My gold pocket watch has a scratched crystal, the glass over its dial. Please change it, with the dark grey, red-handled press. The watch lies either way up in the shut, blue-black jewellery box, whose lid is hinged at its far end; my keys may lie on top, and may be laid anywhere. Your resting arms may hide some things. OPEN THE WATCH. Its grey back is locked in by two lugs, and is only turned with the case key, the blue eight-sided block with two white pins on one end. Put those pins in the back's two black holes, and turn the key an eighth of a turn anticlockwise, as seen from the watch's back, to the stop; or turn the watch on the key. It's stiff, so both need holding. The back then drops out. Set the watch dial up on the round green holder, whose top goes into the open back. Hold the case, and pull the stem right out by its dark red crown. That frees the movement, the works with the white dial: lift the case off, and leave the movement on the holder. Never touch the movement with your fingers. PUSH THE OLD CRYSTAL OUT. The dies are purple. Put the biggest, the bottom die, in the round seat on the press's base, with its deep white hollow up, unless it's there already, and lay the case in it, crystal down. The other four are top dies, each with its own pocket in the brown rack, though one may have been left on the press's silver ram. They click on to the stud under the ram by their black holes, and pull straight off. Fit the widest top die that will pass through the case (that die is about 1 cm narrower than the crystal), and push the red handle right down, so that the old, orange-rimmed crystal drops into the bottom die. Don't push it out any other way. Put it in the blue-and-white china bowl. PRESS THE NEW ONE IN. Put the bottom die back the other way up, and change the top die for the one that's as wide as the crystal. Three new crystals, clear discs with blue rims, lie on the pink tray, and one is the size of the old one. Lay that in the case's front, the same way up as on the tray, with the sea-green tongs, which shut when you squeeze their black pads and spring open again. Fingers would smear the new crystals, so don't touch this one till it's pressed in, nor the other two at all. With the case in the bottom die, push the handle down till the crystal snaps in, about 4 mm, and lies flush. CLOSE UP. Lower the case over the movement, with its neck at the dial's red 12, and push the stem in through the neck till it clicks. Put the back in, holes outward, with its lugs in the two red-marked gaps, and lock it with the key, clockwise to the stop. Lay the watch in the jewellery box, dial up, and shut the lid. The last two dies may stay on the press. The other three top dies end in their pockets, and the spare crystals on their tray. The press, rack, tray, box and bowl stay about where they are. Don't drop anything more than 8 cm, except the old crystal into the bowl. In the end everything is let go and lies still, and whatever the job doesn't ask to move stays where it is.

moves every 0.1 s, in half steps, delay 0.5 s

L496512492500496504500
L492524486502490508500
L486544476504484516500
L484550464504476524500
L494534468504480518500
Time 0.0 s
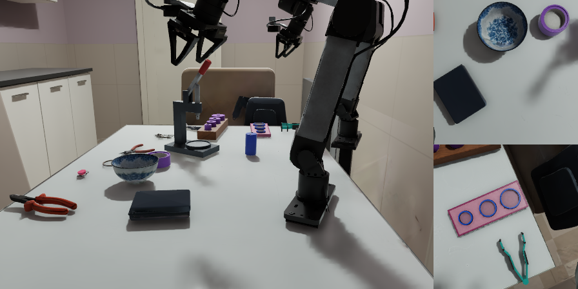C516 R562508597460589520543499590098 L484506443458588519543501590098

L498538466502478514500
L492548464504476516500
L498550464504478514500
L498554462504476514500
L494556462504474518500
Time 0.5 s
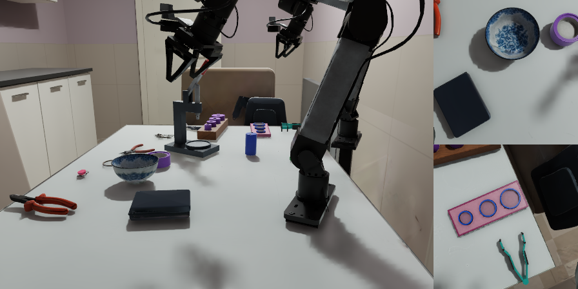C516 R562508597460589520543499590098 L481517440449584517536502593098

L498556462504476514500
L499560458504474514500
L495562458504474516500
L498560460504474514500
L499562458504474514500
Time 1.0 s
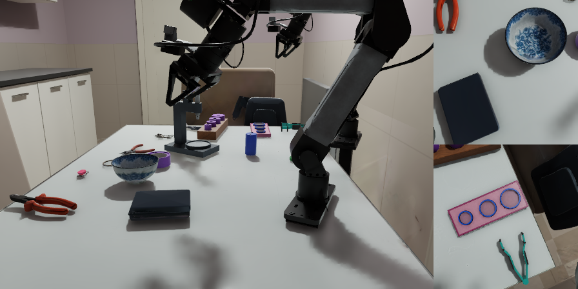C516 R562508597460589520543499590098 L480527435439579513525503597098

L497562458504474516500
L498554462504476512500
L500558464504476512500
L496554462504476514500
L502548466502480510500
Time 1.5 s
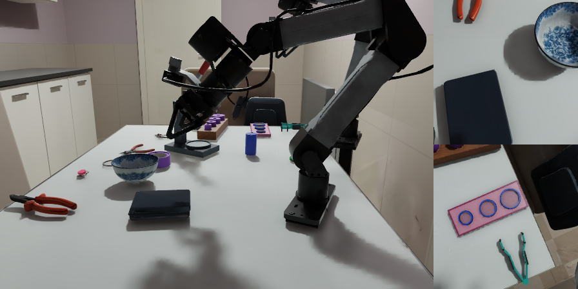C516 R562508597460589520543499590098 L478544427430571505509503600098

L504544474502484504500
L502540480502486504500
L502538482502488502500
L502532482502490502500
L502524486500492500500
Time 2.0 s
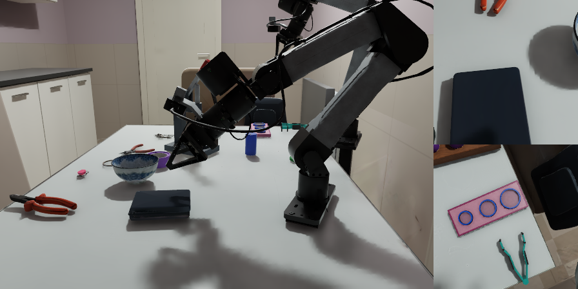C516 R562508597460589520543499590098 L478557421424564496496501600098

L504520490500494500500
L504516492
L502514494500496500500
L502514494500496498500
L502514494
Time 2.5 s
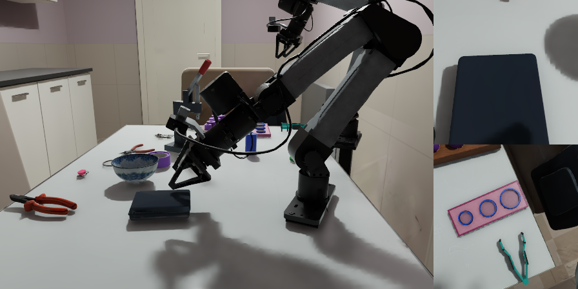C516 R562508597460589520543499590098 L478564419423564493491501600098

L500508494
L500504494
L498498494
L498498494
L498498494
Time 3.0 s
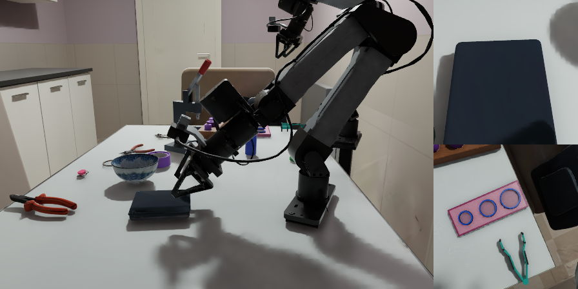C516 R562508597460589520543499590098 L479568419425565493491501600098

L498498494
L500498494
L500498496
hold
hold
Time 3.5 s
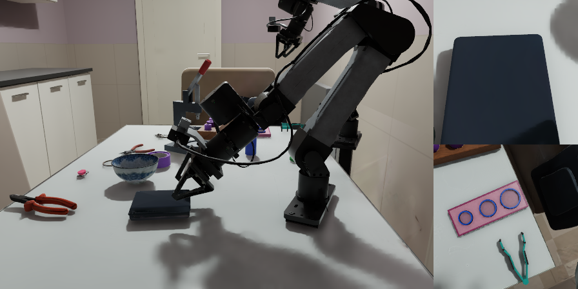C516 R562508597460589520543499590098 L479569419425565493491501600098

hold
hold
L498500500
L498502500
L500506498
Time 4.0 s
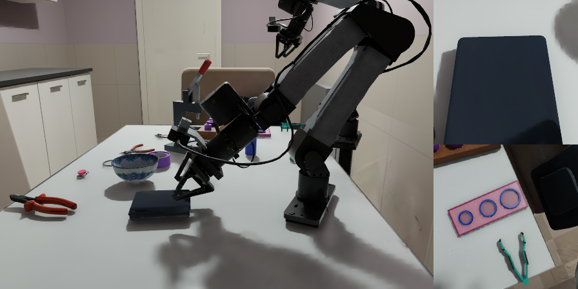C516 R562508597460589520543499590098 L479569418425565492490501599098

L502510496
L502512498
L502514500
L502516502
L502518504
L502518506
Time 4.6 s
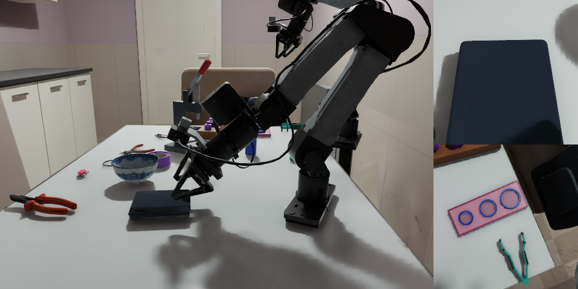C516 R562508597460589520543499590098 L479569417424564491489501599098

L502518506
L502518506
L504520506
L504516506
L504512506
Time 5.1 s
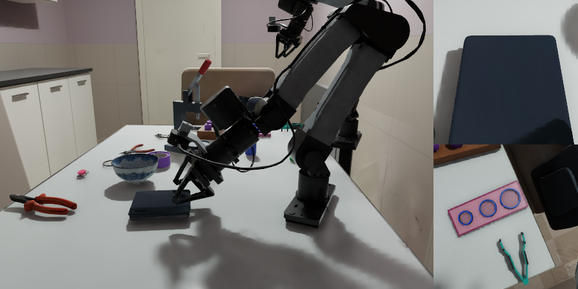C516 R562508597460589520543499590098 L479571416424564490488501599098

L500506506
L500504506
L500504506
L500504506
L500504506
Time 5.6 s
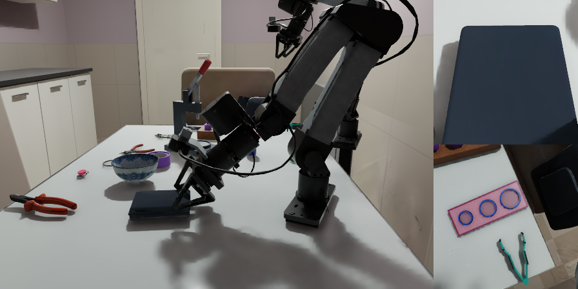C516 R562508597460589520543499590098 L480573416424564490488501599098

L500502504
hold
L500498504
hold
hold
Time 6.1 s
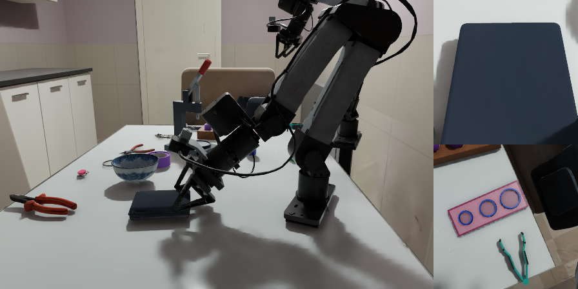C516 R562508597460589520543499590098 L480574416424565490488501599098

hold
L500498502502500500485
L500498500502500500485
L500498500500500500492
L498498500500500500494
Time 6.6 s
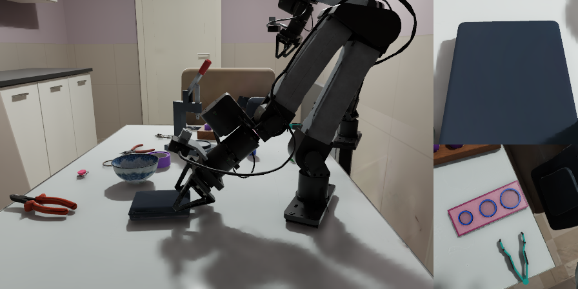C516 R562508597460589520543499590098 L480574417424565491489501599098

L498498500500498500494
L498498500500498500494
L498498500500498500504
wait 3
L498496500502500494500
L500494500502500488500
L504494500504498476500
L510498500504498466500
L504490500504498462500
L502488498505500458500
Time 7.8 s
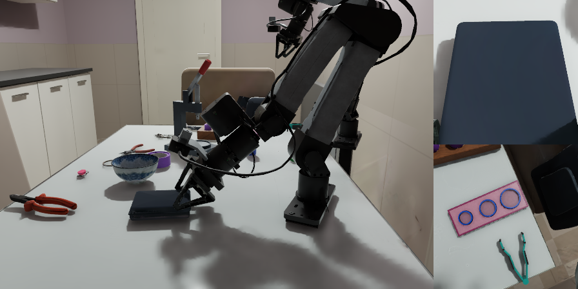C516 R562508597460589520543499590098 L480574417425566491489501599090

L496488498505500456500
L494486500505502454500
L490486500507502454500
L486486498507502452500
L482486496507502454500
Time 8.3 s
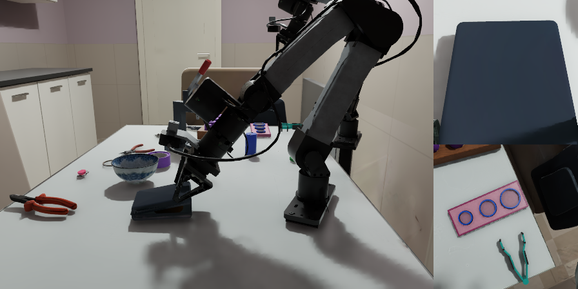C516 R562508597460589520543499590098 L479569417442581492488501599090

L478486496507502454500
L476486496507502454500
L470486494507502454500
L466488494507502456500
L462490494507502458500
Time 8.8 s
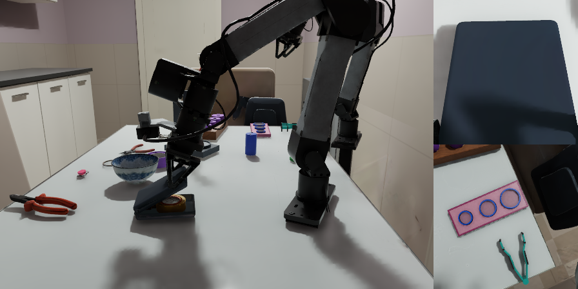C516 R562508597460589520543499590098 L477563417472596495488502599090

L462496492504502472500
L462502492502502486500
L466504492502502492500
L470504492502502494500
L472504492502502494500
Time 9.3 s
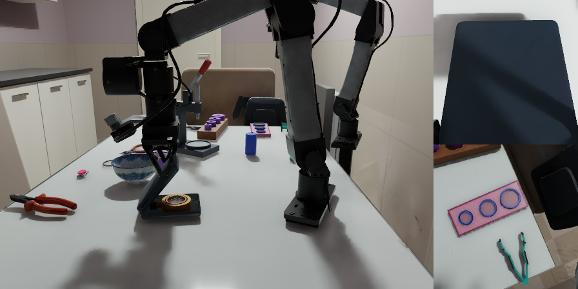C516 R562508597460589520543499590098 L473558417506600499488502599090

L472504492502500494500
L476504492
L480506492
L486506492
L488506494
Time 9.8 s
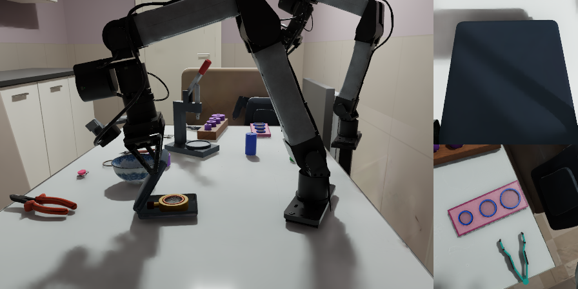C516 R562508597460589520543499590098 L468557417520598500490502599090

L488506494
L490506492
L492506494
L494506496
L496506498
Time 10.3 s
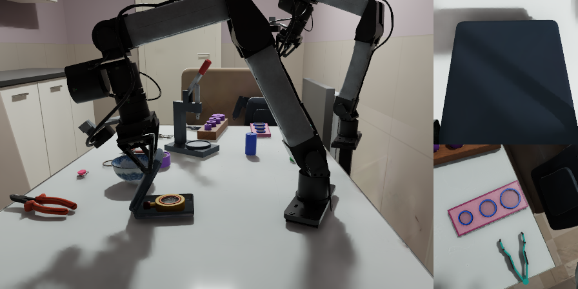C516 R562508597460589520543499590098 L467557417522598500490502599089

L500506500
L502504500
L502504500
L502504500
L502504500
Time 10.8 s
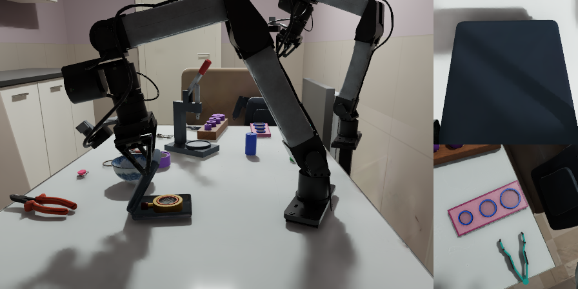C516 R562508597460589520543499590098 L466557416521598501489502599089

L502504500
L502504500
L502504500
L502504500
L502504500
L502504500
L502504500
L502504500
L502504500500500498514
L502504500500500498509
L502502500500500498506
L500492502
L500490502
L500490502
L498490502
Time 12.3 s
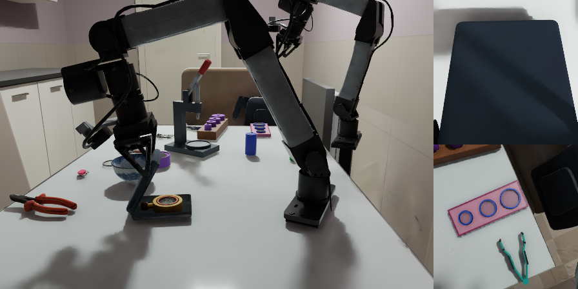C516 R562508597460589520543499590098 L466558416523597501490501599097

L498490502
L498482502498500512500
L500474502498500518500
L510454502496500526500
L516440504496500534500
L522440504495500542500
L528450504495500544500
L536472506493500542500
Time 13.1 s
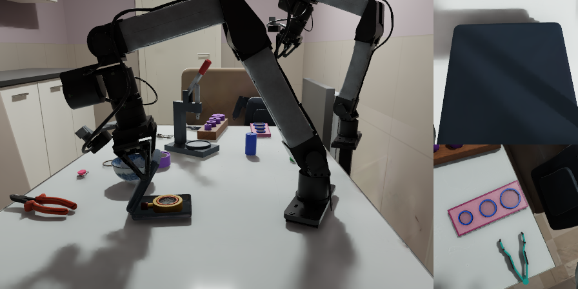C516 R562508597460589520543499590098 L465558416521598501490501600097

L540492506493498542500
L546506509496498540500
L550512509496500538500
L538526508496500522472
L526538506498500508472
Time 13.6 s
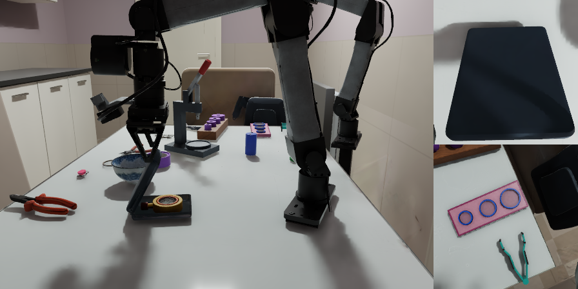C516 R562508597460589520543499590098 L468549416490599498490501599097

L512534506498500500487
L510520504
L496504504
L488500502
L476498500
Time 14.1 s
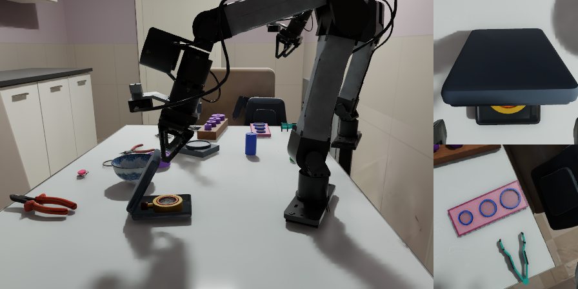C516 R562508597460589520543499590098 L476552416466594496489500599070

L464496498
L452488495
L446480495
L444476495
L450480495
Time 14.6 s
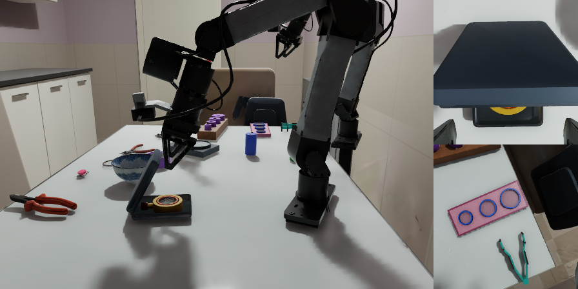C516 R562508597460589520543499590098 L476555417467594496489500599070

L462484496
L470488496
L472488496
L472490496
L478490498
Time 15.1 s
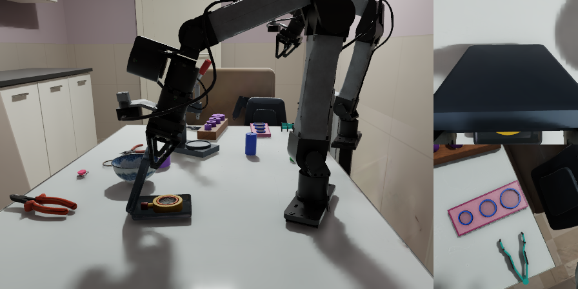C516 R562508597460589520543499590098 L468553416467594496489500599070

L478492498
L476492496
L474492496
L478494498
L484494498
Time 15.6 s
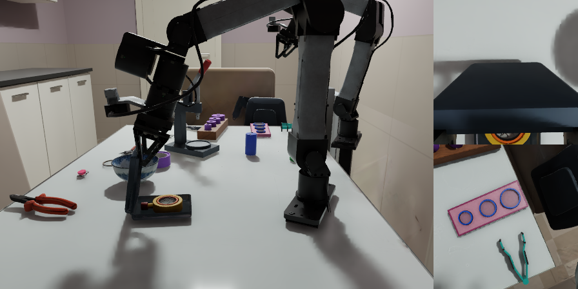C516 R562508597460589520543499590098 L464552415467594496489500599070

L488494498
L490494498
L490494498
L490494498
L492496498
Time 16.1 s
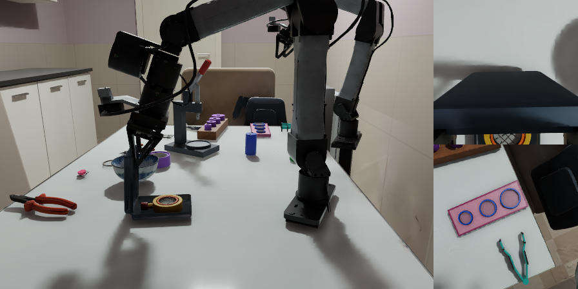C516 R562508597460589520543499590098 L461552415467594496489500599070

L496498498
hold
hold
L514500502500500500507
L528500504500500500507
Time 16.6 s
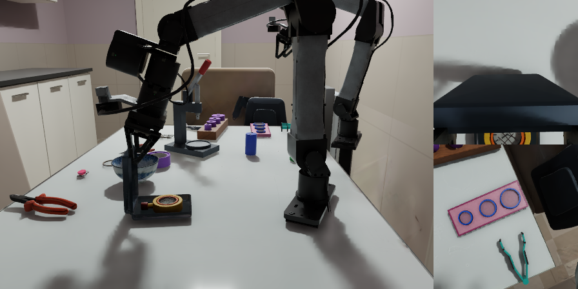C516 R562508597460589520543499590098 L460551415466594496489500599070

L554500509500500504500
L578502513498502508500
L574504513498502522500
L562512513498502532500
L556530511498500534500
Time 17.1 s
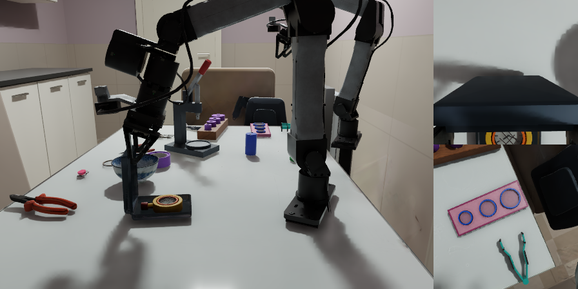C516 R562508597460589520543499590098 L460551415467594496489501599076

L552538511498500532500
L540534510498500520500
L536530508500500512500
L528528508500500508500
L530528508500500508500
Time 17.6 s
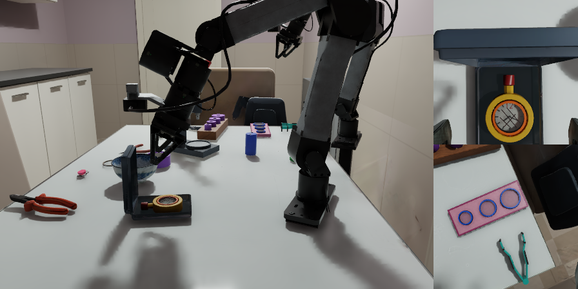C516 R562508597460589520543499590098 L471552416451587494489501599076

L526524508500500508500
L524522506500500506500
L522522506502500506500
L522524506502500506500
L522522506
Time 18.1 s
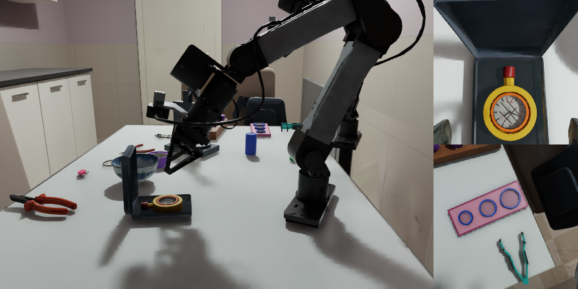C516 R562508597460589520543499590098 L477557417441580492489501599076

L518518506
L512512506
L510510506
L510510506
L508508506
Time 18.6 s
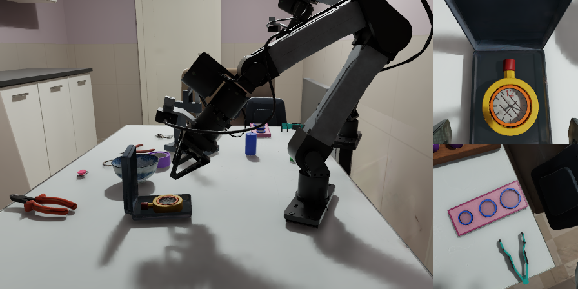C516 R562508597460589520543499590098 L479559417438578492489501599076

L504506504
L502504504
hold
hold
hold
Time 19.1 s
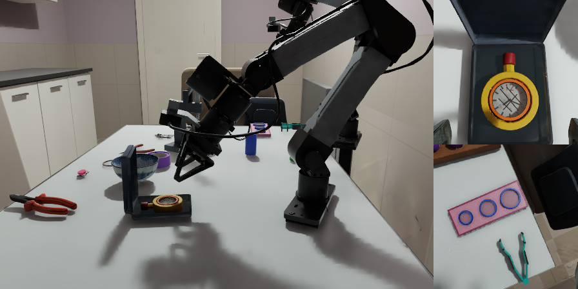C516 R562508597460589520543499590098 L481560417437578492488501599076

hold
R486510496502500506460 L498500524500506508513
R472520494506500510460 L495500546502510516513
R460530488508500516474 L493498566504512522506
R454530481508502522491 L491498570504510524500
R458528481508504522500 L493498568504506524500
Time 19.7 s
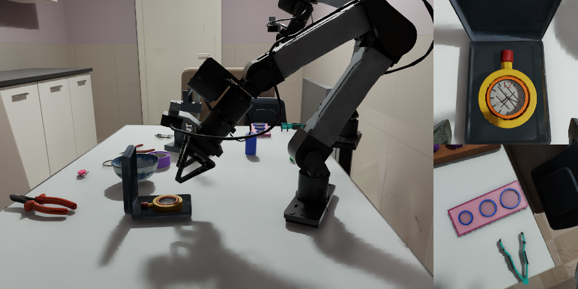C516 R562508597460589520543499590098 L481561417437578492488500599076

R462532480506506518500 L497502566504506522500
R464536480506506516500 L499506564504506520500
R466538480506506516500 L499510566502506518500
R462544478506504518500 L501516568500508516500
R458548475508504520500 L501520566498508514500
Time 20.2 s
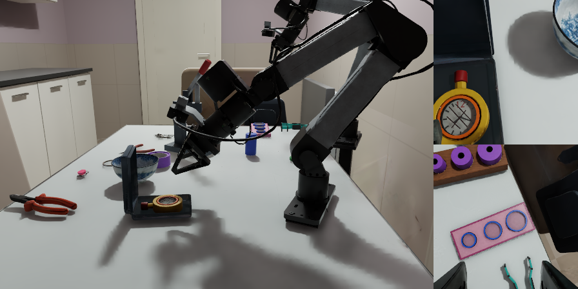C516 R552514596448582524541499591051 L478559433424565504502497600089

R472538480504504514500 L502520540496504510500
R472540480504506512500 L502520538496504508500
R460540482508506520500 L501518546496506512500
R472532482506504514500 L502516536496504508500
R476542484504504510500 L502522534494504508500
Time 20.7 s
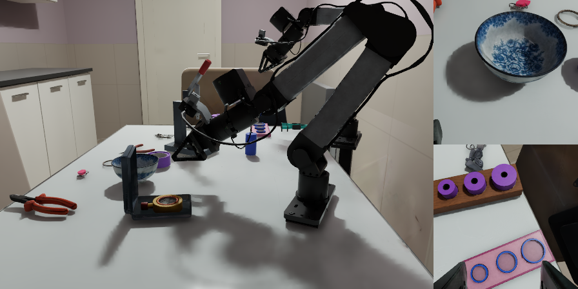C516 R542522593438574528541499591051 L478558450415550516515493599089

R462540484506504518500 L497516544496506512500
R454554477506502518500 L499522558494510514500
R458572475506504512500 L501526560490510514500
R460570480506504512500 L497528564488512514500
R462568480506504512500 L491530570488514516500
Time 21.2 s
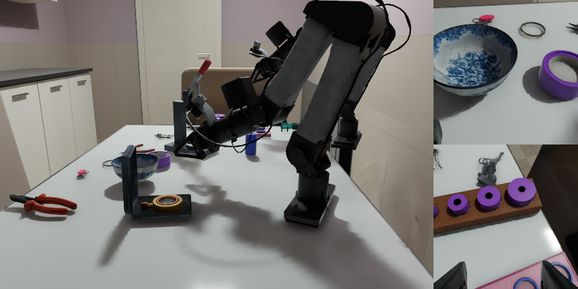C516 R533531588429563531541500591051 L478559463411538525524493597089

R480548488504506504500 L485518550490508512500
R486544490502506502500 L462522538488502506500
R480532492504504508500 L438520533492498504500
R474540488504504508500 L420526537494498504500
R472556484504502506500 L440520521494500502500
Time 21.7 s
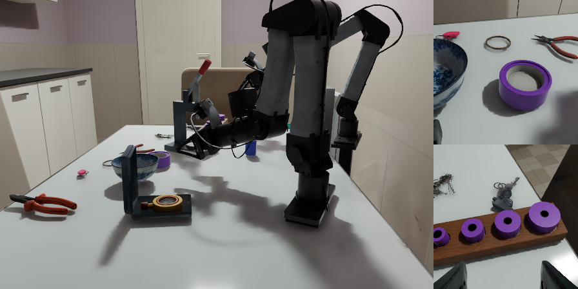C516 R522539584420549533539502592051 L479561476411528535534494594089

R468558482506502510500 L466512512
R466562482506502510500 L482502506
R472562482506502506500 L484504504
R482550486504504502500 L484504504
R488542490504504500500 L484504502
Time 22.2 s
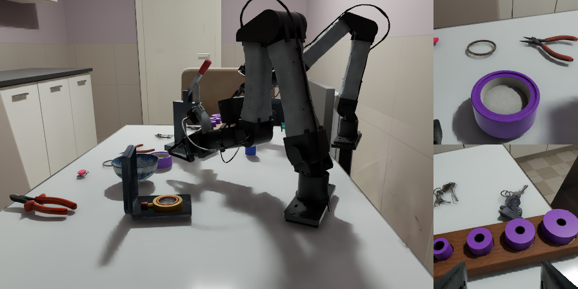C516 R514547581415540535539502592051 L470567485410527535536499593089

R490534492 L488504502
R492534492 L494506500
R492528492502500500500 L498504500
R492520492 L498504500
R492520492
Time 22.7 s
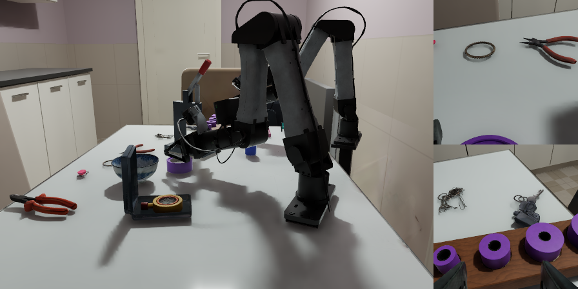C516 R507556578412532536539502592051 L469567486410526536537499593089

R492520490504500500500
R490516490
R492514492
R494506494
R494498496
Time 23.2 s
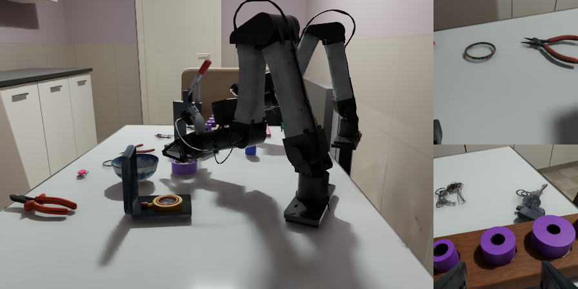C516 R506561577412532536539501592051 L468567486411527536537500593089

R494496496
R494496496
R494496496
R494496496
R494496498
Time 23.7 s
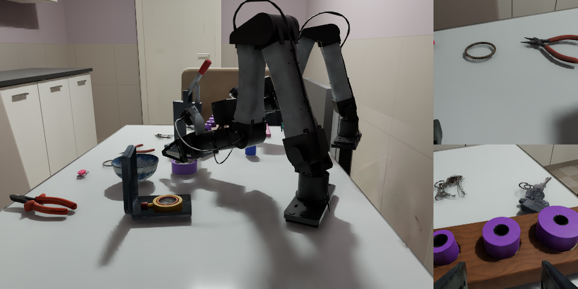C516 R505564576413532537539501592051 L468567486411527536537500593089

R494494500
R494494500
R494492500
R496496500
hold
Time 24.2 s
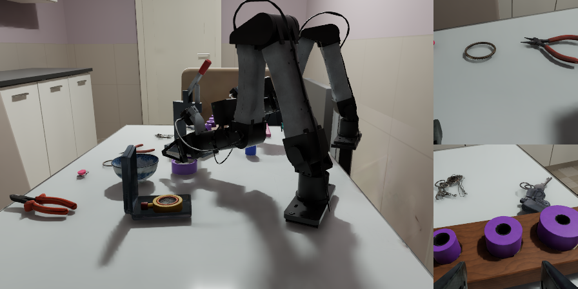C516 R505564576413532537539500592051 L468567486411527536537500593089

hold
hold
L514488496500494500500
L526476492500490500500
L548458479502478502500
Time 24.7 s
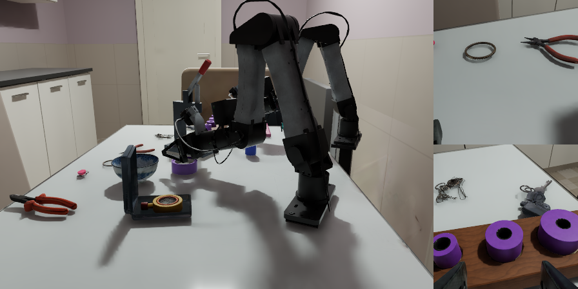C516 R505564576412531537539500592051 L468567486411527536537500593089

L566444467506468504500
L552458465506470504500
L549472459510466506500
L553486459510468506500
L552490463508472506500
L540496466508476506500
L534502470506480504500
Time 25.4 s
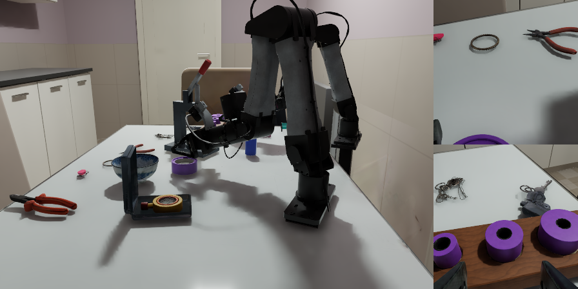C516 R505564576413531537539500592051 L476564485409530527530503595089

L534510474504486502500
L530514478502488502500
L526516480500490502500
L524518480498492502500
L524516482498492502500
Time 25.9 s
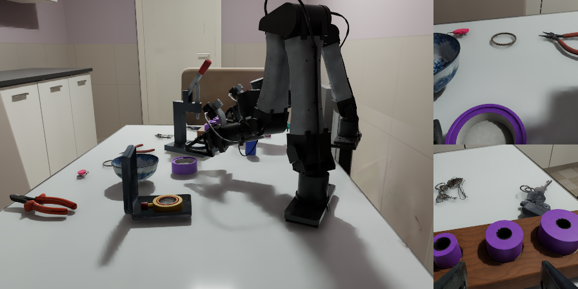C516 R505564576412531537539500592051 L483563481405527516517501599089

L524516482500494502500
L524514484500494500500
L520510484
L516504484
L512500486
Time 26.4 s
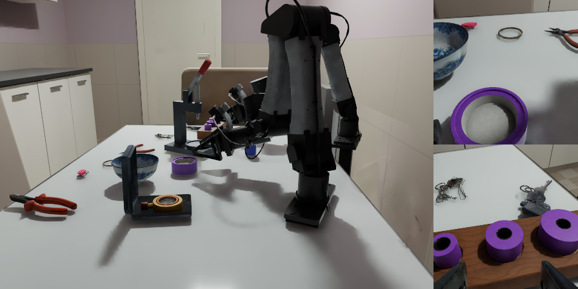C516 R505564576412531537539500592051 L487566480405527512513501599089

L510500488
L512502488
L512502488
L508500490
L504498492
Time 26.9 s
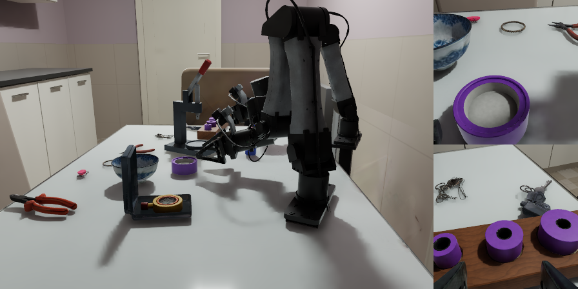C516 R505564576412531537539500592051 L489567480404528511511500599089

L502496496
hold
L500496502
L500496502
L500496502
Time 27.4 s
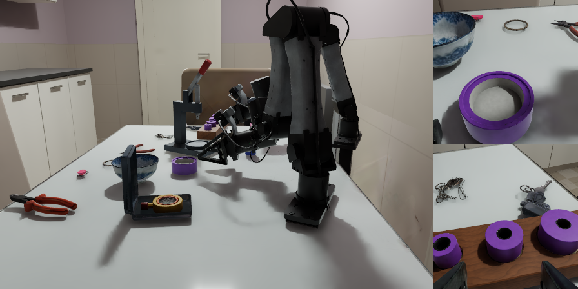C516 R505564576412531537539500592051 L490568478404527510510501599089

L500496502
hold
hold
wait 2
L490504496
L478508492
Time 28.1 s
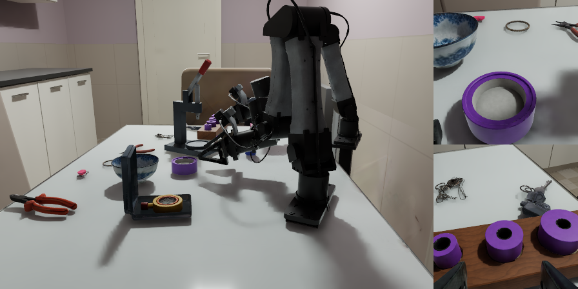C516 R505564576412531537539500592051 L490567478404527510510501599089

L470514492
L468528492492502498500
L472532496490506496500
L478530498488506496500
L482528498488506496500
L482528498490504496500
L482530498490502494500
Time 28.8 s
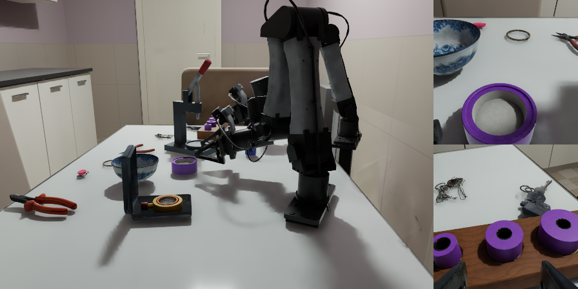C516 R505564576412531537539500592051 L487566478403524510509495599089

L480528498490502494500
L482522502494502496500
L484518504496502498500
L488512508
L488512508
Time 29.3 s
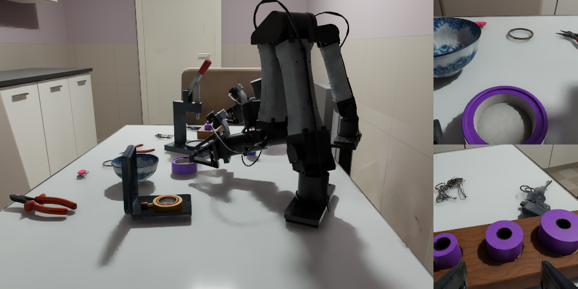C516 R505564576412531537539500592051 L484569477404525510510498600089

L488510506
L488510506
L492506506
L496504504
L498502504
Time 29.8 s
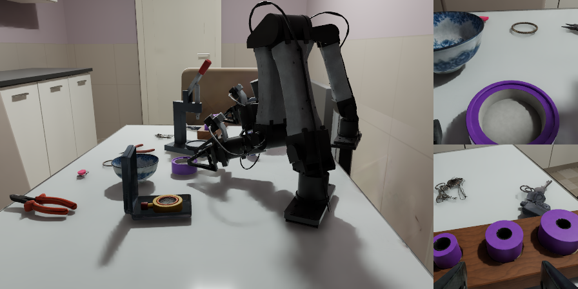C516 R505564576412531537539500592051 L483571476404526509510499600089

hold
hold
L496500498
L494502500
L492502502
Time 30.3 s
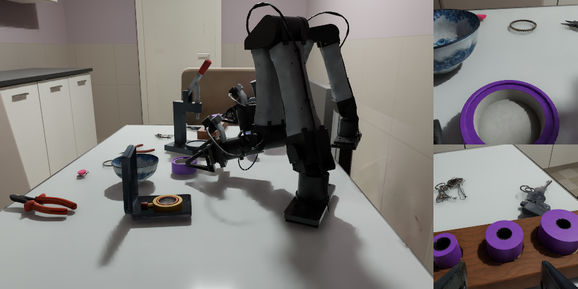C516 R505564576412531537539500592051 L482572477404526510510500599089

L490504504
L488504502
L488506502
L488506502
L488506504
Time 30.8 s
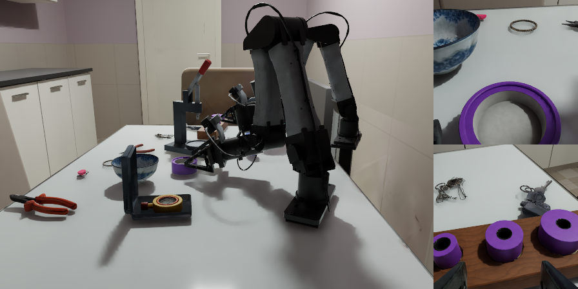C516 R505564576412531537539500592051 L481572477404526510510500599089

L488506504
L488506504
L488506502
L488506502
L492504502
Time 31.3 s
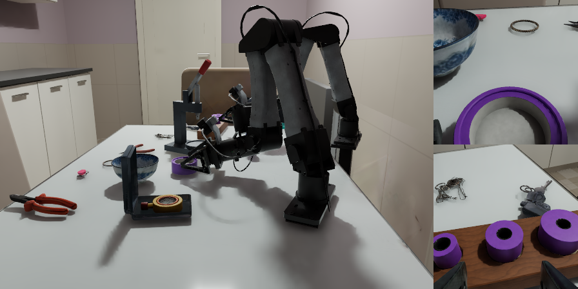C516 R505564576412531537539500592051 L478573477404526509510500600089

L498502502
hold
hold
L500500500500500500469
L500500500500500500469
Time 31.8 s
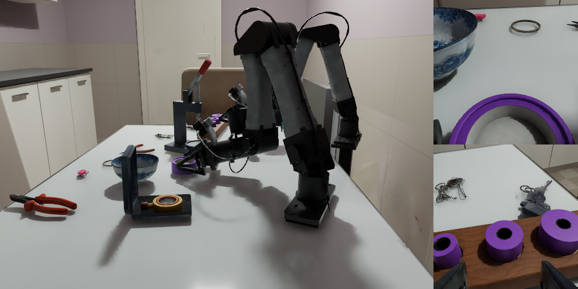C516 R505564576412531537539500592051 L475574477404526509510500600089

L500500500500500500486
L500500500498500500487
L500500500498500500487
L500500500500500500487
hold
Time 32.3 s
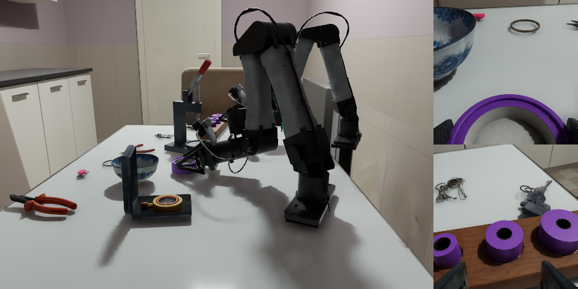C516 R505564576412531537539500592051 L475574478404527510510500599071

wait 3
L502496500
L502492498498500498490
L504468502496504498490
L508446506496508496490
L522424528502524500490
L533410548510538506490
L543428557508548504490
L555452563502556502490
L559470565502560502490
L563478567502560502490
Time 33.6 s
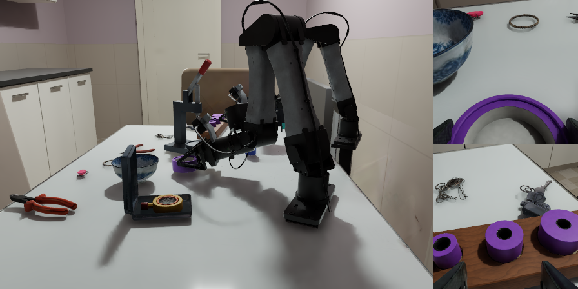C516 R505564576412531537539500592051 L476571478405530511513505599072

L563484565502560502490
L561480565504560502490
L559486563504558502490
L555490555504554504490
L549496545504546504490
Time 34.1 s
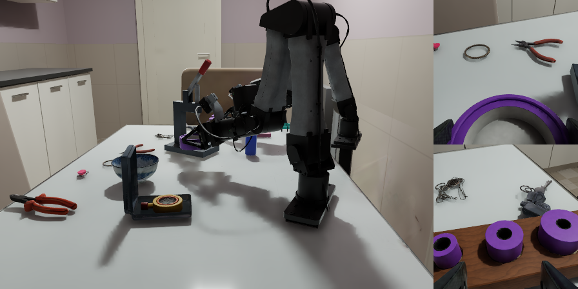C516 R505564576412531537539500592051 L482559488413528540542501591072

L544512533500536500490
L536526520496528498490
L528524514498522496490
L524522510498518498490
L520518508498514498490
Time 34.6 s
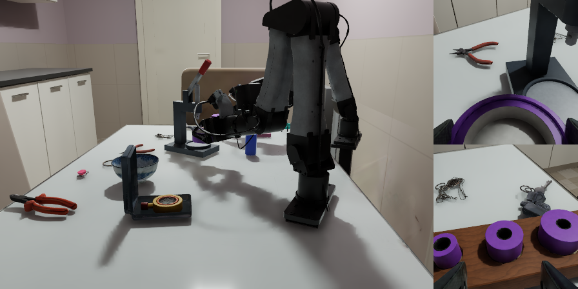C516 R505564576412531537539500592051 L491556500430524567569500573072

L518518506498514498490
L518516506498514498490
L514510504500510498490
L512506500500508498490
L508500498
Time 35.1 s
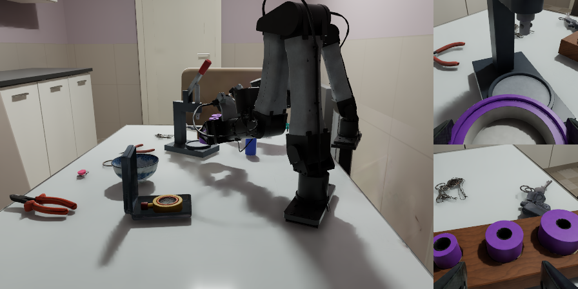C516 R505564576412531537539500592051 L495560504439526575578500563072

L508500498
L506500498
L506500496
L506500496
L504500496
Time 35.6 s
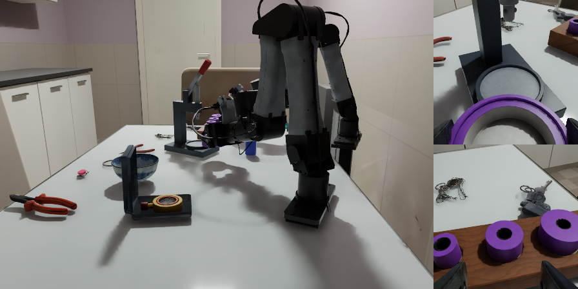C516 R505564576412531537539500592051 L496562505443527578581500559072

hold
L500496500
L500496500
L500496500
hold
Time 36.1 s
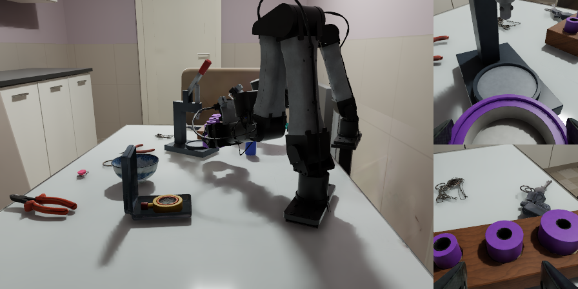C516 R505564576412531537539500592051 L497563504444528578582500558072

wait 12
L496500506
L492502512
L482504522
L474508534
L467512544
L465518544
L463514546
L463514548
L463514548
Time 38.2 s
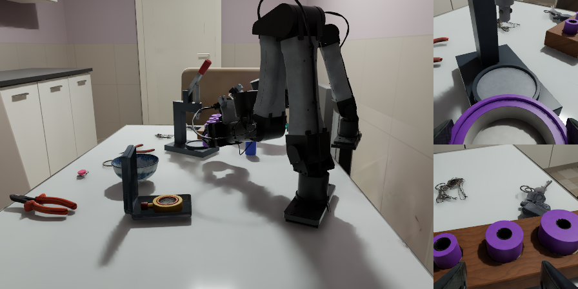C516 R505564576412531537539500592051 L496562506444526579582500558072

L465514546
L474516534
L476516530
L478516528
L478516528
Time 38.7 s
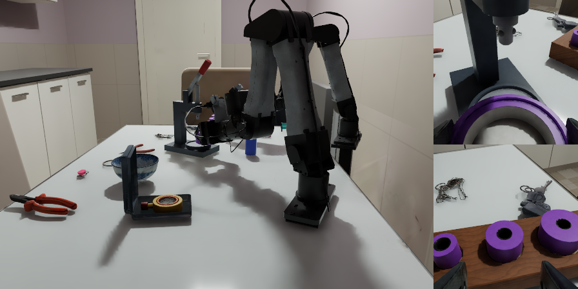C516 R505564576412531537539500592051 L490562515444525579581500558072

L480516526
L482516522498500498490
L484522520
L484526520
L484526520
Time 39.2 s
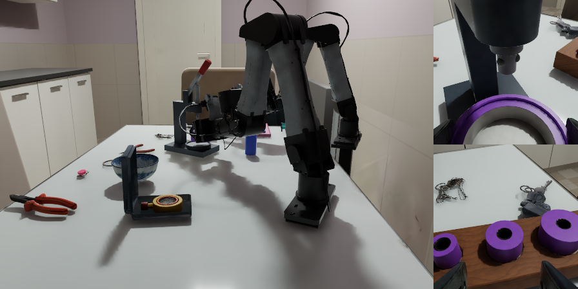C516 R505564576412531537539500592051 L486562520444525579581500558072

L486520516
L490514512
L490512510
L490512510
L492512508
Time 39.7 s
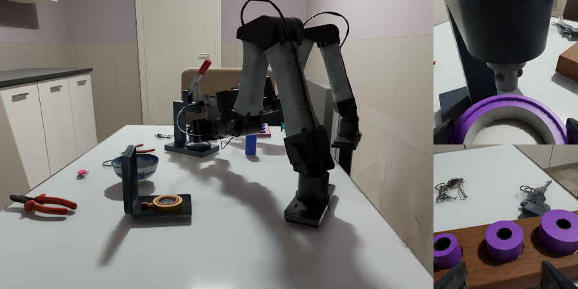C516 R505564576412531537539500592051 L484564522444526579581500558072

L498510504
L500508502
L500504502
hold
hold
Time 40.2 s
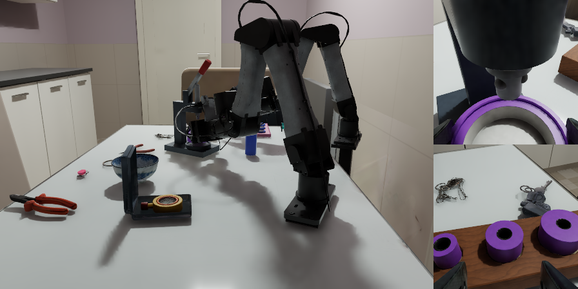C516 R505564576412531537539500592051 L483564524444526578581500558072

hold
hold
L502502498
L502502496
L502504496
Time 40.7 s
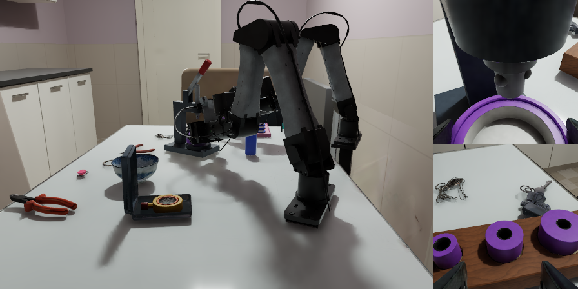C516 R505564576412531537539500592051 L483565524444527579581500558072

L502506496
L502508496
L502508496
L502508496
L502508496
L502506496
L504506496
L502506496
L502506496
L502506496
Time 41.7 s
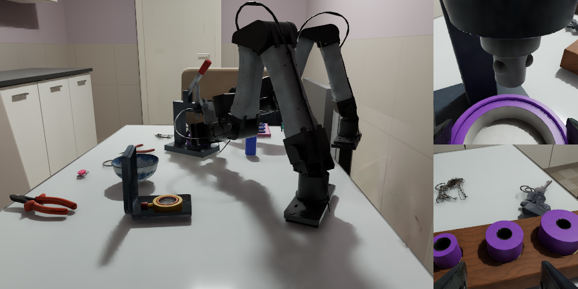C516 R505564576412531537539500592051 L483567524444527579581499558072

L504506496
L504506496
L502506494
L504506494
L504506494
L502506494
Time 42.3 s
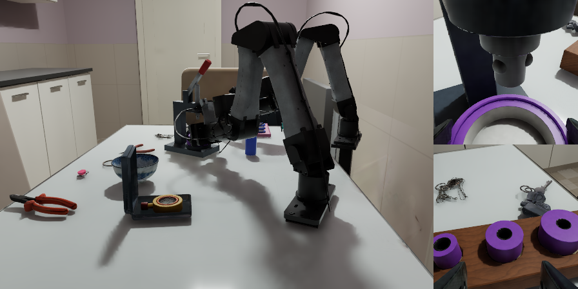C516 R505564576412531537539500592051 L483567524444526579581499558072

L502504496
hold
hold
hold
hold
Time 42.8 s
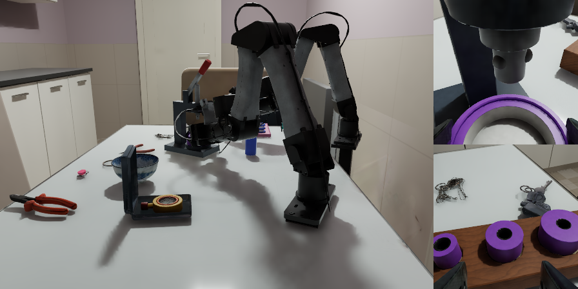C516 R505564576412531537539500592051 L483567524444526579581499558072

L500500500500500502516
L500500500500500502516
L500500500500500500511
hold
hold
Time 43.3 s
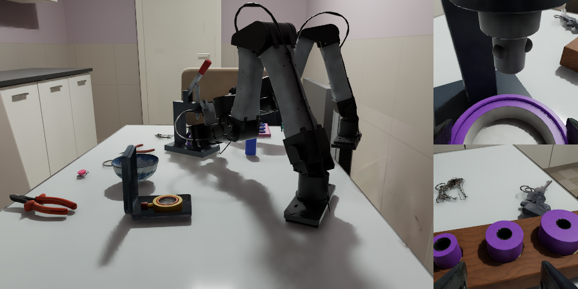C516 R505564576412531537539500592051 L483567524444527579581499558072

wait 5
R494508506 L508500490
R486516512 L514498480
R472526516 L526492462502500502500
R460528520 L535474454506500506500
R460522524 L541460446506500506500
R464516524 L545452445506500504500
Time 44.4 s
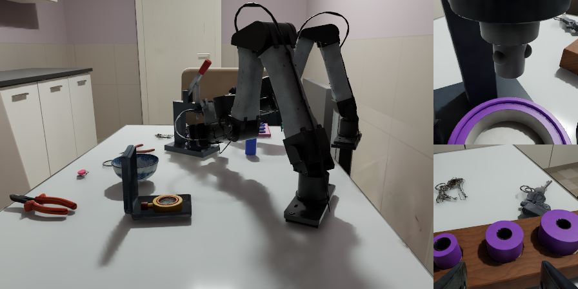C516 R505564576412531537539500592051 L483568523444527579581499558086

R474508520 L535452458508502506500
R474504520 L525456452502500504488
R474504520 L519464440494498504488
R472504520 L517462436492498504494
R484506516 L503464432490496506500
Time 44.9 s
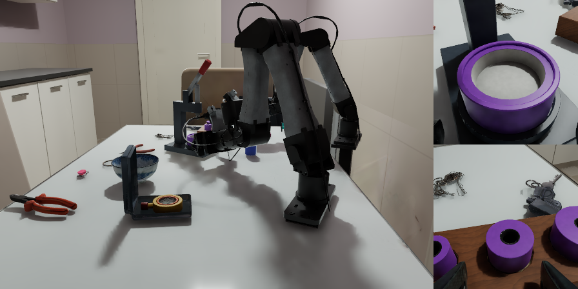C516 R498570578412532536538500592051 L492571511445532577581500558086

R492506514 L495474428484496504500
R498506512 L495474450490500506500
R498504512 L495470454494502508500
R498504512 L497480444490502504500
R498504512 L499482452492502504500
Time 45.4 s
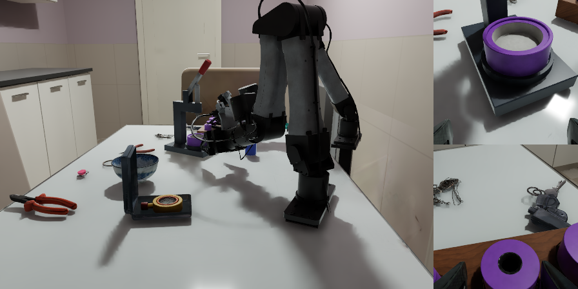C516 R493570580412530536538501592051 L496569497444540572580503560075

R500504508 L497472454498504506500
R500504504 L497478444496504502500
L499480444498504502500
L497474448502506504500
L497478442504506502500
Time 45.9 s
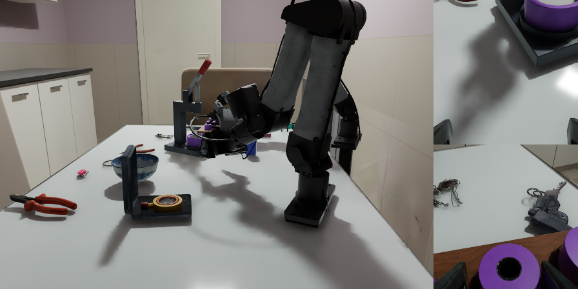C516 R493570581412530537539501592051 L495568482441550564577509563075

L499480442504506502500
L499478444506508504500
L499478444506508504500
L497478456506510506500
L493472456504512508500
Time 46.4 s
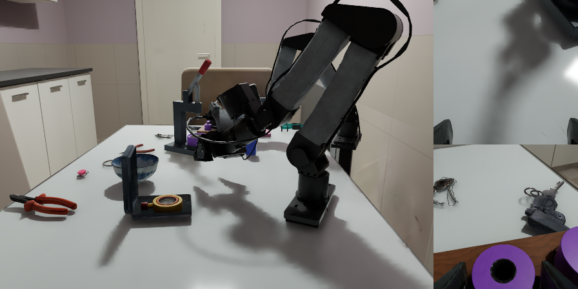C516 R493571581412531537539500592051 L493568466440556558573509567075

L489468450504510508500
L481458454504510514500
L473454452504510520500
L473456444504508518500
L475460444504506518500
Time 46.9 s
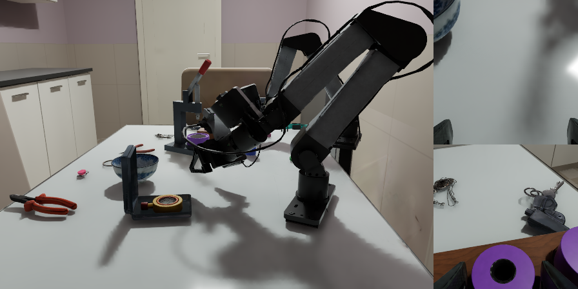C516 R493571581412531537539500592051 L492570452441560554570504572075

L471458440506504524500
L471460434508502526500
L473462432508500524500
L475460454506504524500
L476462460504504524500
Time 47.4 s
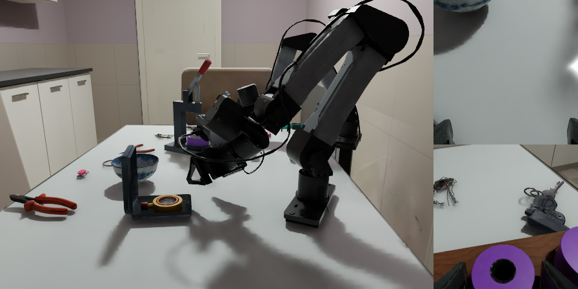C516 R493571581412531537539500592051 L491570436440561552565500576075

L478466462506500520500
L478470460506498518500
L478470464504498516500
L480472470504500516500
L482472474504500514500
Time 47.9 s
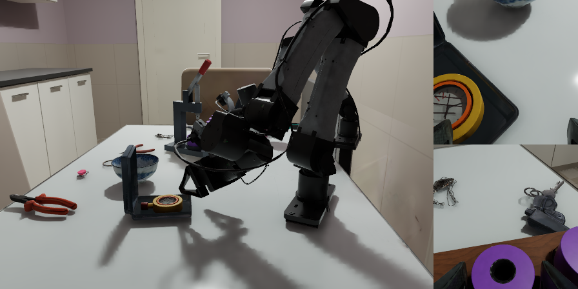C516 R493571581412531537539500592051 L488569422433555551560499580075

L482472478504500514500
L482472478502500514500
L482472478502500514500
L482474478502500514500
L482472482500502512500
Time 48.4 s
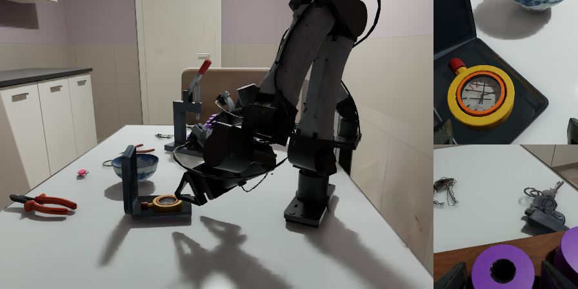C516 R493571581412531537539500592051 L487569416429551549556498583075

L484472488500502512500
L484472490500502512500
L486474492500502512500
L486474492500502512500
L486476492500502512500
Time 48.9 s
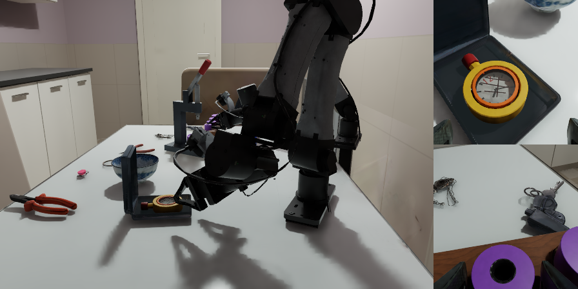C516 R493571581412531537539500592051 L486569412428549548554496584075

L488478494500502510500
L490486496500502506500
L494492498
L498496498
hold
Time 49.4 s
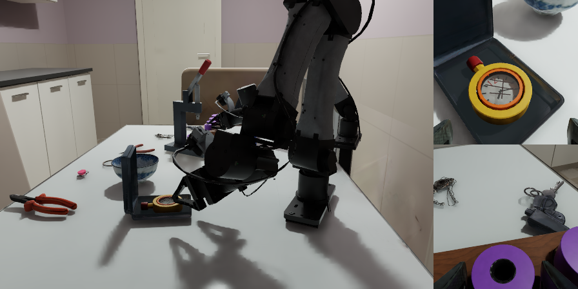C516 R493571581412531537539500592051 L485567411427548548554497584075

hold
R500500500500500500473
R500500500500500500473
R500500500500500500487
R500500500500500500488
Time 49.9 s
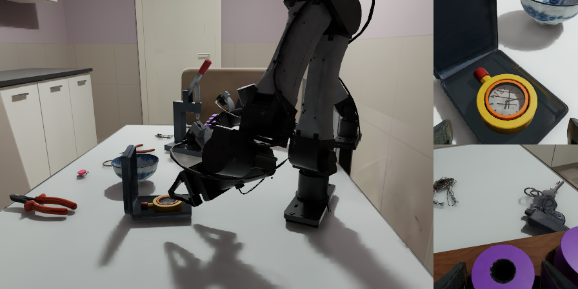C516 R493571581412531537539500592051 L484565411426545549555499584075

R500500500500500500488
hold
hold
hold
hold
R500498500
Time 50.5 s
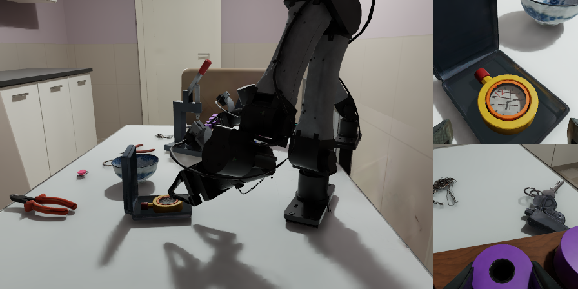C516 R493571581412531537539500592036 L484565411426545549555499584075

R500496500
R500494500500500502490
R500492500
R500486500
R500480500
R500472500
R500462500
R502464500
R500464500500500506490
R500464500500500508490
R500464500502500508490
R500464500502500508490
R500464500502500508490
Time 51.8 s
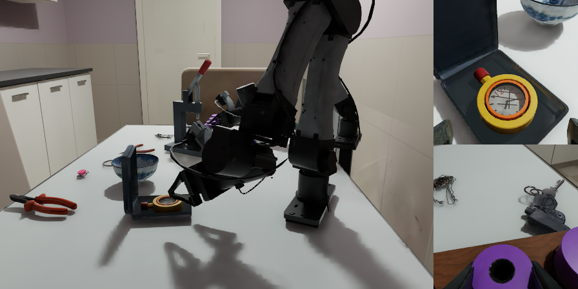C516 R493571581413533537539499592036 L484565411426545549555499584075

R500470500500500508490
R502482500
R502496500
hold
R504502500
R504502500
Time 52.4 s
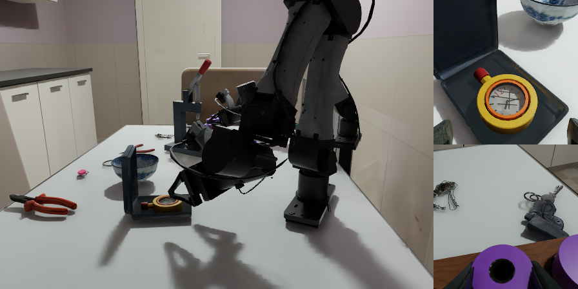C516 R492567581412530537539500592036 L484565411426545549555499584075

R504504500
R504504500
R502504500
R502502498
hold
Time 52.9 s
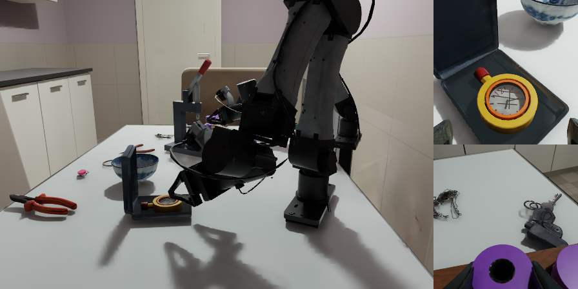C516 R492566581412529537539500592036 L484565411426545549555499584075

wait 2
R506492494
R512484488500500498490
R524466474500496498490
R532456462500492496490
R527464436500478498490
R513476412502464500490
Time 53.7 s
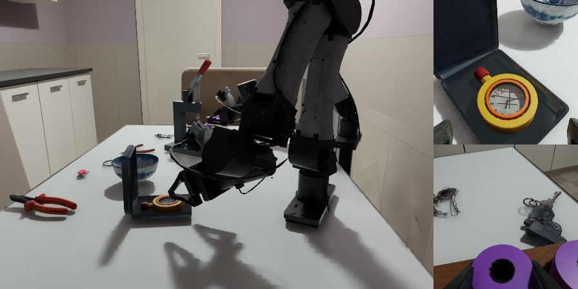C516 R493566581412530537539500592036 L484565411426546549555499584075

R505500420502466498490
R503510412502460496490
R501510402504456496490
R501504418504462498490
R501504412504460500490
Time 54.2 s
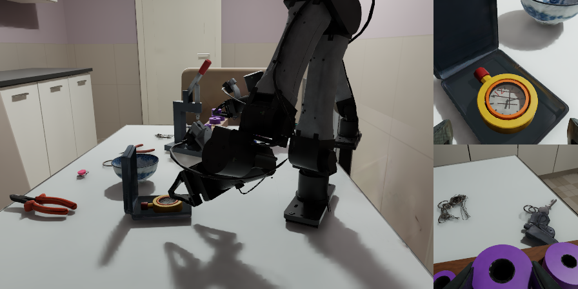C516 R498557576410529531533501594036 L484565411426546549555499584075

R503506406504456500490
R503506418504464498490
R505508412504460498490
R505508406504456498490
R505508420504464498490
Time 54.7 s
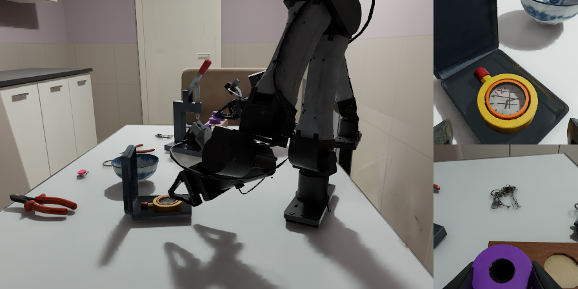C516 R499558562405530511512501599036 L484565411426546549555499584075

R507510420504464498490
R507510424504464498490
R505512422504464498490
R505512436504472498490
R501512444504476498490
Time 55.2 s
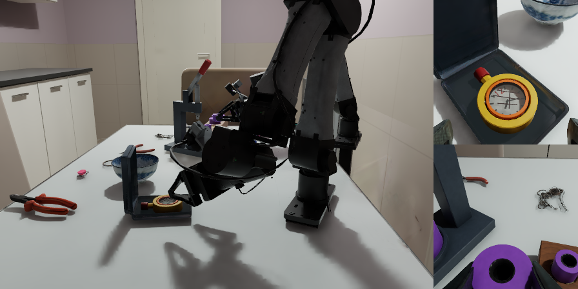C516 R500558548405530489489502599036 L484565411426546549555499584075

R499512450504478498490
R497512452504480498490
R495512454504480498490
R493512458504482498490
R490512460504484498490
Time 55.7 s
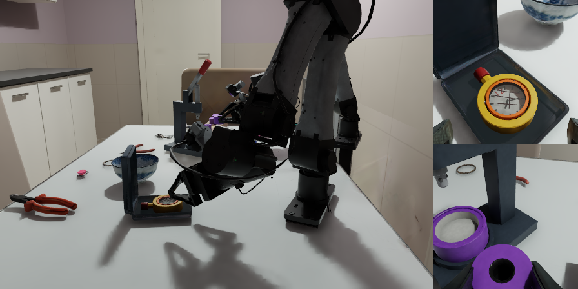C516 R501558539408529475475501597036 L484565411426546549555499584075

R488512460504484498490
R488512460504484498490
R488514466504488498490
R490516472504490496490
R490518476504492496490
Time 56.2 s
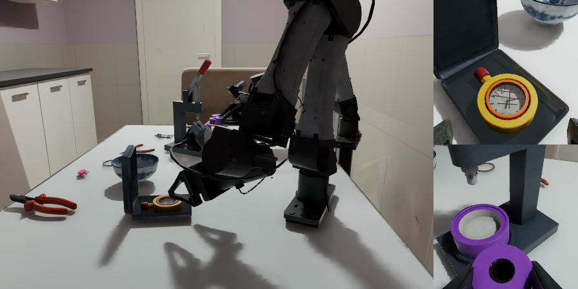C516 R502558534410529468466501594036 L484565411426546549555499584075

R488516478504492498490
R488514480504494498490
R488514480504494498490
R492512484
R494508492
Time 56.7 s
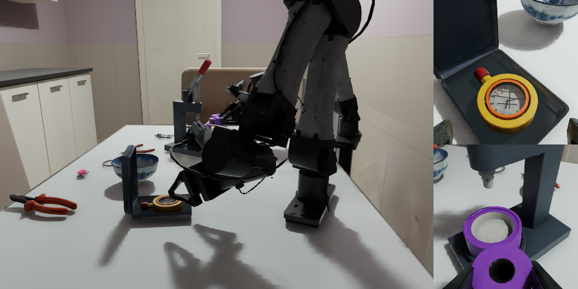C516 R502558532412530464462501593036 L484565411426546549555499584075

R498506496
hold
hold
hold
hold
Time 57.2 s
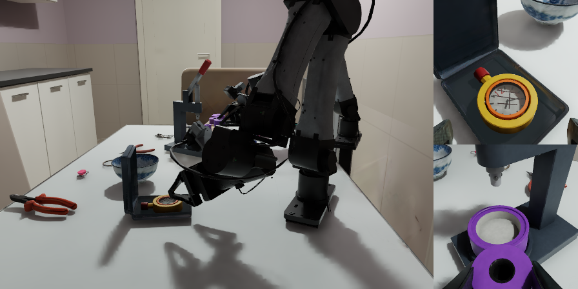C516 R501559529413531462460500592036 L484565411426546549555499584075

hold
R494500498
R490500496
R484502490498502498490
R480506488
R472504486
R466504488500504496490
R460498488500506496490
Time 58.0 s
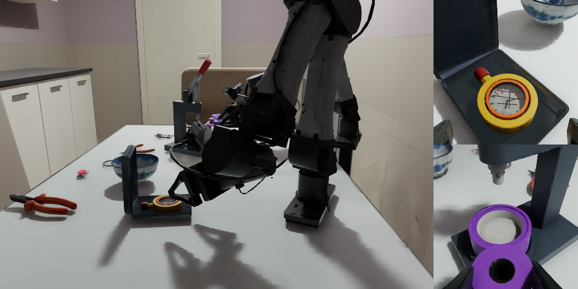C516 R501560529413531462460500591037 L484565411426546549555499584075

R456494489498506500490
R456494489498506500490
R460500494498506498490
R472500498498506498490
R474498500498506500490
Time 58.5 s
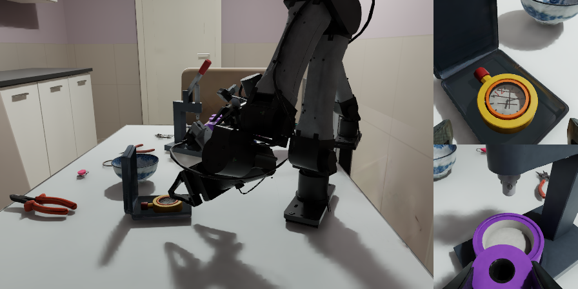C516 R495561524415533460457500590037 L484565411426546549555499584075

R476498500498506500490
R478498498498506498490
R482498498498506498490
R486492502498506500490
R490490504498506500490
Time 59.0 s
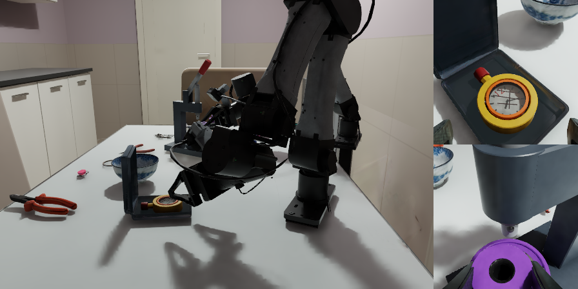C516 R488560521414532459457499590037 L484565411426546549555499584075

R494490508498508498490
R494488508498506500490
R494486508498506500490
R494484506496506502490
R496484508496506502490
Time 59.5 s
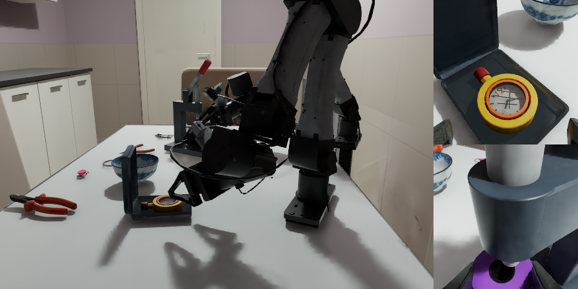C516 R485559519414532459457499590037 L484565411426546549555499584075

R496486508496506502490
R496486508498506502490
R496486508498506502490
R496484506498506502490
R496486504
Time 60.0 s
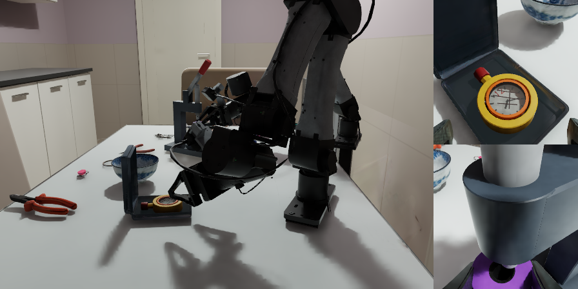C516 R484559519415533460457500590037 L484565411426546549555499584075

R498486502
R498486500
R500486498
R500486498
R500486498
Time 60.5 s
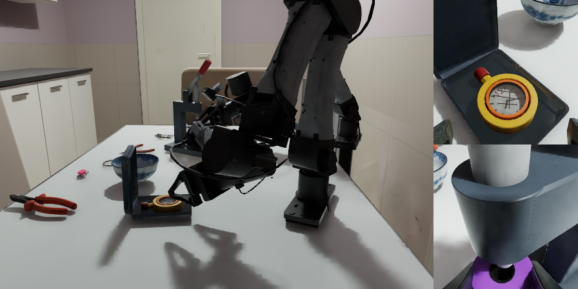C516 R484559520414533462459501591037 L484565411426546549555499584075

R500488500
R500494500
hold
hold
hold
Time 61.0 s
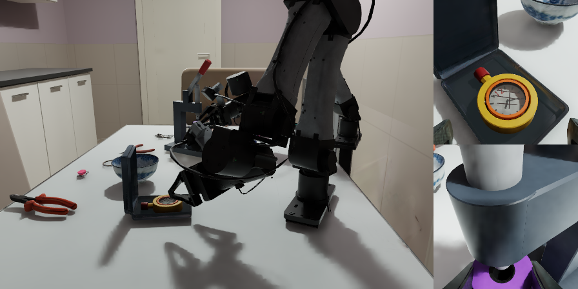C516 R484558520413533462460501592037 L484565411426546549555499584075

R500502502
hold
R500498504
R500496506500498502490
R498492506
R498488506
R496486504500500506490
R496484504500500506490
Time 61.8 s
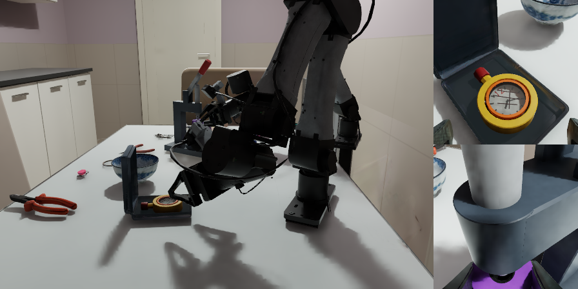C516 R484557520413532462460501592037 L484565411426546549555499584075

R496486506
R496484506
R496486506
R496488506
R496492506
R496492506
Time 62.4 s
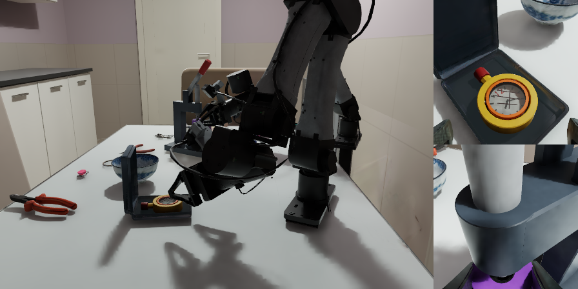C516 R484557520413532462460500592037 L484565411426546549555499584075

R496492506
R496492504
R498492502
R498492500
R498492500
R498492500
R498492500
R498492500
R498492500
R498492500
R498492500
R498494500
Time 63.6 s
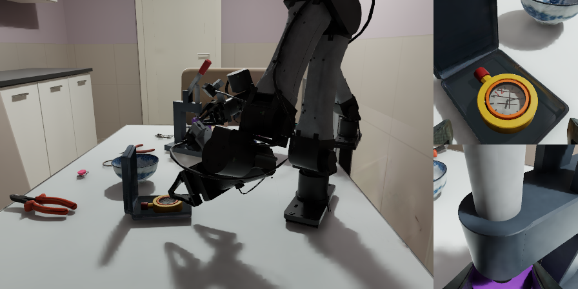C516 R484556520413531462460500592037 L484565411426546549555499584075

R498494500
R498494500
R498494500
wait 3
R498496500
R498496500
R498492500
R498488500498500502490
R498484500
R498482502
R496480502
R496480502500500504490
R496476502
R496472502498502506490
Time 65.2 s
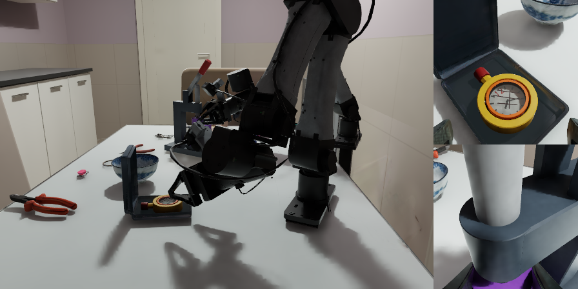C516 R484555520413531461459500591037 L484565411426546549555499584075

R494472502498502506490
R496474502
R496474502498502506490
R496474502498502506490
R496474502498502506490
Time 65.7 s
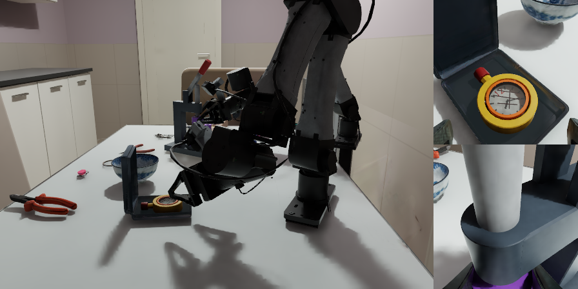C516 R484554520413531461459500591037 L484565411426546549555499584075

R496474502498502506490
R496474502
R496476502
R496486502
R498496502500500500490
R500504500
R500510500500500496490
R502516500
R504520500502500494490
R504520500502500494490
R504520500
R504518500
R504518500
R504518500
R504518500
R502510500500500498490
R500504500
R500504500500500500520
R500504500500500500520
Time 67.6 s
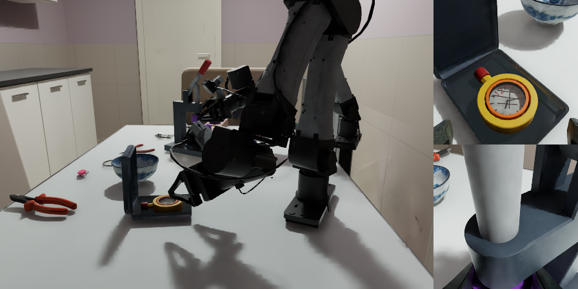C516 R484553520413531461459500591037 L484565411426546549555499584075

R502508500500500498513
R504514500
R504514502
R504514500
R504514500
R504514502
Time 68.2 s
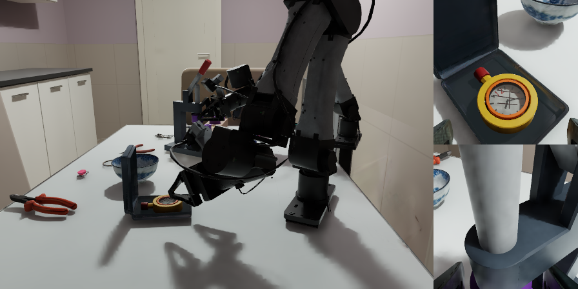C516 R483552520413530461459500591055 L484565411426546549555499584075

R504514502
R504512502
R504512502
R504512500
R504512502
R504512500
R504512500
R504512502
R504512500
R504512500
R504512502
R504512500
R504510500
R504510500
R504510500
R504510500
R502508500
R502506500
R500504500
R500506500
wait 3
R510506506 L492508506498502500500
R520506510 L484516510
R536504518 L476526514500502500500
R544488525498500506500 L476536524504502496500
R546476527498500510500 L486542532508502490500
R540478522498498508500 L496538534510500486500
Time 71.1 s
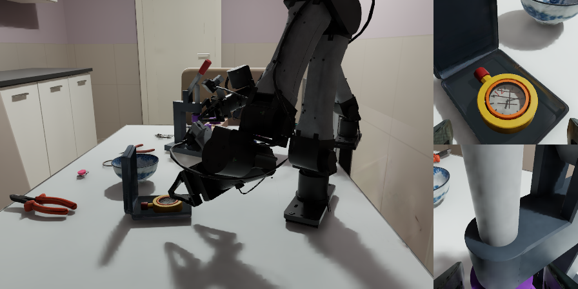C516 R484553520413531461459500591055 L484565410425545549554500584075

R534486516 L502534530510500486500
R520486510 L506524522508500488500
R518484508 L508518518506500490500
R516482508500498506500 L508514514502500494500
R516484510 L508512514
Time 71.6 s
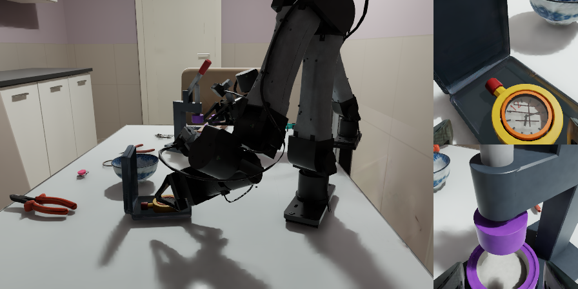C516 R493556525413532462460501592055 L478569412424544549556505583075

R514484508 L508512514
R514486508 L506510514
R514486508 L504508510
R514484508 L502504506
R508482506 L502502502
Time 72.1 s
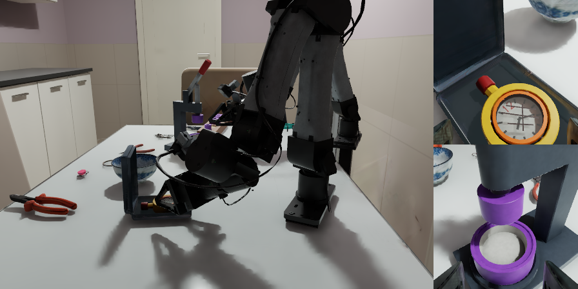C516 R498557527413532462460501592055 L478571413425545549556501583075

R504480504
R500480502502498506500
R500482502
R500482502
R498484502
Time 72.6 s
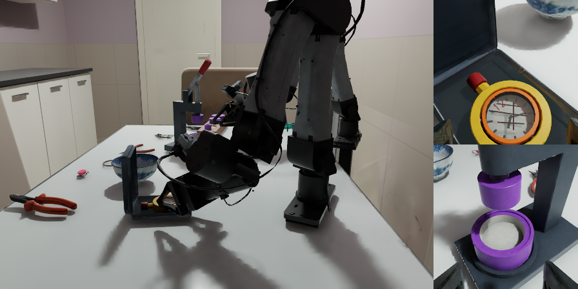C516 R501558528413532462460502592055 L478572414427546550556500583075

R500486502
R500492500
R500496500
hold
hold
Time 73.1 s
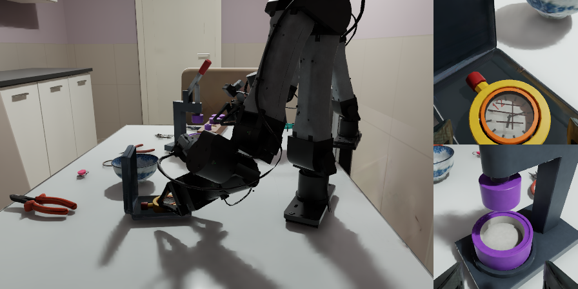C516 R501557528413531462460501592055 L478572414427546550556500583075

L498500502
L496502502
L492504504
L490508504
L490512508
L492516508504498496500
L492516508504498496500
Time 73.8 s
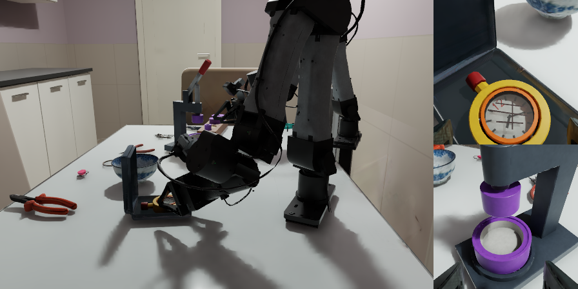C516 R501556528413530461459500591055 L478572415426546550556500583075

L492516508504496494500
L492516510504496494500
L492516508504496494500
L494518508506498492500
L496518510504498494500
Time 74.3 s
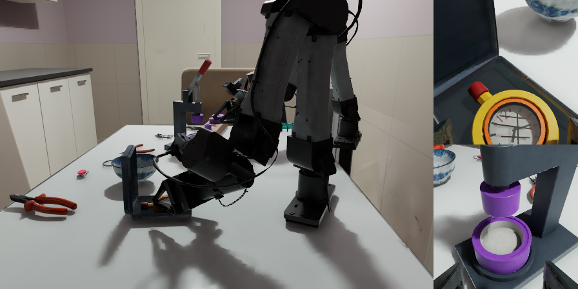C516 R501556528413530461459500591055 L476573416426545550557503582075

L496514506
L500510504504498494500
L502510500504498494500
L500508500
L500508500
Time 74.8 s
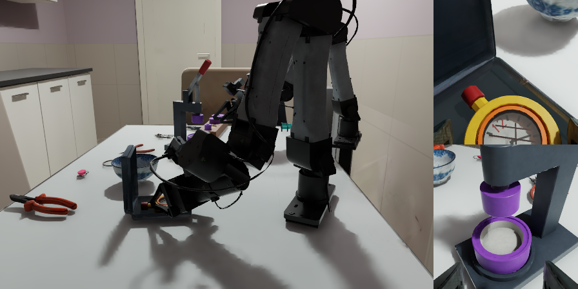C516 R501556528413530461459500591055 L474574417426545550557502582075

L500506500
hold
hold
L498502500500500500473
L498500500500500500473
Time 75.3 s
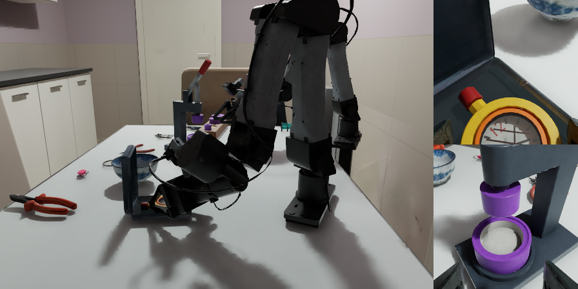C516 R501556528413530461459500591055 L474575418426545550557501582075

L498498500500500500488
L498498500500500500487
L498498498500500500487
hold
hold
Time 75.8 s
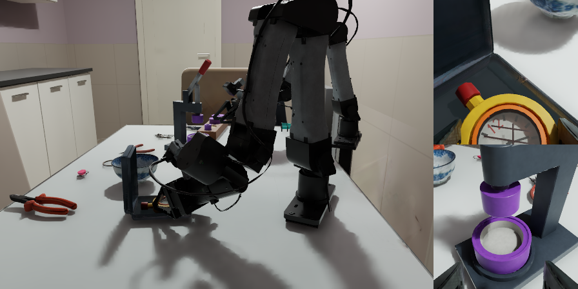C516 R501556528413530461459500591055 L474576418427546550556499583061

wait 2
L498496498
L496494498498500504490
L496492498
L496490498496500506490
L496486498496500506490
L496484498496500506490
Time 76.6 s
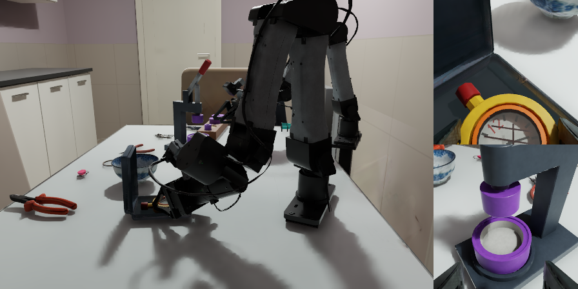C516 R501556528413530461459500591055 L474576418427546550556499583061

L496476498496500506490
L496470498496500506490
L494460496496500508490
L488454496496502512490
L486456494496502514490
L484464494496502514490
L488472496496502512490
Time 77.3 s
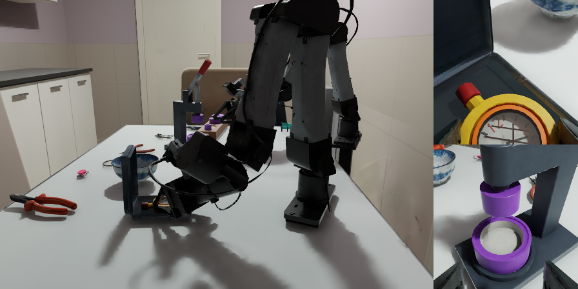C516 R501556528413530461459500591055 L474576418428548550556498583061

L490474498498502512490
L490474498498502512490
L490474498498502512490
L492478498498504510490
L494484500500504506490
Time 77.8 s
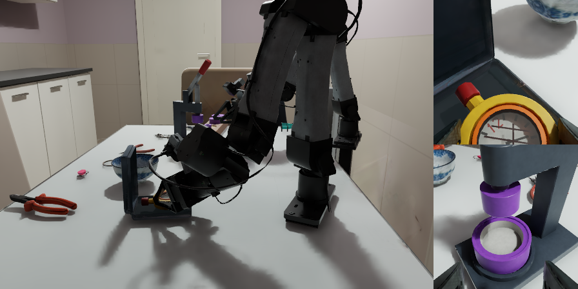C516 R501556528413530461459500591055 L474573418427548549555499583061

L496488502500504506490
L500494502
hold
hold
hold
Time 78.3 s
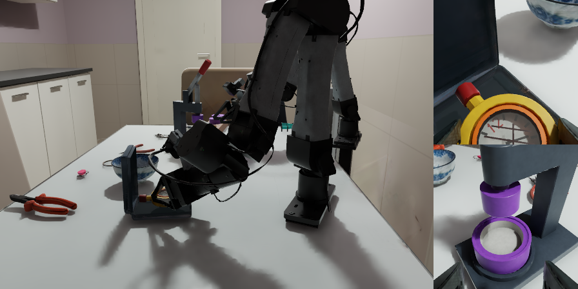C516 R501556528413530461459500591055 L473571417426546549555502583061

hold
hold
R522498490 L502490500500498496490
R544498485 L504478502502498494490
R568494479 L512464502502500494490
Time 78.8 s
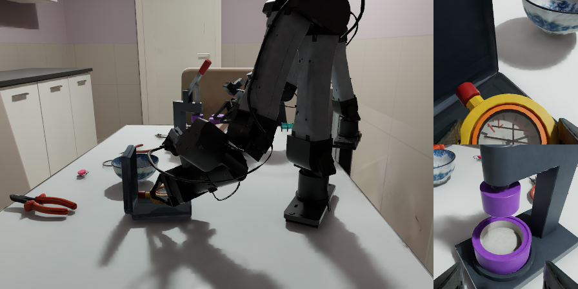C516 R501556528413530461459500591055 L473570418426544550557502582061

R580488473498502500500 L516458500502500496490
R584490471 L522458500502500498490
R584492475 L528458504500502500490
R584494477 L534460508498504504490
R584494477 L536460512496508506490
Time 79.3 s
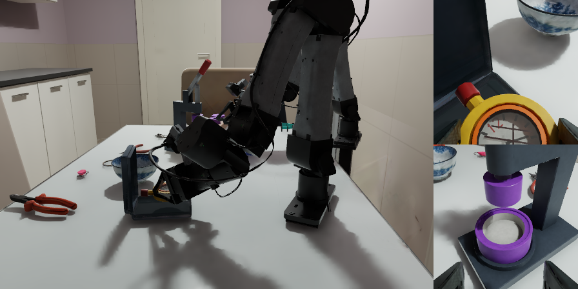C516 R506556528413531462460500592055 L475567419428546551557498582061

R576498477 L538470534496516508490
R570508479498504498500 L539480554496526508490
R566516481498502498500 L541488569498532506490
R548516489 L533498558500526502490
R526528494 L535500560500526502490
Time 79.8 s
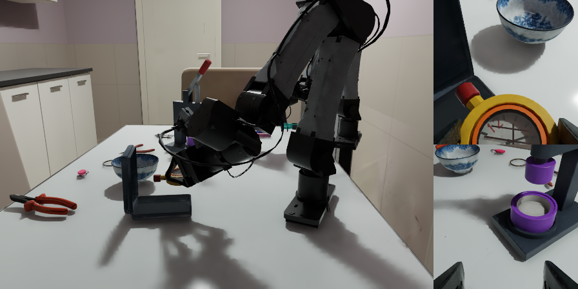C516 R524553523413530461459500591055 L482559422430548553558495581061

R512542496502502496500 L545504571502528498490
R512572494504500488500 L553508585504532496490
R514564494506500488500 L541512561504522494490
R512544494504500490500 L543514559504522492490
R510524496502500494500 L549516567504524490490
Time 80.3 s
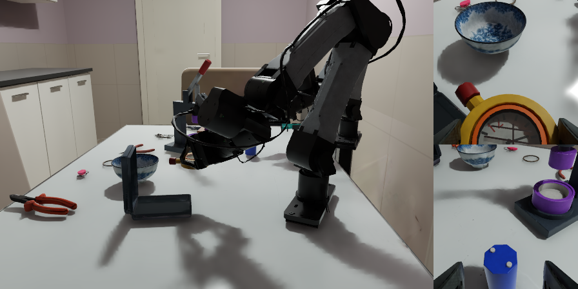C516 R535553520412526460459500591055 L489555431436546562570500571061

R508518494 L557516581504528488490
R510520494502498494500 L557516581504528486490
R510520494502498494500 L555518577502526484490
R508516496 L551520575500522484490
R504508498 L549522573498522484490
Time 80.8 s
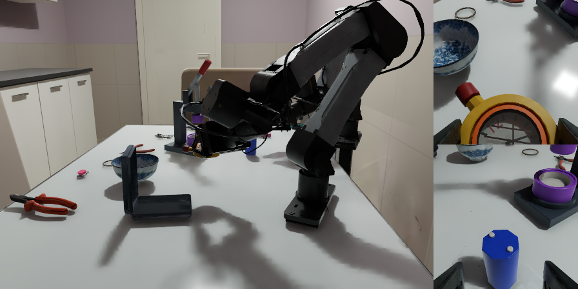C516 R536559520413529461459500591055 L495553443447545571581504558061

L549524569498520482490
L543526561496516480490
L543526561494514482490
L543524561494516484490
L543526561492516484490
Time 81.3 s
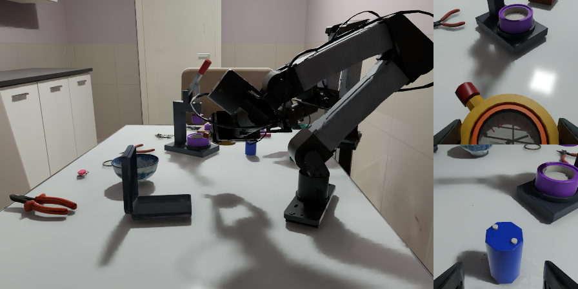C516 R537561519414531461458500591055 L507550463468542585594508532061

L541528561492516484490
L541530563490516484490
L539528560488516486490
L525524544488508488490
L516512540492506494490
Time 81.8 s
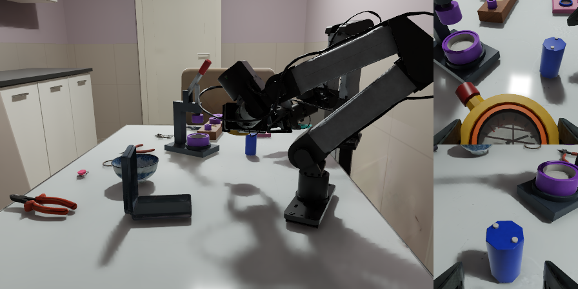C516 R537562519414531461458500591055 L517547479487540591599508511061

L510502540494506498490
L512502540494506498490
L508504534494504498490
L504504528494502498490
L500504524494502498490
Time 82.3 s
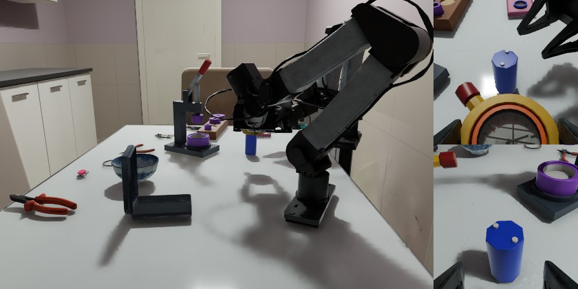C516 R537562519414531461458500591055 L527551490506543590600502493061

L500502522
L500502522496500500490
L502502522496500500490
L498502520496500500490
L496502518
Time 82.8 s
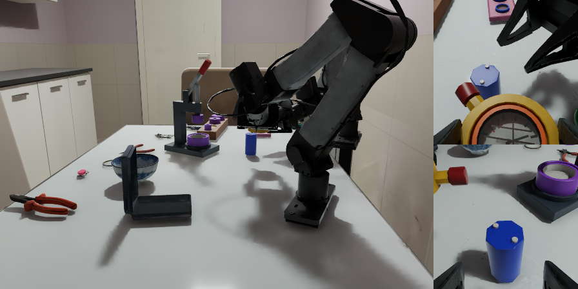C516 R537562519414531461458500591055 L531552496514545588599500484061

L494502516
L492502512
L490504510496494500490
L490504510496494500490
L490502508496494500490
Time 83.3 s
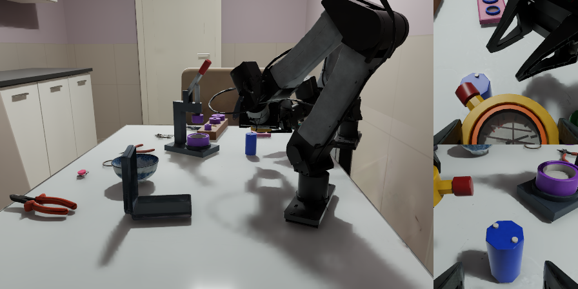C516 R537562519414531461458500591055 L533552498518545588598500480061

L490502508496494500490
L490502506496496500490
L494504504
L498504502
hold
hold
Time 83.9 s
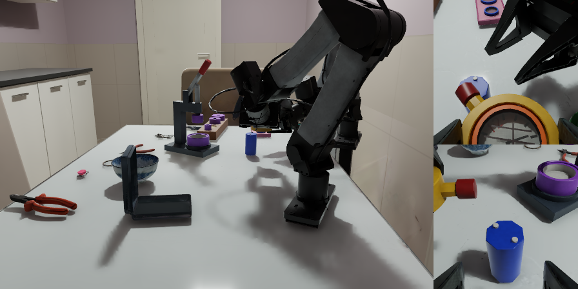C516 R537562519414531461458500591055 L533551499518545587598500480061

hold
R496508500
R494518502
R490532500500500502500
R486542500498498504500
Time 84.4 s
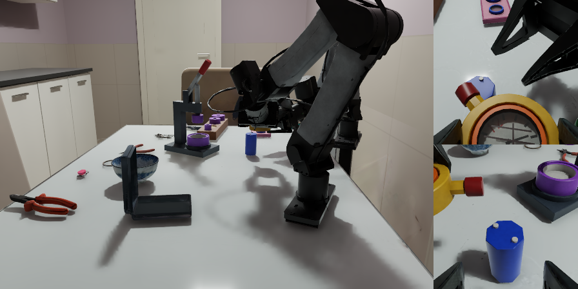C516 R537562519414531461458500591055 L532552500516546587598500482061

R484560500502498498500
R488566498504498492500
R486544502
R472522496
R462510492500500504500
R460508490
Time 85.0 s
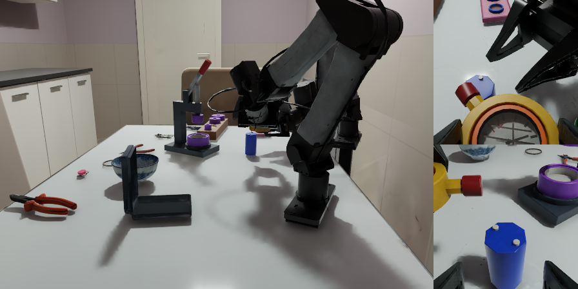C516 R535567518413528459457500590055 L532552500516547587598499482061

R468500492
R470498494
R470494494
R466496492
R468498492
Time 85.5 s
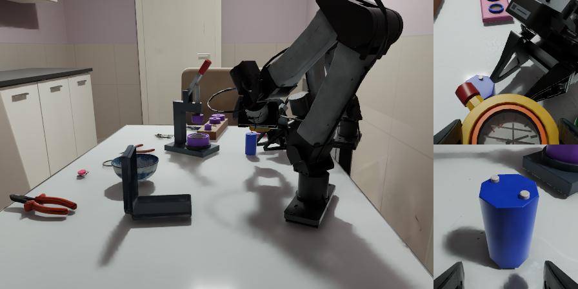C516 R534576517415533459457501590055 L532552500517547587598499482061

R468498490
R474498494
R478498498
R482498500
R482498500
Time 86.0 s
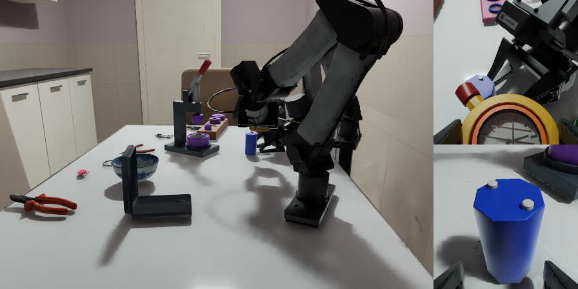C516 R531577516415532459457501590055 L532552500517547587598499482061

R482498500
R486498500
R492498500
R496500502
hold
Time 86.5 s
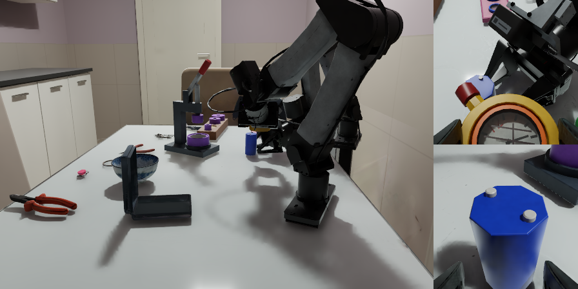C516 R529577515415532459457501590055 L532552500517547587598499482061

hold
R498498502
hold
hold
hold
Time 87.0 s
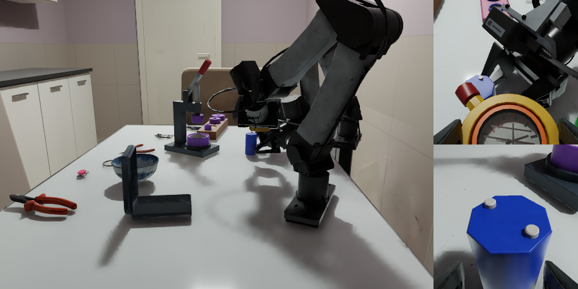C516 R528577514414531459457500590055 L532552500517547587598499482061

R498498500500500500465
R498498500500500500465
R500498500500500500484
R500498500500500500487
R500498500500500500487
R500498500500500500487
hold
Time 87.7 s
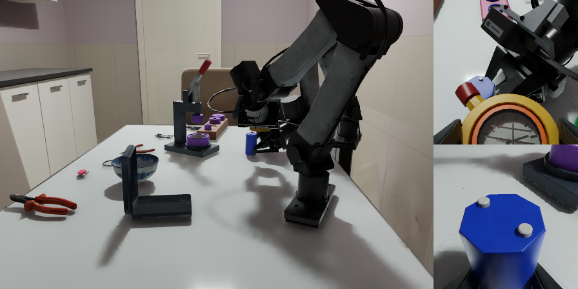C516 R527577515414531459457500590034 L532552500517546587598499482061

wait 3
R500494498
R502492498500498500490
R508488494500484500490
R514486492500468500490
R520486488500454502490
R526486484500446504490
R530486478500440504490
R532488476498438504490
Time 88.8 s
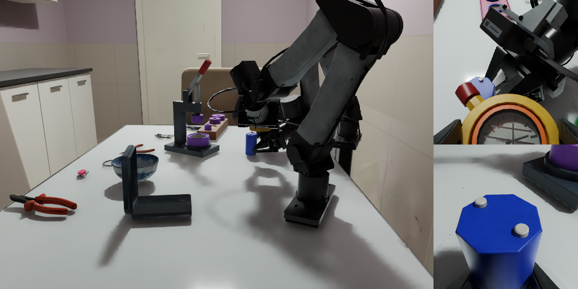C516 R527577515415533458456500590034 L532552500517546587598499482061

R536488474498436504490
R540490472496434506490
R544490473496434506490
R544490473494434506490
R544490475494438506490
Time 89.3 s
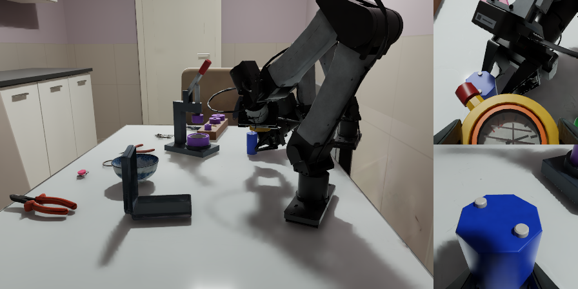C516 R529577517429535439435501576034 L532552500517546587598499482061

R544490477494442508490
R536490480494448510490
R528488484494454514490
R518492488494468516490
R510494490494480516490
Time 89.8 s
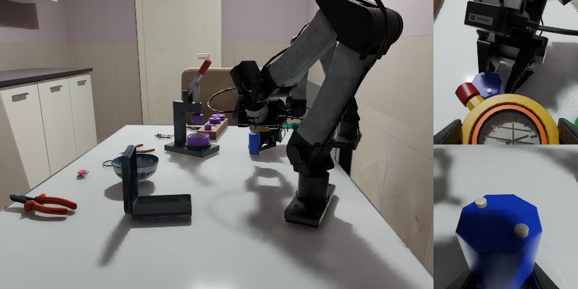C516 R531577516454536419414504551034 L532552500517546587598499482061

R504500492494488512490
R504502492494492506490
R504500494494492504490
R504500494494494502490
R504498494494494502490
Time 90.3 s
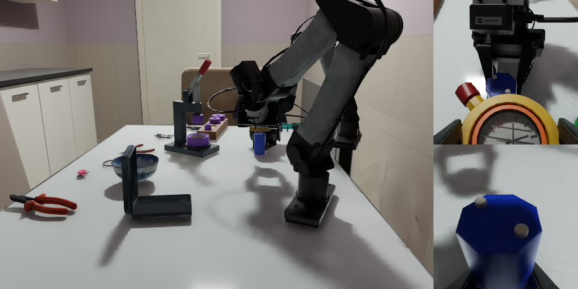C516 R535576514472535411405502531034 L532552500517546587598499482061

R504500494494494500490
R504500494494494500490
R504500496494494500490
R504498496
hold
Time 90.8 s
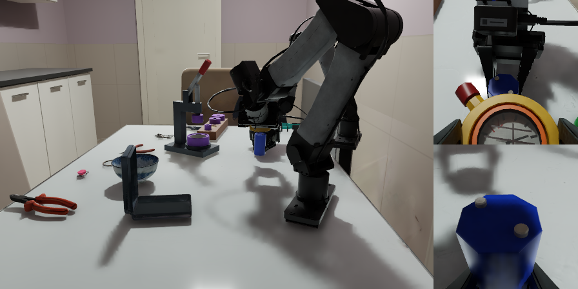C516 R534577514472534410404499529034 L532552500517546587598499482061

hold
hold
hold
L500500506
L500500512
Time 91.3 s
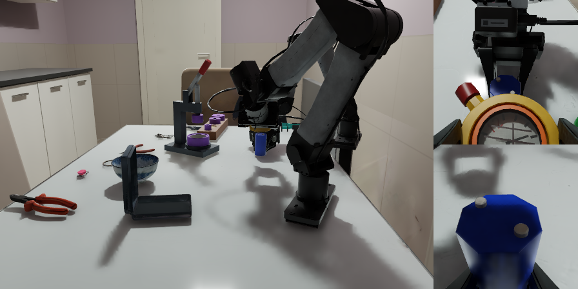C516 R535577514475532409404501527034 L532552500517546587598499482061

L500500526502498502490
L498496540506494504490
L495502550504492502490
L495510552500490500490
L492512538496490498490
L492510534496490498490
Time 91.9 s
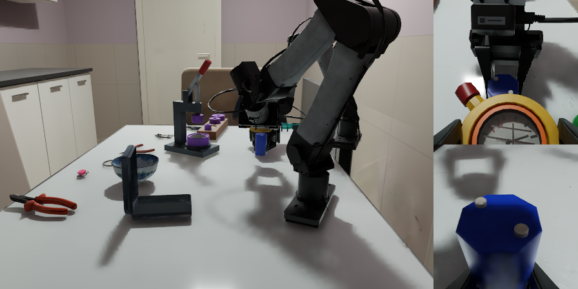C516 R535577514475531408404501527034 L533552501518547587598499480061

L490506534500490500490
L492504534500492502490
L492506526498492502490
L492508520500492502490
L492508518500492502490
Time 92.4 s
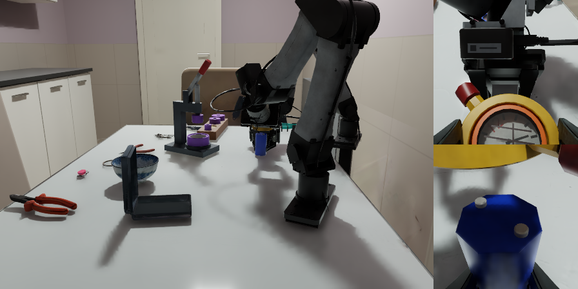C516 R535577514475531408404501527034 L535554510519545587598500479061

L492512516500494502490
L490508512500494502490
L488508506500492502490
L490510504500492502490
L492512502498494502490
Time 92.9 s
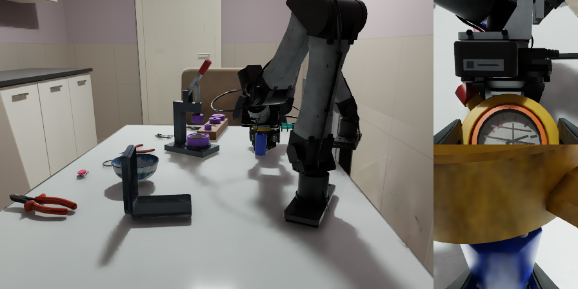C516 R535577514475531408404501527034 L536555515519545587598500479061

L492514498496494500490
L492510498498494500490
L492508498498494500490
L492508498498494500490
L492508498498494502490
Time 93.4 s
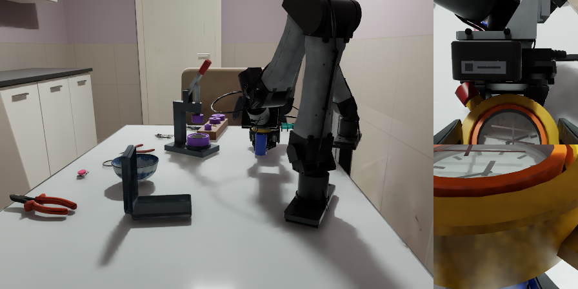C516 R535577514475531408404501527034 L536557517519545587598500479061

L492508498
L494506498
L498506496
L500506496
L502506496
L502506496
L504506496
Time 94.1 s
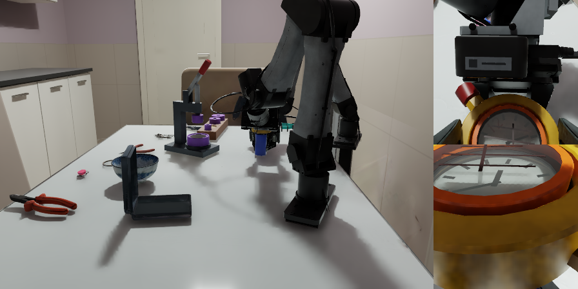C516 R535577514475531408404501527034 L535557517517545587598500481061

L504506496
L502504498
hold
hold
hold
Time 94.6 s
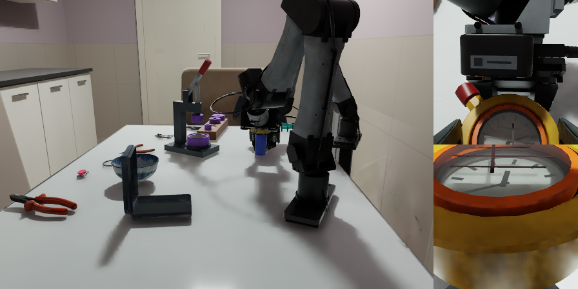C516 R535577514475531408404501527034 L535558517516546588598501482061

L500502498
hold
L500504496
L498504496498500498490
L498506498
L498508498
L498506498
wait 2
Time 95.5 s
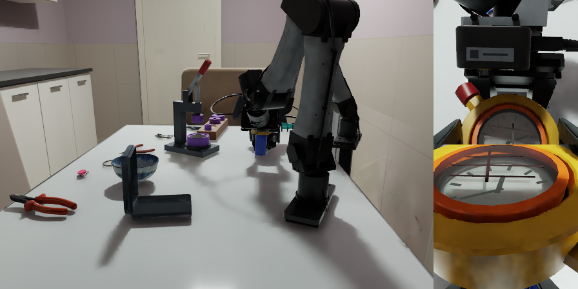C516 R535577514475531408404501527034 L535559516516546587598500482061

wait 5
L500506498498500498490
L500508496496500498490
L500510496
L502512494494500498490
L502512494494500498490
L502512494
L502512494
L502512494
L502512494
L502512494
L502512494
L500510496
L500510496
L500506498
L500506498
L500506498
L500506498498494500490
L500504498498490500490
L494506498498480500490
L492506498498472500490
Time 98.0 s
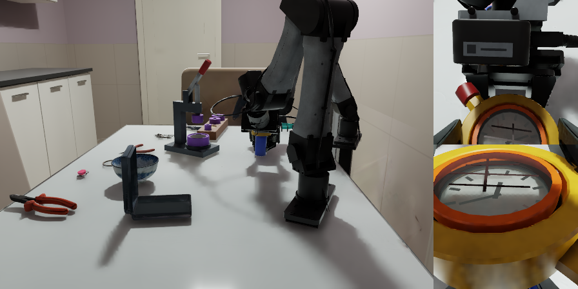C516 R535577514475532409404501527034 L535559516517547587598499481061

L490508496498464500490
L488508496496460500490
L488508494496456498490
L488508492498452498490
L488508492498450498490
L486510490498450498490
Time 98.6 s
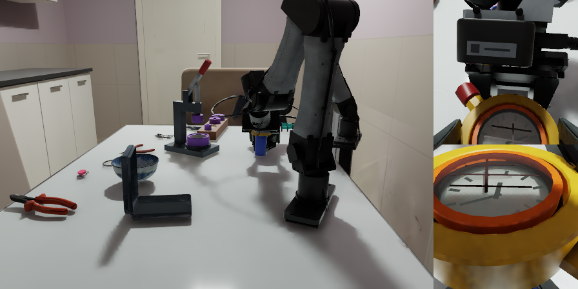C516 R535577514475532409404501527034 L535559516510547588599499489061

L486510490498450500490
L486510488498450500490
L486510488498450500490
L486510488498450500490
L486508490500450500490
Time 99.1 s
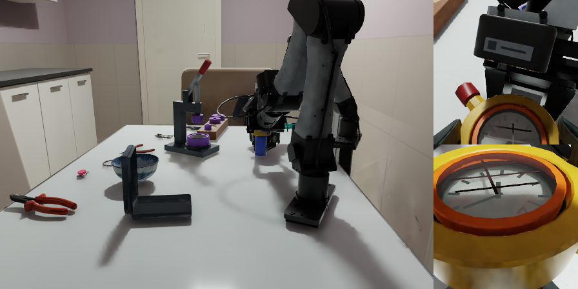C516 R535577514475532409404500527034 L534559517491548587599499511061

L486506490500450500490
L486506488500452500490
L488506488500452500490
L490506490502454500490
L492504490502456502490
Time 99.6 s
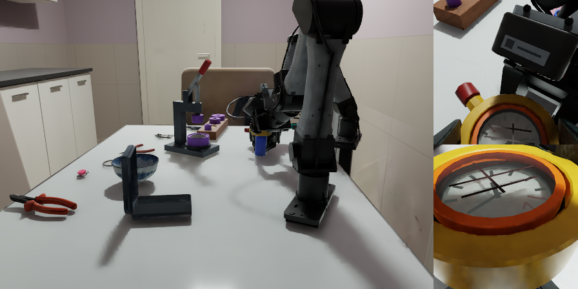C516 R535577514475532409404500527034 L534559516466548581592500539061

L496504492502466502490
L498504496504476500490
L500504496504484500490
L500504498502490502490
L500504498500494502490
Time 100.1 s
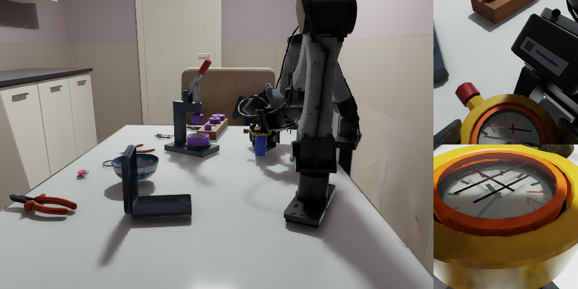C516 R535577514475532409404500527034 L533559516448549570581500559061

L500504498
L500504498
L500504498
L500504498
L500504498
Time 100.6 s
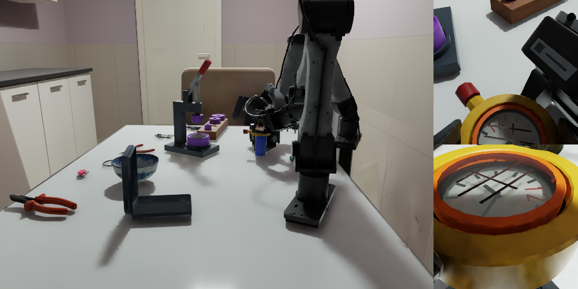C516 R535577514475532409404500527034 L533559516440548565573500568061

L498502498502500500490
L496500500504502500490
L496500498504506500490
L498500498504510502490
L498500498502508502490
L498500498500506500490
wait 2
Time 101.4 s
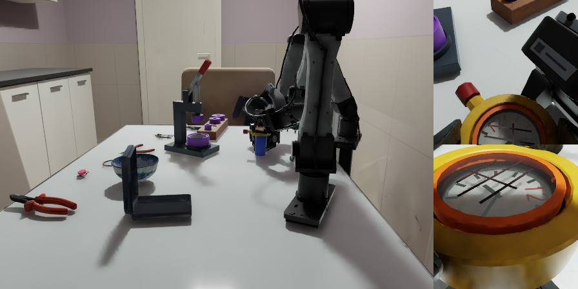C516 R535577514475532409404501527034 L533559516440547565574500568061

hold
hold
hold
hold
L500500496
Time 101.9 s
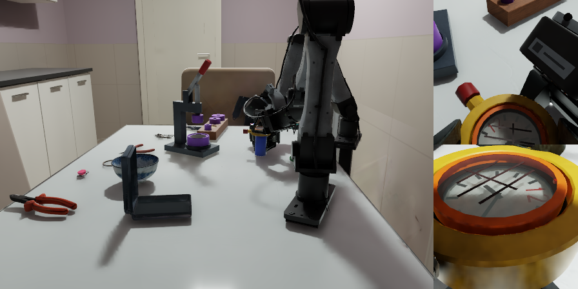C516 R535577514475532409404501527034 L533559516442546567575499566061

L500500496
L502500496
L502500496
L502500496
L502500496
L502498496
L502498496
L502498496
L502498496
L502500496
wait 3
L498500500
hold
L496500502
L496500502
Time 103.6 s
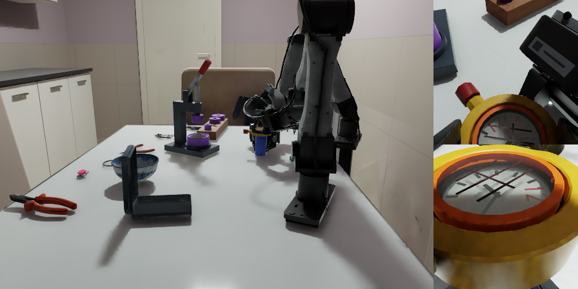C516 R535577513475532408404501527034 L533559516443547568576499565061

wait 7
L496498502
L496496502
L496492502504500500490
L496490502
L496486502
L496484504506498500490
L496480504506496500490
L496478504508496500490
L498478504508496500490
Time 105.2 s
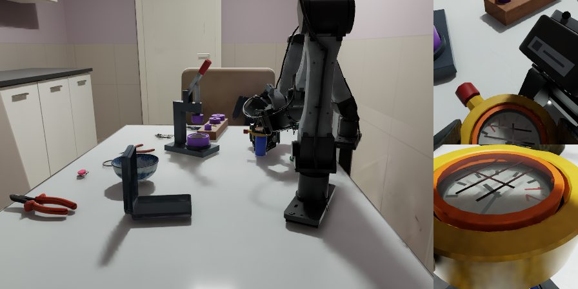C516 R535577514475532409404501527034 L533559516444546568577499564061

L498478506508498500490
L498478506508496500490
L498478506508496500490
L496478506508496500490
L498478506508496500490
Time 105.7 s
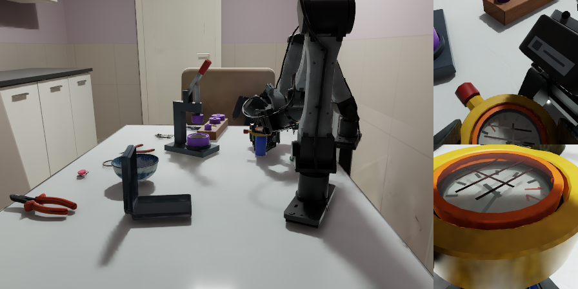C516 R535577513475532408404501526034 L533559516444547569577499564061

L498480506506496502490
L496480506506496502490
L496480506506496502490
L496482504506496502490
L496482506506496502490
R498504502 L494484504506496502490
R498504502 L494484504504496502490
R498504502 L496486504
R498504502 L496486504
R498504500 L496492504
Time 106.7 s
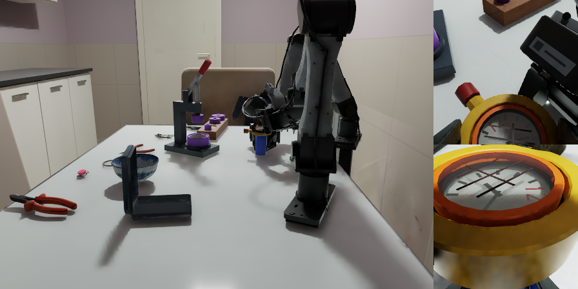C516 R535576513475531408403501526034 L533559516444546569577498564061

R500504500 L500496504
R500504500 L504498506
R500504500 L506500506
R500504500 L506502504
L504502504
L504502502
L506502502
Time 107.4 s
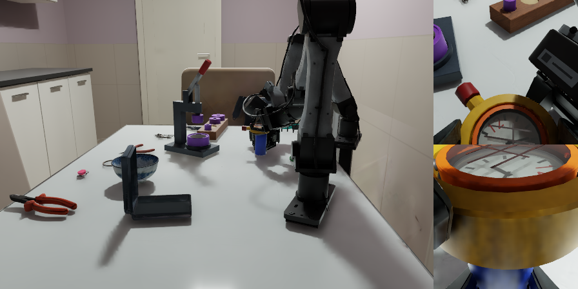C516 R535576514475531408404500526034 L532557516441544568575498566061

L506504502
L504502502
hold
L506502496
L510502492
L512502484496500500490
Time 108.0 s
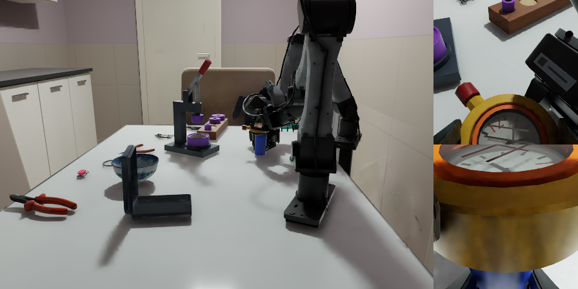C516 R535577514475531408404500527034 L532557516442544568575498566061

L516500478
L518496470496498500490
L520496464
L523492456498494502490
L523490452500494504490
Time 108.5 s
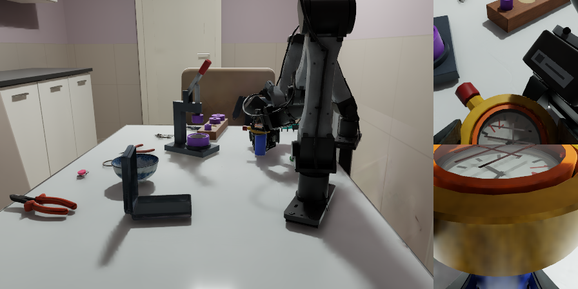C516 R535577514475531408404500527034 L533557515443546568576499565061

L519492452500492504490
L506498464500492504490
L504504468500492504490
L504504470500494504490
L508502470500496504490
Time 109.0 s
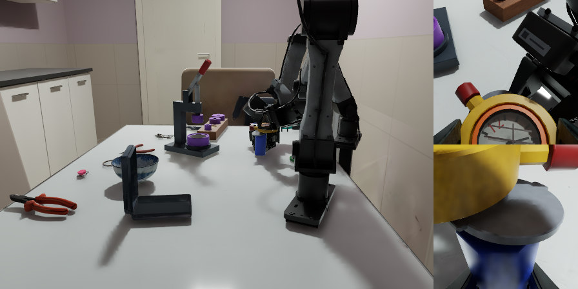C516 R535577514475531409404500527034 L539555510445549568578500563061

L506502472500496504490
L504506474500496506490
L504506474500496506490
L504506474498496506490
L500508476498496506490
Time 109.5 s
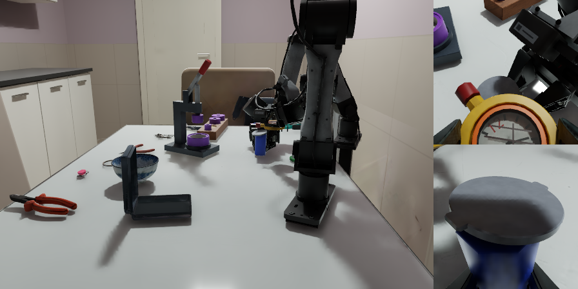C516 R535577514475531409404500527034 L543552506445548568577498564061

L496510480500494506490
L492510484498494506490
L492512484498494506490
L492512484498496506490
L492512486498496506490
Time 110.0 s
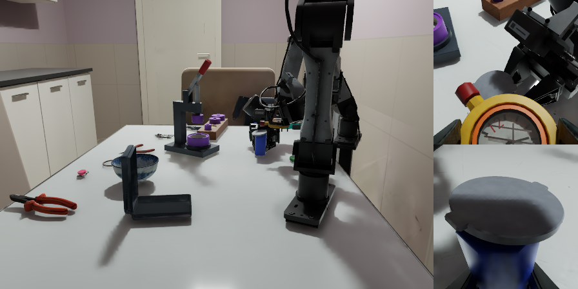C516 R535577514475531409404500527034 L545550504446548569578498563061

L494514486496496506490
L496510490
L498506494
L498508496
L498506498
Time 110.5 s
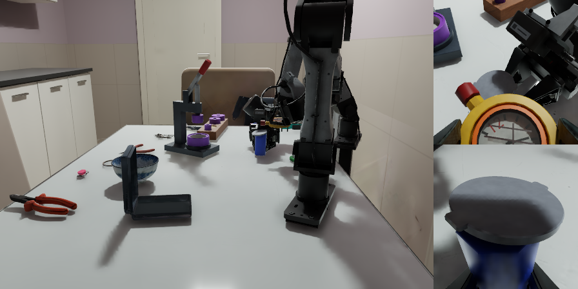C516 R535577514475531409404500527034 L545551503444547569577498564061

L500506498
L500504500
hold
hold
hold
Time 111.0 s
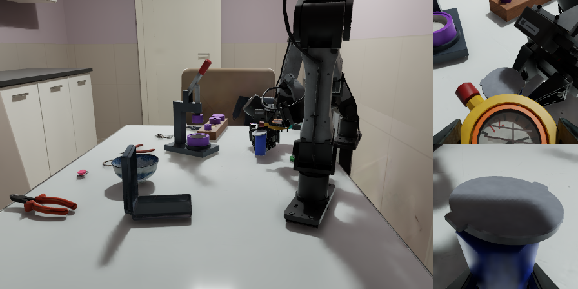C516 R535577514475531409404500527034 L544551502442546568576499565061

R500500500500500500523
R500500500500500500523
R500500500500502500515
hold
hold
R502506500
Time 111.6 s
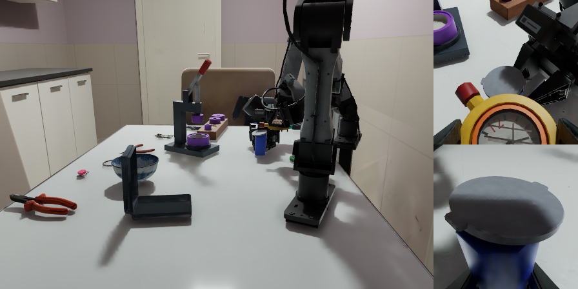C516 R535577514475531408404500527040 L544551502442546567576500565061

R502506500
R502506502
R504508502
R504506502
R504506502
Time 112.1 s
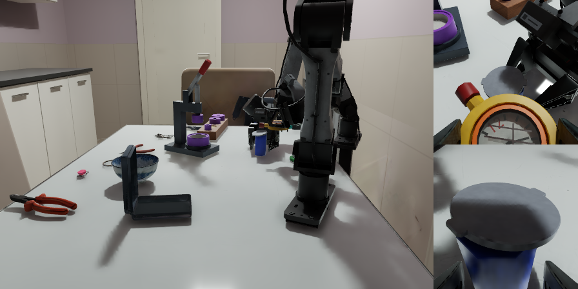C516 R535576514474530408404499527055 L544552502442546567576500565061

R504506500
R504504500
R504504500
hold
hold
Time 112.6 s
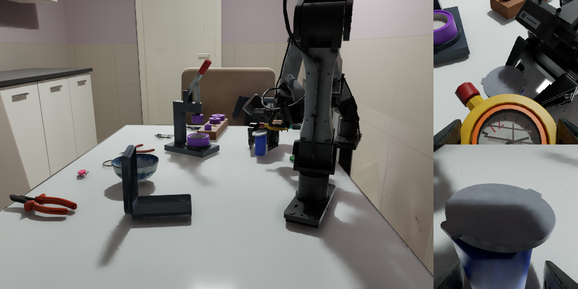C516 R534576514474531409404500527055 L544552502442546567576500565061

hold
hold
R502498506 L500502488500510500490
R504494512 L498504476500518500490
R512490522500496498500 L503510456498534500490
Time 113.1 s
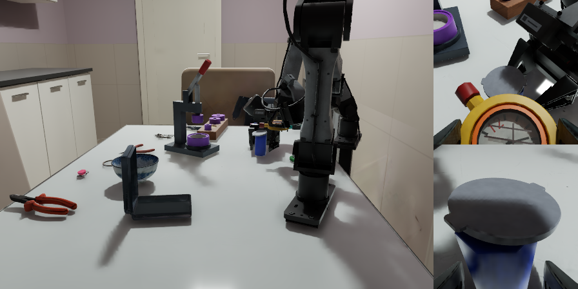C516 R535577514474531409404500528055 L544552502442547567576500565061

R516482534 L507514446494544502490
R507460542500496512500 L511518442494552504490
R503452548500496516500 L515522444492558504490
R491438550500498520515 L517524452494560504490
R479428550500500526515 L522520464496562504490
R470404538502510520507 L530516478498558502490
R468390528504520512500 L534514486500556502490
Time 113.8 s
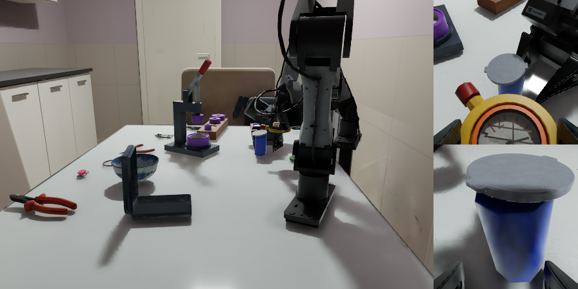C516 R540578518477534409405511528055 L544552494457547577587498550061

R472402516504520504500 L536514492500548502490
R482412508502528488500 L534512492500544502490
R490420500502532476500 L530510492502542500490
R494428496502530476500 L526510494502536500490
R498424492502532474500 L528510494502540500490
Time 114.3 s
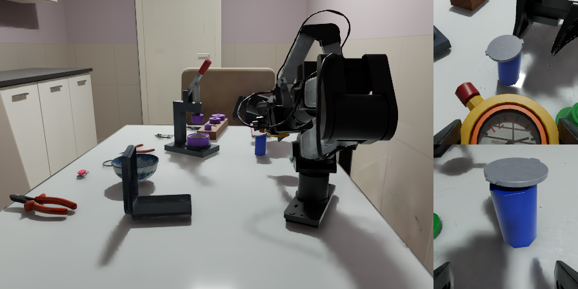C516 R541570526474536410406511532070 L542553486476546585596499528061

R496424492504536470500 L528510492502544500490
R490428494504532478500 L526508492504538500490
R480418496506536484500 L532508492504544500490
R478414498506540482500 L532508490506550500490
R478412496508544480500 L526510486504554502490
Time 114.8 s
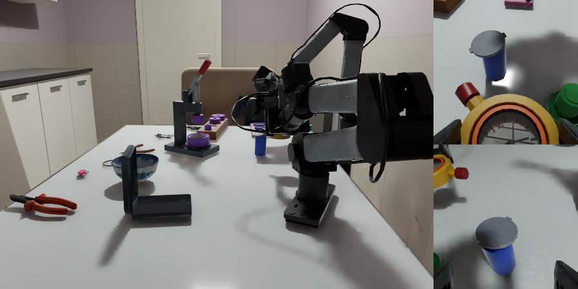C516 R539552527461541418414516549070 L543553484492546588600500509061

R474412498508548482500 L532502486508562502490
R476426498508550482500 L530488492514566504490
R478434500508552480500 L524468500524568508490
R478440502508552480500 L516464510528566510490
R478442504508554482500 L510464518532564510490
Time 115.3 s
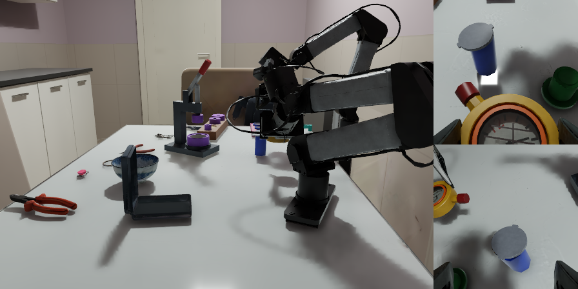C516 R539541525454553429431528567070 L542558481506550587600499494061

R478448504506554482500 L506466528532562510490
R480454502506554482500 L502470536532562508490
R478462502506554480500 L493470546532558508490
R478466502508554480500 L485474554530554506490
R478468502508554482500 L493474542530540504490
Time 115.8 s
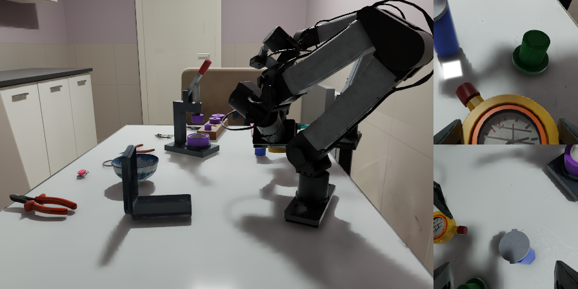C516 R538535523449566445455534583070 L544562478533554577593491465061

R480468500506552482500 L502476528530524504490
R480470500506552484500 L510476516526512500490
R480470498506552484500 L512474514520506496490
R480474496506552484500 L510474514516502492490
R480478494506552484500 L510476512514502490490
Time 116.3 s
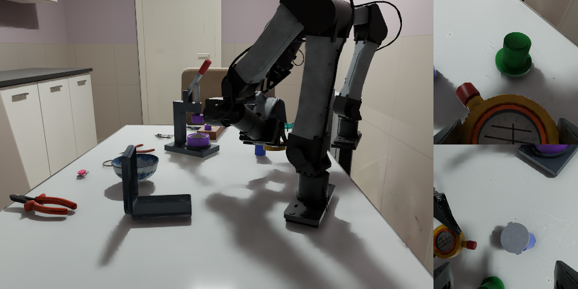C516 R538531521450579465487533594070 L541562484559553561576491435061

R480484492506550486500 L508478512512500492490
R482488490506550486500 L506482510510500494490
R482496490506550486500 L504488506506500494490
R482502488504550486500 L502492502
R482512488504548486500 L500498502
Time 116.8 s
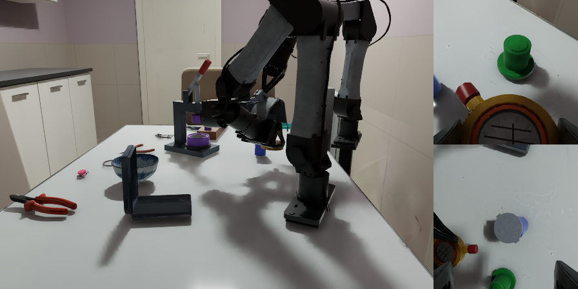C516 R537531519462591487525524594070 L541561485562550561571499429061

R482518486504546486500
R482524484506542486500
R484530484504540488500
R486536484504538488500
R490536488506536486500
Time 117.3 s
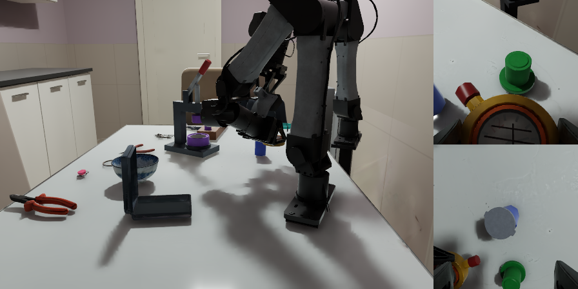C516 R536535517477597502555511583070 L542559487563545563570500429061

R490520488504526492500
R490516488502522494500
R492510488500520496500
R490514488500520494500
R492510490500514496500
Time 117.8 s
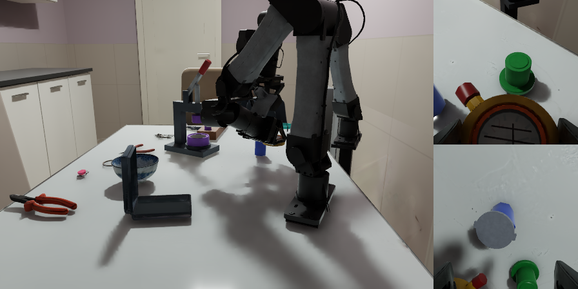C516 R535545516494599511575498566070 L542559487564545563570500429061

R490506492500512498500
R490502494500510498500
R490504494500510498500
R490508494500508498500
R490508494502508498500
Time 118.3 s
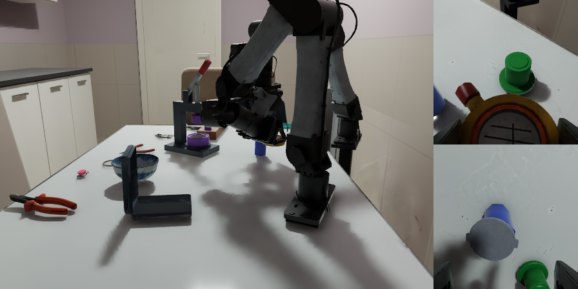C516 R535551515501599513582491557070 L542559487564545563570500429061

R490504494500508498500
R490498494
R490492496
R490488496
R490490496
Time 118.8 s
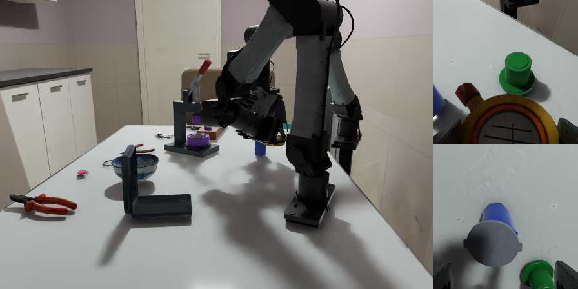C516 R534554514506599514585488551070 L542559487564545563570499429061

R492490498
R494494498
R496496500
hold
hold
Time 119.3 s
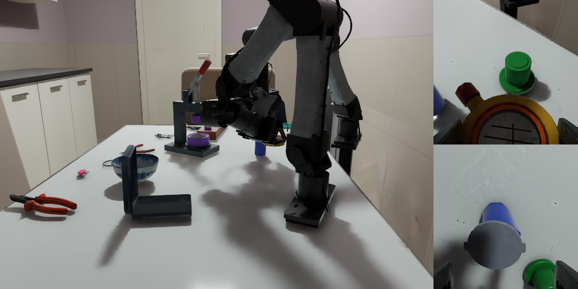C516 R534555513507599513586487549070 L542559487564545563570499429061

hold
R500502502
R498506500504500500500
R500514500
R500520500506500498500
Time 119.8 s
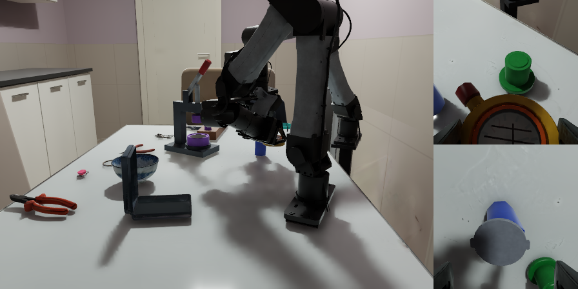C516 R533554513507599513586488549070 L542559487564545563570499429061

R500522500506500498500
R500526500506500496500
R500526500506500496500
R500524498506500498500
R500516498
R500516498504498500500
R502518498506498498500
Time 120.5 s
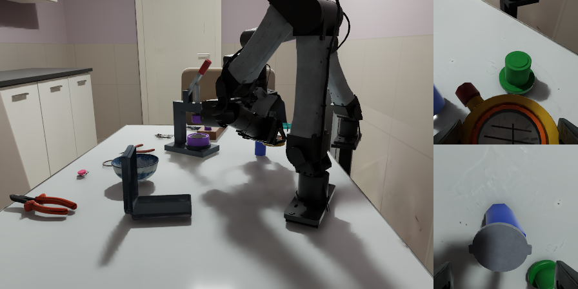C516 R533557513509599514586485548070 L542559487564545563570499429061

R502520498
R500520496
R500518496504498500500
R500516496
R502514496
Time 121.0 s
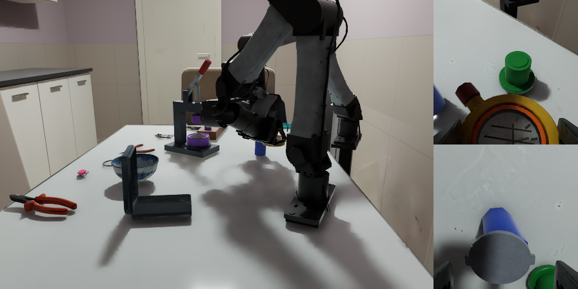C516 R533560513512598517586482547070 L542559487564545563570499429061

R502510496
R502508496
R502508496
R502508496
R504506498
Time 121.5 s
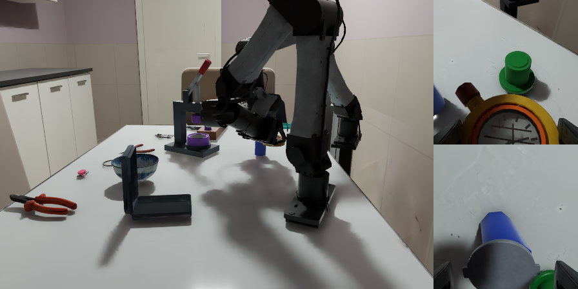C516 R533563513514597518586479546070 L542559487564545563570499429061

R506506500
R504506502
R506506504
R504504502
hold
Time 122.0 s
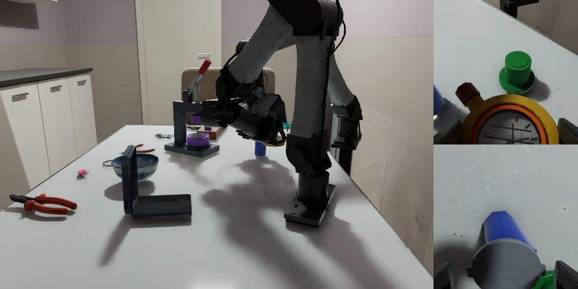C516 R533563512512598518586480547070 L542559487564545563570499429061

hold
R500500500500500500476
R500500500500500500476
R500500500500500500489
R500500500500500500495
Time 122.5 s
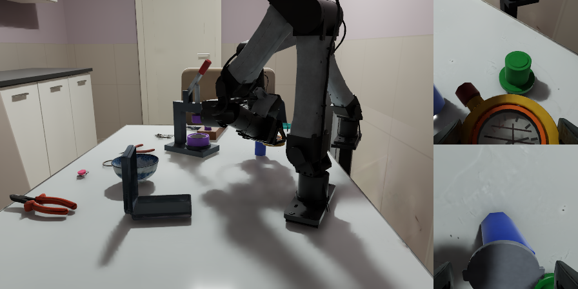C516 R534564513513597519586479547070 L542559487564545563570499429061

R500500500500500500495
R500500500500500500495
R500500500500500500505
hold
hold
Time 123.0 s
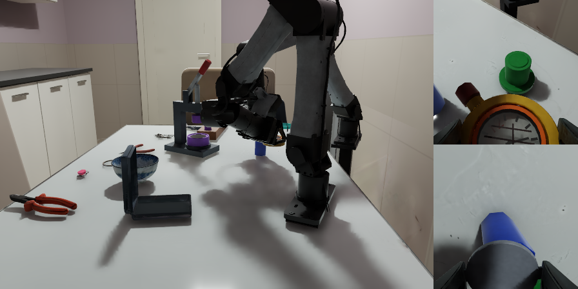C516 R534564513513597519586479547052 L542559487564545563570499429061

hold
R500496500
R502494500
R500490500
R500486500
R498482500
R498478500
R494480498
R490480496
R490480494
R490482494
R490482494
R490482494
R492486496
R496492498
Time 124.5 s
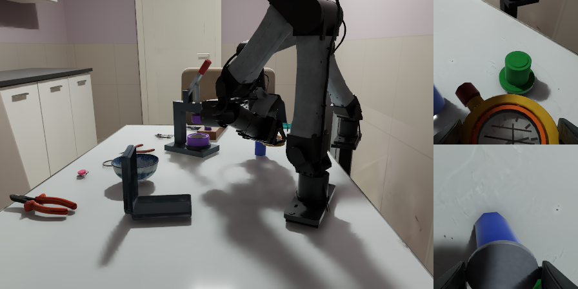C516 R535563513514597520585478547052 L542559487564545563570499429061

R498494500
R498496500
hold
hold
hold
R500500500496500504500
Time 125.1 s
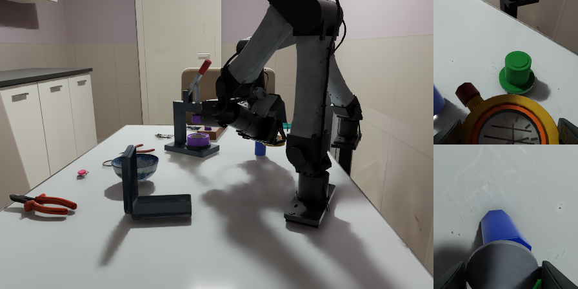C516 R533562513513597519586479547052 L542559487564545563570499429061

R498500502494498508500
R498502504488494518500
R502496508484490524500
R510486512482490524500
R518488518486490518500
R522498518492492506500
R522504516498494498500
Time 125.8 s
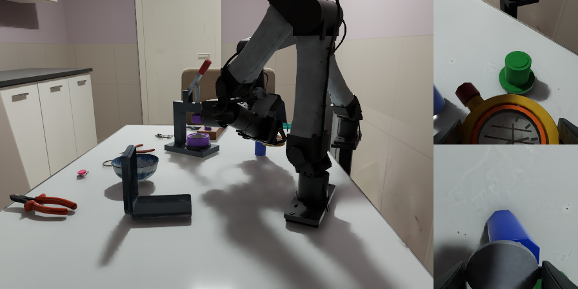C516 R532563512509598517586483548052 L542559487564545563570499429061

R514506510
R510502508
R508500508
R508502508
R508500508
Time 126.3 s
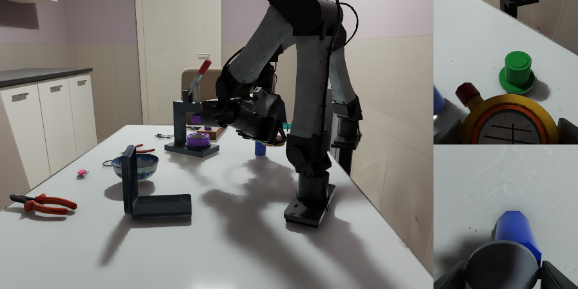C516 R533563513496599509585499553052 L542559487564545563570499429061

R508500508
R506498506
R502496504
R500496502
hold
hold
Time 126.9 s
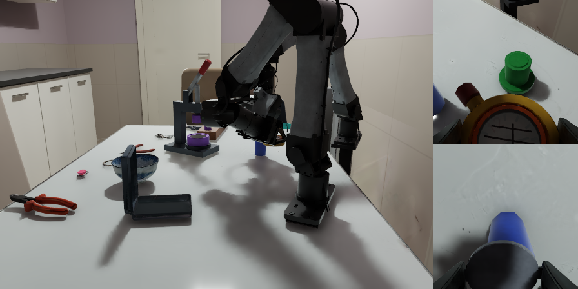C516 R534563513496599510584498554052 L542559487564545563570499429061

hold
hold
hold
R502500498
hold
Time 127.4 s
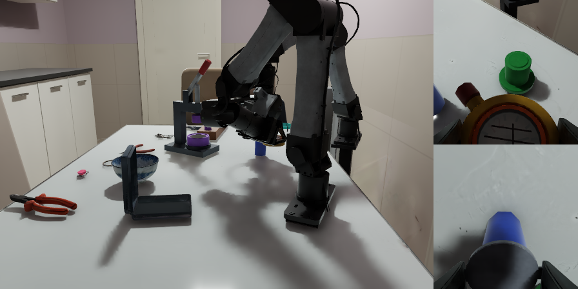C516 R535563514496600509584498554052 L542559487564545563570499429061

R502500496
R504502494
R504504494
R504506494
R504506494
R502506494
R504506494
R504508494
R504508496
R504508496
R504508494
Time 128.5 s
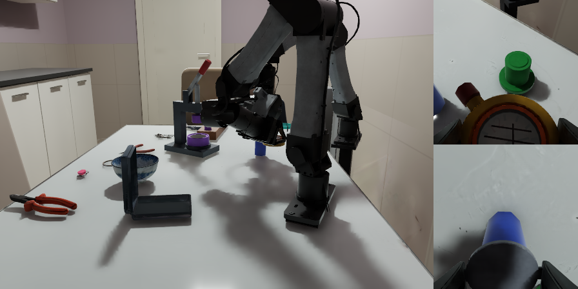C516 R535563514496600508584499554052 L542559487564545563570499429061

R504508494
R504508494
R502508496
R502508498
R502508498
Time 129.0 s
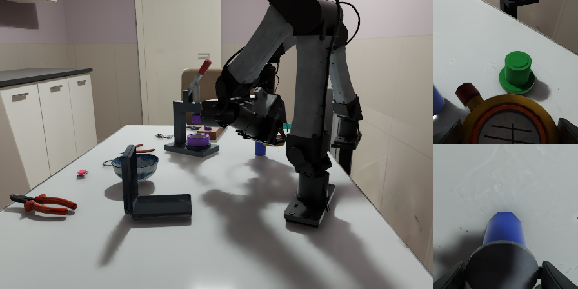C516 R535563514496600508584499554052 L542559487564545563570499429061

R502508498
R502508498
R502508498
R502508498
R502508498
R502508498
R502506498
R502506498
R502506498
R502508498
R502510498
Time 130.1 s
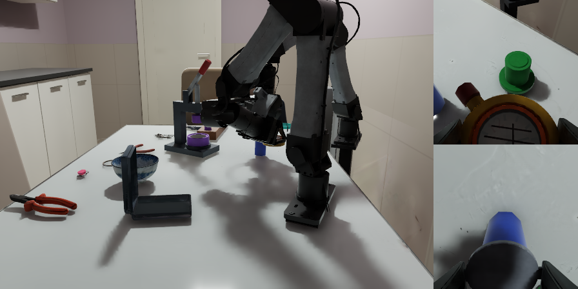C516 R535563514495600508585499553052 L542559486564545563570499429061

R502512498
R504512498
R504512498
R504512498
R504512500
R504512500
R504508500
R504508500
R504508500
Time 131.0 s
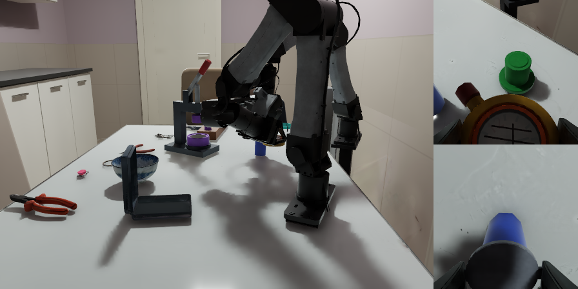C516 R535563514495599509585500553052 L542559486564545563570499429061

R504508500
R502498502500500498500
R498490502500500500500
R498490502
R498490502
R498492502
R498496502
R498498502
hold
R498498502500500500518
R498498502500500500518
R500496502500500500511
R498494502
R498492502
R498494502
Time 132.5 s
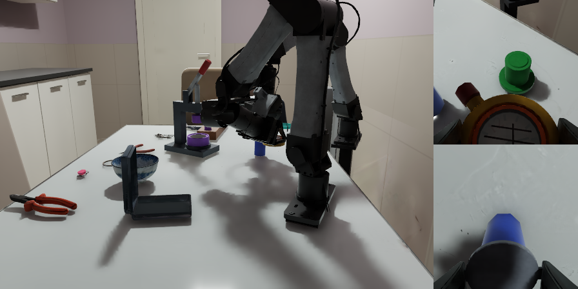C516 R534564513494599509585500553058 L542559486564545563570499429061

R498494502
R498494502
R498494502
R498494502
R498494500
R498494500
R498494500
R498494500
R498494500
R498494500
R498494500
R498494500
R498494500
R498494500
R498494500
R498494500
R498494500
R498496500
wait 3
R500490500 L504500480
R502482498 L510500462
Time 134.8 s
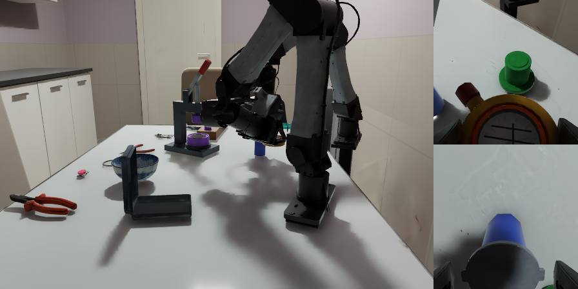C516 R534564513494599509585500553069 L542559486564545563570499429061

R504464498498494500500 L527500448500504504490
R502448496496488504500 L535498446506506510490
R510454500494474512465 L528494494508508512490
R520468506492462520465 L515496542508506510490
R524490508498468512484 L507494546
R542510517502462508500 L515488546494500492490
R548524517504456510500 L513486560496502494490
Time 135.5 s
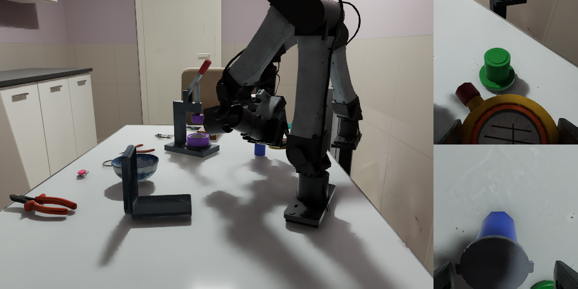C516 R536562514496599510584498554069 L546560480566544561570494429061

R562524523506448510500 L511486548496502494490
R560516519504444514500 L502484530494498492490
R554518521504444514500 L496486516498496494490
R552522521506444514500 L494486516
R550522517504442512500 L494486516
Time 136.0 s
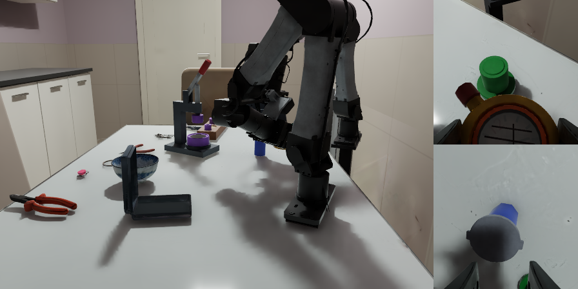C516 R540555516481598501571513569035 L550561487566547559565503424061

R548522513504442512500 L494486514
R542522509504442512500 L494486512
R538524508504442512500 L498490510
R536526510504444512500 L500494504
R534526508502442512500
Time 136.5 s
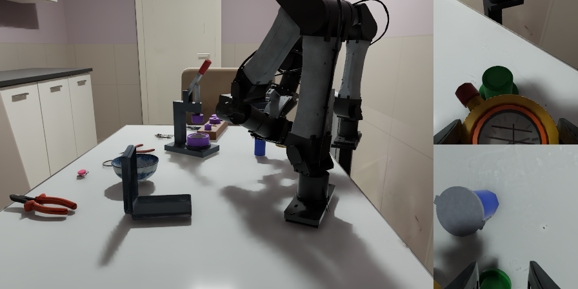C516 R549555520468594493546522586035 L551561489567547557566498425061

R534524504502442514500
R534526502502440514500
R534526502502440514500
R534526500500440514500
R534524498500440514500
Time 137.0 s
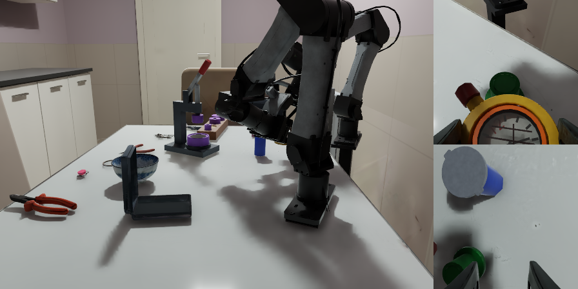C516 R556555523459589479508527596035 L550559490567545558566499425061

R536522496498438514500
R534522494498438516500
R536522492498436516500
R534520490496436518500
R532518488496436518500
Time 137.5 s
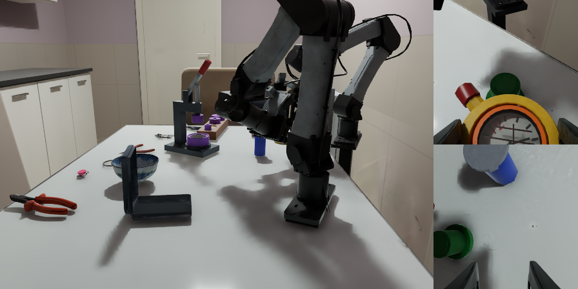C516 R560556526456583466477526594035 L550559491567545558566499425061

R530520486494436518500
R530520484494438518500
R526522484494438516500
R524522482494438514500
R518520482492438516500
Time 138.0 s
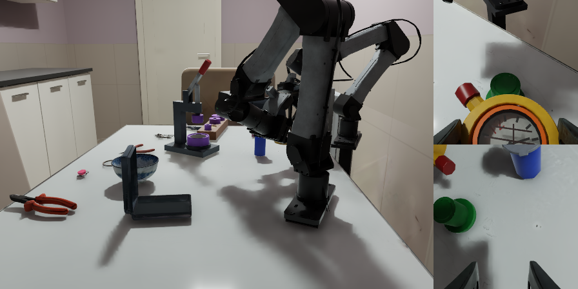C516 R564557528458577452445521581035 L550559491567545558566499425061

R510510480490440520500
R502502478488440524500
R496494478488440526500
R488490480488444526500
R484490482488450524500
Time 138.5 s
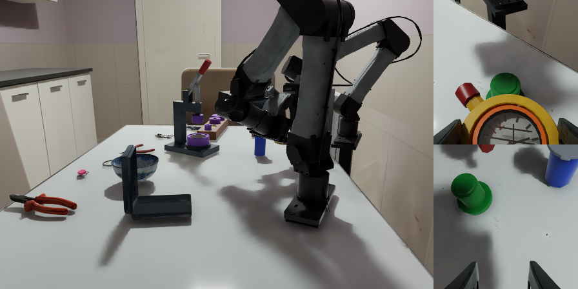C516 R567559528470573438418513555035 L550559491567545558566499425061

R488492486488464518500
R492492488488478512500
R496492490490488506500
R494492492490494502500
R494494492490498498500
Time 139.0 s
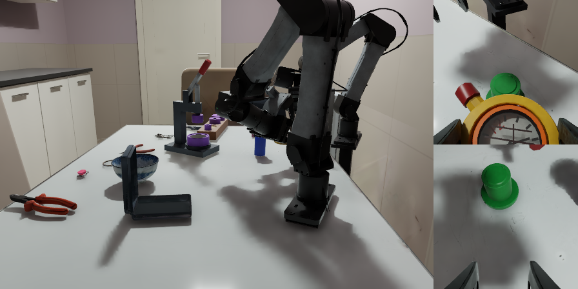C516 R567561526484569430404506527035 L550559491567545558566499425061

R496496494490498498500
R498496494492500496500
R498496496
R498498498
hold
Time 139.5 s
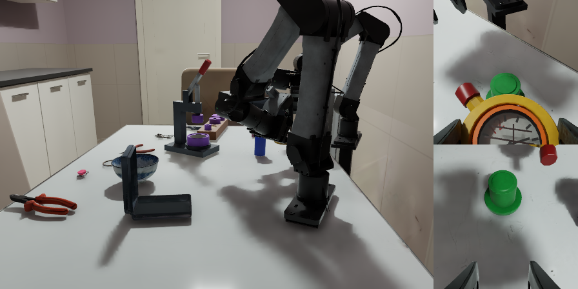C516 R566561525487567426401498515035 L550559491567545558566499425061

hold
hold
hold
L502502504
L506502508
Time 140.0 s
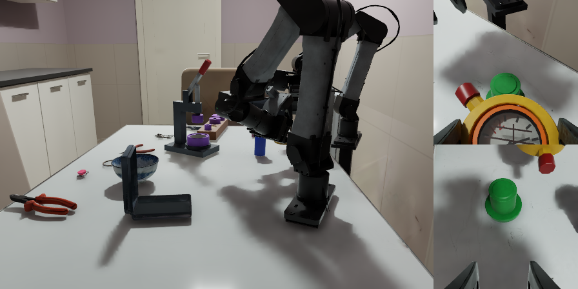C516 R566560524488564424401500515035 L550559491567545558566499425061

L514504522500498502490
L524504530500496500490
L540510530494494496490
L550520523486494492490
L552526517482492490490
L544528513480492490490
L536528506480490492490
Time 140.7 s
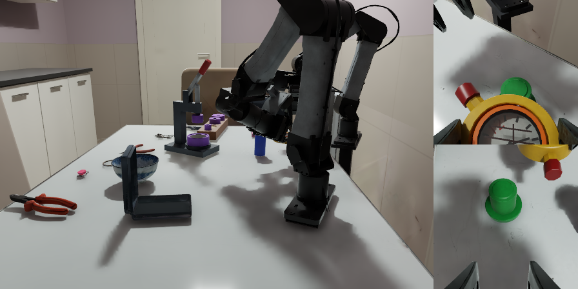C516 R566560524488564424401500515035 L550558496566544561565509424061

L524528500482492494490
L518534496484492496490
L516534496486494498490
L518538496486496498490
L516540494486496498490
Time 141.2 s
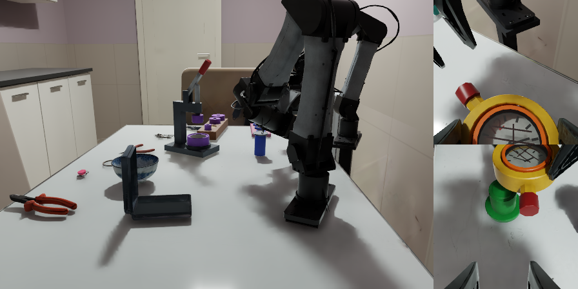C516 R566560524488564424401500515035 L559558503567542562564510424061

L512544490486496498490
L510546486484496498490
L508544484484496498490
L508538484488498500490
L506532486490498500490
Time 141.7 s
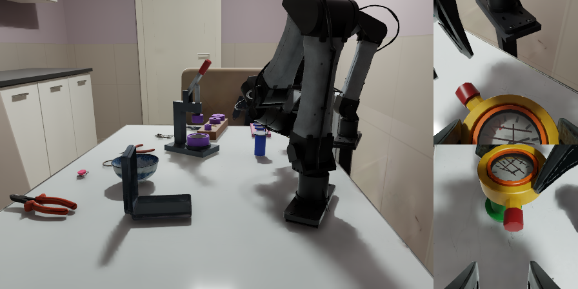C516 R566560524488564424401500515035 L562559505567542562565508424061

L506528488490498500490
L506528488490498500490
L506526488492498500490
L506526488492498500490
L504522490492498500490
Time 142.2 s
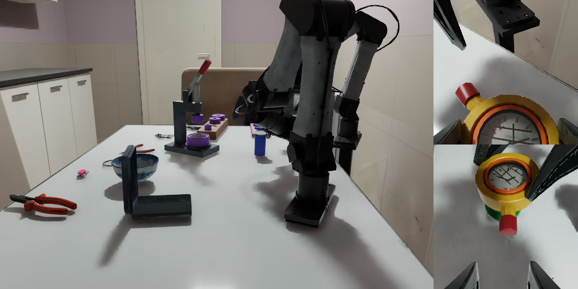C516 R566560524488564424401500515035 L562562504567543561565506424061

L502514494494498500490
L500506498
hold
hold
hold
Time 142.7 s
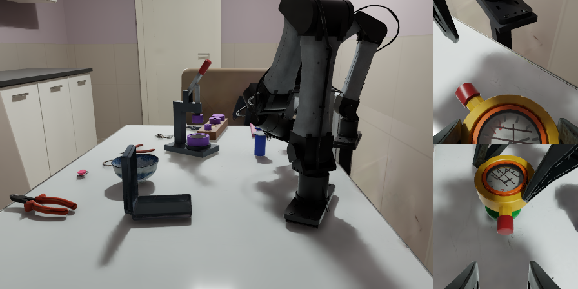C516 R566560524488564424401500515035 L563564503567544560565503424061

hold
L502500498
L502500496
L502498498
hold
L500496500
L500496500
L500496500
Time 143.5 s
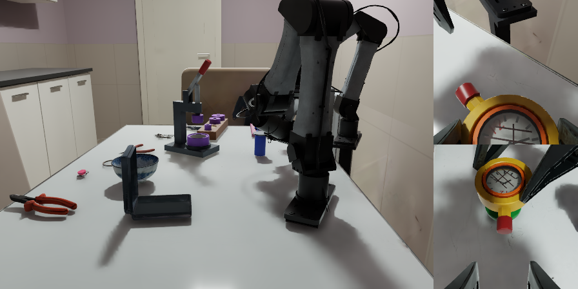C516 R566560524488564424401500515035 L563565503566545560566502425061

L500496500
L500496500
L500496500
L500496500
L500496502
L500496502
L500496502
L500496502
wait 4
L500500500
L500502500
L500506500498500500490
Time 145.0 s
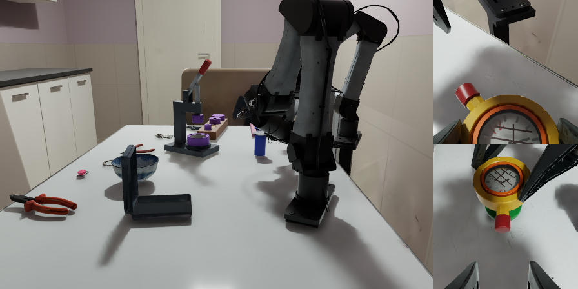C516 R566560524488564424401500515035 L563565502566545560566502425061

L500508498
L500508498
L500508496
L500508498
L500508498
L500508498
L500508498
L500508498
L500508498
L500506498
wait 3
L500502498
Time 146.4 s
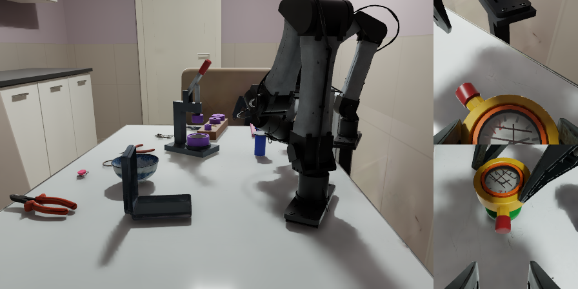C516 R566560524488564424401500515035 L563565503566545560566502425061

L500502496
hold
hold
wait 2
R498504492
R498510482502500502500
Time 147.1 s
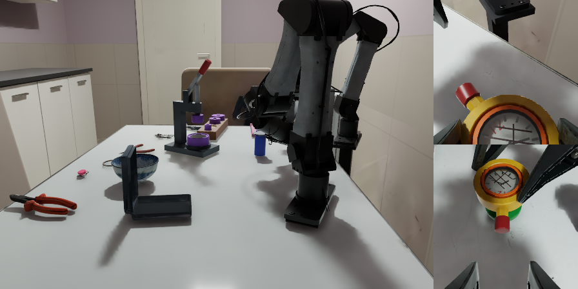C516 R566560524488564424401500515035 L563566502567546559566501425061

R494520470
R501530458504502498500
R505532458502504494500
R510534464502504490500
R512526476502504488500
R512524478502502490500
R508522478502502494500
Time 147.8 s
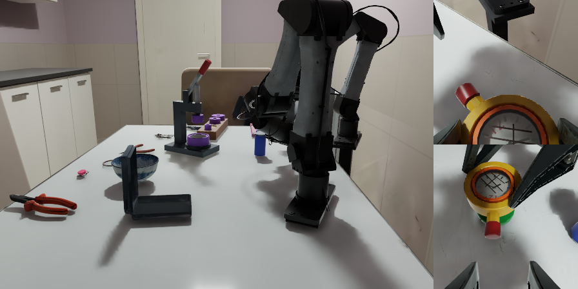C516 R563561521485564424401495515035 L563566502567546559566501425061

R508522480502500494500
R510518486502500494500
R510516486
R512516484502498496500
R514520482502498494500
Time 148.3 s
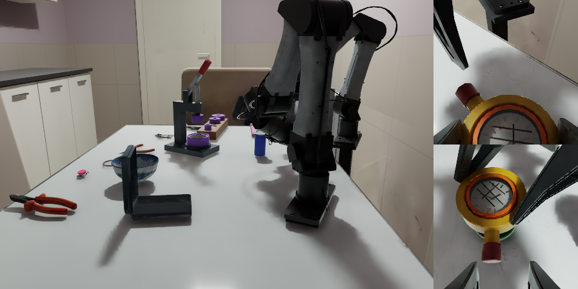C516 R563566515485564425401496517035 L563566502567546559566501425061

R512520484502498494500
R512516488
R510512492
R510508492
R510508494
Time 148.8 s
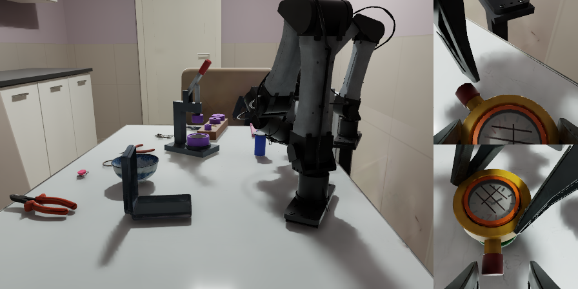C516 R563568513486565425401498517035 L563566502567546559566501425061

R510508494
R508506494
R506504494
R504504498
R502502500
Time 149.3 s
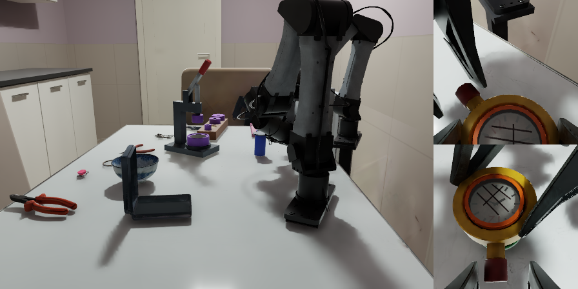C516 R563569512486566426402499517035 L563566502567546559566501425061

hold
hold
hold
R500500500500500500466
R500500500500500500466
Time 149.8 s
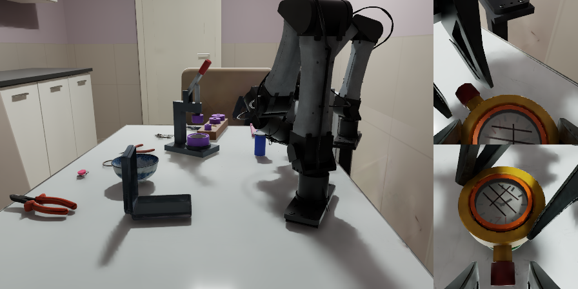C516 R564570512487566426401500516035 L563566502567546559566501425061

R500500498500498500487
R500500500500500500487
R500500500500500500487
hold
hold
hold
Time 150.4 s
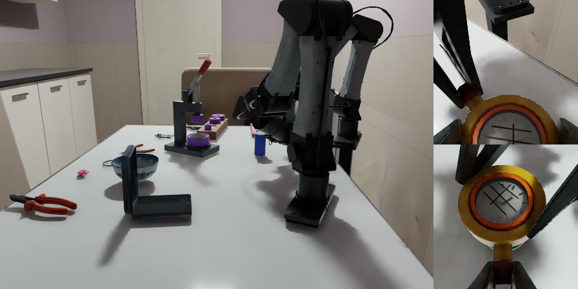C516 R564570512487566426401500516014 L563566502567546559566501425061

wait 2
R500498502502498500490
R500498506
R498498510504500500490
R498498510
R498498512
R500498514
R500498516
R502498520500500502490
R502500524
R502500522
R504498520
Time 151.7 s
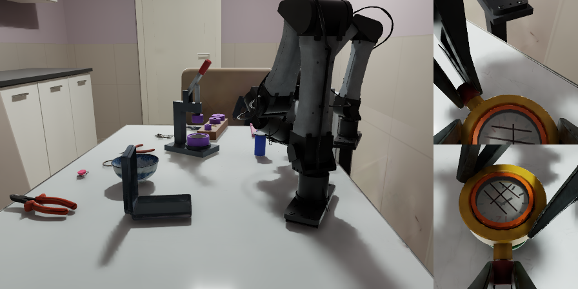C516 R565570512488566426401499515014 L564566502567545559566501424061

R504498522
R504498520
R504498522
R504498522
R504498522
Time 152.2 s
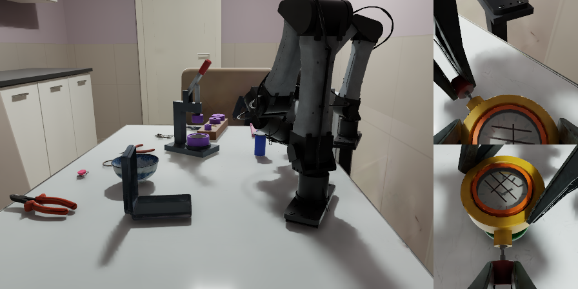C516 R565570514489566426401500515014 L564566502567545559566501425061

R502498522
R502498524
R502498522
R502498522
R502498522
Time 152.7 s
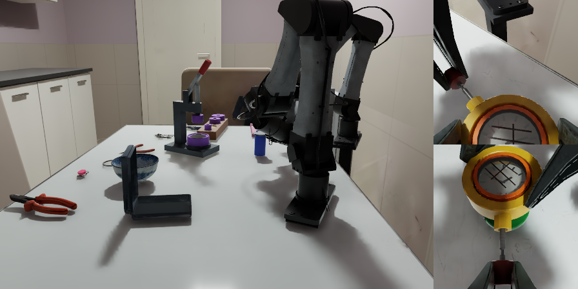C516 R566570518488565425401501516014 L564566502567545559566501425061

R502498520
R500498520
R498498522
R496496520502500504490
R486492516500500508490
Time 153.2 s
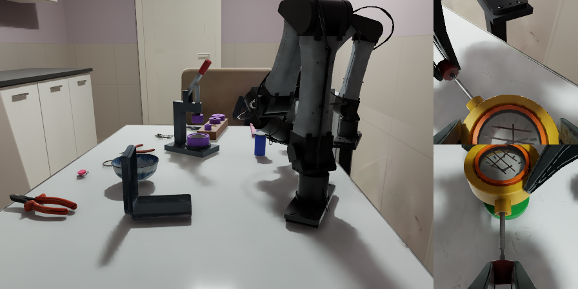C516 R566570521488565425401501516014 L564566502567545559565501424061

R484490510500502508490
R486490508500502506490
R486488506
R486488506500502506490
R486488506500502506490
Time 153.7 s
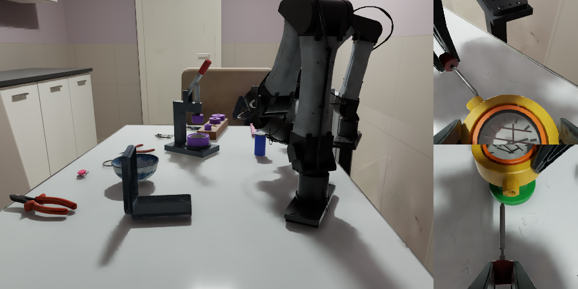C516 R568571524490567426401502515014 L564566502567545559565502424061

R486488504500502506490
R488488502500500506490
R490490502
R494494502
R496496500
hold
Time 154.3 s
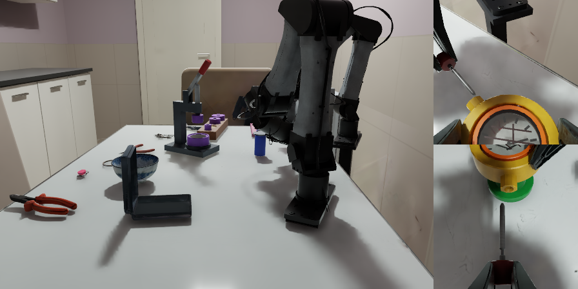C516 R568571524489567426401502516014 L564566502567545559565502424061

R498504500
R500510502498500502490
R500520504
R502532506494500500490
R510534504494500496490
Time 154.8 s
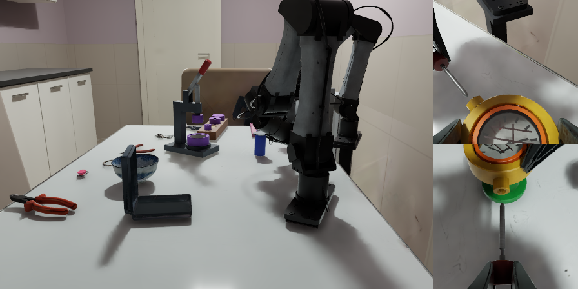C516 R566570525488567427401500516014 L564566502567545559565502424061

R522536500494498492490
R526536498494498490490
R526538498494498488490
R528534496494500488490
R528530494494500490490
R528530494494500490490
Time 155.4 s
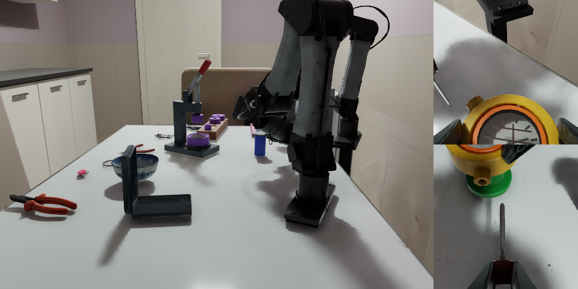C516 R563572527484566426402495517014 L564566502567545559566502424061

R528534494494500488490
R530536494494500486490
R530530494494500486490
R528522494494500488490
R526518494496500490490
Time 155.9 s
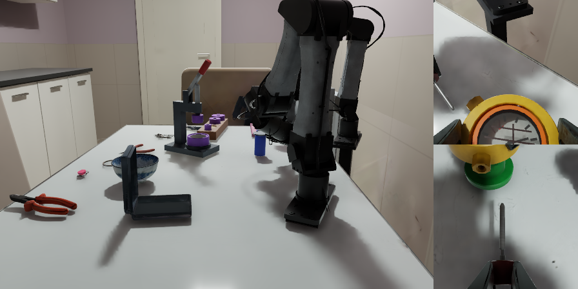C516 R563575527484565426402495517014 L564566502567545559566501424061

R526518494496500490490
R526518494496500490490
R526518494496500490490
R522514494496500492490
R512506496
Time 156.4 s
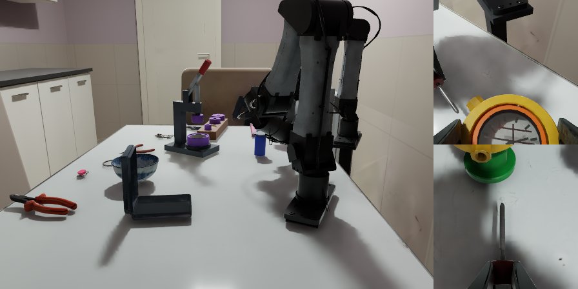C516 R564577527485565426401496517014 L564566502567545559566501424061

R506502498
hold
hold
R500500500500500498524
R500500500500500498524
R500500500500500500518
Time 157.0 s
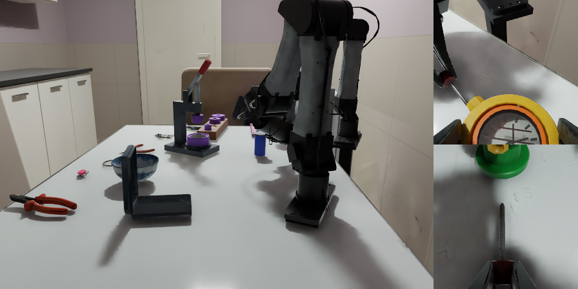C516 R567579526487565425401500517014 L564566502567545559566501424061

hold
hold
hold
hold
hold
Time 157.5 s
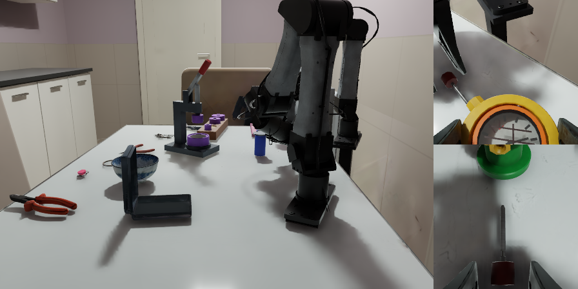C516 R567579526488564424401501517037 L564566502567545559566501424061

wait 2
L500498500
L500496502
L498492502
L498490502502500502490
L500488500504500502490
L500486500
L500484502506500502490
L500480502508500502490
L500476502510500504490
L500470502512500504490
L500468502512500504490
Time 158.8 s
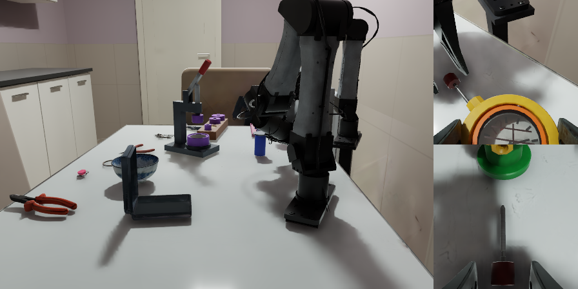C516 R567579526488564424401501517037 L563566502567545559566502425061

L500468502512500504490
L500476502510500504490
L500482500506500502490
L502488500
L502488500
L500488500
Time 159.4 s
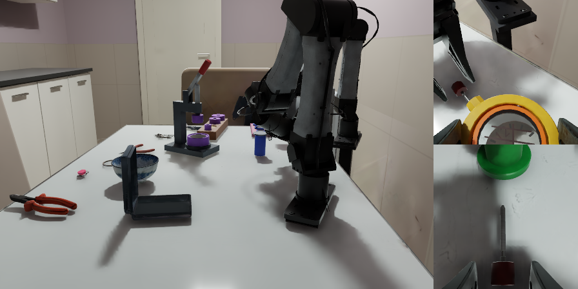C516 R567579526488564424401501517037 L563562503566544561566506425061

L500488500
L502492498
L502496498
hold
hold
hold
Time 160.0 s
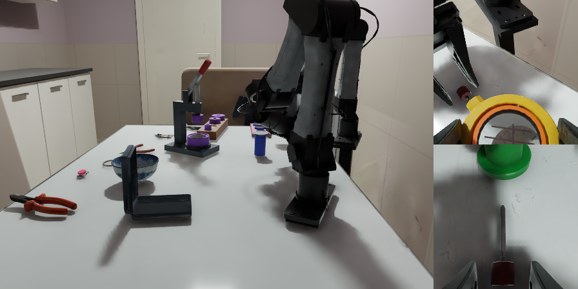C516 R567579526488564424401501517037 L563560503565543562566509425061

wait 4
R500498500 L500494498
R500496500 L500484498
R504486504500498498500 L492468496506498510490
R508480506 L482452498514496522490
R502466518500498502500 L472452502528496534490
R492454526500498506500 L466462506535496544490
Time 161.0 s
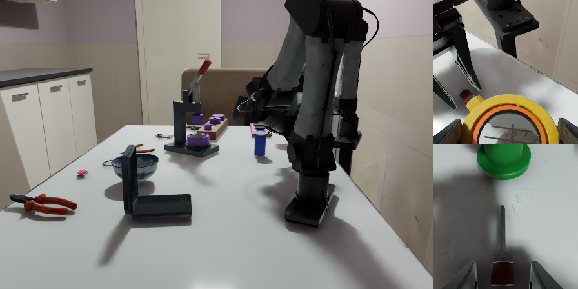C516 R567579526488564424401501517037 L563560503565542563566510425061

R478438534502502508500 L464478504533494546490
R468428538502504508500 L466490500529494548490
R452420533502512504540 L472500500523494542490
R442420527504518498540 L476504502522494540490
R438418523504522492521 L480506504520496536490
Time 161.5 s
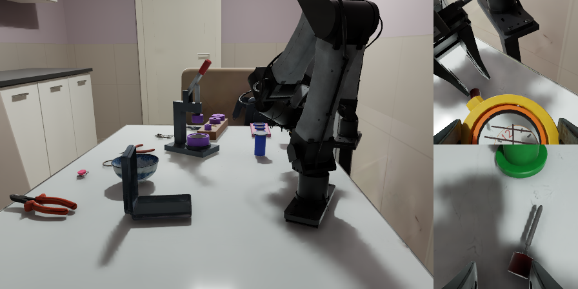C516 R572577528493565424402509517037 L562553501560544566566520427061

R440418521502526486500 L480506508518496534490
R440420521502528484500 L484506512516496532490
R442420521502530484500 L486506514516496532490
R456442517502522488500 L492510508510498524490
R456442515502524486500 L490510512512496526490
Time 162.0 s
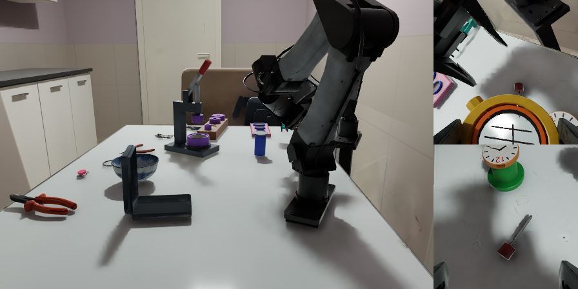C516 R567561533490565425404514525078 L556547502545543579558553438061

R454436515502528480500 L490506518516496530490
R452440515502526482500 L492506516514496528490
R454446513500532478500 L488508518514494534490
R456450511500536472500 L484508522518494538490
R456448511500540468500 L482506528519492542490
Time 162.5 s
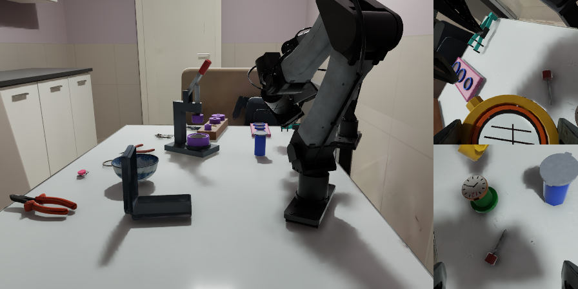C516 R559547536485567427411523539079 L553545505535540585549569447061

R458452511500542466500 L480512530517492544490
R464462510500542464500 L480516530515490544490
R468466508500542464500 L480516532517490544490
R470470506500542464500 L480516536517490542490
R470474504500542466500 L478518538515488542490
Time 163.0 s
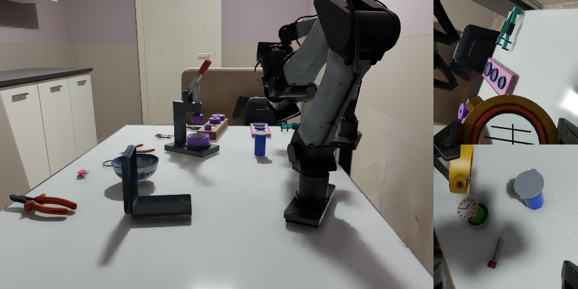C516 R551534539479570432425533557079 L551540510525530592533587463061

R472478504500542466500 L477518542513488542490
R474480504498544464500 L479516546513488542490
R476480504500544464500 L477512556515488544490
R476482502500544464500 L475502566519488544490
R476482502500542466500 L477496568518490540490
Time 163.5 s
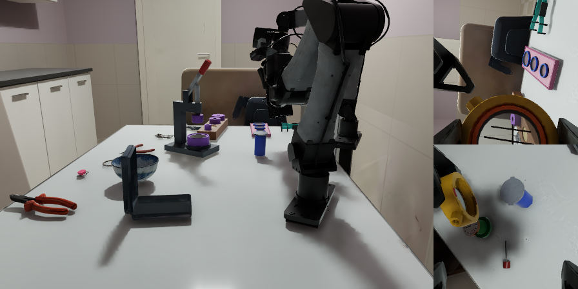C516 R547527541477574437448545572079 L548537517516518597512597480061

R476484504500542466500 L481496562516490536490
R476484504500542466500 L485500554512492530490
R476484504500542466500 L485504552510492526490
R470484502502542470500 L490504538506494518490
R466486504502542472500 L496504524502496512490
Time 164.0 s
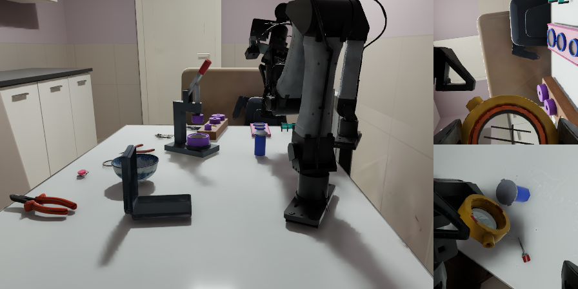C516 R545523542478579443480554582079 L544538527508507599488599494061

R472504502502532478500 L500502514502496508490
R480520500502520486500 L500500512502496506490
R484526498502512490500 L500502512
R490532496502506492500 L500502512
R494532496502504492500 L500502508
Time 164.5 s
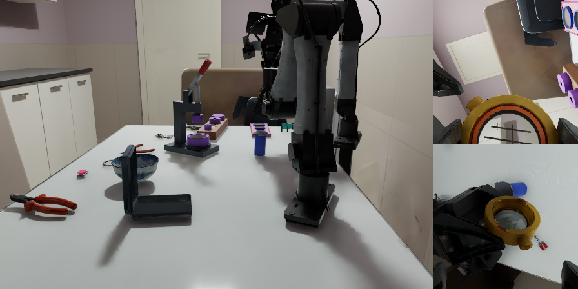C516 R541519543480583449517555582079 L541538535505501600473596500061

R494530496502502492500 L498500504
R494526496504500494500
R494528494
R494524494
R496518494
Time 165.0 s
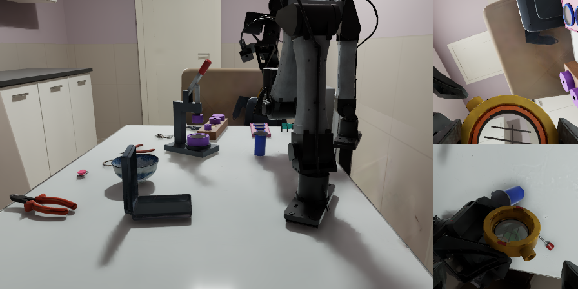C516 R540522543480585450529553579079 L541539537504501600471596500061

R496512496
R496510496
R496510496
R496508496
R496508496
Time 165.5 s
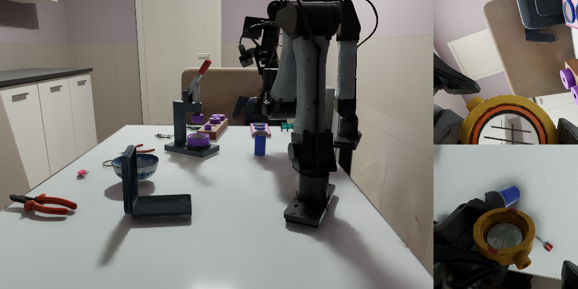C516 R539525543481585451531553579079 L541539537503501600470595500061

R496508498
R496506500
R498506500
R498506500
hold
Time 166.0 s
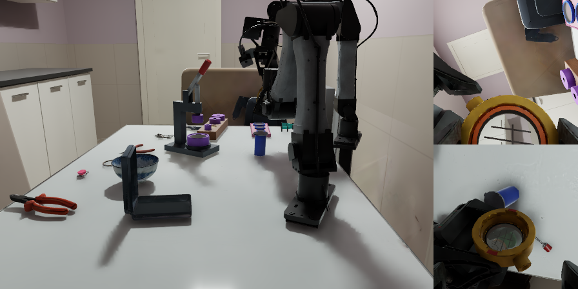C516 R539525543482585452530552580079 L541539537503501600470595500061

hold
hold
hold
hold
R496510492498502502500
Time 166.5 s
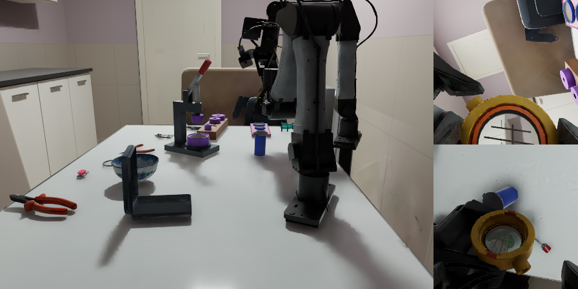C516 R539526543482586452530551580079 L541539537503501600470595500061

R494520486
R492528478496502502500
R492526478498502504500
R494522478498502504500
R500508486
R504502488
R502502490
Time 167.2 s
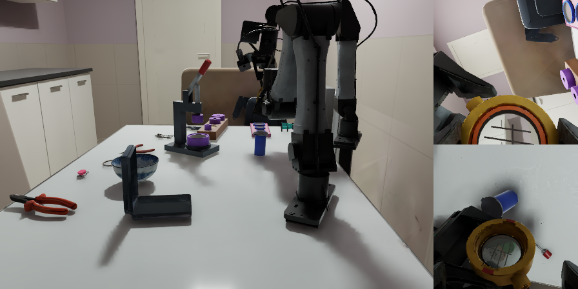C516 R537531541481586452530552580080 L541539537503501600470595500061

R504502490
R506498492
R506498492500502502500
R504496492
R504496492
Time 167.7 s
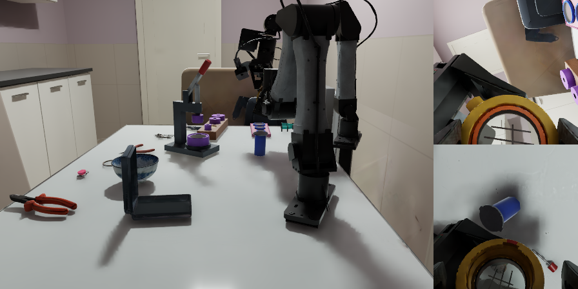C516 R535537538481585451530552580080 L541539537503501600470595500061

R504494496
R504488498
R502482500
R502482500
R502482500500500506500
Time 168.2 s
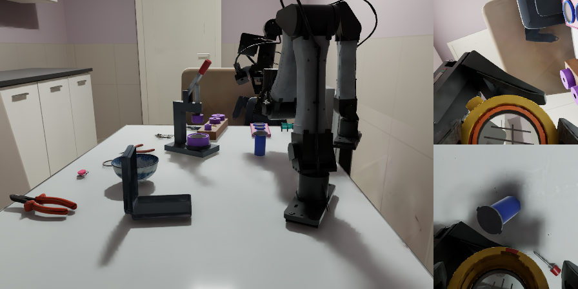C516 R536540536482585451531552580080 L541539537503501600470595500061

R502482500500498506500
R502482500500498506500
R500484500
R500490500
R500494500
R500494500
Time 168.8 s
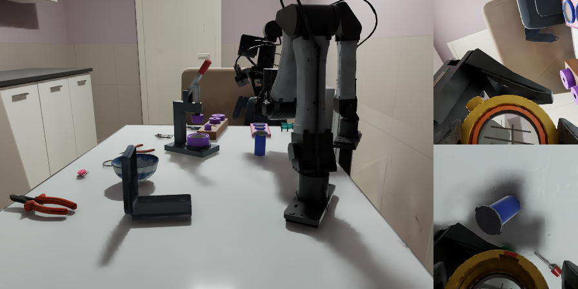C516 R536541535483585451532552579080 L541539537503501600470595500061

R500496500
R498494500
R498494500
R496494500
R496494500
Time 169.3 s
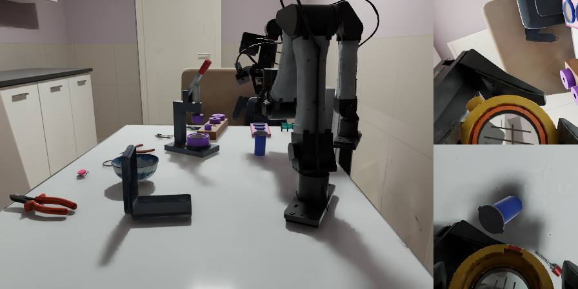C516 R536539535481585451531552579080 L541539537503501600470595500061

R496496500
R496496500
hold
hold
R500500500500502500469
R500502500500502500469
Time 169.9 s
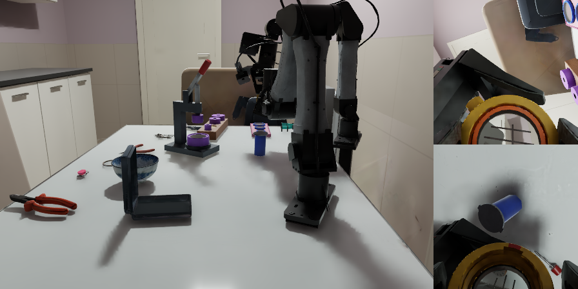C516 R536539535481585451530552580080 L541539537503501600470595500061

R500500500500502500485
R500500500498500500488
R500500500498500500488
R500500500498500500488
hold
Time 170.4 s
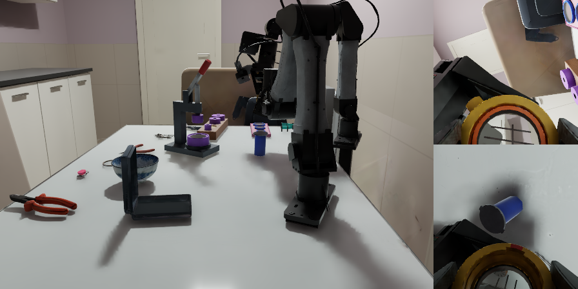C516 R536539536481585451530552580062 L541538537503500600470595500061

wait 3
L500502500500500500519
L500500500500500500519
L498502488500500500513
L496502476
L495504456
L495506442
L497502442
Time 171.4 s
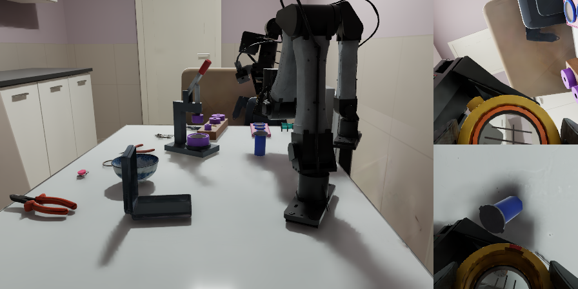C516 R536538535481585450529553579062 L541538537503500600470595501079

L494502460
L492506464
L492508464
L492506462
L492506466
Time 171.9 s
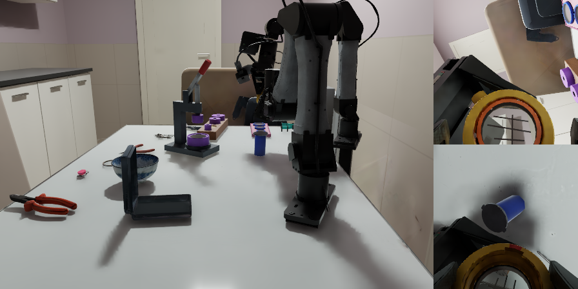C516 R536538535481585450529553579062 L542538532503500600470595501079

L492506466
L492508466
L494508466
L494508474
L494508480
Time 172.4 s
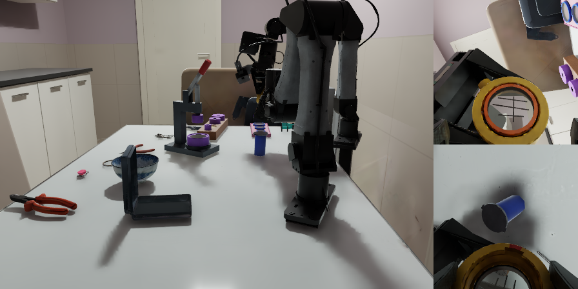C516 R536538535481585450529553579062 L542537527503499600470595502079

L494508482
L494510482
L494510484
L496506488
L498504494
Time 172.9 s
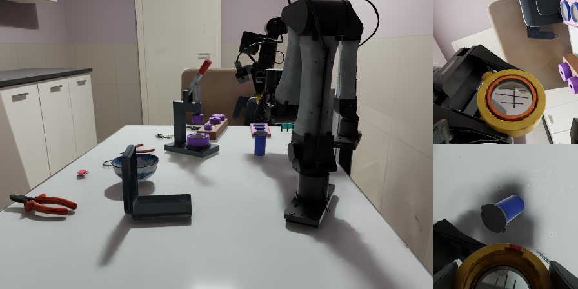C516 R536538535481585450529553580062 L541537524504499600470595502079

L500502496
L500504498
hold
hold
hold
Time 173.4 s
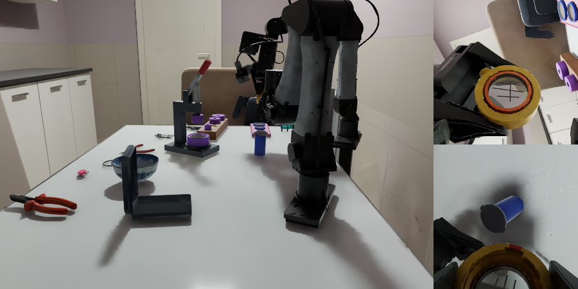C516 R536539535481585451529553580062 L541538522503499600470595502079

hold
R486504500502498508490 L494500496500496492460
R472506500504494516490 L486500494500492482460
R454508499506490528490 L478498488502486472460
R440510499506486536490 L470496486504482462472
R438518499508482540490 L464496484505480458484
R440526499510480540490 L462500484505478456500
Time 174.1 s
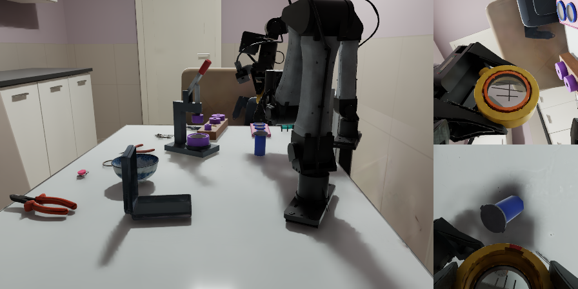C516 R535539535480585451528553580062 L541538522503500600471596501058

R446536497512480538490 L460500482505476454500
R450544497512480536490 L460502480505476452500
R456552495514480534490 L456500477505474450500
R462556496514482534490 L456504477505474450500
R468554496516482534490 L456506477503474448500
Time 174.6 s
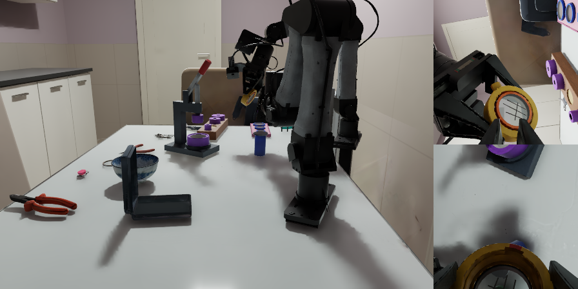C516 R521539536458577452505555583062 L537539519496499600491600500012

R474552494516482534490 L456508477503474448500
R478546494516484534490 L456504477505474448500
R484544492518484534490 L458504477507472448500
R492542492518486532490 L458506475507472448500
R496540492518486532490 L458506475507472448500
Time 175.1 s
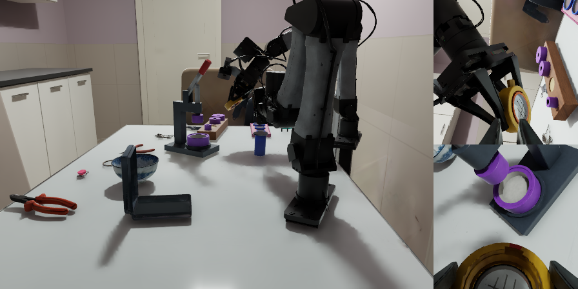C516 R510544536439563452478545587062 L531539515483501599521598503012

R500542490518486532490 L458504473507472450500
R504546490518488532490 L458502475507474450500
R510552490518488528490 L458498475509474450500
R514558490518490524490 L460492480511474452500
R506562484514492516490 L462484484513474452500
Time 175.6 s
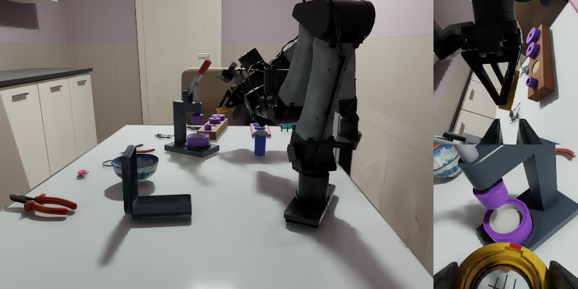C516 R505547536425545452459524588062 L524540510470508595550586509012

R496566480512494510490 L460478486513474454500
R486560474506496500490 L458468489517474456500
R478554474504498492490 L458464489517474456500
R482534480502500492490 L460468490517476456500
R480512488 L462468492517476456500
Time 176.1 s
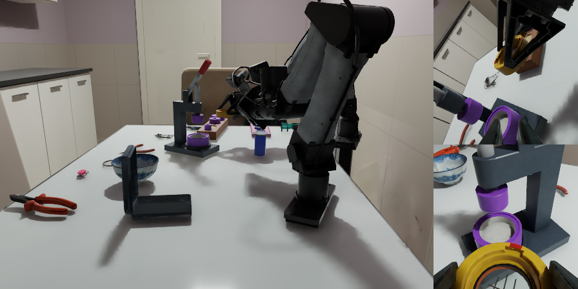C516 R505551536417530452451504587062 L519544504461520590572568516012

R478496494 L466468494517478456500
R480496496 L468468494517480456500
R480498494 L470466496517482458500
R482498494 L474466498514484462500
R486500496 L480466502514488470500
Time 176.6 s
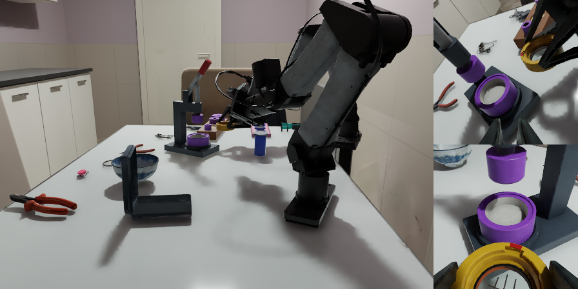C516 R505561532419532450448501585062 L511545498453533582585540533012

R492502498 L482464506514490480500
R496502498 L482466506512492486500
L482468506510494488500
L480468506508494488500
L480468506506494488500
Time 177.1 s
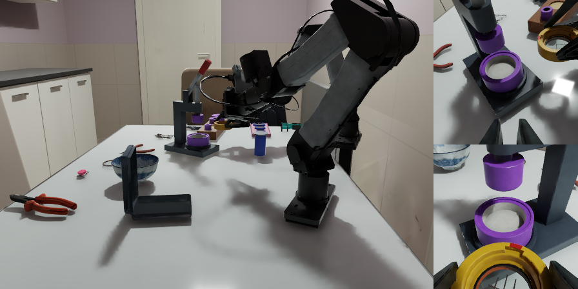C516 R503560532419531451448500586062 L505545494452544576587514547012

L486472508506498494500
L490476512
L494482512
L494482512
L492482512
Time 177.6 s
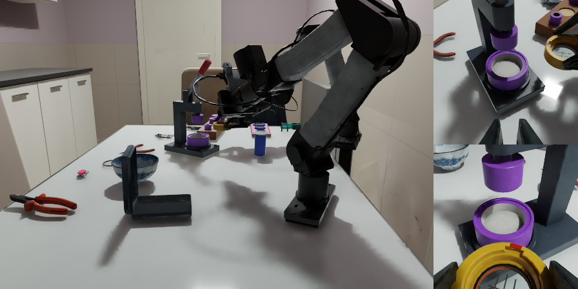C516 R502560531419531451448500586062 L503543493452546575585503553012

L492482512
L494484508
L496490506
L498496502
hold
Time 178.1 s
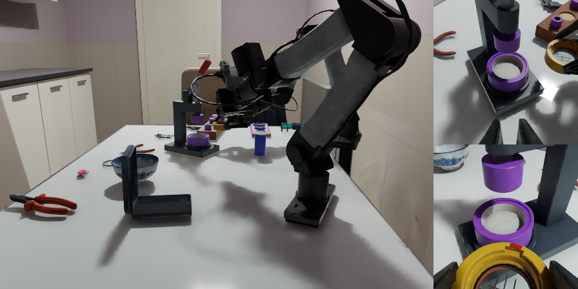C516 R502560531419531451448500586062 L502542493452546575584500554012

hold
hold
R498500500
R496502498
R490502496
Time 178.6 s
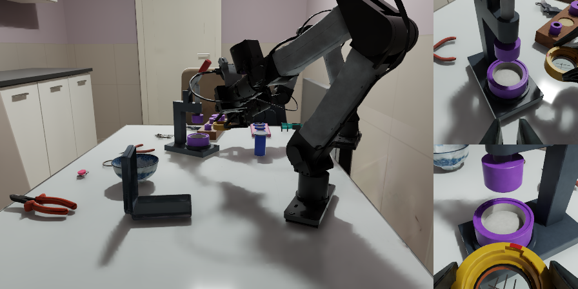C516 R502560531419531451448500586062 L501540494452545575584500554012

R488504492
R486504490
R486504490
R482502492
R480500492
R478500490
R480500488
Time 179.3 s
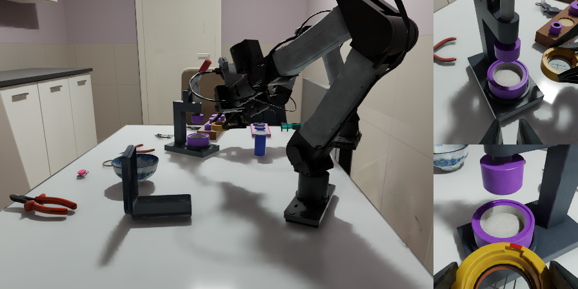C516 R501561530419531451448500585062 L501540494452545576585500553012

R480502488
R478500488
R476500488
R476500488
R474500486
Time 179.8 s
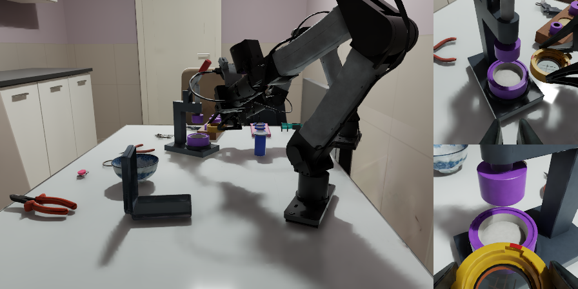C516 R496561528419531451448500585062 L501540494452545576585500553012

R472500486
R472500484
R474498486
R482500490
R484498492
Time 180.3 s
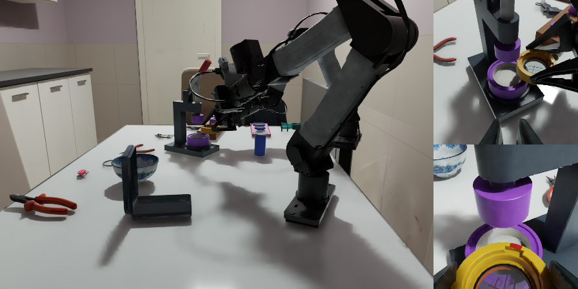C516 R492562525419531450448500585062 L501540494452545576585500553012

R484500494
R482498492
R486498494
R486502492
R486504492
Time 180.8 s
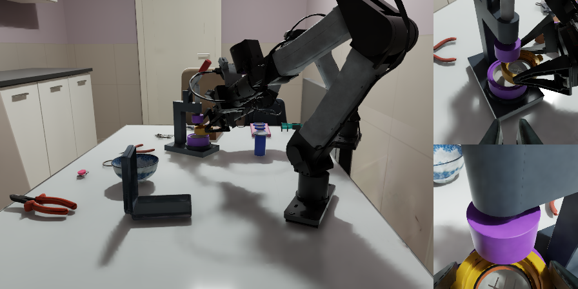C516 R487562522419531451448500585062 L501540494452545576585500553012

R488508494
R494506498
hold
hold
hold
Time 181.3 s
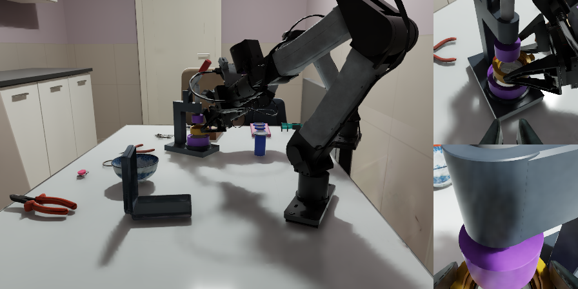C516 R484561520419531451448500585062 L501540494452545576585500553012

hold
R500502502
R500504504
R500504504
R500506504
R502504504
R502504504
R502504504
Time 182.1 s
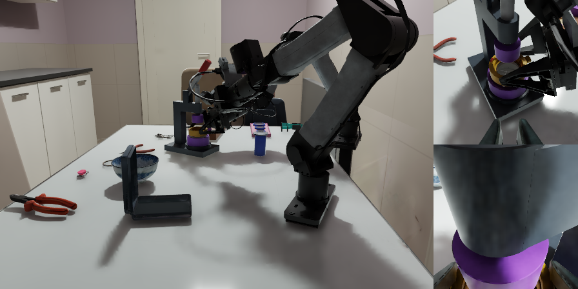C516 R483563520419532451448500586062 L501540494452545576585500553012

R502506504
R502506504
R502504504
R502502504
R502502504
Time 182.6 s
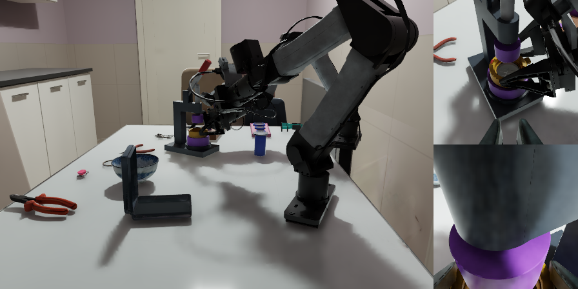C516 R483563520419532451448500586062 L501540494452545576585500553012

R502502504
R504504504
R504506504
R504506504
R504506504
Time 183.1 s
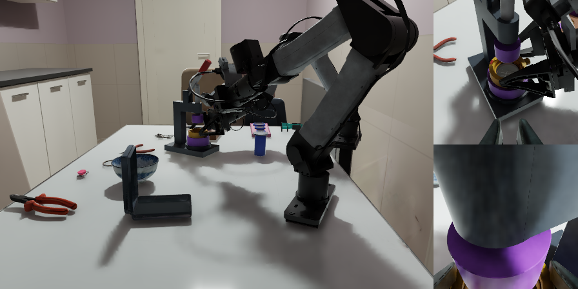C516 R483563519419531451448499586062 L501540494452545576585500553012

R504506502
R504506502
R504506502
R504506500
R504504500
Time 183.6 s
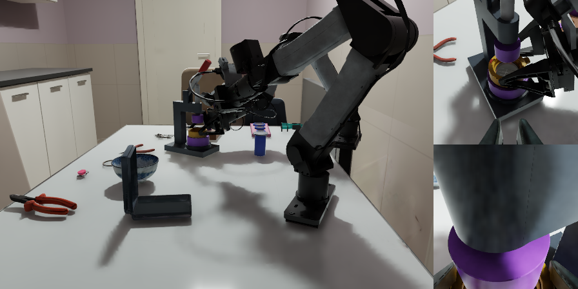C516 R483563519419531451448499586062 L501540494452545576585500553012

hold
hold
hold
R500502500500500498516
R500500500500500498516
R500500500500500498511
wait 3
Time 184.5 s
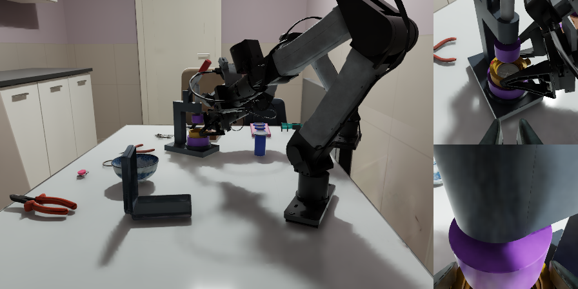C516 R483564520419531451448500586064 L501540494452545576585500553012

R500496500
R498496500
R498496500
R498496500
R498496500
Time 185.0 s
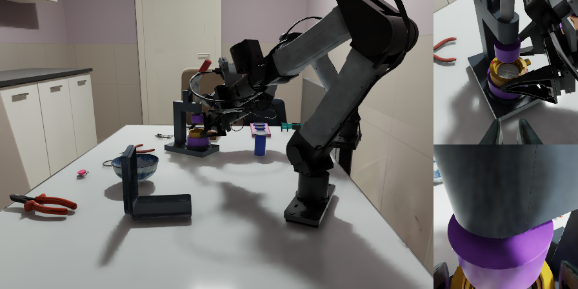C516 R483564520419532451448500586076 L501540494452545576585500553012

R498496500
R498494500
R498496498
R498494500
R498494500
R498494500
R498494498
R498494500
R498494500
R498494500
R498494500
R498496500
R498494500
R498496500
R500496498
R500496498
R498496500
R498496502
R498496500
R500496498
R508494506 L500480504498498498500
R516492514 L500462508
R534490522500500504500 L494430512498494498500
R550494531 L490414512496490496500
R548508529 L492430512498490496500
R550514527 L492432516500490498500
R556514527500496496500 L494438514498490496500
R560512529 L492430516498490498500
R566500533 L488420518500488500500
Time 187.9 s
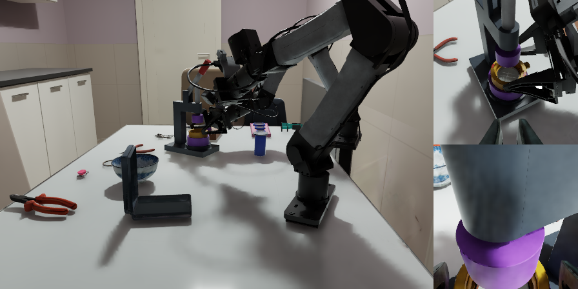C516 R486561522418529451449499586076 L500532494453550573584499554012

R574492537 L488420518500488500500
R574488537 L488428518500488500500
R552498523 L480434526500482498500
R534516508504496496500 L472438536498478496500
R526530500504496492500 L474454534498478496500
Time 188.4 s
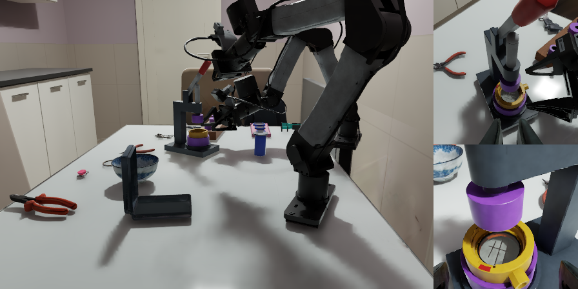C516 R494561527418530452449501586076 L499516497451551570581498558012

R524532502504496492500 L465470542496472498500
R522528502502496492500 L461480552496468496500
R522526500502498492500 L465490546496472498500
R516520502 L461508546496470498500
R510510502 L459512552494466498500
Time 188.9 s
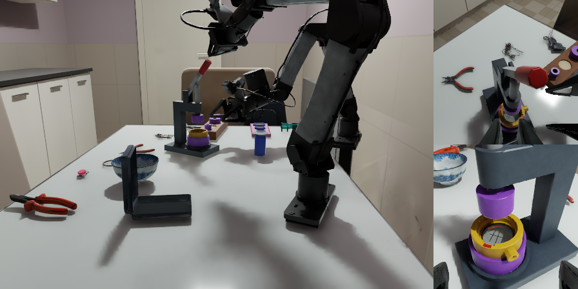C516 R500555532417527451449499586076 L495502502447552566577498564012

R504502502 L469510542496472498500
L474524540496474500500
L478522534498476500500
L480520538498478502500
L490530528498482502500
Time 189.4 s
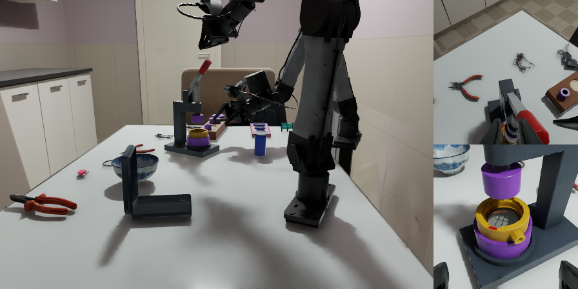C516 R503559532419531451448500586076 L487497514438555555565498576012

L500534514498486502500
L506530508498490502500
L508534504496492502500
L510540500494494500500
L512538498494496500500
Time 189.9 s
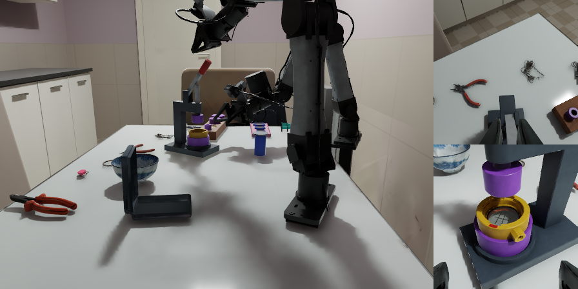C516 R503559532419531451448500586076 L482502522433557546556499583012

L514536494494498500500
L518532494494498500500
L520526492
L518512492
L514504492
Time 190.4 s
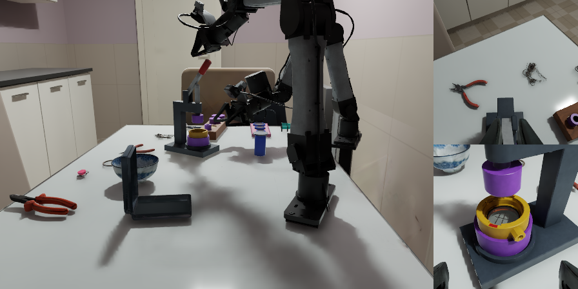C516 R503559532419531451448500586076 L482505523431556545553498585012

L512504492
L512504492
L512504492
L512504492
L510504494
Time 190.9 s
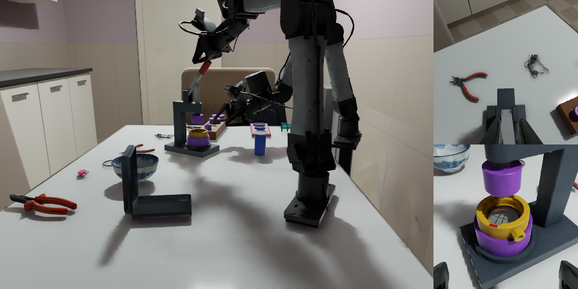C516 R503559532419531451448500586076 L483509523431558544553499585012

L508506496
L504506498
L504508498
L504508500
L504508500
L502508500
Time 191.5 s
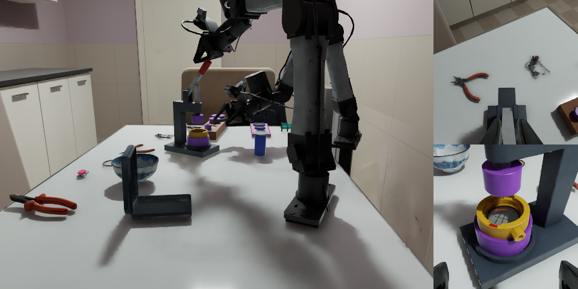C516 R503559532419531451448500586076 L484508522430557543552500585012

L502508500
L502508500
L502506500
L510514496496502494500
L516520492494502492500
L528532484488502484500
L540544476484502476500
L542550477482502470500
L536544480484500468500
L524536484486498468500
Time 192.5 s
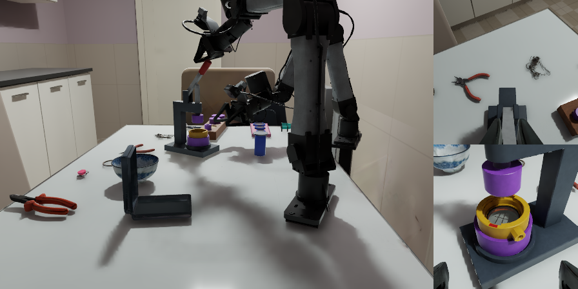C516 R503559532419531451448500586076 L484508521430557543552499586012

L512532488486496470500
L506540492484496470500
L508548496484498468500
L506554498484498466500
L502558500484498466500
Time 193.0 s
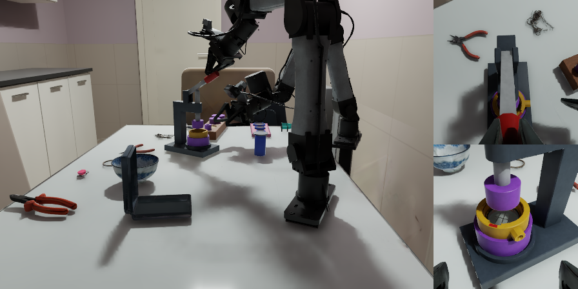C516 R503559532419531451448500586076 L493517516442573536554502584012

L496562504484498466500
L490564508486496468500
L486560510490496474500
L482556514494496480500
L480546514496496486500
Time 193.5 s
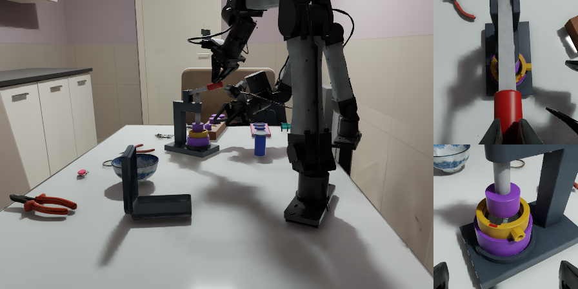C516 R503559532419531451448500586076 L498524513456586525554503584012

L478544512498496490500
L478546510498496492500
L478552510498496492500
L478558510498496492500
L478554508498496494500
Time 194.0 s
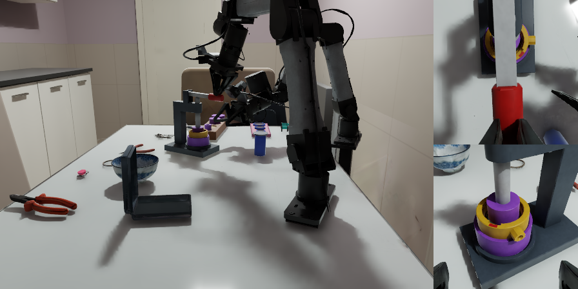C516 R503559532419531451448500586076 L499533512470594517554502584012

L478550508498496494500
L480546506498496494500
L480544506498496494500
L480550506496496494500
L480556504494496494500
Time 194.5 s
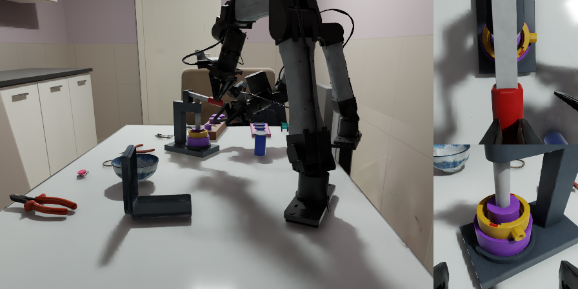C516 R503559532419531451448500586076 L499537512471594517554501584012

L480558504494496492500
L480558504492496492500
L480558504492498492500
L480558504492498492500
L480558504492496492500
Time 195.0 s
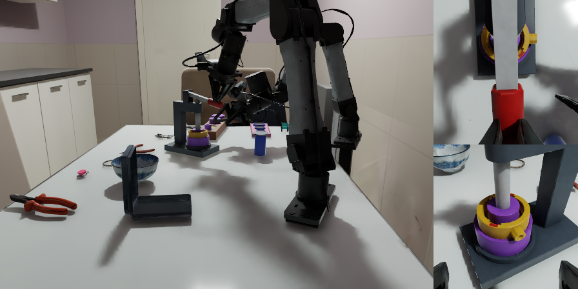C516 R503559532419531451448500586076 L499538512470594519554500584013

L480558504492496492500
L480558504492496492500
L480558504490496492500
L480558504490498492500
L484546504490498492500
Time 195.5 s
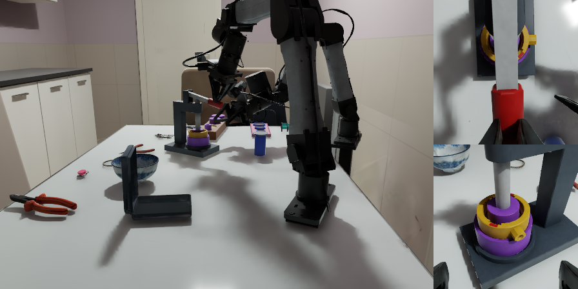C516 R503559532419531451448500586076 L499537512470593519554500584013

L486536504490496490500
L486512504490496492500
L486488508492496494500
L482462512504496506500
L478444518514496518500
L472434518522496530500
L466412522529496542500
L460406524533496548500
L460418524527498546500
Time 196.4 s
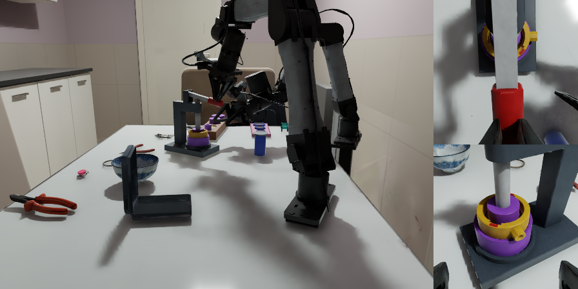C516 R503559532419531451448500586076 L499536512472595516554502584013

L462442524522500540500
L464458524516500538500
L462464522512500532500
L458466521508500526500
L456466523504502518500
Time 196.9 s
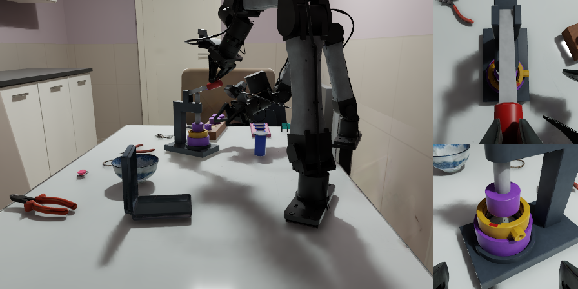C516 R503559532419531451448500586076 L494519515449579533552498586012

L454464525502504514500
L446456501502504512500
L444454479504504510500
L448458471504504508500
L449458453504498510500
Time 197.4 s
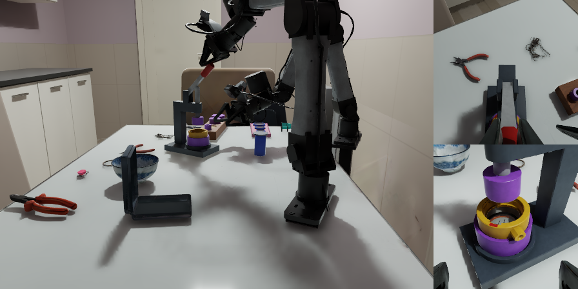C516 R503559532419531451448500586076 L488510519433562541552499586012

L457460447504496510500
L475464456506498508500
L478466464508500506500
L478470472508500504500
L478474478506500504500
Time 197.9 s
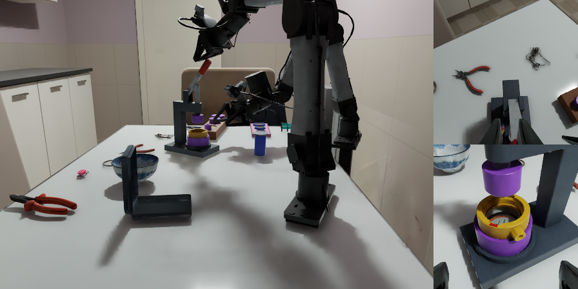C516 R503559532419531451448500586076 L483507518433561543554501584012

L480474480506500504500
L480476480506500506500
L480476478506498506500
L480474478506498506500
L480472486506498506500
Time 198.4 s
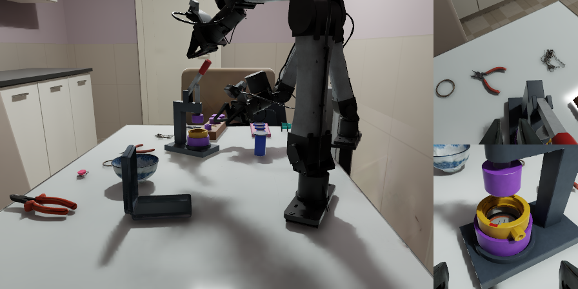C516 R503559532419531451448500586076 L480504510432560542553501585012

L482474490506500504500
L484476494506500504500
L484476494506500504500
L484476494506500506500
L484476494506498506500
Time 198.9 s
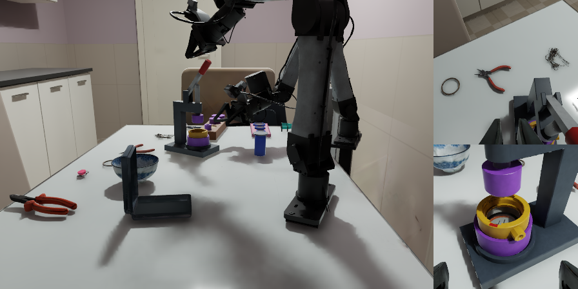C516 R503559532419531451448500586076 L479504506432560541553502585012

L486476496506498504500
L492482500
L494482502
L496482504
L498486504
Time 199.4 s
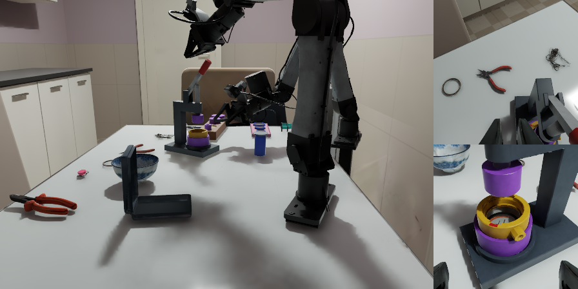C516 R503559532419531451448500586076 L478504506432560542553501585012

L498492502
hold
hold
hold
hold
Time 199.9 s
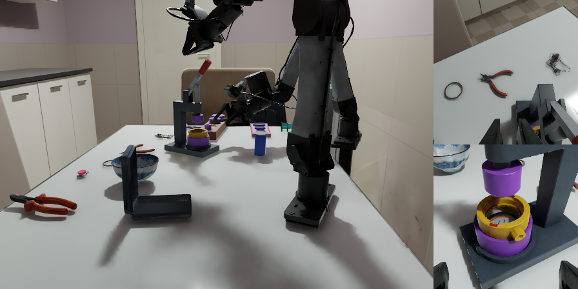C516 R503559532419531451448500586076 L477501506431558543553500585012

hold
L502514500502506502540
L504524502504510504540
L514552498504520504540
L522572500502528506526
L528588496500532504514
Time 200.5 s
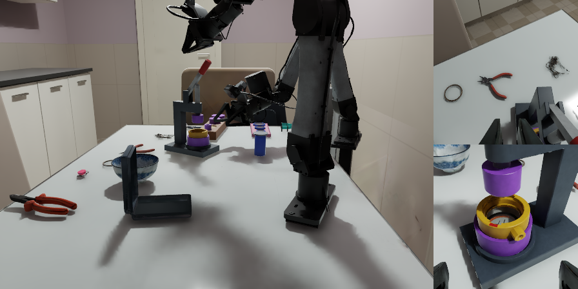C516 R503559532419531451448500586076 L477501506430558543553500585012

L532596494498534504500
L536602494498534504500
L538604494498536504500
L540608494498540504500
L540612492500540504500
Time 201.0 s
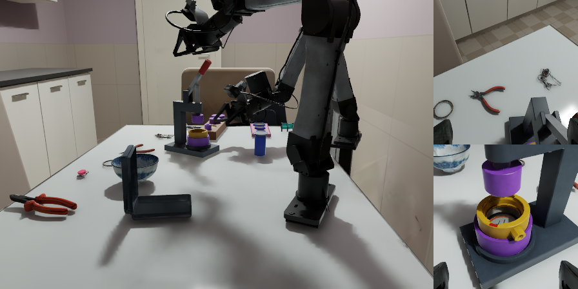C516 R503559532419531451448500586076 L477505507431547555560497580077

L538590496496534502500
L542592497496534500500
L540590496500534504500
L536586492498528500500
L538600492494530498500
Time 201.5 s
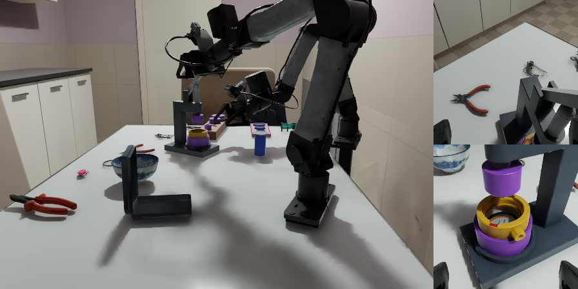C516 R503559532419531451448500586076 L480520505439538570575497566077

L538606494498532500500
L540626490496534498500
L542628489492534496500
L542604491492530494500
L538586492492524494500
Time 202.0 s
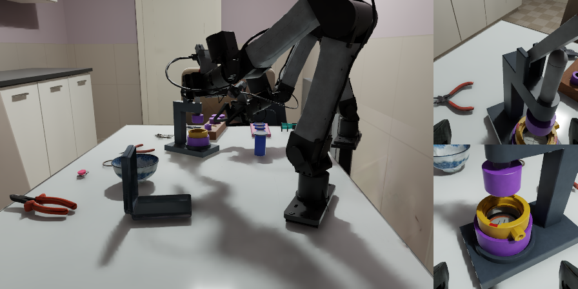C516 R503559532419531451448500586076 L484530504449530581585500553077

L534574492492518492500
L530572490492514490500
L528566488492512490500
L526562488492510490500
L526558488492508490500
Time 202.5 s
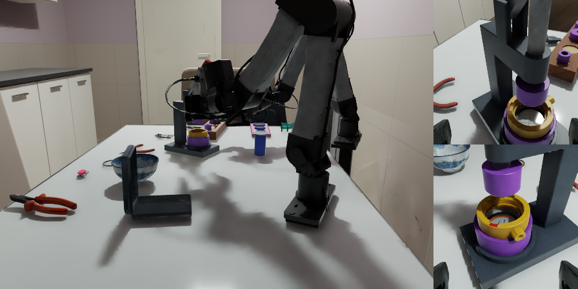C516 R503559532419531451448500586076 L486544503460526588591503541077

L524556488492508490500
L524556486492508490500
L524556486492506490500
L524550488492506490500
L524544490492506490500
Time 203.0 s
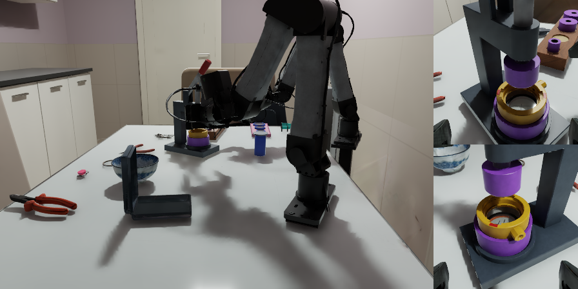C516 R503559532419531451448500586076 L487550503465527590594503535077

L522538490492504492500
L520538490492504492500
L520538490494504492500
L520536490494502490500
L516530492494502492500
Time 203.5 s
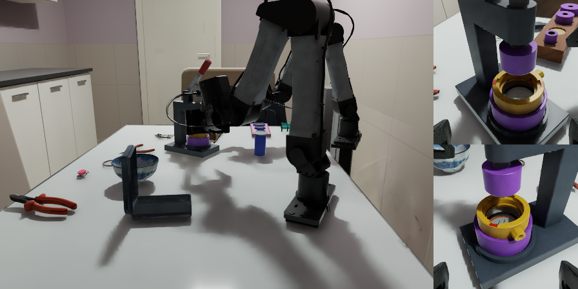C516 R503559532419531451448500586076 L488553502468527591594502533077

L510516494
L506510498
L504508498
L502504500
hold
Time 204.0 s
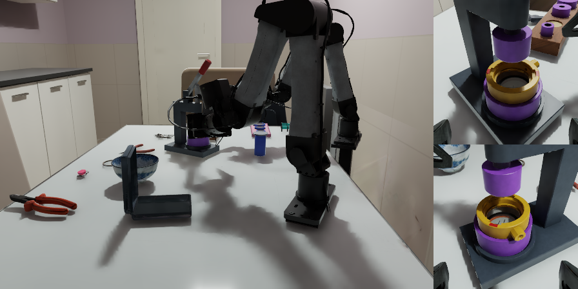C516 R503559532419531451448500586076 L490556501469530590595501532077

hold
hold
L498504512
L496506522
L488508540
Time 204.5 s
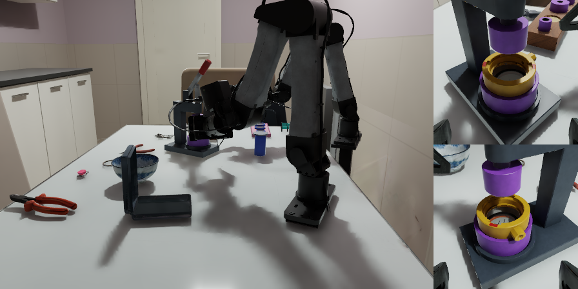C516 R503559532419531451448500586076 L491557501470531590595500532077

L477498560504498504500
L469492570506496506500
L467490568506494506500
L469490564506494504500
L471488560506494504500
L475482544506494504500
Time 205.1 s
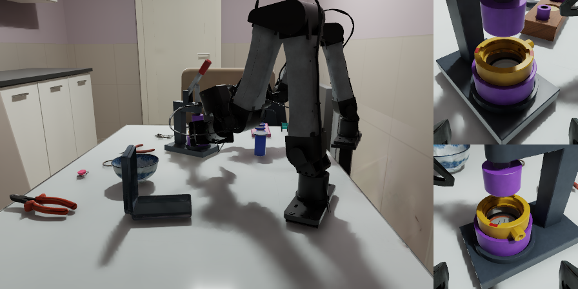C516 R503559532419531451448500586076 L491563504472534590595498530077

L478480540506494504500
L478480540506494504500
L479482544506496504500
L484482534506496504500
L486482530506496504500
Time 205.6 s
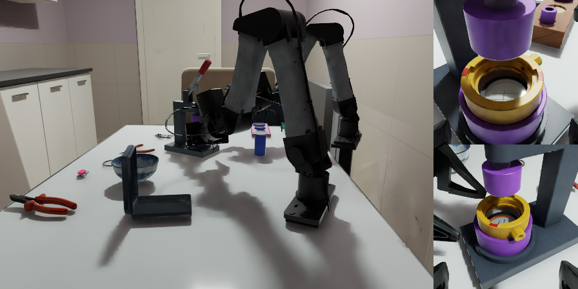C516 R503559532419531451448500586076 L488566514472535590595499530077

L486482530506496504500
L486480534506496504500
L486478536506496504500
L486478536506496504500
L486480530506496502500
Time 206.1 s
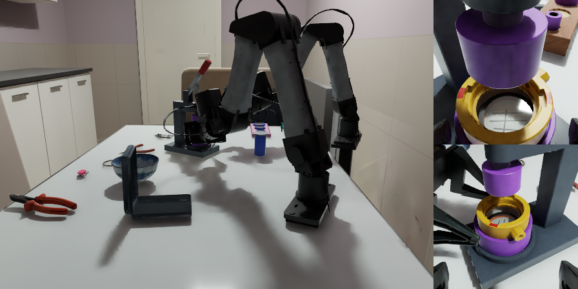C516 R503559532419531451448500586076 L486566518472534590595499530077

L488482524504496502500
L490484518
L492482518504498502500
L492482518506498502500
L492482518506498502500
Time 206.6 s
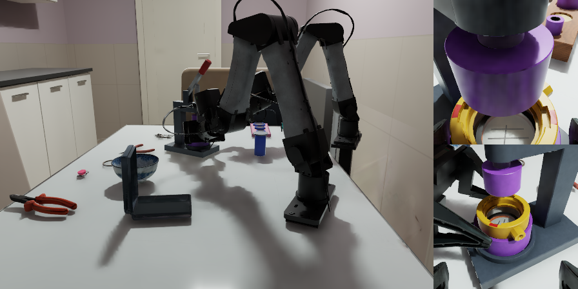C516 R503559532419531451448500586076 L485566522472533590595500530077

L494486514
L496488508
L496492504
L496494502
L498496502
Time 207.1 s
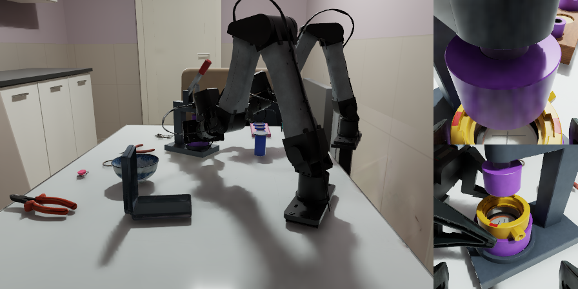C516 R503559532419531451448500586076 L485565523472533590595499530077

hold
hold
hold
L500500500500500500471
L500500500500500500471
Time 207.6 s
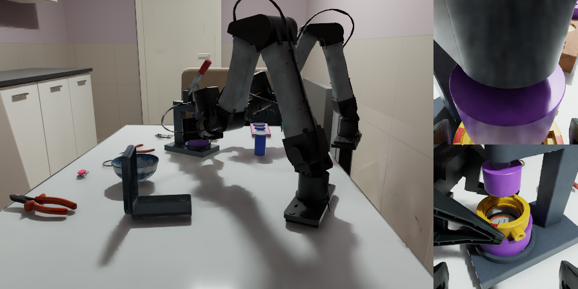C516 R503559532419531451448500586076 L484564524471531590595499531077

L500500500500500500486
L500500500500500500487
L500500500500500500487
hold
hold
hold
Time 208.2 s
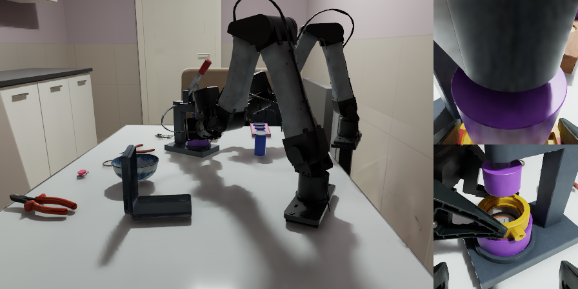C516 R503559532419531451448500586076 L484564524471531590595499531062

hold
L500496500
L500490500
L500480500
L500470500
L502470500
L502472498
L502472500
L502472500
L502472500
L502472500
L500474500
L500482500
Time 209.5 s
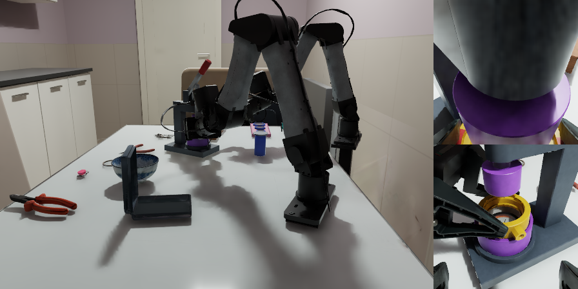C516 R503559532419531451448500586076 L484563524471533590595498531062

L500494498
hold
hold
hold
R506486492494504504500 L500500492
R512470484490508508500 L500500486500498502490
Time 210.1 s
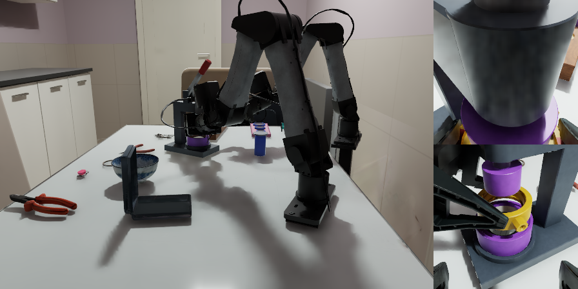C516 R503559532419531451448500586076 L484560524470531590595499531062

R524446478478518512500 L502500478
R530430472470526514500 L506506470
R522448478474522506500 L502508474
R524452484472524504500 L504506470
R530448482470528506500 L504506462
R528454480474522508500 L502506464
R528446482474526510500 L507506458500502502490
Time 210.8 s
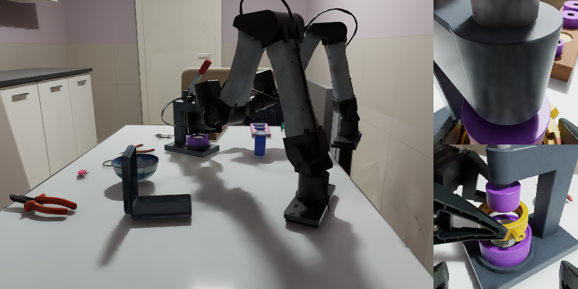C516 R506550530413520454454502589076 L485559523470531590595500531062

R530446484472528508500 L511506454
R526456486476524506500 L510508460
R526448490474526510500 L517508452498506500490
R530448488472528510500 L523512440496506496490
R528458490476522508500 L521510446496504496490
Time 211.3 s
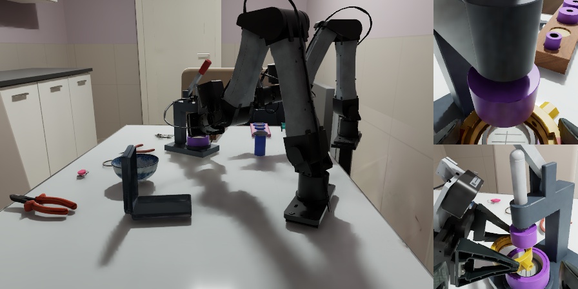C516 R510540525408508463464513592076 L486559519469531590594500533062

R528452492476526510500 L529504442496502486490
R532450490474528510500 L539498432496500474490
R528456488478524510500 L533496440498498476490
R528446494474526512500 L530484462504496472490
R530436490472528514500 L536488474502494460490
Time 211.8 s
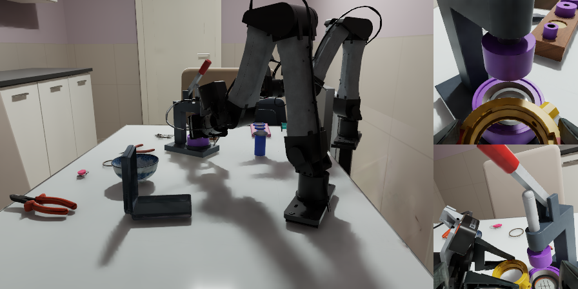C516 R517527519403495476475526593076 L488558509469532590594499533062

R526438488474524512500 L530494478500494464490
R524428482474522514500 L528486482504494464490
R526422474472520516500 L530486482502494460490
R524432474476516514500 L524486486504494466490
R512462486486512506500 L518468492506492466490
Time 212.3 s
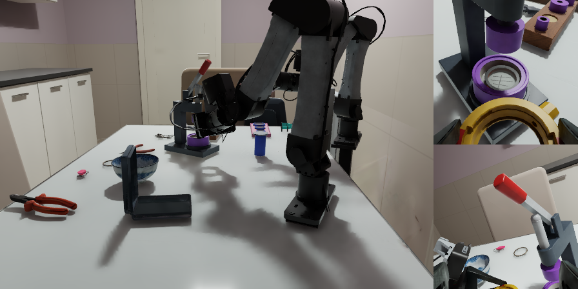C516 R523519515401486490485536592076 L495555499472539587592484537062

R502488496496510500500 L520464492507492458490
R498492494 L520454496509490454490
R498490488 L516442502511490454490
R498490486 L514444504511488452490
R498488484 L514446506511488452490
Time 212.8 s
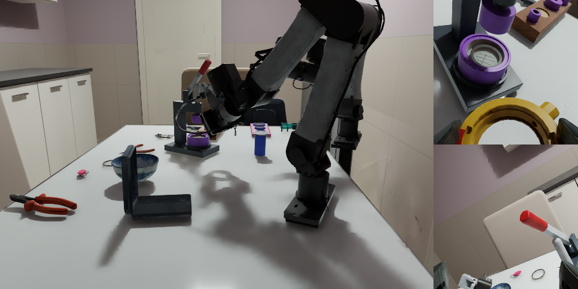C516 R528507511403477501489548587076 L500553495475545586584467542062

R498494486 L514448510509488450490
R498500490 L512448512509488448490
R498504494 L512448516509490448490
R498502496 L514448516509490448490
L514450518509490448490
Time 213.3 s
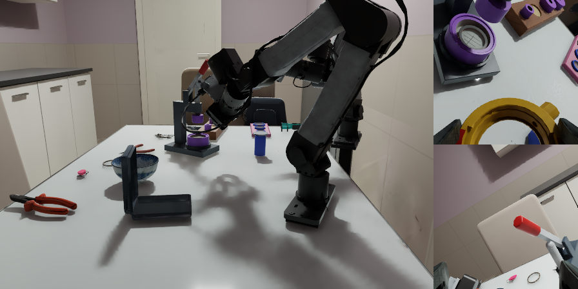C516 R528506512403477505493550586076 L505545493483552584564442550062

L514454518509490448490
L514458518507490446490
L514460518505490442490
L512460520505490442490
L512460520507492442490
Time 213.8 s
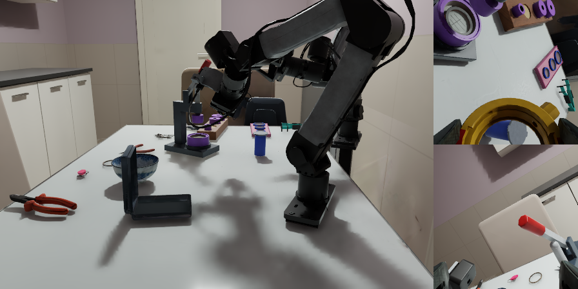C516 R528506511403477505493549587076 L507537493491555583540426554062

L512460522507492442490
L514462524505492442490
L510460526505490442490
L510460530505490442490
L508460534505492440490
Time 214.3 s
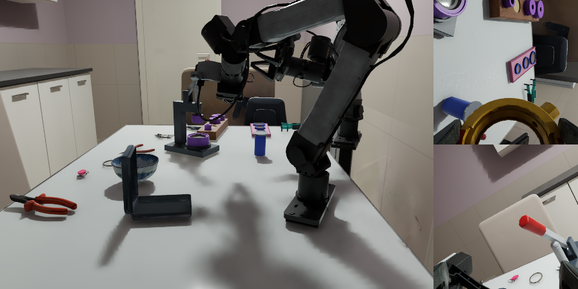C516 R528506511403477505493549587076 L510528495501555584506416554062

L508462536503492438490
L506462540503492438490
L505462544503492438490
L506476534503496454490
L504480532503496456490
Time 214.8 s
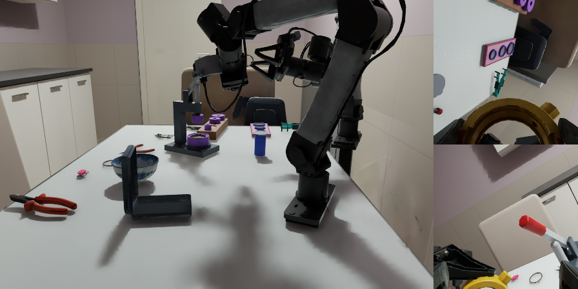C516 R528506511403477505493549587076 L511519498510551586475418551062

L502480532502496460490
L498478534502498460490
L500484528502500468490
L500488526502500474490
L500488526502502476490
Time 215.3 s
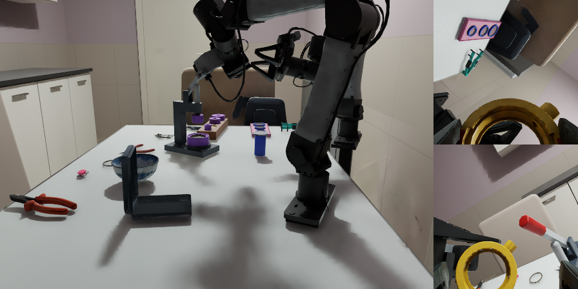C516 R528506511403477505493549587076 L512513504517546587450428548062

L498488526502502478490
L498488526502502478490
L498490526502502478490
L498490524502504480490
L498496520502504484490
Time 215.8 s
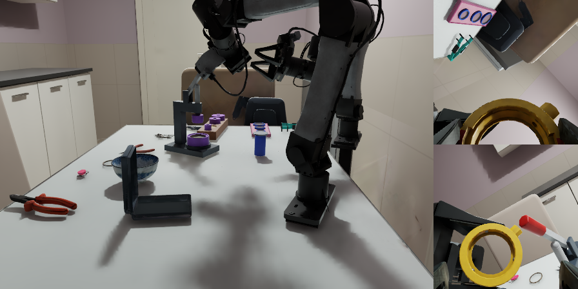C516 R528506511403477505493549587076 L512509507520542588436438545062

L500500516502506488490
L500502514502506492490
L500502514502506494490
L500504514502506494490
L500502510502506494490
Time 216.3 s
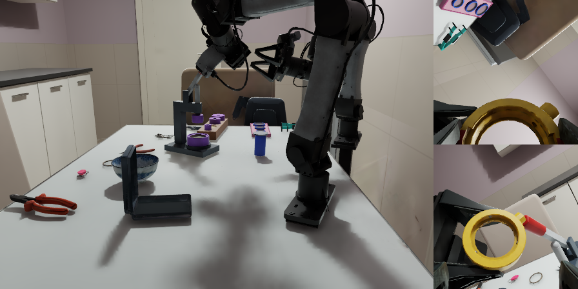C516 R528506511403477505493549587076 L511507510522540589429444543062

L500500506
hold
hold
hold
hold
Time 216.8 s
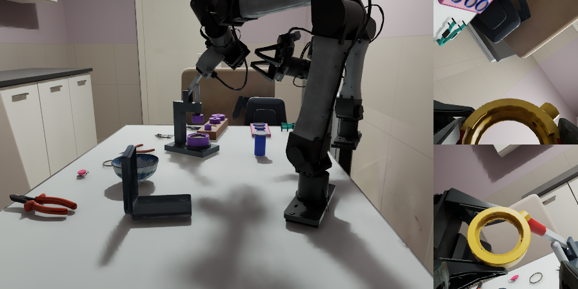C516 R528506511403477505493549587076 L511507511524539589428445543062

hold
R488496502
R474492504
R458490501502496500500
R452492501
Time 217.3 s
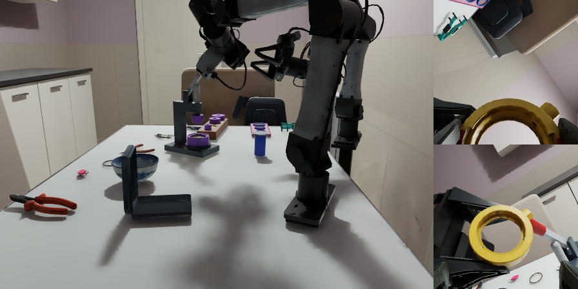C516 R528506511403477505493549587076 L512507512526538589428446544062

R454492501502494498500
R468494500
R472494504
R472496506
R472498508502500500500
R474498508
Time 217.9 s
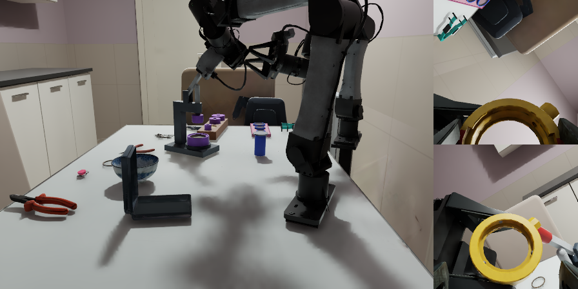C516 R521504510403478504492549587076 L512507512526538589428446544062

R476500508
R476498510
R476498510
R482500508
R486502508
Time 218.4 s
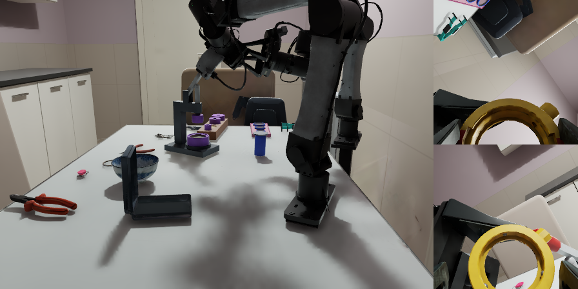C516 R517502509403477503491550586076 L512507512526538589428446544062

R490506508
R490506508
R490506508
R490506508
R494504506
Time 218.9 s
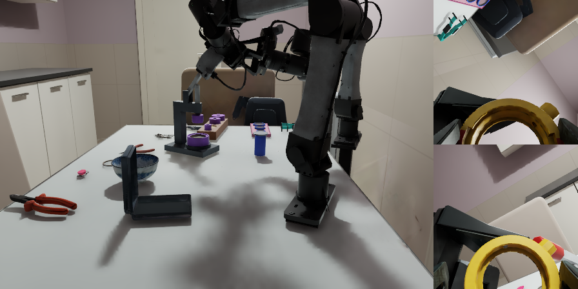C516 R515501510403477503491550586076 L512507512526538589428446544062

R498500502
R498500502
hold
R500498502498502500472
R500498500498502500472
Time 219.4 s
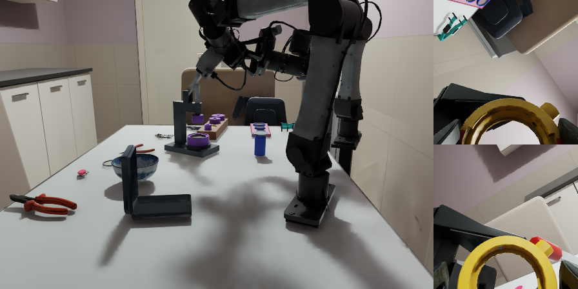C516 R514502510403477503491549587076 L512507512526538589428446544062

R502500500500500500487
R502498498500500500488
R502498498500500500488
hold
hold
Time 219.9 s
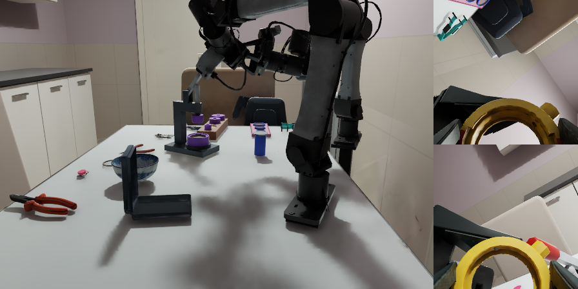C516 R513502511403478503492549587062 L512507512526538589428446544062

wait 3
L500502500498498500519
L500502500498500500519
L498498484498500500512
L498496470
L497490458
L497478452
L501468456506506506500
L508470468508508506500
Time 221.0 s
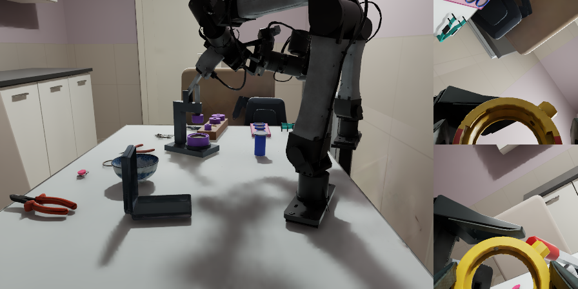C516 R513502511402478503492549587062 L511507511526538589428446544079

L508470474510508508500
L508474476510506506500
L504474476508506504500
L506474476508506504500
L506474480508504504500
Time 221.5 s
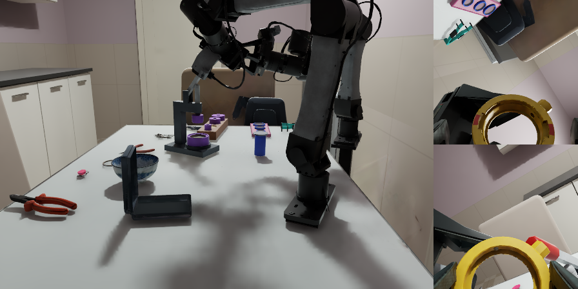C516 R513502511402478503492549587062 L508507504525542587426450545079

L506480482508504504500
L506480480506504502500
L508482484506504502500
L508484490506504502500
L512488494506504500500
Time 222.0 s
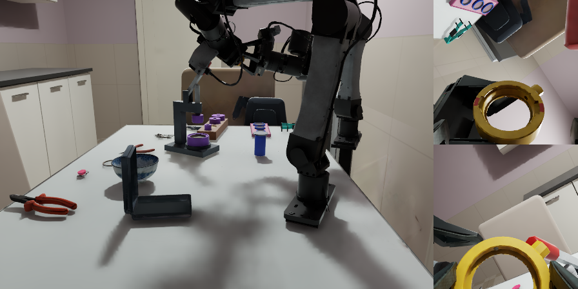C516 R513502511402478503492549587062 L507504500524541588427448544079

L512488494506504500500
L512490494504504500500
L510490494504504500500
L510490494
L508490496
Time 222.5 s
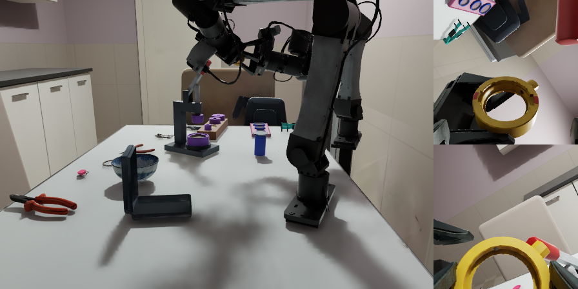C516 R513502511403478503492549587062 L506503499524540588428447544079

L506492496
L504496498
hold
hold
hold
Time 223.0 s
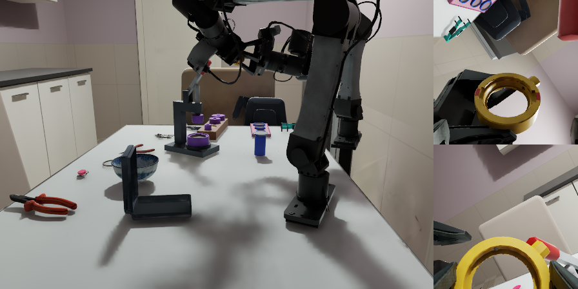C516 R513502511403478503492549587062 L507502498525539588428446544079

R500520510504498494490 L500510496498500508508
R498540518508496488490 L502518492496502518508
R498568526516494478490 L504528486494504528500
R498596534522490472490 L504542484492504534500
R500606530522488468490 L502552484490502534500
R502606530522486468490 L500560484488502534500
R504602530522486470490 L498560484488502536500
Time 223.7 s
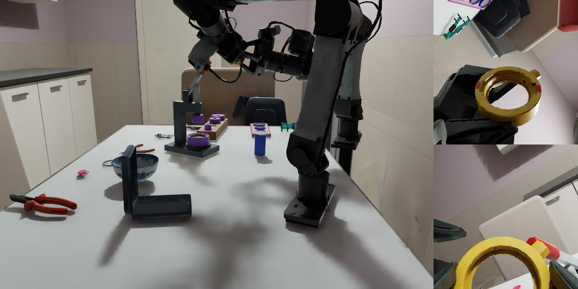C516 R513502511402479503492548587062 L508501498525539589431443544087

R504604534522486470490 L496560484488502536500
R506582520516488476490 L496550488488500526500
R508584522518488476490 L496550490488502526500
R508590526522488474490 L496554490488502530500
R508608538526490468490 L498560490486502534500
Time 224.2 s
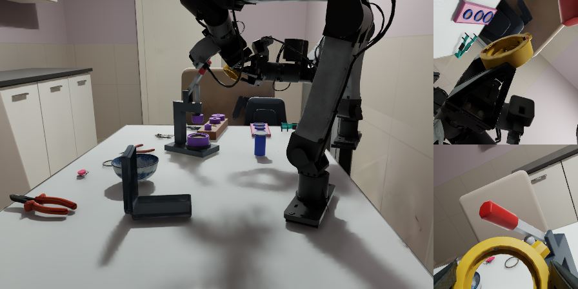C516 R512518520400496499497538593062 L510505494519545587446430547087

R510588526520490474490 L500550492488502524500
R510590524520488474490 L500550494488502524500
R510604528522488470490 L498554496488502528500
R510622538526490464490 L500560496486502532500
R510634538528488460490 L498560496486502532500
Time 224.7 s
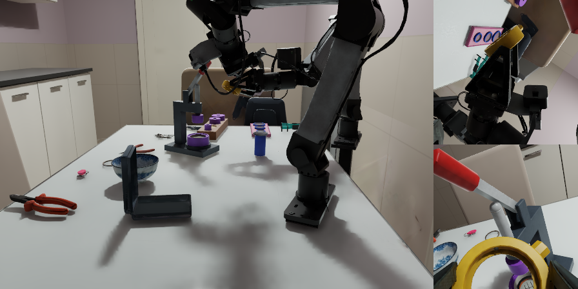C516 R511530526401511495498529596062 L510510491510550586461423550087

R512638538529488458490 L496560496484502534500
R514634538528488460490 L494562496484502532500
R516632538526488462490 L494562498484502534500
R516630540526488462490 L492562498484502534500
R516628540524488462490 L492560498484502534500
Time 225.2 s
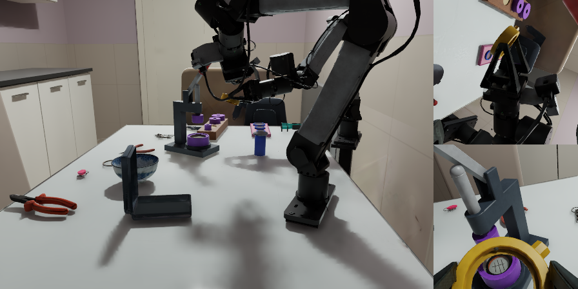C516 R510541533403524494499520598062 L510514490502553585478418552087

R516616532520490468490 L490564500484502538500
R512604522516492476490 L490570502483502544500
R510586512510492482490 L490574500481500548500
R512574506506494486490 L488578498479500548500
R516562504504496488490 L486576496479498550500
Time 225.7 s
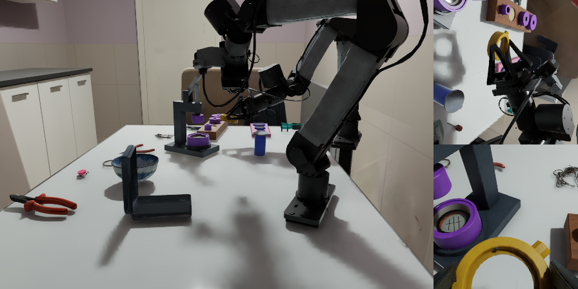C516 R509560542410543496498506600062 L509520490492556582498417556087

R518560502504496488490 L484576496479498550500
R520554504504496486490 L484576496479498550500
R522550504504496486490 L484574496479498552500
R522542504502498488490 L484576498477498552500
R522542504502498488490 L484576498477498552500
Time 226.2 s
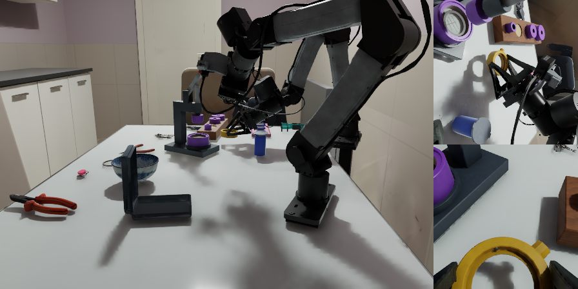C516 R508571545413549496496501600062 L508528492478553582526423558087

R522542504502498488490 L480574500477496550500
R522542504502498488490 L480580502477496550500
R522538504502498488490 L480584504475496548500
R516526504502498492490 L482588504473496544500
R510514502 L484586504473496542500
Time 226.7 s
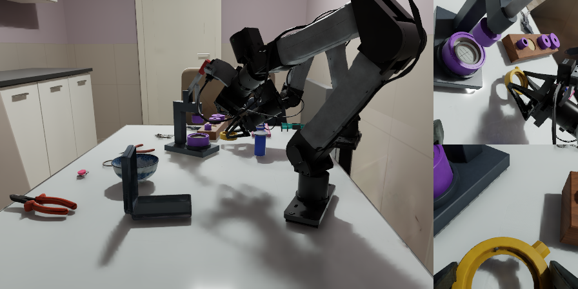C516 R508572545413549496495500600062 L506536495463545581553439559087

R506508500 L484582504476496540500
R504504500 L486582504474496536500
L488580504474496534500
L488578504476496534500
L490574502476496530500
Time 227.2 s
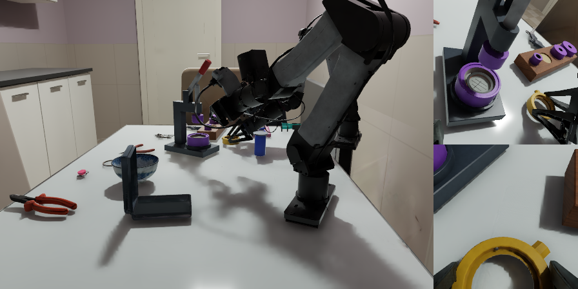C516 R511577546415553496495500600062 L502543499450533580571461559087

L496570494476496520500
L502562490480496514500
L504554490482496510500
L506558490482496506500
L506552490484496504500
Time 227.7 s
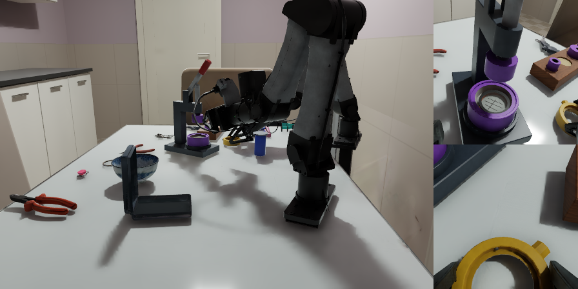C516 R511577545416554495494499600062 L499549504444523579578482560087

L506550490486496504500
L504548490486496504500
L506548490486496504500
L506540488488496502500
L508532488490496500500
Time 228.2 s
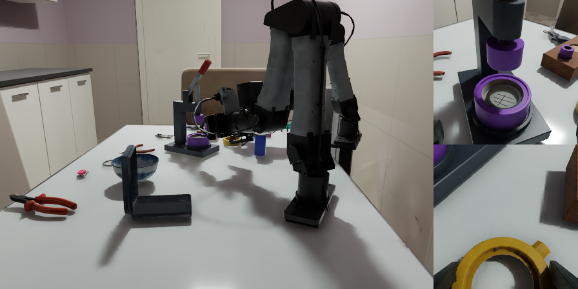C516 R511577545416554495494499600062 L497555506442523578579494561087

L508526488492496498500
L508526488492496498500
L508526488492496498500
L508526488492496498500
L506524488492496498500
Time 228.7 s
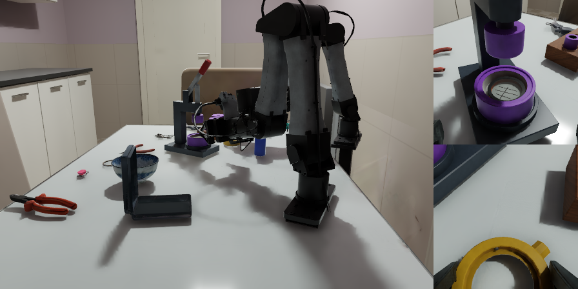C516 R511577545416554495494499600062 L497559506442523578580498560087

L504518490494496498500
L502508494
L502506496
L500504498
hold
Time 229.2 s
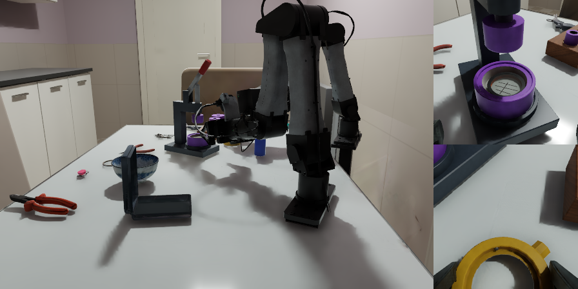C516 R511577545416554495494499600062 L497561505441525577579499561087

R500500500500500500518
R500500500500500500518
R500500500500500500512
hold
hold
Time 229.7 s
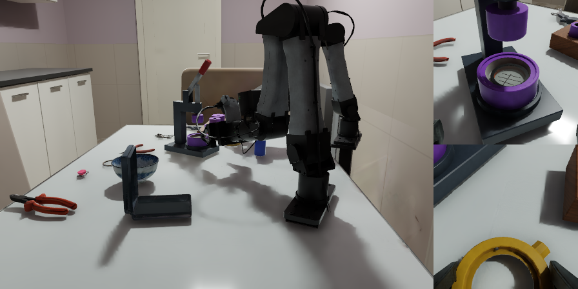C516 R511577545416554495494499600062 L497562505440526575578500562087

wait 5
R504494500 L492502508
R510488500 L484506514
R520480498 L472508530
R526464496500500500500 L459502548506500504500
R528444496 L455498553508500504500
R528434496498500506500 L453498549506500504500
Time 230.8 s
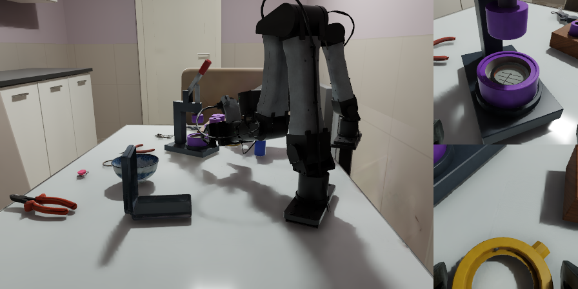C516 R511578546416554495494499600078 L497562504440527575578500562087

R528426496498500510500 L457492543506500504500
R524428496498500510500 L462490538506500504500
R520434496498500510500 L468492530
R512454494498500510500 L476492518
R506472494498500506500 L474492520
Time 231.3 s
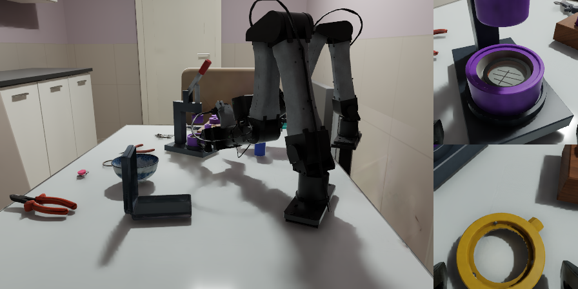C516 R518574546419558496494499600078 L493568512440529575578500562087

R504488494 L472492524
R502488494 L470492526
R500484494 L474488518
R500484494 L476488516
R500486494 L476488516
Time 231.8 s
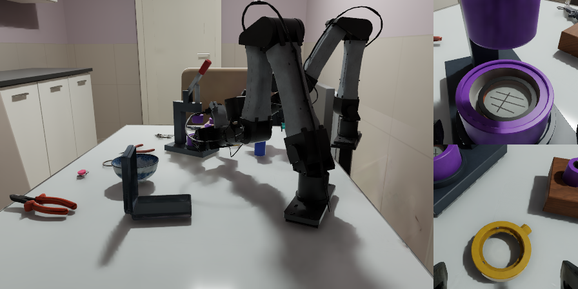C516 R521565547417555496494499600078 L489568516440528575578500562087

R500494494 L476488518
R500498496 L474488518
L474488520
L476488514
L482488510
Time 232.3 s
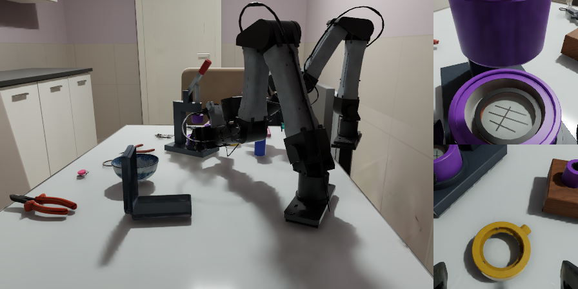C516 R522564547416554495494500600078 L487569520440528575578500562087

L484490506
L484490506
L484488506
L484486506
L488490504
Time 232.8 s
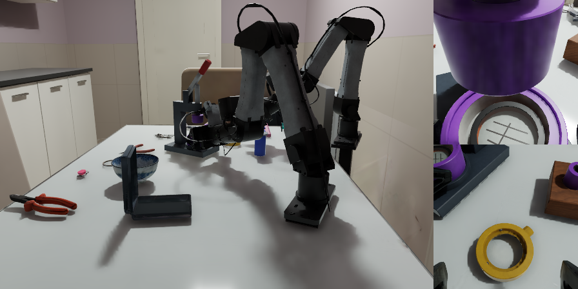C516 R522564546416554495494500600078 L485569522440528575578500562087

L494496502
hold
hold
hold
L498498500502500500471
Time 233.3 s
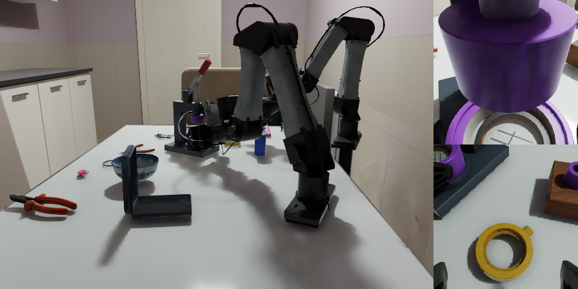C516 R522564546416554495494500600078 L483568523440527575578500562087

L498498500500500500471
L498498500500498500486
L496498498500498502487
L496498498500498502487
hold
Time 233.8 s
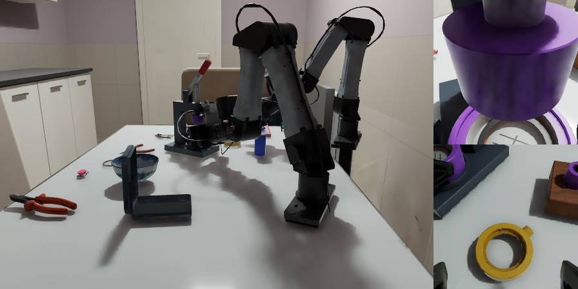C516 R522564546416554495494500600078 L483568523441527576579500562072

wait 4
L498494498
L498488500
L500478500
L500468500
L500468500
L500470498
L500470500
L500470500
L500470500
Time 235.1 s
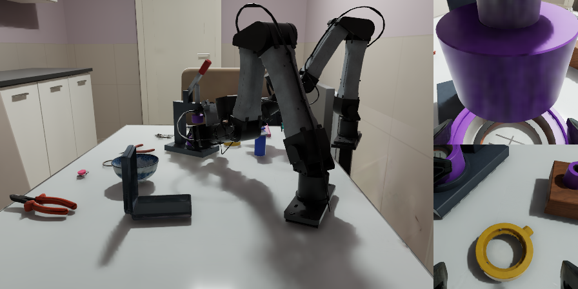C516 R522564546416554495494500600078 L483568523441528576579500561072

L500470500506498502490
L498472500506498502490
L500480500
L504492500
L504502500
L504504500
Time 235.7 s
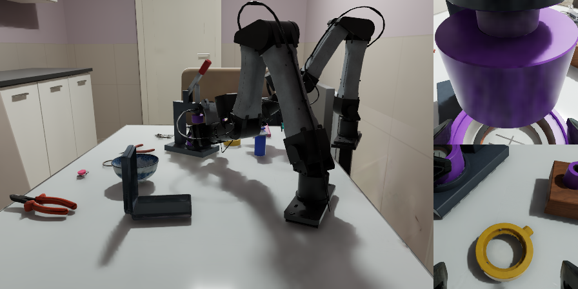C516 R522564546416554495494500600078 L483567523441529575579500562072

L504504500
L504504500
L504504500
L504504500
L504504500
L504502500
L502502500
L502502500
hold
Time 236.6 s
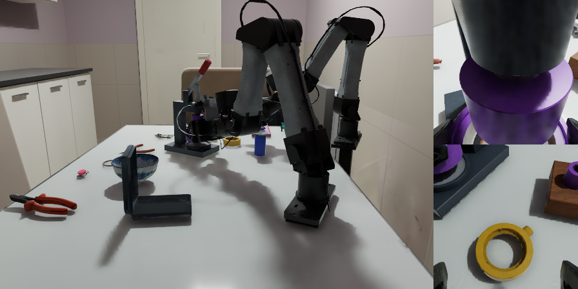C516 R522564546416554495494500600078 L482564523440526575578500562072

L506502496
L510500492
L514496488
L516488486
L520486480
L524488476504500504490
L530492470
L534496468
L545498457498502500490
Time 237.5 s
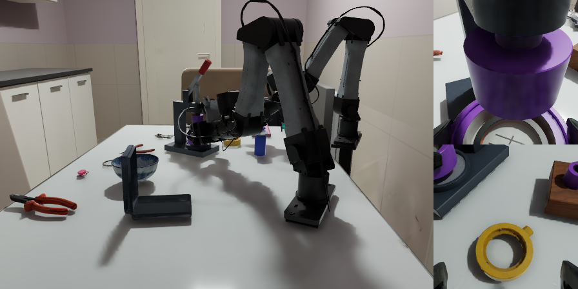C516 R522564546416554495494500600078 L484565520440528575578500563072

L551498449
L536496464
L520492460492500500490
L511486448482500500490
L493466446480500504490
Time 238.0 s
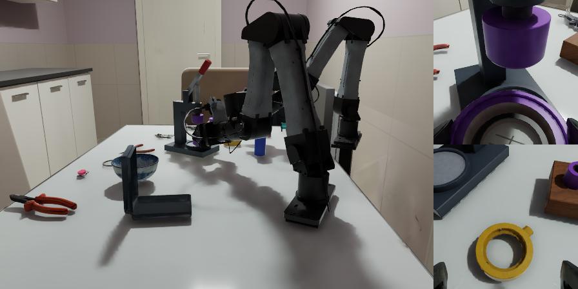C516 R522564546416554495494500600078 L490565512440528575578500562072

L473452458484502508490
L462454466482504510490
L460448472480506510490
L450436473480508514490
L442426471480510518490
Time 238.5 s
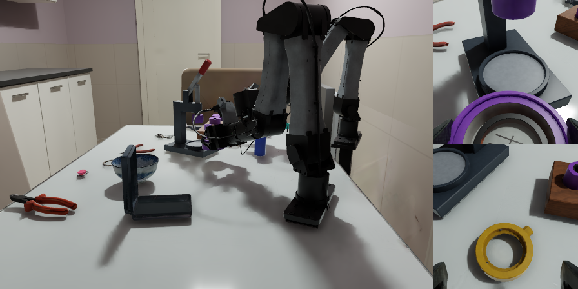C516 R522564546416554495494500600078 L496563501441536572578503563072

L434434467476510518490
L434444465472512518490
L438450469474512518490
L438454467474512518490
L434458463472512518490
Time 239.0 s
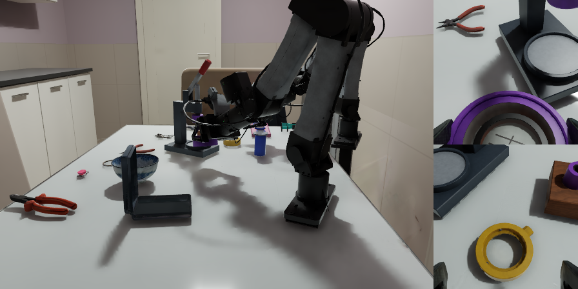C516 R522564546416554495494500600078 L489559490440548564577511563072

L429462457470510516490
L427468455468510516490
L427478453466508514490
L427484451464508512490
L446486471474508510490
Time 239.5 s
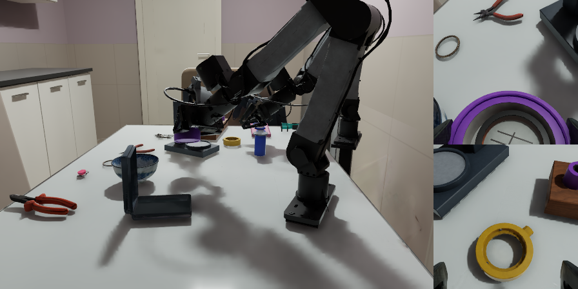C516 R522564546416554495494500600078 L477553477439559553576527558072

L442490467472508510490
L438494459470504508490
L429496449466502508490
L440496459472502508490
L446496465476502508490
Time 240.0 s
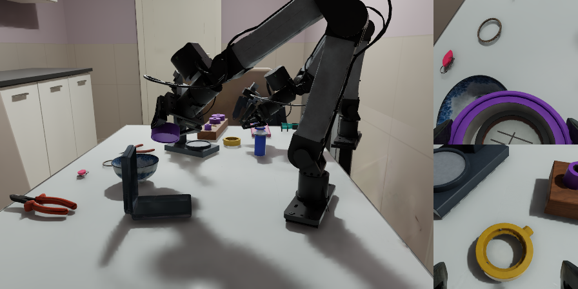C516 R522564546416554495494500600078 L465549466436565541575542551072

L452500469480502506490
L452500471480500504490
L458502473482500504490
L460500478486500504490
L464500480488500504490
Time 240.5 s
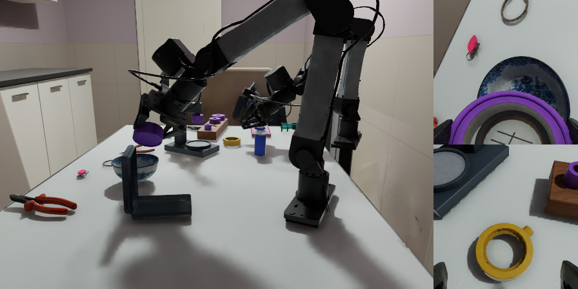C516 R522564546416554495494500600078 L456549458435569532574551543072

L466498484488500504490
L466498486488500502490
L466498486490498502490
L468500484490498502490
L474502488492498502490
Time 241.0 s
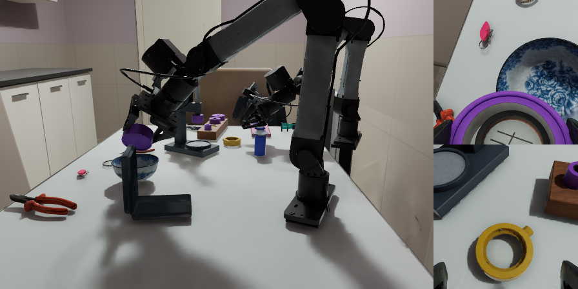C516 R522564546416554495494500600078 L452550453434570526574555539072

L476500492494500502490
L478498496
L478498496
L478498498
L478498498
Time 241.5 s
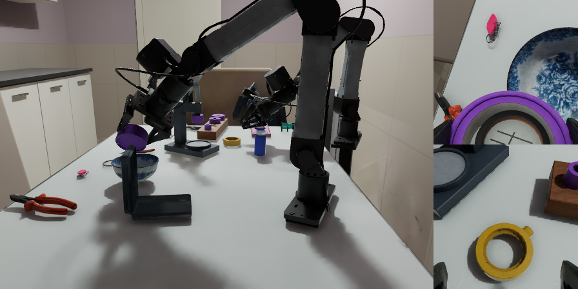C516 R522564546416554495494500600078 L449550451433571523573557537072

L484498496
L490498496
L494498498
hold
hold
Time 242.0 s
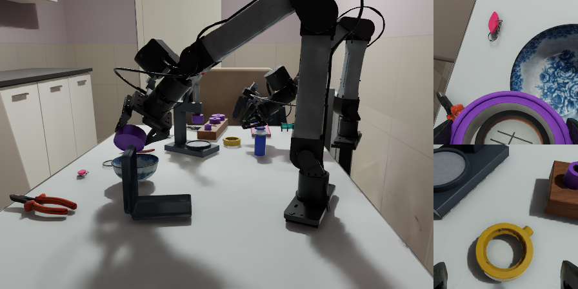C516 R522564546416554495494500600078 L448550451433571522573558536072

hold
L502500504492500500490
L502498508484500500490
L504498504468498502490
L506498508456498501490
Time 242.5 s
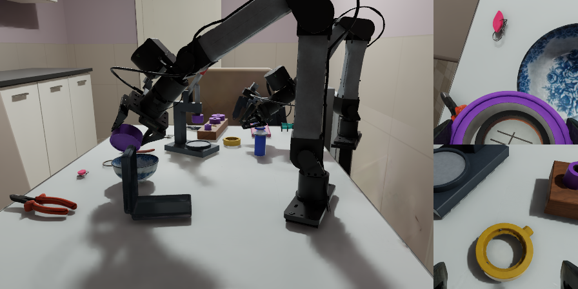C516 R522564546416554495494500600078 L446550451432571521573559536072

L504498510448498503490
L502494506446498505490
L502494502446496507490
L502492500446496507490
L502492502446496505490
L504492502446496505490
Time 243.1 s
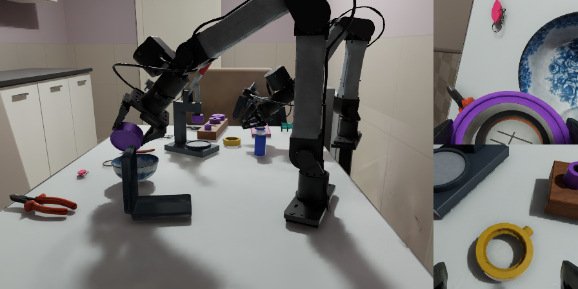C516 R522564546416554495494500600078 L447550452433573508573564524072

L504492504446496507490
L504492504444496507490
L506492502444496505490
L506492502444496505490
L506490502444496507490
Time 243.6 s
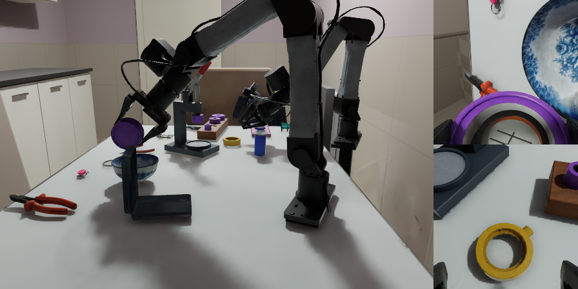C516 R522564546416554495494500600078 L447549454431570485571570502072

L506490504444498509490
L508492504444498507490
L508492504444498507490
L508492506444496507490
L508490506442496507490
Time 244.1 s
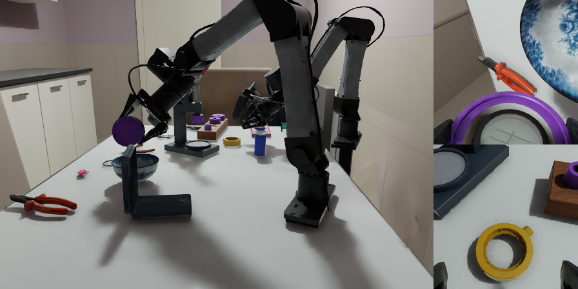C516 R522564546416554495494500600078 L446550456429560464569569478072

L510492506448498507490
L512494506452498505490
L510494506460498506490
L510494506472500506490
L510492504482500504490
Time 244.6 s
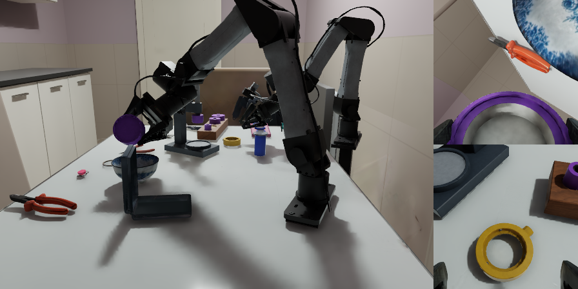C516 R522564546416554495494500600078 L446551458427544447567560457072

L512492502486500504490
L512494502490500502490
L512496504490500502490
L512498504492500502490
L510500502492500502490
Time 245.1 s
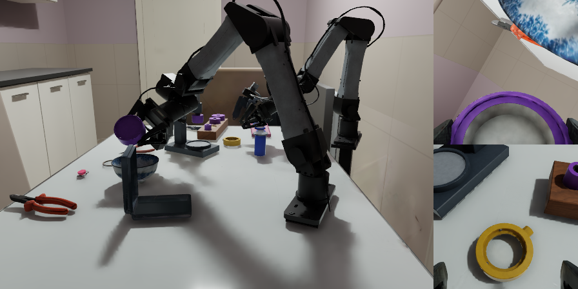C516 R522564546416554495494500600078 L446551459427532440567552447072

L508502500
L506506496
L504508496
L504508496
L504508498
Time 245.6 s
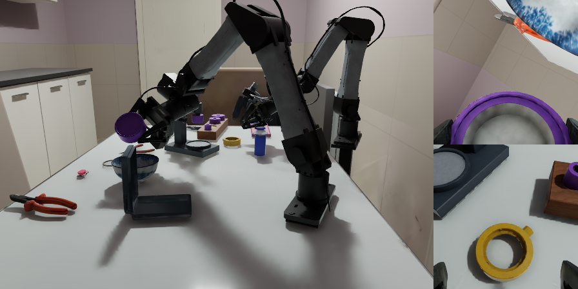C516 R522564546416554495494500600078 L447550460426529439566551445072

L502508498
L502506498
L502504500
hold
hold
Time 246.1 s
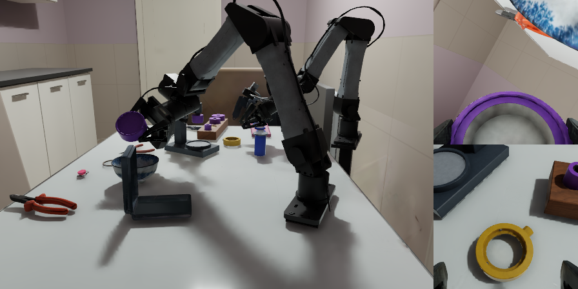C516 R522564546416554495494500600078 L447549460426528439566551444072

hold
R504492496498498496512 L502478502502502500490
R508484492496494492512 L506456502
R512472482490488490506 L532448508504512500490
R514464472486484488500 L554440517510520504490
R516464468484482486500 L572436519512526504490
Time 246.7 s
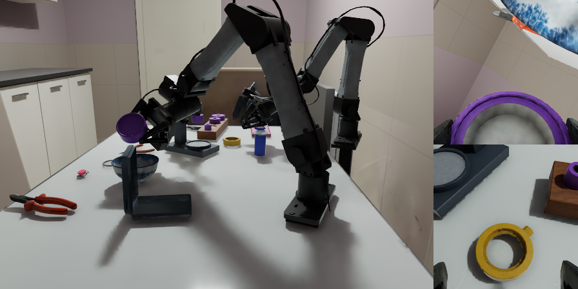C516 R522564546416554495494500600078 L447550459426528438566550444072

R514458468484482488500 L576446519512528500490
R510452468484480488500 L578460515510530498490
R510446468482480490500 L580468515508530496490
R504460476486486496500 L554474511508522498490
R506458478486486494500 L552474513508522498490
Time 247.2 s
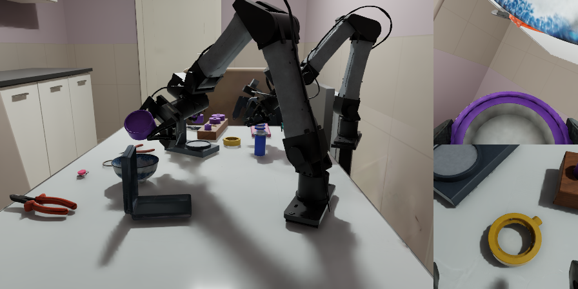C516 R525560543423563488488504599090 L456546461422529444562547438072

R512460476486484488500 L562478513506526496490
R510446472484482488500 L576474519508530496490
R510432468480478488500 L580468523510534496490
R512428466478476486500 L578468525512534496490
R510436468480478490500 L568474523512530496490
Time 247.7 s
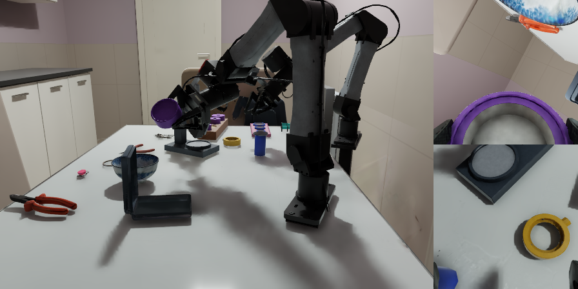C516 R528552537430568476479513597090 L470542463415530457552548430072

R510438464480476488500 L566474525512532496490
R516444462480474480500 L568476527512534494490
R510452466480476482500 L560478523512530494490
R508448462480474484500 L558478525512530494490
R512448460478472480500 L562480527510532494490
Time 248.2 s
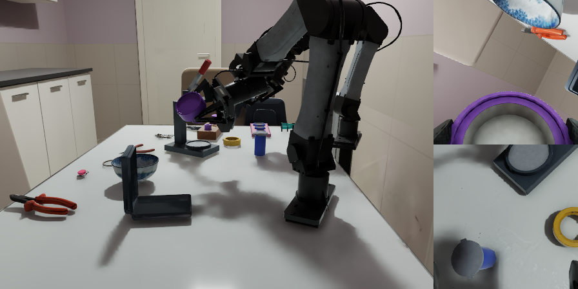C516 R532538531443572460469527591090 L487537468408533479535547419072

R508450460480474484500 L558480525510530494490
R509446458478474484500 L560478527512532494490
R515442456478472480500 L566476531512534492490
R508450462478476484500 L558478527512530492490
R498450462478476490500 L558476533512530492490
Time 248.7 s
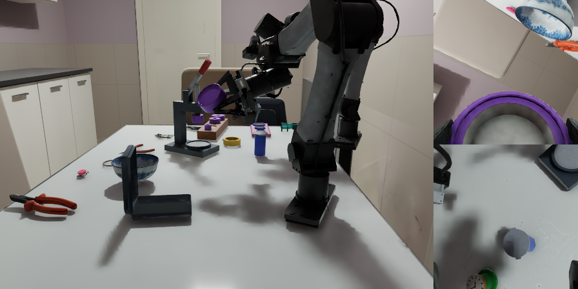C516 R537524524461574445462541583090 L500533473406535501517548414072

R496448460480476490500 L562470541514532492490
R492454462482478492500 L556468539514530492490
R490478470486484496500 L555460547514530490490
R494500480490488496500 L559454555514534490490
R496510488494492494500 L559454557514534490490
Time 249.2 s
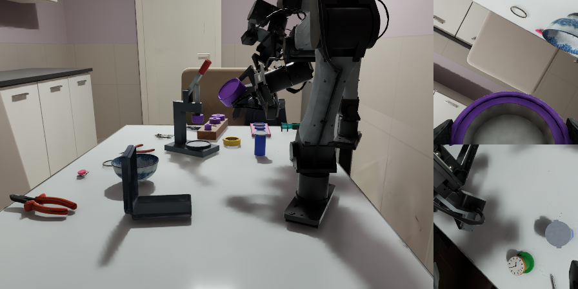C516 R540511518477571433458555572090 L513530479410536522498549413072

R496512490496494494500 L559458563512536490490
R494514490496494494500 L557458565510534492490
R494514492496494494500 L555458565506534492490
R496512494496496494500 L543466551504528494490
R498506496 L537468544504524494490
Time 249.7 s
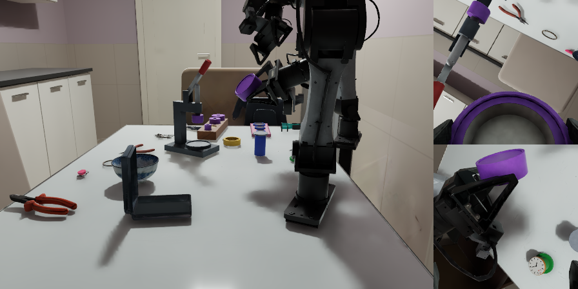C516 R539504514483567428454559566090 L524528487416537540483552416072

L536468540504522494490
L534468540506520494490
L530468536506518494490
L526470532506516494490
L524468528508516492490
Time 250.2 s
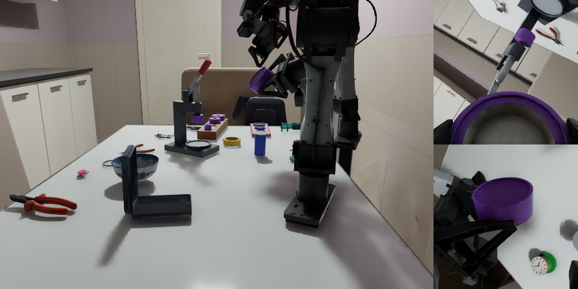C516 R538505513486566426454562564090 L533524497427538556468554422072

L524468526508514492490
L524468526508514492490
L524466528510514492490
L520468524508512494490
L516470518508510494490
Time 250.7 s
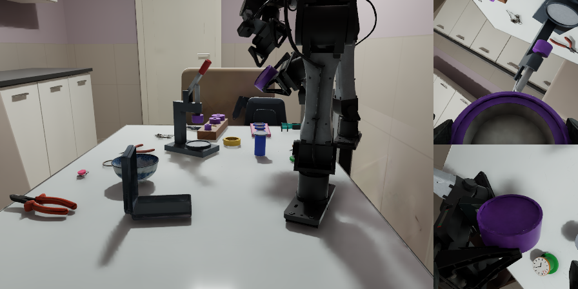C516 R538505513486566426454562563090 L537523502431539561463554424072

L514470516508508494490
L514470514510508494490
L512470514510508492490
L512470512508506492490
L508476510508506494490
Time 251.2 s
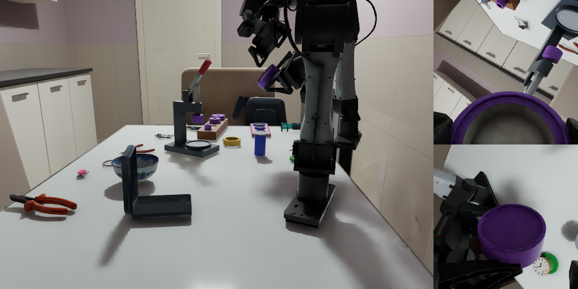C516 R538505513486566426454562563090 L539523504434539564460554426072

L504484504506504496490
L502494500
L500496498
L498496498
L498496498
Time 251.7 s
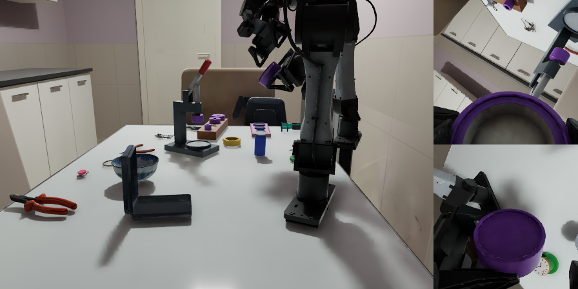C516 R538505513486566426454562563090 L541520506436539567459557429072

L498498498
hold
hold
hold
R498510492
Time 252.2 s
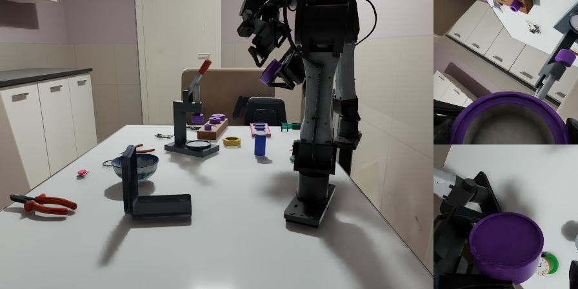C516 R538505513486566426454562563090 L541519506438539568459558430072

R496516484500504500500
R496524472
R500522466500504500500
R504512468
R510498482
R514492486
R512492486
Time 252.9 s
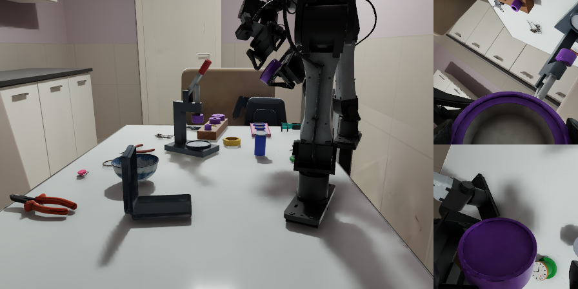C516 R536509511486565426454562563090 L541519506438538568459558430072

R514494484
R514496486
R514496488
R512494488502502504500
R512492490
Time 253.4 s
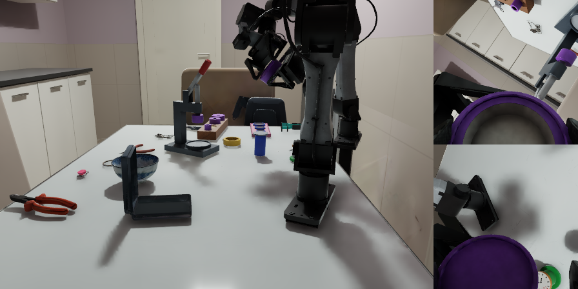C516 R535514506486565426455563564090 L541519506438538568459558430072

R510488492
R510484496
R512484498
R512482498
R512482498
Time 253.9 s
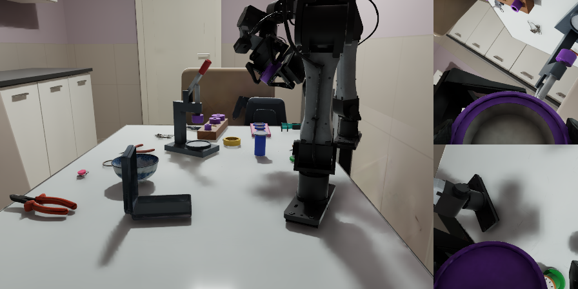C516 R536517503487566426456563564090 L541519506438539568459558430072

R512482498
R512484498
R508490496
R506496496
R504502498
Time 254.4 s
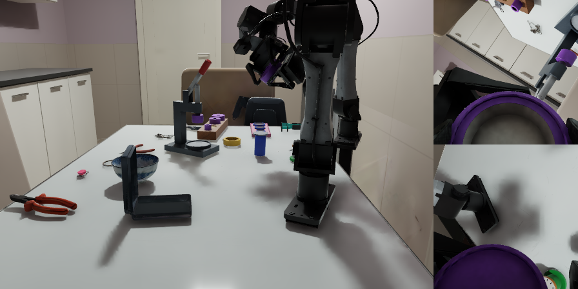C516 R535517503486566426457563565090 L541519506438539568459558430072

hold
hold
R502500498500498498468
R502500498500498498468
R500500500500498500485
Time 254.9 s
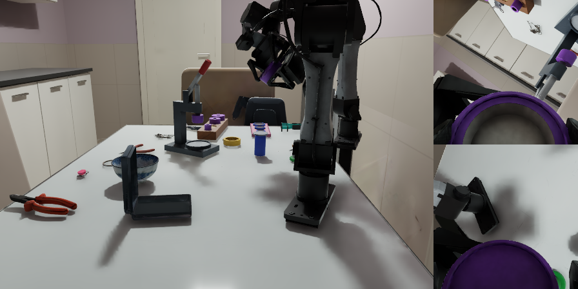C516 R537515503484566427455562565090 L541519506438539568458558430072

R498498500500498500488
R498498500500498500488
R498498500500498500488
hold
hold
R496498500
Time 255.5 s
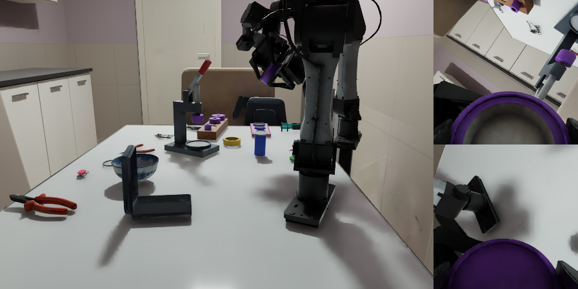C516 R537515503484566427455562565072 L541519506438539568458558430072

R496498498
R496498498
R496498498
R496498498
R496498498
R496498498 L498498498500498500519
R496498498 L498498498500498500519
R494498498 L504494486498496500513
R494502498 L508488472500494500500
R494500498 L518476466502494500500
R490498504 L526470466506496498500
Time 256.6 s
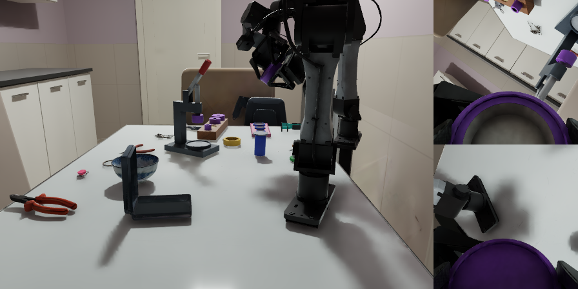C516 R537515503485566427455561565072 L542519506439539569458558430076

R490496508 L528472470506498498500
R488498508500506502490 L522478480506500498500
R490496508 L524480488506502496500
R490498508 L526482492504504496500
R492498506 L526484496502506496500
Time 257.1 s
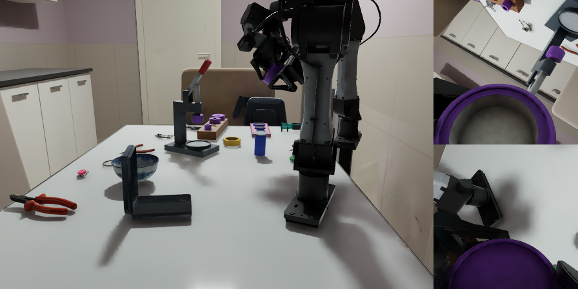C516 R539515501488566426453562563072 L543518501436540566460555427090

R494496504 L526486498502506496500
L526490498500506496500
L528490498498506496500
L526494500498506496500
L522498504498506496500
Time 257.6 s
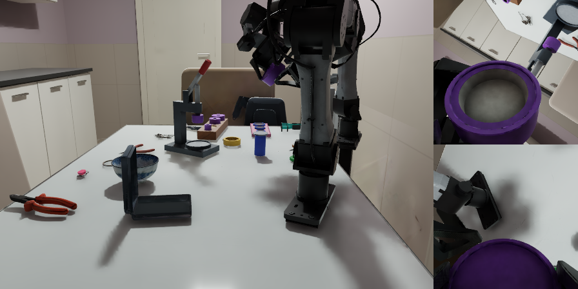C516 R538516502487566426454562564072 L546515497434537566460557428090

L518504506496506498500
L516504506494506500500
L516504506492506500500
L516506506492508500500
L514506506494506498500
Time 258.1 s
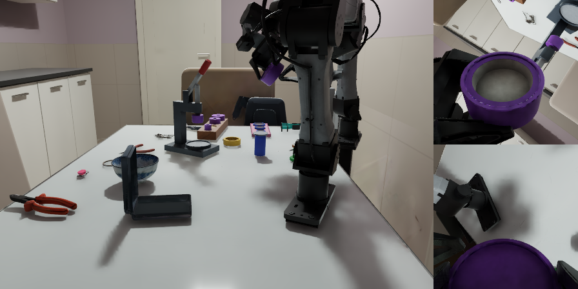C516 R537515502486566426455562564072 L548513495435536567461560430090

L510506504496506498500
L508506502496504498500
L506506502
L504504502
hold
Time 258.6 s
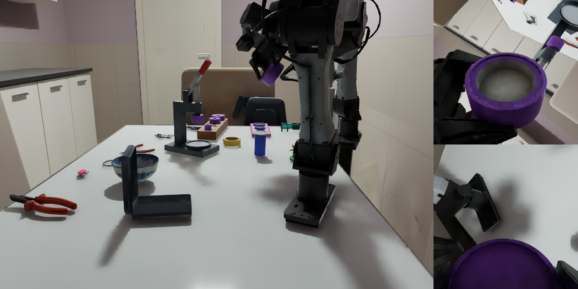C516 R537515502486566426455562564072 L549512496435537567460559430090

hold
hold
hold
R484510514500502506490 L492502492504496494460
R468524530502504512490 L486506486508494486460
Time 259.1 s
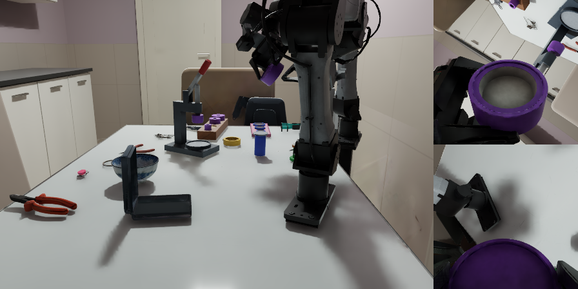C516 R537515502486566426455562564072 L550513496437538568460558429090

R453540543504504518490 L478512476516488474460
R453558547506502518490 L470518466522482466461
R472558536506500510490 L472526470518484470474
R474564536508500508490 L472532472518482470492
R466570540508502510490 L470534472518482468500
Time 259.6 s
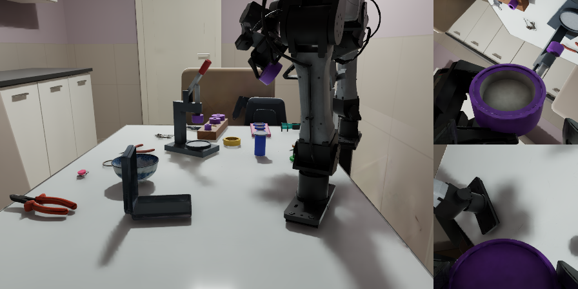C516 R535514503482565426453561564072 L550513496437539568460558429060

R465574542508502508490 L470532472518482470500
R463582546508504508490 L470530472520482466500
R459586546508506512490 L470532474522482464500
R470584538508506508490 L474530478518484468500
R478584534510508510490 L474532480518484466500
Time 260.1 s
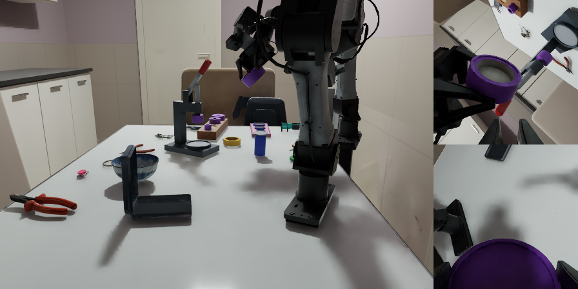C516 R522518513466560428446550567072 L547515491440542568477573436013

R478580532510510516490 L472536484520482462500
R484578534510514518490 L468540484523480458500
R490570534508516520490 L468540486525480456500
R496558530508516522490 L470542490525482456500
R500548526508516522490 L472544494523484456500
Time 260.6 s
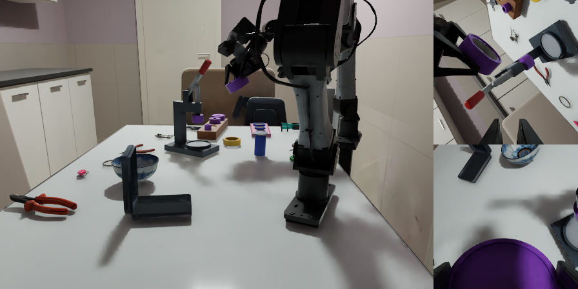C516 R512525521452554431441538571072 L542516486443544569499584445013

R504544524508516522490 L474546496523484454500
R504548524506516520490 L476546498523486454500
R504554524506516518490 L476546500523486452500
R502560524506518516490 L478544502523488452500
R502572522506516512490 L480544502525488452500
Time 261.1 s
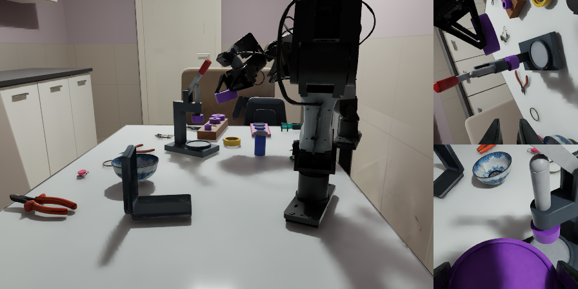C516 R505533526436544437440522577072 L536519484445546570525589461013

R502590522506516508490 L482544502527488452500
R504618520504514500490 L482546504525488452500
R506632518504514494490 L480542504527488450500
R510642514502510484490 L482540506525490454500
R514644512502508480490 L488538506522494460500
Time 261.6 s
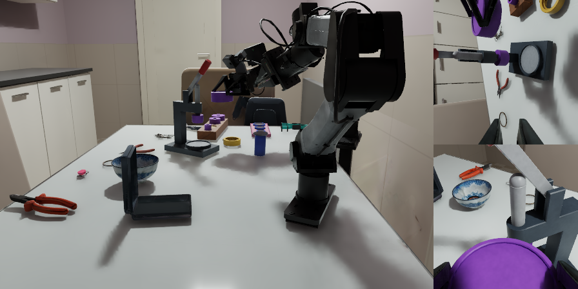C516 R503533529422525443442503581072 L528522483447547571551584483013

R518640508502506478490 L490536508518496462500
R520614508502506478490 L496532506512498472500
R520580508502506480490 L488534508516494468500
R518550508502506486490 L476538510520490462500
R516542506502506490490 L464544510523486454500
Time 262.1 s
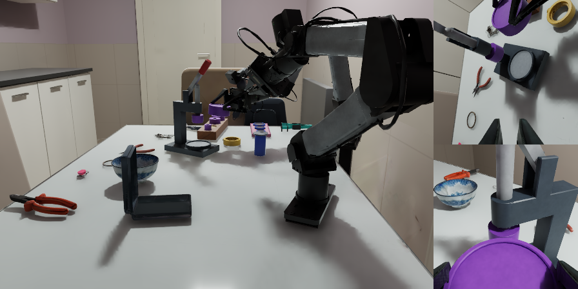C516 R501547531417516447446496584072 L521526483451547573572569504013

R516542506502506490490 L464548514525486450500
R518544506502504488490 L464548518527488448500
R518548506502504486490 L464546520527488448500
R514540504502504488490 L466546520525488450500
R508524504502502492490 L472544518523490454500
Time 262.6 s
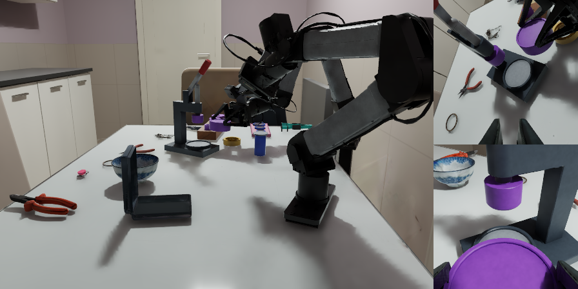C516 R501557531417520448446499584072 L515528485454544577583553519013

R504512502 L476542512519490458500
R502504500 L488532504512494470500
L492532500508494474500
L490528500508494478500
L486530498506494480500
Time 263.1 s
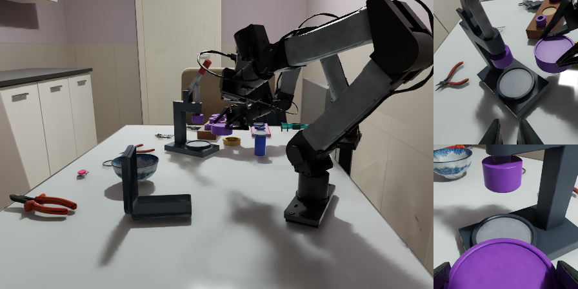C516 R503562532417525449448501585072 L504533490457543579590526534013

L486528498506494482500
L488526498506494484500
L488526498506494484500
L488526496506494482500
L492524494504496486500
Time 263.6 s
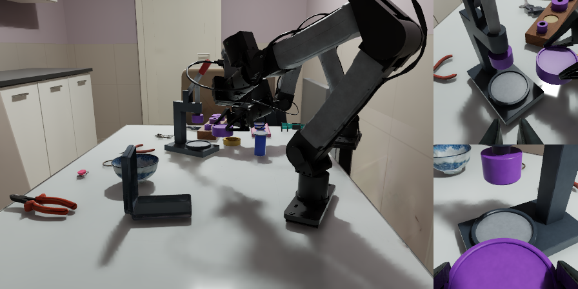C516 R503563532417525450448500585072 L501536492460544580591511539013

L496518492502496490500
L500514492502498494500
L500514492502498494500
L500514492
L500514492
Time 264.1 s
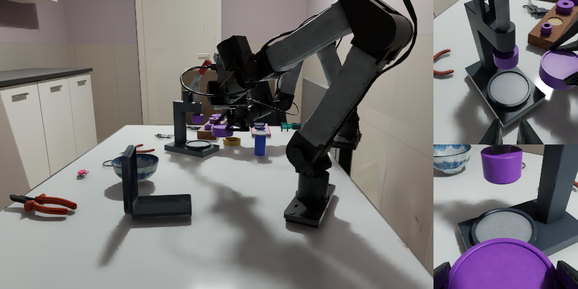C516 R503563532418526450448500585072 L498538493461545580591503542013

L500516492
L502514494
L502508496
hold
hold
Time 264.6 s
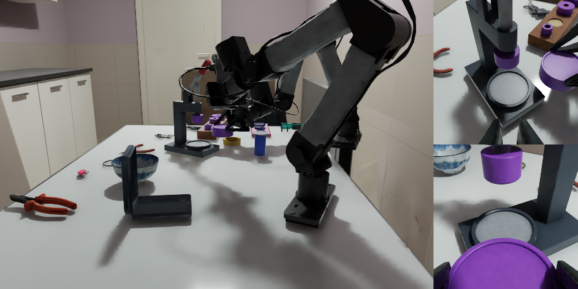C516 R503563532418526450448500585072 L497538493461544581590501543013

hold
hold
R496502492
R490502486
R478506480
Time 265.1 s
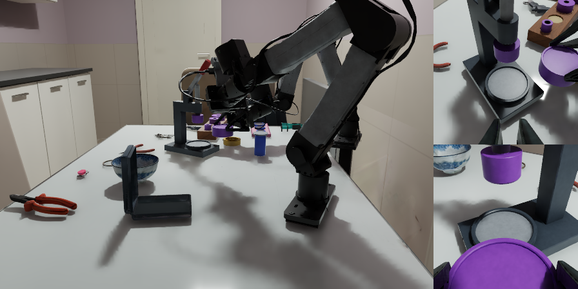C516 R503563532418526450448500585072 L498540492462545581590500543013

R466508476
R454500465
R446490459
R445484457496498506490
R443484457
R445486455
R448486459
R458486465
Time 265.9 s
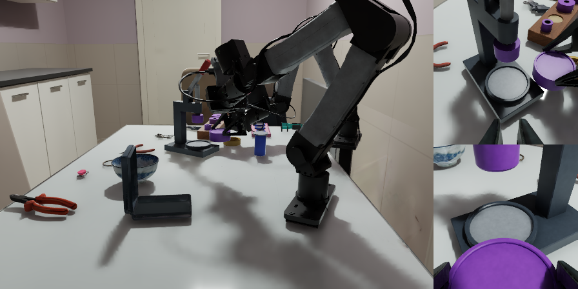C516 R499566530418528451449500586072 L498540492462545581590500543013

R464486468
R466484468
R466484468
R470484470
R472484472
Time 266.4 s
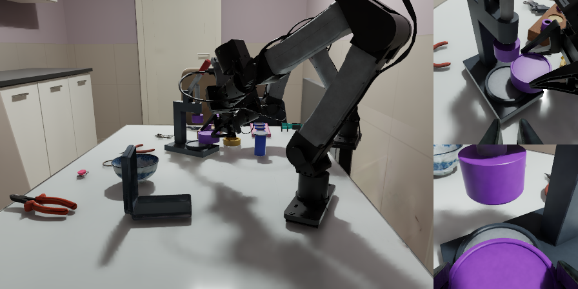C516 R491567526418527450449500586072 L498540492462545581590500543013

R474488472496498504490
R474490470496498506490
R478492470496498504490
R482492474
R486492476
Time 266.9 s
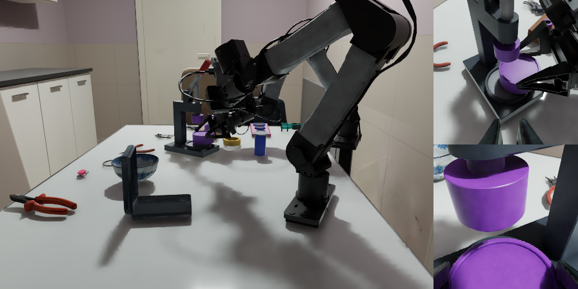C516 R487567524417527451449500586072 L498540492462545581590500543013

R488492478
R488492478
R488492478
R492492482
R494492488
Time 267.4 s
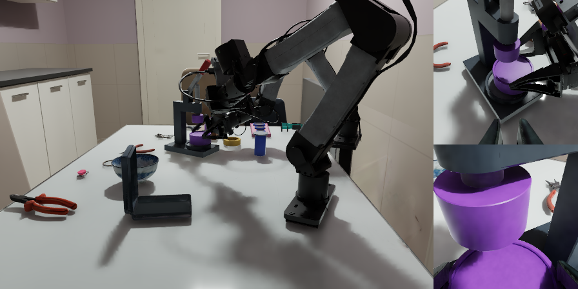C516 R485567522417527451449500586072 L498540492462545581590500543013

R496494496
R496494500
R498496500
hold
hold
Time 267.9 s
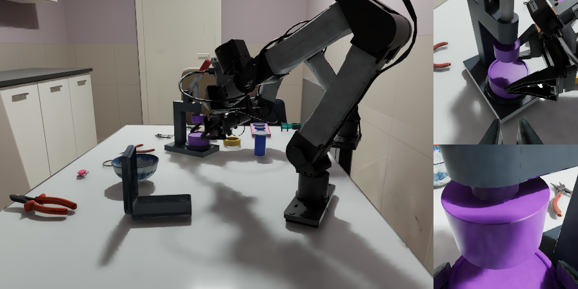C516 R484566520417526450448501586072 L498540492462545581590500543013

hold
R498498502
R498500506
R498502506
R500506506
R500508506
R498506506
R500506506
R500506506
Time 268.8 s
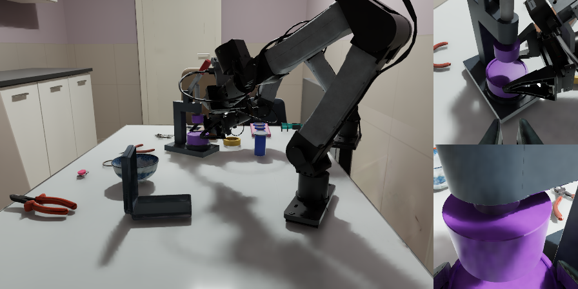C516 R483566520417525450448501586072 L498540492461545581590500543013

R500508506
R500508506
R500508506
R500508508
R500508506
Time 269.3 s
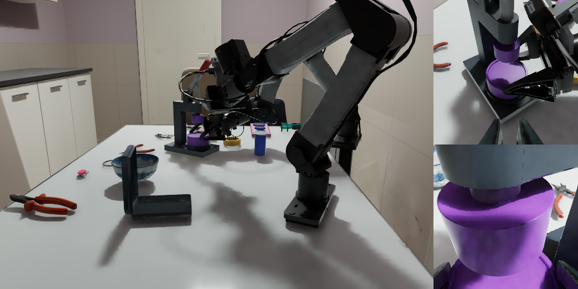C516 R483567520417525450448501586072 L498540492461545581590500543013

R500508506
R502508504
R502508504
R504502502
R508498500
R508498502
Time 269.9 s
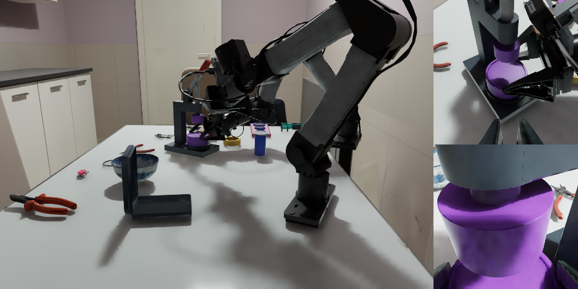C516 R483567519417524450448501586072 L498540492461545581590500543013

R506498504
R506500502
R504500500
R504500500
R502500500
R502500502500500498516
R502500502500500498516
R502500500500500498511
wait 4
R502496500
R500496500
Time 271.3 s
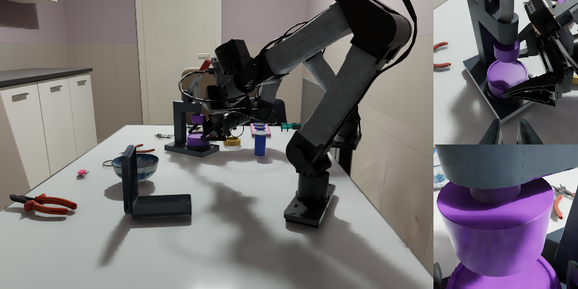C516 R483567520417525450448501586086 L498540492461545581590500543013

R500496500
R500496500
R500496500
R500496500
R500496500
R500496500
R500496500
R500496500
R500496500
R500496500
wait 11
R510496510
R520496518500500502500
R540500526
R556508535502498500500
R567514545
R573514547502498496500
R573502545504504492500
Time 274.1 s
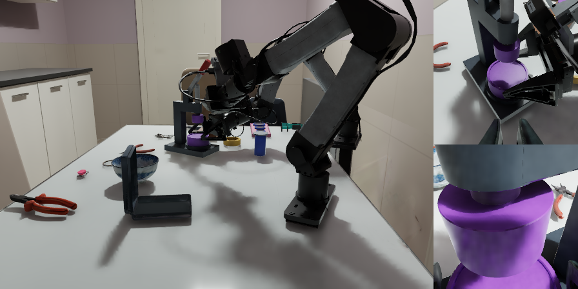C516 R484565520417524450448501586086 L498540492461545581590500543013

R568490539504510490500
R556482531504512490500
R530466504504518492473
R508458480506526492473
R500470480504522496488
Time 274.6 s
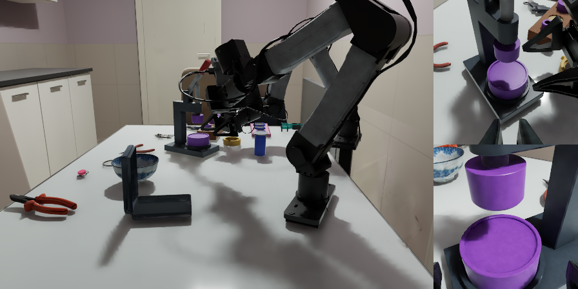C516 R496565528416525451450501587086 L498540492461545581590500543012

R496486488502514498500
R492506508500512498500
R494508506500508498500
R494506502
R496506498
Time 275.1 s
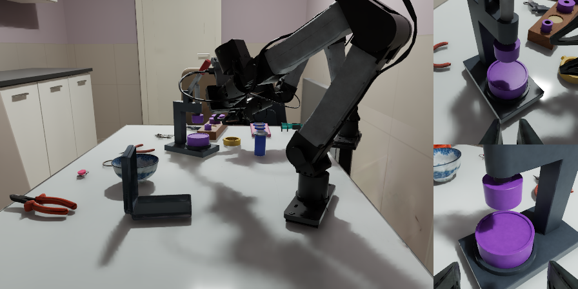C516 R502554526414529459457500590060 L498540492461545581590500543012

R496506496
R498506496
R498506496
R498508498
R498508498
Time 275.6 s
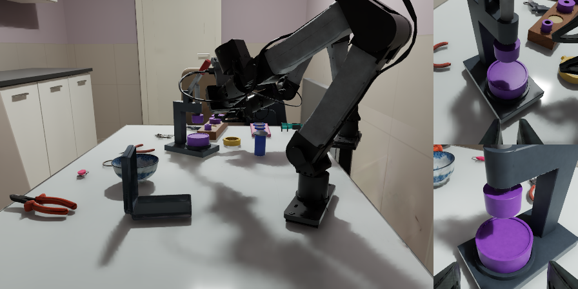C516 R502554528412530463462500592060 L498540492461545581590500543012

R498508498
R498508500
R500504500
hold
hold
hold
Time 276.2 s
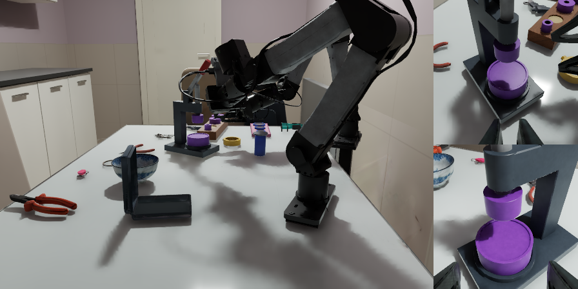C516 R501555528412530464462500593060 L498540492461545581590500543012

R488500494
R476496490
R458494481500500498500
R452496479
R462498486
R468500488
R472504490
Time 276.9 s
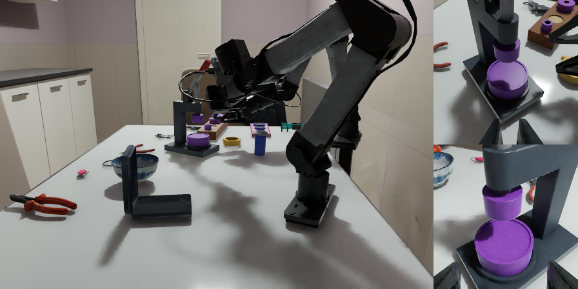C516 R499554527412529464462500592060 L498540492461545581590500543012

R472504488
R482506492
R484506494
R486506496
R486506494
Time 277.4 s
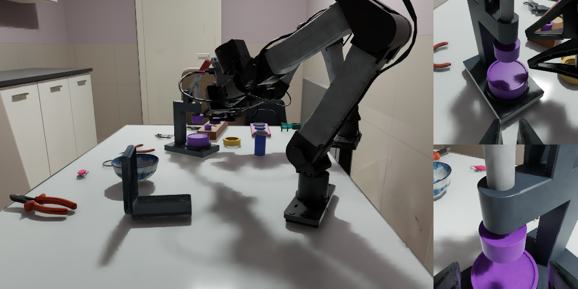C516 R491553523412530463461500592060 L498540492461545581590500543012

R486506494
R486508494
R486508494
R492508496
R496508498
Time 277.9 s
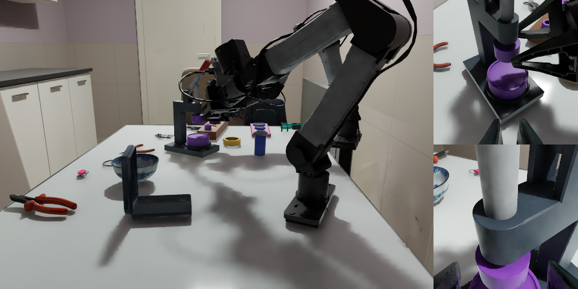C516 R487552521412530463462500592060 L498540492461545581590500543012

R500508500
R500510502
R500510500
R500510500
R500506500
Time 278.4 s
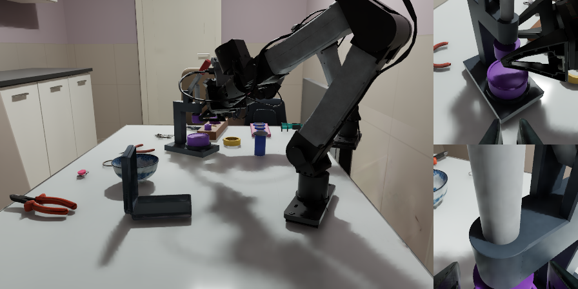C516 R484552520412530463462500592060 L498540492461545581590500543012

hold
hold
hold
R502500500500498500463
R500500500500498500463
R500500500500498500484
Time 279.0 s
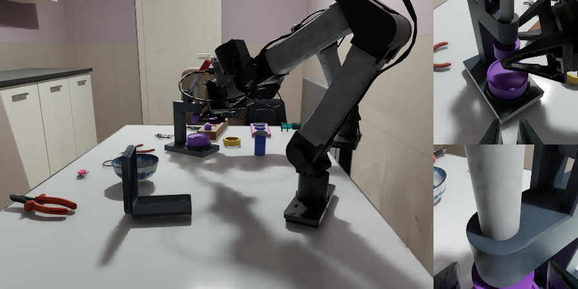C516 R484553520412531464462500593060 L498540492461545581590500543012

R500500500500498500488
R500500500500500500488
R500500500500500500488
hold
hold
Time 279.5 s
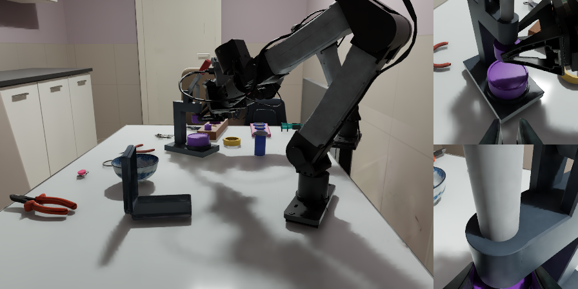C516 R484553520412531464462500593036 L498540492461545581590500543012

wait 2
R502502502
R502504502
R502508502502500498490
R504512502
R504516502502500496490
R506520502
R506520502
R506522502
R506524504
R506526504
R508528504
R508530504
R508532504502500494490
R508534504
R508536506
R508538506
R508542506502500496490
R508546506
R510552508
R512556508502500492490
R512556508502500492490
R512556508502500490490
R512556510504502488490
R512556510504502488490
R512556510504502488490
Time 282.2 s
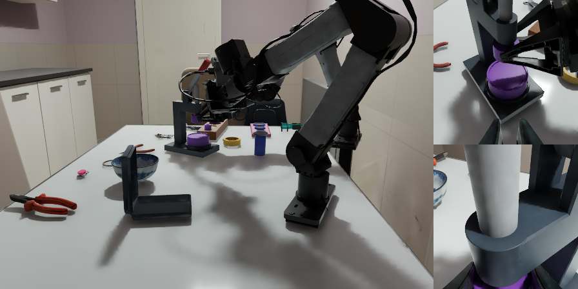C516 R484553520411528463462500592036 L498540492461545581590500543012

R512556508504502488490
R512556508504502488490
R512556508504502488490
R512556508504502488490
R514556510504502488490
R514556510504502488490
R514556510504502488490
R516556512504502488490
R516558512504502488490
R516558512504502488490
R516556510504502488490
R514556510504502488490
R514556510504502488490
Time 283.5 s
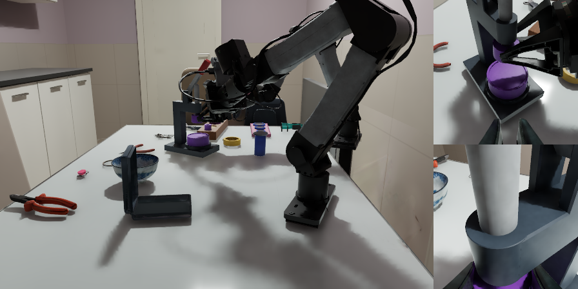C516 R484553520411527463461500592036 L498540492461545581590500543012

R516556510504500488490
R514556510504500488490
R514556510504502488490
R514556510504502488490
R516558510504502488490
R516558510504502488490
R518560512504502486490
R518562512504502486490
R518560512504502486490
R518562512504502486490
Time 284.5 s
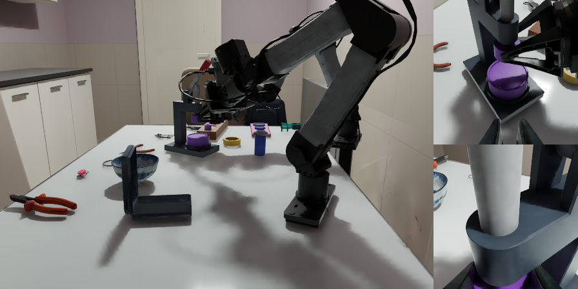C516 R484553520411527463461500592036 L498540492461545581590500543012

R518562512504502486490
R518562512504502486490
R518560512504502486490
R518560512504502486490
R518560512504502486490
R518560512504500486490
R520562512504500486490
R520564510504500486490
R522564508504502486490
R522566510504502486490
R522566512504502486490
R520556512504502486490
R518534510502500492490
R516522510
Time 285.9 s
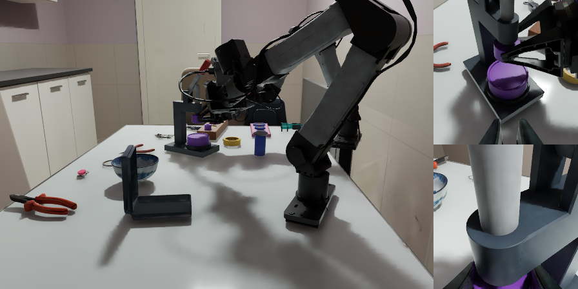C516 R484553520411526463461500592036 L498540492461545581590500543012

R514522510
R512516506
R506508506
R504502504
R500500504
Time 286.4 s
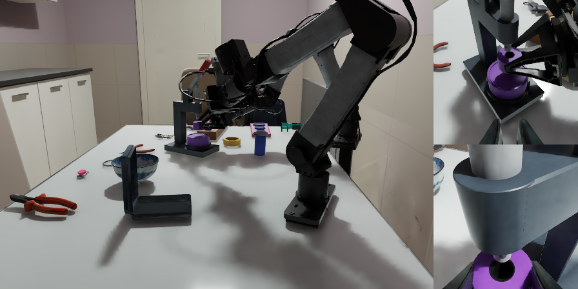C516 R485559521412531463462501592036 L498540492461545581590500543012

hold
hold
hold
hold
R508494502
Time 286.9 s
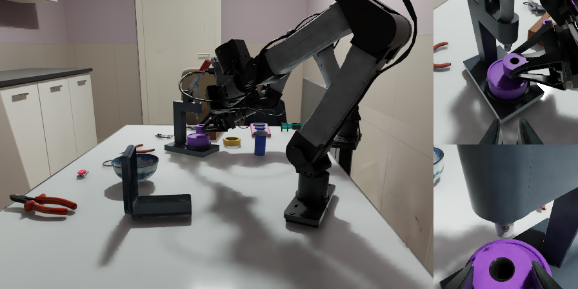C516 R487562521413533463461501592036 L498540492461545581590500543012

R514490506
R526484512500500504490
R532466514500500508490
R546452521500502508490
R552444525498502508490
R550440541498510510490
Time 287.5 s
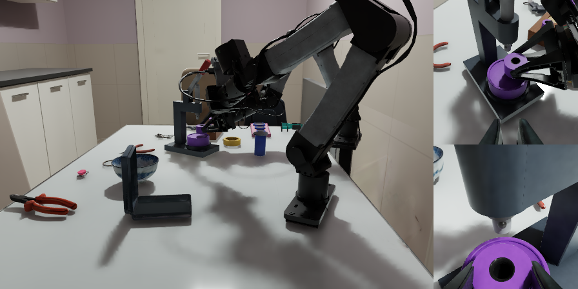C516 R488563522413534463461501592037 L498540492461545581590500543012

R545442557498518510490
R531452548498516508490
R519468560498526508490
R511480574498536508490
R507486572498536504490
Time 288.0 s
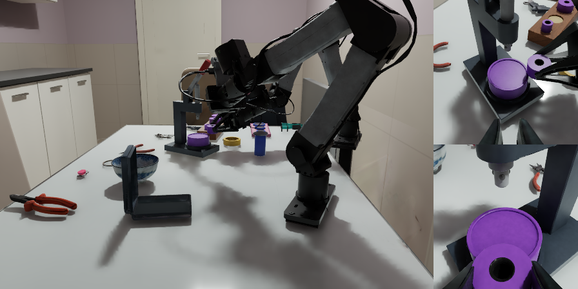C516 R498561527413534465463501593036 L498540492461545581590500543012

R507488580496540504490
R509484586496544506490
R509484576496538506490
R509488580496540506490
R511486586496544506490
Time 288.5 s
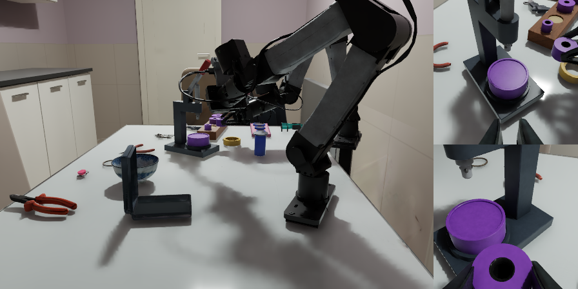C516 R504560538408533477476499597036 L498540492461545581590500543012

R509488574496538504490
R511492576496540504490
R511490574498538506490
R513494574498538506490
R509498556498530504490
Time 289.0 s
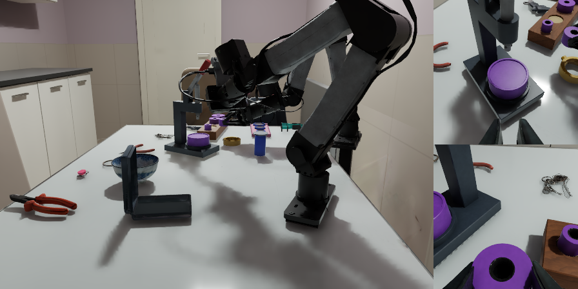C516 R506562552405532498498499600036 L498540492461545581590500543012

R509502546498526502490
R510508540496522500490
R510510540496522498490
R508510536496520498490
R508510532498518500490
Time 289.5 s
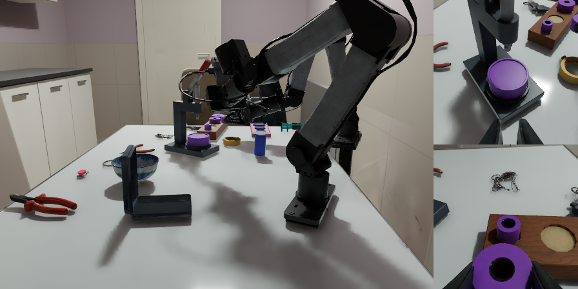C516 R507562564406531515516499599036 L498540492461545581590500543012

R508510530498516500490
R508508528498514498490
R508508528498514498490
R506506522498514500490
R506506516498512500490
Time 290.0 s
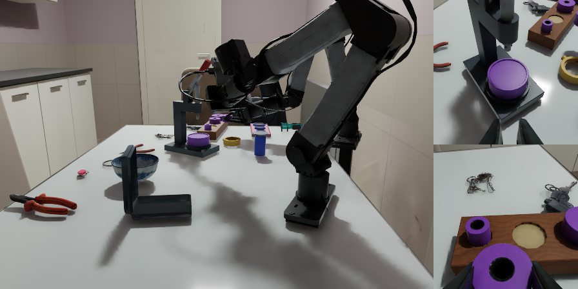C516 R508563570408531525526500597037 L498540492461545581590500543012

R504504512498510500490
R504502510498508500490
R502500508498506500490
R502500508496506500490
R502500508498506500490
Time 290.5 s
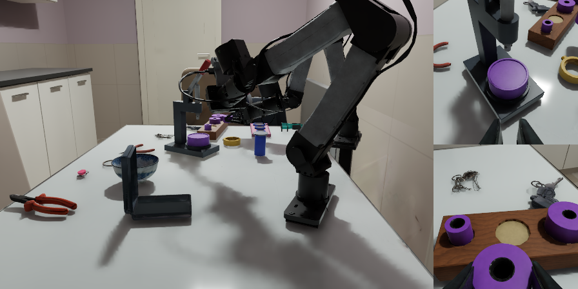C516 R509564573409531529530499595037 L498540492461545581590500543012

R502500506
hold
hold
hold
hold
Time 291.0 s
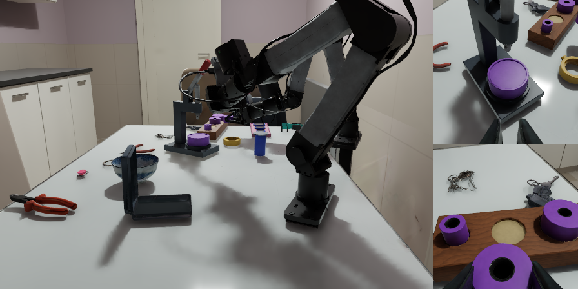C516 R509564574410531531533500594037 L498540492461545581590500543012

hold
R488500502
R478502506
R460506512
R440502517500496502490
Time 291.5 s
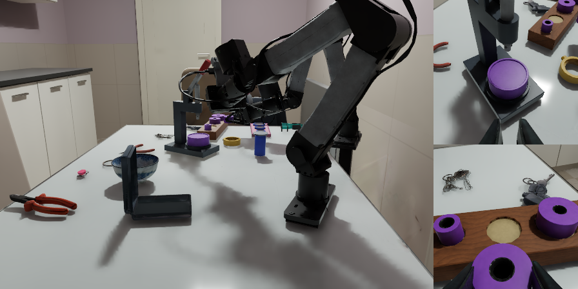C516 R510565575411532533534500594037 L498540492461545581590500543012

R434498517500496504490
R438496513500494504490
R452496505500494504490
R458494503502492504490
R460492502502494504490
R462492502502494504490
R464490500502494504490
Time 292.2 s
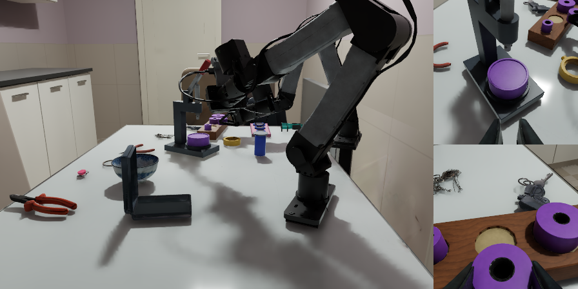C516 R503567579412533535537500593037 L498540492461545581590500543012

R468492500502494502490
R472498500502494502490
R474502498502494504490
R478504498502494504490
R480496496502494504490
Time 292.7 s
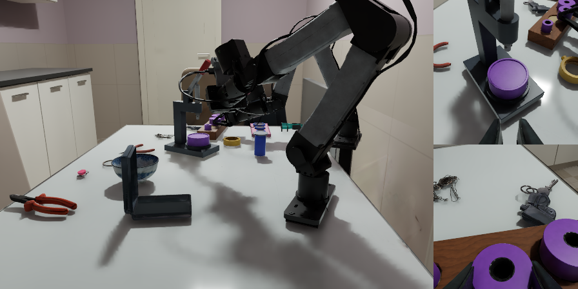C516 R497568581412532534536501593037 L498540492461545581590500543012

R482494496502494504490
R482492496502494504490
R482494496502494504490
R484494496502494504490
R488494496502494502490
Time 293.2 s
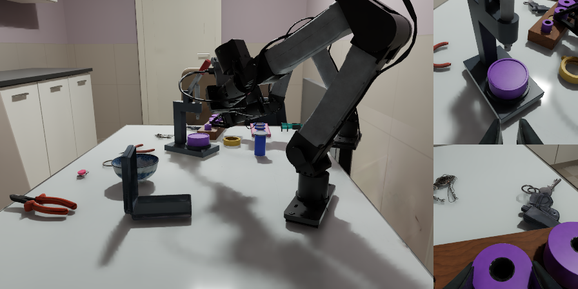C516 R495570582412533534537501593037 L498540492461545581590500543012

R492494496
R494494498
R496496498
hold
hold
hold
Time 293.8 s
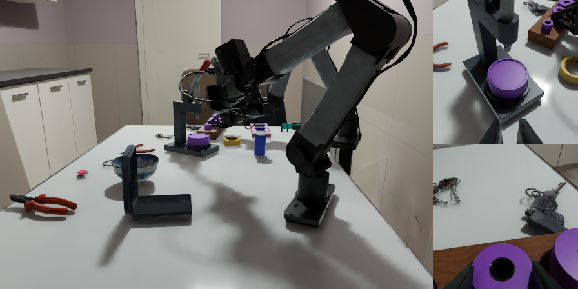C516 R493569581411532532534501594037 L498540492461545581590500543012

hold
R502502500
R502502498
R502506498
R502508498
R500510498
R500508498
R500506498
R500504498
R500504498
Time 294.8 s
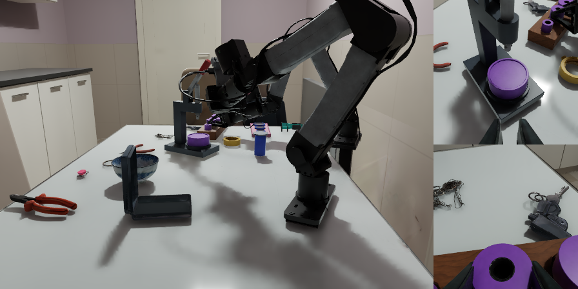C516 R493569581410531532534501594037 L498540492461545581590500543012

hold
hold
hold
hold
hold
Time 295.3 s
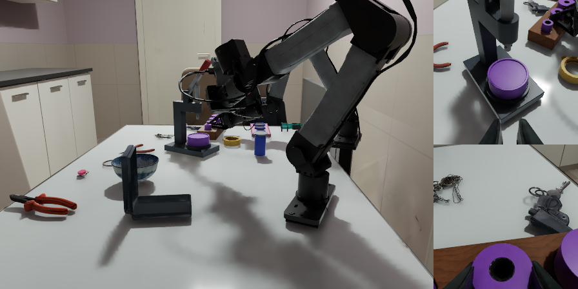C516 R493571581411532532534500594037 L498540492461545581590500543012

hold
hold
R502502496
hold
hold
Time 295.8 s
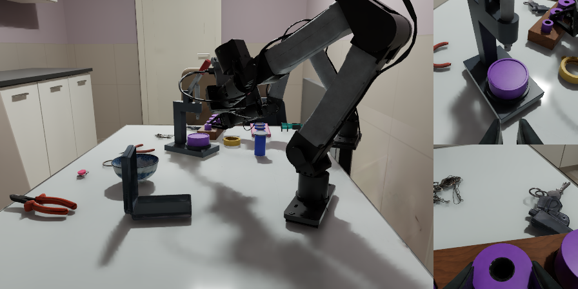C516 R493571581410531532534501594037 L498540492461545581590500543012

hold
R502502500500500500514
R502502500500502500512
R502502500500500500508
R502502502
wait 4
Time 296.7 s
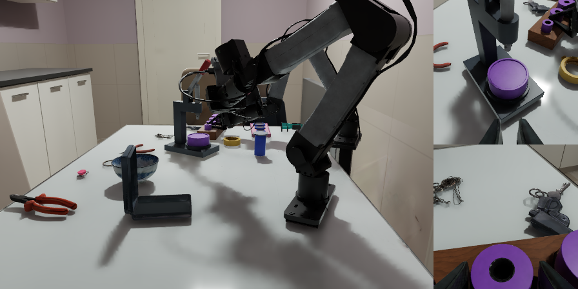C516 R493571581410531532534501594048 L498540492461545581590500543012

hold
hold
R502504498
hold
R502504500
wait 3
R512498494
R520494488
R536490484
R550486479
R558476497500496498512
R556468517502494498512
R538466518502494502506
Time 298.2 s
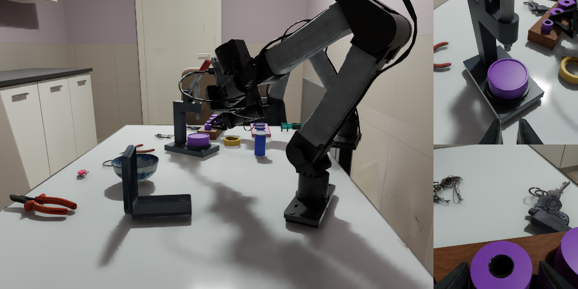C516 R494571581410530532534501594048 L498540492461545581590500543012

R522460532502496504500
R510456532502496506500
R508452534504496508500
R506454528504496508500
R506462522504496506500
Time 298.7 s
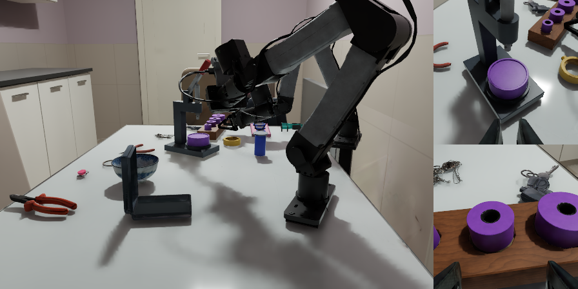C516 R505571581411534531533500594059 L498540492461545581590500543012

R504464516502496506500
R502464516502496506500
R502464516502496506500
R502462516504498506500
R502462516504498508500
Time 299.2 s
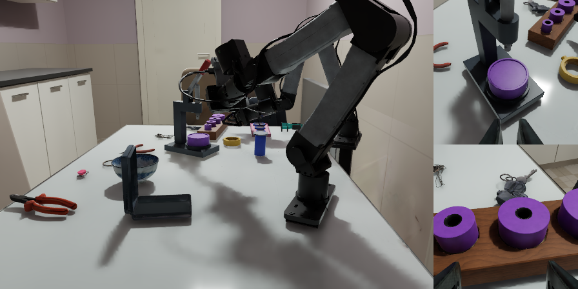C516 R508568588411534532534500594059 L498540492461545581590500543012

R500464510504498506500
R500466508504498506500
R498466504502498506500
R498466504502498506500
R498468504502498508500
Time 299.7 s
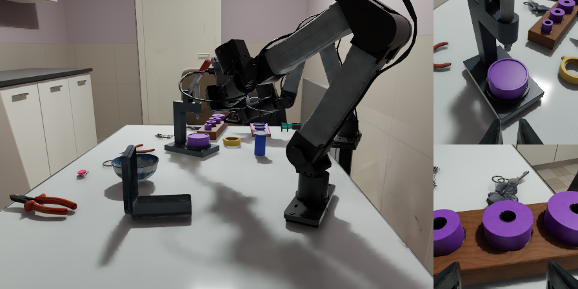C516 R509567591411534531533500594059 L498540492461545581590500543012

R498466504504498508500
R498474504502498506500
R498482502
R500494500
hold
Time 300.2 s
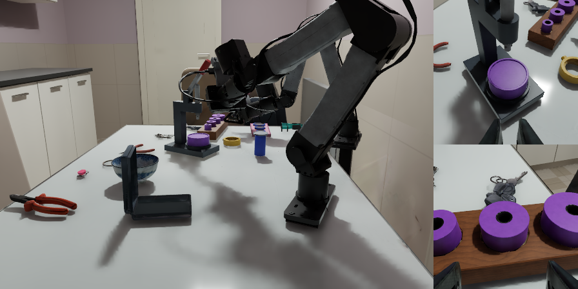C516 R509567592411534531533500594059 L498540492461545581590500543012

hold
hold
R494508502
R486512504
R474524508
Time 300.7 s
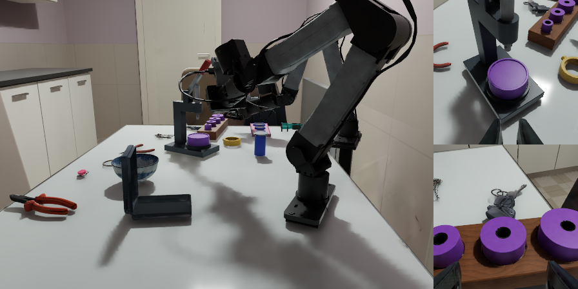C516 R509563592410531530532500595059 L498540492461545581590500543012

R460534512
R452536513
R452528513
R464516510
R466514510
R468514510
R466514510
R474514508
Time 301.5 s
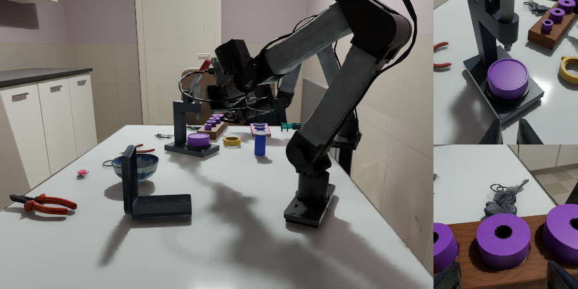C516 R504568593410532530532500595059 L498540492461545581590500543012

R474512508
R474514508
R472516510
R472518510
R478518508
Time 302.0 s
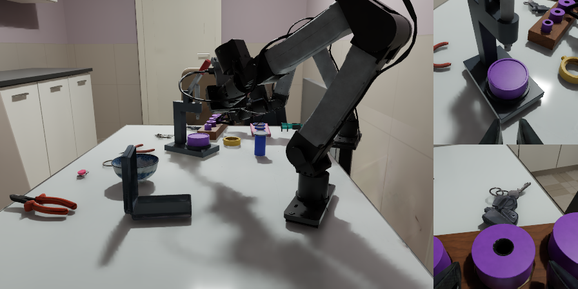C516 R501569595410531530532500595059 L498540492461545581590500543012

R482516506
R486516504
R486518504
R488518504
R488518504
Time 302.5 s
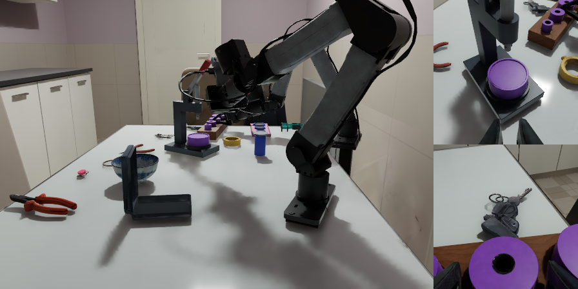C516 R497569596410530530532500595059 L498540492461545581590500543012

R492514502
R494506502
R496502502
hold
hold
hold
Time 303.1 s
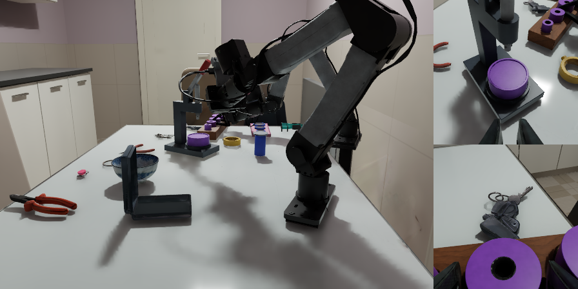C516 R496571596410531530532500595059 L498540492461545581590500543012

hold
R500502500500500500473
R500502500500500500473
R502502500500500500487
R502502500500502500488
R502502500500500500488
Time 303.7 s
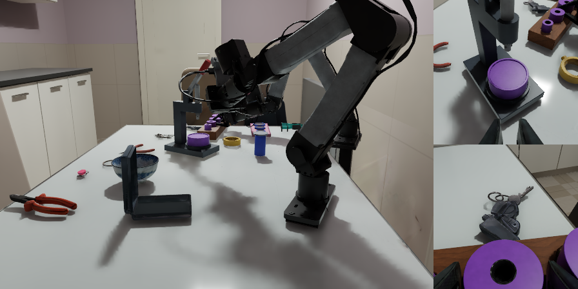C516 R496571596410531530532500595059 L498540492461545581590500543012

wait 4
R502500500
R500498500
R500496500
R500494500
R502486500
R502480500
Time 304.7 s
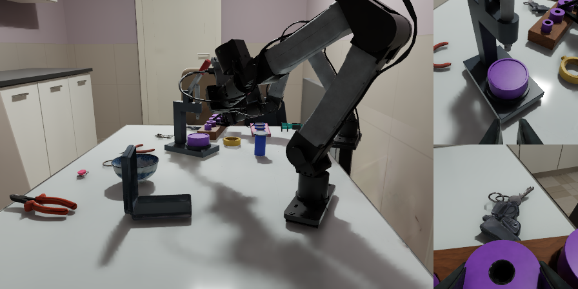C516 R495571596410531530532500595045 L498540492461545581590500543012

R500472500
R500464500502502502490
R500464500
R500464500
R500464500
R500464500
R498464498
R498464500
R498466498502500506490
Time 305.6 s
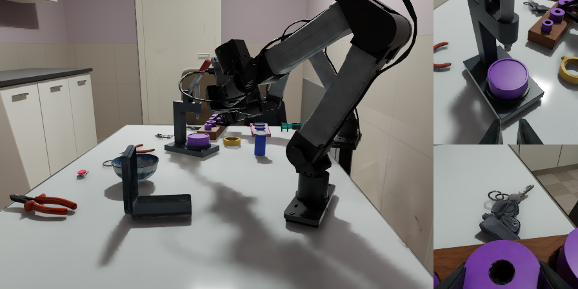C516 R496571596410532530532500595045 L498540492461545581590500543012

R498474500502500506490
R500488500
hold
hold
hold
R508494496
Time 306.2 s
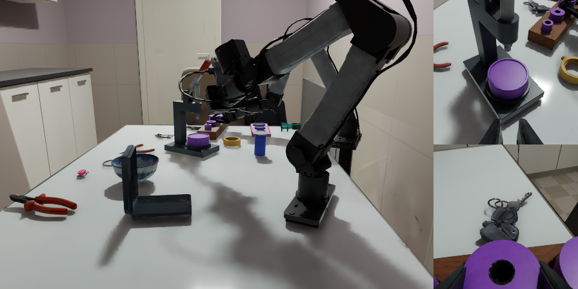C516 R495567596410531531532500595045 L498540492461545581590500543012

R516486494
R530470480500496498490
R538460468498494496490
R529466444500484498490
R513478418500476500490
R505500406500470498490
R503512400498466496490
R503514400498466496490
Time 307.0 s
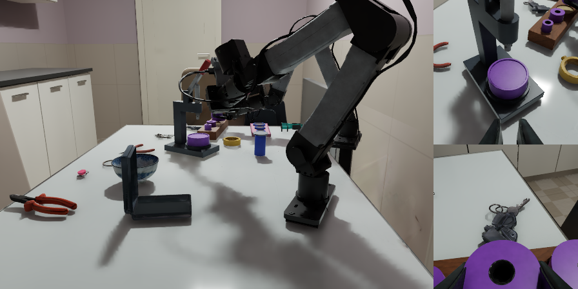C516 R500562595410531531532500595045 L498540492461545581590500543012

R501510398498466498490
R501508394498464498490
R503508394498464498490
R503506398498466500490
R505508398498466498490
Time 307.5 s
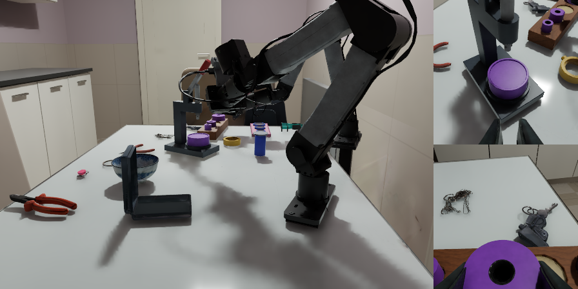C516 R501558581406530518519499598045 L498540492461545581590500543012

R505510396500464498490
R507510398500466498490
R507512396498464498490
R507512400498466496490
R507512406498468496490
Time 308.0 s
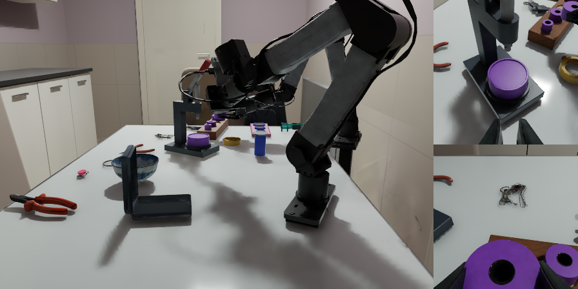C516 R501559562405531499499500600045 L498540492461545581590500543012

R505512428498474496490
R501510438498478498490
R499508444500480498490
R497508442500480498490
R495508448500482498490
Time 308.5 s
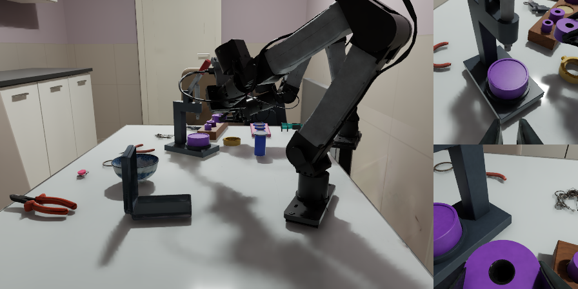C516 R502559544407531481480500598045 L498540492461545581590500543012

R493506456498484500490
R490508460498484498490
R490510462498486498490
R490512460498486498490
R492516460498486496490
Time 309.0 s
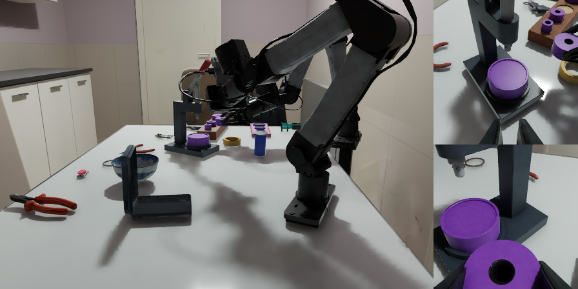C516 R503559536409531472470499596045 L498540492461545581590500543012

R492516464500486496490
R492514472500490498490
R492516476500490498490
R492518478498492496490
R492516480498492496490
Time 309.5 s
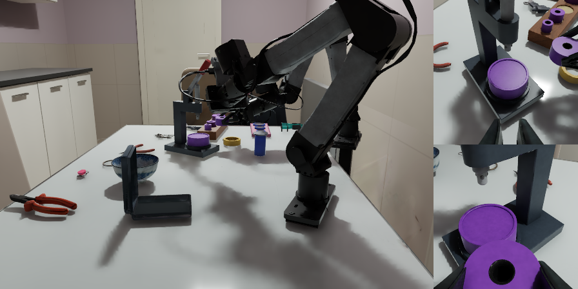C516 R503558532410530468466500594045 L498540492461545581590500543012

R492514480498492498490
R496512484498494498490
R498506490
R498500494
R496496498
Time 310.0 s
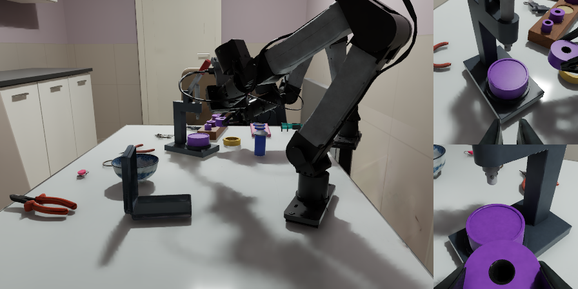C516 R503558530411531466464499593045 L498540492461545581590500543012

hold
hold
hold
hold
R496502500
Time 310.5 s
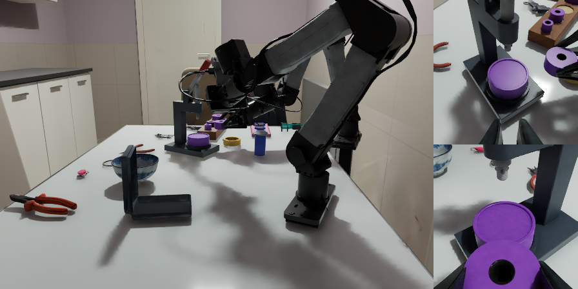C516 R502560528412531463461500592045 L498540492461545581590500543012

R490502498
R480504494500502498490
R474504492
R470504490500502496490
R468508490500504494490
R462504488
R458502487
R456502489
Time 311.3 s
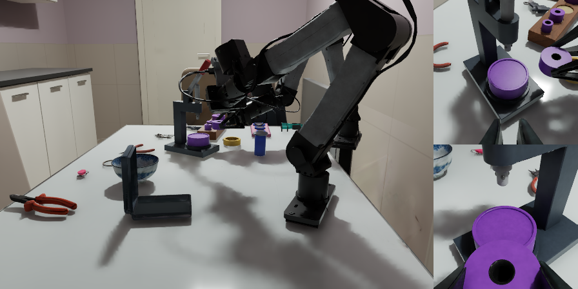C516 R500560527412531463461500592045 L498540492461545581590500543012

R458502491
R472504496
R476502498
R478504498
R478504498
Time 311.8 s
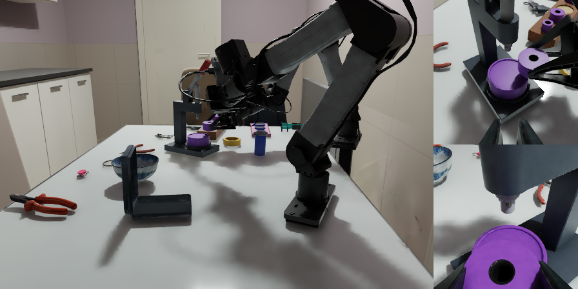C516 R491560522413532462460501592045 L498540492461545581590500543012

R480504498
R488506502
R490500504
R492496506
R494492506500504500490
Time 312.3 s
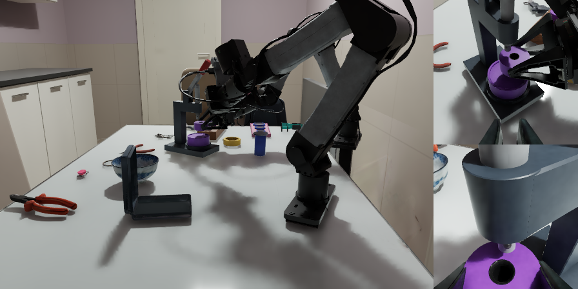C516 R485559520413532462460501592045 L498540492461545581590500543012

R496490506
R498492506
R498492506
R498492506
R498492506
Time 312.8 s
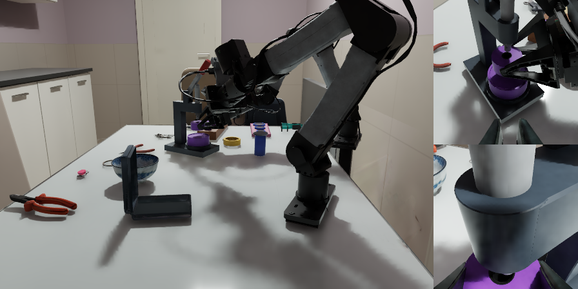C516 R484558519413532462460501592045 L498540492461545581590500543012

R498492506
R498490504
R498490504
R498490502
R500490500
R500490500
R500490500
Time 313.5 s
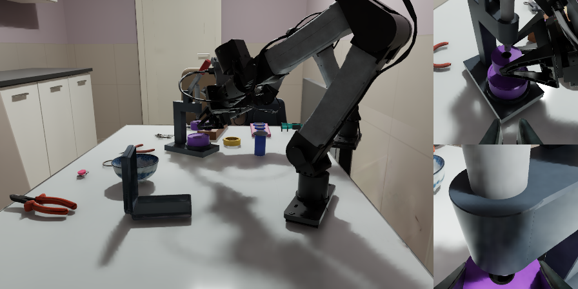C516 R483559520413533463461501592045 L498540492461545581590500543012

R500490500
R500490500
R500490500
R500492500
hold
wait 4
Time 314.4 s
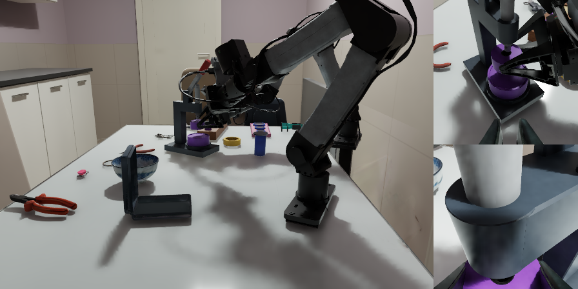C516 R483558520413532464462501592045 L498540492461545581590500543012

R502500502
R502498504
R502498506
R502498508
R504500510
R502500508500500500490
R502498506
R502496506500500502490
R502494506
R500490506500500504490
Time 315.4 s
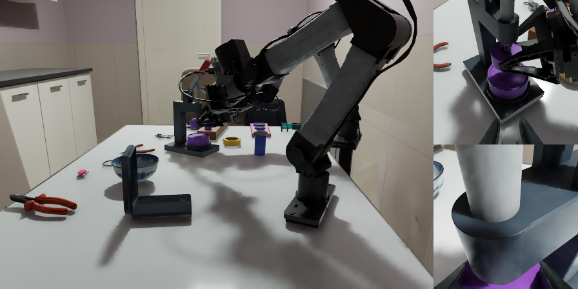C516 R483556520412532463462501592045 L498540492461545581590500543012

R500488506
R500488506
R500488506
R500488506
R500490506
R500490504
R500490504
R500490504
R500490504
R500490504
R500492504
R500492504
R500494502
R498494502
R498506502
R498514502
R498516502
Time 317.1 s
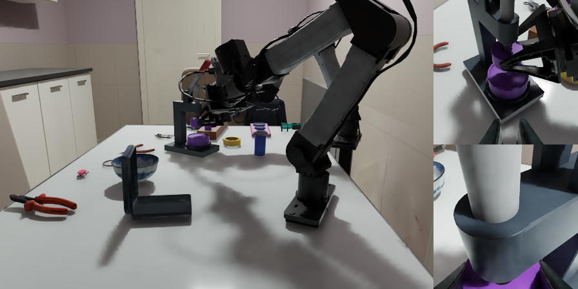C516 R484556520413531463461501592045 L498540492461545581590500543012

R500516502
R498516502
R498514502
R498514500
R498510502
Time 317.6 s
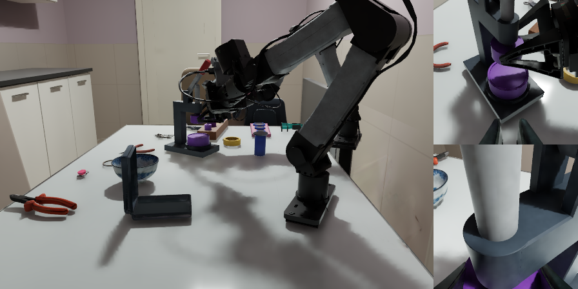C516 R484553520412529462461501592045 L498540492461545581590500543012

R498506500
R498504500
R498500500
R498496500
R496492500502502500490
R496488500
R494484500
R494484500
R494484500
R494484500
R494484500
R494484500
R494484500
R494484500
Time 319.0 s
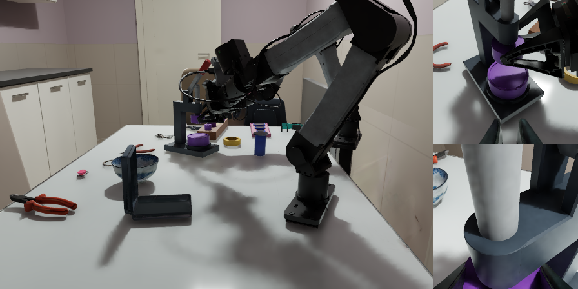C516 R484553520412530462461500592045 L498540492461545581590500543012

R494484500
R496490500
R498496500500500500490
R500502500
R500508500500500498490
R502510500
R502510500
R502510500
R500510502
R502510500
R502510500
R502510500
R500506500
R500504500
R500504500500500498520
R500504502500500500520
R500506502500500498513
R502520502502500492500
R504518500502500494500
R502516500
R502512498
R502512498
R502512498
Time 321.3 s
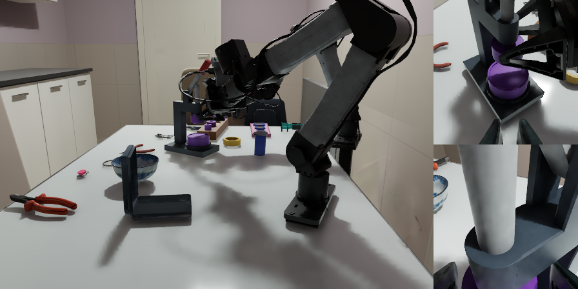C516 R483551521411527462461500592064 L498540492461545581590500543012

R502510498
R502510498
R502510498
R500508498
R500508498
R500508498
R500508500
R500508500
R500508500
R500508500
R500506500
R500506500
R500506500
R500508500
R500506500
R500504500
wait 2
R510502504
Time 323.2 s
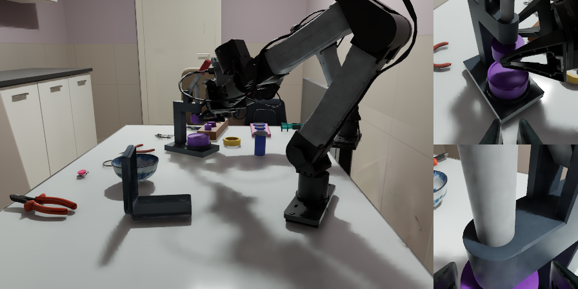C516 R484552521412529463461500592064 L498540492461545581590500543012

R520504508
R540506514
R552498521
R558482527
R556464531498500508500
R562466537498502504500
R570476541498502502500
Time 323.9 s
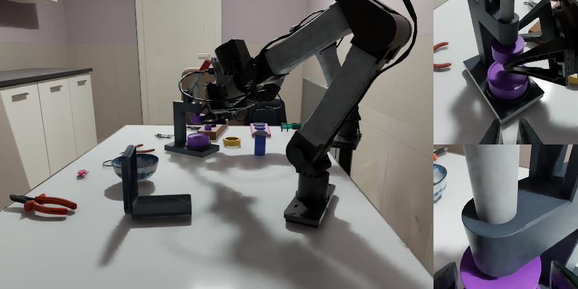C516 R486557521413532463461501592064 L498540492461545581590500543012

R558478533498502502500
R556480537500504498508
R559480543500506496508
R567482551500508492500
R552480541500506496500
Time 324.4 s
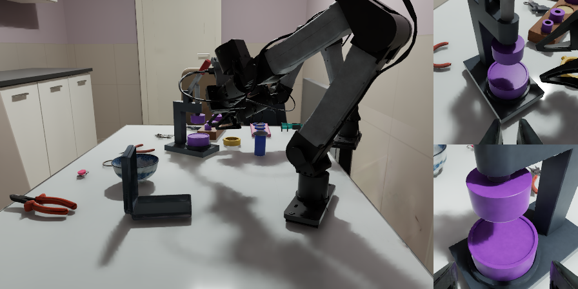C516 R498560527413536465463501593064 L498540492461545581590500543012

R552482539500506496500
R559488543500506494500
R569492551500508492500
R552486537500506496500
R550486535500504496500
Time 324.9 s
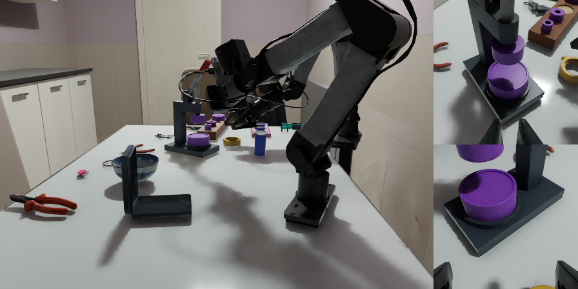C516 R512562537415544471469503595071 L498540492461545581590500543012

R558490539500506494500
R569492549500506492500
R552488535
R550488533500502500500
R558496533500504494500
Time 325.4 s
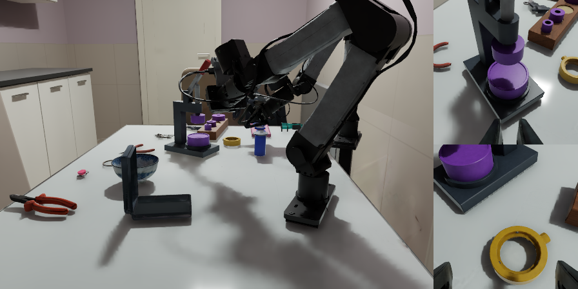C516 R523564545418552476475504597071 L498540492461545581590500543012

R569498543502506492500
R546490529
R546490529502500500500
R558498533500502494500
R566498541502504494500
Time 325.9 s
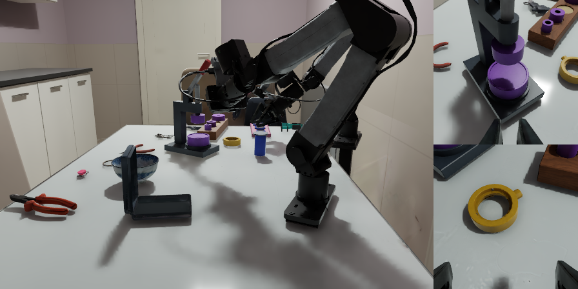C516 R537566556423561483483506598071 L498540492461545581590500543012

R561492543504502496500
R561494543504500496500
R561494543506500498500
R534484524506494506500
R530480526508494506500
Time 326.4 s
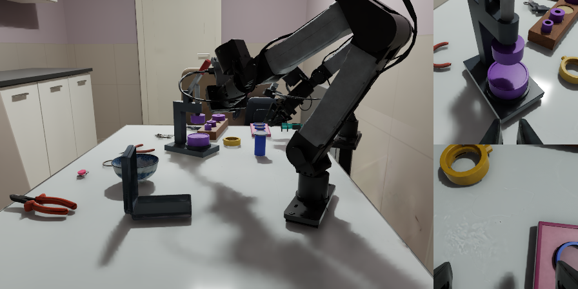C516 R550567565428568489492507599071 L498540492461545581590500543012

R540486534508496500500
R545482549510500500500
R541472557514500504500
R541472561516498502500
R539474558516498500500
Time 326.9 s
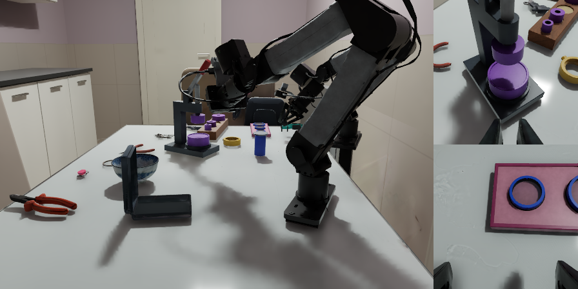C516 R563569574434575494499507600071 L498540492461545581590500543012

R521474544516494504500
R518474540516494506500
R518478538512498504500
R518478540510500504500
R514478536510500504500
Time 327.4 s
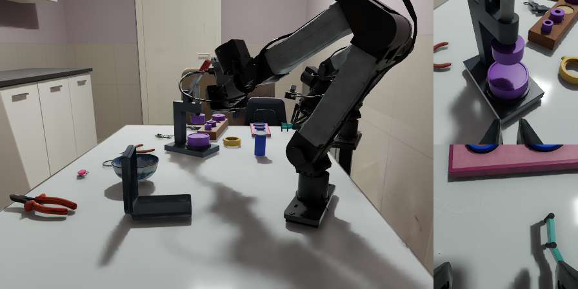C516 R577571584441581499509507599071 L498540492461545581590500543012

R510478532510500504500
R506478526508500504500
R506478526508500504500
R506478524508502504500
R506478526508502504500
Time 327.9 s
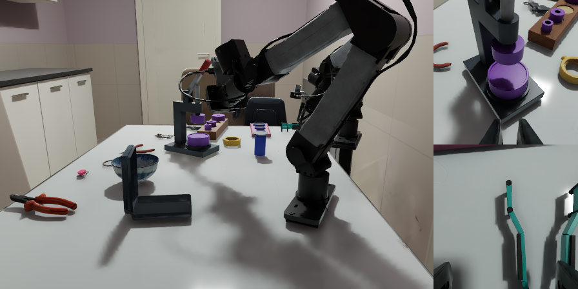C516 R583572590444583503511504599071 L498540492461545581590500543012

R506480524506502504500
R502480522506502504500
R498480518508500504500
R496480516508500504500
R496480516506500504500
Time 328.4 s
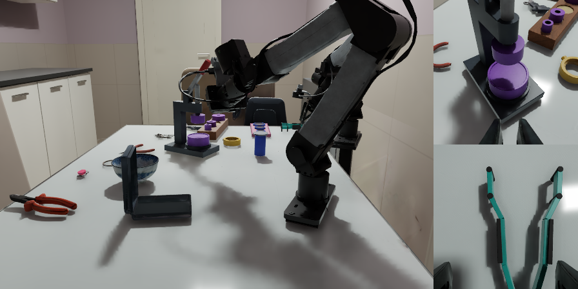C516 R586571593445583505513503599071 L498540492461545581590500543012

R496480516506502504500
R496480516506502504500
R496484510506500504500
R496488506
R496490504
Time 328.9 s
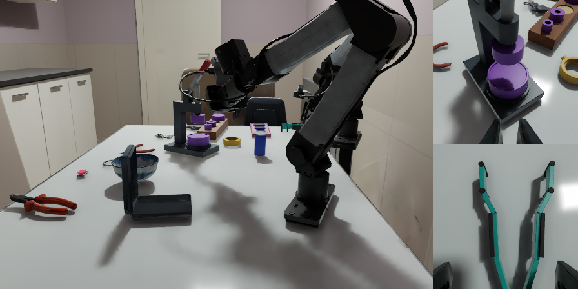C516 R586572594445583505513503599071 L498540492461545581590500543012

R496492502
R498496500
hold
hold
hold
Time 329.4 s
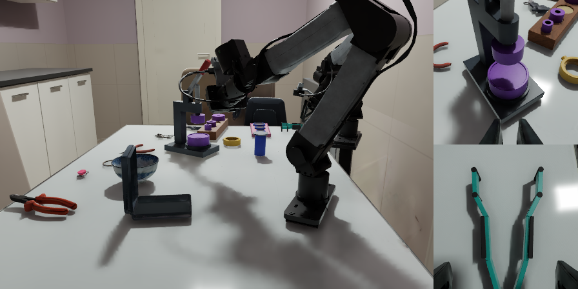C516 R586570596444583507513500599071 L498540492461545581590500543012

hold
R494508500
R490514502
R486522506
R482534500496504500500
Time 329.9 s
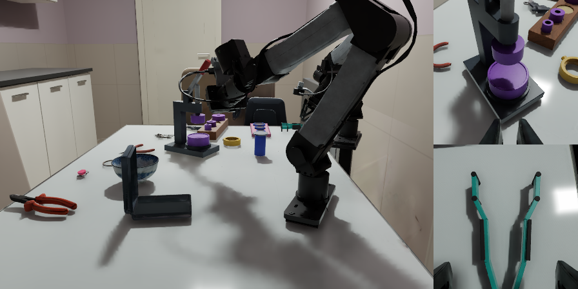C516 R586569596443582508513500599071 L498540492461545581590500543012

R484542490490504498500
R488548478486504496500
R492550476484504494500
R494546476486504494500
R498544476488504494500
R500544476488502492500
R500544474486502492500
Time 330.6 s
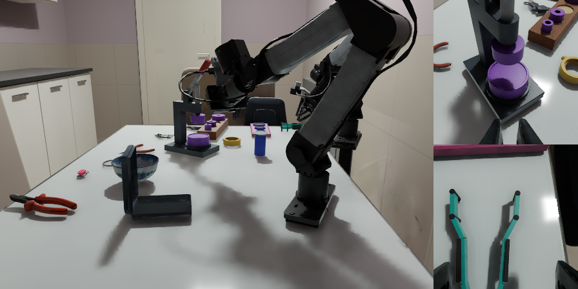C516 R582570601441580513513494599071 L498540492461545581590500543012

R500544474486500492500
R502540474488502492500
R504536476490502492500
R506532476490502492500
R508530478490502492500
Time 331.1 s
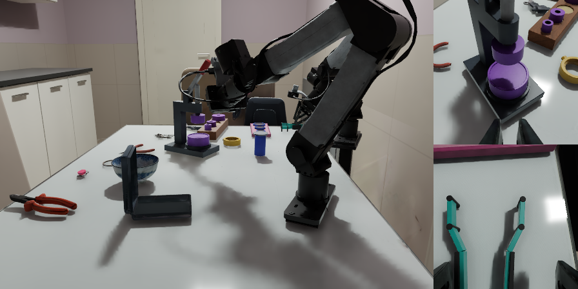C516 R580573601441580512513496599071 L498540492461545581590500543012

R508530478490502492500
R508530478492500492500
R506524482494500494500
R504514490
R502506496
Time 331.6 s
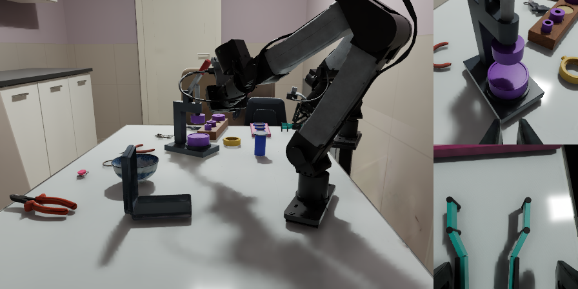C516 R579574600441580511514497599071 L498540492461545581590500543012

hold
hold
hold
R498500500500500500468
R498500500500500500468
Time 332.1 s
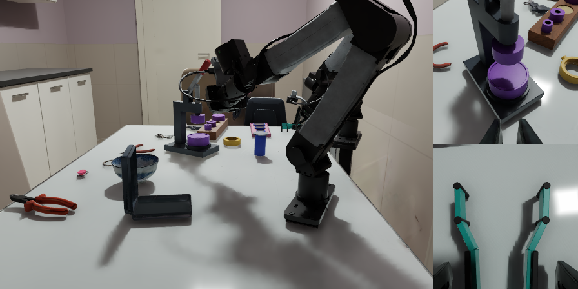C516 R580578597443582508514500599071 L498540492461545581590500543012

R500500500500500500485
hold
hold
hold
hold
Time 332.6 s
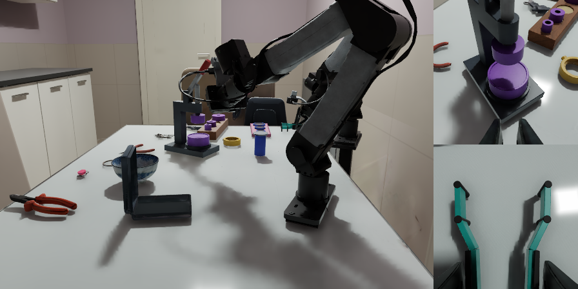C516 R580578597444582508514500599041 L498540492461545581590500543012

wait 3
R500496500
R500492498
R502482496498500500500
R502470494496502500500
R494446504
R484424520508502504500
R450424531514496506500
R426436525514490506500
R416452517510488504500
R414460513506490504500
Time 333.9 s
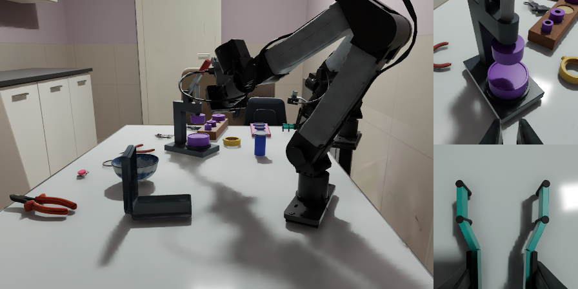C516 R582577593446584502514507599041 L498540492461545581590500543012

R416464513506490504500
R424466511506492504500
R436468513506494504500
R446476513506496504500
R452484515506496504500
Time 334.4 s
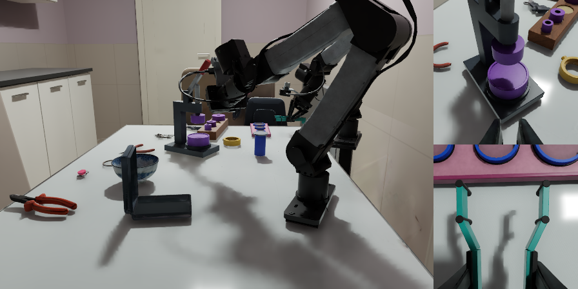C516 R571569594444583501505502600041 L498540492461545581590500543012

R458490513506496504500
R464488514506496506500
R472488514506498506500
R478490514506500504500
R484494512
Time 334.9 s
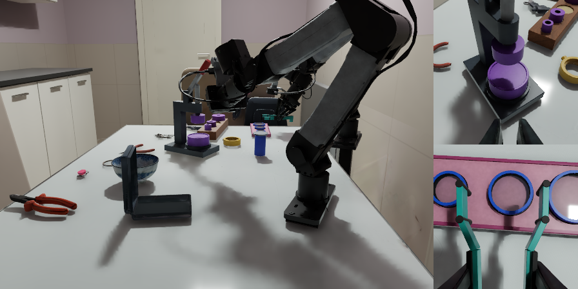C516 R559568593444583497497502600041 L498540492461545581590500543012

R488498510
R490502506502500502500
R494502502
hold
R496498500
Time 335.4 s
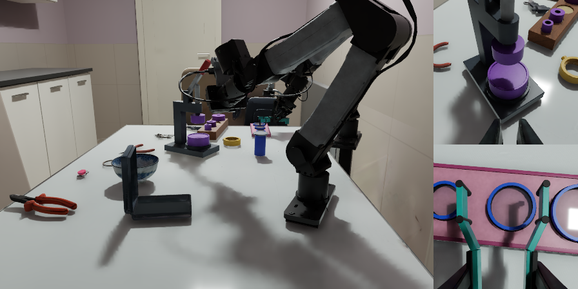C516 R556570593444583496494501600041 L498540492461545581590500543012

R496498500
R496498500
R496498502
hold
hold
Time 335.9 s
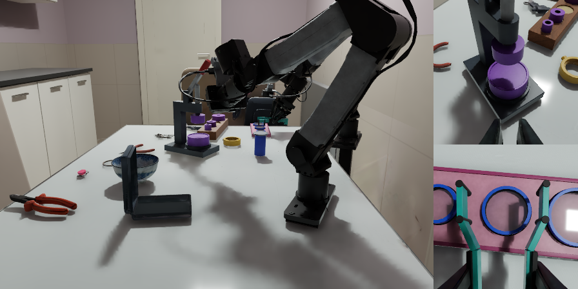C516 R555571594444582497494500600041 L498540492461545581590500543012

R498496502
R498496502
R498496502
R498496502
R498496502
R498496502
R498496502
R498496502
R498496502
R498496502
R498496502
R498496502
R498498502
R498496502
R498496502
R498496502
R498498502
R498498504
R500500508
R500504510
R502510510
R502516508
R502518506
R504520502
R508522500
R510526496
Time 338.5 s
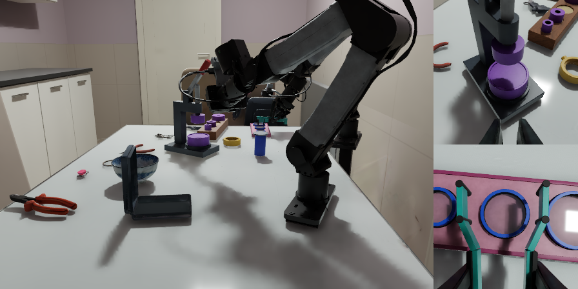C516 R554570594443582497494499600041 L498540492461545581590500543012

R514530494
R518530490494500496500
R520530488494500494500
R520530486494500494500
R522530486494500494500
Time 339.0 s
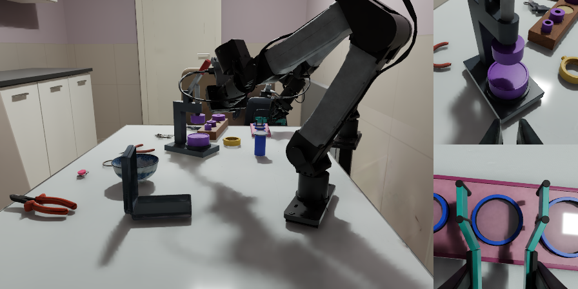C516 R553571596442581499494498600041 L498540492461545581590500543012

R522530486492500494500
R522532486492500494500
R518524490494500496500
R510512494
R506506496
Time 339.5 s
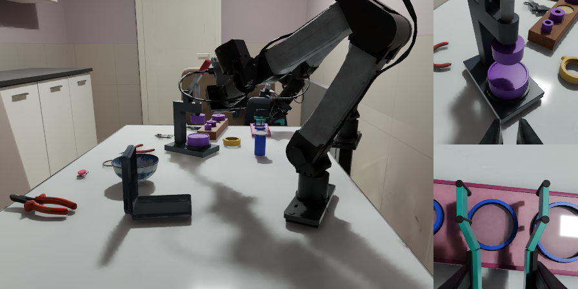C516 R552571597441581500494496600041 L498540492461545581590500543012

R506506496
R506506496
R504504498
hold
hold
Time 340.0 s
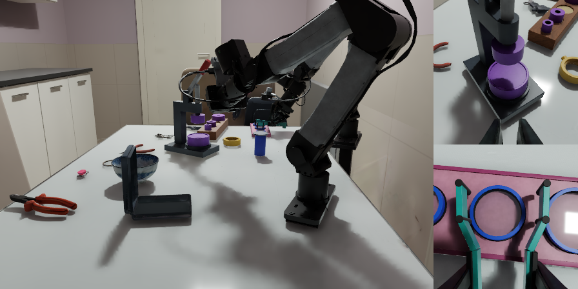C516 R554574596442582497494499600041 L498540492461545581590500543012

R498498502
R498498502
R498498502
R498498502
R498498502
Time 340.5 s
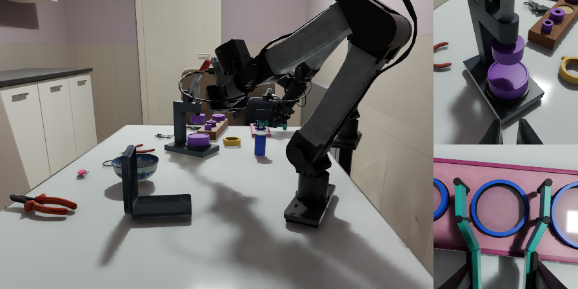C516 R555575595443582497494500600041 L498540492461545581590500543012

R498498502
R498498502
R498498502
R498498502
R498498502
R498498502
R498498502500500500486
R498498502500500500486
R498496502500500500492
R498496502500500500493
R498496502500500500493
R498496502
R498496502
R498496502
R498498502
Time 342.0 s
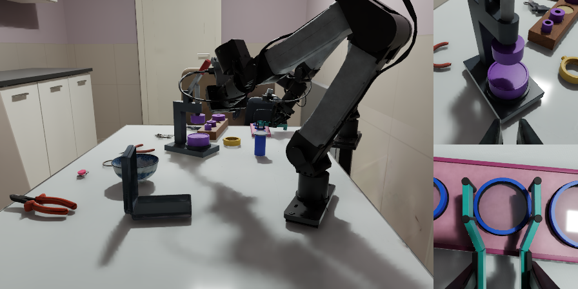C516 R555575595443582497494500600034 L498540492461545581590500543012

R496498504
R496498502
R498498502
hold
hold
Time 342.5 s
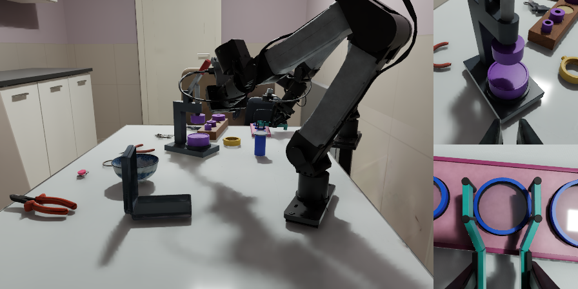C516 R555575595444582496494500600034 L498540492461545581590500543012

R498494500
R498490500
R500486500
R502480500
R500476500
R496470502
R494466504504500504490
R496466506504500504490
R496472506506500506490
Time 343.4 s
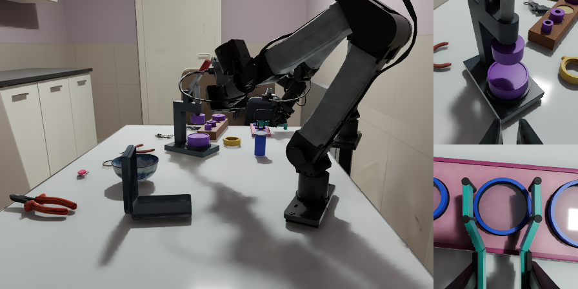C516 R555575595445583495494502600034 L498540492461545581590500543012

R496480504506500506490
R498486500
R498488500
R498488500
R500488502
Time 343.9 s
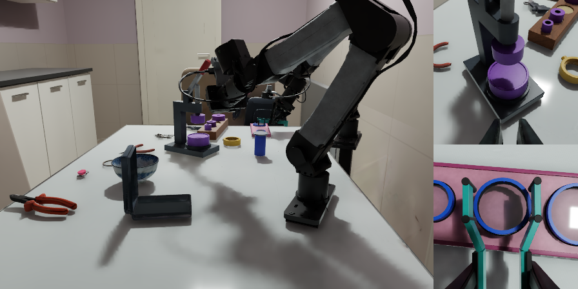C516 R555572595445583495494502600034 L498540492461545581590500543012

R500492502
hold
hold
hold
R502492498
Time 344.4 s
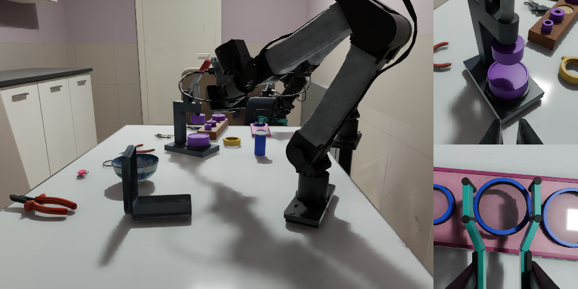C516 R555570595443582497494500600034 L498540492461545581590500543012

R502482496498500498490
R498462490498502498490
R488444492500506500490
R468450474502508502490
R453470451502510502490
R451490437498514500490
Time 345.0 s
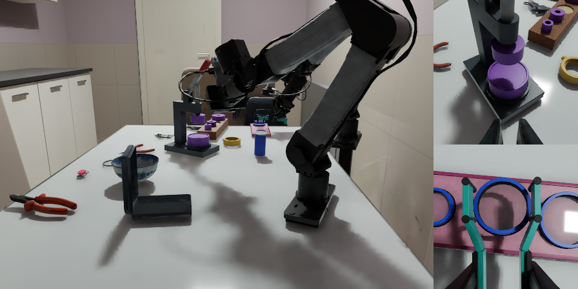C516 R555569595444583497494500600034 L498540492461545581590500543012

R455500437498518498490
R465510434496518496490
R471518432494518494490
R487522454496518492490
R489524456496518490490
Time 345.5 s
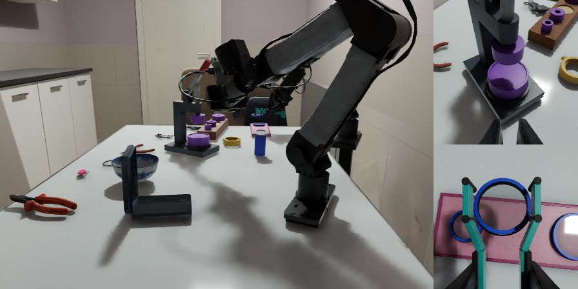C516 R550561588442581498495498600034 L498540492461545581590500543012

R483526450498516492490
R471524436498514492490
R481528456498514490490
R476522460500514492490
R463510456502514498490
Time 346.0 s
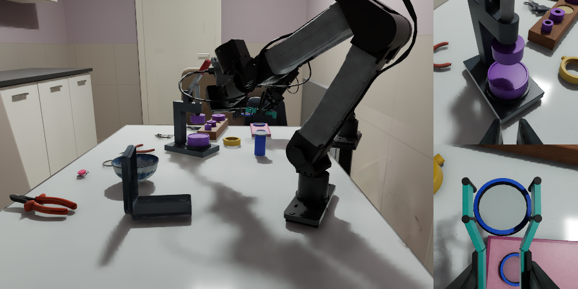C516 R540558575440580500498499600034 L498540492461545581590500543012

R453504439502512498490
R462502460502512498490
R462504462502512500490
R462508462502512500490
R461510454502508500490
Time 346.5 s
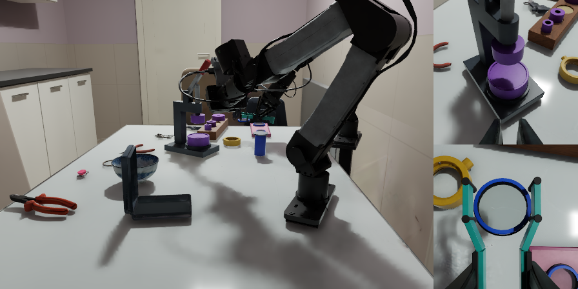C516 R535561560442582500501500600034 L498540492461545581590500543012

R466510462502508500490
R474506478504508500490
R482514490504506500490
R486522496504504500490
R488530496
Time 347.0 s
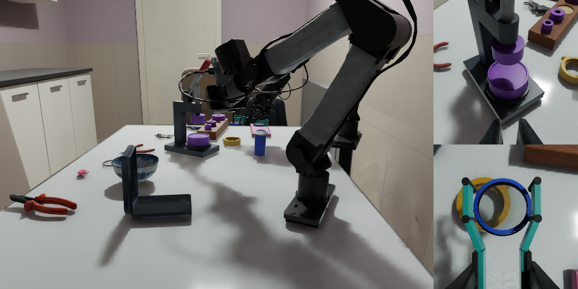C516 R528562549443582501503501600034 L498540492461545581590500543012

R496530496504502496490
R504534498506502494490
R506536500506502492490
R510544502506502492490
R512548504506502490490
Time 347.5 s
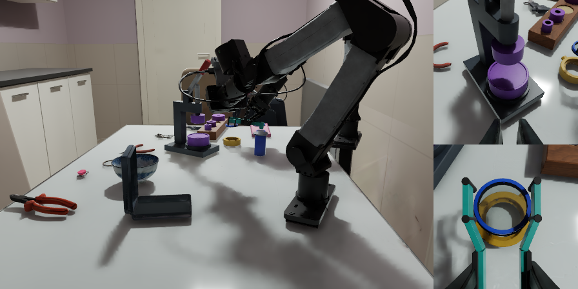C516 R524562545441580501505502600034 L498540492461545581590500543012

R516546504506500490490
R518544504506500488490
R518540504506500488490
R518538504506502490490
R516538504506502490490
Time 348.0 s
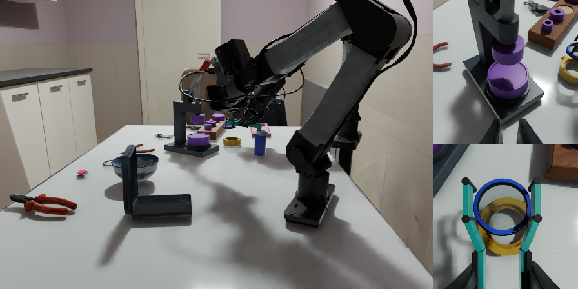C516 R522564545440580501505502600034 L498540492461545581590500543012

R518538504506500490490
R514530504504500492490
R508516502
R502504500
hold
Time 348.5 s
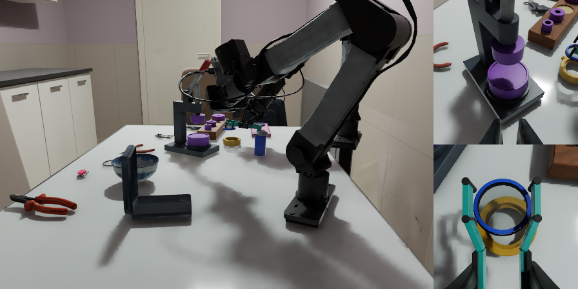C516 R523565545441580502505501600034 L498540492461545581590500543012

hold
hold
hold
R500502500
R500504500
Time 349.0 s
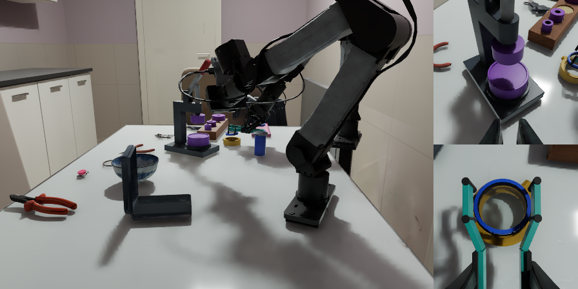C516 R525569545443582503505500600034 L498540492461545581590500543012

R500506500
R500506500
R500508500
R498510500
R500514500
R502516500
R504510500
R502504500
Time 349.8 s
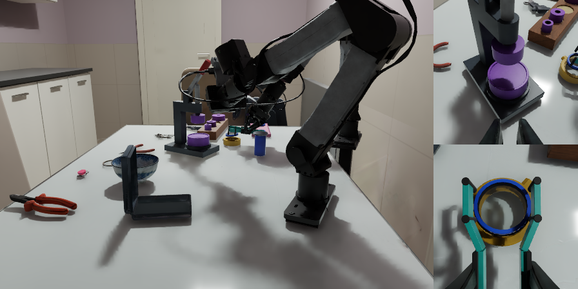C516 R525570545443582503505500600034 L498540492461545581590500543012

hold
hold
hold
hold
R496498500
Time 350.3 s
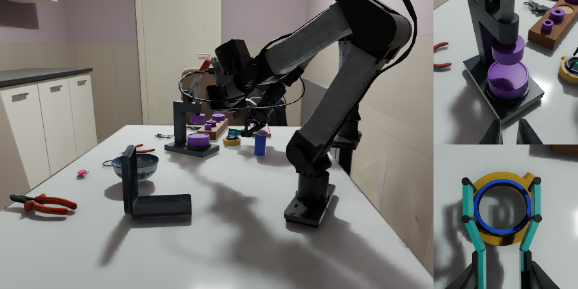C516 R525573545444583503505499600034 L498540492461545581590500543012

R498500500
R498498500
R498498498
hold
hold
R498498500500500500507
hold
R498498498500500500509
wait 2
R498498500
R498498500500500500514
hold
R498498500500500500493
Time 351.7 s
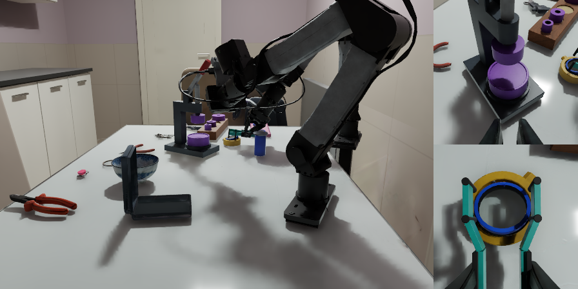C516 R525573545444583503505499600035 L498540492461545581590500543012

R498498500500500500488
R498500500500500500494
hold
hold
hold
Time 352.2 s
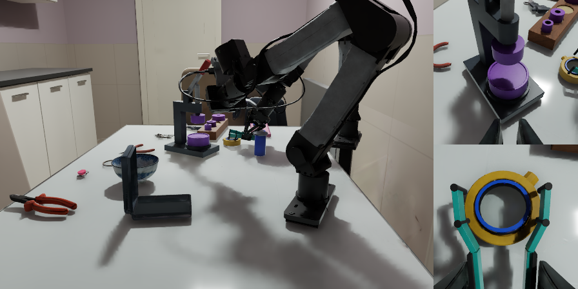C516 R525573545444583503505499600045 L498540492461545581590500543012

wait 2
R500498500
R498494500
R498492500500500502500
R496488500
R496486500500500506500
R496484500500500506500
R498478500
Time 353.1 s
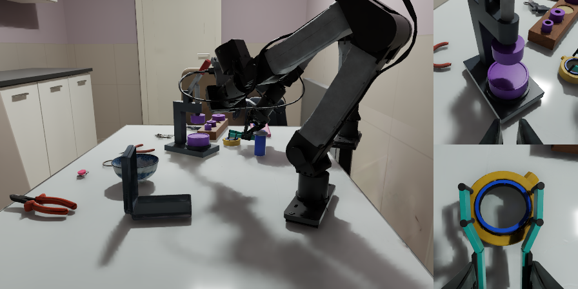C516 R525573545444583503505499600038 L498540492461545581590500543012

R498474500
R496468500500500506500
R494462500500500508500
R494462500498500510500
R492464500498500510500
R492468498498500510500
R492470498498500508500
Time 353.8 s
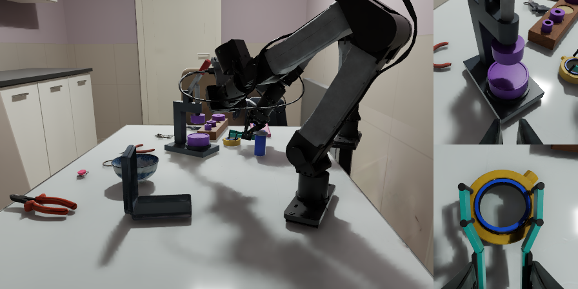C516 R525573545445583504505499600038 L498540492461545581590500543012

R492470500498500508500
R492470500498500510500
R494476500500500508500
R496486500
R498496500
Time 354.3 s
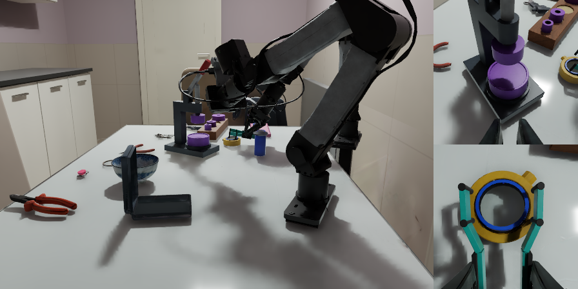C516 R525571545445584504505499600038 L498540492461545581590500543012

hold
hold
R500490500
R502482500500500498500
R506464502500500496500
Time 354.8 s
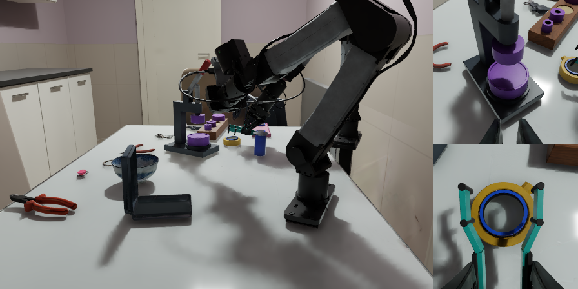C516 R524568545443582503505500600038 L498540492461545581590500543012

R510452504500500494500
R524452524
R537458542
R543472547
R555494553
R571520555500496492500
R581532559500496488500
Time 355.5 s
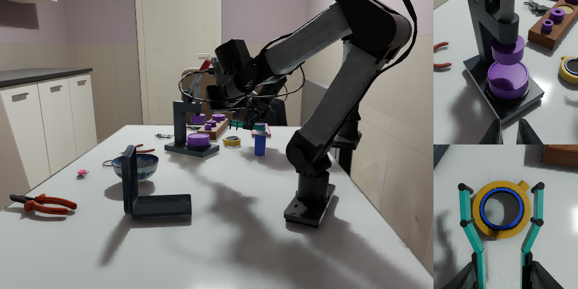C516 R527561546445583504505499600038 L498540492461545581590500543012

R579534557498494488500
R577536553498494490500
R577542549496492490500
R579544549496492490500
R577544547496492490500
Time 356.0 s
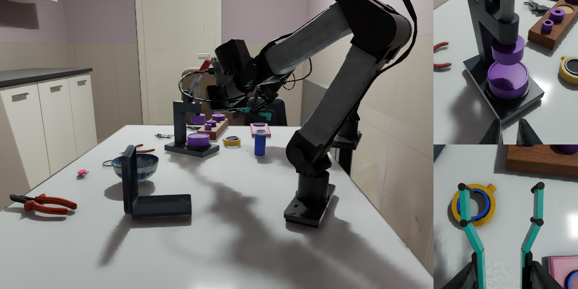C516 R535552558441580506508498600038 L498540492461545581590500543012

R575544543496490490500
R574544541496490492500
R572546541494488492500
R566546533494488492500
R560552531494486494500
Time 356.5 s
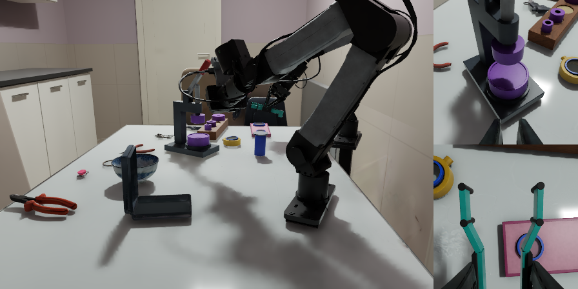C516 R548553572441580509511497599038 L498540492461545581590500543012

R560556531494486496500
R558558527492488496500
R554564523492488498500
R552570521490488496500
R548572521490490498500
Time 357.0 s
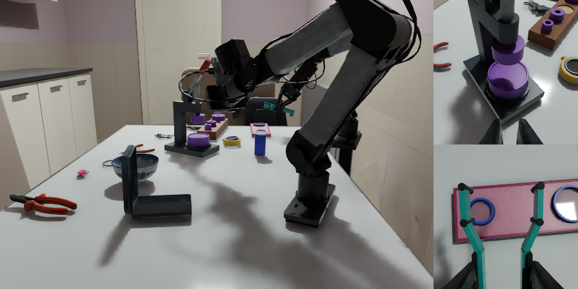C516 R560555586442580512514495599038 L498540492461545581590500543012

R536560510490490500500
R528560496488492500500
R520558488488494500500
R520560484486496500500
R518554480484498500500
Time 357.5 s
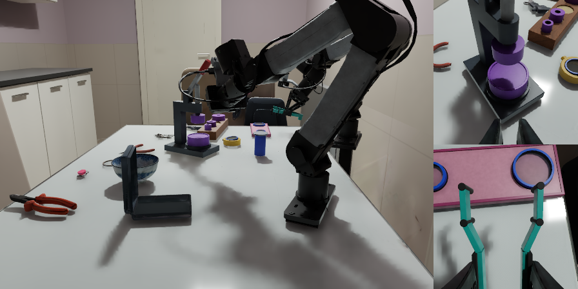C516 R571563598443581515516493599038 L498540492461545581590500543012

R514552476482498500500
R508548472484498500500
R508548470482498500500
R508544470482498500500
R508546468482498500500
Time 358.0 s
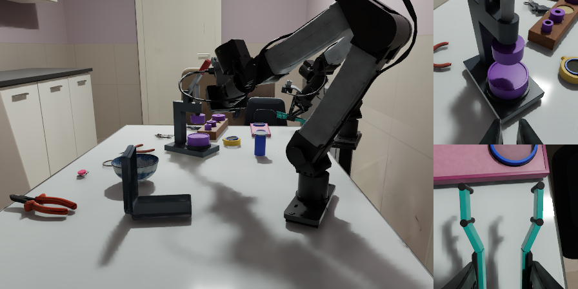C516 R575568602444581515515491599038 L498540492461545581590500543012

R510546468482500502500
R510544466482500500500
R510538466482500500500
R510536466482500500500
R510536466482500500500
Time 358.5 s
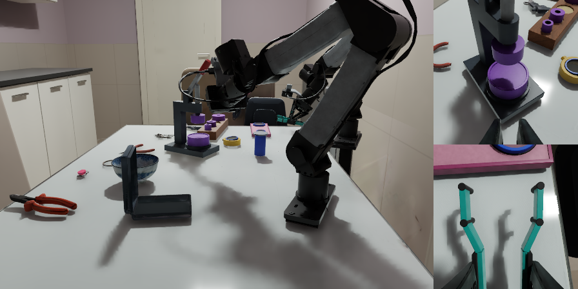C516 R575572602444581515514492599038 L498540492461545581590500543012

R510536466482500500500
R510536468482500500500
R510534468482500500500
R508526474486500500500
R504512484492500500500
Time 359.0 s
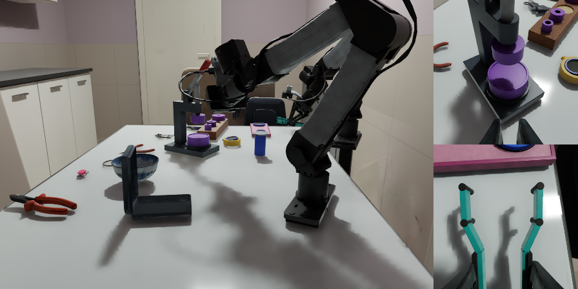C516 R575573602443581515514492599038 L498540492461545581590500543012

R502508490
R502506492
R502506492
R502506494
R502506494
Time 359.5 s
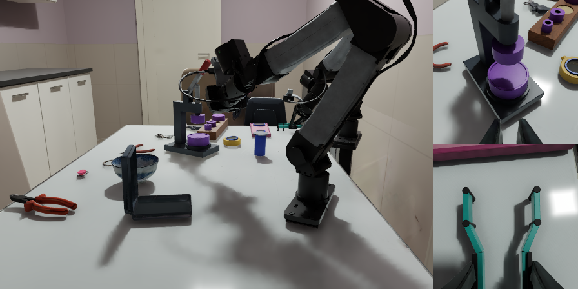C516 R576576599444582510514498599038 L498540492461545581590500543012

R502506494
R504498498
R504492504500500500500
R504490506
R502490508
R500492508
R498494508
R498496506
R498498504
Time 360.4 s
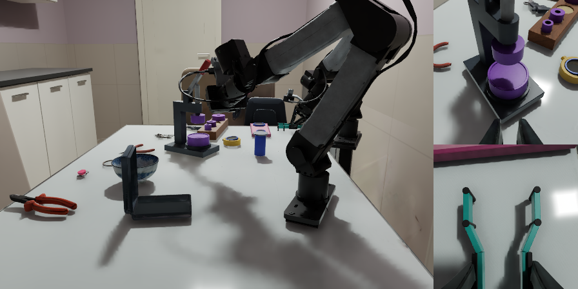C516 R576576598443582509514500599038 L498540492461545581590500543012

R500498504504500498532
R500498504504502498532
R500494510506502498515
R498490514506502498500
R496490516508500498500
R496488514506500500500
R494488514506500500500
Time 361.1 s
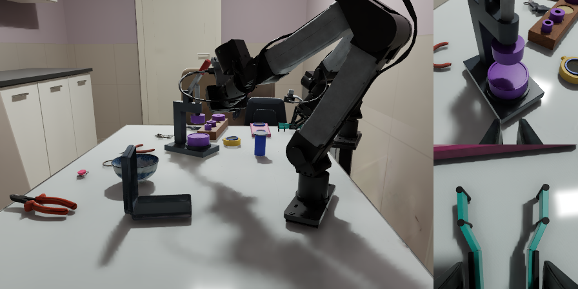C516 R577577597443582507514501599068 L498540492461545581590500543012

R494488512506500500500
R494488512
R494486514506500502500
R494488510
R496492506
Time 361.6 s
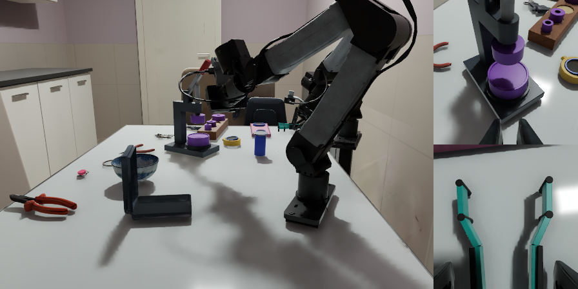C516 R577578597444583508515501599069 L498540492461545581590500543012

R498496502
R498498502
hold
hold
hold
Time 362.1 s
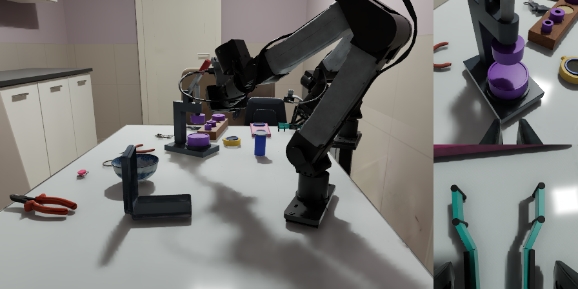C516 R577577598444583509515499599069 L498540492461545581590500543012

hold
R500498496498498500500
R500496492
R508480488494498500500
R518466482492498500500
R504448484498500508512
R488438486504500514512
R462456472504500522505
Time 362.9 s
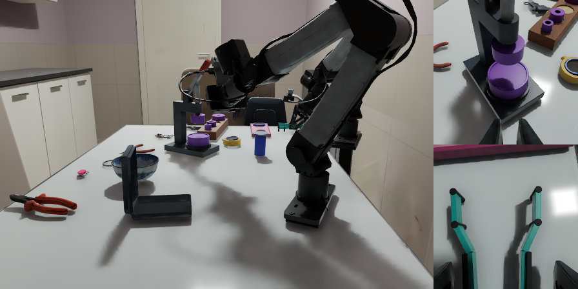C516 R576576599444582510515498599069 L498540492461545581590500543012

R443478455500500526500
R435500439494500528500
R445526419482502522500
R451534419478504518500
R461536430480506512500
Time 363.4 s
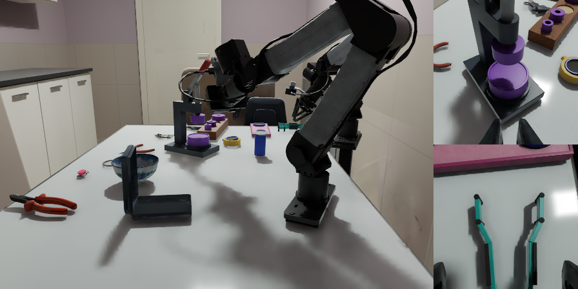C516 R576566596440580511514496599080 L498540492461545581590500543012

R465540434480508510500
R467542438484508508500
R481544452484510502500
R483548458486510500500
R475548456488508502500
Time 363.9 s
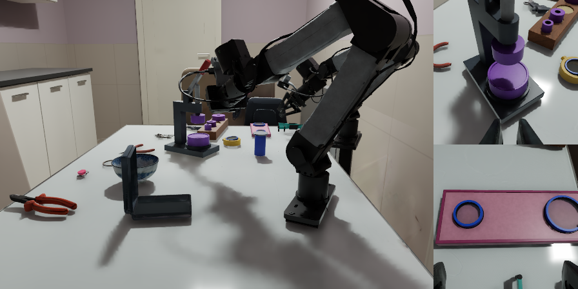C516 R558561584422562509507493600080 L498540492461545581590500543012

R473552450490506502500
R477556452490508500500
R482558460492510498500
R484558466492510498500
R484556470494510498500
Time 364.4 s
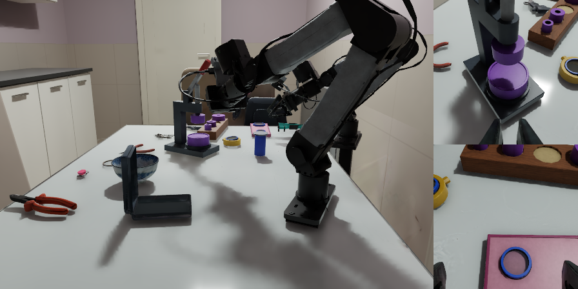C516 R546559572413549504502497600080 L498540492461545581590500543012

R482556468496508498500
R482556468498508498500
R482552472500508496500
R488544484500510494500
R486532490502508496500
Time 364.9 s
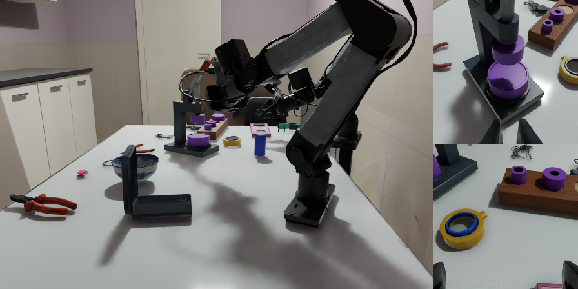C516 R535559559407536499499500600080 L498540492461545581590500543012

R484524492502506500500
R486528492502506498500
R490532494502504494500
R494528496502504494500
R494522498502504496500
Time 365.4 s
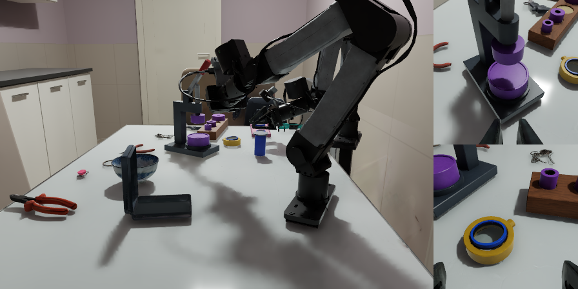C516 R529564550405532497497501600080 L498540492461545581590500543012

R496522496
R496524498502504496500
R496524498502504496500
R500524502502504496500
R504520506502506494500
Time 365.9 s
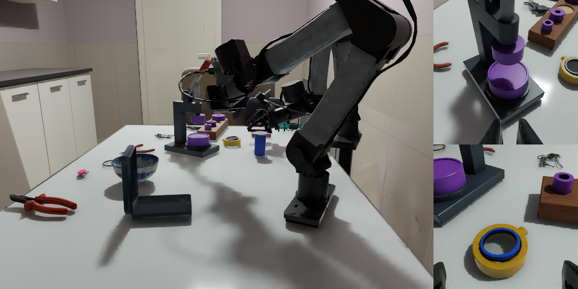C516 R526566547405530496496501600080 L498540492461545581590500543012

R506520510502506494500
R506518510502506494500
R506520510504504494500
R506518510504504494500
R506516508502504494500
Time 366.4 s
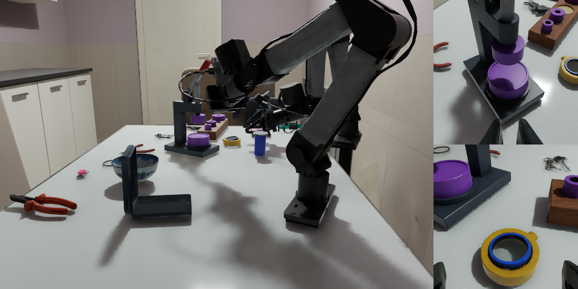C516 R524567545404528495496501600080 L498540492461545581590500543012

R504512506
R504510504
R504510502
R504506500
R502504500
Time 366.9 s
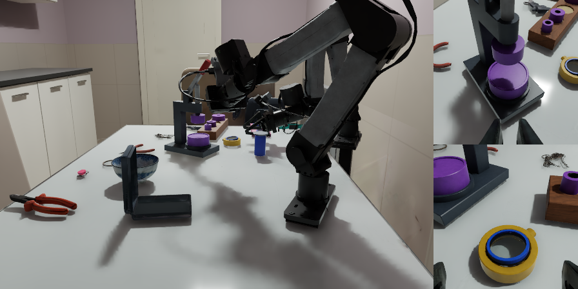C516 R524568545404529497497501600080 L498540492461545581590500543012

hold
hold
hold
hold
R494506502
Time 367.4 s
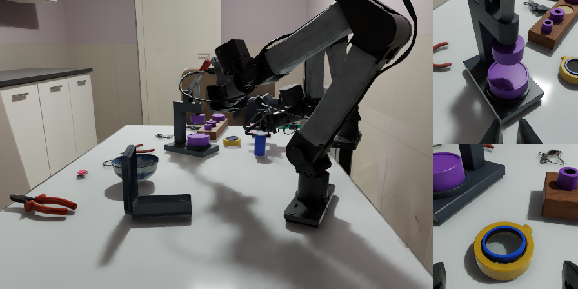C516 R525569546405531498498500600080 L498540492461545581590500543012

R488514504
R474520502
R460518500500500506500
R454514499500500506500
R458514501
R468502504
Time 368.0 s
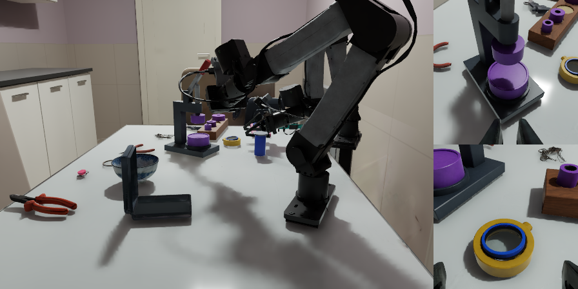C516 R525571546406533498498500600080 L498540492461545581590500543012

R470500506
R472500506
R470500506
R478496506
R478494508
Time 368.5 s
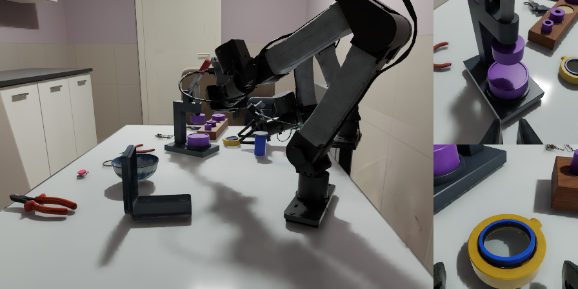C516 R519576545406533498498500600080 L498540492461545581590500543012

R478496508
R474498506
R476502506
R482500506
R486498506
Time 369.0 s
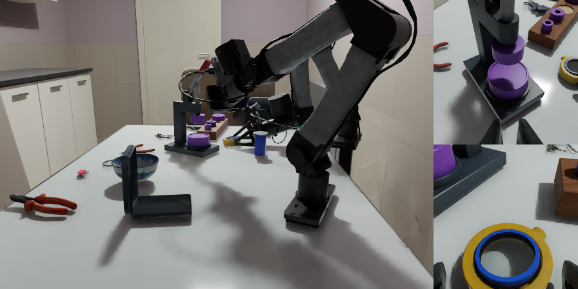C516 R515577545405532499499500600080 L498540492461545581590500543012

R490498506
R490496506
R490496506
R490496506
R494498504
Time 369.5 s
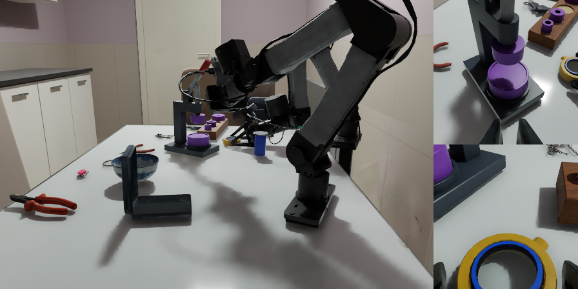C516 R513578545405532499499500600080 L498540492461545581590500543012

hold
hold
R498498502500500500468
R498498502500500500468
R498498500500500500486
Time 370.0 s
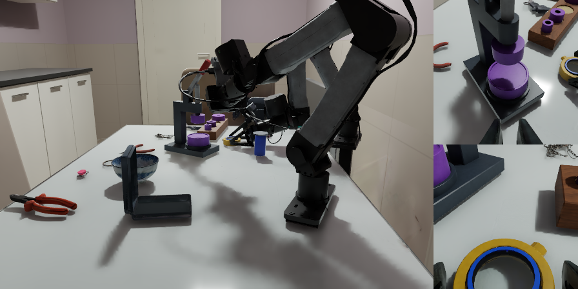C516 R512577545405531499499500600080 L498540492461545581590500543012

R500498500500502500488
R500498500500502500488
R500498500500500500488
hold
hold
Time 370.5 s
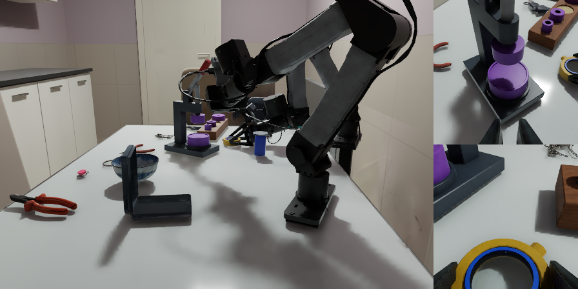C516 R511577546405531498498500600062 L498540492461545581590500543012

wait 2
R502494500
R502488500
R504466496500498498490
R506446494500496496490
R500426480500478502490
R492408466498462512490
R489416458498450514490
R485426450498442514490
R483432446498438514490
R485432446498438514490
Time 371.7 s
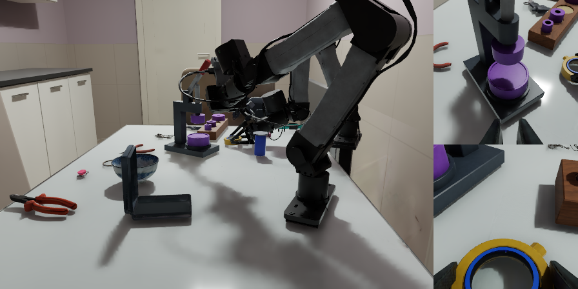C516 R512576545408538498497499600062 L498540492461545581590500543012

R479438448498448516490
R475442454498460518490
R474452462498470518490
R482470476498478512490
R484486482498486506490
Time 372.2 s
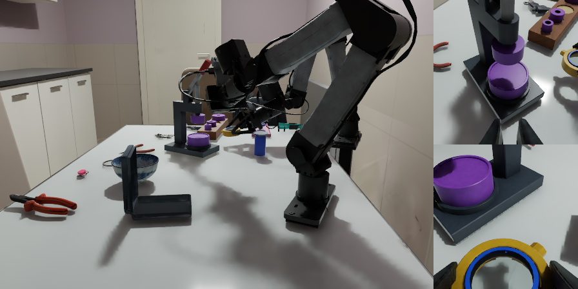C516 R511568540412539472470502595062 L498540492461545581590500543012

R486498486500492504490
R482498486500496504490
R480498484
R478494484500498506490
R484494486
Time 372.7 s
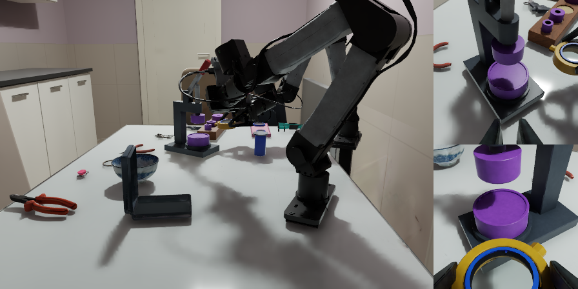C516 R506560534418533453451501587062 L498540492461545581590500543012

R488494486
R490492488
R490490488500498506490
R490490488500498506490
R490488488500498506490
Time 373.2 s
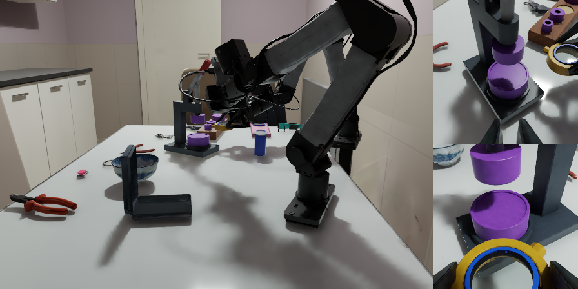C516 R504561533418533453450501587062 L498540492461545581590500543012

R494492490
R496496494
hold
hold
hold
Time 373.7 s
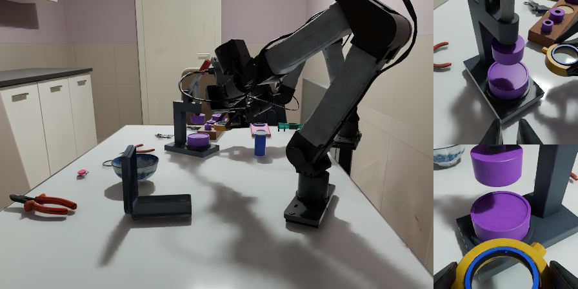C516 R504561533418533452450501587062 L498540492461545581590500543012

hold
R498500498
R496502498
R492504496
R488506496
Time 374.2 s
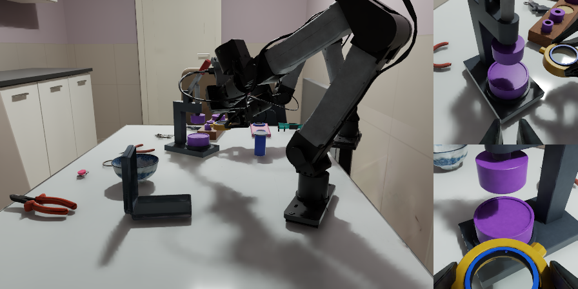C516 R503560532418531452449500586062 L498540492461545581590500543012

R486504494
R484504492
R482502490
R482504490
R480504490
R480504490
R480506490
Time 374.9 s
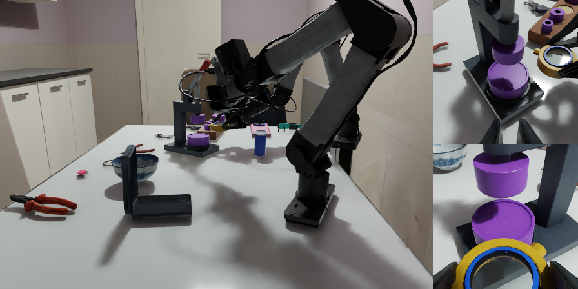C516 R501561530418531452449500586062 L498540492461545581590500543012

R482506490
R480508490498502494490
R478508488498502494490
R476506488
R476506486
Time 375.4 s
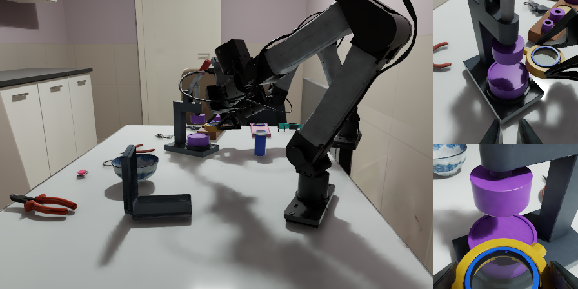C516 R496561528418530451449499586062 L498540492461545581590500543012

R474506486
R476508486
R484508492
R486508494
R486506496
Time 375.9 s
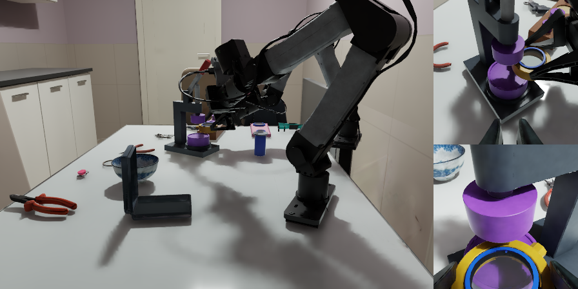C516 R491561524418530451449499586062 L498540492461545581590500543012

R486506494
R490506494
R490510494
R488514494
R490514494
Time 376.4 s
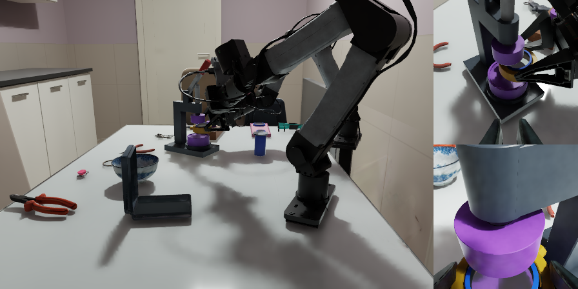C516 R486561522418530451449499586062 L498540492461545581590500543012

R496512498
R500508500
R500506502
R500506502
R500506502
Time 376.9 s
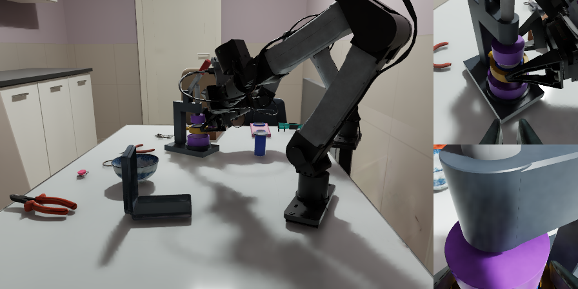C516 R483561520418530451449499586062 L498540492461545581590500543012

R502506502
R500504500
hold
hold
hold
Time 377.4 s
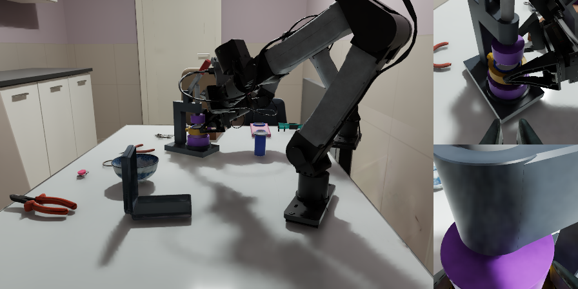C516 R483561520418531452449500586062 L498540492461545581590500543012

hold
hold
R502500500
hold
R504504500
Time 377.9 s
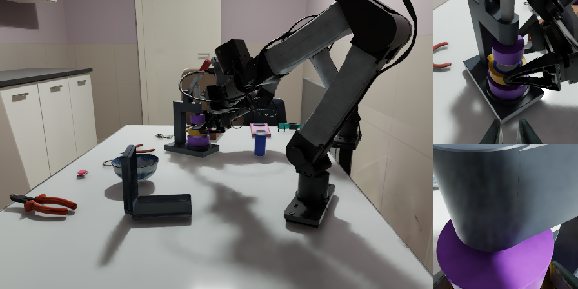C516 R483562520418532452449501586062 L498540492461545581590500543012

R504506500
R504508500
R506512500
R506512500
R506512500
R506512500
R506510500
R506508500
R506506500
R506506500
R508508500
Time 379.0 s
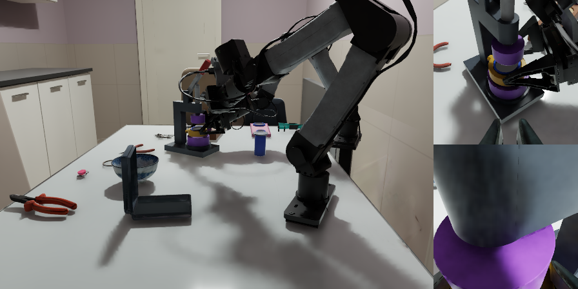C516 R483563520418532452449501586062 L498540492461545581590500543012

R508510502
R508510502
R508510502
R506508502
R504504500
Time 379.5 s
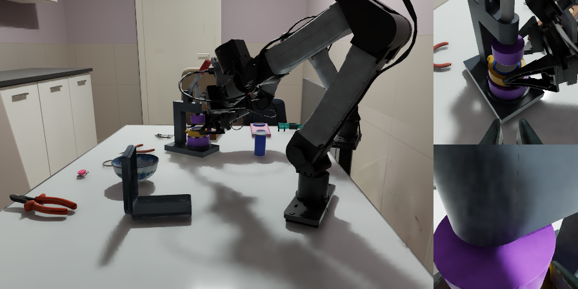C516 R483563520418531452449500586062 L498540492461545581590500543012

hold
hold
R500502500500500498516
R500502500500500498516
R500500500500500498511
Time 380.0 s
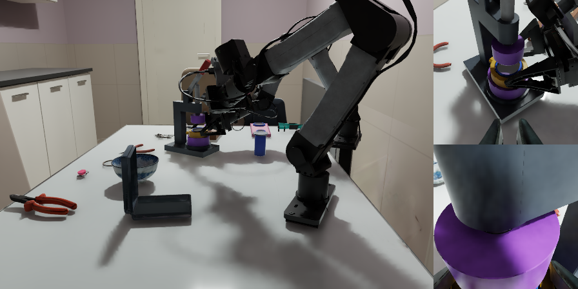C516 R484564520418532452449501586062 L498540492461545581590500543012

hold
hold
hold
hold
R500496500
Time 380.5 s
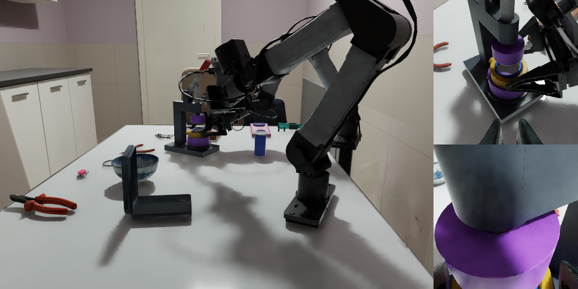C516 R484564520418532452449501586076 L498540492461545581590500543012

R498496500
R498494500
R498494500
R498494500
R498494500
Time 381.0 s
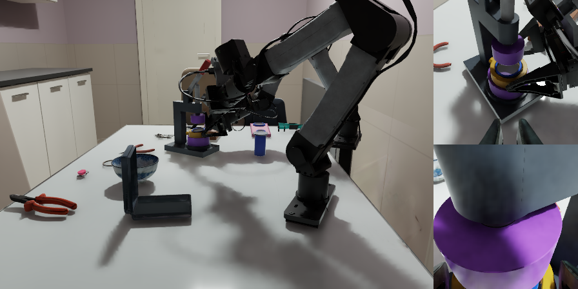C516 R484565520419533452449501586076 L498540492461545581590500543012

R498494500
R498494500
R498494500
R498494500
R498494500
R498494500
R498494500
R498496500
R498494500
R498494500
R498496500
R498496500
R498496500
R498496500
R498496500
R498496500
R498496500
R498496500
R508494510 L500480504498498498500
R516492518 L500460508496496498500
R532490526500500504500 L492424514496492498500
R548494531 L488396520498488498500
R548508533 L486408516500488500500
R550512535 L484412516502486500500
R554512533 L486420516500488498500
R558510535502496498500 L486412520500488498500
R564500541 L484404522502486500500
R571494545504498496500 L482406522500484500500
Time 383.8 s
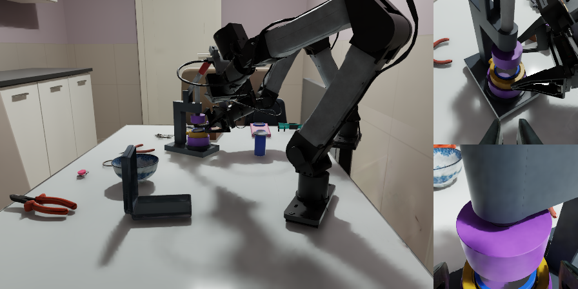C516 R488561522418530452450500586076 L498529494461551577589498546012

R571488543 L482412520500484500500
R552496529 L474420532500476500500
R534514516 L467426542500470500500
R526530508502496492500 L470446538498472498500
R524534508502498492500 L461462544498464498500
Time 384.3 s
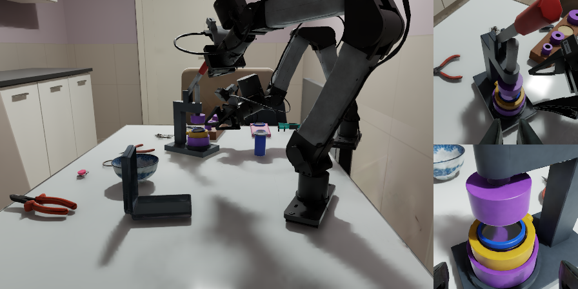C516 R496560528417530452450501587076 L496515496459553574586497551012

R522532510502498492500 L457470553496460498500
R520530510502498492500 L455484565496456498500
R514520508 L451498563498452500500
R508512504 L455510555500454502500
R506508500 L461514546500460502500
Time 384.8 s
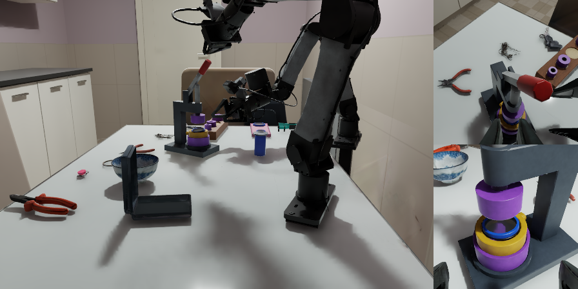C516 R501555531417528452450500586076 L492501504451555567580497560012

R502504500 L470510534500466504500
L484512522502474504500
L494514512502482504500
L498516510502486504500
L500522508500490502500
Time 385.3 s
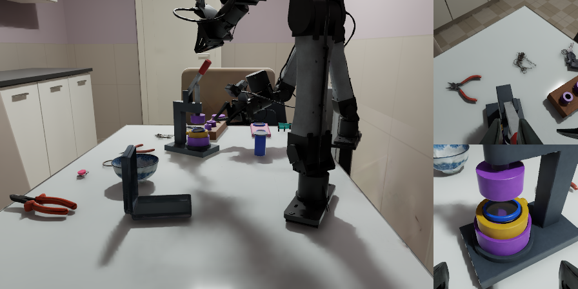C516 R504558533418531451449500586076 L484502519438559552563499578012

L506532504496492500500
L508534500496494500500
L510532498496496500500
L512528494
L512518494
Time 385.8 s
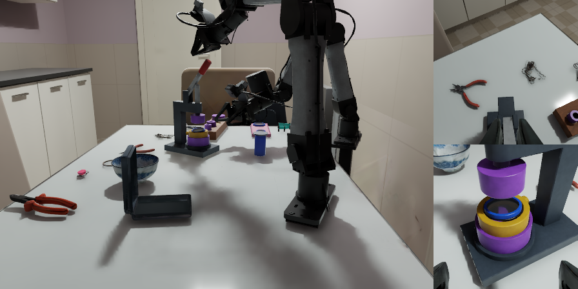C516 R504558532419531451449500586076 L482503522432556547555498583012

L512506494
L510504492
L510504492
L510504492
L510504492
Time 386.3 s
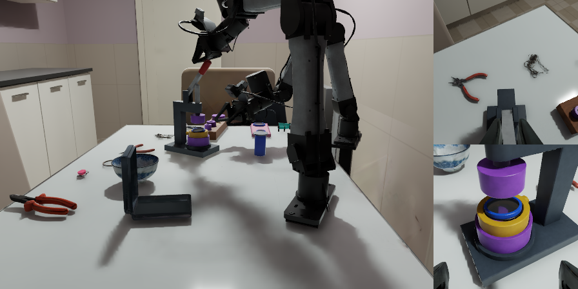C516 R504558532419531451449500586076 L483509523432558545554499584012

L510504494
L508504494
L506506496
L504506498
L502506498
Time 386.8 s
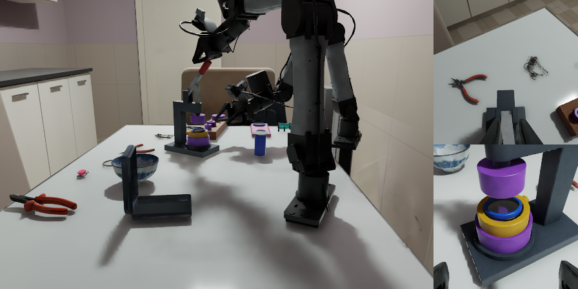C516 R504558532419531451449500586076 L483508523431557545553499585012

L502506500
L502506500
L508512496494502496500
L514518492492502492500
L526528486490502486500
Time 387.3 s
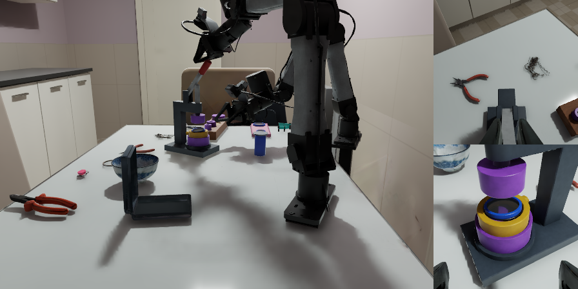C516 R504558532419531451449500586076 L484508522430556544553499585012

L532536480488502480500
L532540478486502476500
L532538480486500472500
L522532484486498472500
L510522488488496474500
L496522496492494480500
L494528502494496482500
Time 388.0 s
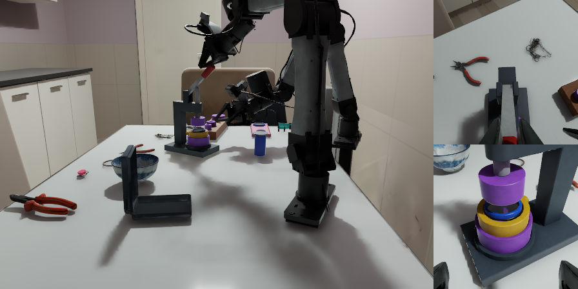C516 R504558532419531451449500586076 L490514518437567539554502584013

L492530506496496486500
L490534506496498488500
L490540504496498488500
L490544504494498486500
L492552502494498486500
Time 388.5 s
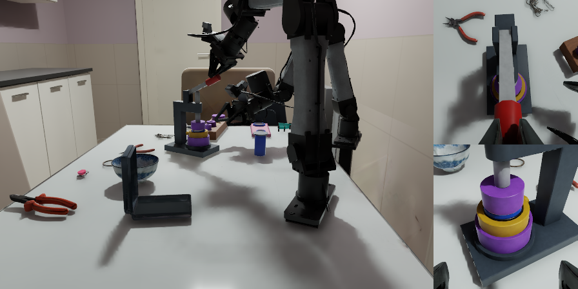C516 R504558532419531451449500586076 L495519515447578533555502584013

L492556502494498486500
L492562500492498486500
L488558500492498486500
L486554502494498488500
L484554502494496488500
L484556502494496488500
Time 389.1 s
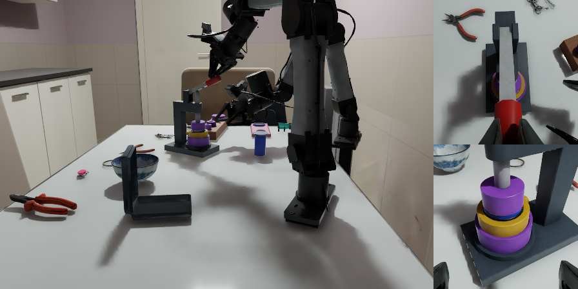C516 R504558532419531451449500586076 L496521514449580532554501584013

L484560502492496488500
L486566502490496486500
L486568500490498486500
L486568500490498486500
L486568500490498486500
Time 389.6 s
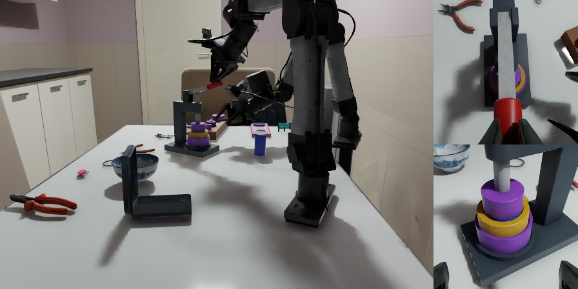C516 R504558532419531451449500586076 L497523514450581532555501584013

L486568502488498486500
L486568500488498486500
L486568502488498486500
L486568500488498486500
L486568500486498486500
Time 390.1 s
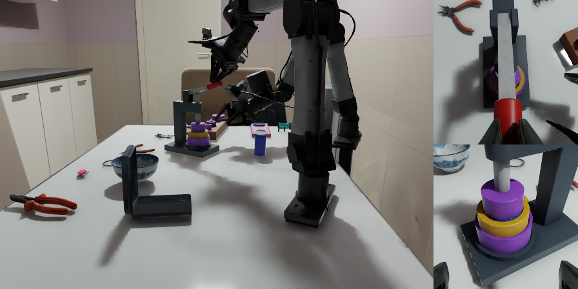C516 R504558532419531451449500586076 L497523514450580533555500584013

L486568500486498486500
L486554502488498488500
L488540506488498490500
L484512512492498496500
L478484516498498502500
L466460526510498516500
L454438533522498530500
L440432535526498538500
L440434529524498538500
L448450525514502526500
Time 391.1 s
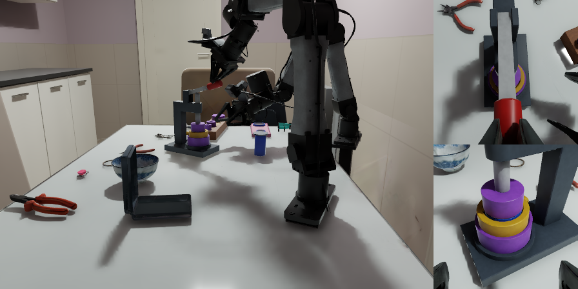C516 R504558532419531451449500586076 L497523514451581531555501584013

L450458527506502516500
L444454505506504512500
L434442487508504512500
L440452463506502510500
L443456445504498510500
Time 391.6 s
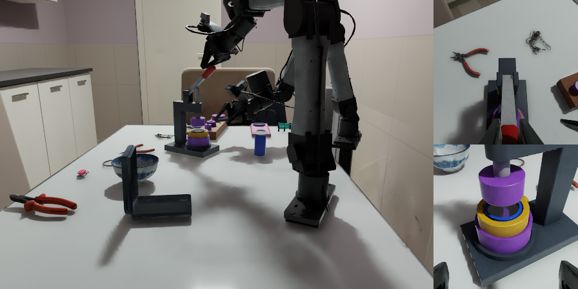C516 R504558532419531451449500586076 L488510519434563541553500585013

L449458439504494510500
L471464458506500508500
L480470472506502506500
L480476478506500504500
L480476480506500504500
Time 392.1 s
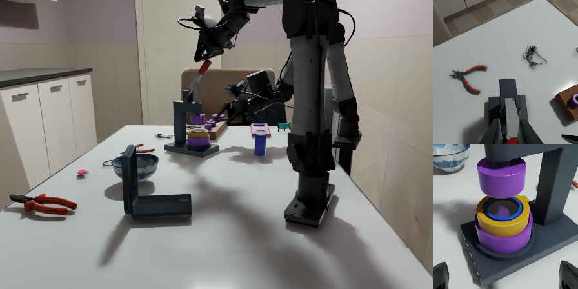C516 R504558532419531451449500586076 L481506516433561543555501584013

L480476480506500504500
L480474480506500506500
L480474480508500506500
L482474484508500504500
L482474490508500504500
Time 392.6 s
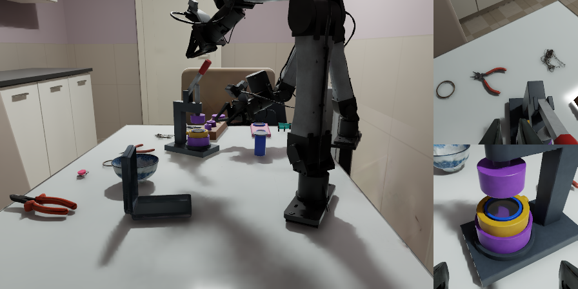C516 R504558532419531451449500586076 L479504510432560542554502584013

L482472496508500506500
L484474498508500506500
L484474498508500506500
L484474498508500506500
L484474498508500506500
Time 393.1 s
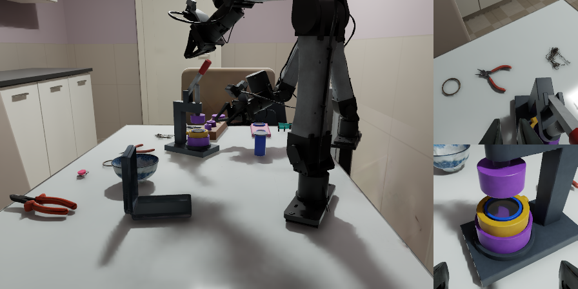C516 R504558532419531451449500586076 L478504506432561542553502584013

L486476498506500506500
L492480500
L496484502
L496486502
L496486502
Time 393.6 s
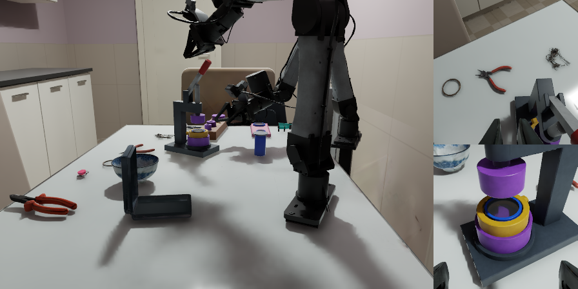C516 R504558532419531451449500586076 L478504506432560542554501584013

L498488502
L498490502
L500494502
hold
hold
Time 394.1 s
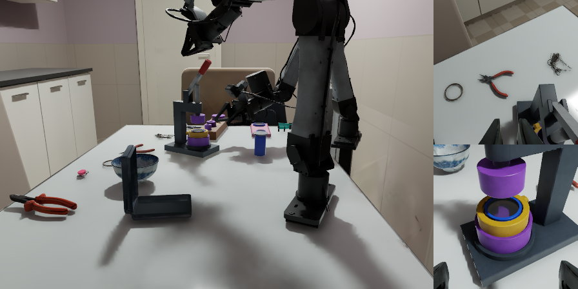C516 R504558532419531451449500586076 L476502506431558543554502584013

hold
hold
hold
hold
R514500502500500500480 L506512500502504500540
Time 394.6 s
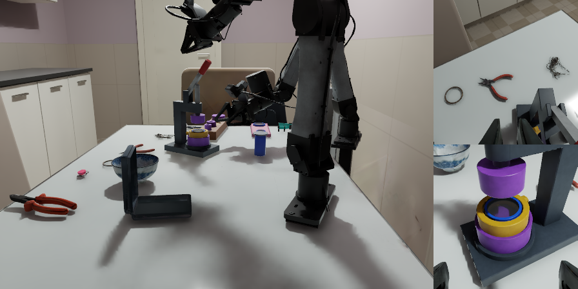C516 R504558532419531451449500586076 L476501506430557543554501584013

R526500504500500502480 L514522498504506502540
R552502511500500500491 L528546494506514506540
R578504515 L540570490506520508526
R564500509 L546590485504524508514
R538498500 L550602481500526506500
R522502494 L540586484494520502500
R522504494 L542586487494520502500
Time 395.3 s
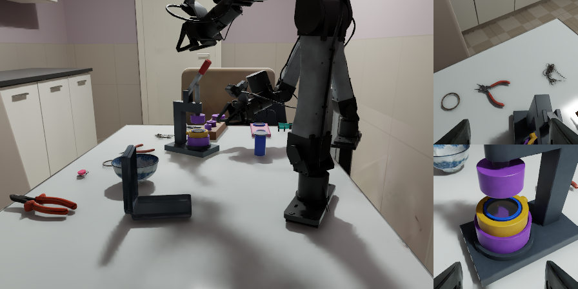C516 R506559533418531452449500586057 L477500506429551548555498583064

R522504494 L542588487500522506500
R522504494 L540588482498520504500
R514502496 L544594483496520504500
R508500496 L544596481498522506500
R504500498 L544594479496520504500
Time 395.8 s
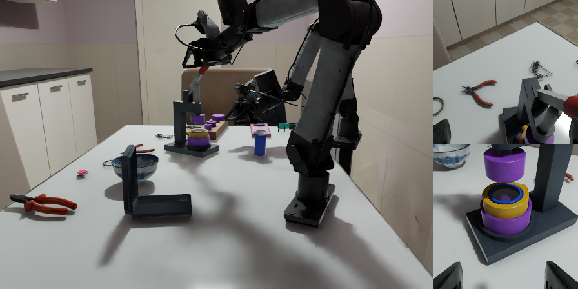C516 R511558535418531453450501587057 L484511504432541561565496576077

L546600479496520504500
L546600479498522506500
L540594480496518502500
L532598486494516500500
L526598492496514502500
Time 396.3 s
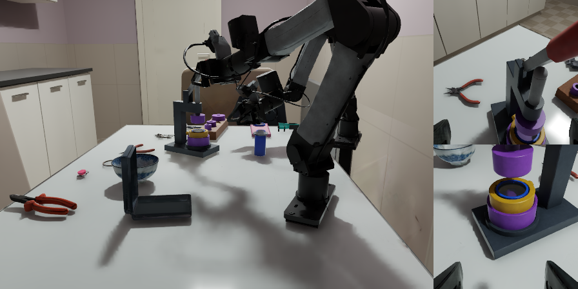C516 R513559535418531451449501586057 L491522501437533570574497568077

L514612504492512498500
L508622512486510492500
L506600508484506492500
L506586504484504492500
L504574502486502492500
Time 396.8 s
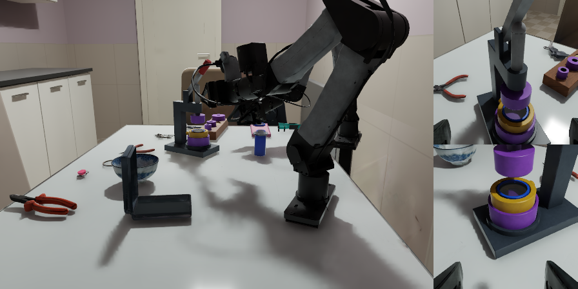C516 R514559534419531451449501586057 L497533499442523579581499559077

L504572502486502490500
L504566500488502492500
L504554500490502494500
L504552498490502492500
L506548498490502494500
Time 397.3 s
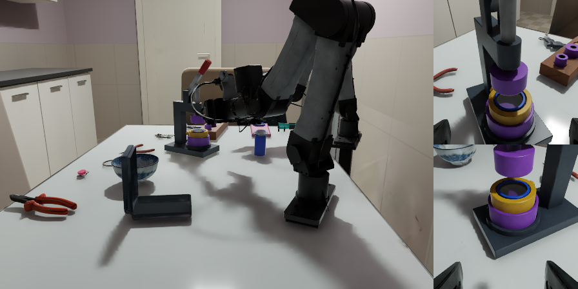C516 R514559534419531451449501586057 L496546503445523580583500556077

L504542500492502494500
L504542502492502494500
L504536500492500494500
L506528500494500496500
L504520498
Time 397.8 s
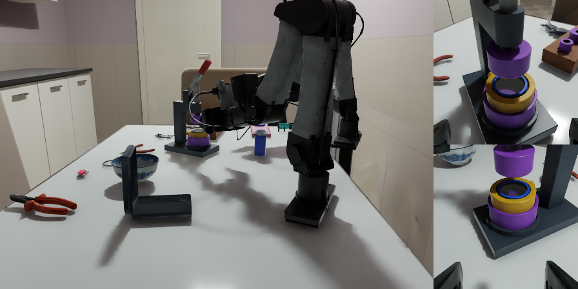C516 R514559534419531451449501586057 L496552504446527580583500556077

L504520498494500496500
L504520498494500496500
L504520498
L504518498
L504514498
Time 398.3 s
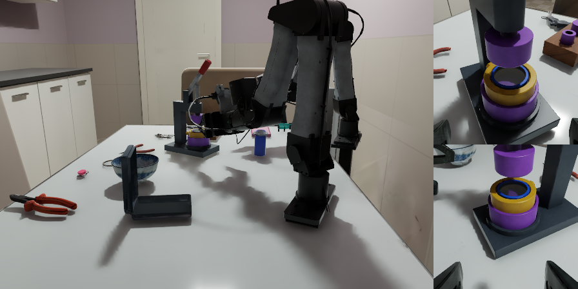C516 R514559534419531451449501586057 L495555504446529579583500556077

L504510498
L504508500
L504506500
L504504500
hold
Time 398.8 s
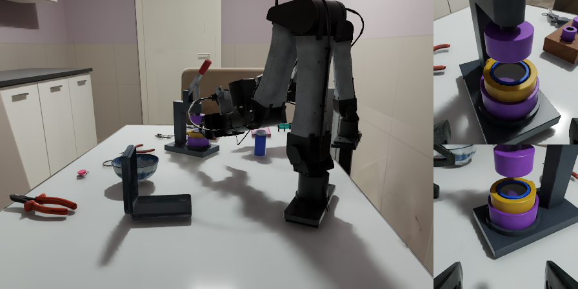C516 R514559534419531451449501586057 L495557504447531579583500556077

hold
hold
L494504508
L488508518
L474512538
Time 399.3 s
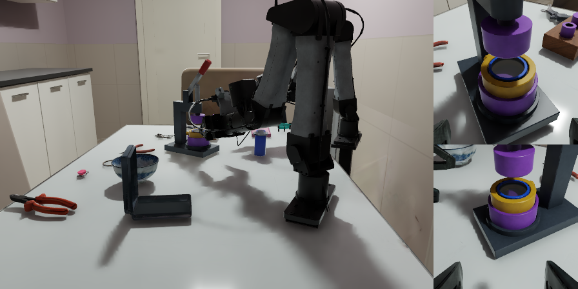C516 R514559534419531451449501586057 L496557504447531579583500555077

L463506556506500504500
L459504562506500504500
L463506556
L476498536
L478494532
L478494530
L476494532
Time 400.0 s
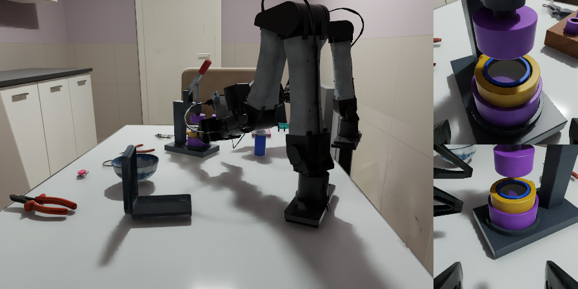C516 R514559534419531451449501586057 L492562511448533579584500555077

L484494522
L486492520
L486492518
L484494520
L484496518
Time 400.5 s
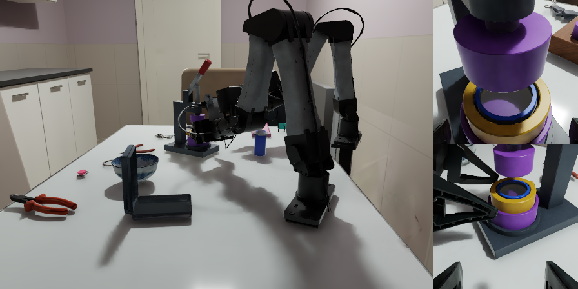C516 R514559534419531451449501586057 L488564518448533579584500555077

L486498518
L486498518
L488498512
L492498508
L494498504
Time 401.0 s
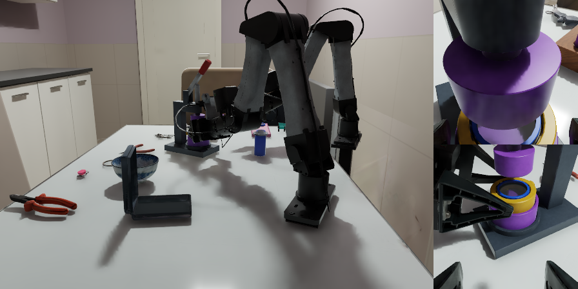C516 R514559534419531451449501586057 L485564521448532579584500555077

L494498504
L494498504
L494496504
L496496504
L496498502
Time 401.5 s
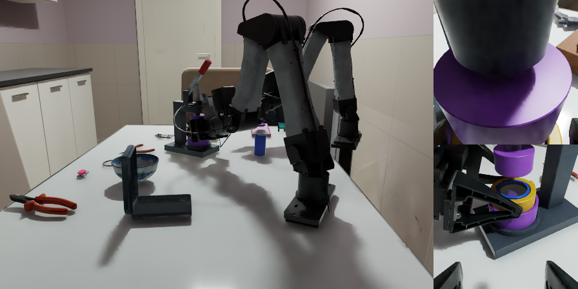C516 R514559534419531451449501586057 L484564523448532579584500555077

hold
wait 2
L500498500500500500470
L500498500500500500470
L500498500500500500486
L500498500500500500487
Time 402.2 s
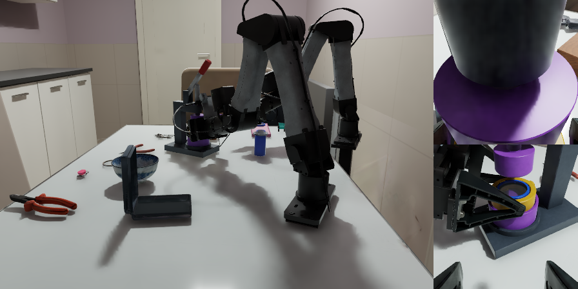C516 R514559534419531451449501586057 L484564524448531579583500555077

L500498500500500500487
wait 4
L500494500
L500488500
L500478500
L502470498
L502470498
L500472500
L500472500506500504490
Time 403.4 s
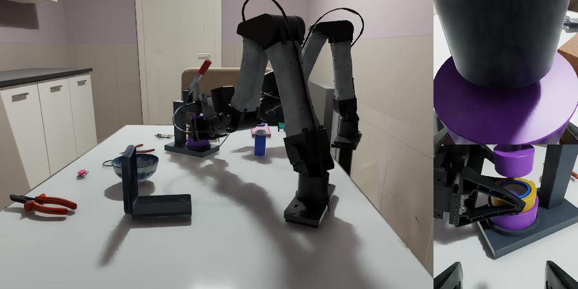C516 R514558534419531451449501586057 L483564524448532579583500555062

L500472500506500504490
L500472500506500504490
L500472500506500504490
L500474500506500504490
L500484500
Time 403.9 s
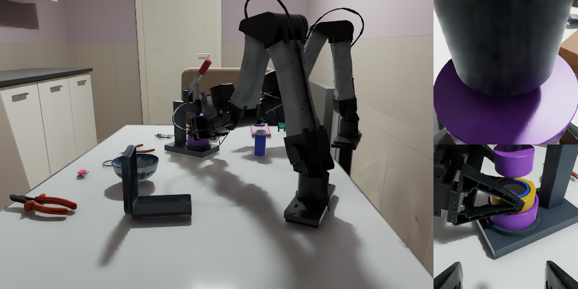C516 R514558534419531451449501586057 L484564523448534578583500555062

L500494500
hold
hold
R518502496504492498478 L504498494
R534506492506484494478 L506500490
R562508485512470492489 L510502482
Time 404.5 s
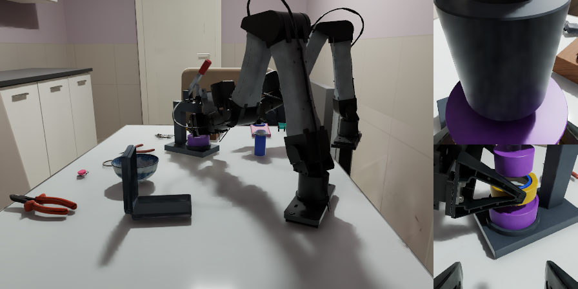C516 R514558534419531451449501586057 L484560524448532579583500555062

R578506475514460492500 L512504476
R564498475512462498500 L510504480
R566492473512458502500 L512504474
R578494475512454500500 L514504466
R560490477510462504500 L512506470
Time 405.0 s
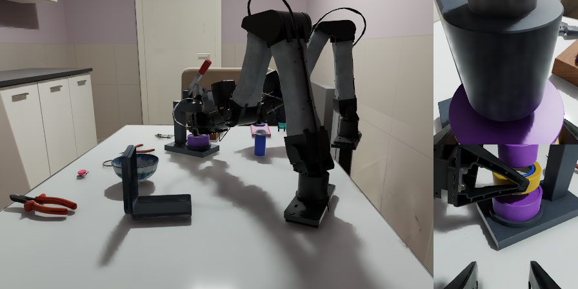C516 R518561535423537449445502584035 L484559523447531579583500555062

R556482477510462510500 L514508466
R566490477510460504500 L518508460
R570488479510458504500 L535510442
R562480479510456508500 L543506435496502498490
R536474482506464514500 L533506448
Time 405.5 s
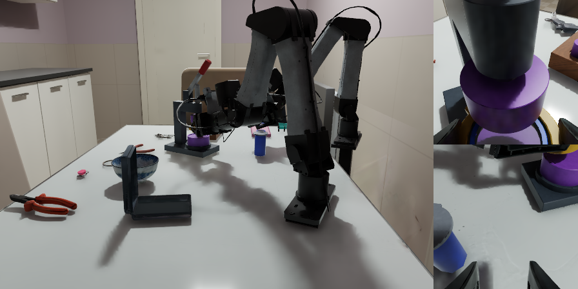C516 R531562532438547438430502572035 L487559519447531579583500555062

R522466484506466518500 L539506452496512500490
R524466484504468516500 L551516449494522498490
R532468480504466512500 L567518443494532498490
R514468484502474514500 L548516463494526498490
R520470484504472514500 L556518467494534498490
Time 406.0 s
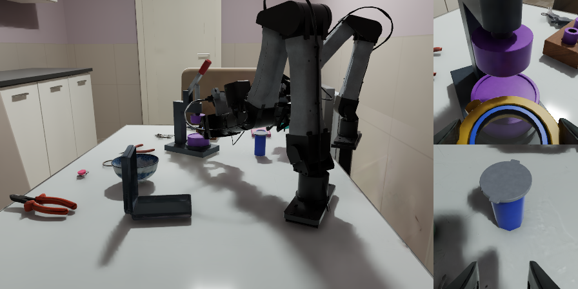C516 R548564529458557429415505553035 L494557509447530580583500555062

R536472482506466510500 L566522461492540498490
R536474482506468510500 L566522461494540498490
R534470478506462514500 L574516463496548500490
R544470475508458512500 L582518461496556498490
R526474480506466514500 L589516459496562500490
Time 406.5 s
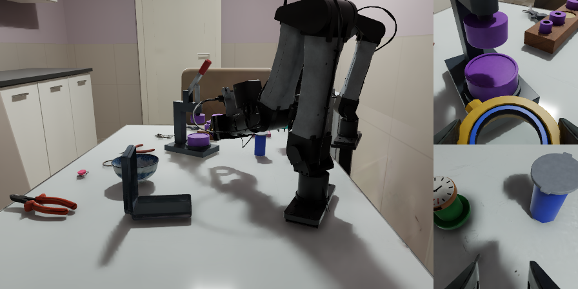C516 R555564528469560426409504541035 L502557500456530585589500546062

R502478488502478518500 L590508467502568502490
R492482492500486514500 L590504473504570502490
R492482490498490510500 L588502475506570502490
R492482490498492508500 L578490481510566506490
R492482490498494506500 L562472487518562512490
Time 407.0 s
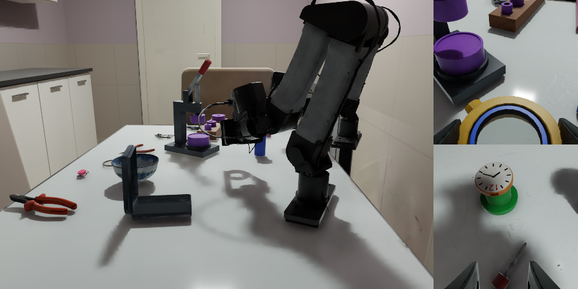C516 R567562525487565425403506522035 L514559490479534592597498523062

R494486492498496504500 L550466491520556514490
R498492494 L542468493522552514490
R500494496 L540472496522550512490
R500496498 L538474498524550512490
R500496498 L538474506524550512490
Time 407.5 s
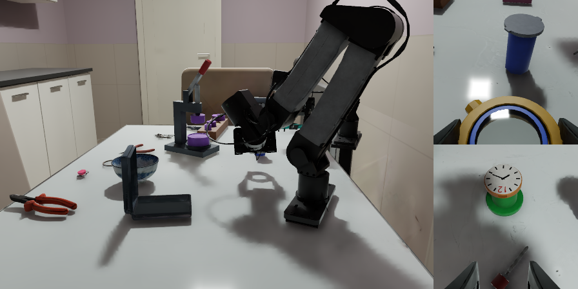C516 R566561525487565425402500517035 L529563484515539591599491488062

L538474514526552512490
L538476524526552510490
L534480530526548508490
L528482528524540504490
L524484526520530498490
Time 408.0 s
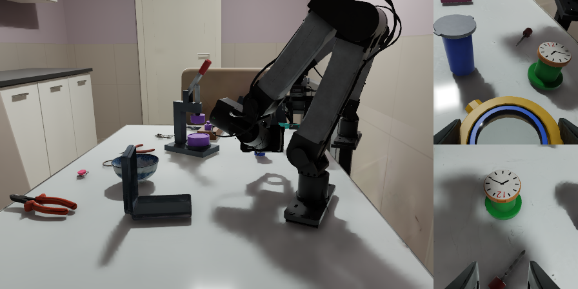C516 R566560524487565425401499516035 L538562481541538583591490460062

L518484524516522496490
L516484522512518492490
L514486520510516490490
L514488520508516490490
L514490520508514488490
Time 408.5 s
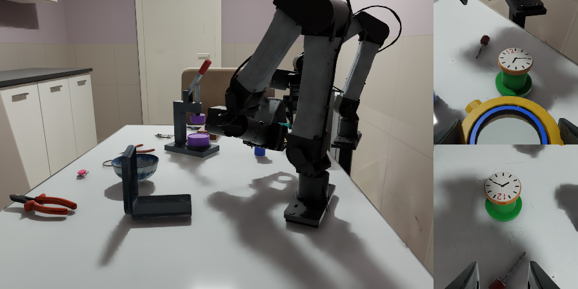C516 R566560524487564424401500516035 L545561485562537569575498434062

L510490518508510490490
L508490512506506488490
L504488508504502488490
L504490508504500486490
L504490508504500486490
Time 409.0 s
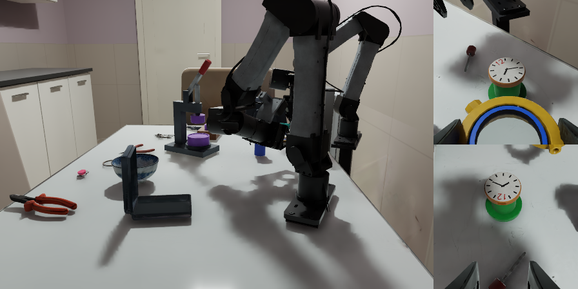C516 R566560524487564424401500516035 L547561488570537562566501425062

L504490508504500486490
L502490506504500488490
L502490504504500492490
L500494502
hold
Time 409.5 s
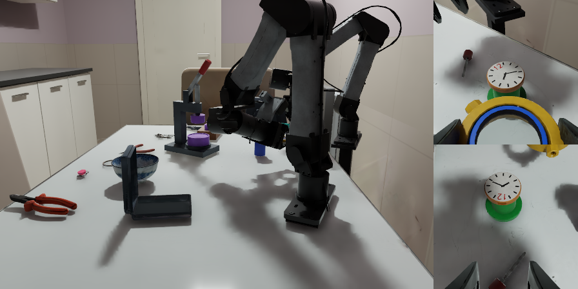C516 R566560524487564424401500516035 L548561489571536560564501423062

hold
hold
hold
L502502504
L506500510500500500490
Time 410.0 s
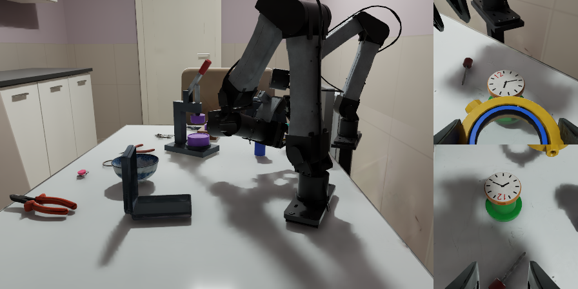C516 R566560524487564424401500516035 L548559490573531561564500423062

L516500520502500500490
L524500528502498500490
L538498522496498494490
L544498517488498488490
L546500517484498486490
L546502517484498488490
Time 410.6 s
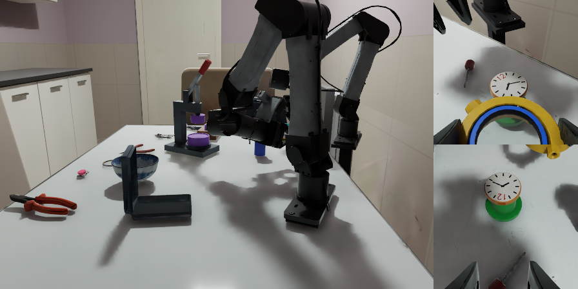C516 R566560524487564424401500516035 L548560492573531561563505423062

L546504517484498490490
L540508514484496492490
L532512510484494494490
L526518504484494494490
L520522502484494496490
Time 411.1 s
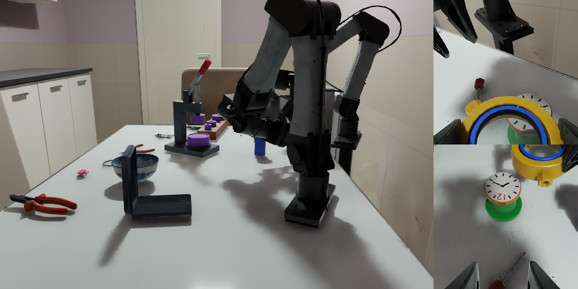C516 R566560524487564424401500516035 L555559500574529561560513421062

L516526500484494498490
L514530500486494500490
L508528498488494500490
L506530494488494500490
L502534490488494500490
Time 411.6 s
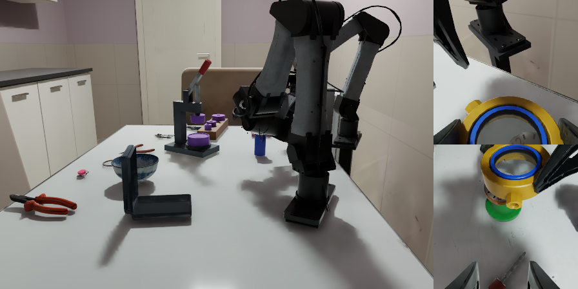C516 R566560524487564424401500516035 L562558504576526559558511420062

L504534488488494502490
L502530490490494502490
L500522492492494502490
L500520492492494502490
L500518492492494502490
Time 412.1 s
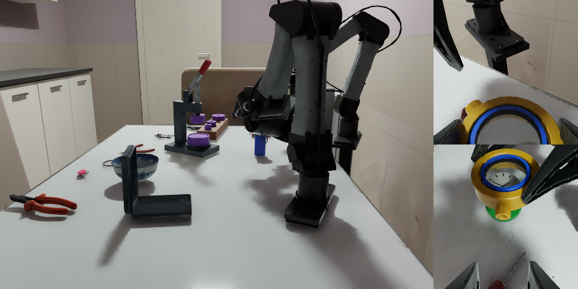C516 R566560524487564424401500516035 L563560505577527558558508419062

L500518492492494502490
L500518494494494504490
L500514496494496502490
L500508498
hold
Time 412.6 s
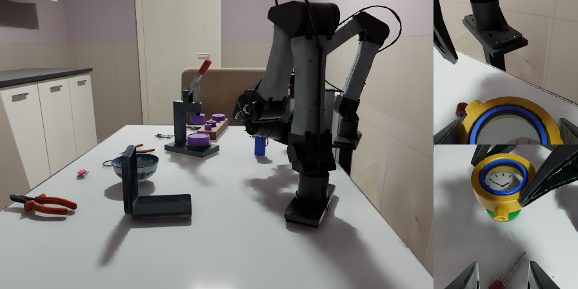C516 R566560524487564424401500516035 L564562505577527558558507419062

hold
hold
hold
hold
L498498498
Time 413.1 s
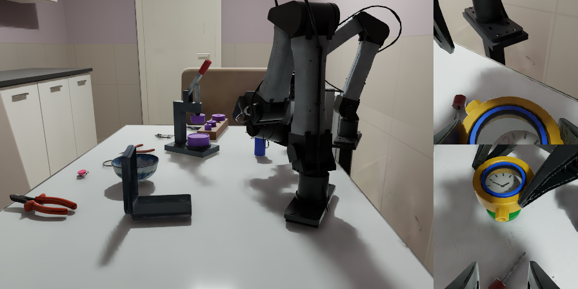C516 R566560524487564424401500516035 L564564504575530559560505420062

L498498496
L496498496
L494496496
L494494496
L494492498506500502490
L494492500506500502490
L494492500506498502490
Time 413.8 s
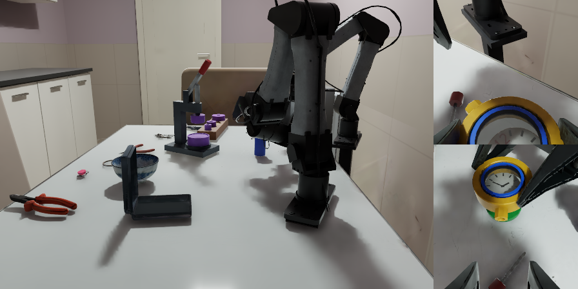C516 R566560524487564424401500516035 L564564503575531558560503420062

L492490500506498502490
L492490502506498502490
L494488504506500502490
L494490502
L494492502
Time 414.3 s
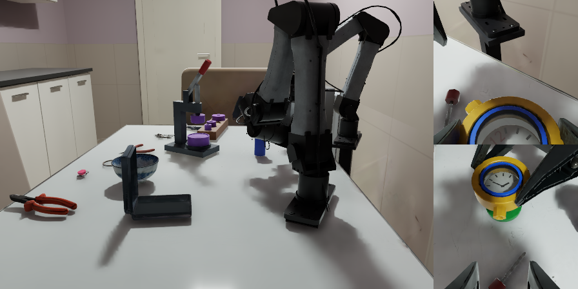C516 R566560524487564424401500516035 L564565503576531558560502420062

L496494502
L500496502
L500496502
L500496502
L500496502
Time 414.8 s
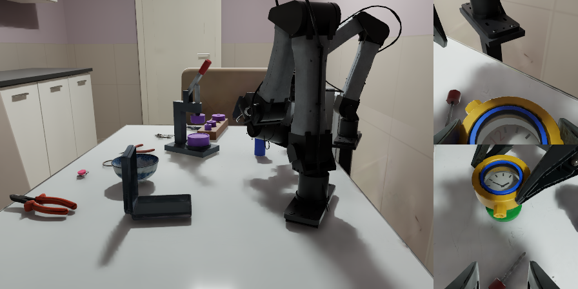C516 R566560524487564424401500516035 L564564503575531558560505420062

L500496502
L500496502
L500496502
L498498502
L498498502
hold
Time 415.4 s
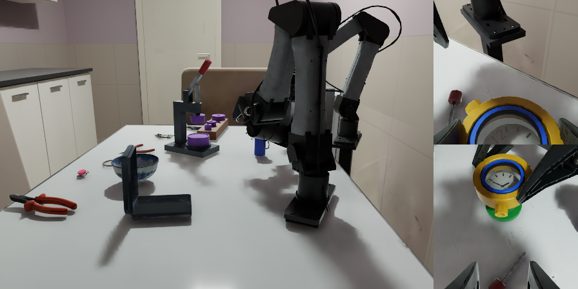C516 R566560524487564424401500516035 L564564502575531558560505420062

hold
hold
hold
L500502502
L500504502
L500506502
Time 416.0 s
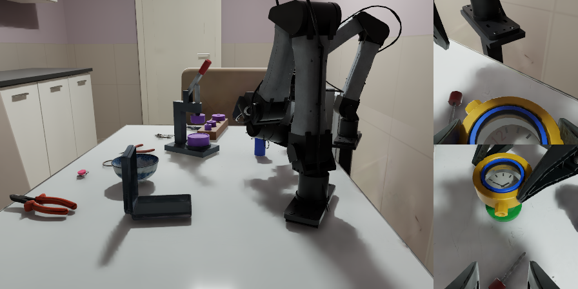C516 R566560524487564424401500516035 L564564503575530558560505420062

L500508502498500498490
L500510500
L500514500494500498490
L500518498494500496490
L500520498492500496490
L502522496492500496490
L502520498492500498490
L502520496492500496490
L502520496492500496490
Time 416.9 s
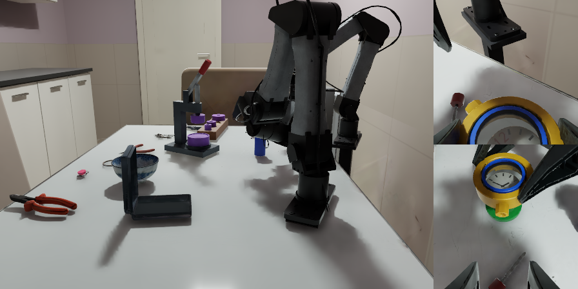C516 R566560524487564424401500516035 L563563503575530558560505420062

L502520496492500498490
L502518498494498498490
L500516498494498498490
L502518496492498498490
L502518494492498498490
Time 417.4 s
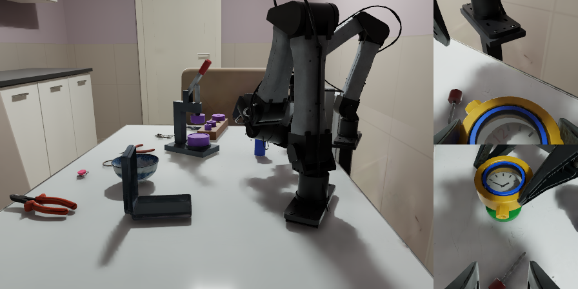C516 R566560524487564424401500516035 L563565503576530558560503420062

L502516494492498498490
L502512496494500498490
L502510496
L502506496
hold
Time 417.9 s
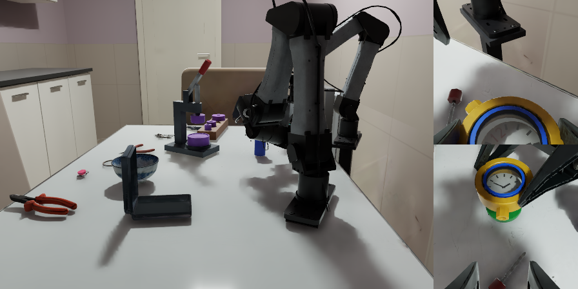C516 R566560524487564424401500516035 L563566503576530558560503420062

hold
hold
hold
L502502496
L502502496
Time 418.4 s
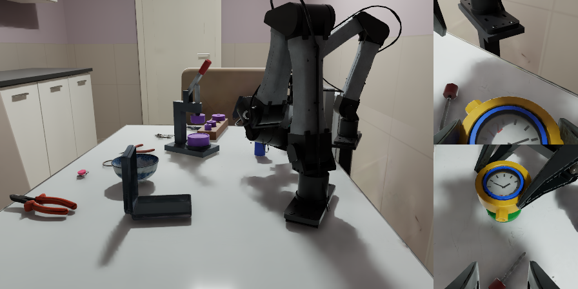C516 R566560524487564424401500516035 L564567503576531557560500420062

L502502496
hold
hold
hold
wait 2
R502504502502508498500
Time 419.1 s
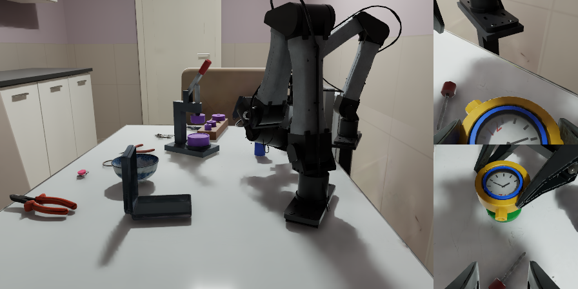C516 R566560524487564424401500516035 L564567502576531557560499420062

R504508504504516496500
R508516510508532492500
R516532514510544484500
R524540516510552478500
R526546518510556474500
R528548522512560474500
R524548524512562474500
R516542522510548478500
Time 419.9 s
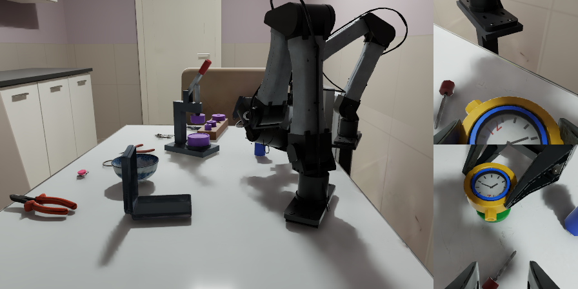C516 R565558525476565428404495527035 L564567502576531557560499420062

R512542524510546480500
R512542524510542482500
R514540522510542486500
R508534520508532488500
R510534518508530488500
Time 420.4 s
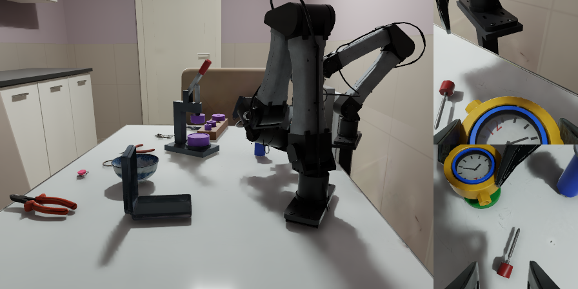C516 R569562527461571442416499555035 L564567502576531557560499420062

R514534514508528490500
R518536512510526490500
R514534516508524492500
R510532518508520490500
R508530516508514492500
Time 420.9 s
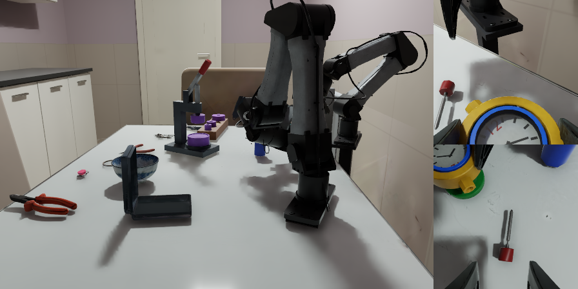C516 R571565529455576453428501570035 L564567502576531557560499420062

R506528514506508492500
R506526512506506494500
R508524510506504494500
R504518510504504496500
R502510506
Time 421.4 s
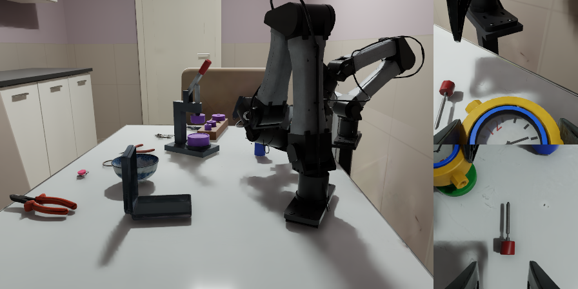C516 R572566529451577458435500576035 L564567502576531557560499420062

R502506502
hold
hold
hold
hold
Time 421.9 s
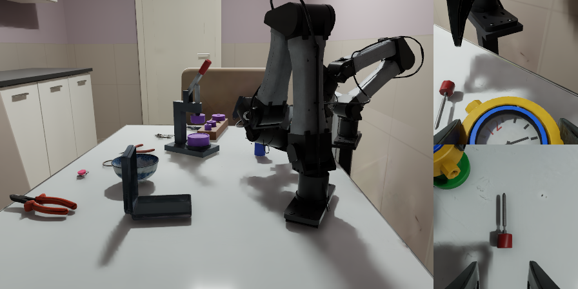C516 R573568530452578461437500578035 L564567502576531557560499420062

R496504496
R492510494
R486518490500500502500
R486524488500500502500
R488528488
R492528490
R494528492
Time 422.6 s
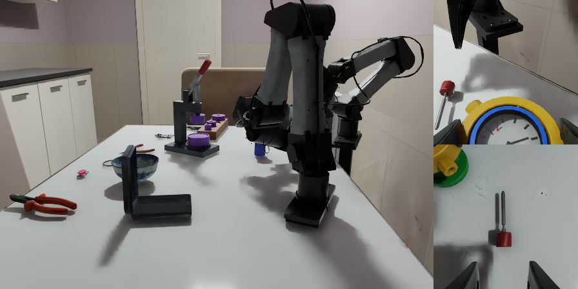C516 R573569530451578461437500578035 L564567502576531557560499420062

R496524492
R498516494
R498514496
R494512494
R496512494
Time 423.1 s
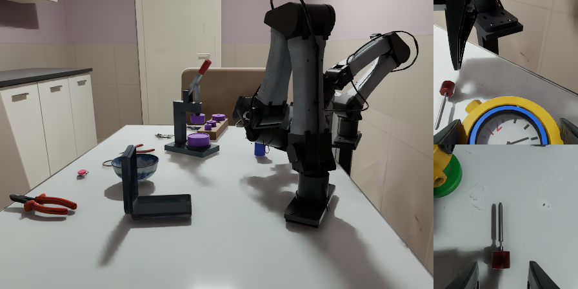C516 R569574527450577461437499578035 L564567502576531557560499420062

R502516494
R502516494500500496500
R502518496
R500512496
R502506496
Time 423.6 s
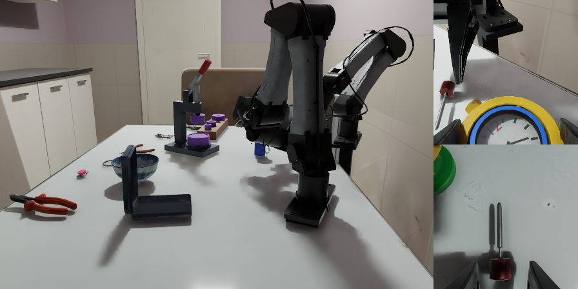C516 R568577527451578461438499578035 L564567502576531557560499420062

hold
hold
hold
R500500498502498500466
R500500498502498500466
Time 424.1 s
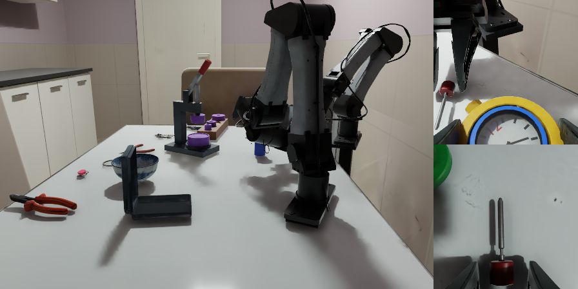C516 R568580526452579462438500579035 L564567502576531557560499420062

R498500498500498500487
R498498500500498500487
R500498500500498500487
hold
hold
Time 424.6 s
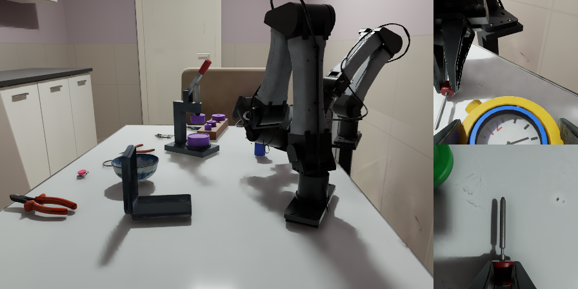C516 R569580526452579462438500578014 L564567502576531557560499420062

hold
hold
R502488498
R502480498500496498490
R502472496500480500490
R498464492498464504490
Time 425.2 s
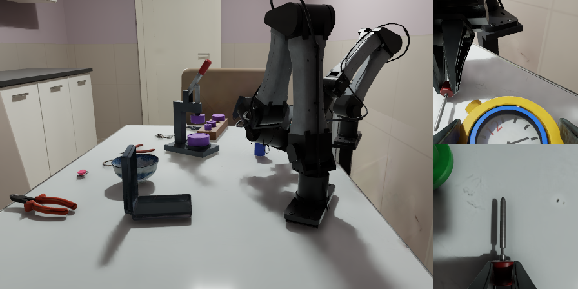C516 R568580526452579462438500578014 L564567502576531557560499420062

R492458490494450508490
R486452486492440514490
R484452482490436514490
R486456482490434516490
R484456484490436516490
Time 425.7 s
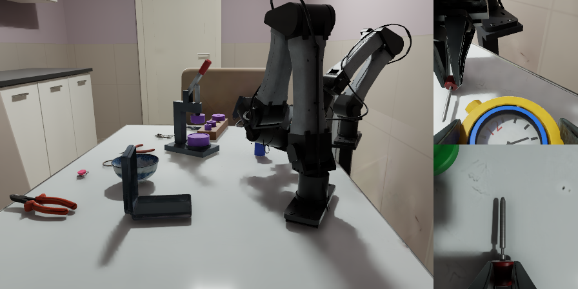C516 R572580528459583462433501574014 L564567502576531557560499420062

R482458486490438518490
R476458484490444518490
R472462484490450518490
R470468480490466518490
R472474478492482516490
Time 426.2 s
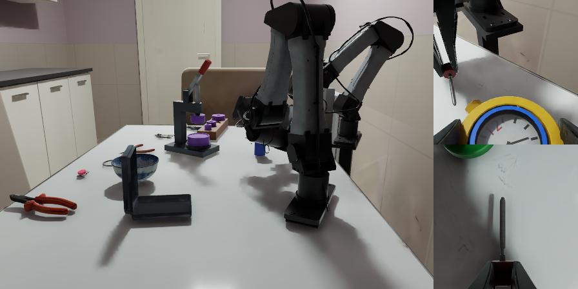C516 R573576529477583449413506549014 L564567502576531557560499420062

R478480482492492512490
R478480480494496510490
R480482476494494508490
R482482478494496506490
R480482484494498506490
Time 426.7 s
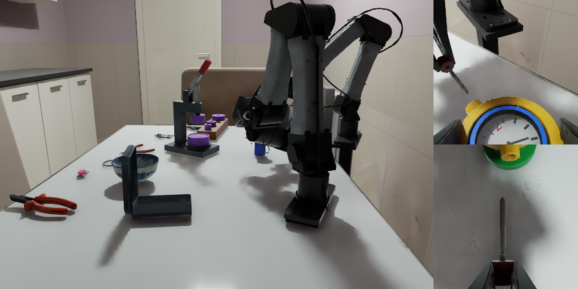C516 R571573527489581442403504525014 L564567502576531557560499420062

R480482488494500506490
R480484488494500506490
R482484488494500506490
R482484488494500506490
R486486490494500504490
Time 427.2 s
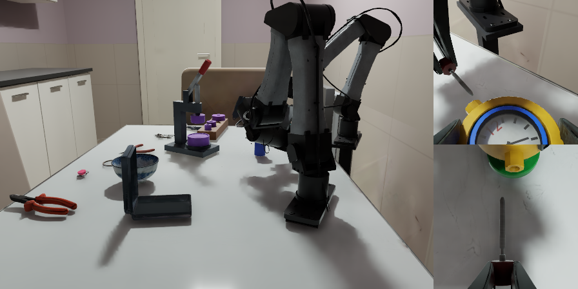C516 R571572526489581442403503522014 L564567502576531557560499420062

R492490492
R498494496
hold
hold
hold
hold
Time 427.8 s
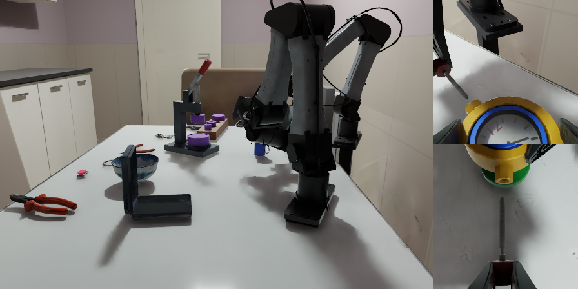C516 R568571525487579440402501522014 L564567502576531557560499420062

R498500500
hold
R498502498
R498502496
hold
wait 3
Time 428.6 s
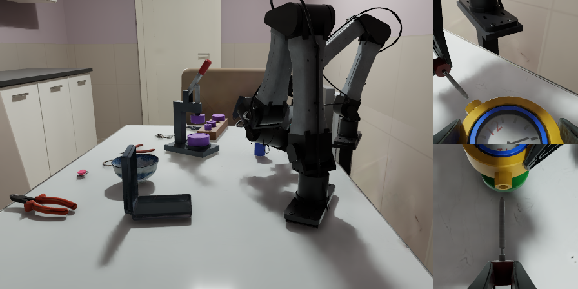C516 R568570524487578439402500522014 L564567502576531557560499420062

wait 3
R500504500
R498504498
R500504498
R502504500
hold
R502502502
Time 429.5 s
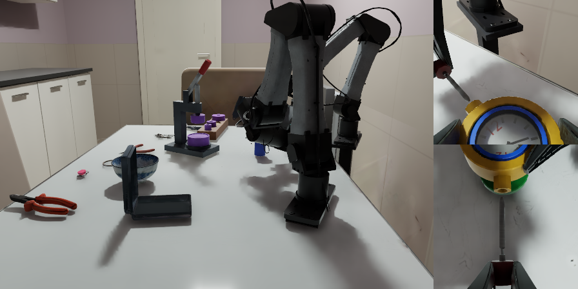C516 R568570524487578439402500522014 L564567502576531557560500420062

R502502502
R502502502
R502502502
hold
R502502500
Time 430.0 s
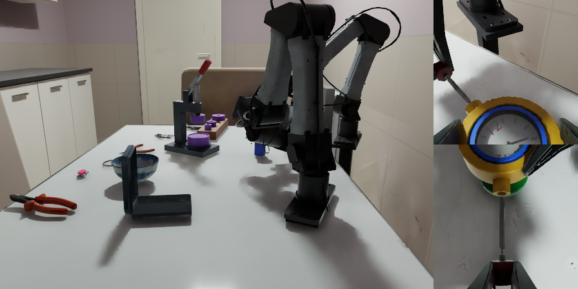C516 R568570523487578439402501522014 L564567502576531557560500420062

R500502498
R500502496
R500502494
R500502494
R500502494
R500502492
R498502492
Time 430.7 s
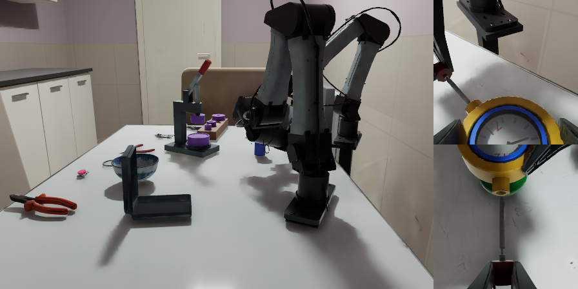C516 R567571523487579440402500522014 L564567502576531557560500420062

R498502490
R496500488
R496500486
R494500486
R494500484
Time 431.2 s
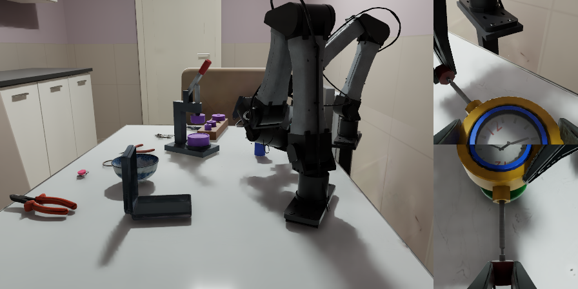C516 R567570521486578439402500521014 L564567502576531557560500420062

R494500484
R494500486
R494500486
R494500484
R494500486
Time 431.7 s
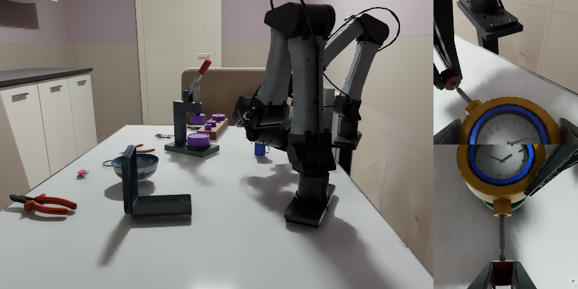C516 R567570519486578439402500521014 L564567502576531557560500420062

R494500486
R494500484
R496500486
R500500500500500500490
R500500500
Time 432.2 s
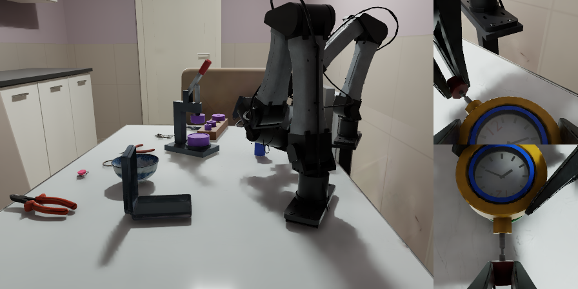C516 R566570516486579440402500522014 L564567502576531557560499420062

hold
hold
R500500498
R500500496
R498500494
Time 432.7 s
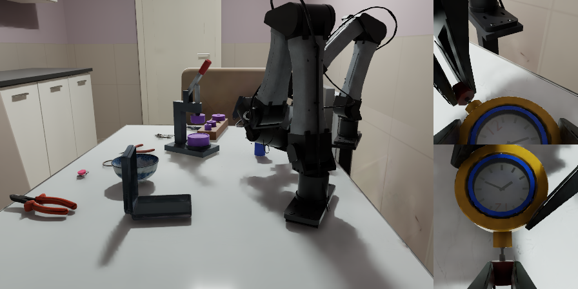C516 R566570514486579440402500522014 L564567502576531557560499420062

R496500490
R496500488
R496500488
R496500488
R496500488502500498490
R496500490
R498500494
R498500494
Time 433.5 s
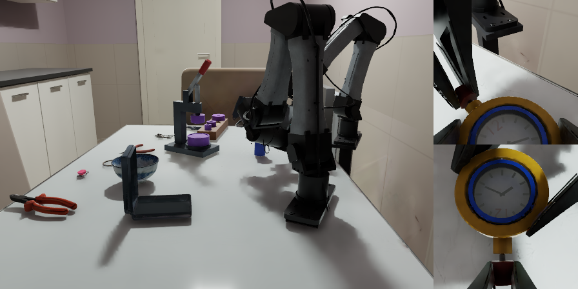C516 R565570513486578440402499521014 L564567502576531557560499420062

R498500494
R498500494
R498500494
R498500494
R498500494
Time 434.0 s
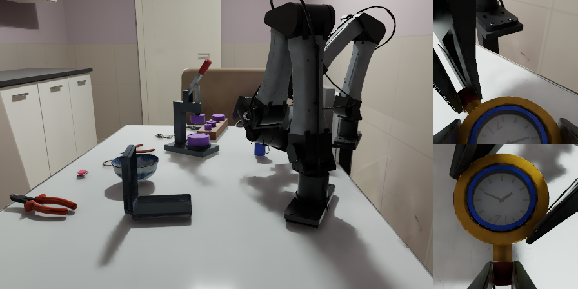C516 R565571512486579440402499522014 L564567502576531557560499420062

R498500492
R498500492
R496500488
R496500486
R496500488
R496500488
R496500488
R496500488
R496500488
R496500488 L498500504
R496500490 L498500504
R496500490 L498500504
R498500494 L498500504
R498500500 L498498504
R498500500498498498518 L498500504
R498500500498498498518 L498500504
R498498500498498498514 L498500504
R496496498 L498500504
R496496498 L498500504
R496496500
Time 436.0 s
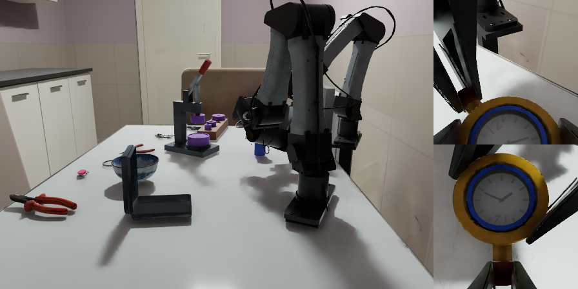C516 R565571511486579441403499522017 L564567502576531557560499420062

R498496500
hold
hold
hold
hold
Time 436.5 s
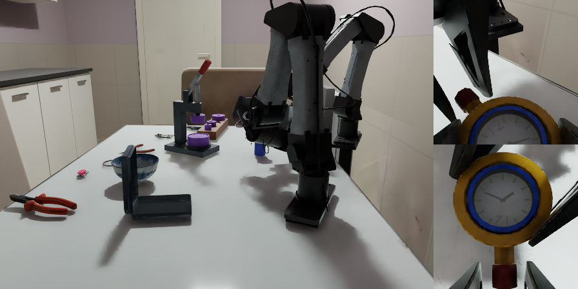C516 R565571511487579440402500521031 L563567502576531557560500420062

hold
hold
hold
R500496504
R502494510
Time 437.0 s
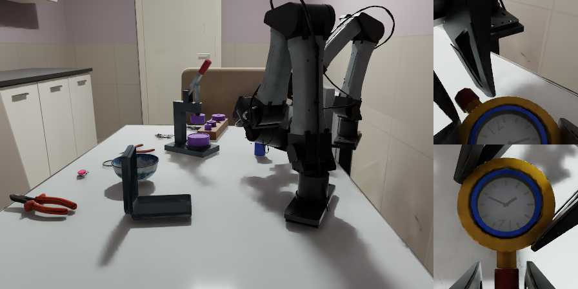C516 R565570511488579440402500521031 L563567502576531557560500420062

R506490518
R510484522
R510472528500498506500 L500500500
R512464532500496508500 L500496500500498502490
R502456534498496510500 L500492502502498502490
R494452530498496514500 L500490502
R490456524496496516500 L502488500504500502490
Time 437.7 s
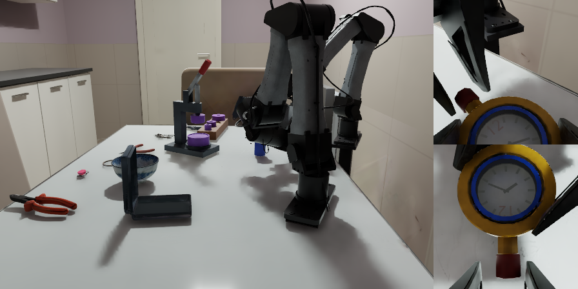C516 R566571514490580441403504522031 L563567502576531557560500420062

R494468514498496514500 L502488500
R496480504498496510500 L502484500
R498488498498496506500 L500480502506500502490
R498490498498498506500 L500472502510500504490
R500492500 L500470502510500504490
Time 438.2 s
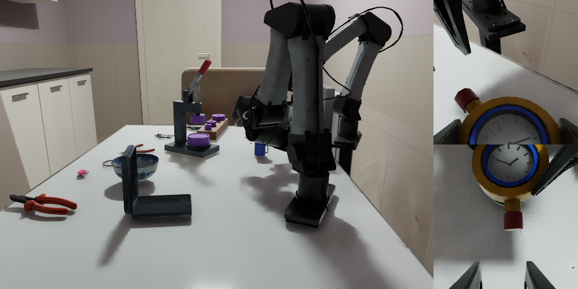C516 R568564522489580441403503523031 L563567502576531558560501420062

R500494500 L500470502510500504490
R500494500 L502472502510500504490
L502472502510500504490
L502470502510500504490
L502474500508500504490
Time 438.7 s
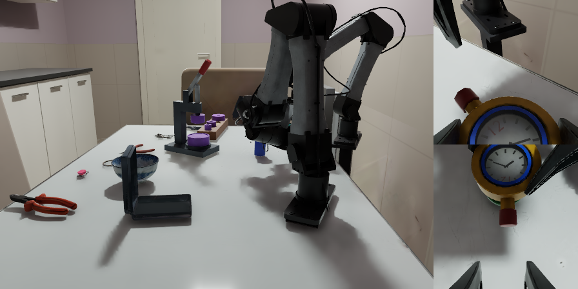C516 R567562522487579441402501522031 L563565503575530559561504420062

L502480500506500502490
L502486500
L502490498
L502490498
L502490498
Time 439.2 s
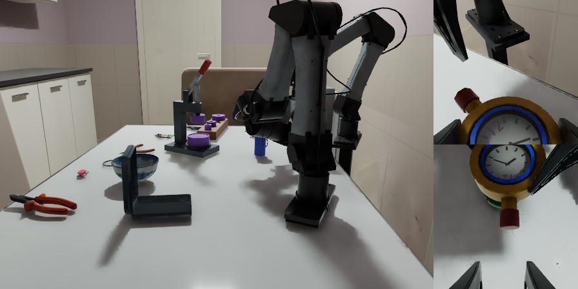C516 R567561522486579440402499522031 L563562504574529560560509421062

L502490498
L502494498
hold
L502502498
L502502498
L502502498
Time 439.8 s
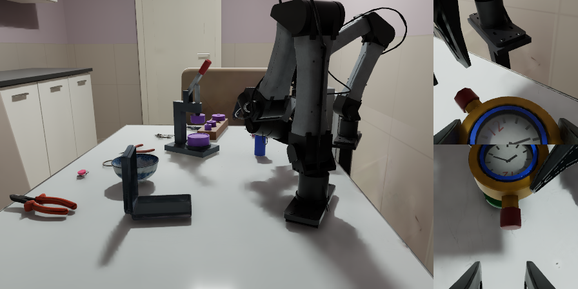C516 R567561522486579440402499522031 L563560504574529561560511421062

L502502498
L502502498
L502502498
L502502498
hold
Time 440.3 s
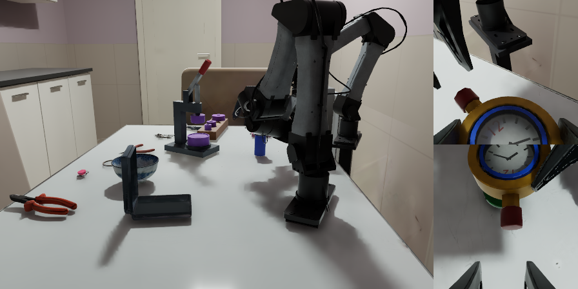C516 R567561522486579440402499522031 L563560504574528561560511421062

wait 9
R508504510492498500522 L498496498498492500490
R516506522484496500522 L494490500498484498490
R512506530468492504510 L488480504498474498490
R506502528456486511500 L482478508494466496490
R480502516448486515500 L480480508492462494490
R458502505444486519500 L476482508490458492490
R434500497444490521500 L470486508488454492490
R412494497446496525500 L466484510490450492490
R424480497460498524500 L470488512494460496490
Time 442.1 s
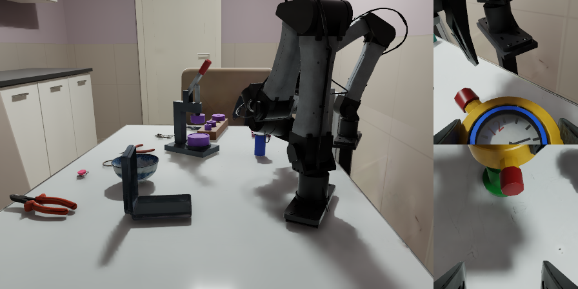C516 R568563528485573434403502525052 L562557503570527566566513426062

R424478491466500520500 L468492512496460496490
R414482489470500518500 L466494512496458496490
R408488487470500512500 L466490510496458498490
R414494483470500504500 L460486510498450498490
R420498475472500500500 L456490509498446498490
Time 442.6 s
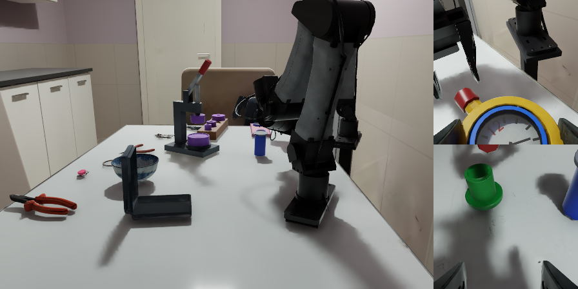C516 R560568530484547413402506522052 L560553503554528580581508442062

R444496477478498494500 L460498508496454498490
R474494482484498484500 L454500507496450498490
R486494488490498488500 L452496505498446498490
R488496490494496494500 L450490503500440498490
R488498490496496496500 L444488503500436498490
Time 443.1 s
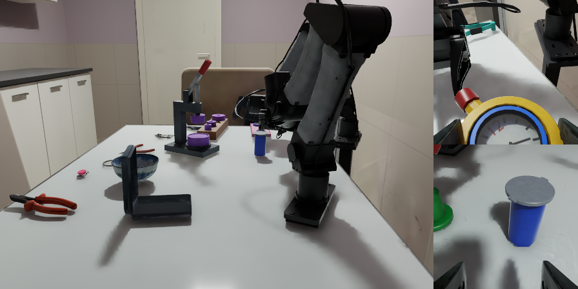C516 R541568530475528407403492523052 L558551502535528589592506462062

R488498490 L440488503500434498490
R492500492 L438486501500432498490
R496500494 L436486501502430496490
L436478501506430498490
L436476501508428498490
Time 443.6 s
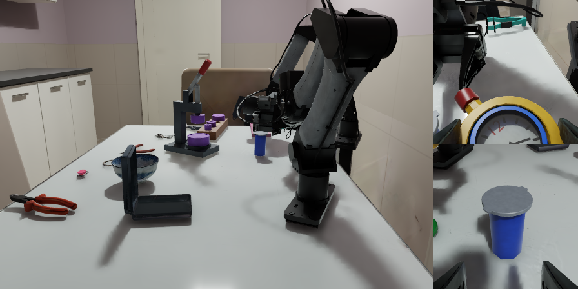C516 R539567529476524406403499524052 L556550502514530594599503485062

L436480501506428498490
L440478503508432498490
L442474503510434498490
L450474503512442498490
L456476505510446498490
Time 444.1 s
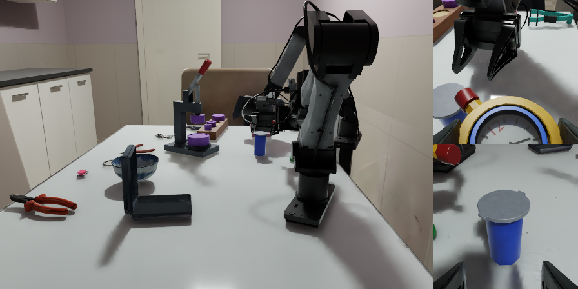C516 R538567528478523405403501523052 L552552501485534593599502515062

L464480506510448500490
L470476508510458500490
L472472506512468502490
L476468506512476502490
L482470508510480504490
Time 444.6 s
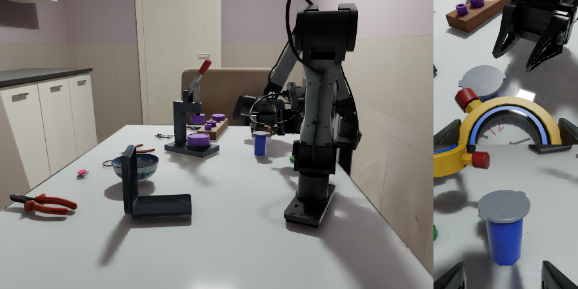C516 R538567527478523405403501523052 L546555501460536584590502543062

L484472508510484504490
L486474508508486504490
L486478504506488504490
L490484504506492504490
L494494500502494502490
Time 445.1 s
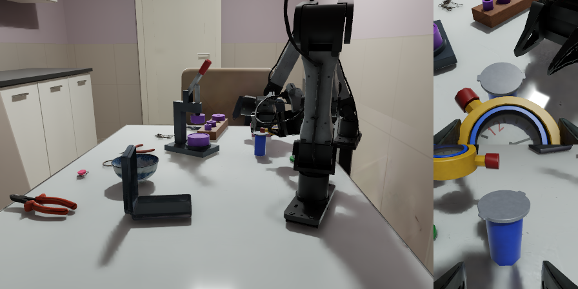C516 R538567527478523405403501523052 L545555500450536578584501554062

hold
hold
hold
hold
hold
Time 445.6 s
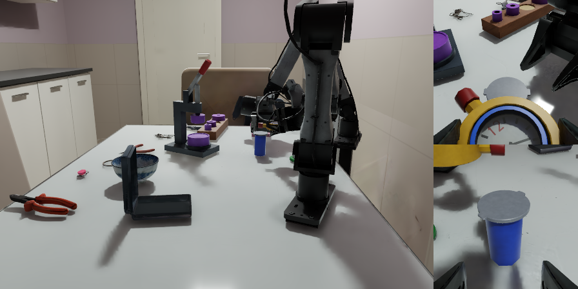C516 R538567527478523405403501523052 L543552502444532577581500559062

hold
R498506496
R496512492
R494524482500500498500
R496534474500502494500
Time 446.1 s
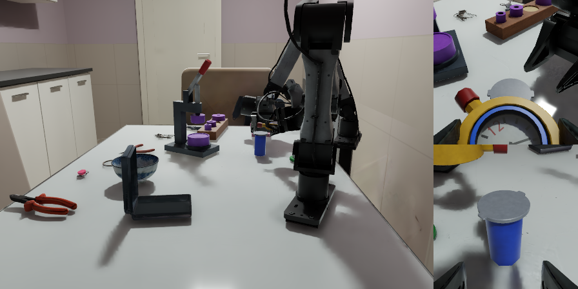C516 R538567527478523405403501523052 L542552501444532576580500560062

R508540468498502484500
R518546464496504472500
R516542466498504470500
R518538468498506470500
R516532474500506474500
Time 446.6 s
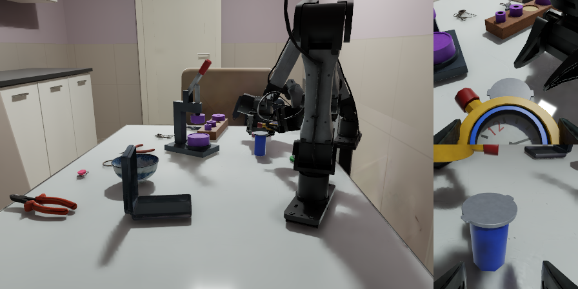C516 R533568525476521405403487521052 L543552501444532576580500559062

R518530480500506474500
R518528484500506476500
R518528486502504480500
R518528486502504480500
R516528486504504484500
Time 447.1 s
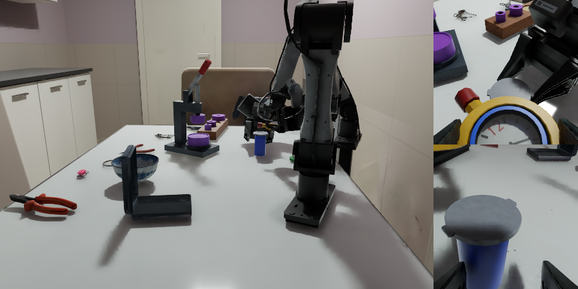C516 R532572518478520405403490521052 L543552501444532576580500559062

R516526490504504486500
R516524496504506488500
R516522502502506490500
R516520504502504488500
R516522504502504486500
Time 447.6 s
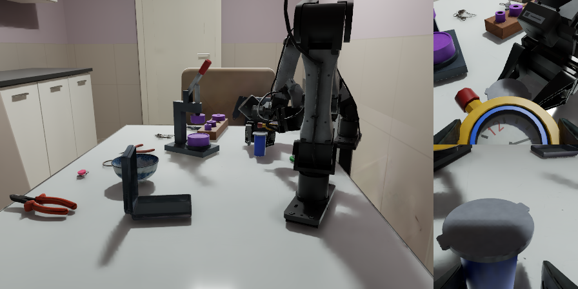C516 R532573514479521404402495520052 L543552501444532576580500559062

R514518502504504490500
R512516502504504492500
R508510502
R504504502
hold
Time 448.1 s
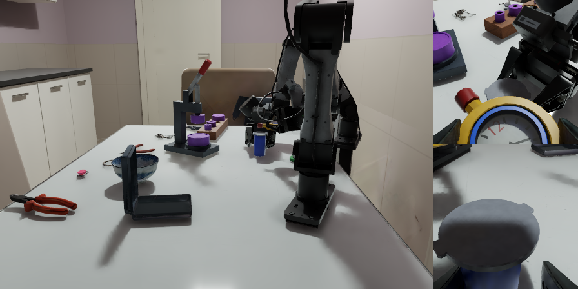C516 R533574513479521405402497521052 L543552501444533576581500559062

hold
R500498500500500502468
R500496500500500502468
R500496500498500502485
R500496500498500502487
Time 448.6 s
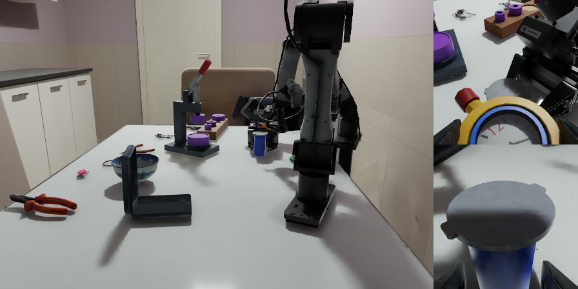C516 R535577513478524405403501523052 L543552501444533576581500559062

R498496500498498500487
R498496500498498500487
R498496500
R496496500
R498496500
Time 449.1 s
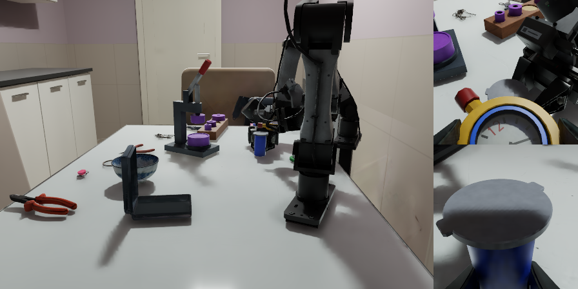C516 R535577513478524405403501523034 L543552501444533576581500559062

R496496500
R496496500
R496496500
R496496500
R496498500
R496498500
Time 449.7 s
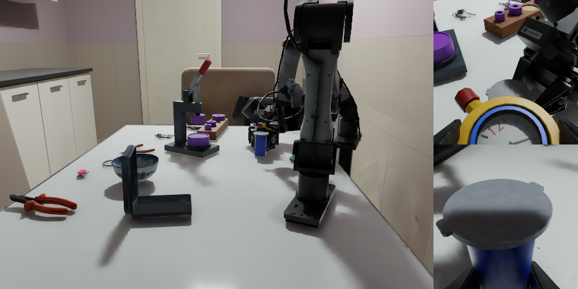C516 R535577513478524405403501523034 L543552501444533576581500559062

R496498500
hold
hold
hold
hold
L494500506500502500490
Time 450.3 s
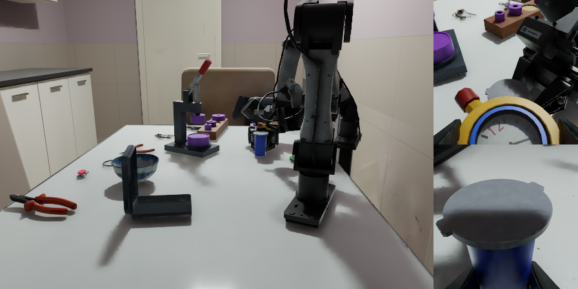C516 R535577513478523405403501523034 L543552501444533576581500559062

L490500512
L486498526502508500490
L480498536502512502490
L473504544500516504490
L471512548496518506490
L482514534494516506490
L486512532494516506490
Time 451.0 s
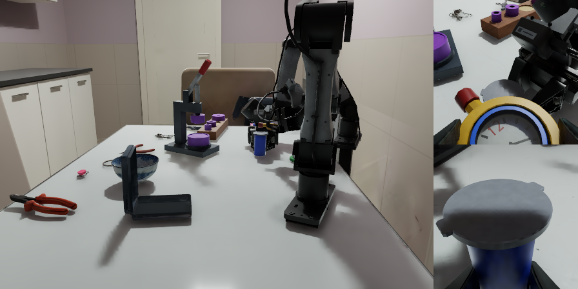C516 R535577513479523405403501522034 L543552503446532578582498558062

L484506532498514504490
L478506532498510504490
L484504524498510504490
L486506518500508502490
L486506514
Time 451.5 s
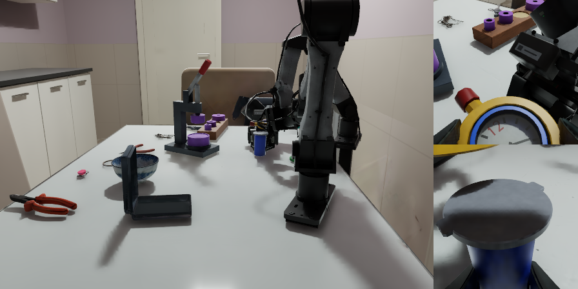C516 R535576513479523405403501522034 L538553510450531581585498553062

L486510512
L488506508
L490506504498500502490
L490508502
L490508500
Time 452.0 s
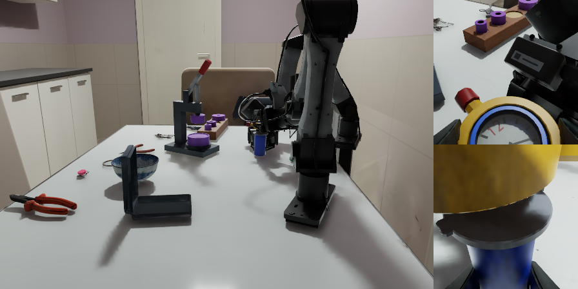C516 R535576513479523405403501522034 L535555515454531583587499549062

L490506498
L490502498
L490502498
L490502498
L492504496
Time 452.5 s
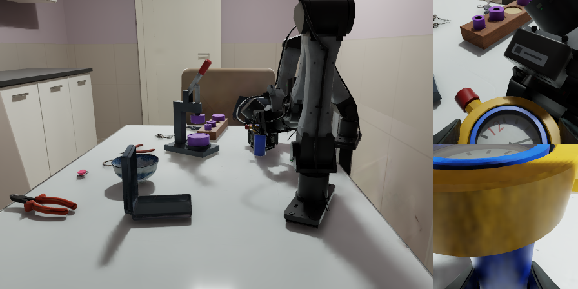C516 R535576513479523405403501522034 L534557516455532583588499548062

L494504496
L498504496
L500506496
L500506496
L500506496
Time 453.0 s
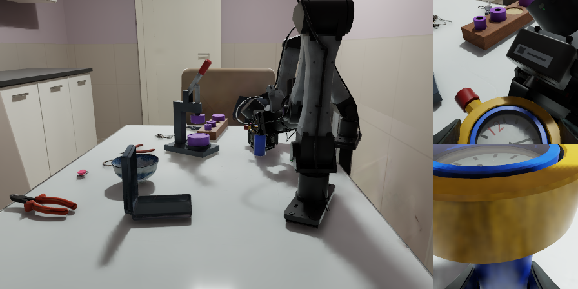C516 R535576513479523405403501522034 L533557516454531583587499549062

L500506496
L500506496
L500504496
L500502496
hold
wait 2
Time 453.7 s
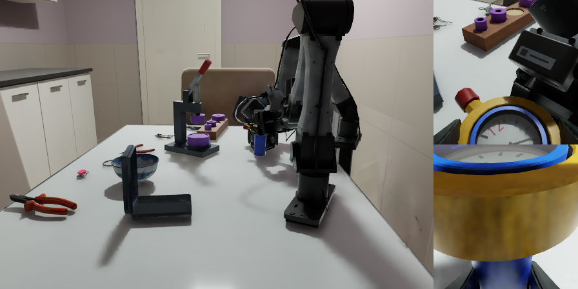C516 R535576513479523405403501522034 L533557516454531583588500548062

hold
L500500500
L500500498
L500504498498500500490
L500506498
L500506500
L500510500496500500490
L500508500
L500508500
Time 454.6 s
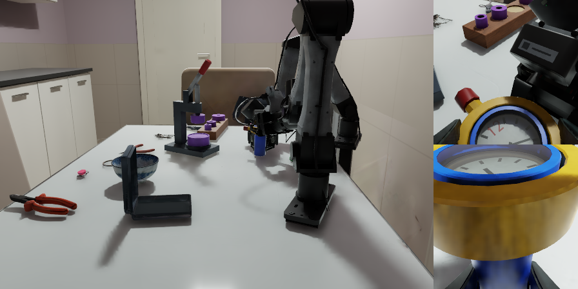C516 R535576513479523405403501522034 L533558516454532583588500548062

L500508500
L500508500
L500508500
L500508500
L500506500
L500504500
hold
hold
L500502502
hold
L500504504
L500504504
L500504502
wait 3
L500504500498500500490
L500508498
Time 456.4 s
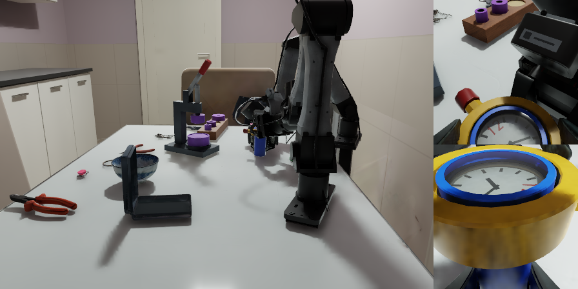C516 R535577513479523405403501522034 L533560515454534582587501548062

L502510496496500500490
L502514496494500500490
L502514494494500500490
L500512496494500500490
L500512494494500500490
L502512496494502500490
L502512496494502500490
L502512494494500500490
L502512494
L502510496
L502510496496506500490
L502506498496510500490
L506510496496520500490
L510510498496526502490
L514510496496534502490
L516510494494538502490
L514512492494538502490
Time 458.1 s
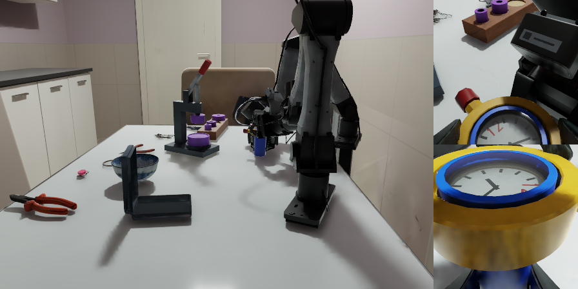C516 R535577513479523405403501522034 L533560516455534582588501548062

L514512492496536504490
L510512490496526504490
L508512490494516504490
L506512490494510504490
L506512490496508504490
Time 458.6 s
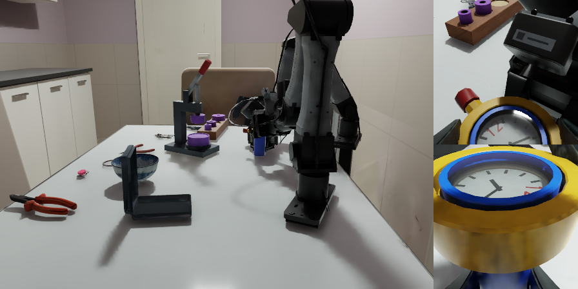C516 R534577514478523405403501523034 L533560516468535588594500534062

L506512490496506502490
L506512490496506502490
L506512490496504502490
L506512490496504502490
L506512490496504502490
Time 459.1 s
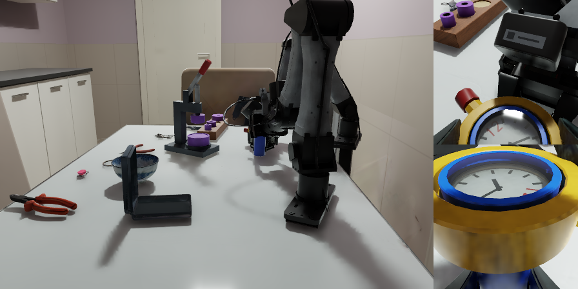C516 R534577514478523405403501523034 L533560516476534591597500526062

L506512490496504502490
L506512490496510502490
L508512490496514502490
L512514490494522504490
L516514490494528504490
L518514490496534504490
L520514490496538504490
L520514490496542502490
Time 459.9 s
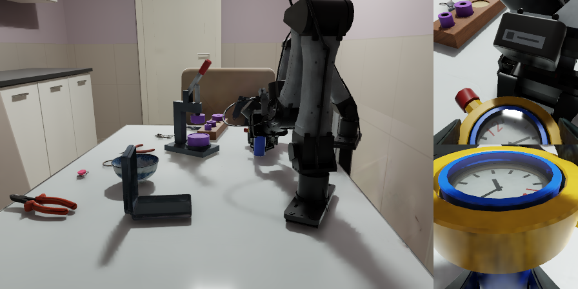C516 R534577514478523405403501523034 L533560516478534591597499523062

L520514490496544502490
L520514492496544502490
L520512490496546502490
L518512490498544502490
L516508492500544504490
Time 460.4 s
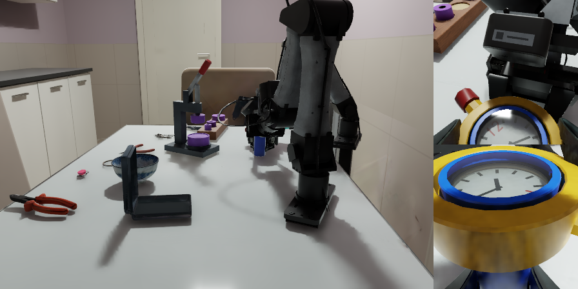C516 R534577513478523405403501522034 L534560516494534594600499507062

L512508492500536504490
L506506494502526504490
L506508494502516504490
L506510494500510502490
L504510494498506502490
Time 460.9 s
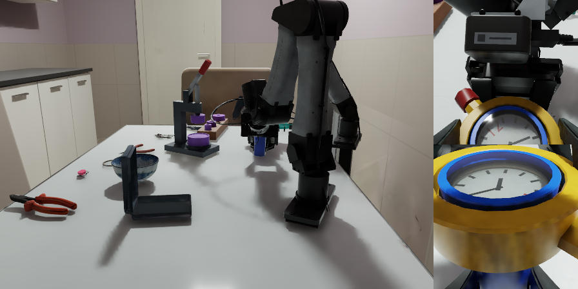C516 R534577513478523405403501522034 L534560516517535592598498482062

L504510494
L504510494
L504510494
L504510494
L504508494
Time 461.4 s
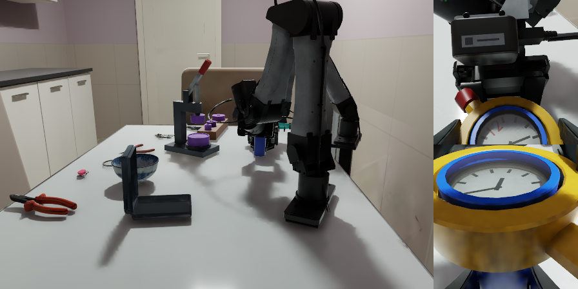C516 R534577513478523405403501522034 L534560516526534590596500472062

L504508496
L502506496
L502506496498504498490
L504506496498508498490
L504506496498508498490
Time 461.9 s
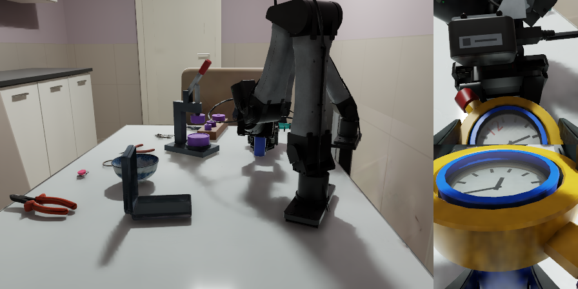C516 R534577513478523405403501522034 L535560516527534590596501471062

L502506496
L502506498
L502506498
L502506498
L502506498
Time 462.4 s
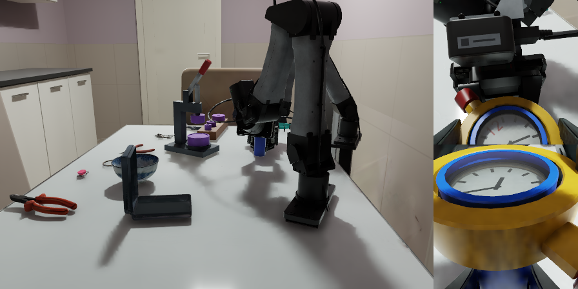C516 R534577513478523405403501522034 L535560516529534589595501468062

L502506498
L502506498
L502506498498504498490
L502506498498508498490
L502506498498508500490
L502506498
L504506498
L504506498
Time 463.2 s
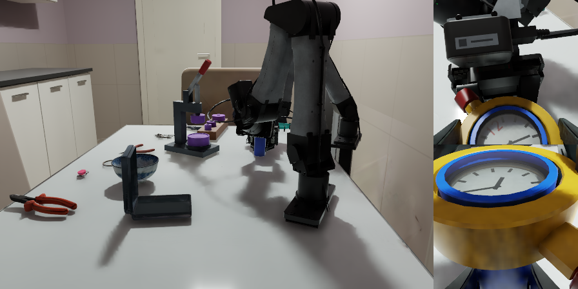C516 R534577513478523405403501522034 L535560516531534589594501467062

L504506498
L504506498
L504506498
L504506498
L504502500500498502490
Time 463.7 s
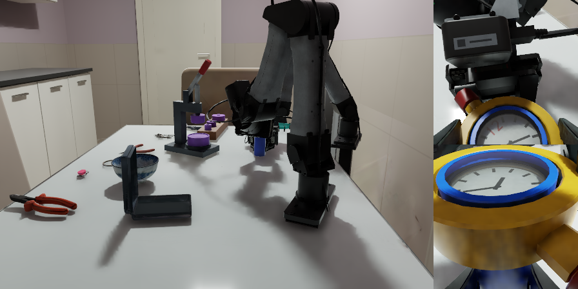C516 R534577513478523405403501523034 L535560516533534588594500465062

L504500500500494502490
L504500500500490502490
L502500500502484502490
L502498500500486502490
L502500500498490500490
L502498500498492500490
L502498500498492500490
L502498500498494500490
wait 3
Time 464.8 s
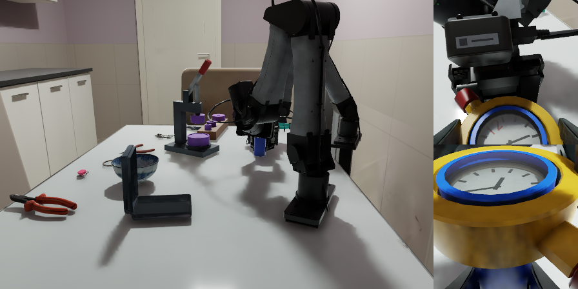C516 R534577513478523405403500522034 L535560515530533590595501468062

hold
hold
hold
L502496500502500500490
L502496502
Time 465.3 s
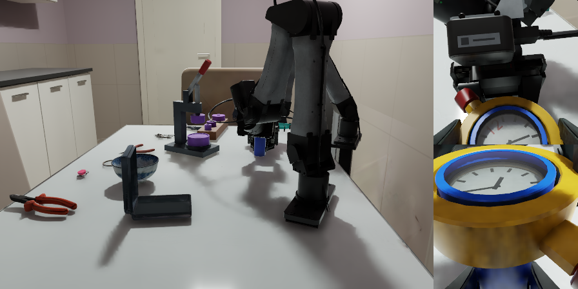C516 R534577513478523405403500522034 L535560515527534590596501471062

L500492502504500502490
L500490502
L500486502506500504490
L500484504506502504490
L500480504506502504490
L498478504508502504490
L498478504508502504490
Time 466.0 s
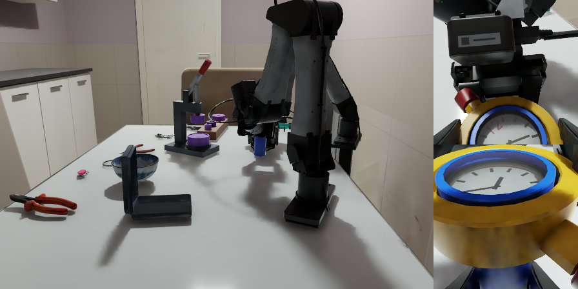C516 R535577513479523405402501522034 L535560515527534590596501471062

L498480504508502504490
L498480504508502504490
L498480504508502504490
L498480504508502504490
L498480504508502504490
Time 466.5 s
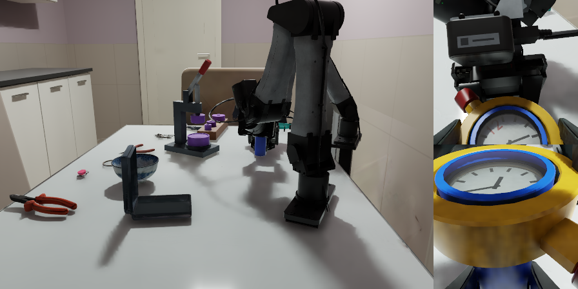C516 R535576513479523405402501522034 L535560515526534590596501472062

L498482504506502502490
R498504502 L498484504506502502490
R498506502 L498486504
R498506502 L498488504
R498506500 L498488504
R498506500 L500490504
R498504502 L500490504
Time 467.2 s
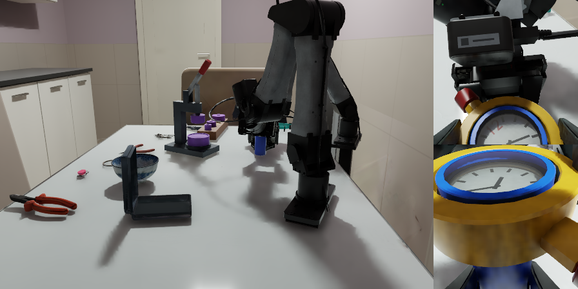C516 R535576513479522405402501521034 L535559515526533591596502472062

R498506502 L500492504
R498504500 L498492504
R498504500 L498494504
R498504502 L498494504
R500504502 L496496504
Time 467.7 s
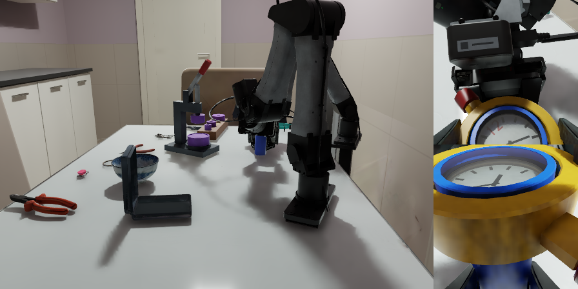C516 R535576513479522405402501521034 L535558515527533591596502471062

L496496504
L496496504
L496496504
L498498502
hold
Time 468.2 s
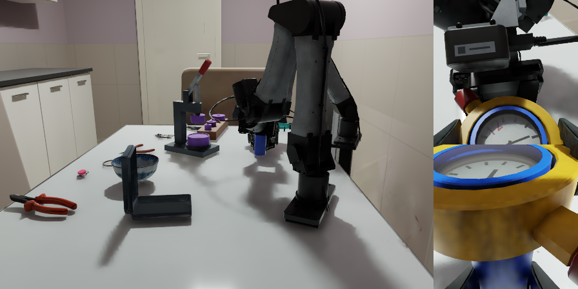C516 R535576513479523405402501522034 L536558515527532591595503470062

R502502500500500500523
R502502500500500500523
R502502500500500500514
hold
hold
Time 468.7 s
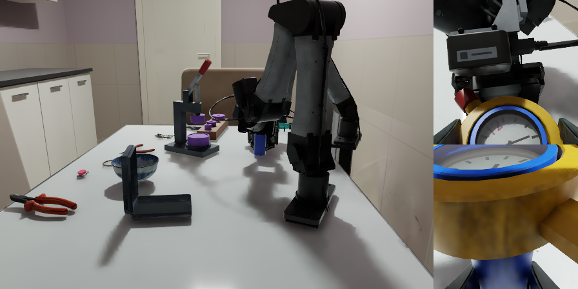C516 R535576513479523405402501522034 L535557516527532591595503470062

hold
hold
hold
hold
hold
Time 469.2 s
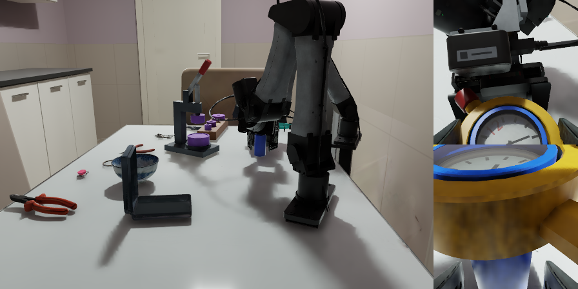C516 R534576513479523405402500522056 L535557516527532591595503470062

hold
R502500508 L496500494
R504498516 L494500490498498498490
R508492526 L496500482494500498490
R508484538500500504500 L500502474492502496490
R505476542 L500494466494504496490
R497468544502500510500 L500488462494504496490
R489462542502500516500 L499472454
R481454542502500524500 L497456450500502500490
R480452536502498528500 L489464440504494502490
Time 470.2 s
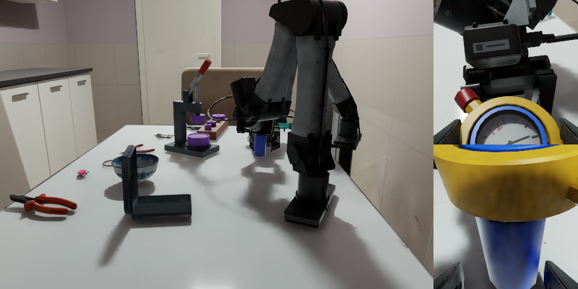C516 R538577516481524405402506521056 L534557514526534590596501472062

R478452530502498528500 L481478432504486504490
R478456528502498528500 L481506420498482498490
R478458528502498524500 L487530414494480494490
R476460530502500524500 L487534414494480494490
R472460530502500526500 L489534416494480494490
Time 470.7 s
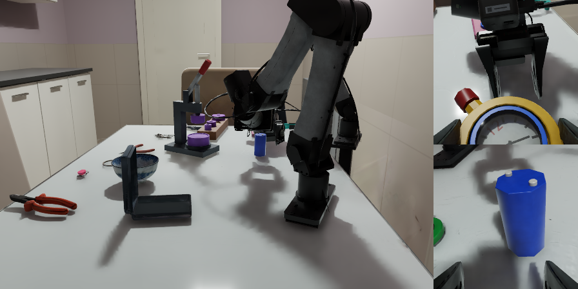C516 R542573524481525405403513523056 L530550505523536590597499475062

R476466522502500522500 L499528442496488494490
R476472516502500520500 L499524444498490496490
R480478510500500516500 L497528434498486494490
R482480508500502512500 L495530430498484496490
R482480508498502508500 L493526432500484500490
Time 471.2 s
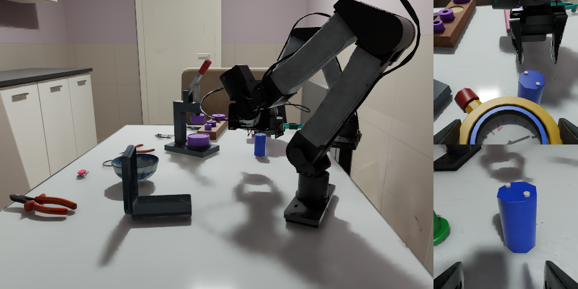C516 R541569528481525405403509522056 L522550488505536593600499495062

R484480508498502506500 L491524430500484500490
R484482508498502506500 L495520444502490502490
R490486504 L491514446504490506490
R496492502 L485506442504488508490
L485500450504490510490
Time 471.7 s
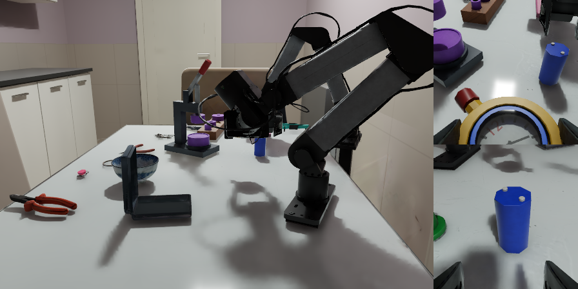C516 R540568529480524405402503521056 L516552474489538592599499513062

L477494450502492516490
L475494444502488514490
L471496444502486514490
L471498442502486514490
L471500438502484510490
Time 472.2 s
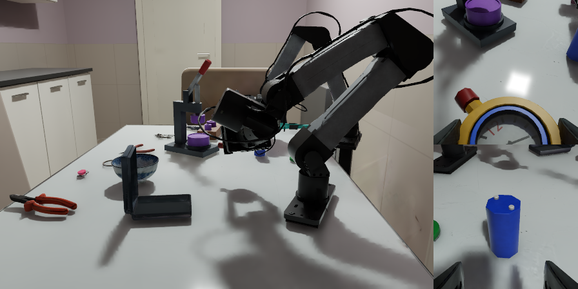C516 R538566530478523405402500522056 L512556459473541587595496532062

L469502434502480508490
L477500454502486508490
L479502454504486504490
L477504446506480500490
L471506434506476498490
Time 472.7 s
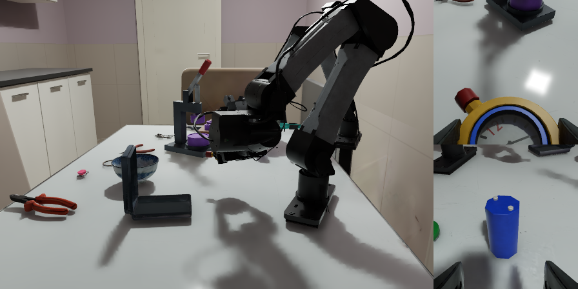C516 R538566530478522405402500522056 L505558446460543581589498545062

L479504452506482498490
L479506450506480496490
L477510442506476496490
L473510436508474494490
L479510452512478490490
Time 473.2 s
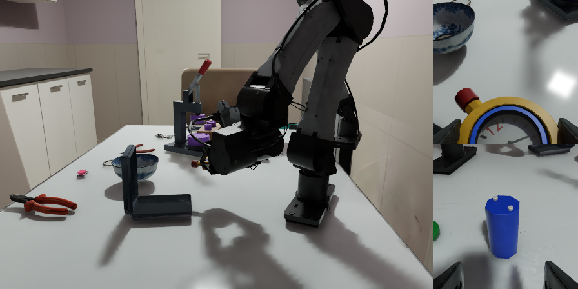C516 R538566530478522405402500522056 L499559432446542573581502559062

L484508462514480490490
L488508468514482490490
L490508472514484490490
L492508478514488490490
L494508484514490492490
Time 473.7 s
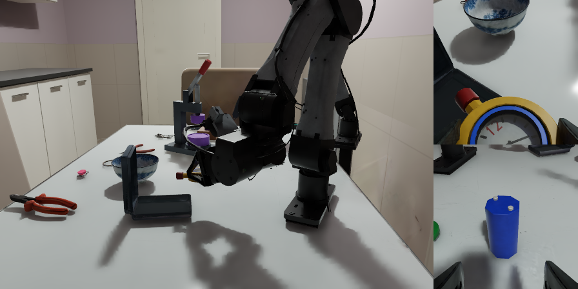C516 R538566530478522405402500522056 L492560417433543561570507571062

L496508488512490494490
L496508490512492494490
L498508492514492492490
L498508492514492492490
L496506492512492494490
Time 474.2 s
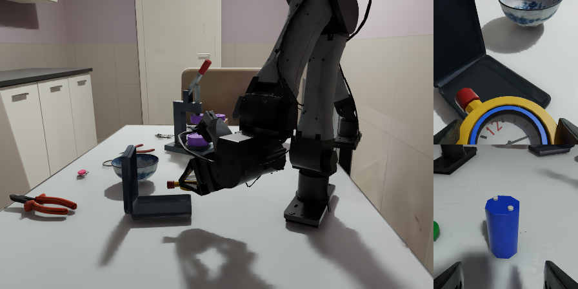C516 R538566530478522405402500522056 L489561409428544554563505578062

L498506498512494494490
L502506504512498494490
L504506506512498494490
L504506506512498494490
L504506508512500494490
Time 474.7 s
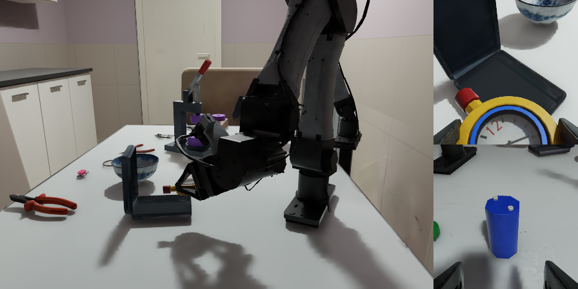C516 R538566530478522405402500522056 L487561406426544551559506581062

L504506508512500494490
L502504506510500496490
L502500506506500500490
L500498504
L500498504
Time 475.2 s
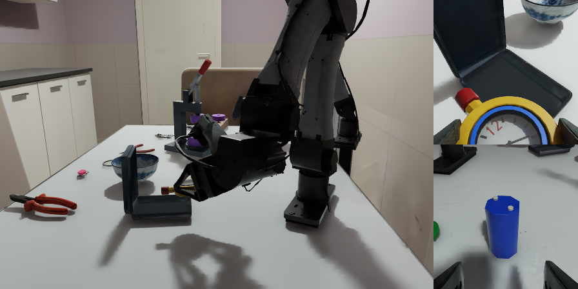C516 R538566530478522405402500522056 L487561405426544550558505581062

L500498504
hold
hold
hold
hold
hold
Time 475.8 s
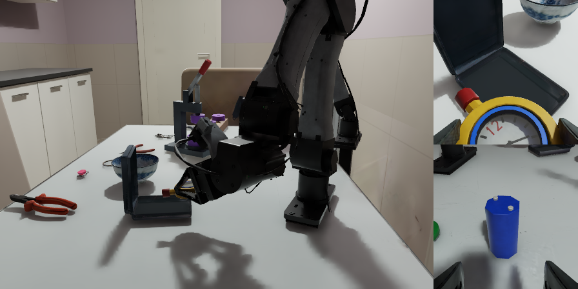C516 R538566530478522405402500522056 L487562406426544552558501582062

L494504508
L486506514
L470510524502498498490
L462512538504496496490
L461514546508494492490
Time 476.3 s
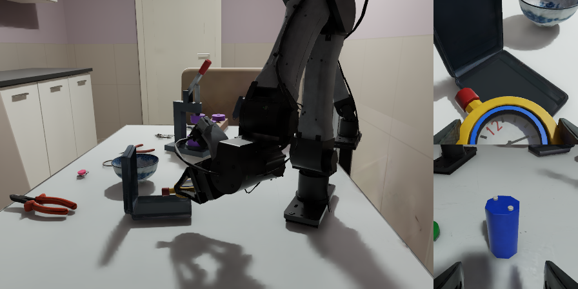C516 R538566530478522405402500522056 L487562406426543552558501582062

L465516548510492488490
L467524546510492486490
L469530542508492486490
L476540534508494484490
L484546528508494482490
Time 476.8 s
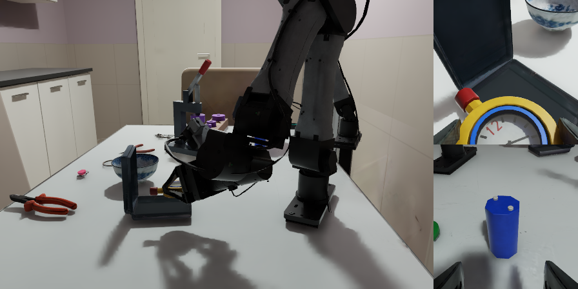C516 R538566530478522405402500522056 L479563408423540551558508581062

L492538518504494484490
L498534512500494488490
L500534508496496492490
L502534506496496494490
L504532506496496494490
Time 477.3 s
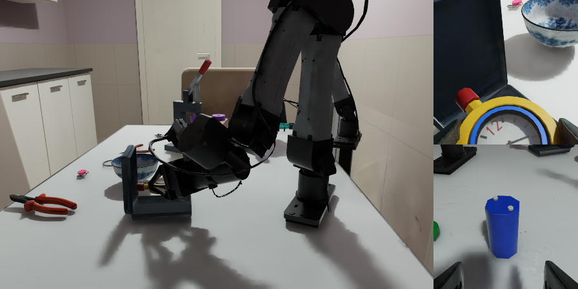C516 R538566530478522405402500522056 L473565415424538552558505581062

L504530506496498494490
L504526506494498494490
L504524506494498496490
L502524506494498498490
L504524506494498496490
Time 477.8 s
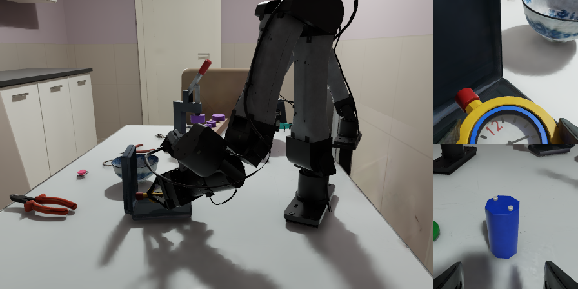C516 R538566530478522405402500522056 L472570417425540553557500582062

L504520506496498494490
L504512506494498496490
L502512506494500496490
L502512506494500496490
L502512506494498498490
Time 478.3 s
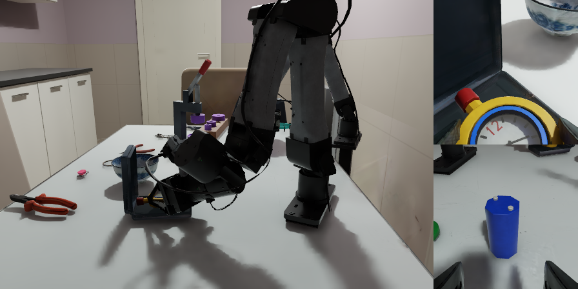C516 R538566530478522405402500522056 L472573417425540553557498582062

L502510502494498498490
L502508500
hold
hold
hold
L502500502500502500514
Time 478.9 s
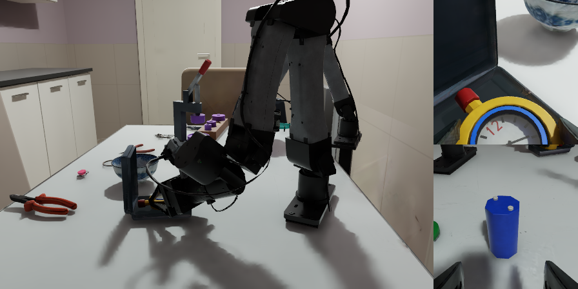C516 R538566530478522405402500522056 L472574418426541552557499582062

L502500502500502500511
L500498502500500500507
hold
hold
hold
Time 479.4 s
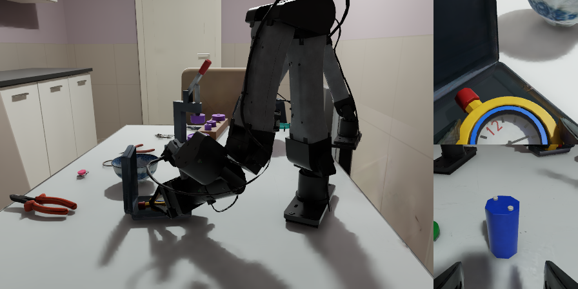C516 R538566530478522405402500522056 L472575418425543551556500583064

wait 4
L500494500
L500490500
L504480500502500498500
L506476502504500494500
L508454496
L506438486
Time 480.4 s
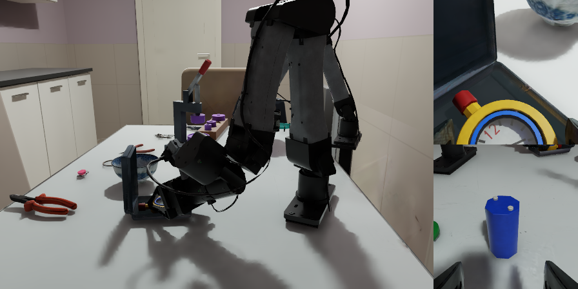C516 R538566530478522405402500522056 L472575418426543551557500582072

L502424472492502510500
L500420464488502512500
L494422468482508512480
L486422474476512510480
L474416476468516508490
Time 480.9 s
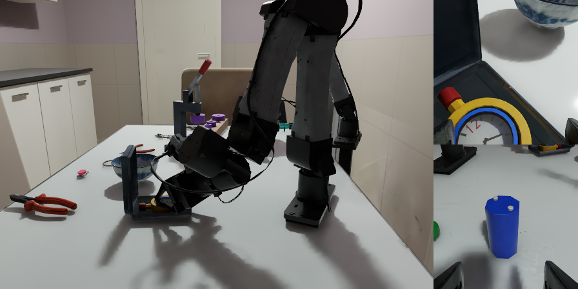C516 R538566530478522405402500522056 L476572420429546553556492582072

L470414476460516506500
L464416474452520503500
L464420478448522501500
L460434476446526499500
L460452474444526495500
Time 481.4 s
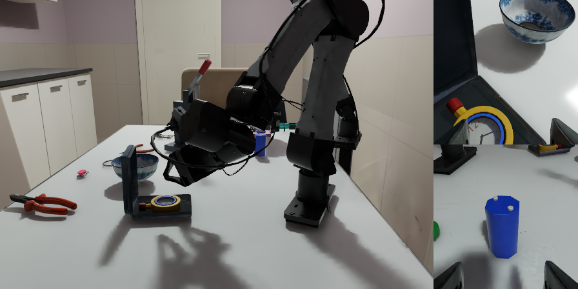C516 R538566530478522405402500522056 L479558419434550555559491580053

L460476474444526491500
L462488472444526489500
L462496472446526487500
L462500472446526487500
L464504474446526487500
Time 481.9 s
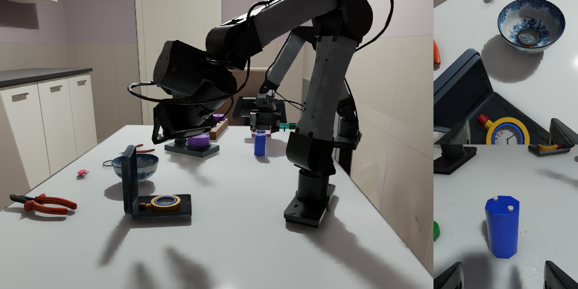C516 R538566530478522405402500522056 L474540418445567550572508568052

L466504474446524487500
L466504474446524485500
L466504472446524483500
L464504472446524485500
L464506470446526485500
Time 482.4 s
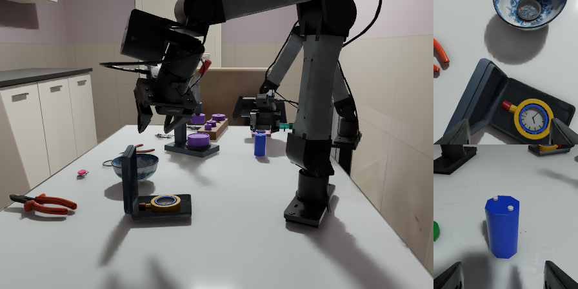C516 R538566530478523405402500522056 L468538418461584537585518549052

L460510472448526485500
L456516473448524487500
L458532477462518494500
L466546478474510496500
L470550478484504502500
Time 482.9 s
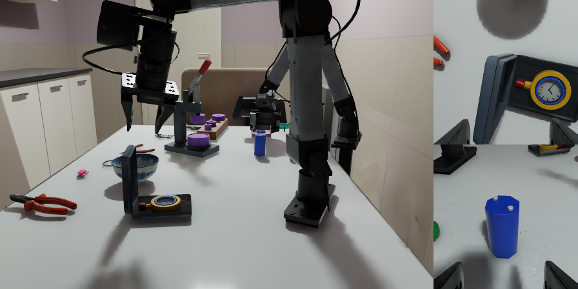C516 R538566530478523405402500522056 L463538418475595517594520527052

L484562482488502500500
L508558488490502506486
L526544492492500514486
L546518495492500522493
L550494497492500532500
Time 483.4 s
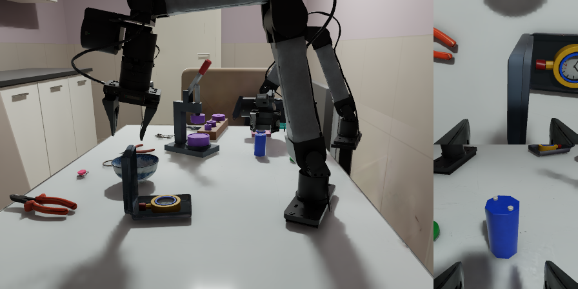C516 R538566530478523405402500522056 L455542416476597501596524512052

L552498497490500532500
L556514497490500528500
L556528497492498526500
L558534497492498524500
L552538497492498520500
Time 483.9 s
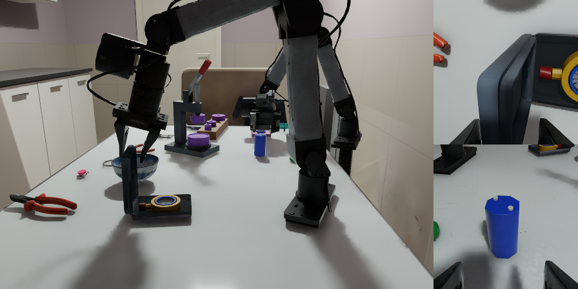C516 R538566530478523405402500522056 L460552416464593498592536511038

L546542495492498518500
L538546494494496514500
L538546494494496512500
L532544492494496508508
L528542492494496506508
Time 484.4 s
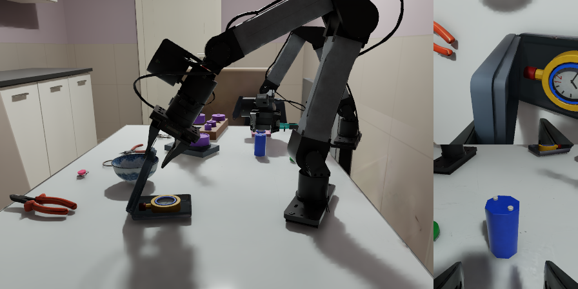C516 R538566530478523405402500522056 L471556418443582496582557509038

L522536492496496502508
L522534492496496498500
L520524492496496498500
L520518492496496498500
L512510492496496498500
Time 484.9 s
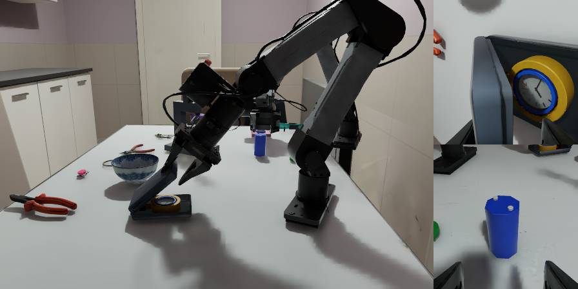C516 R538566530478523405402500522056 L478564418435576495575565508043

L510504492496496500500
L514504492496496498500
L518504492496496498500
L520504492496496498500
L520504494496496498500
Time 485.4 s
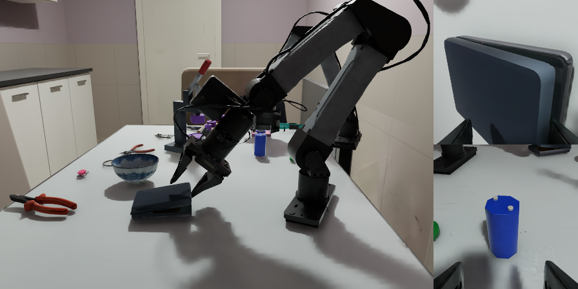C516 R538566530478523405402500522056 L483570419435576495576565508049

L516506494496496498500
L510506492496496498500
L508508490496494496500
L506508490496494496500
L504506490496494496500
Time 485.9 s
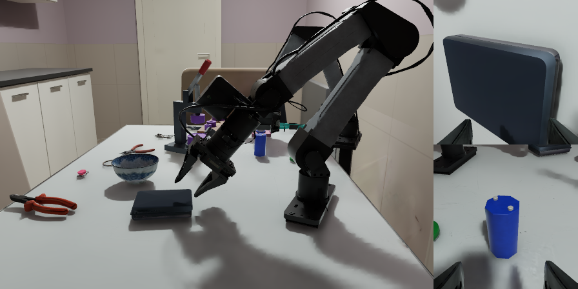C516 R538566530478523405402500522056 L486569419434575495575566508049

L504506490496494496500
L504506492498496496500
L502504494
L502504496
hold
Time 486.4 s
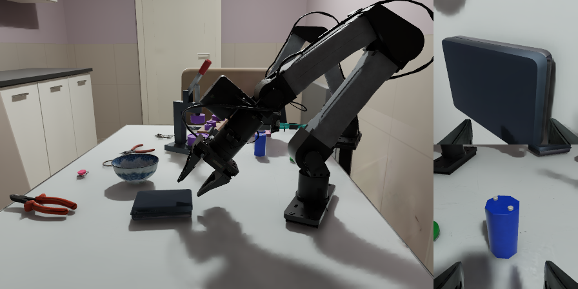C516 R538566530478523405402500522056 L486569419434575495575566508049

hold
hold
L500490498
L500480500
L498458500500500502500
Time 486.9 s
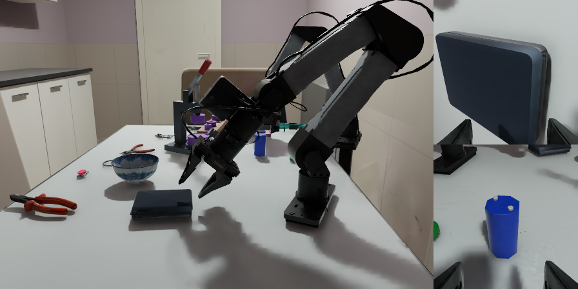C516 R538566530478523405402500522056 L487570418435576494576565508049

L490432498500500506500
L472406496500500510500
L462398496498500512500
L454394493498500516500
L454398491498498516500
L466426494498500512500
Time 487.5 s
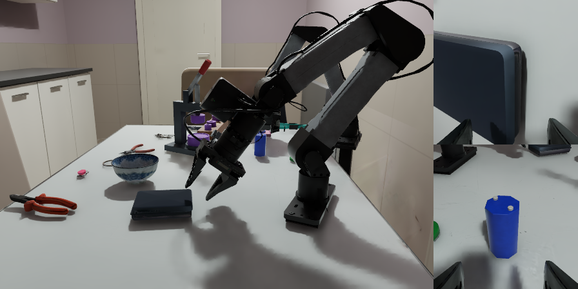C516 R538566530478523405402500522056 L491570419441581494580559508049

L476454494500500510500
L488474496
L490478496
L490478498
L488478498
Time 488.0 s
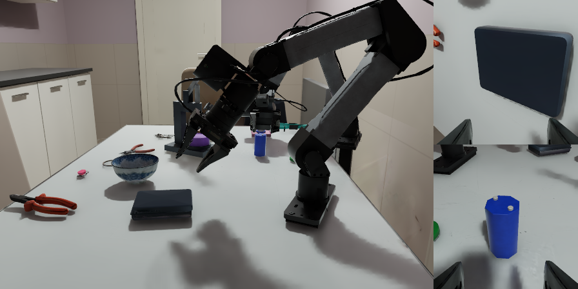C516 R538566530478523405402500522056 L485555418438578494578562508049

L490480498
L494486498
L496492500
L498498502
L498498504
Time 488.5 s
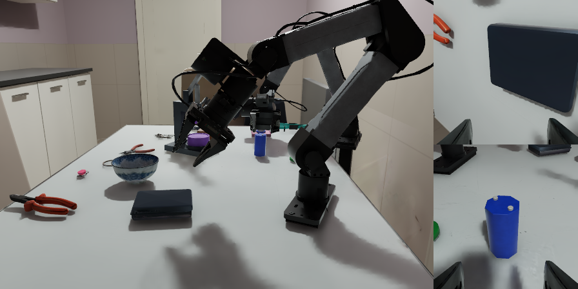C516 R538566530478523405402500522056 L484552418437577493577564509049

hold
hold
hold
hold
hold
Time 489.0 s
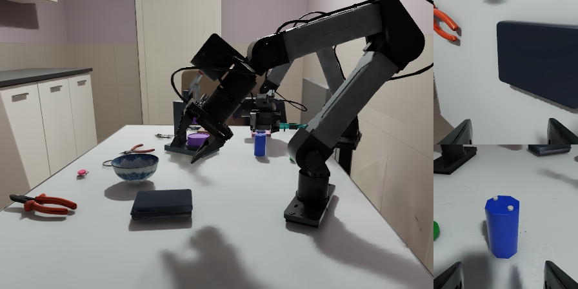C516 R538566530478523405402500522056 L483550417436576493576565508049

hold
hold
hold
hold
hold
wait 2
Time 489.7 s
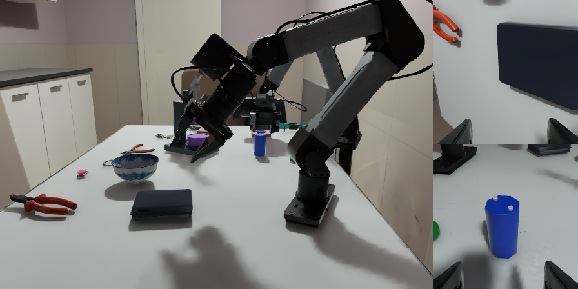C516 R538566530478523405402500522056 L483550417436576493576565508049

hold
hold
hold
hold
hold
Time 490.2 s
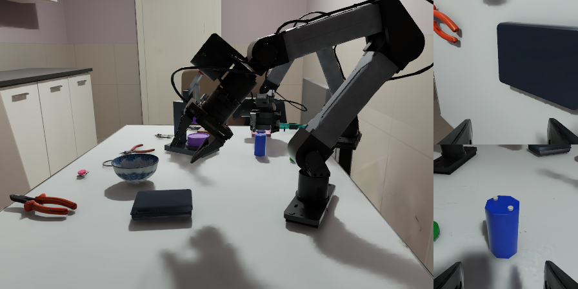C516 R538566530478523405402500522056 L483550417436576493576565508049

done
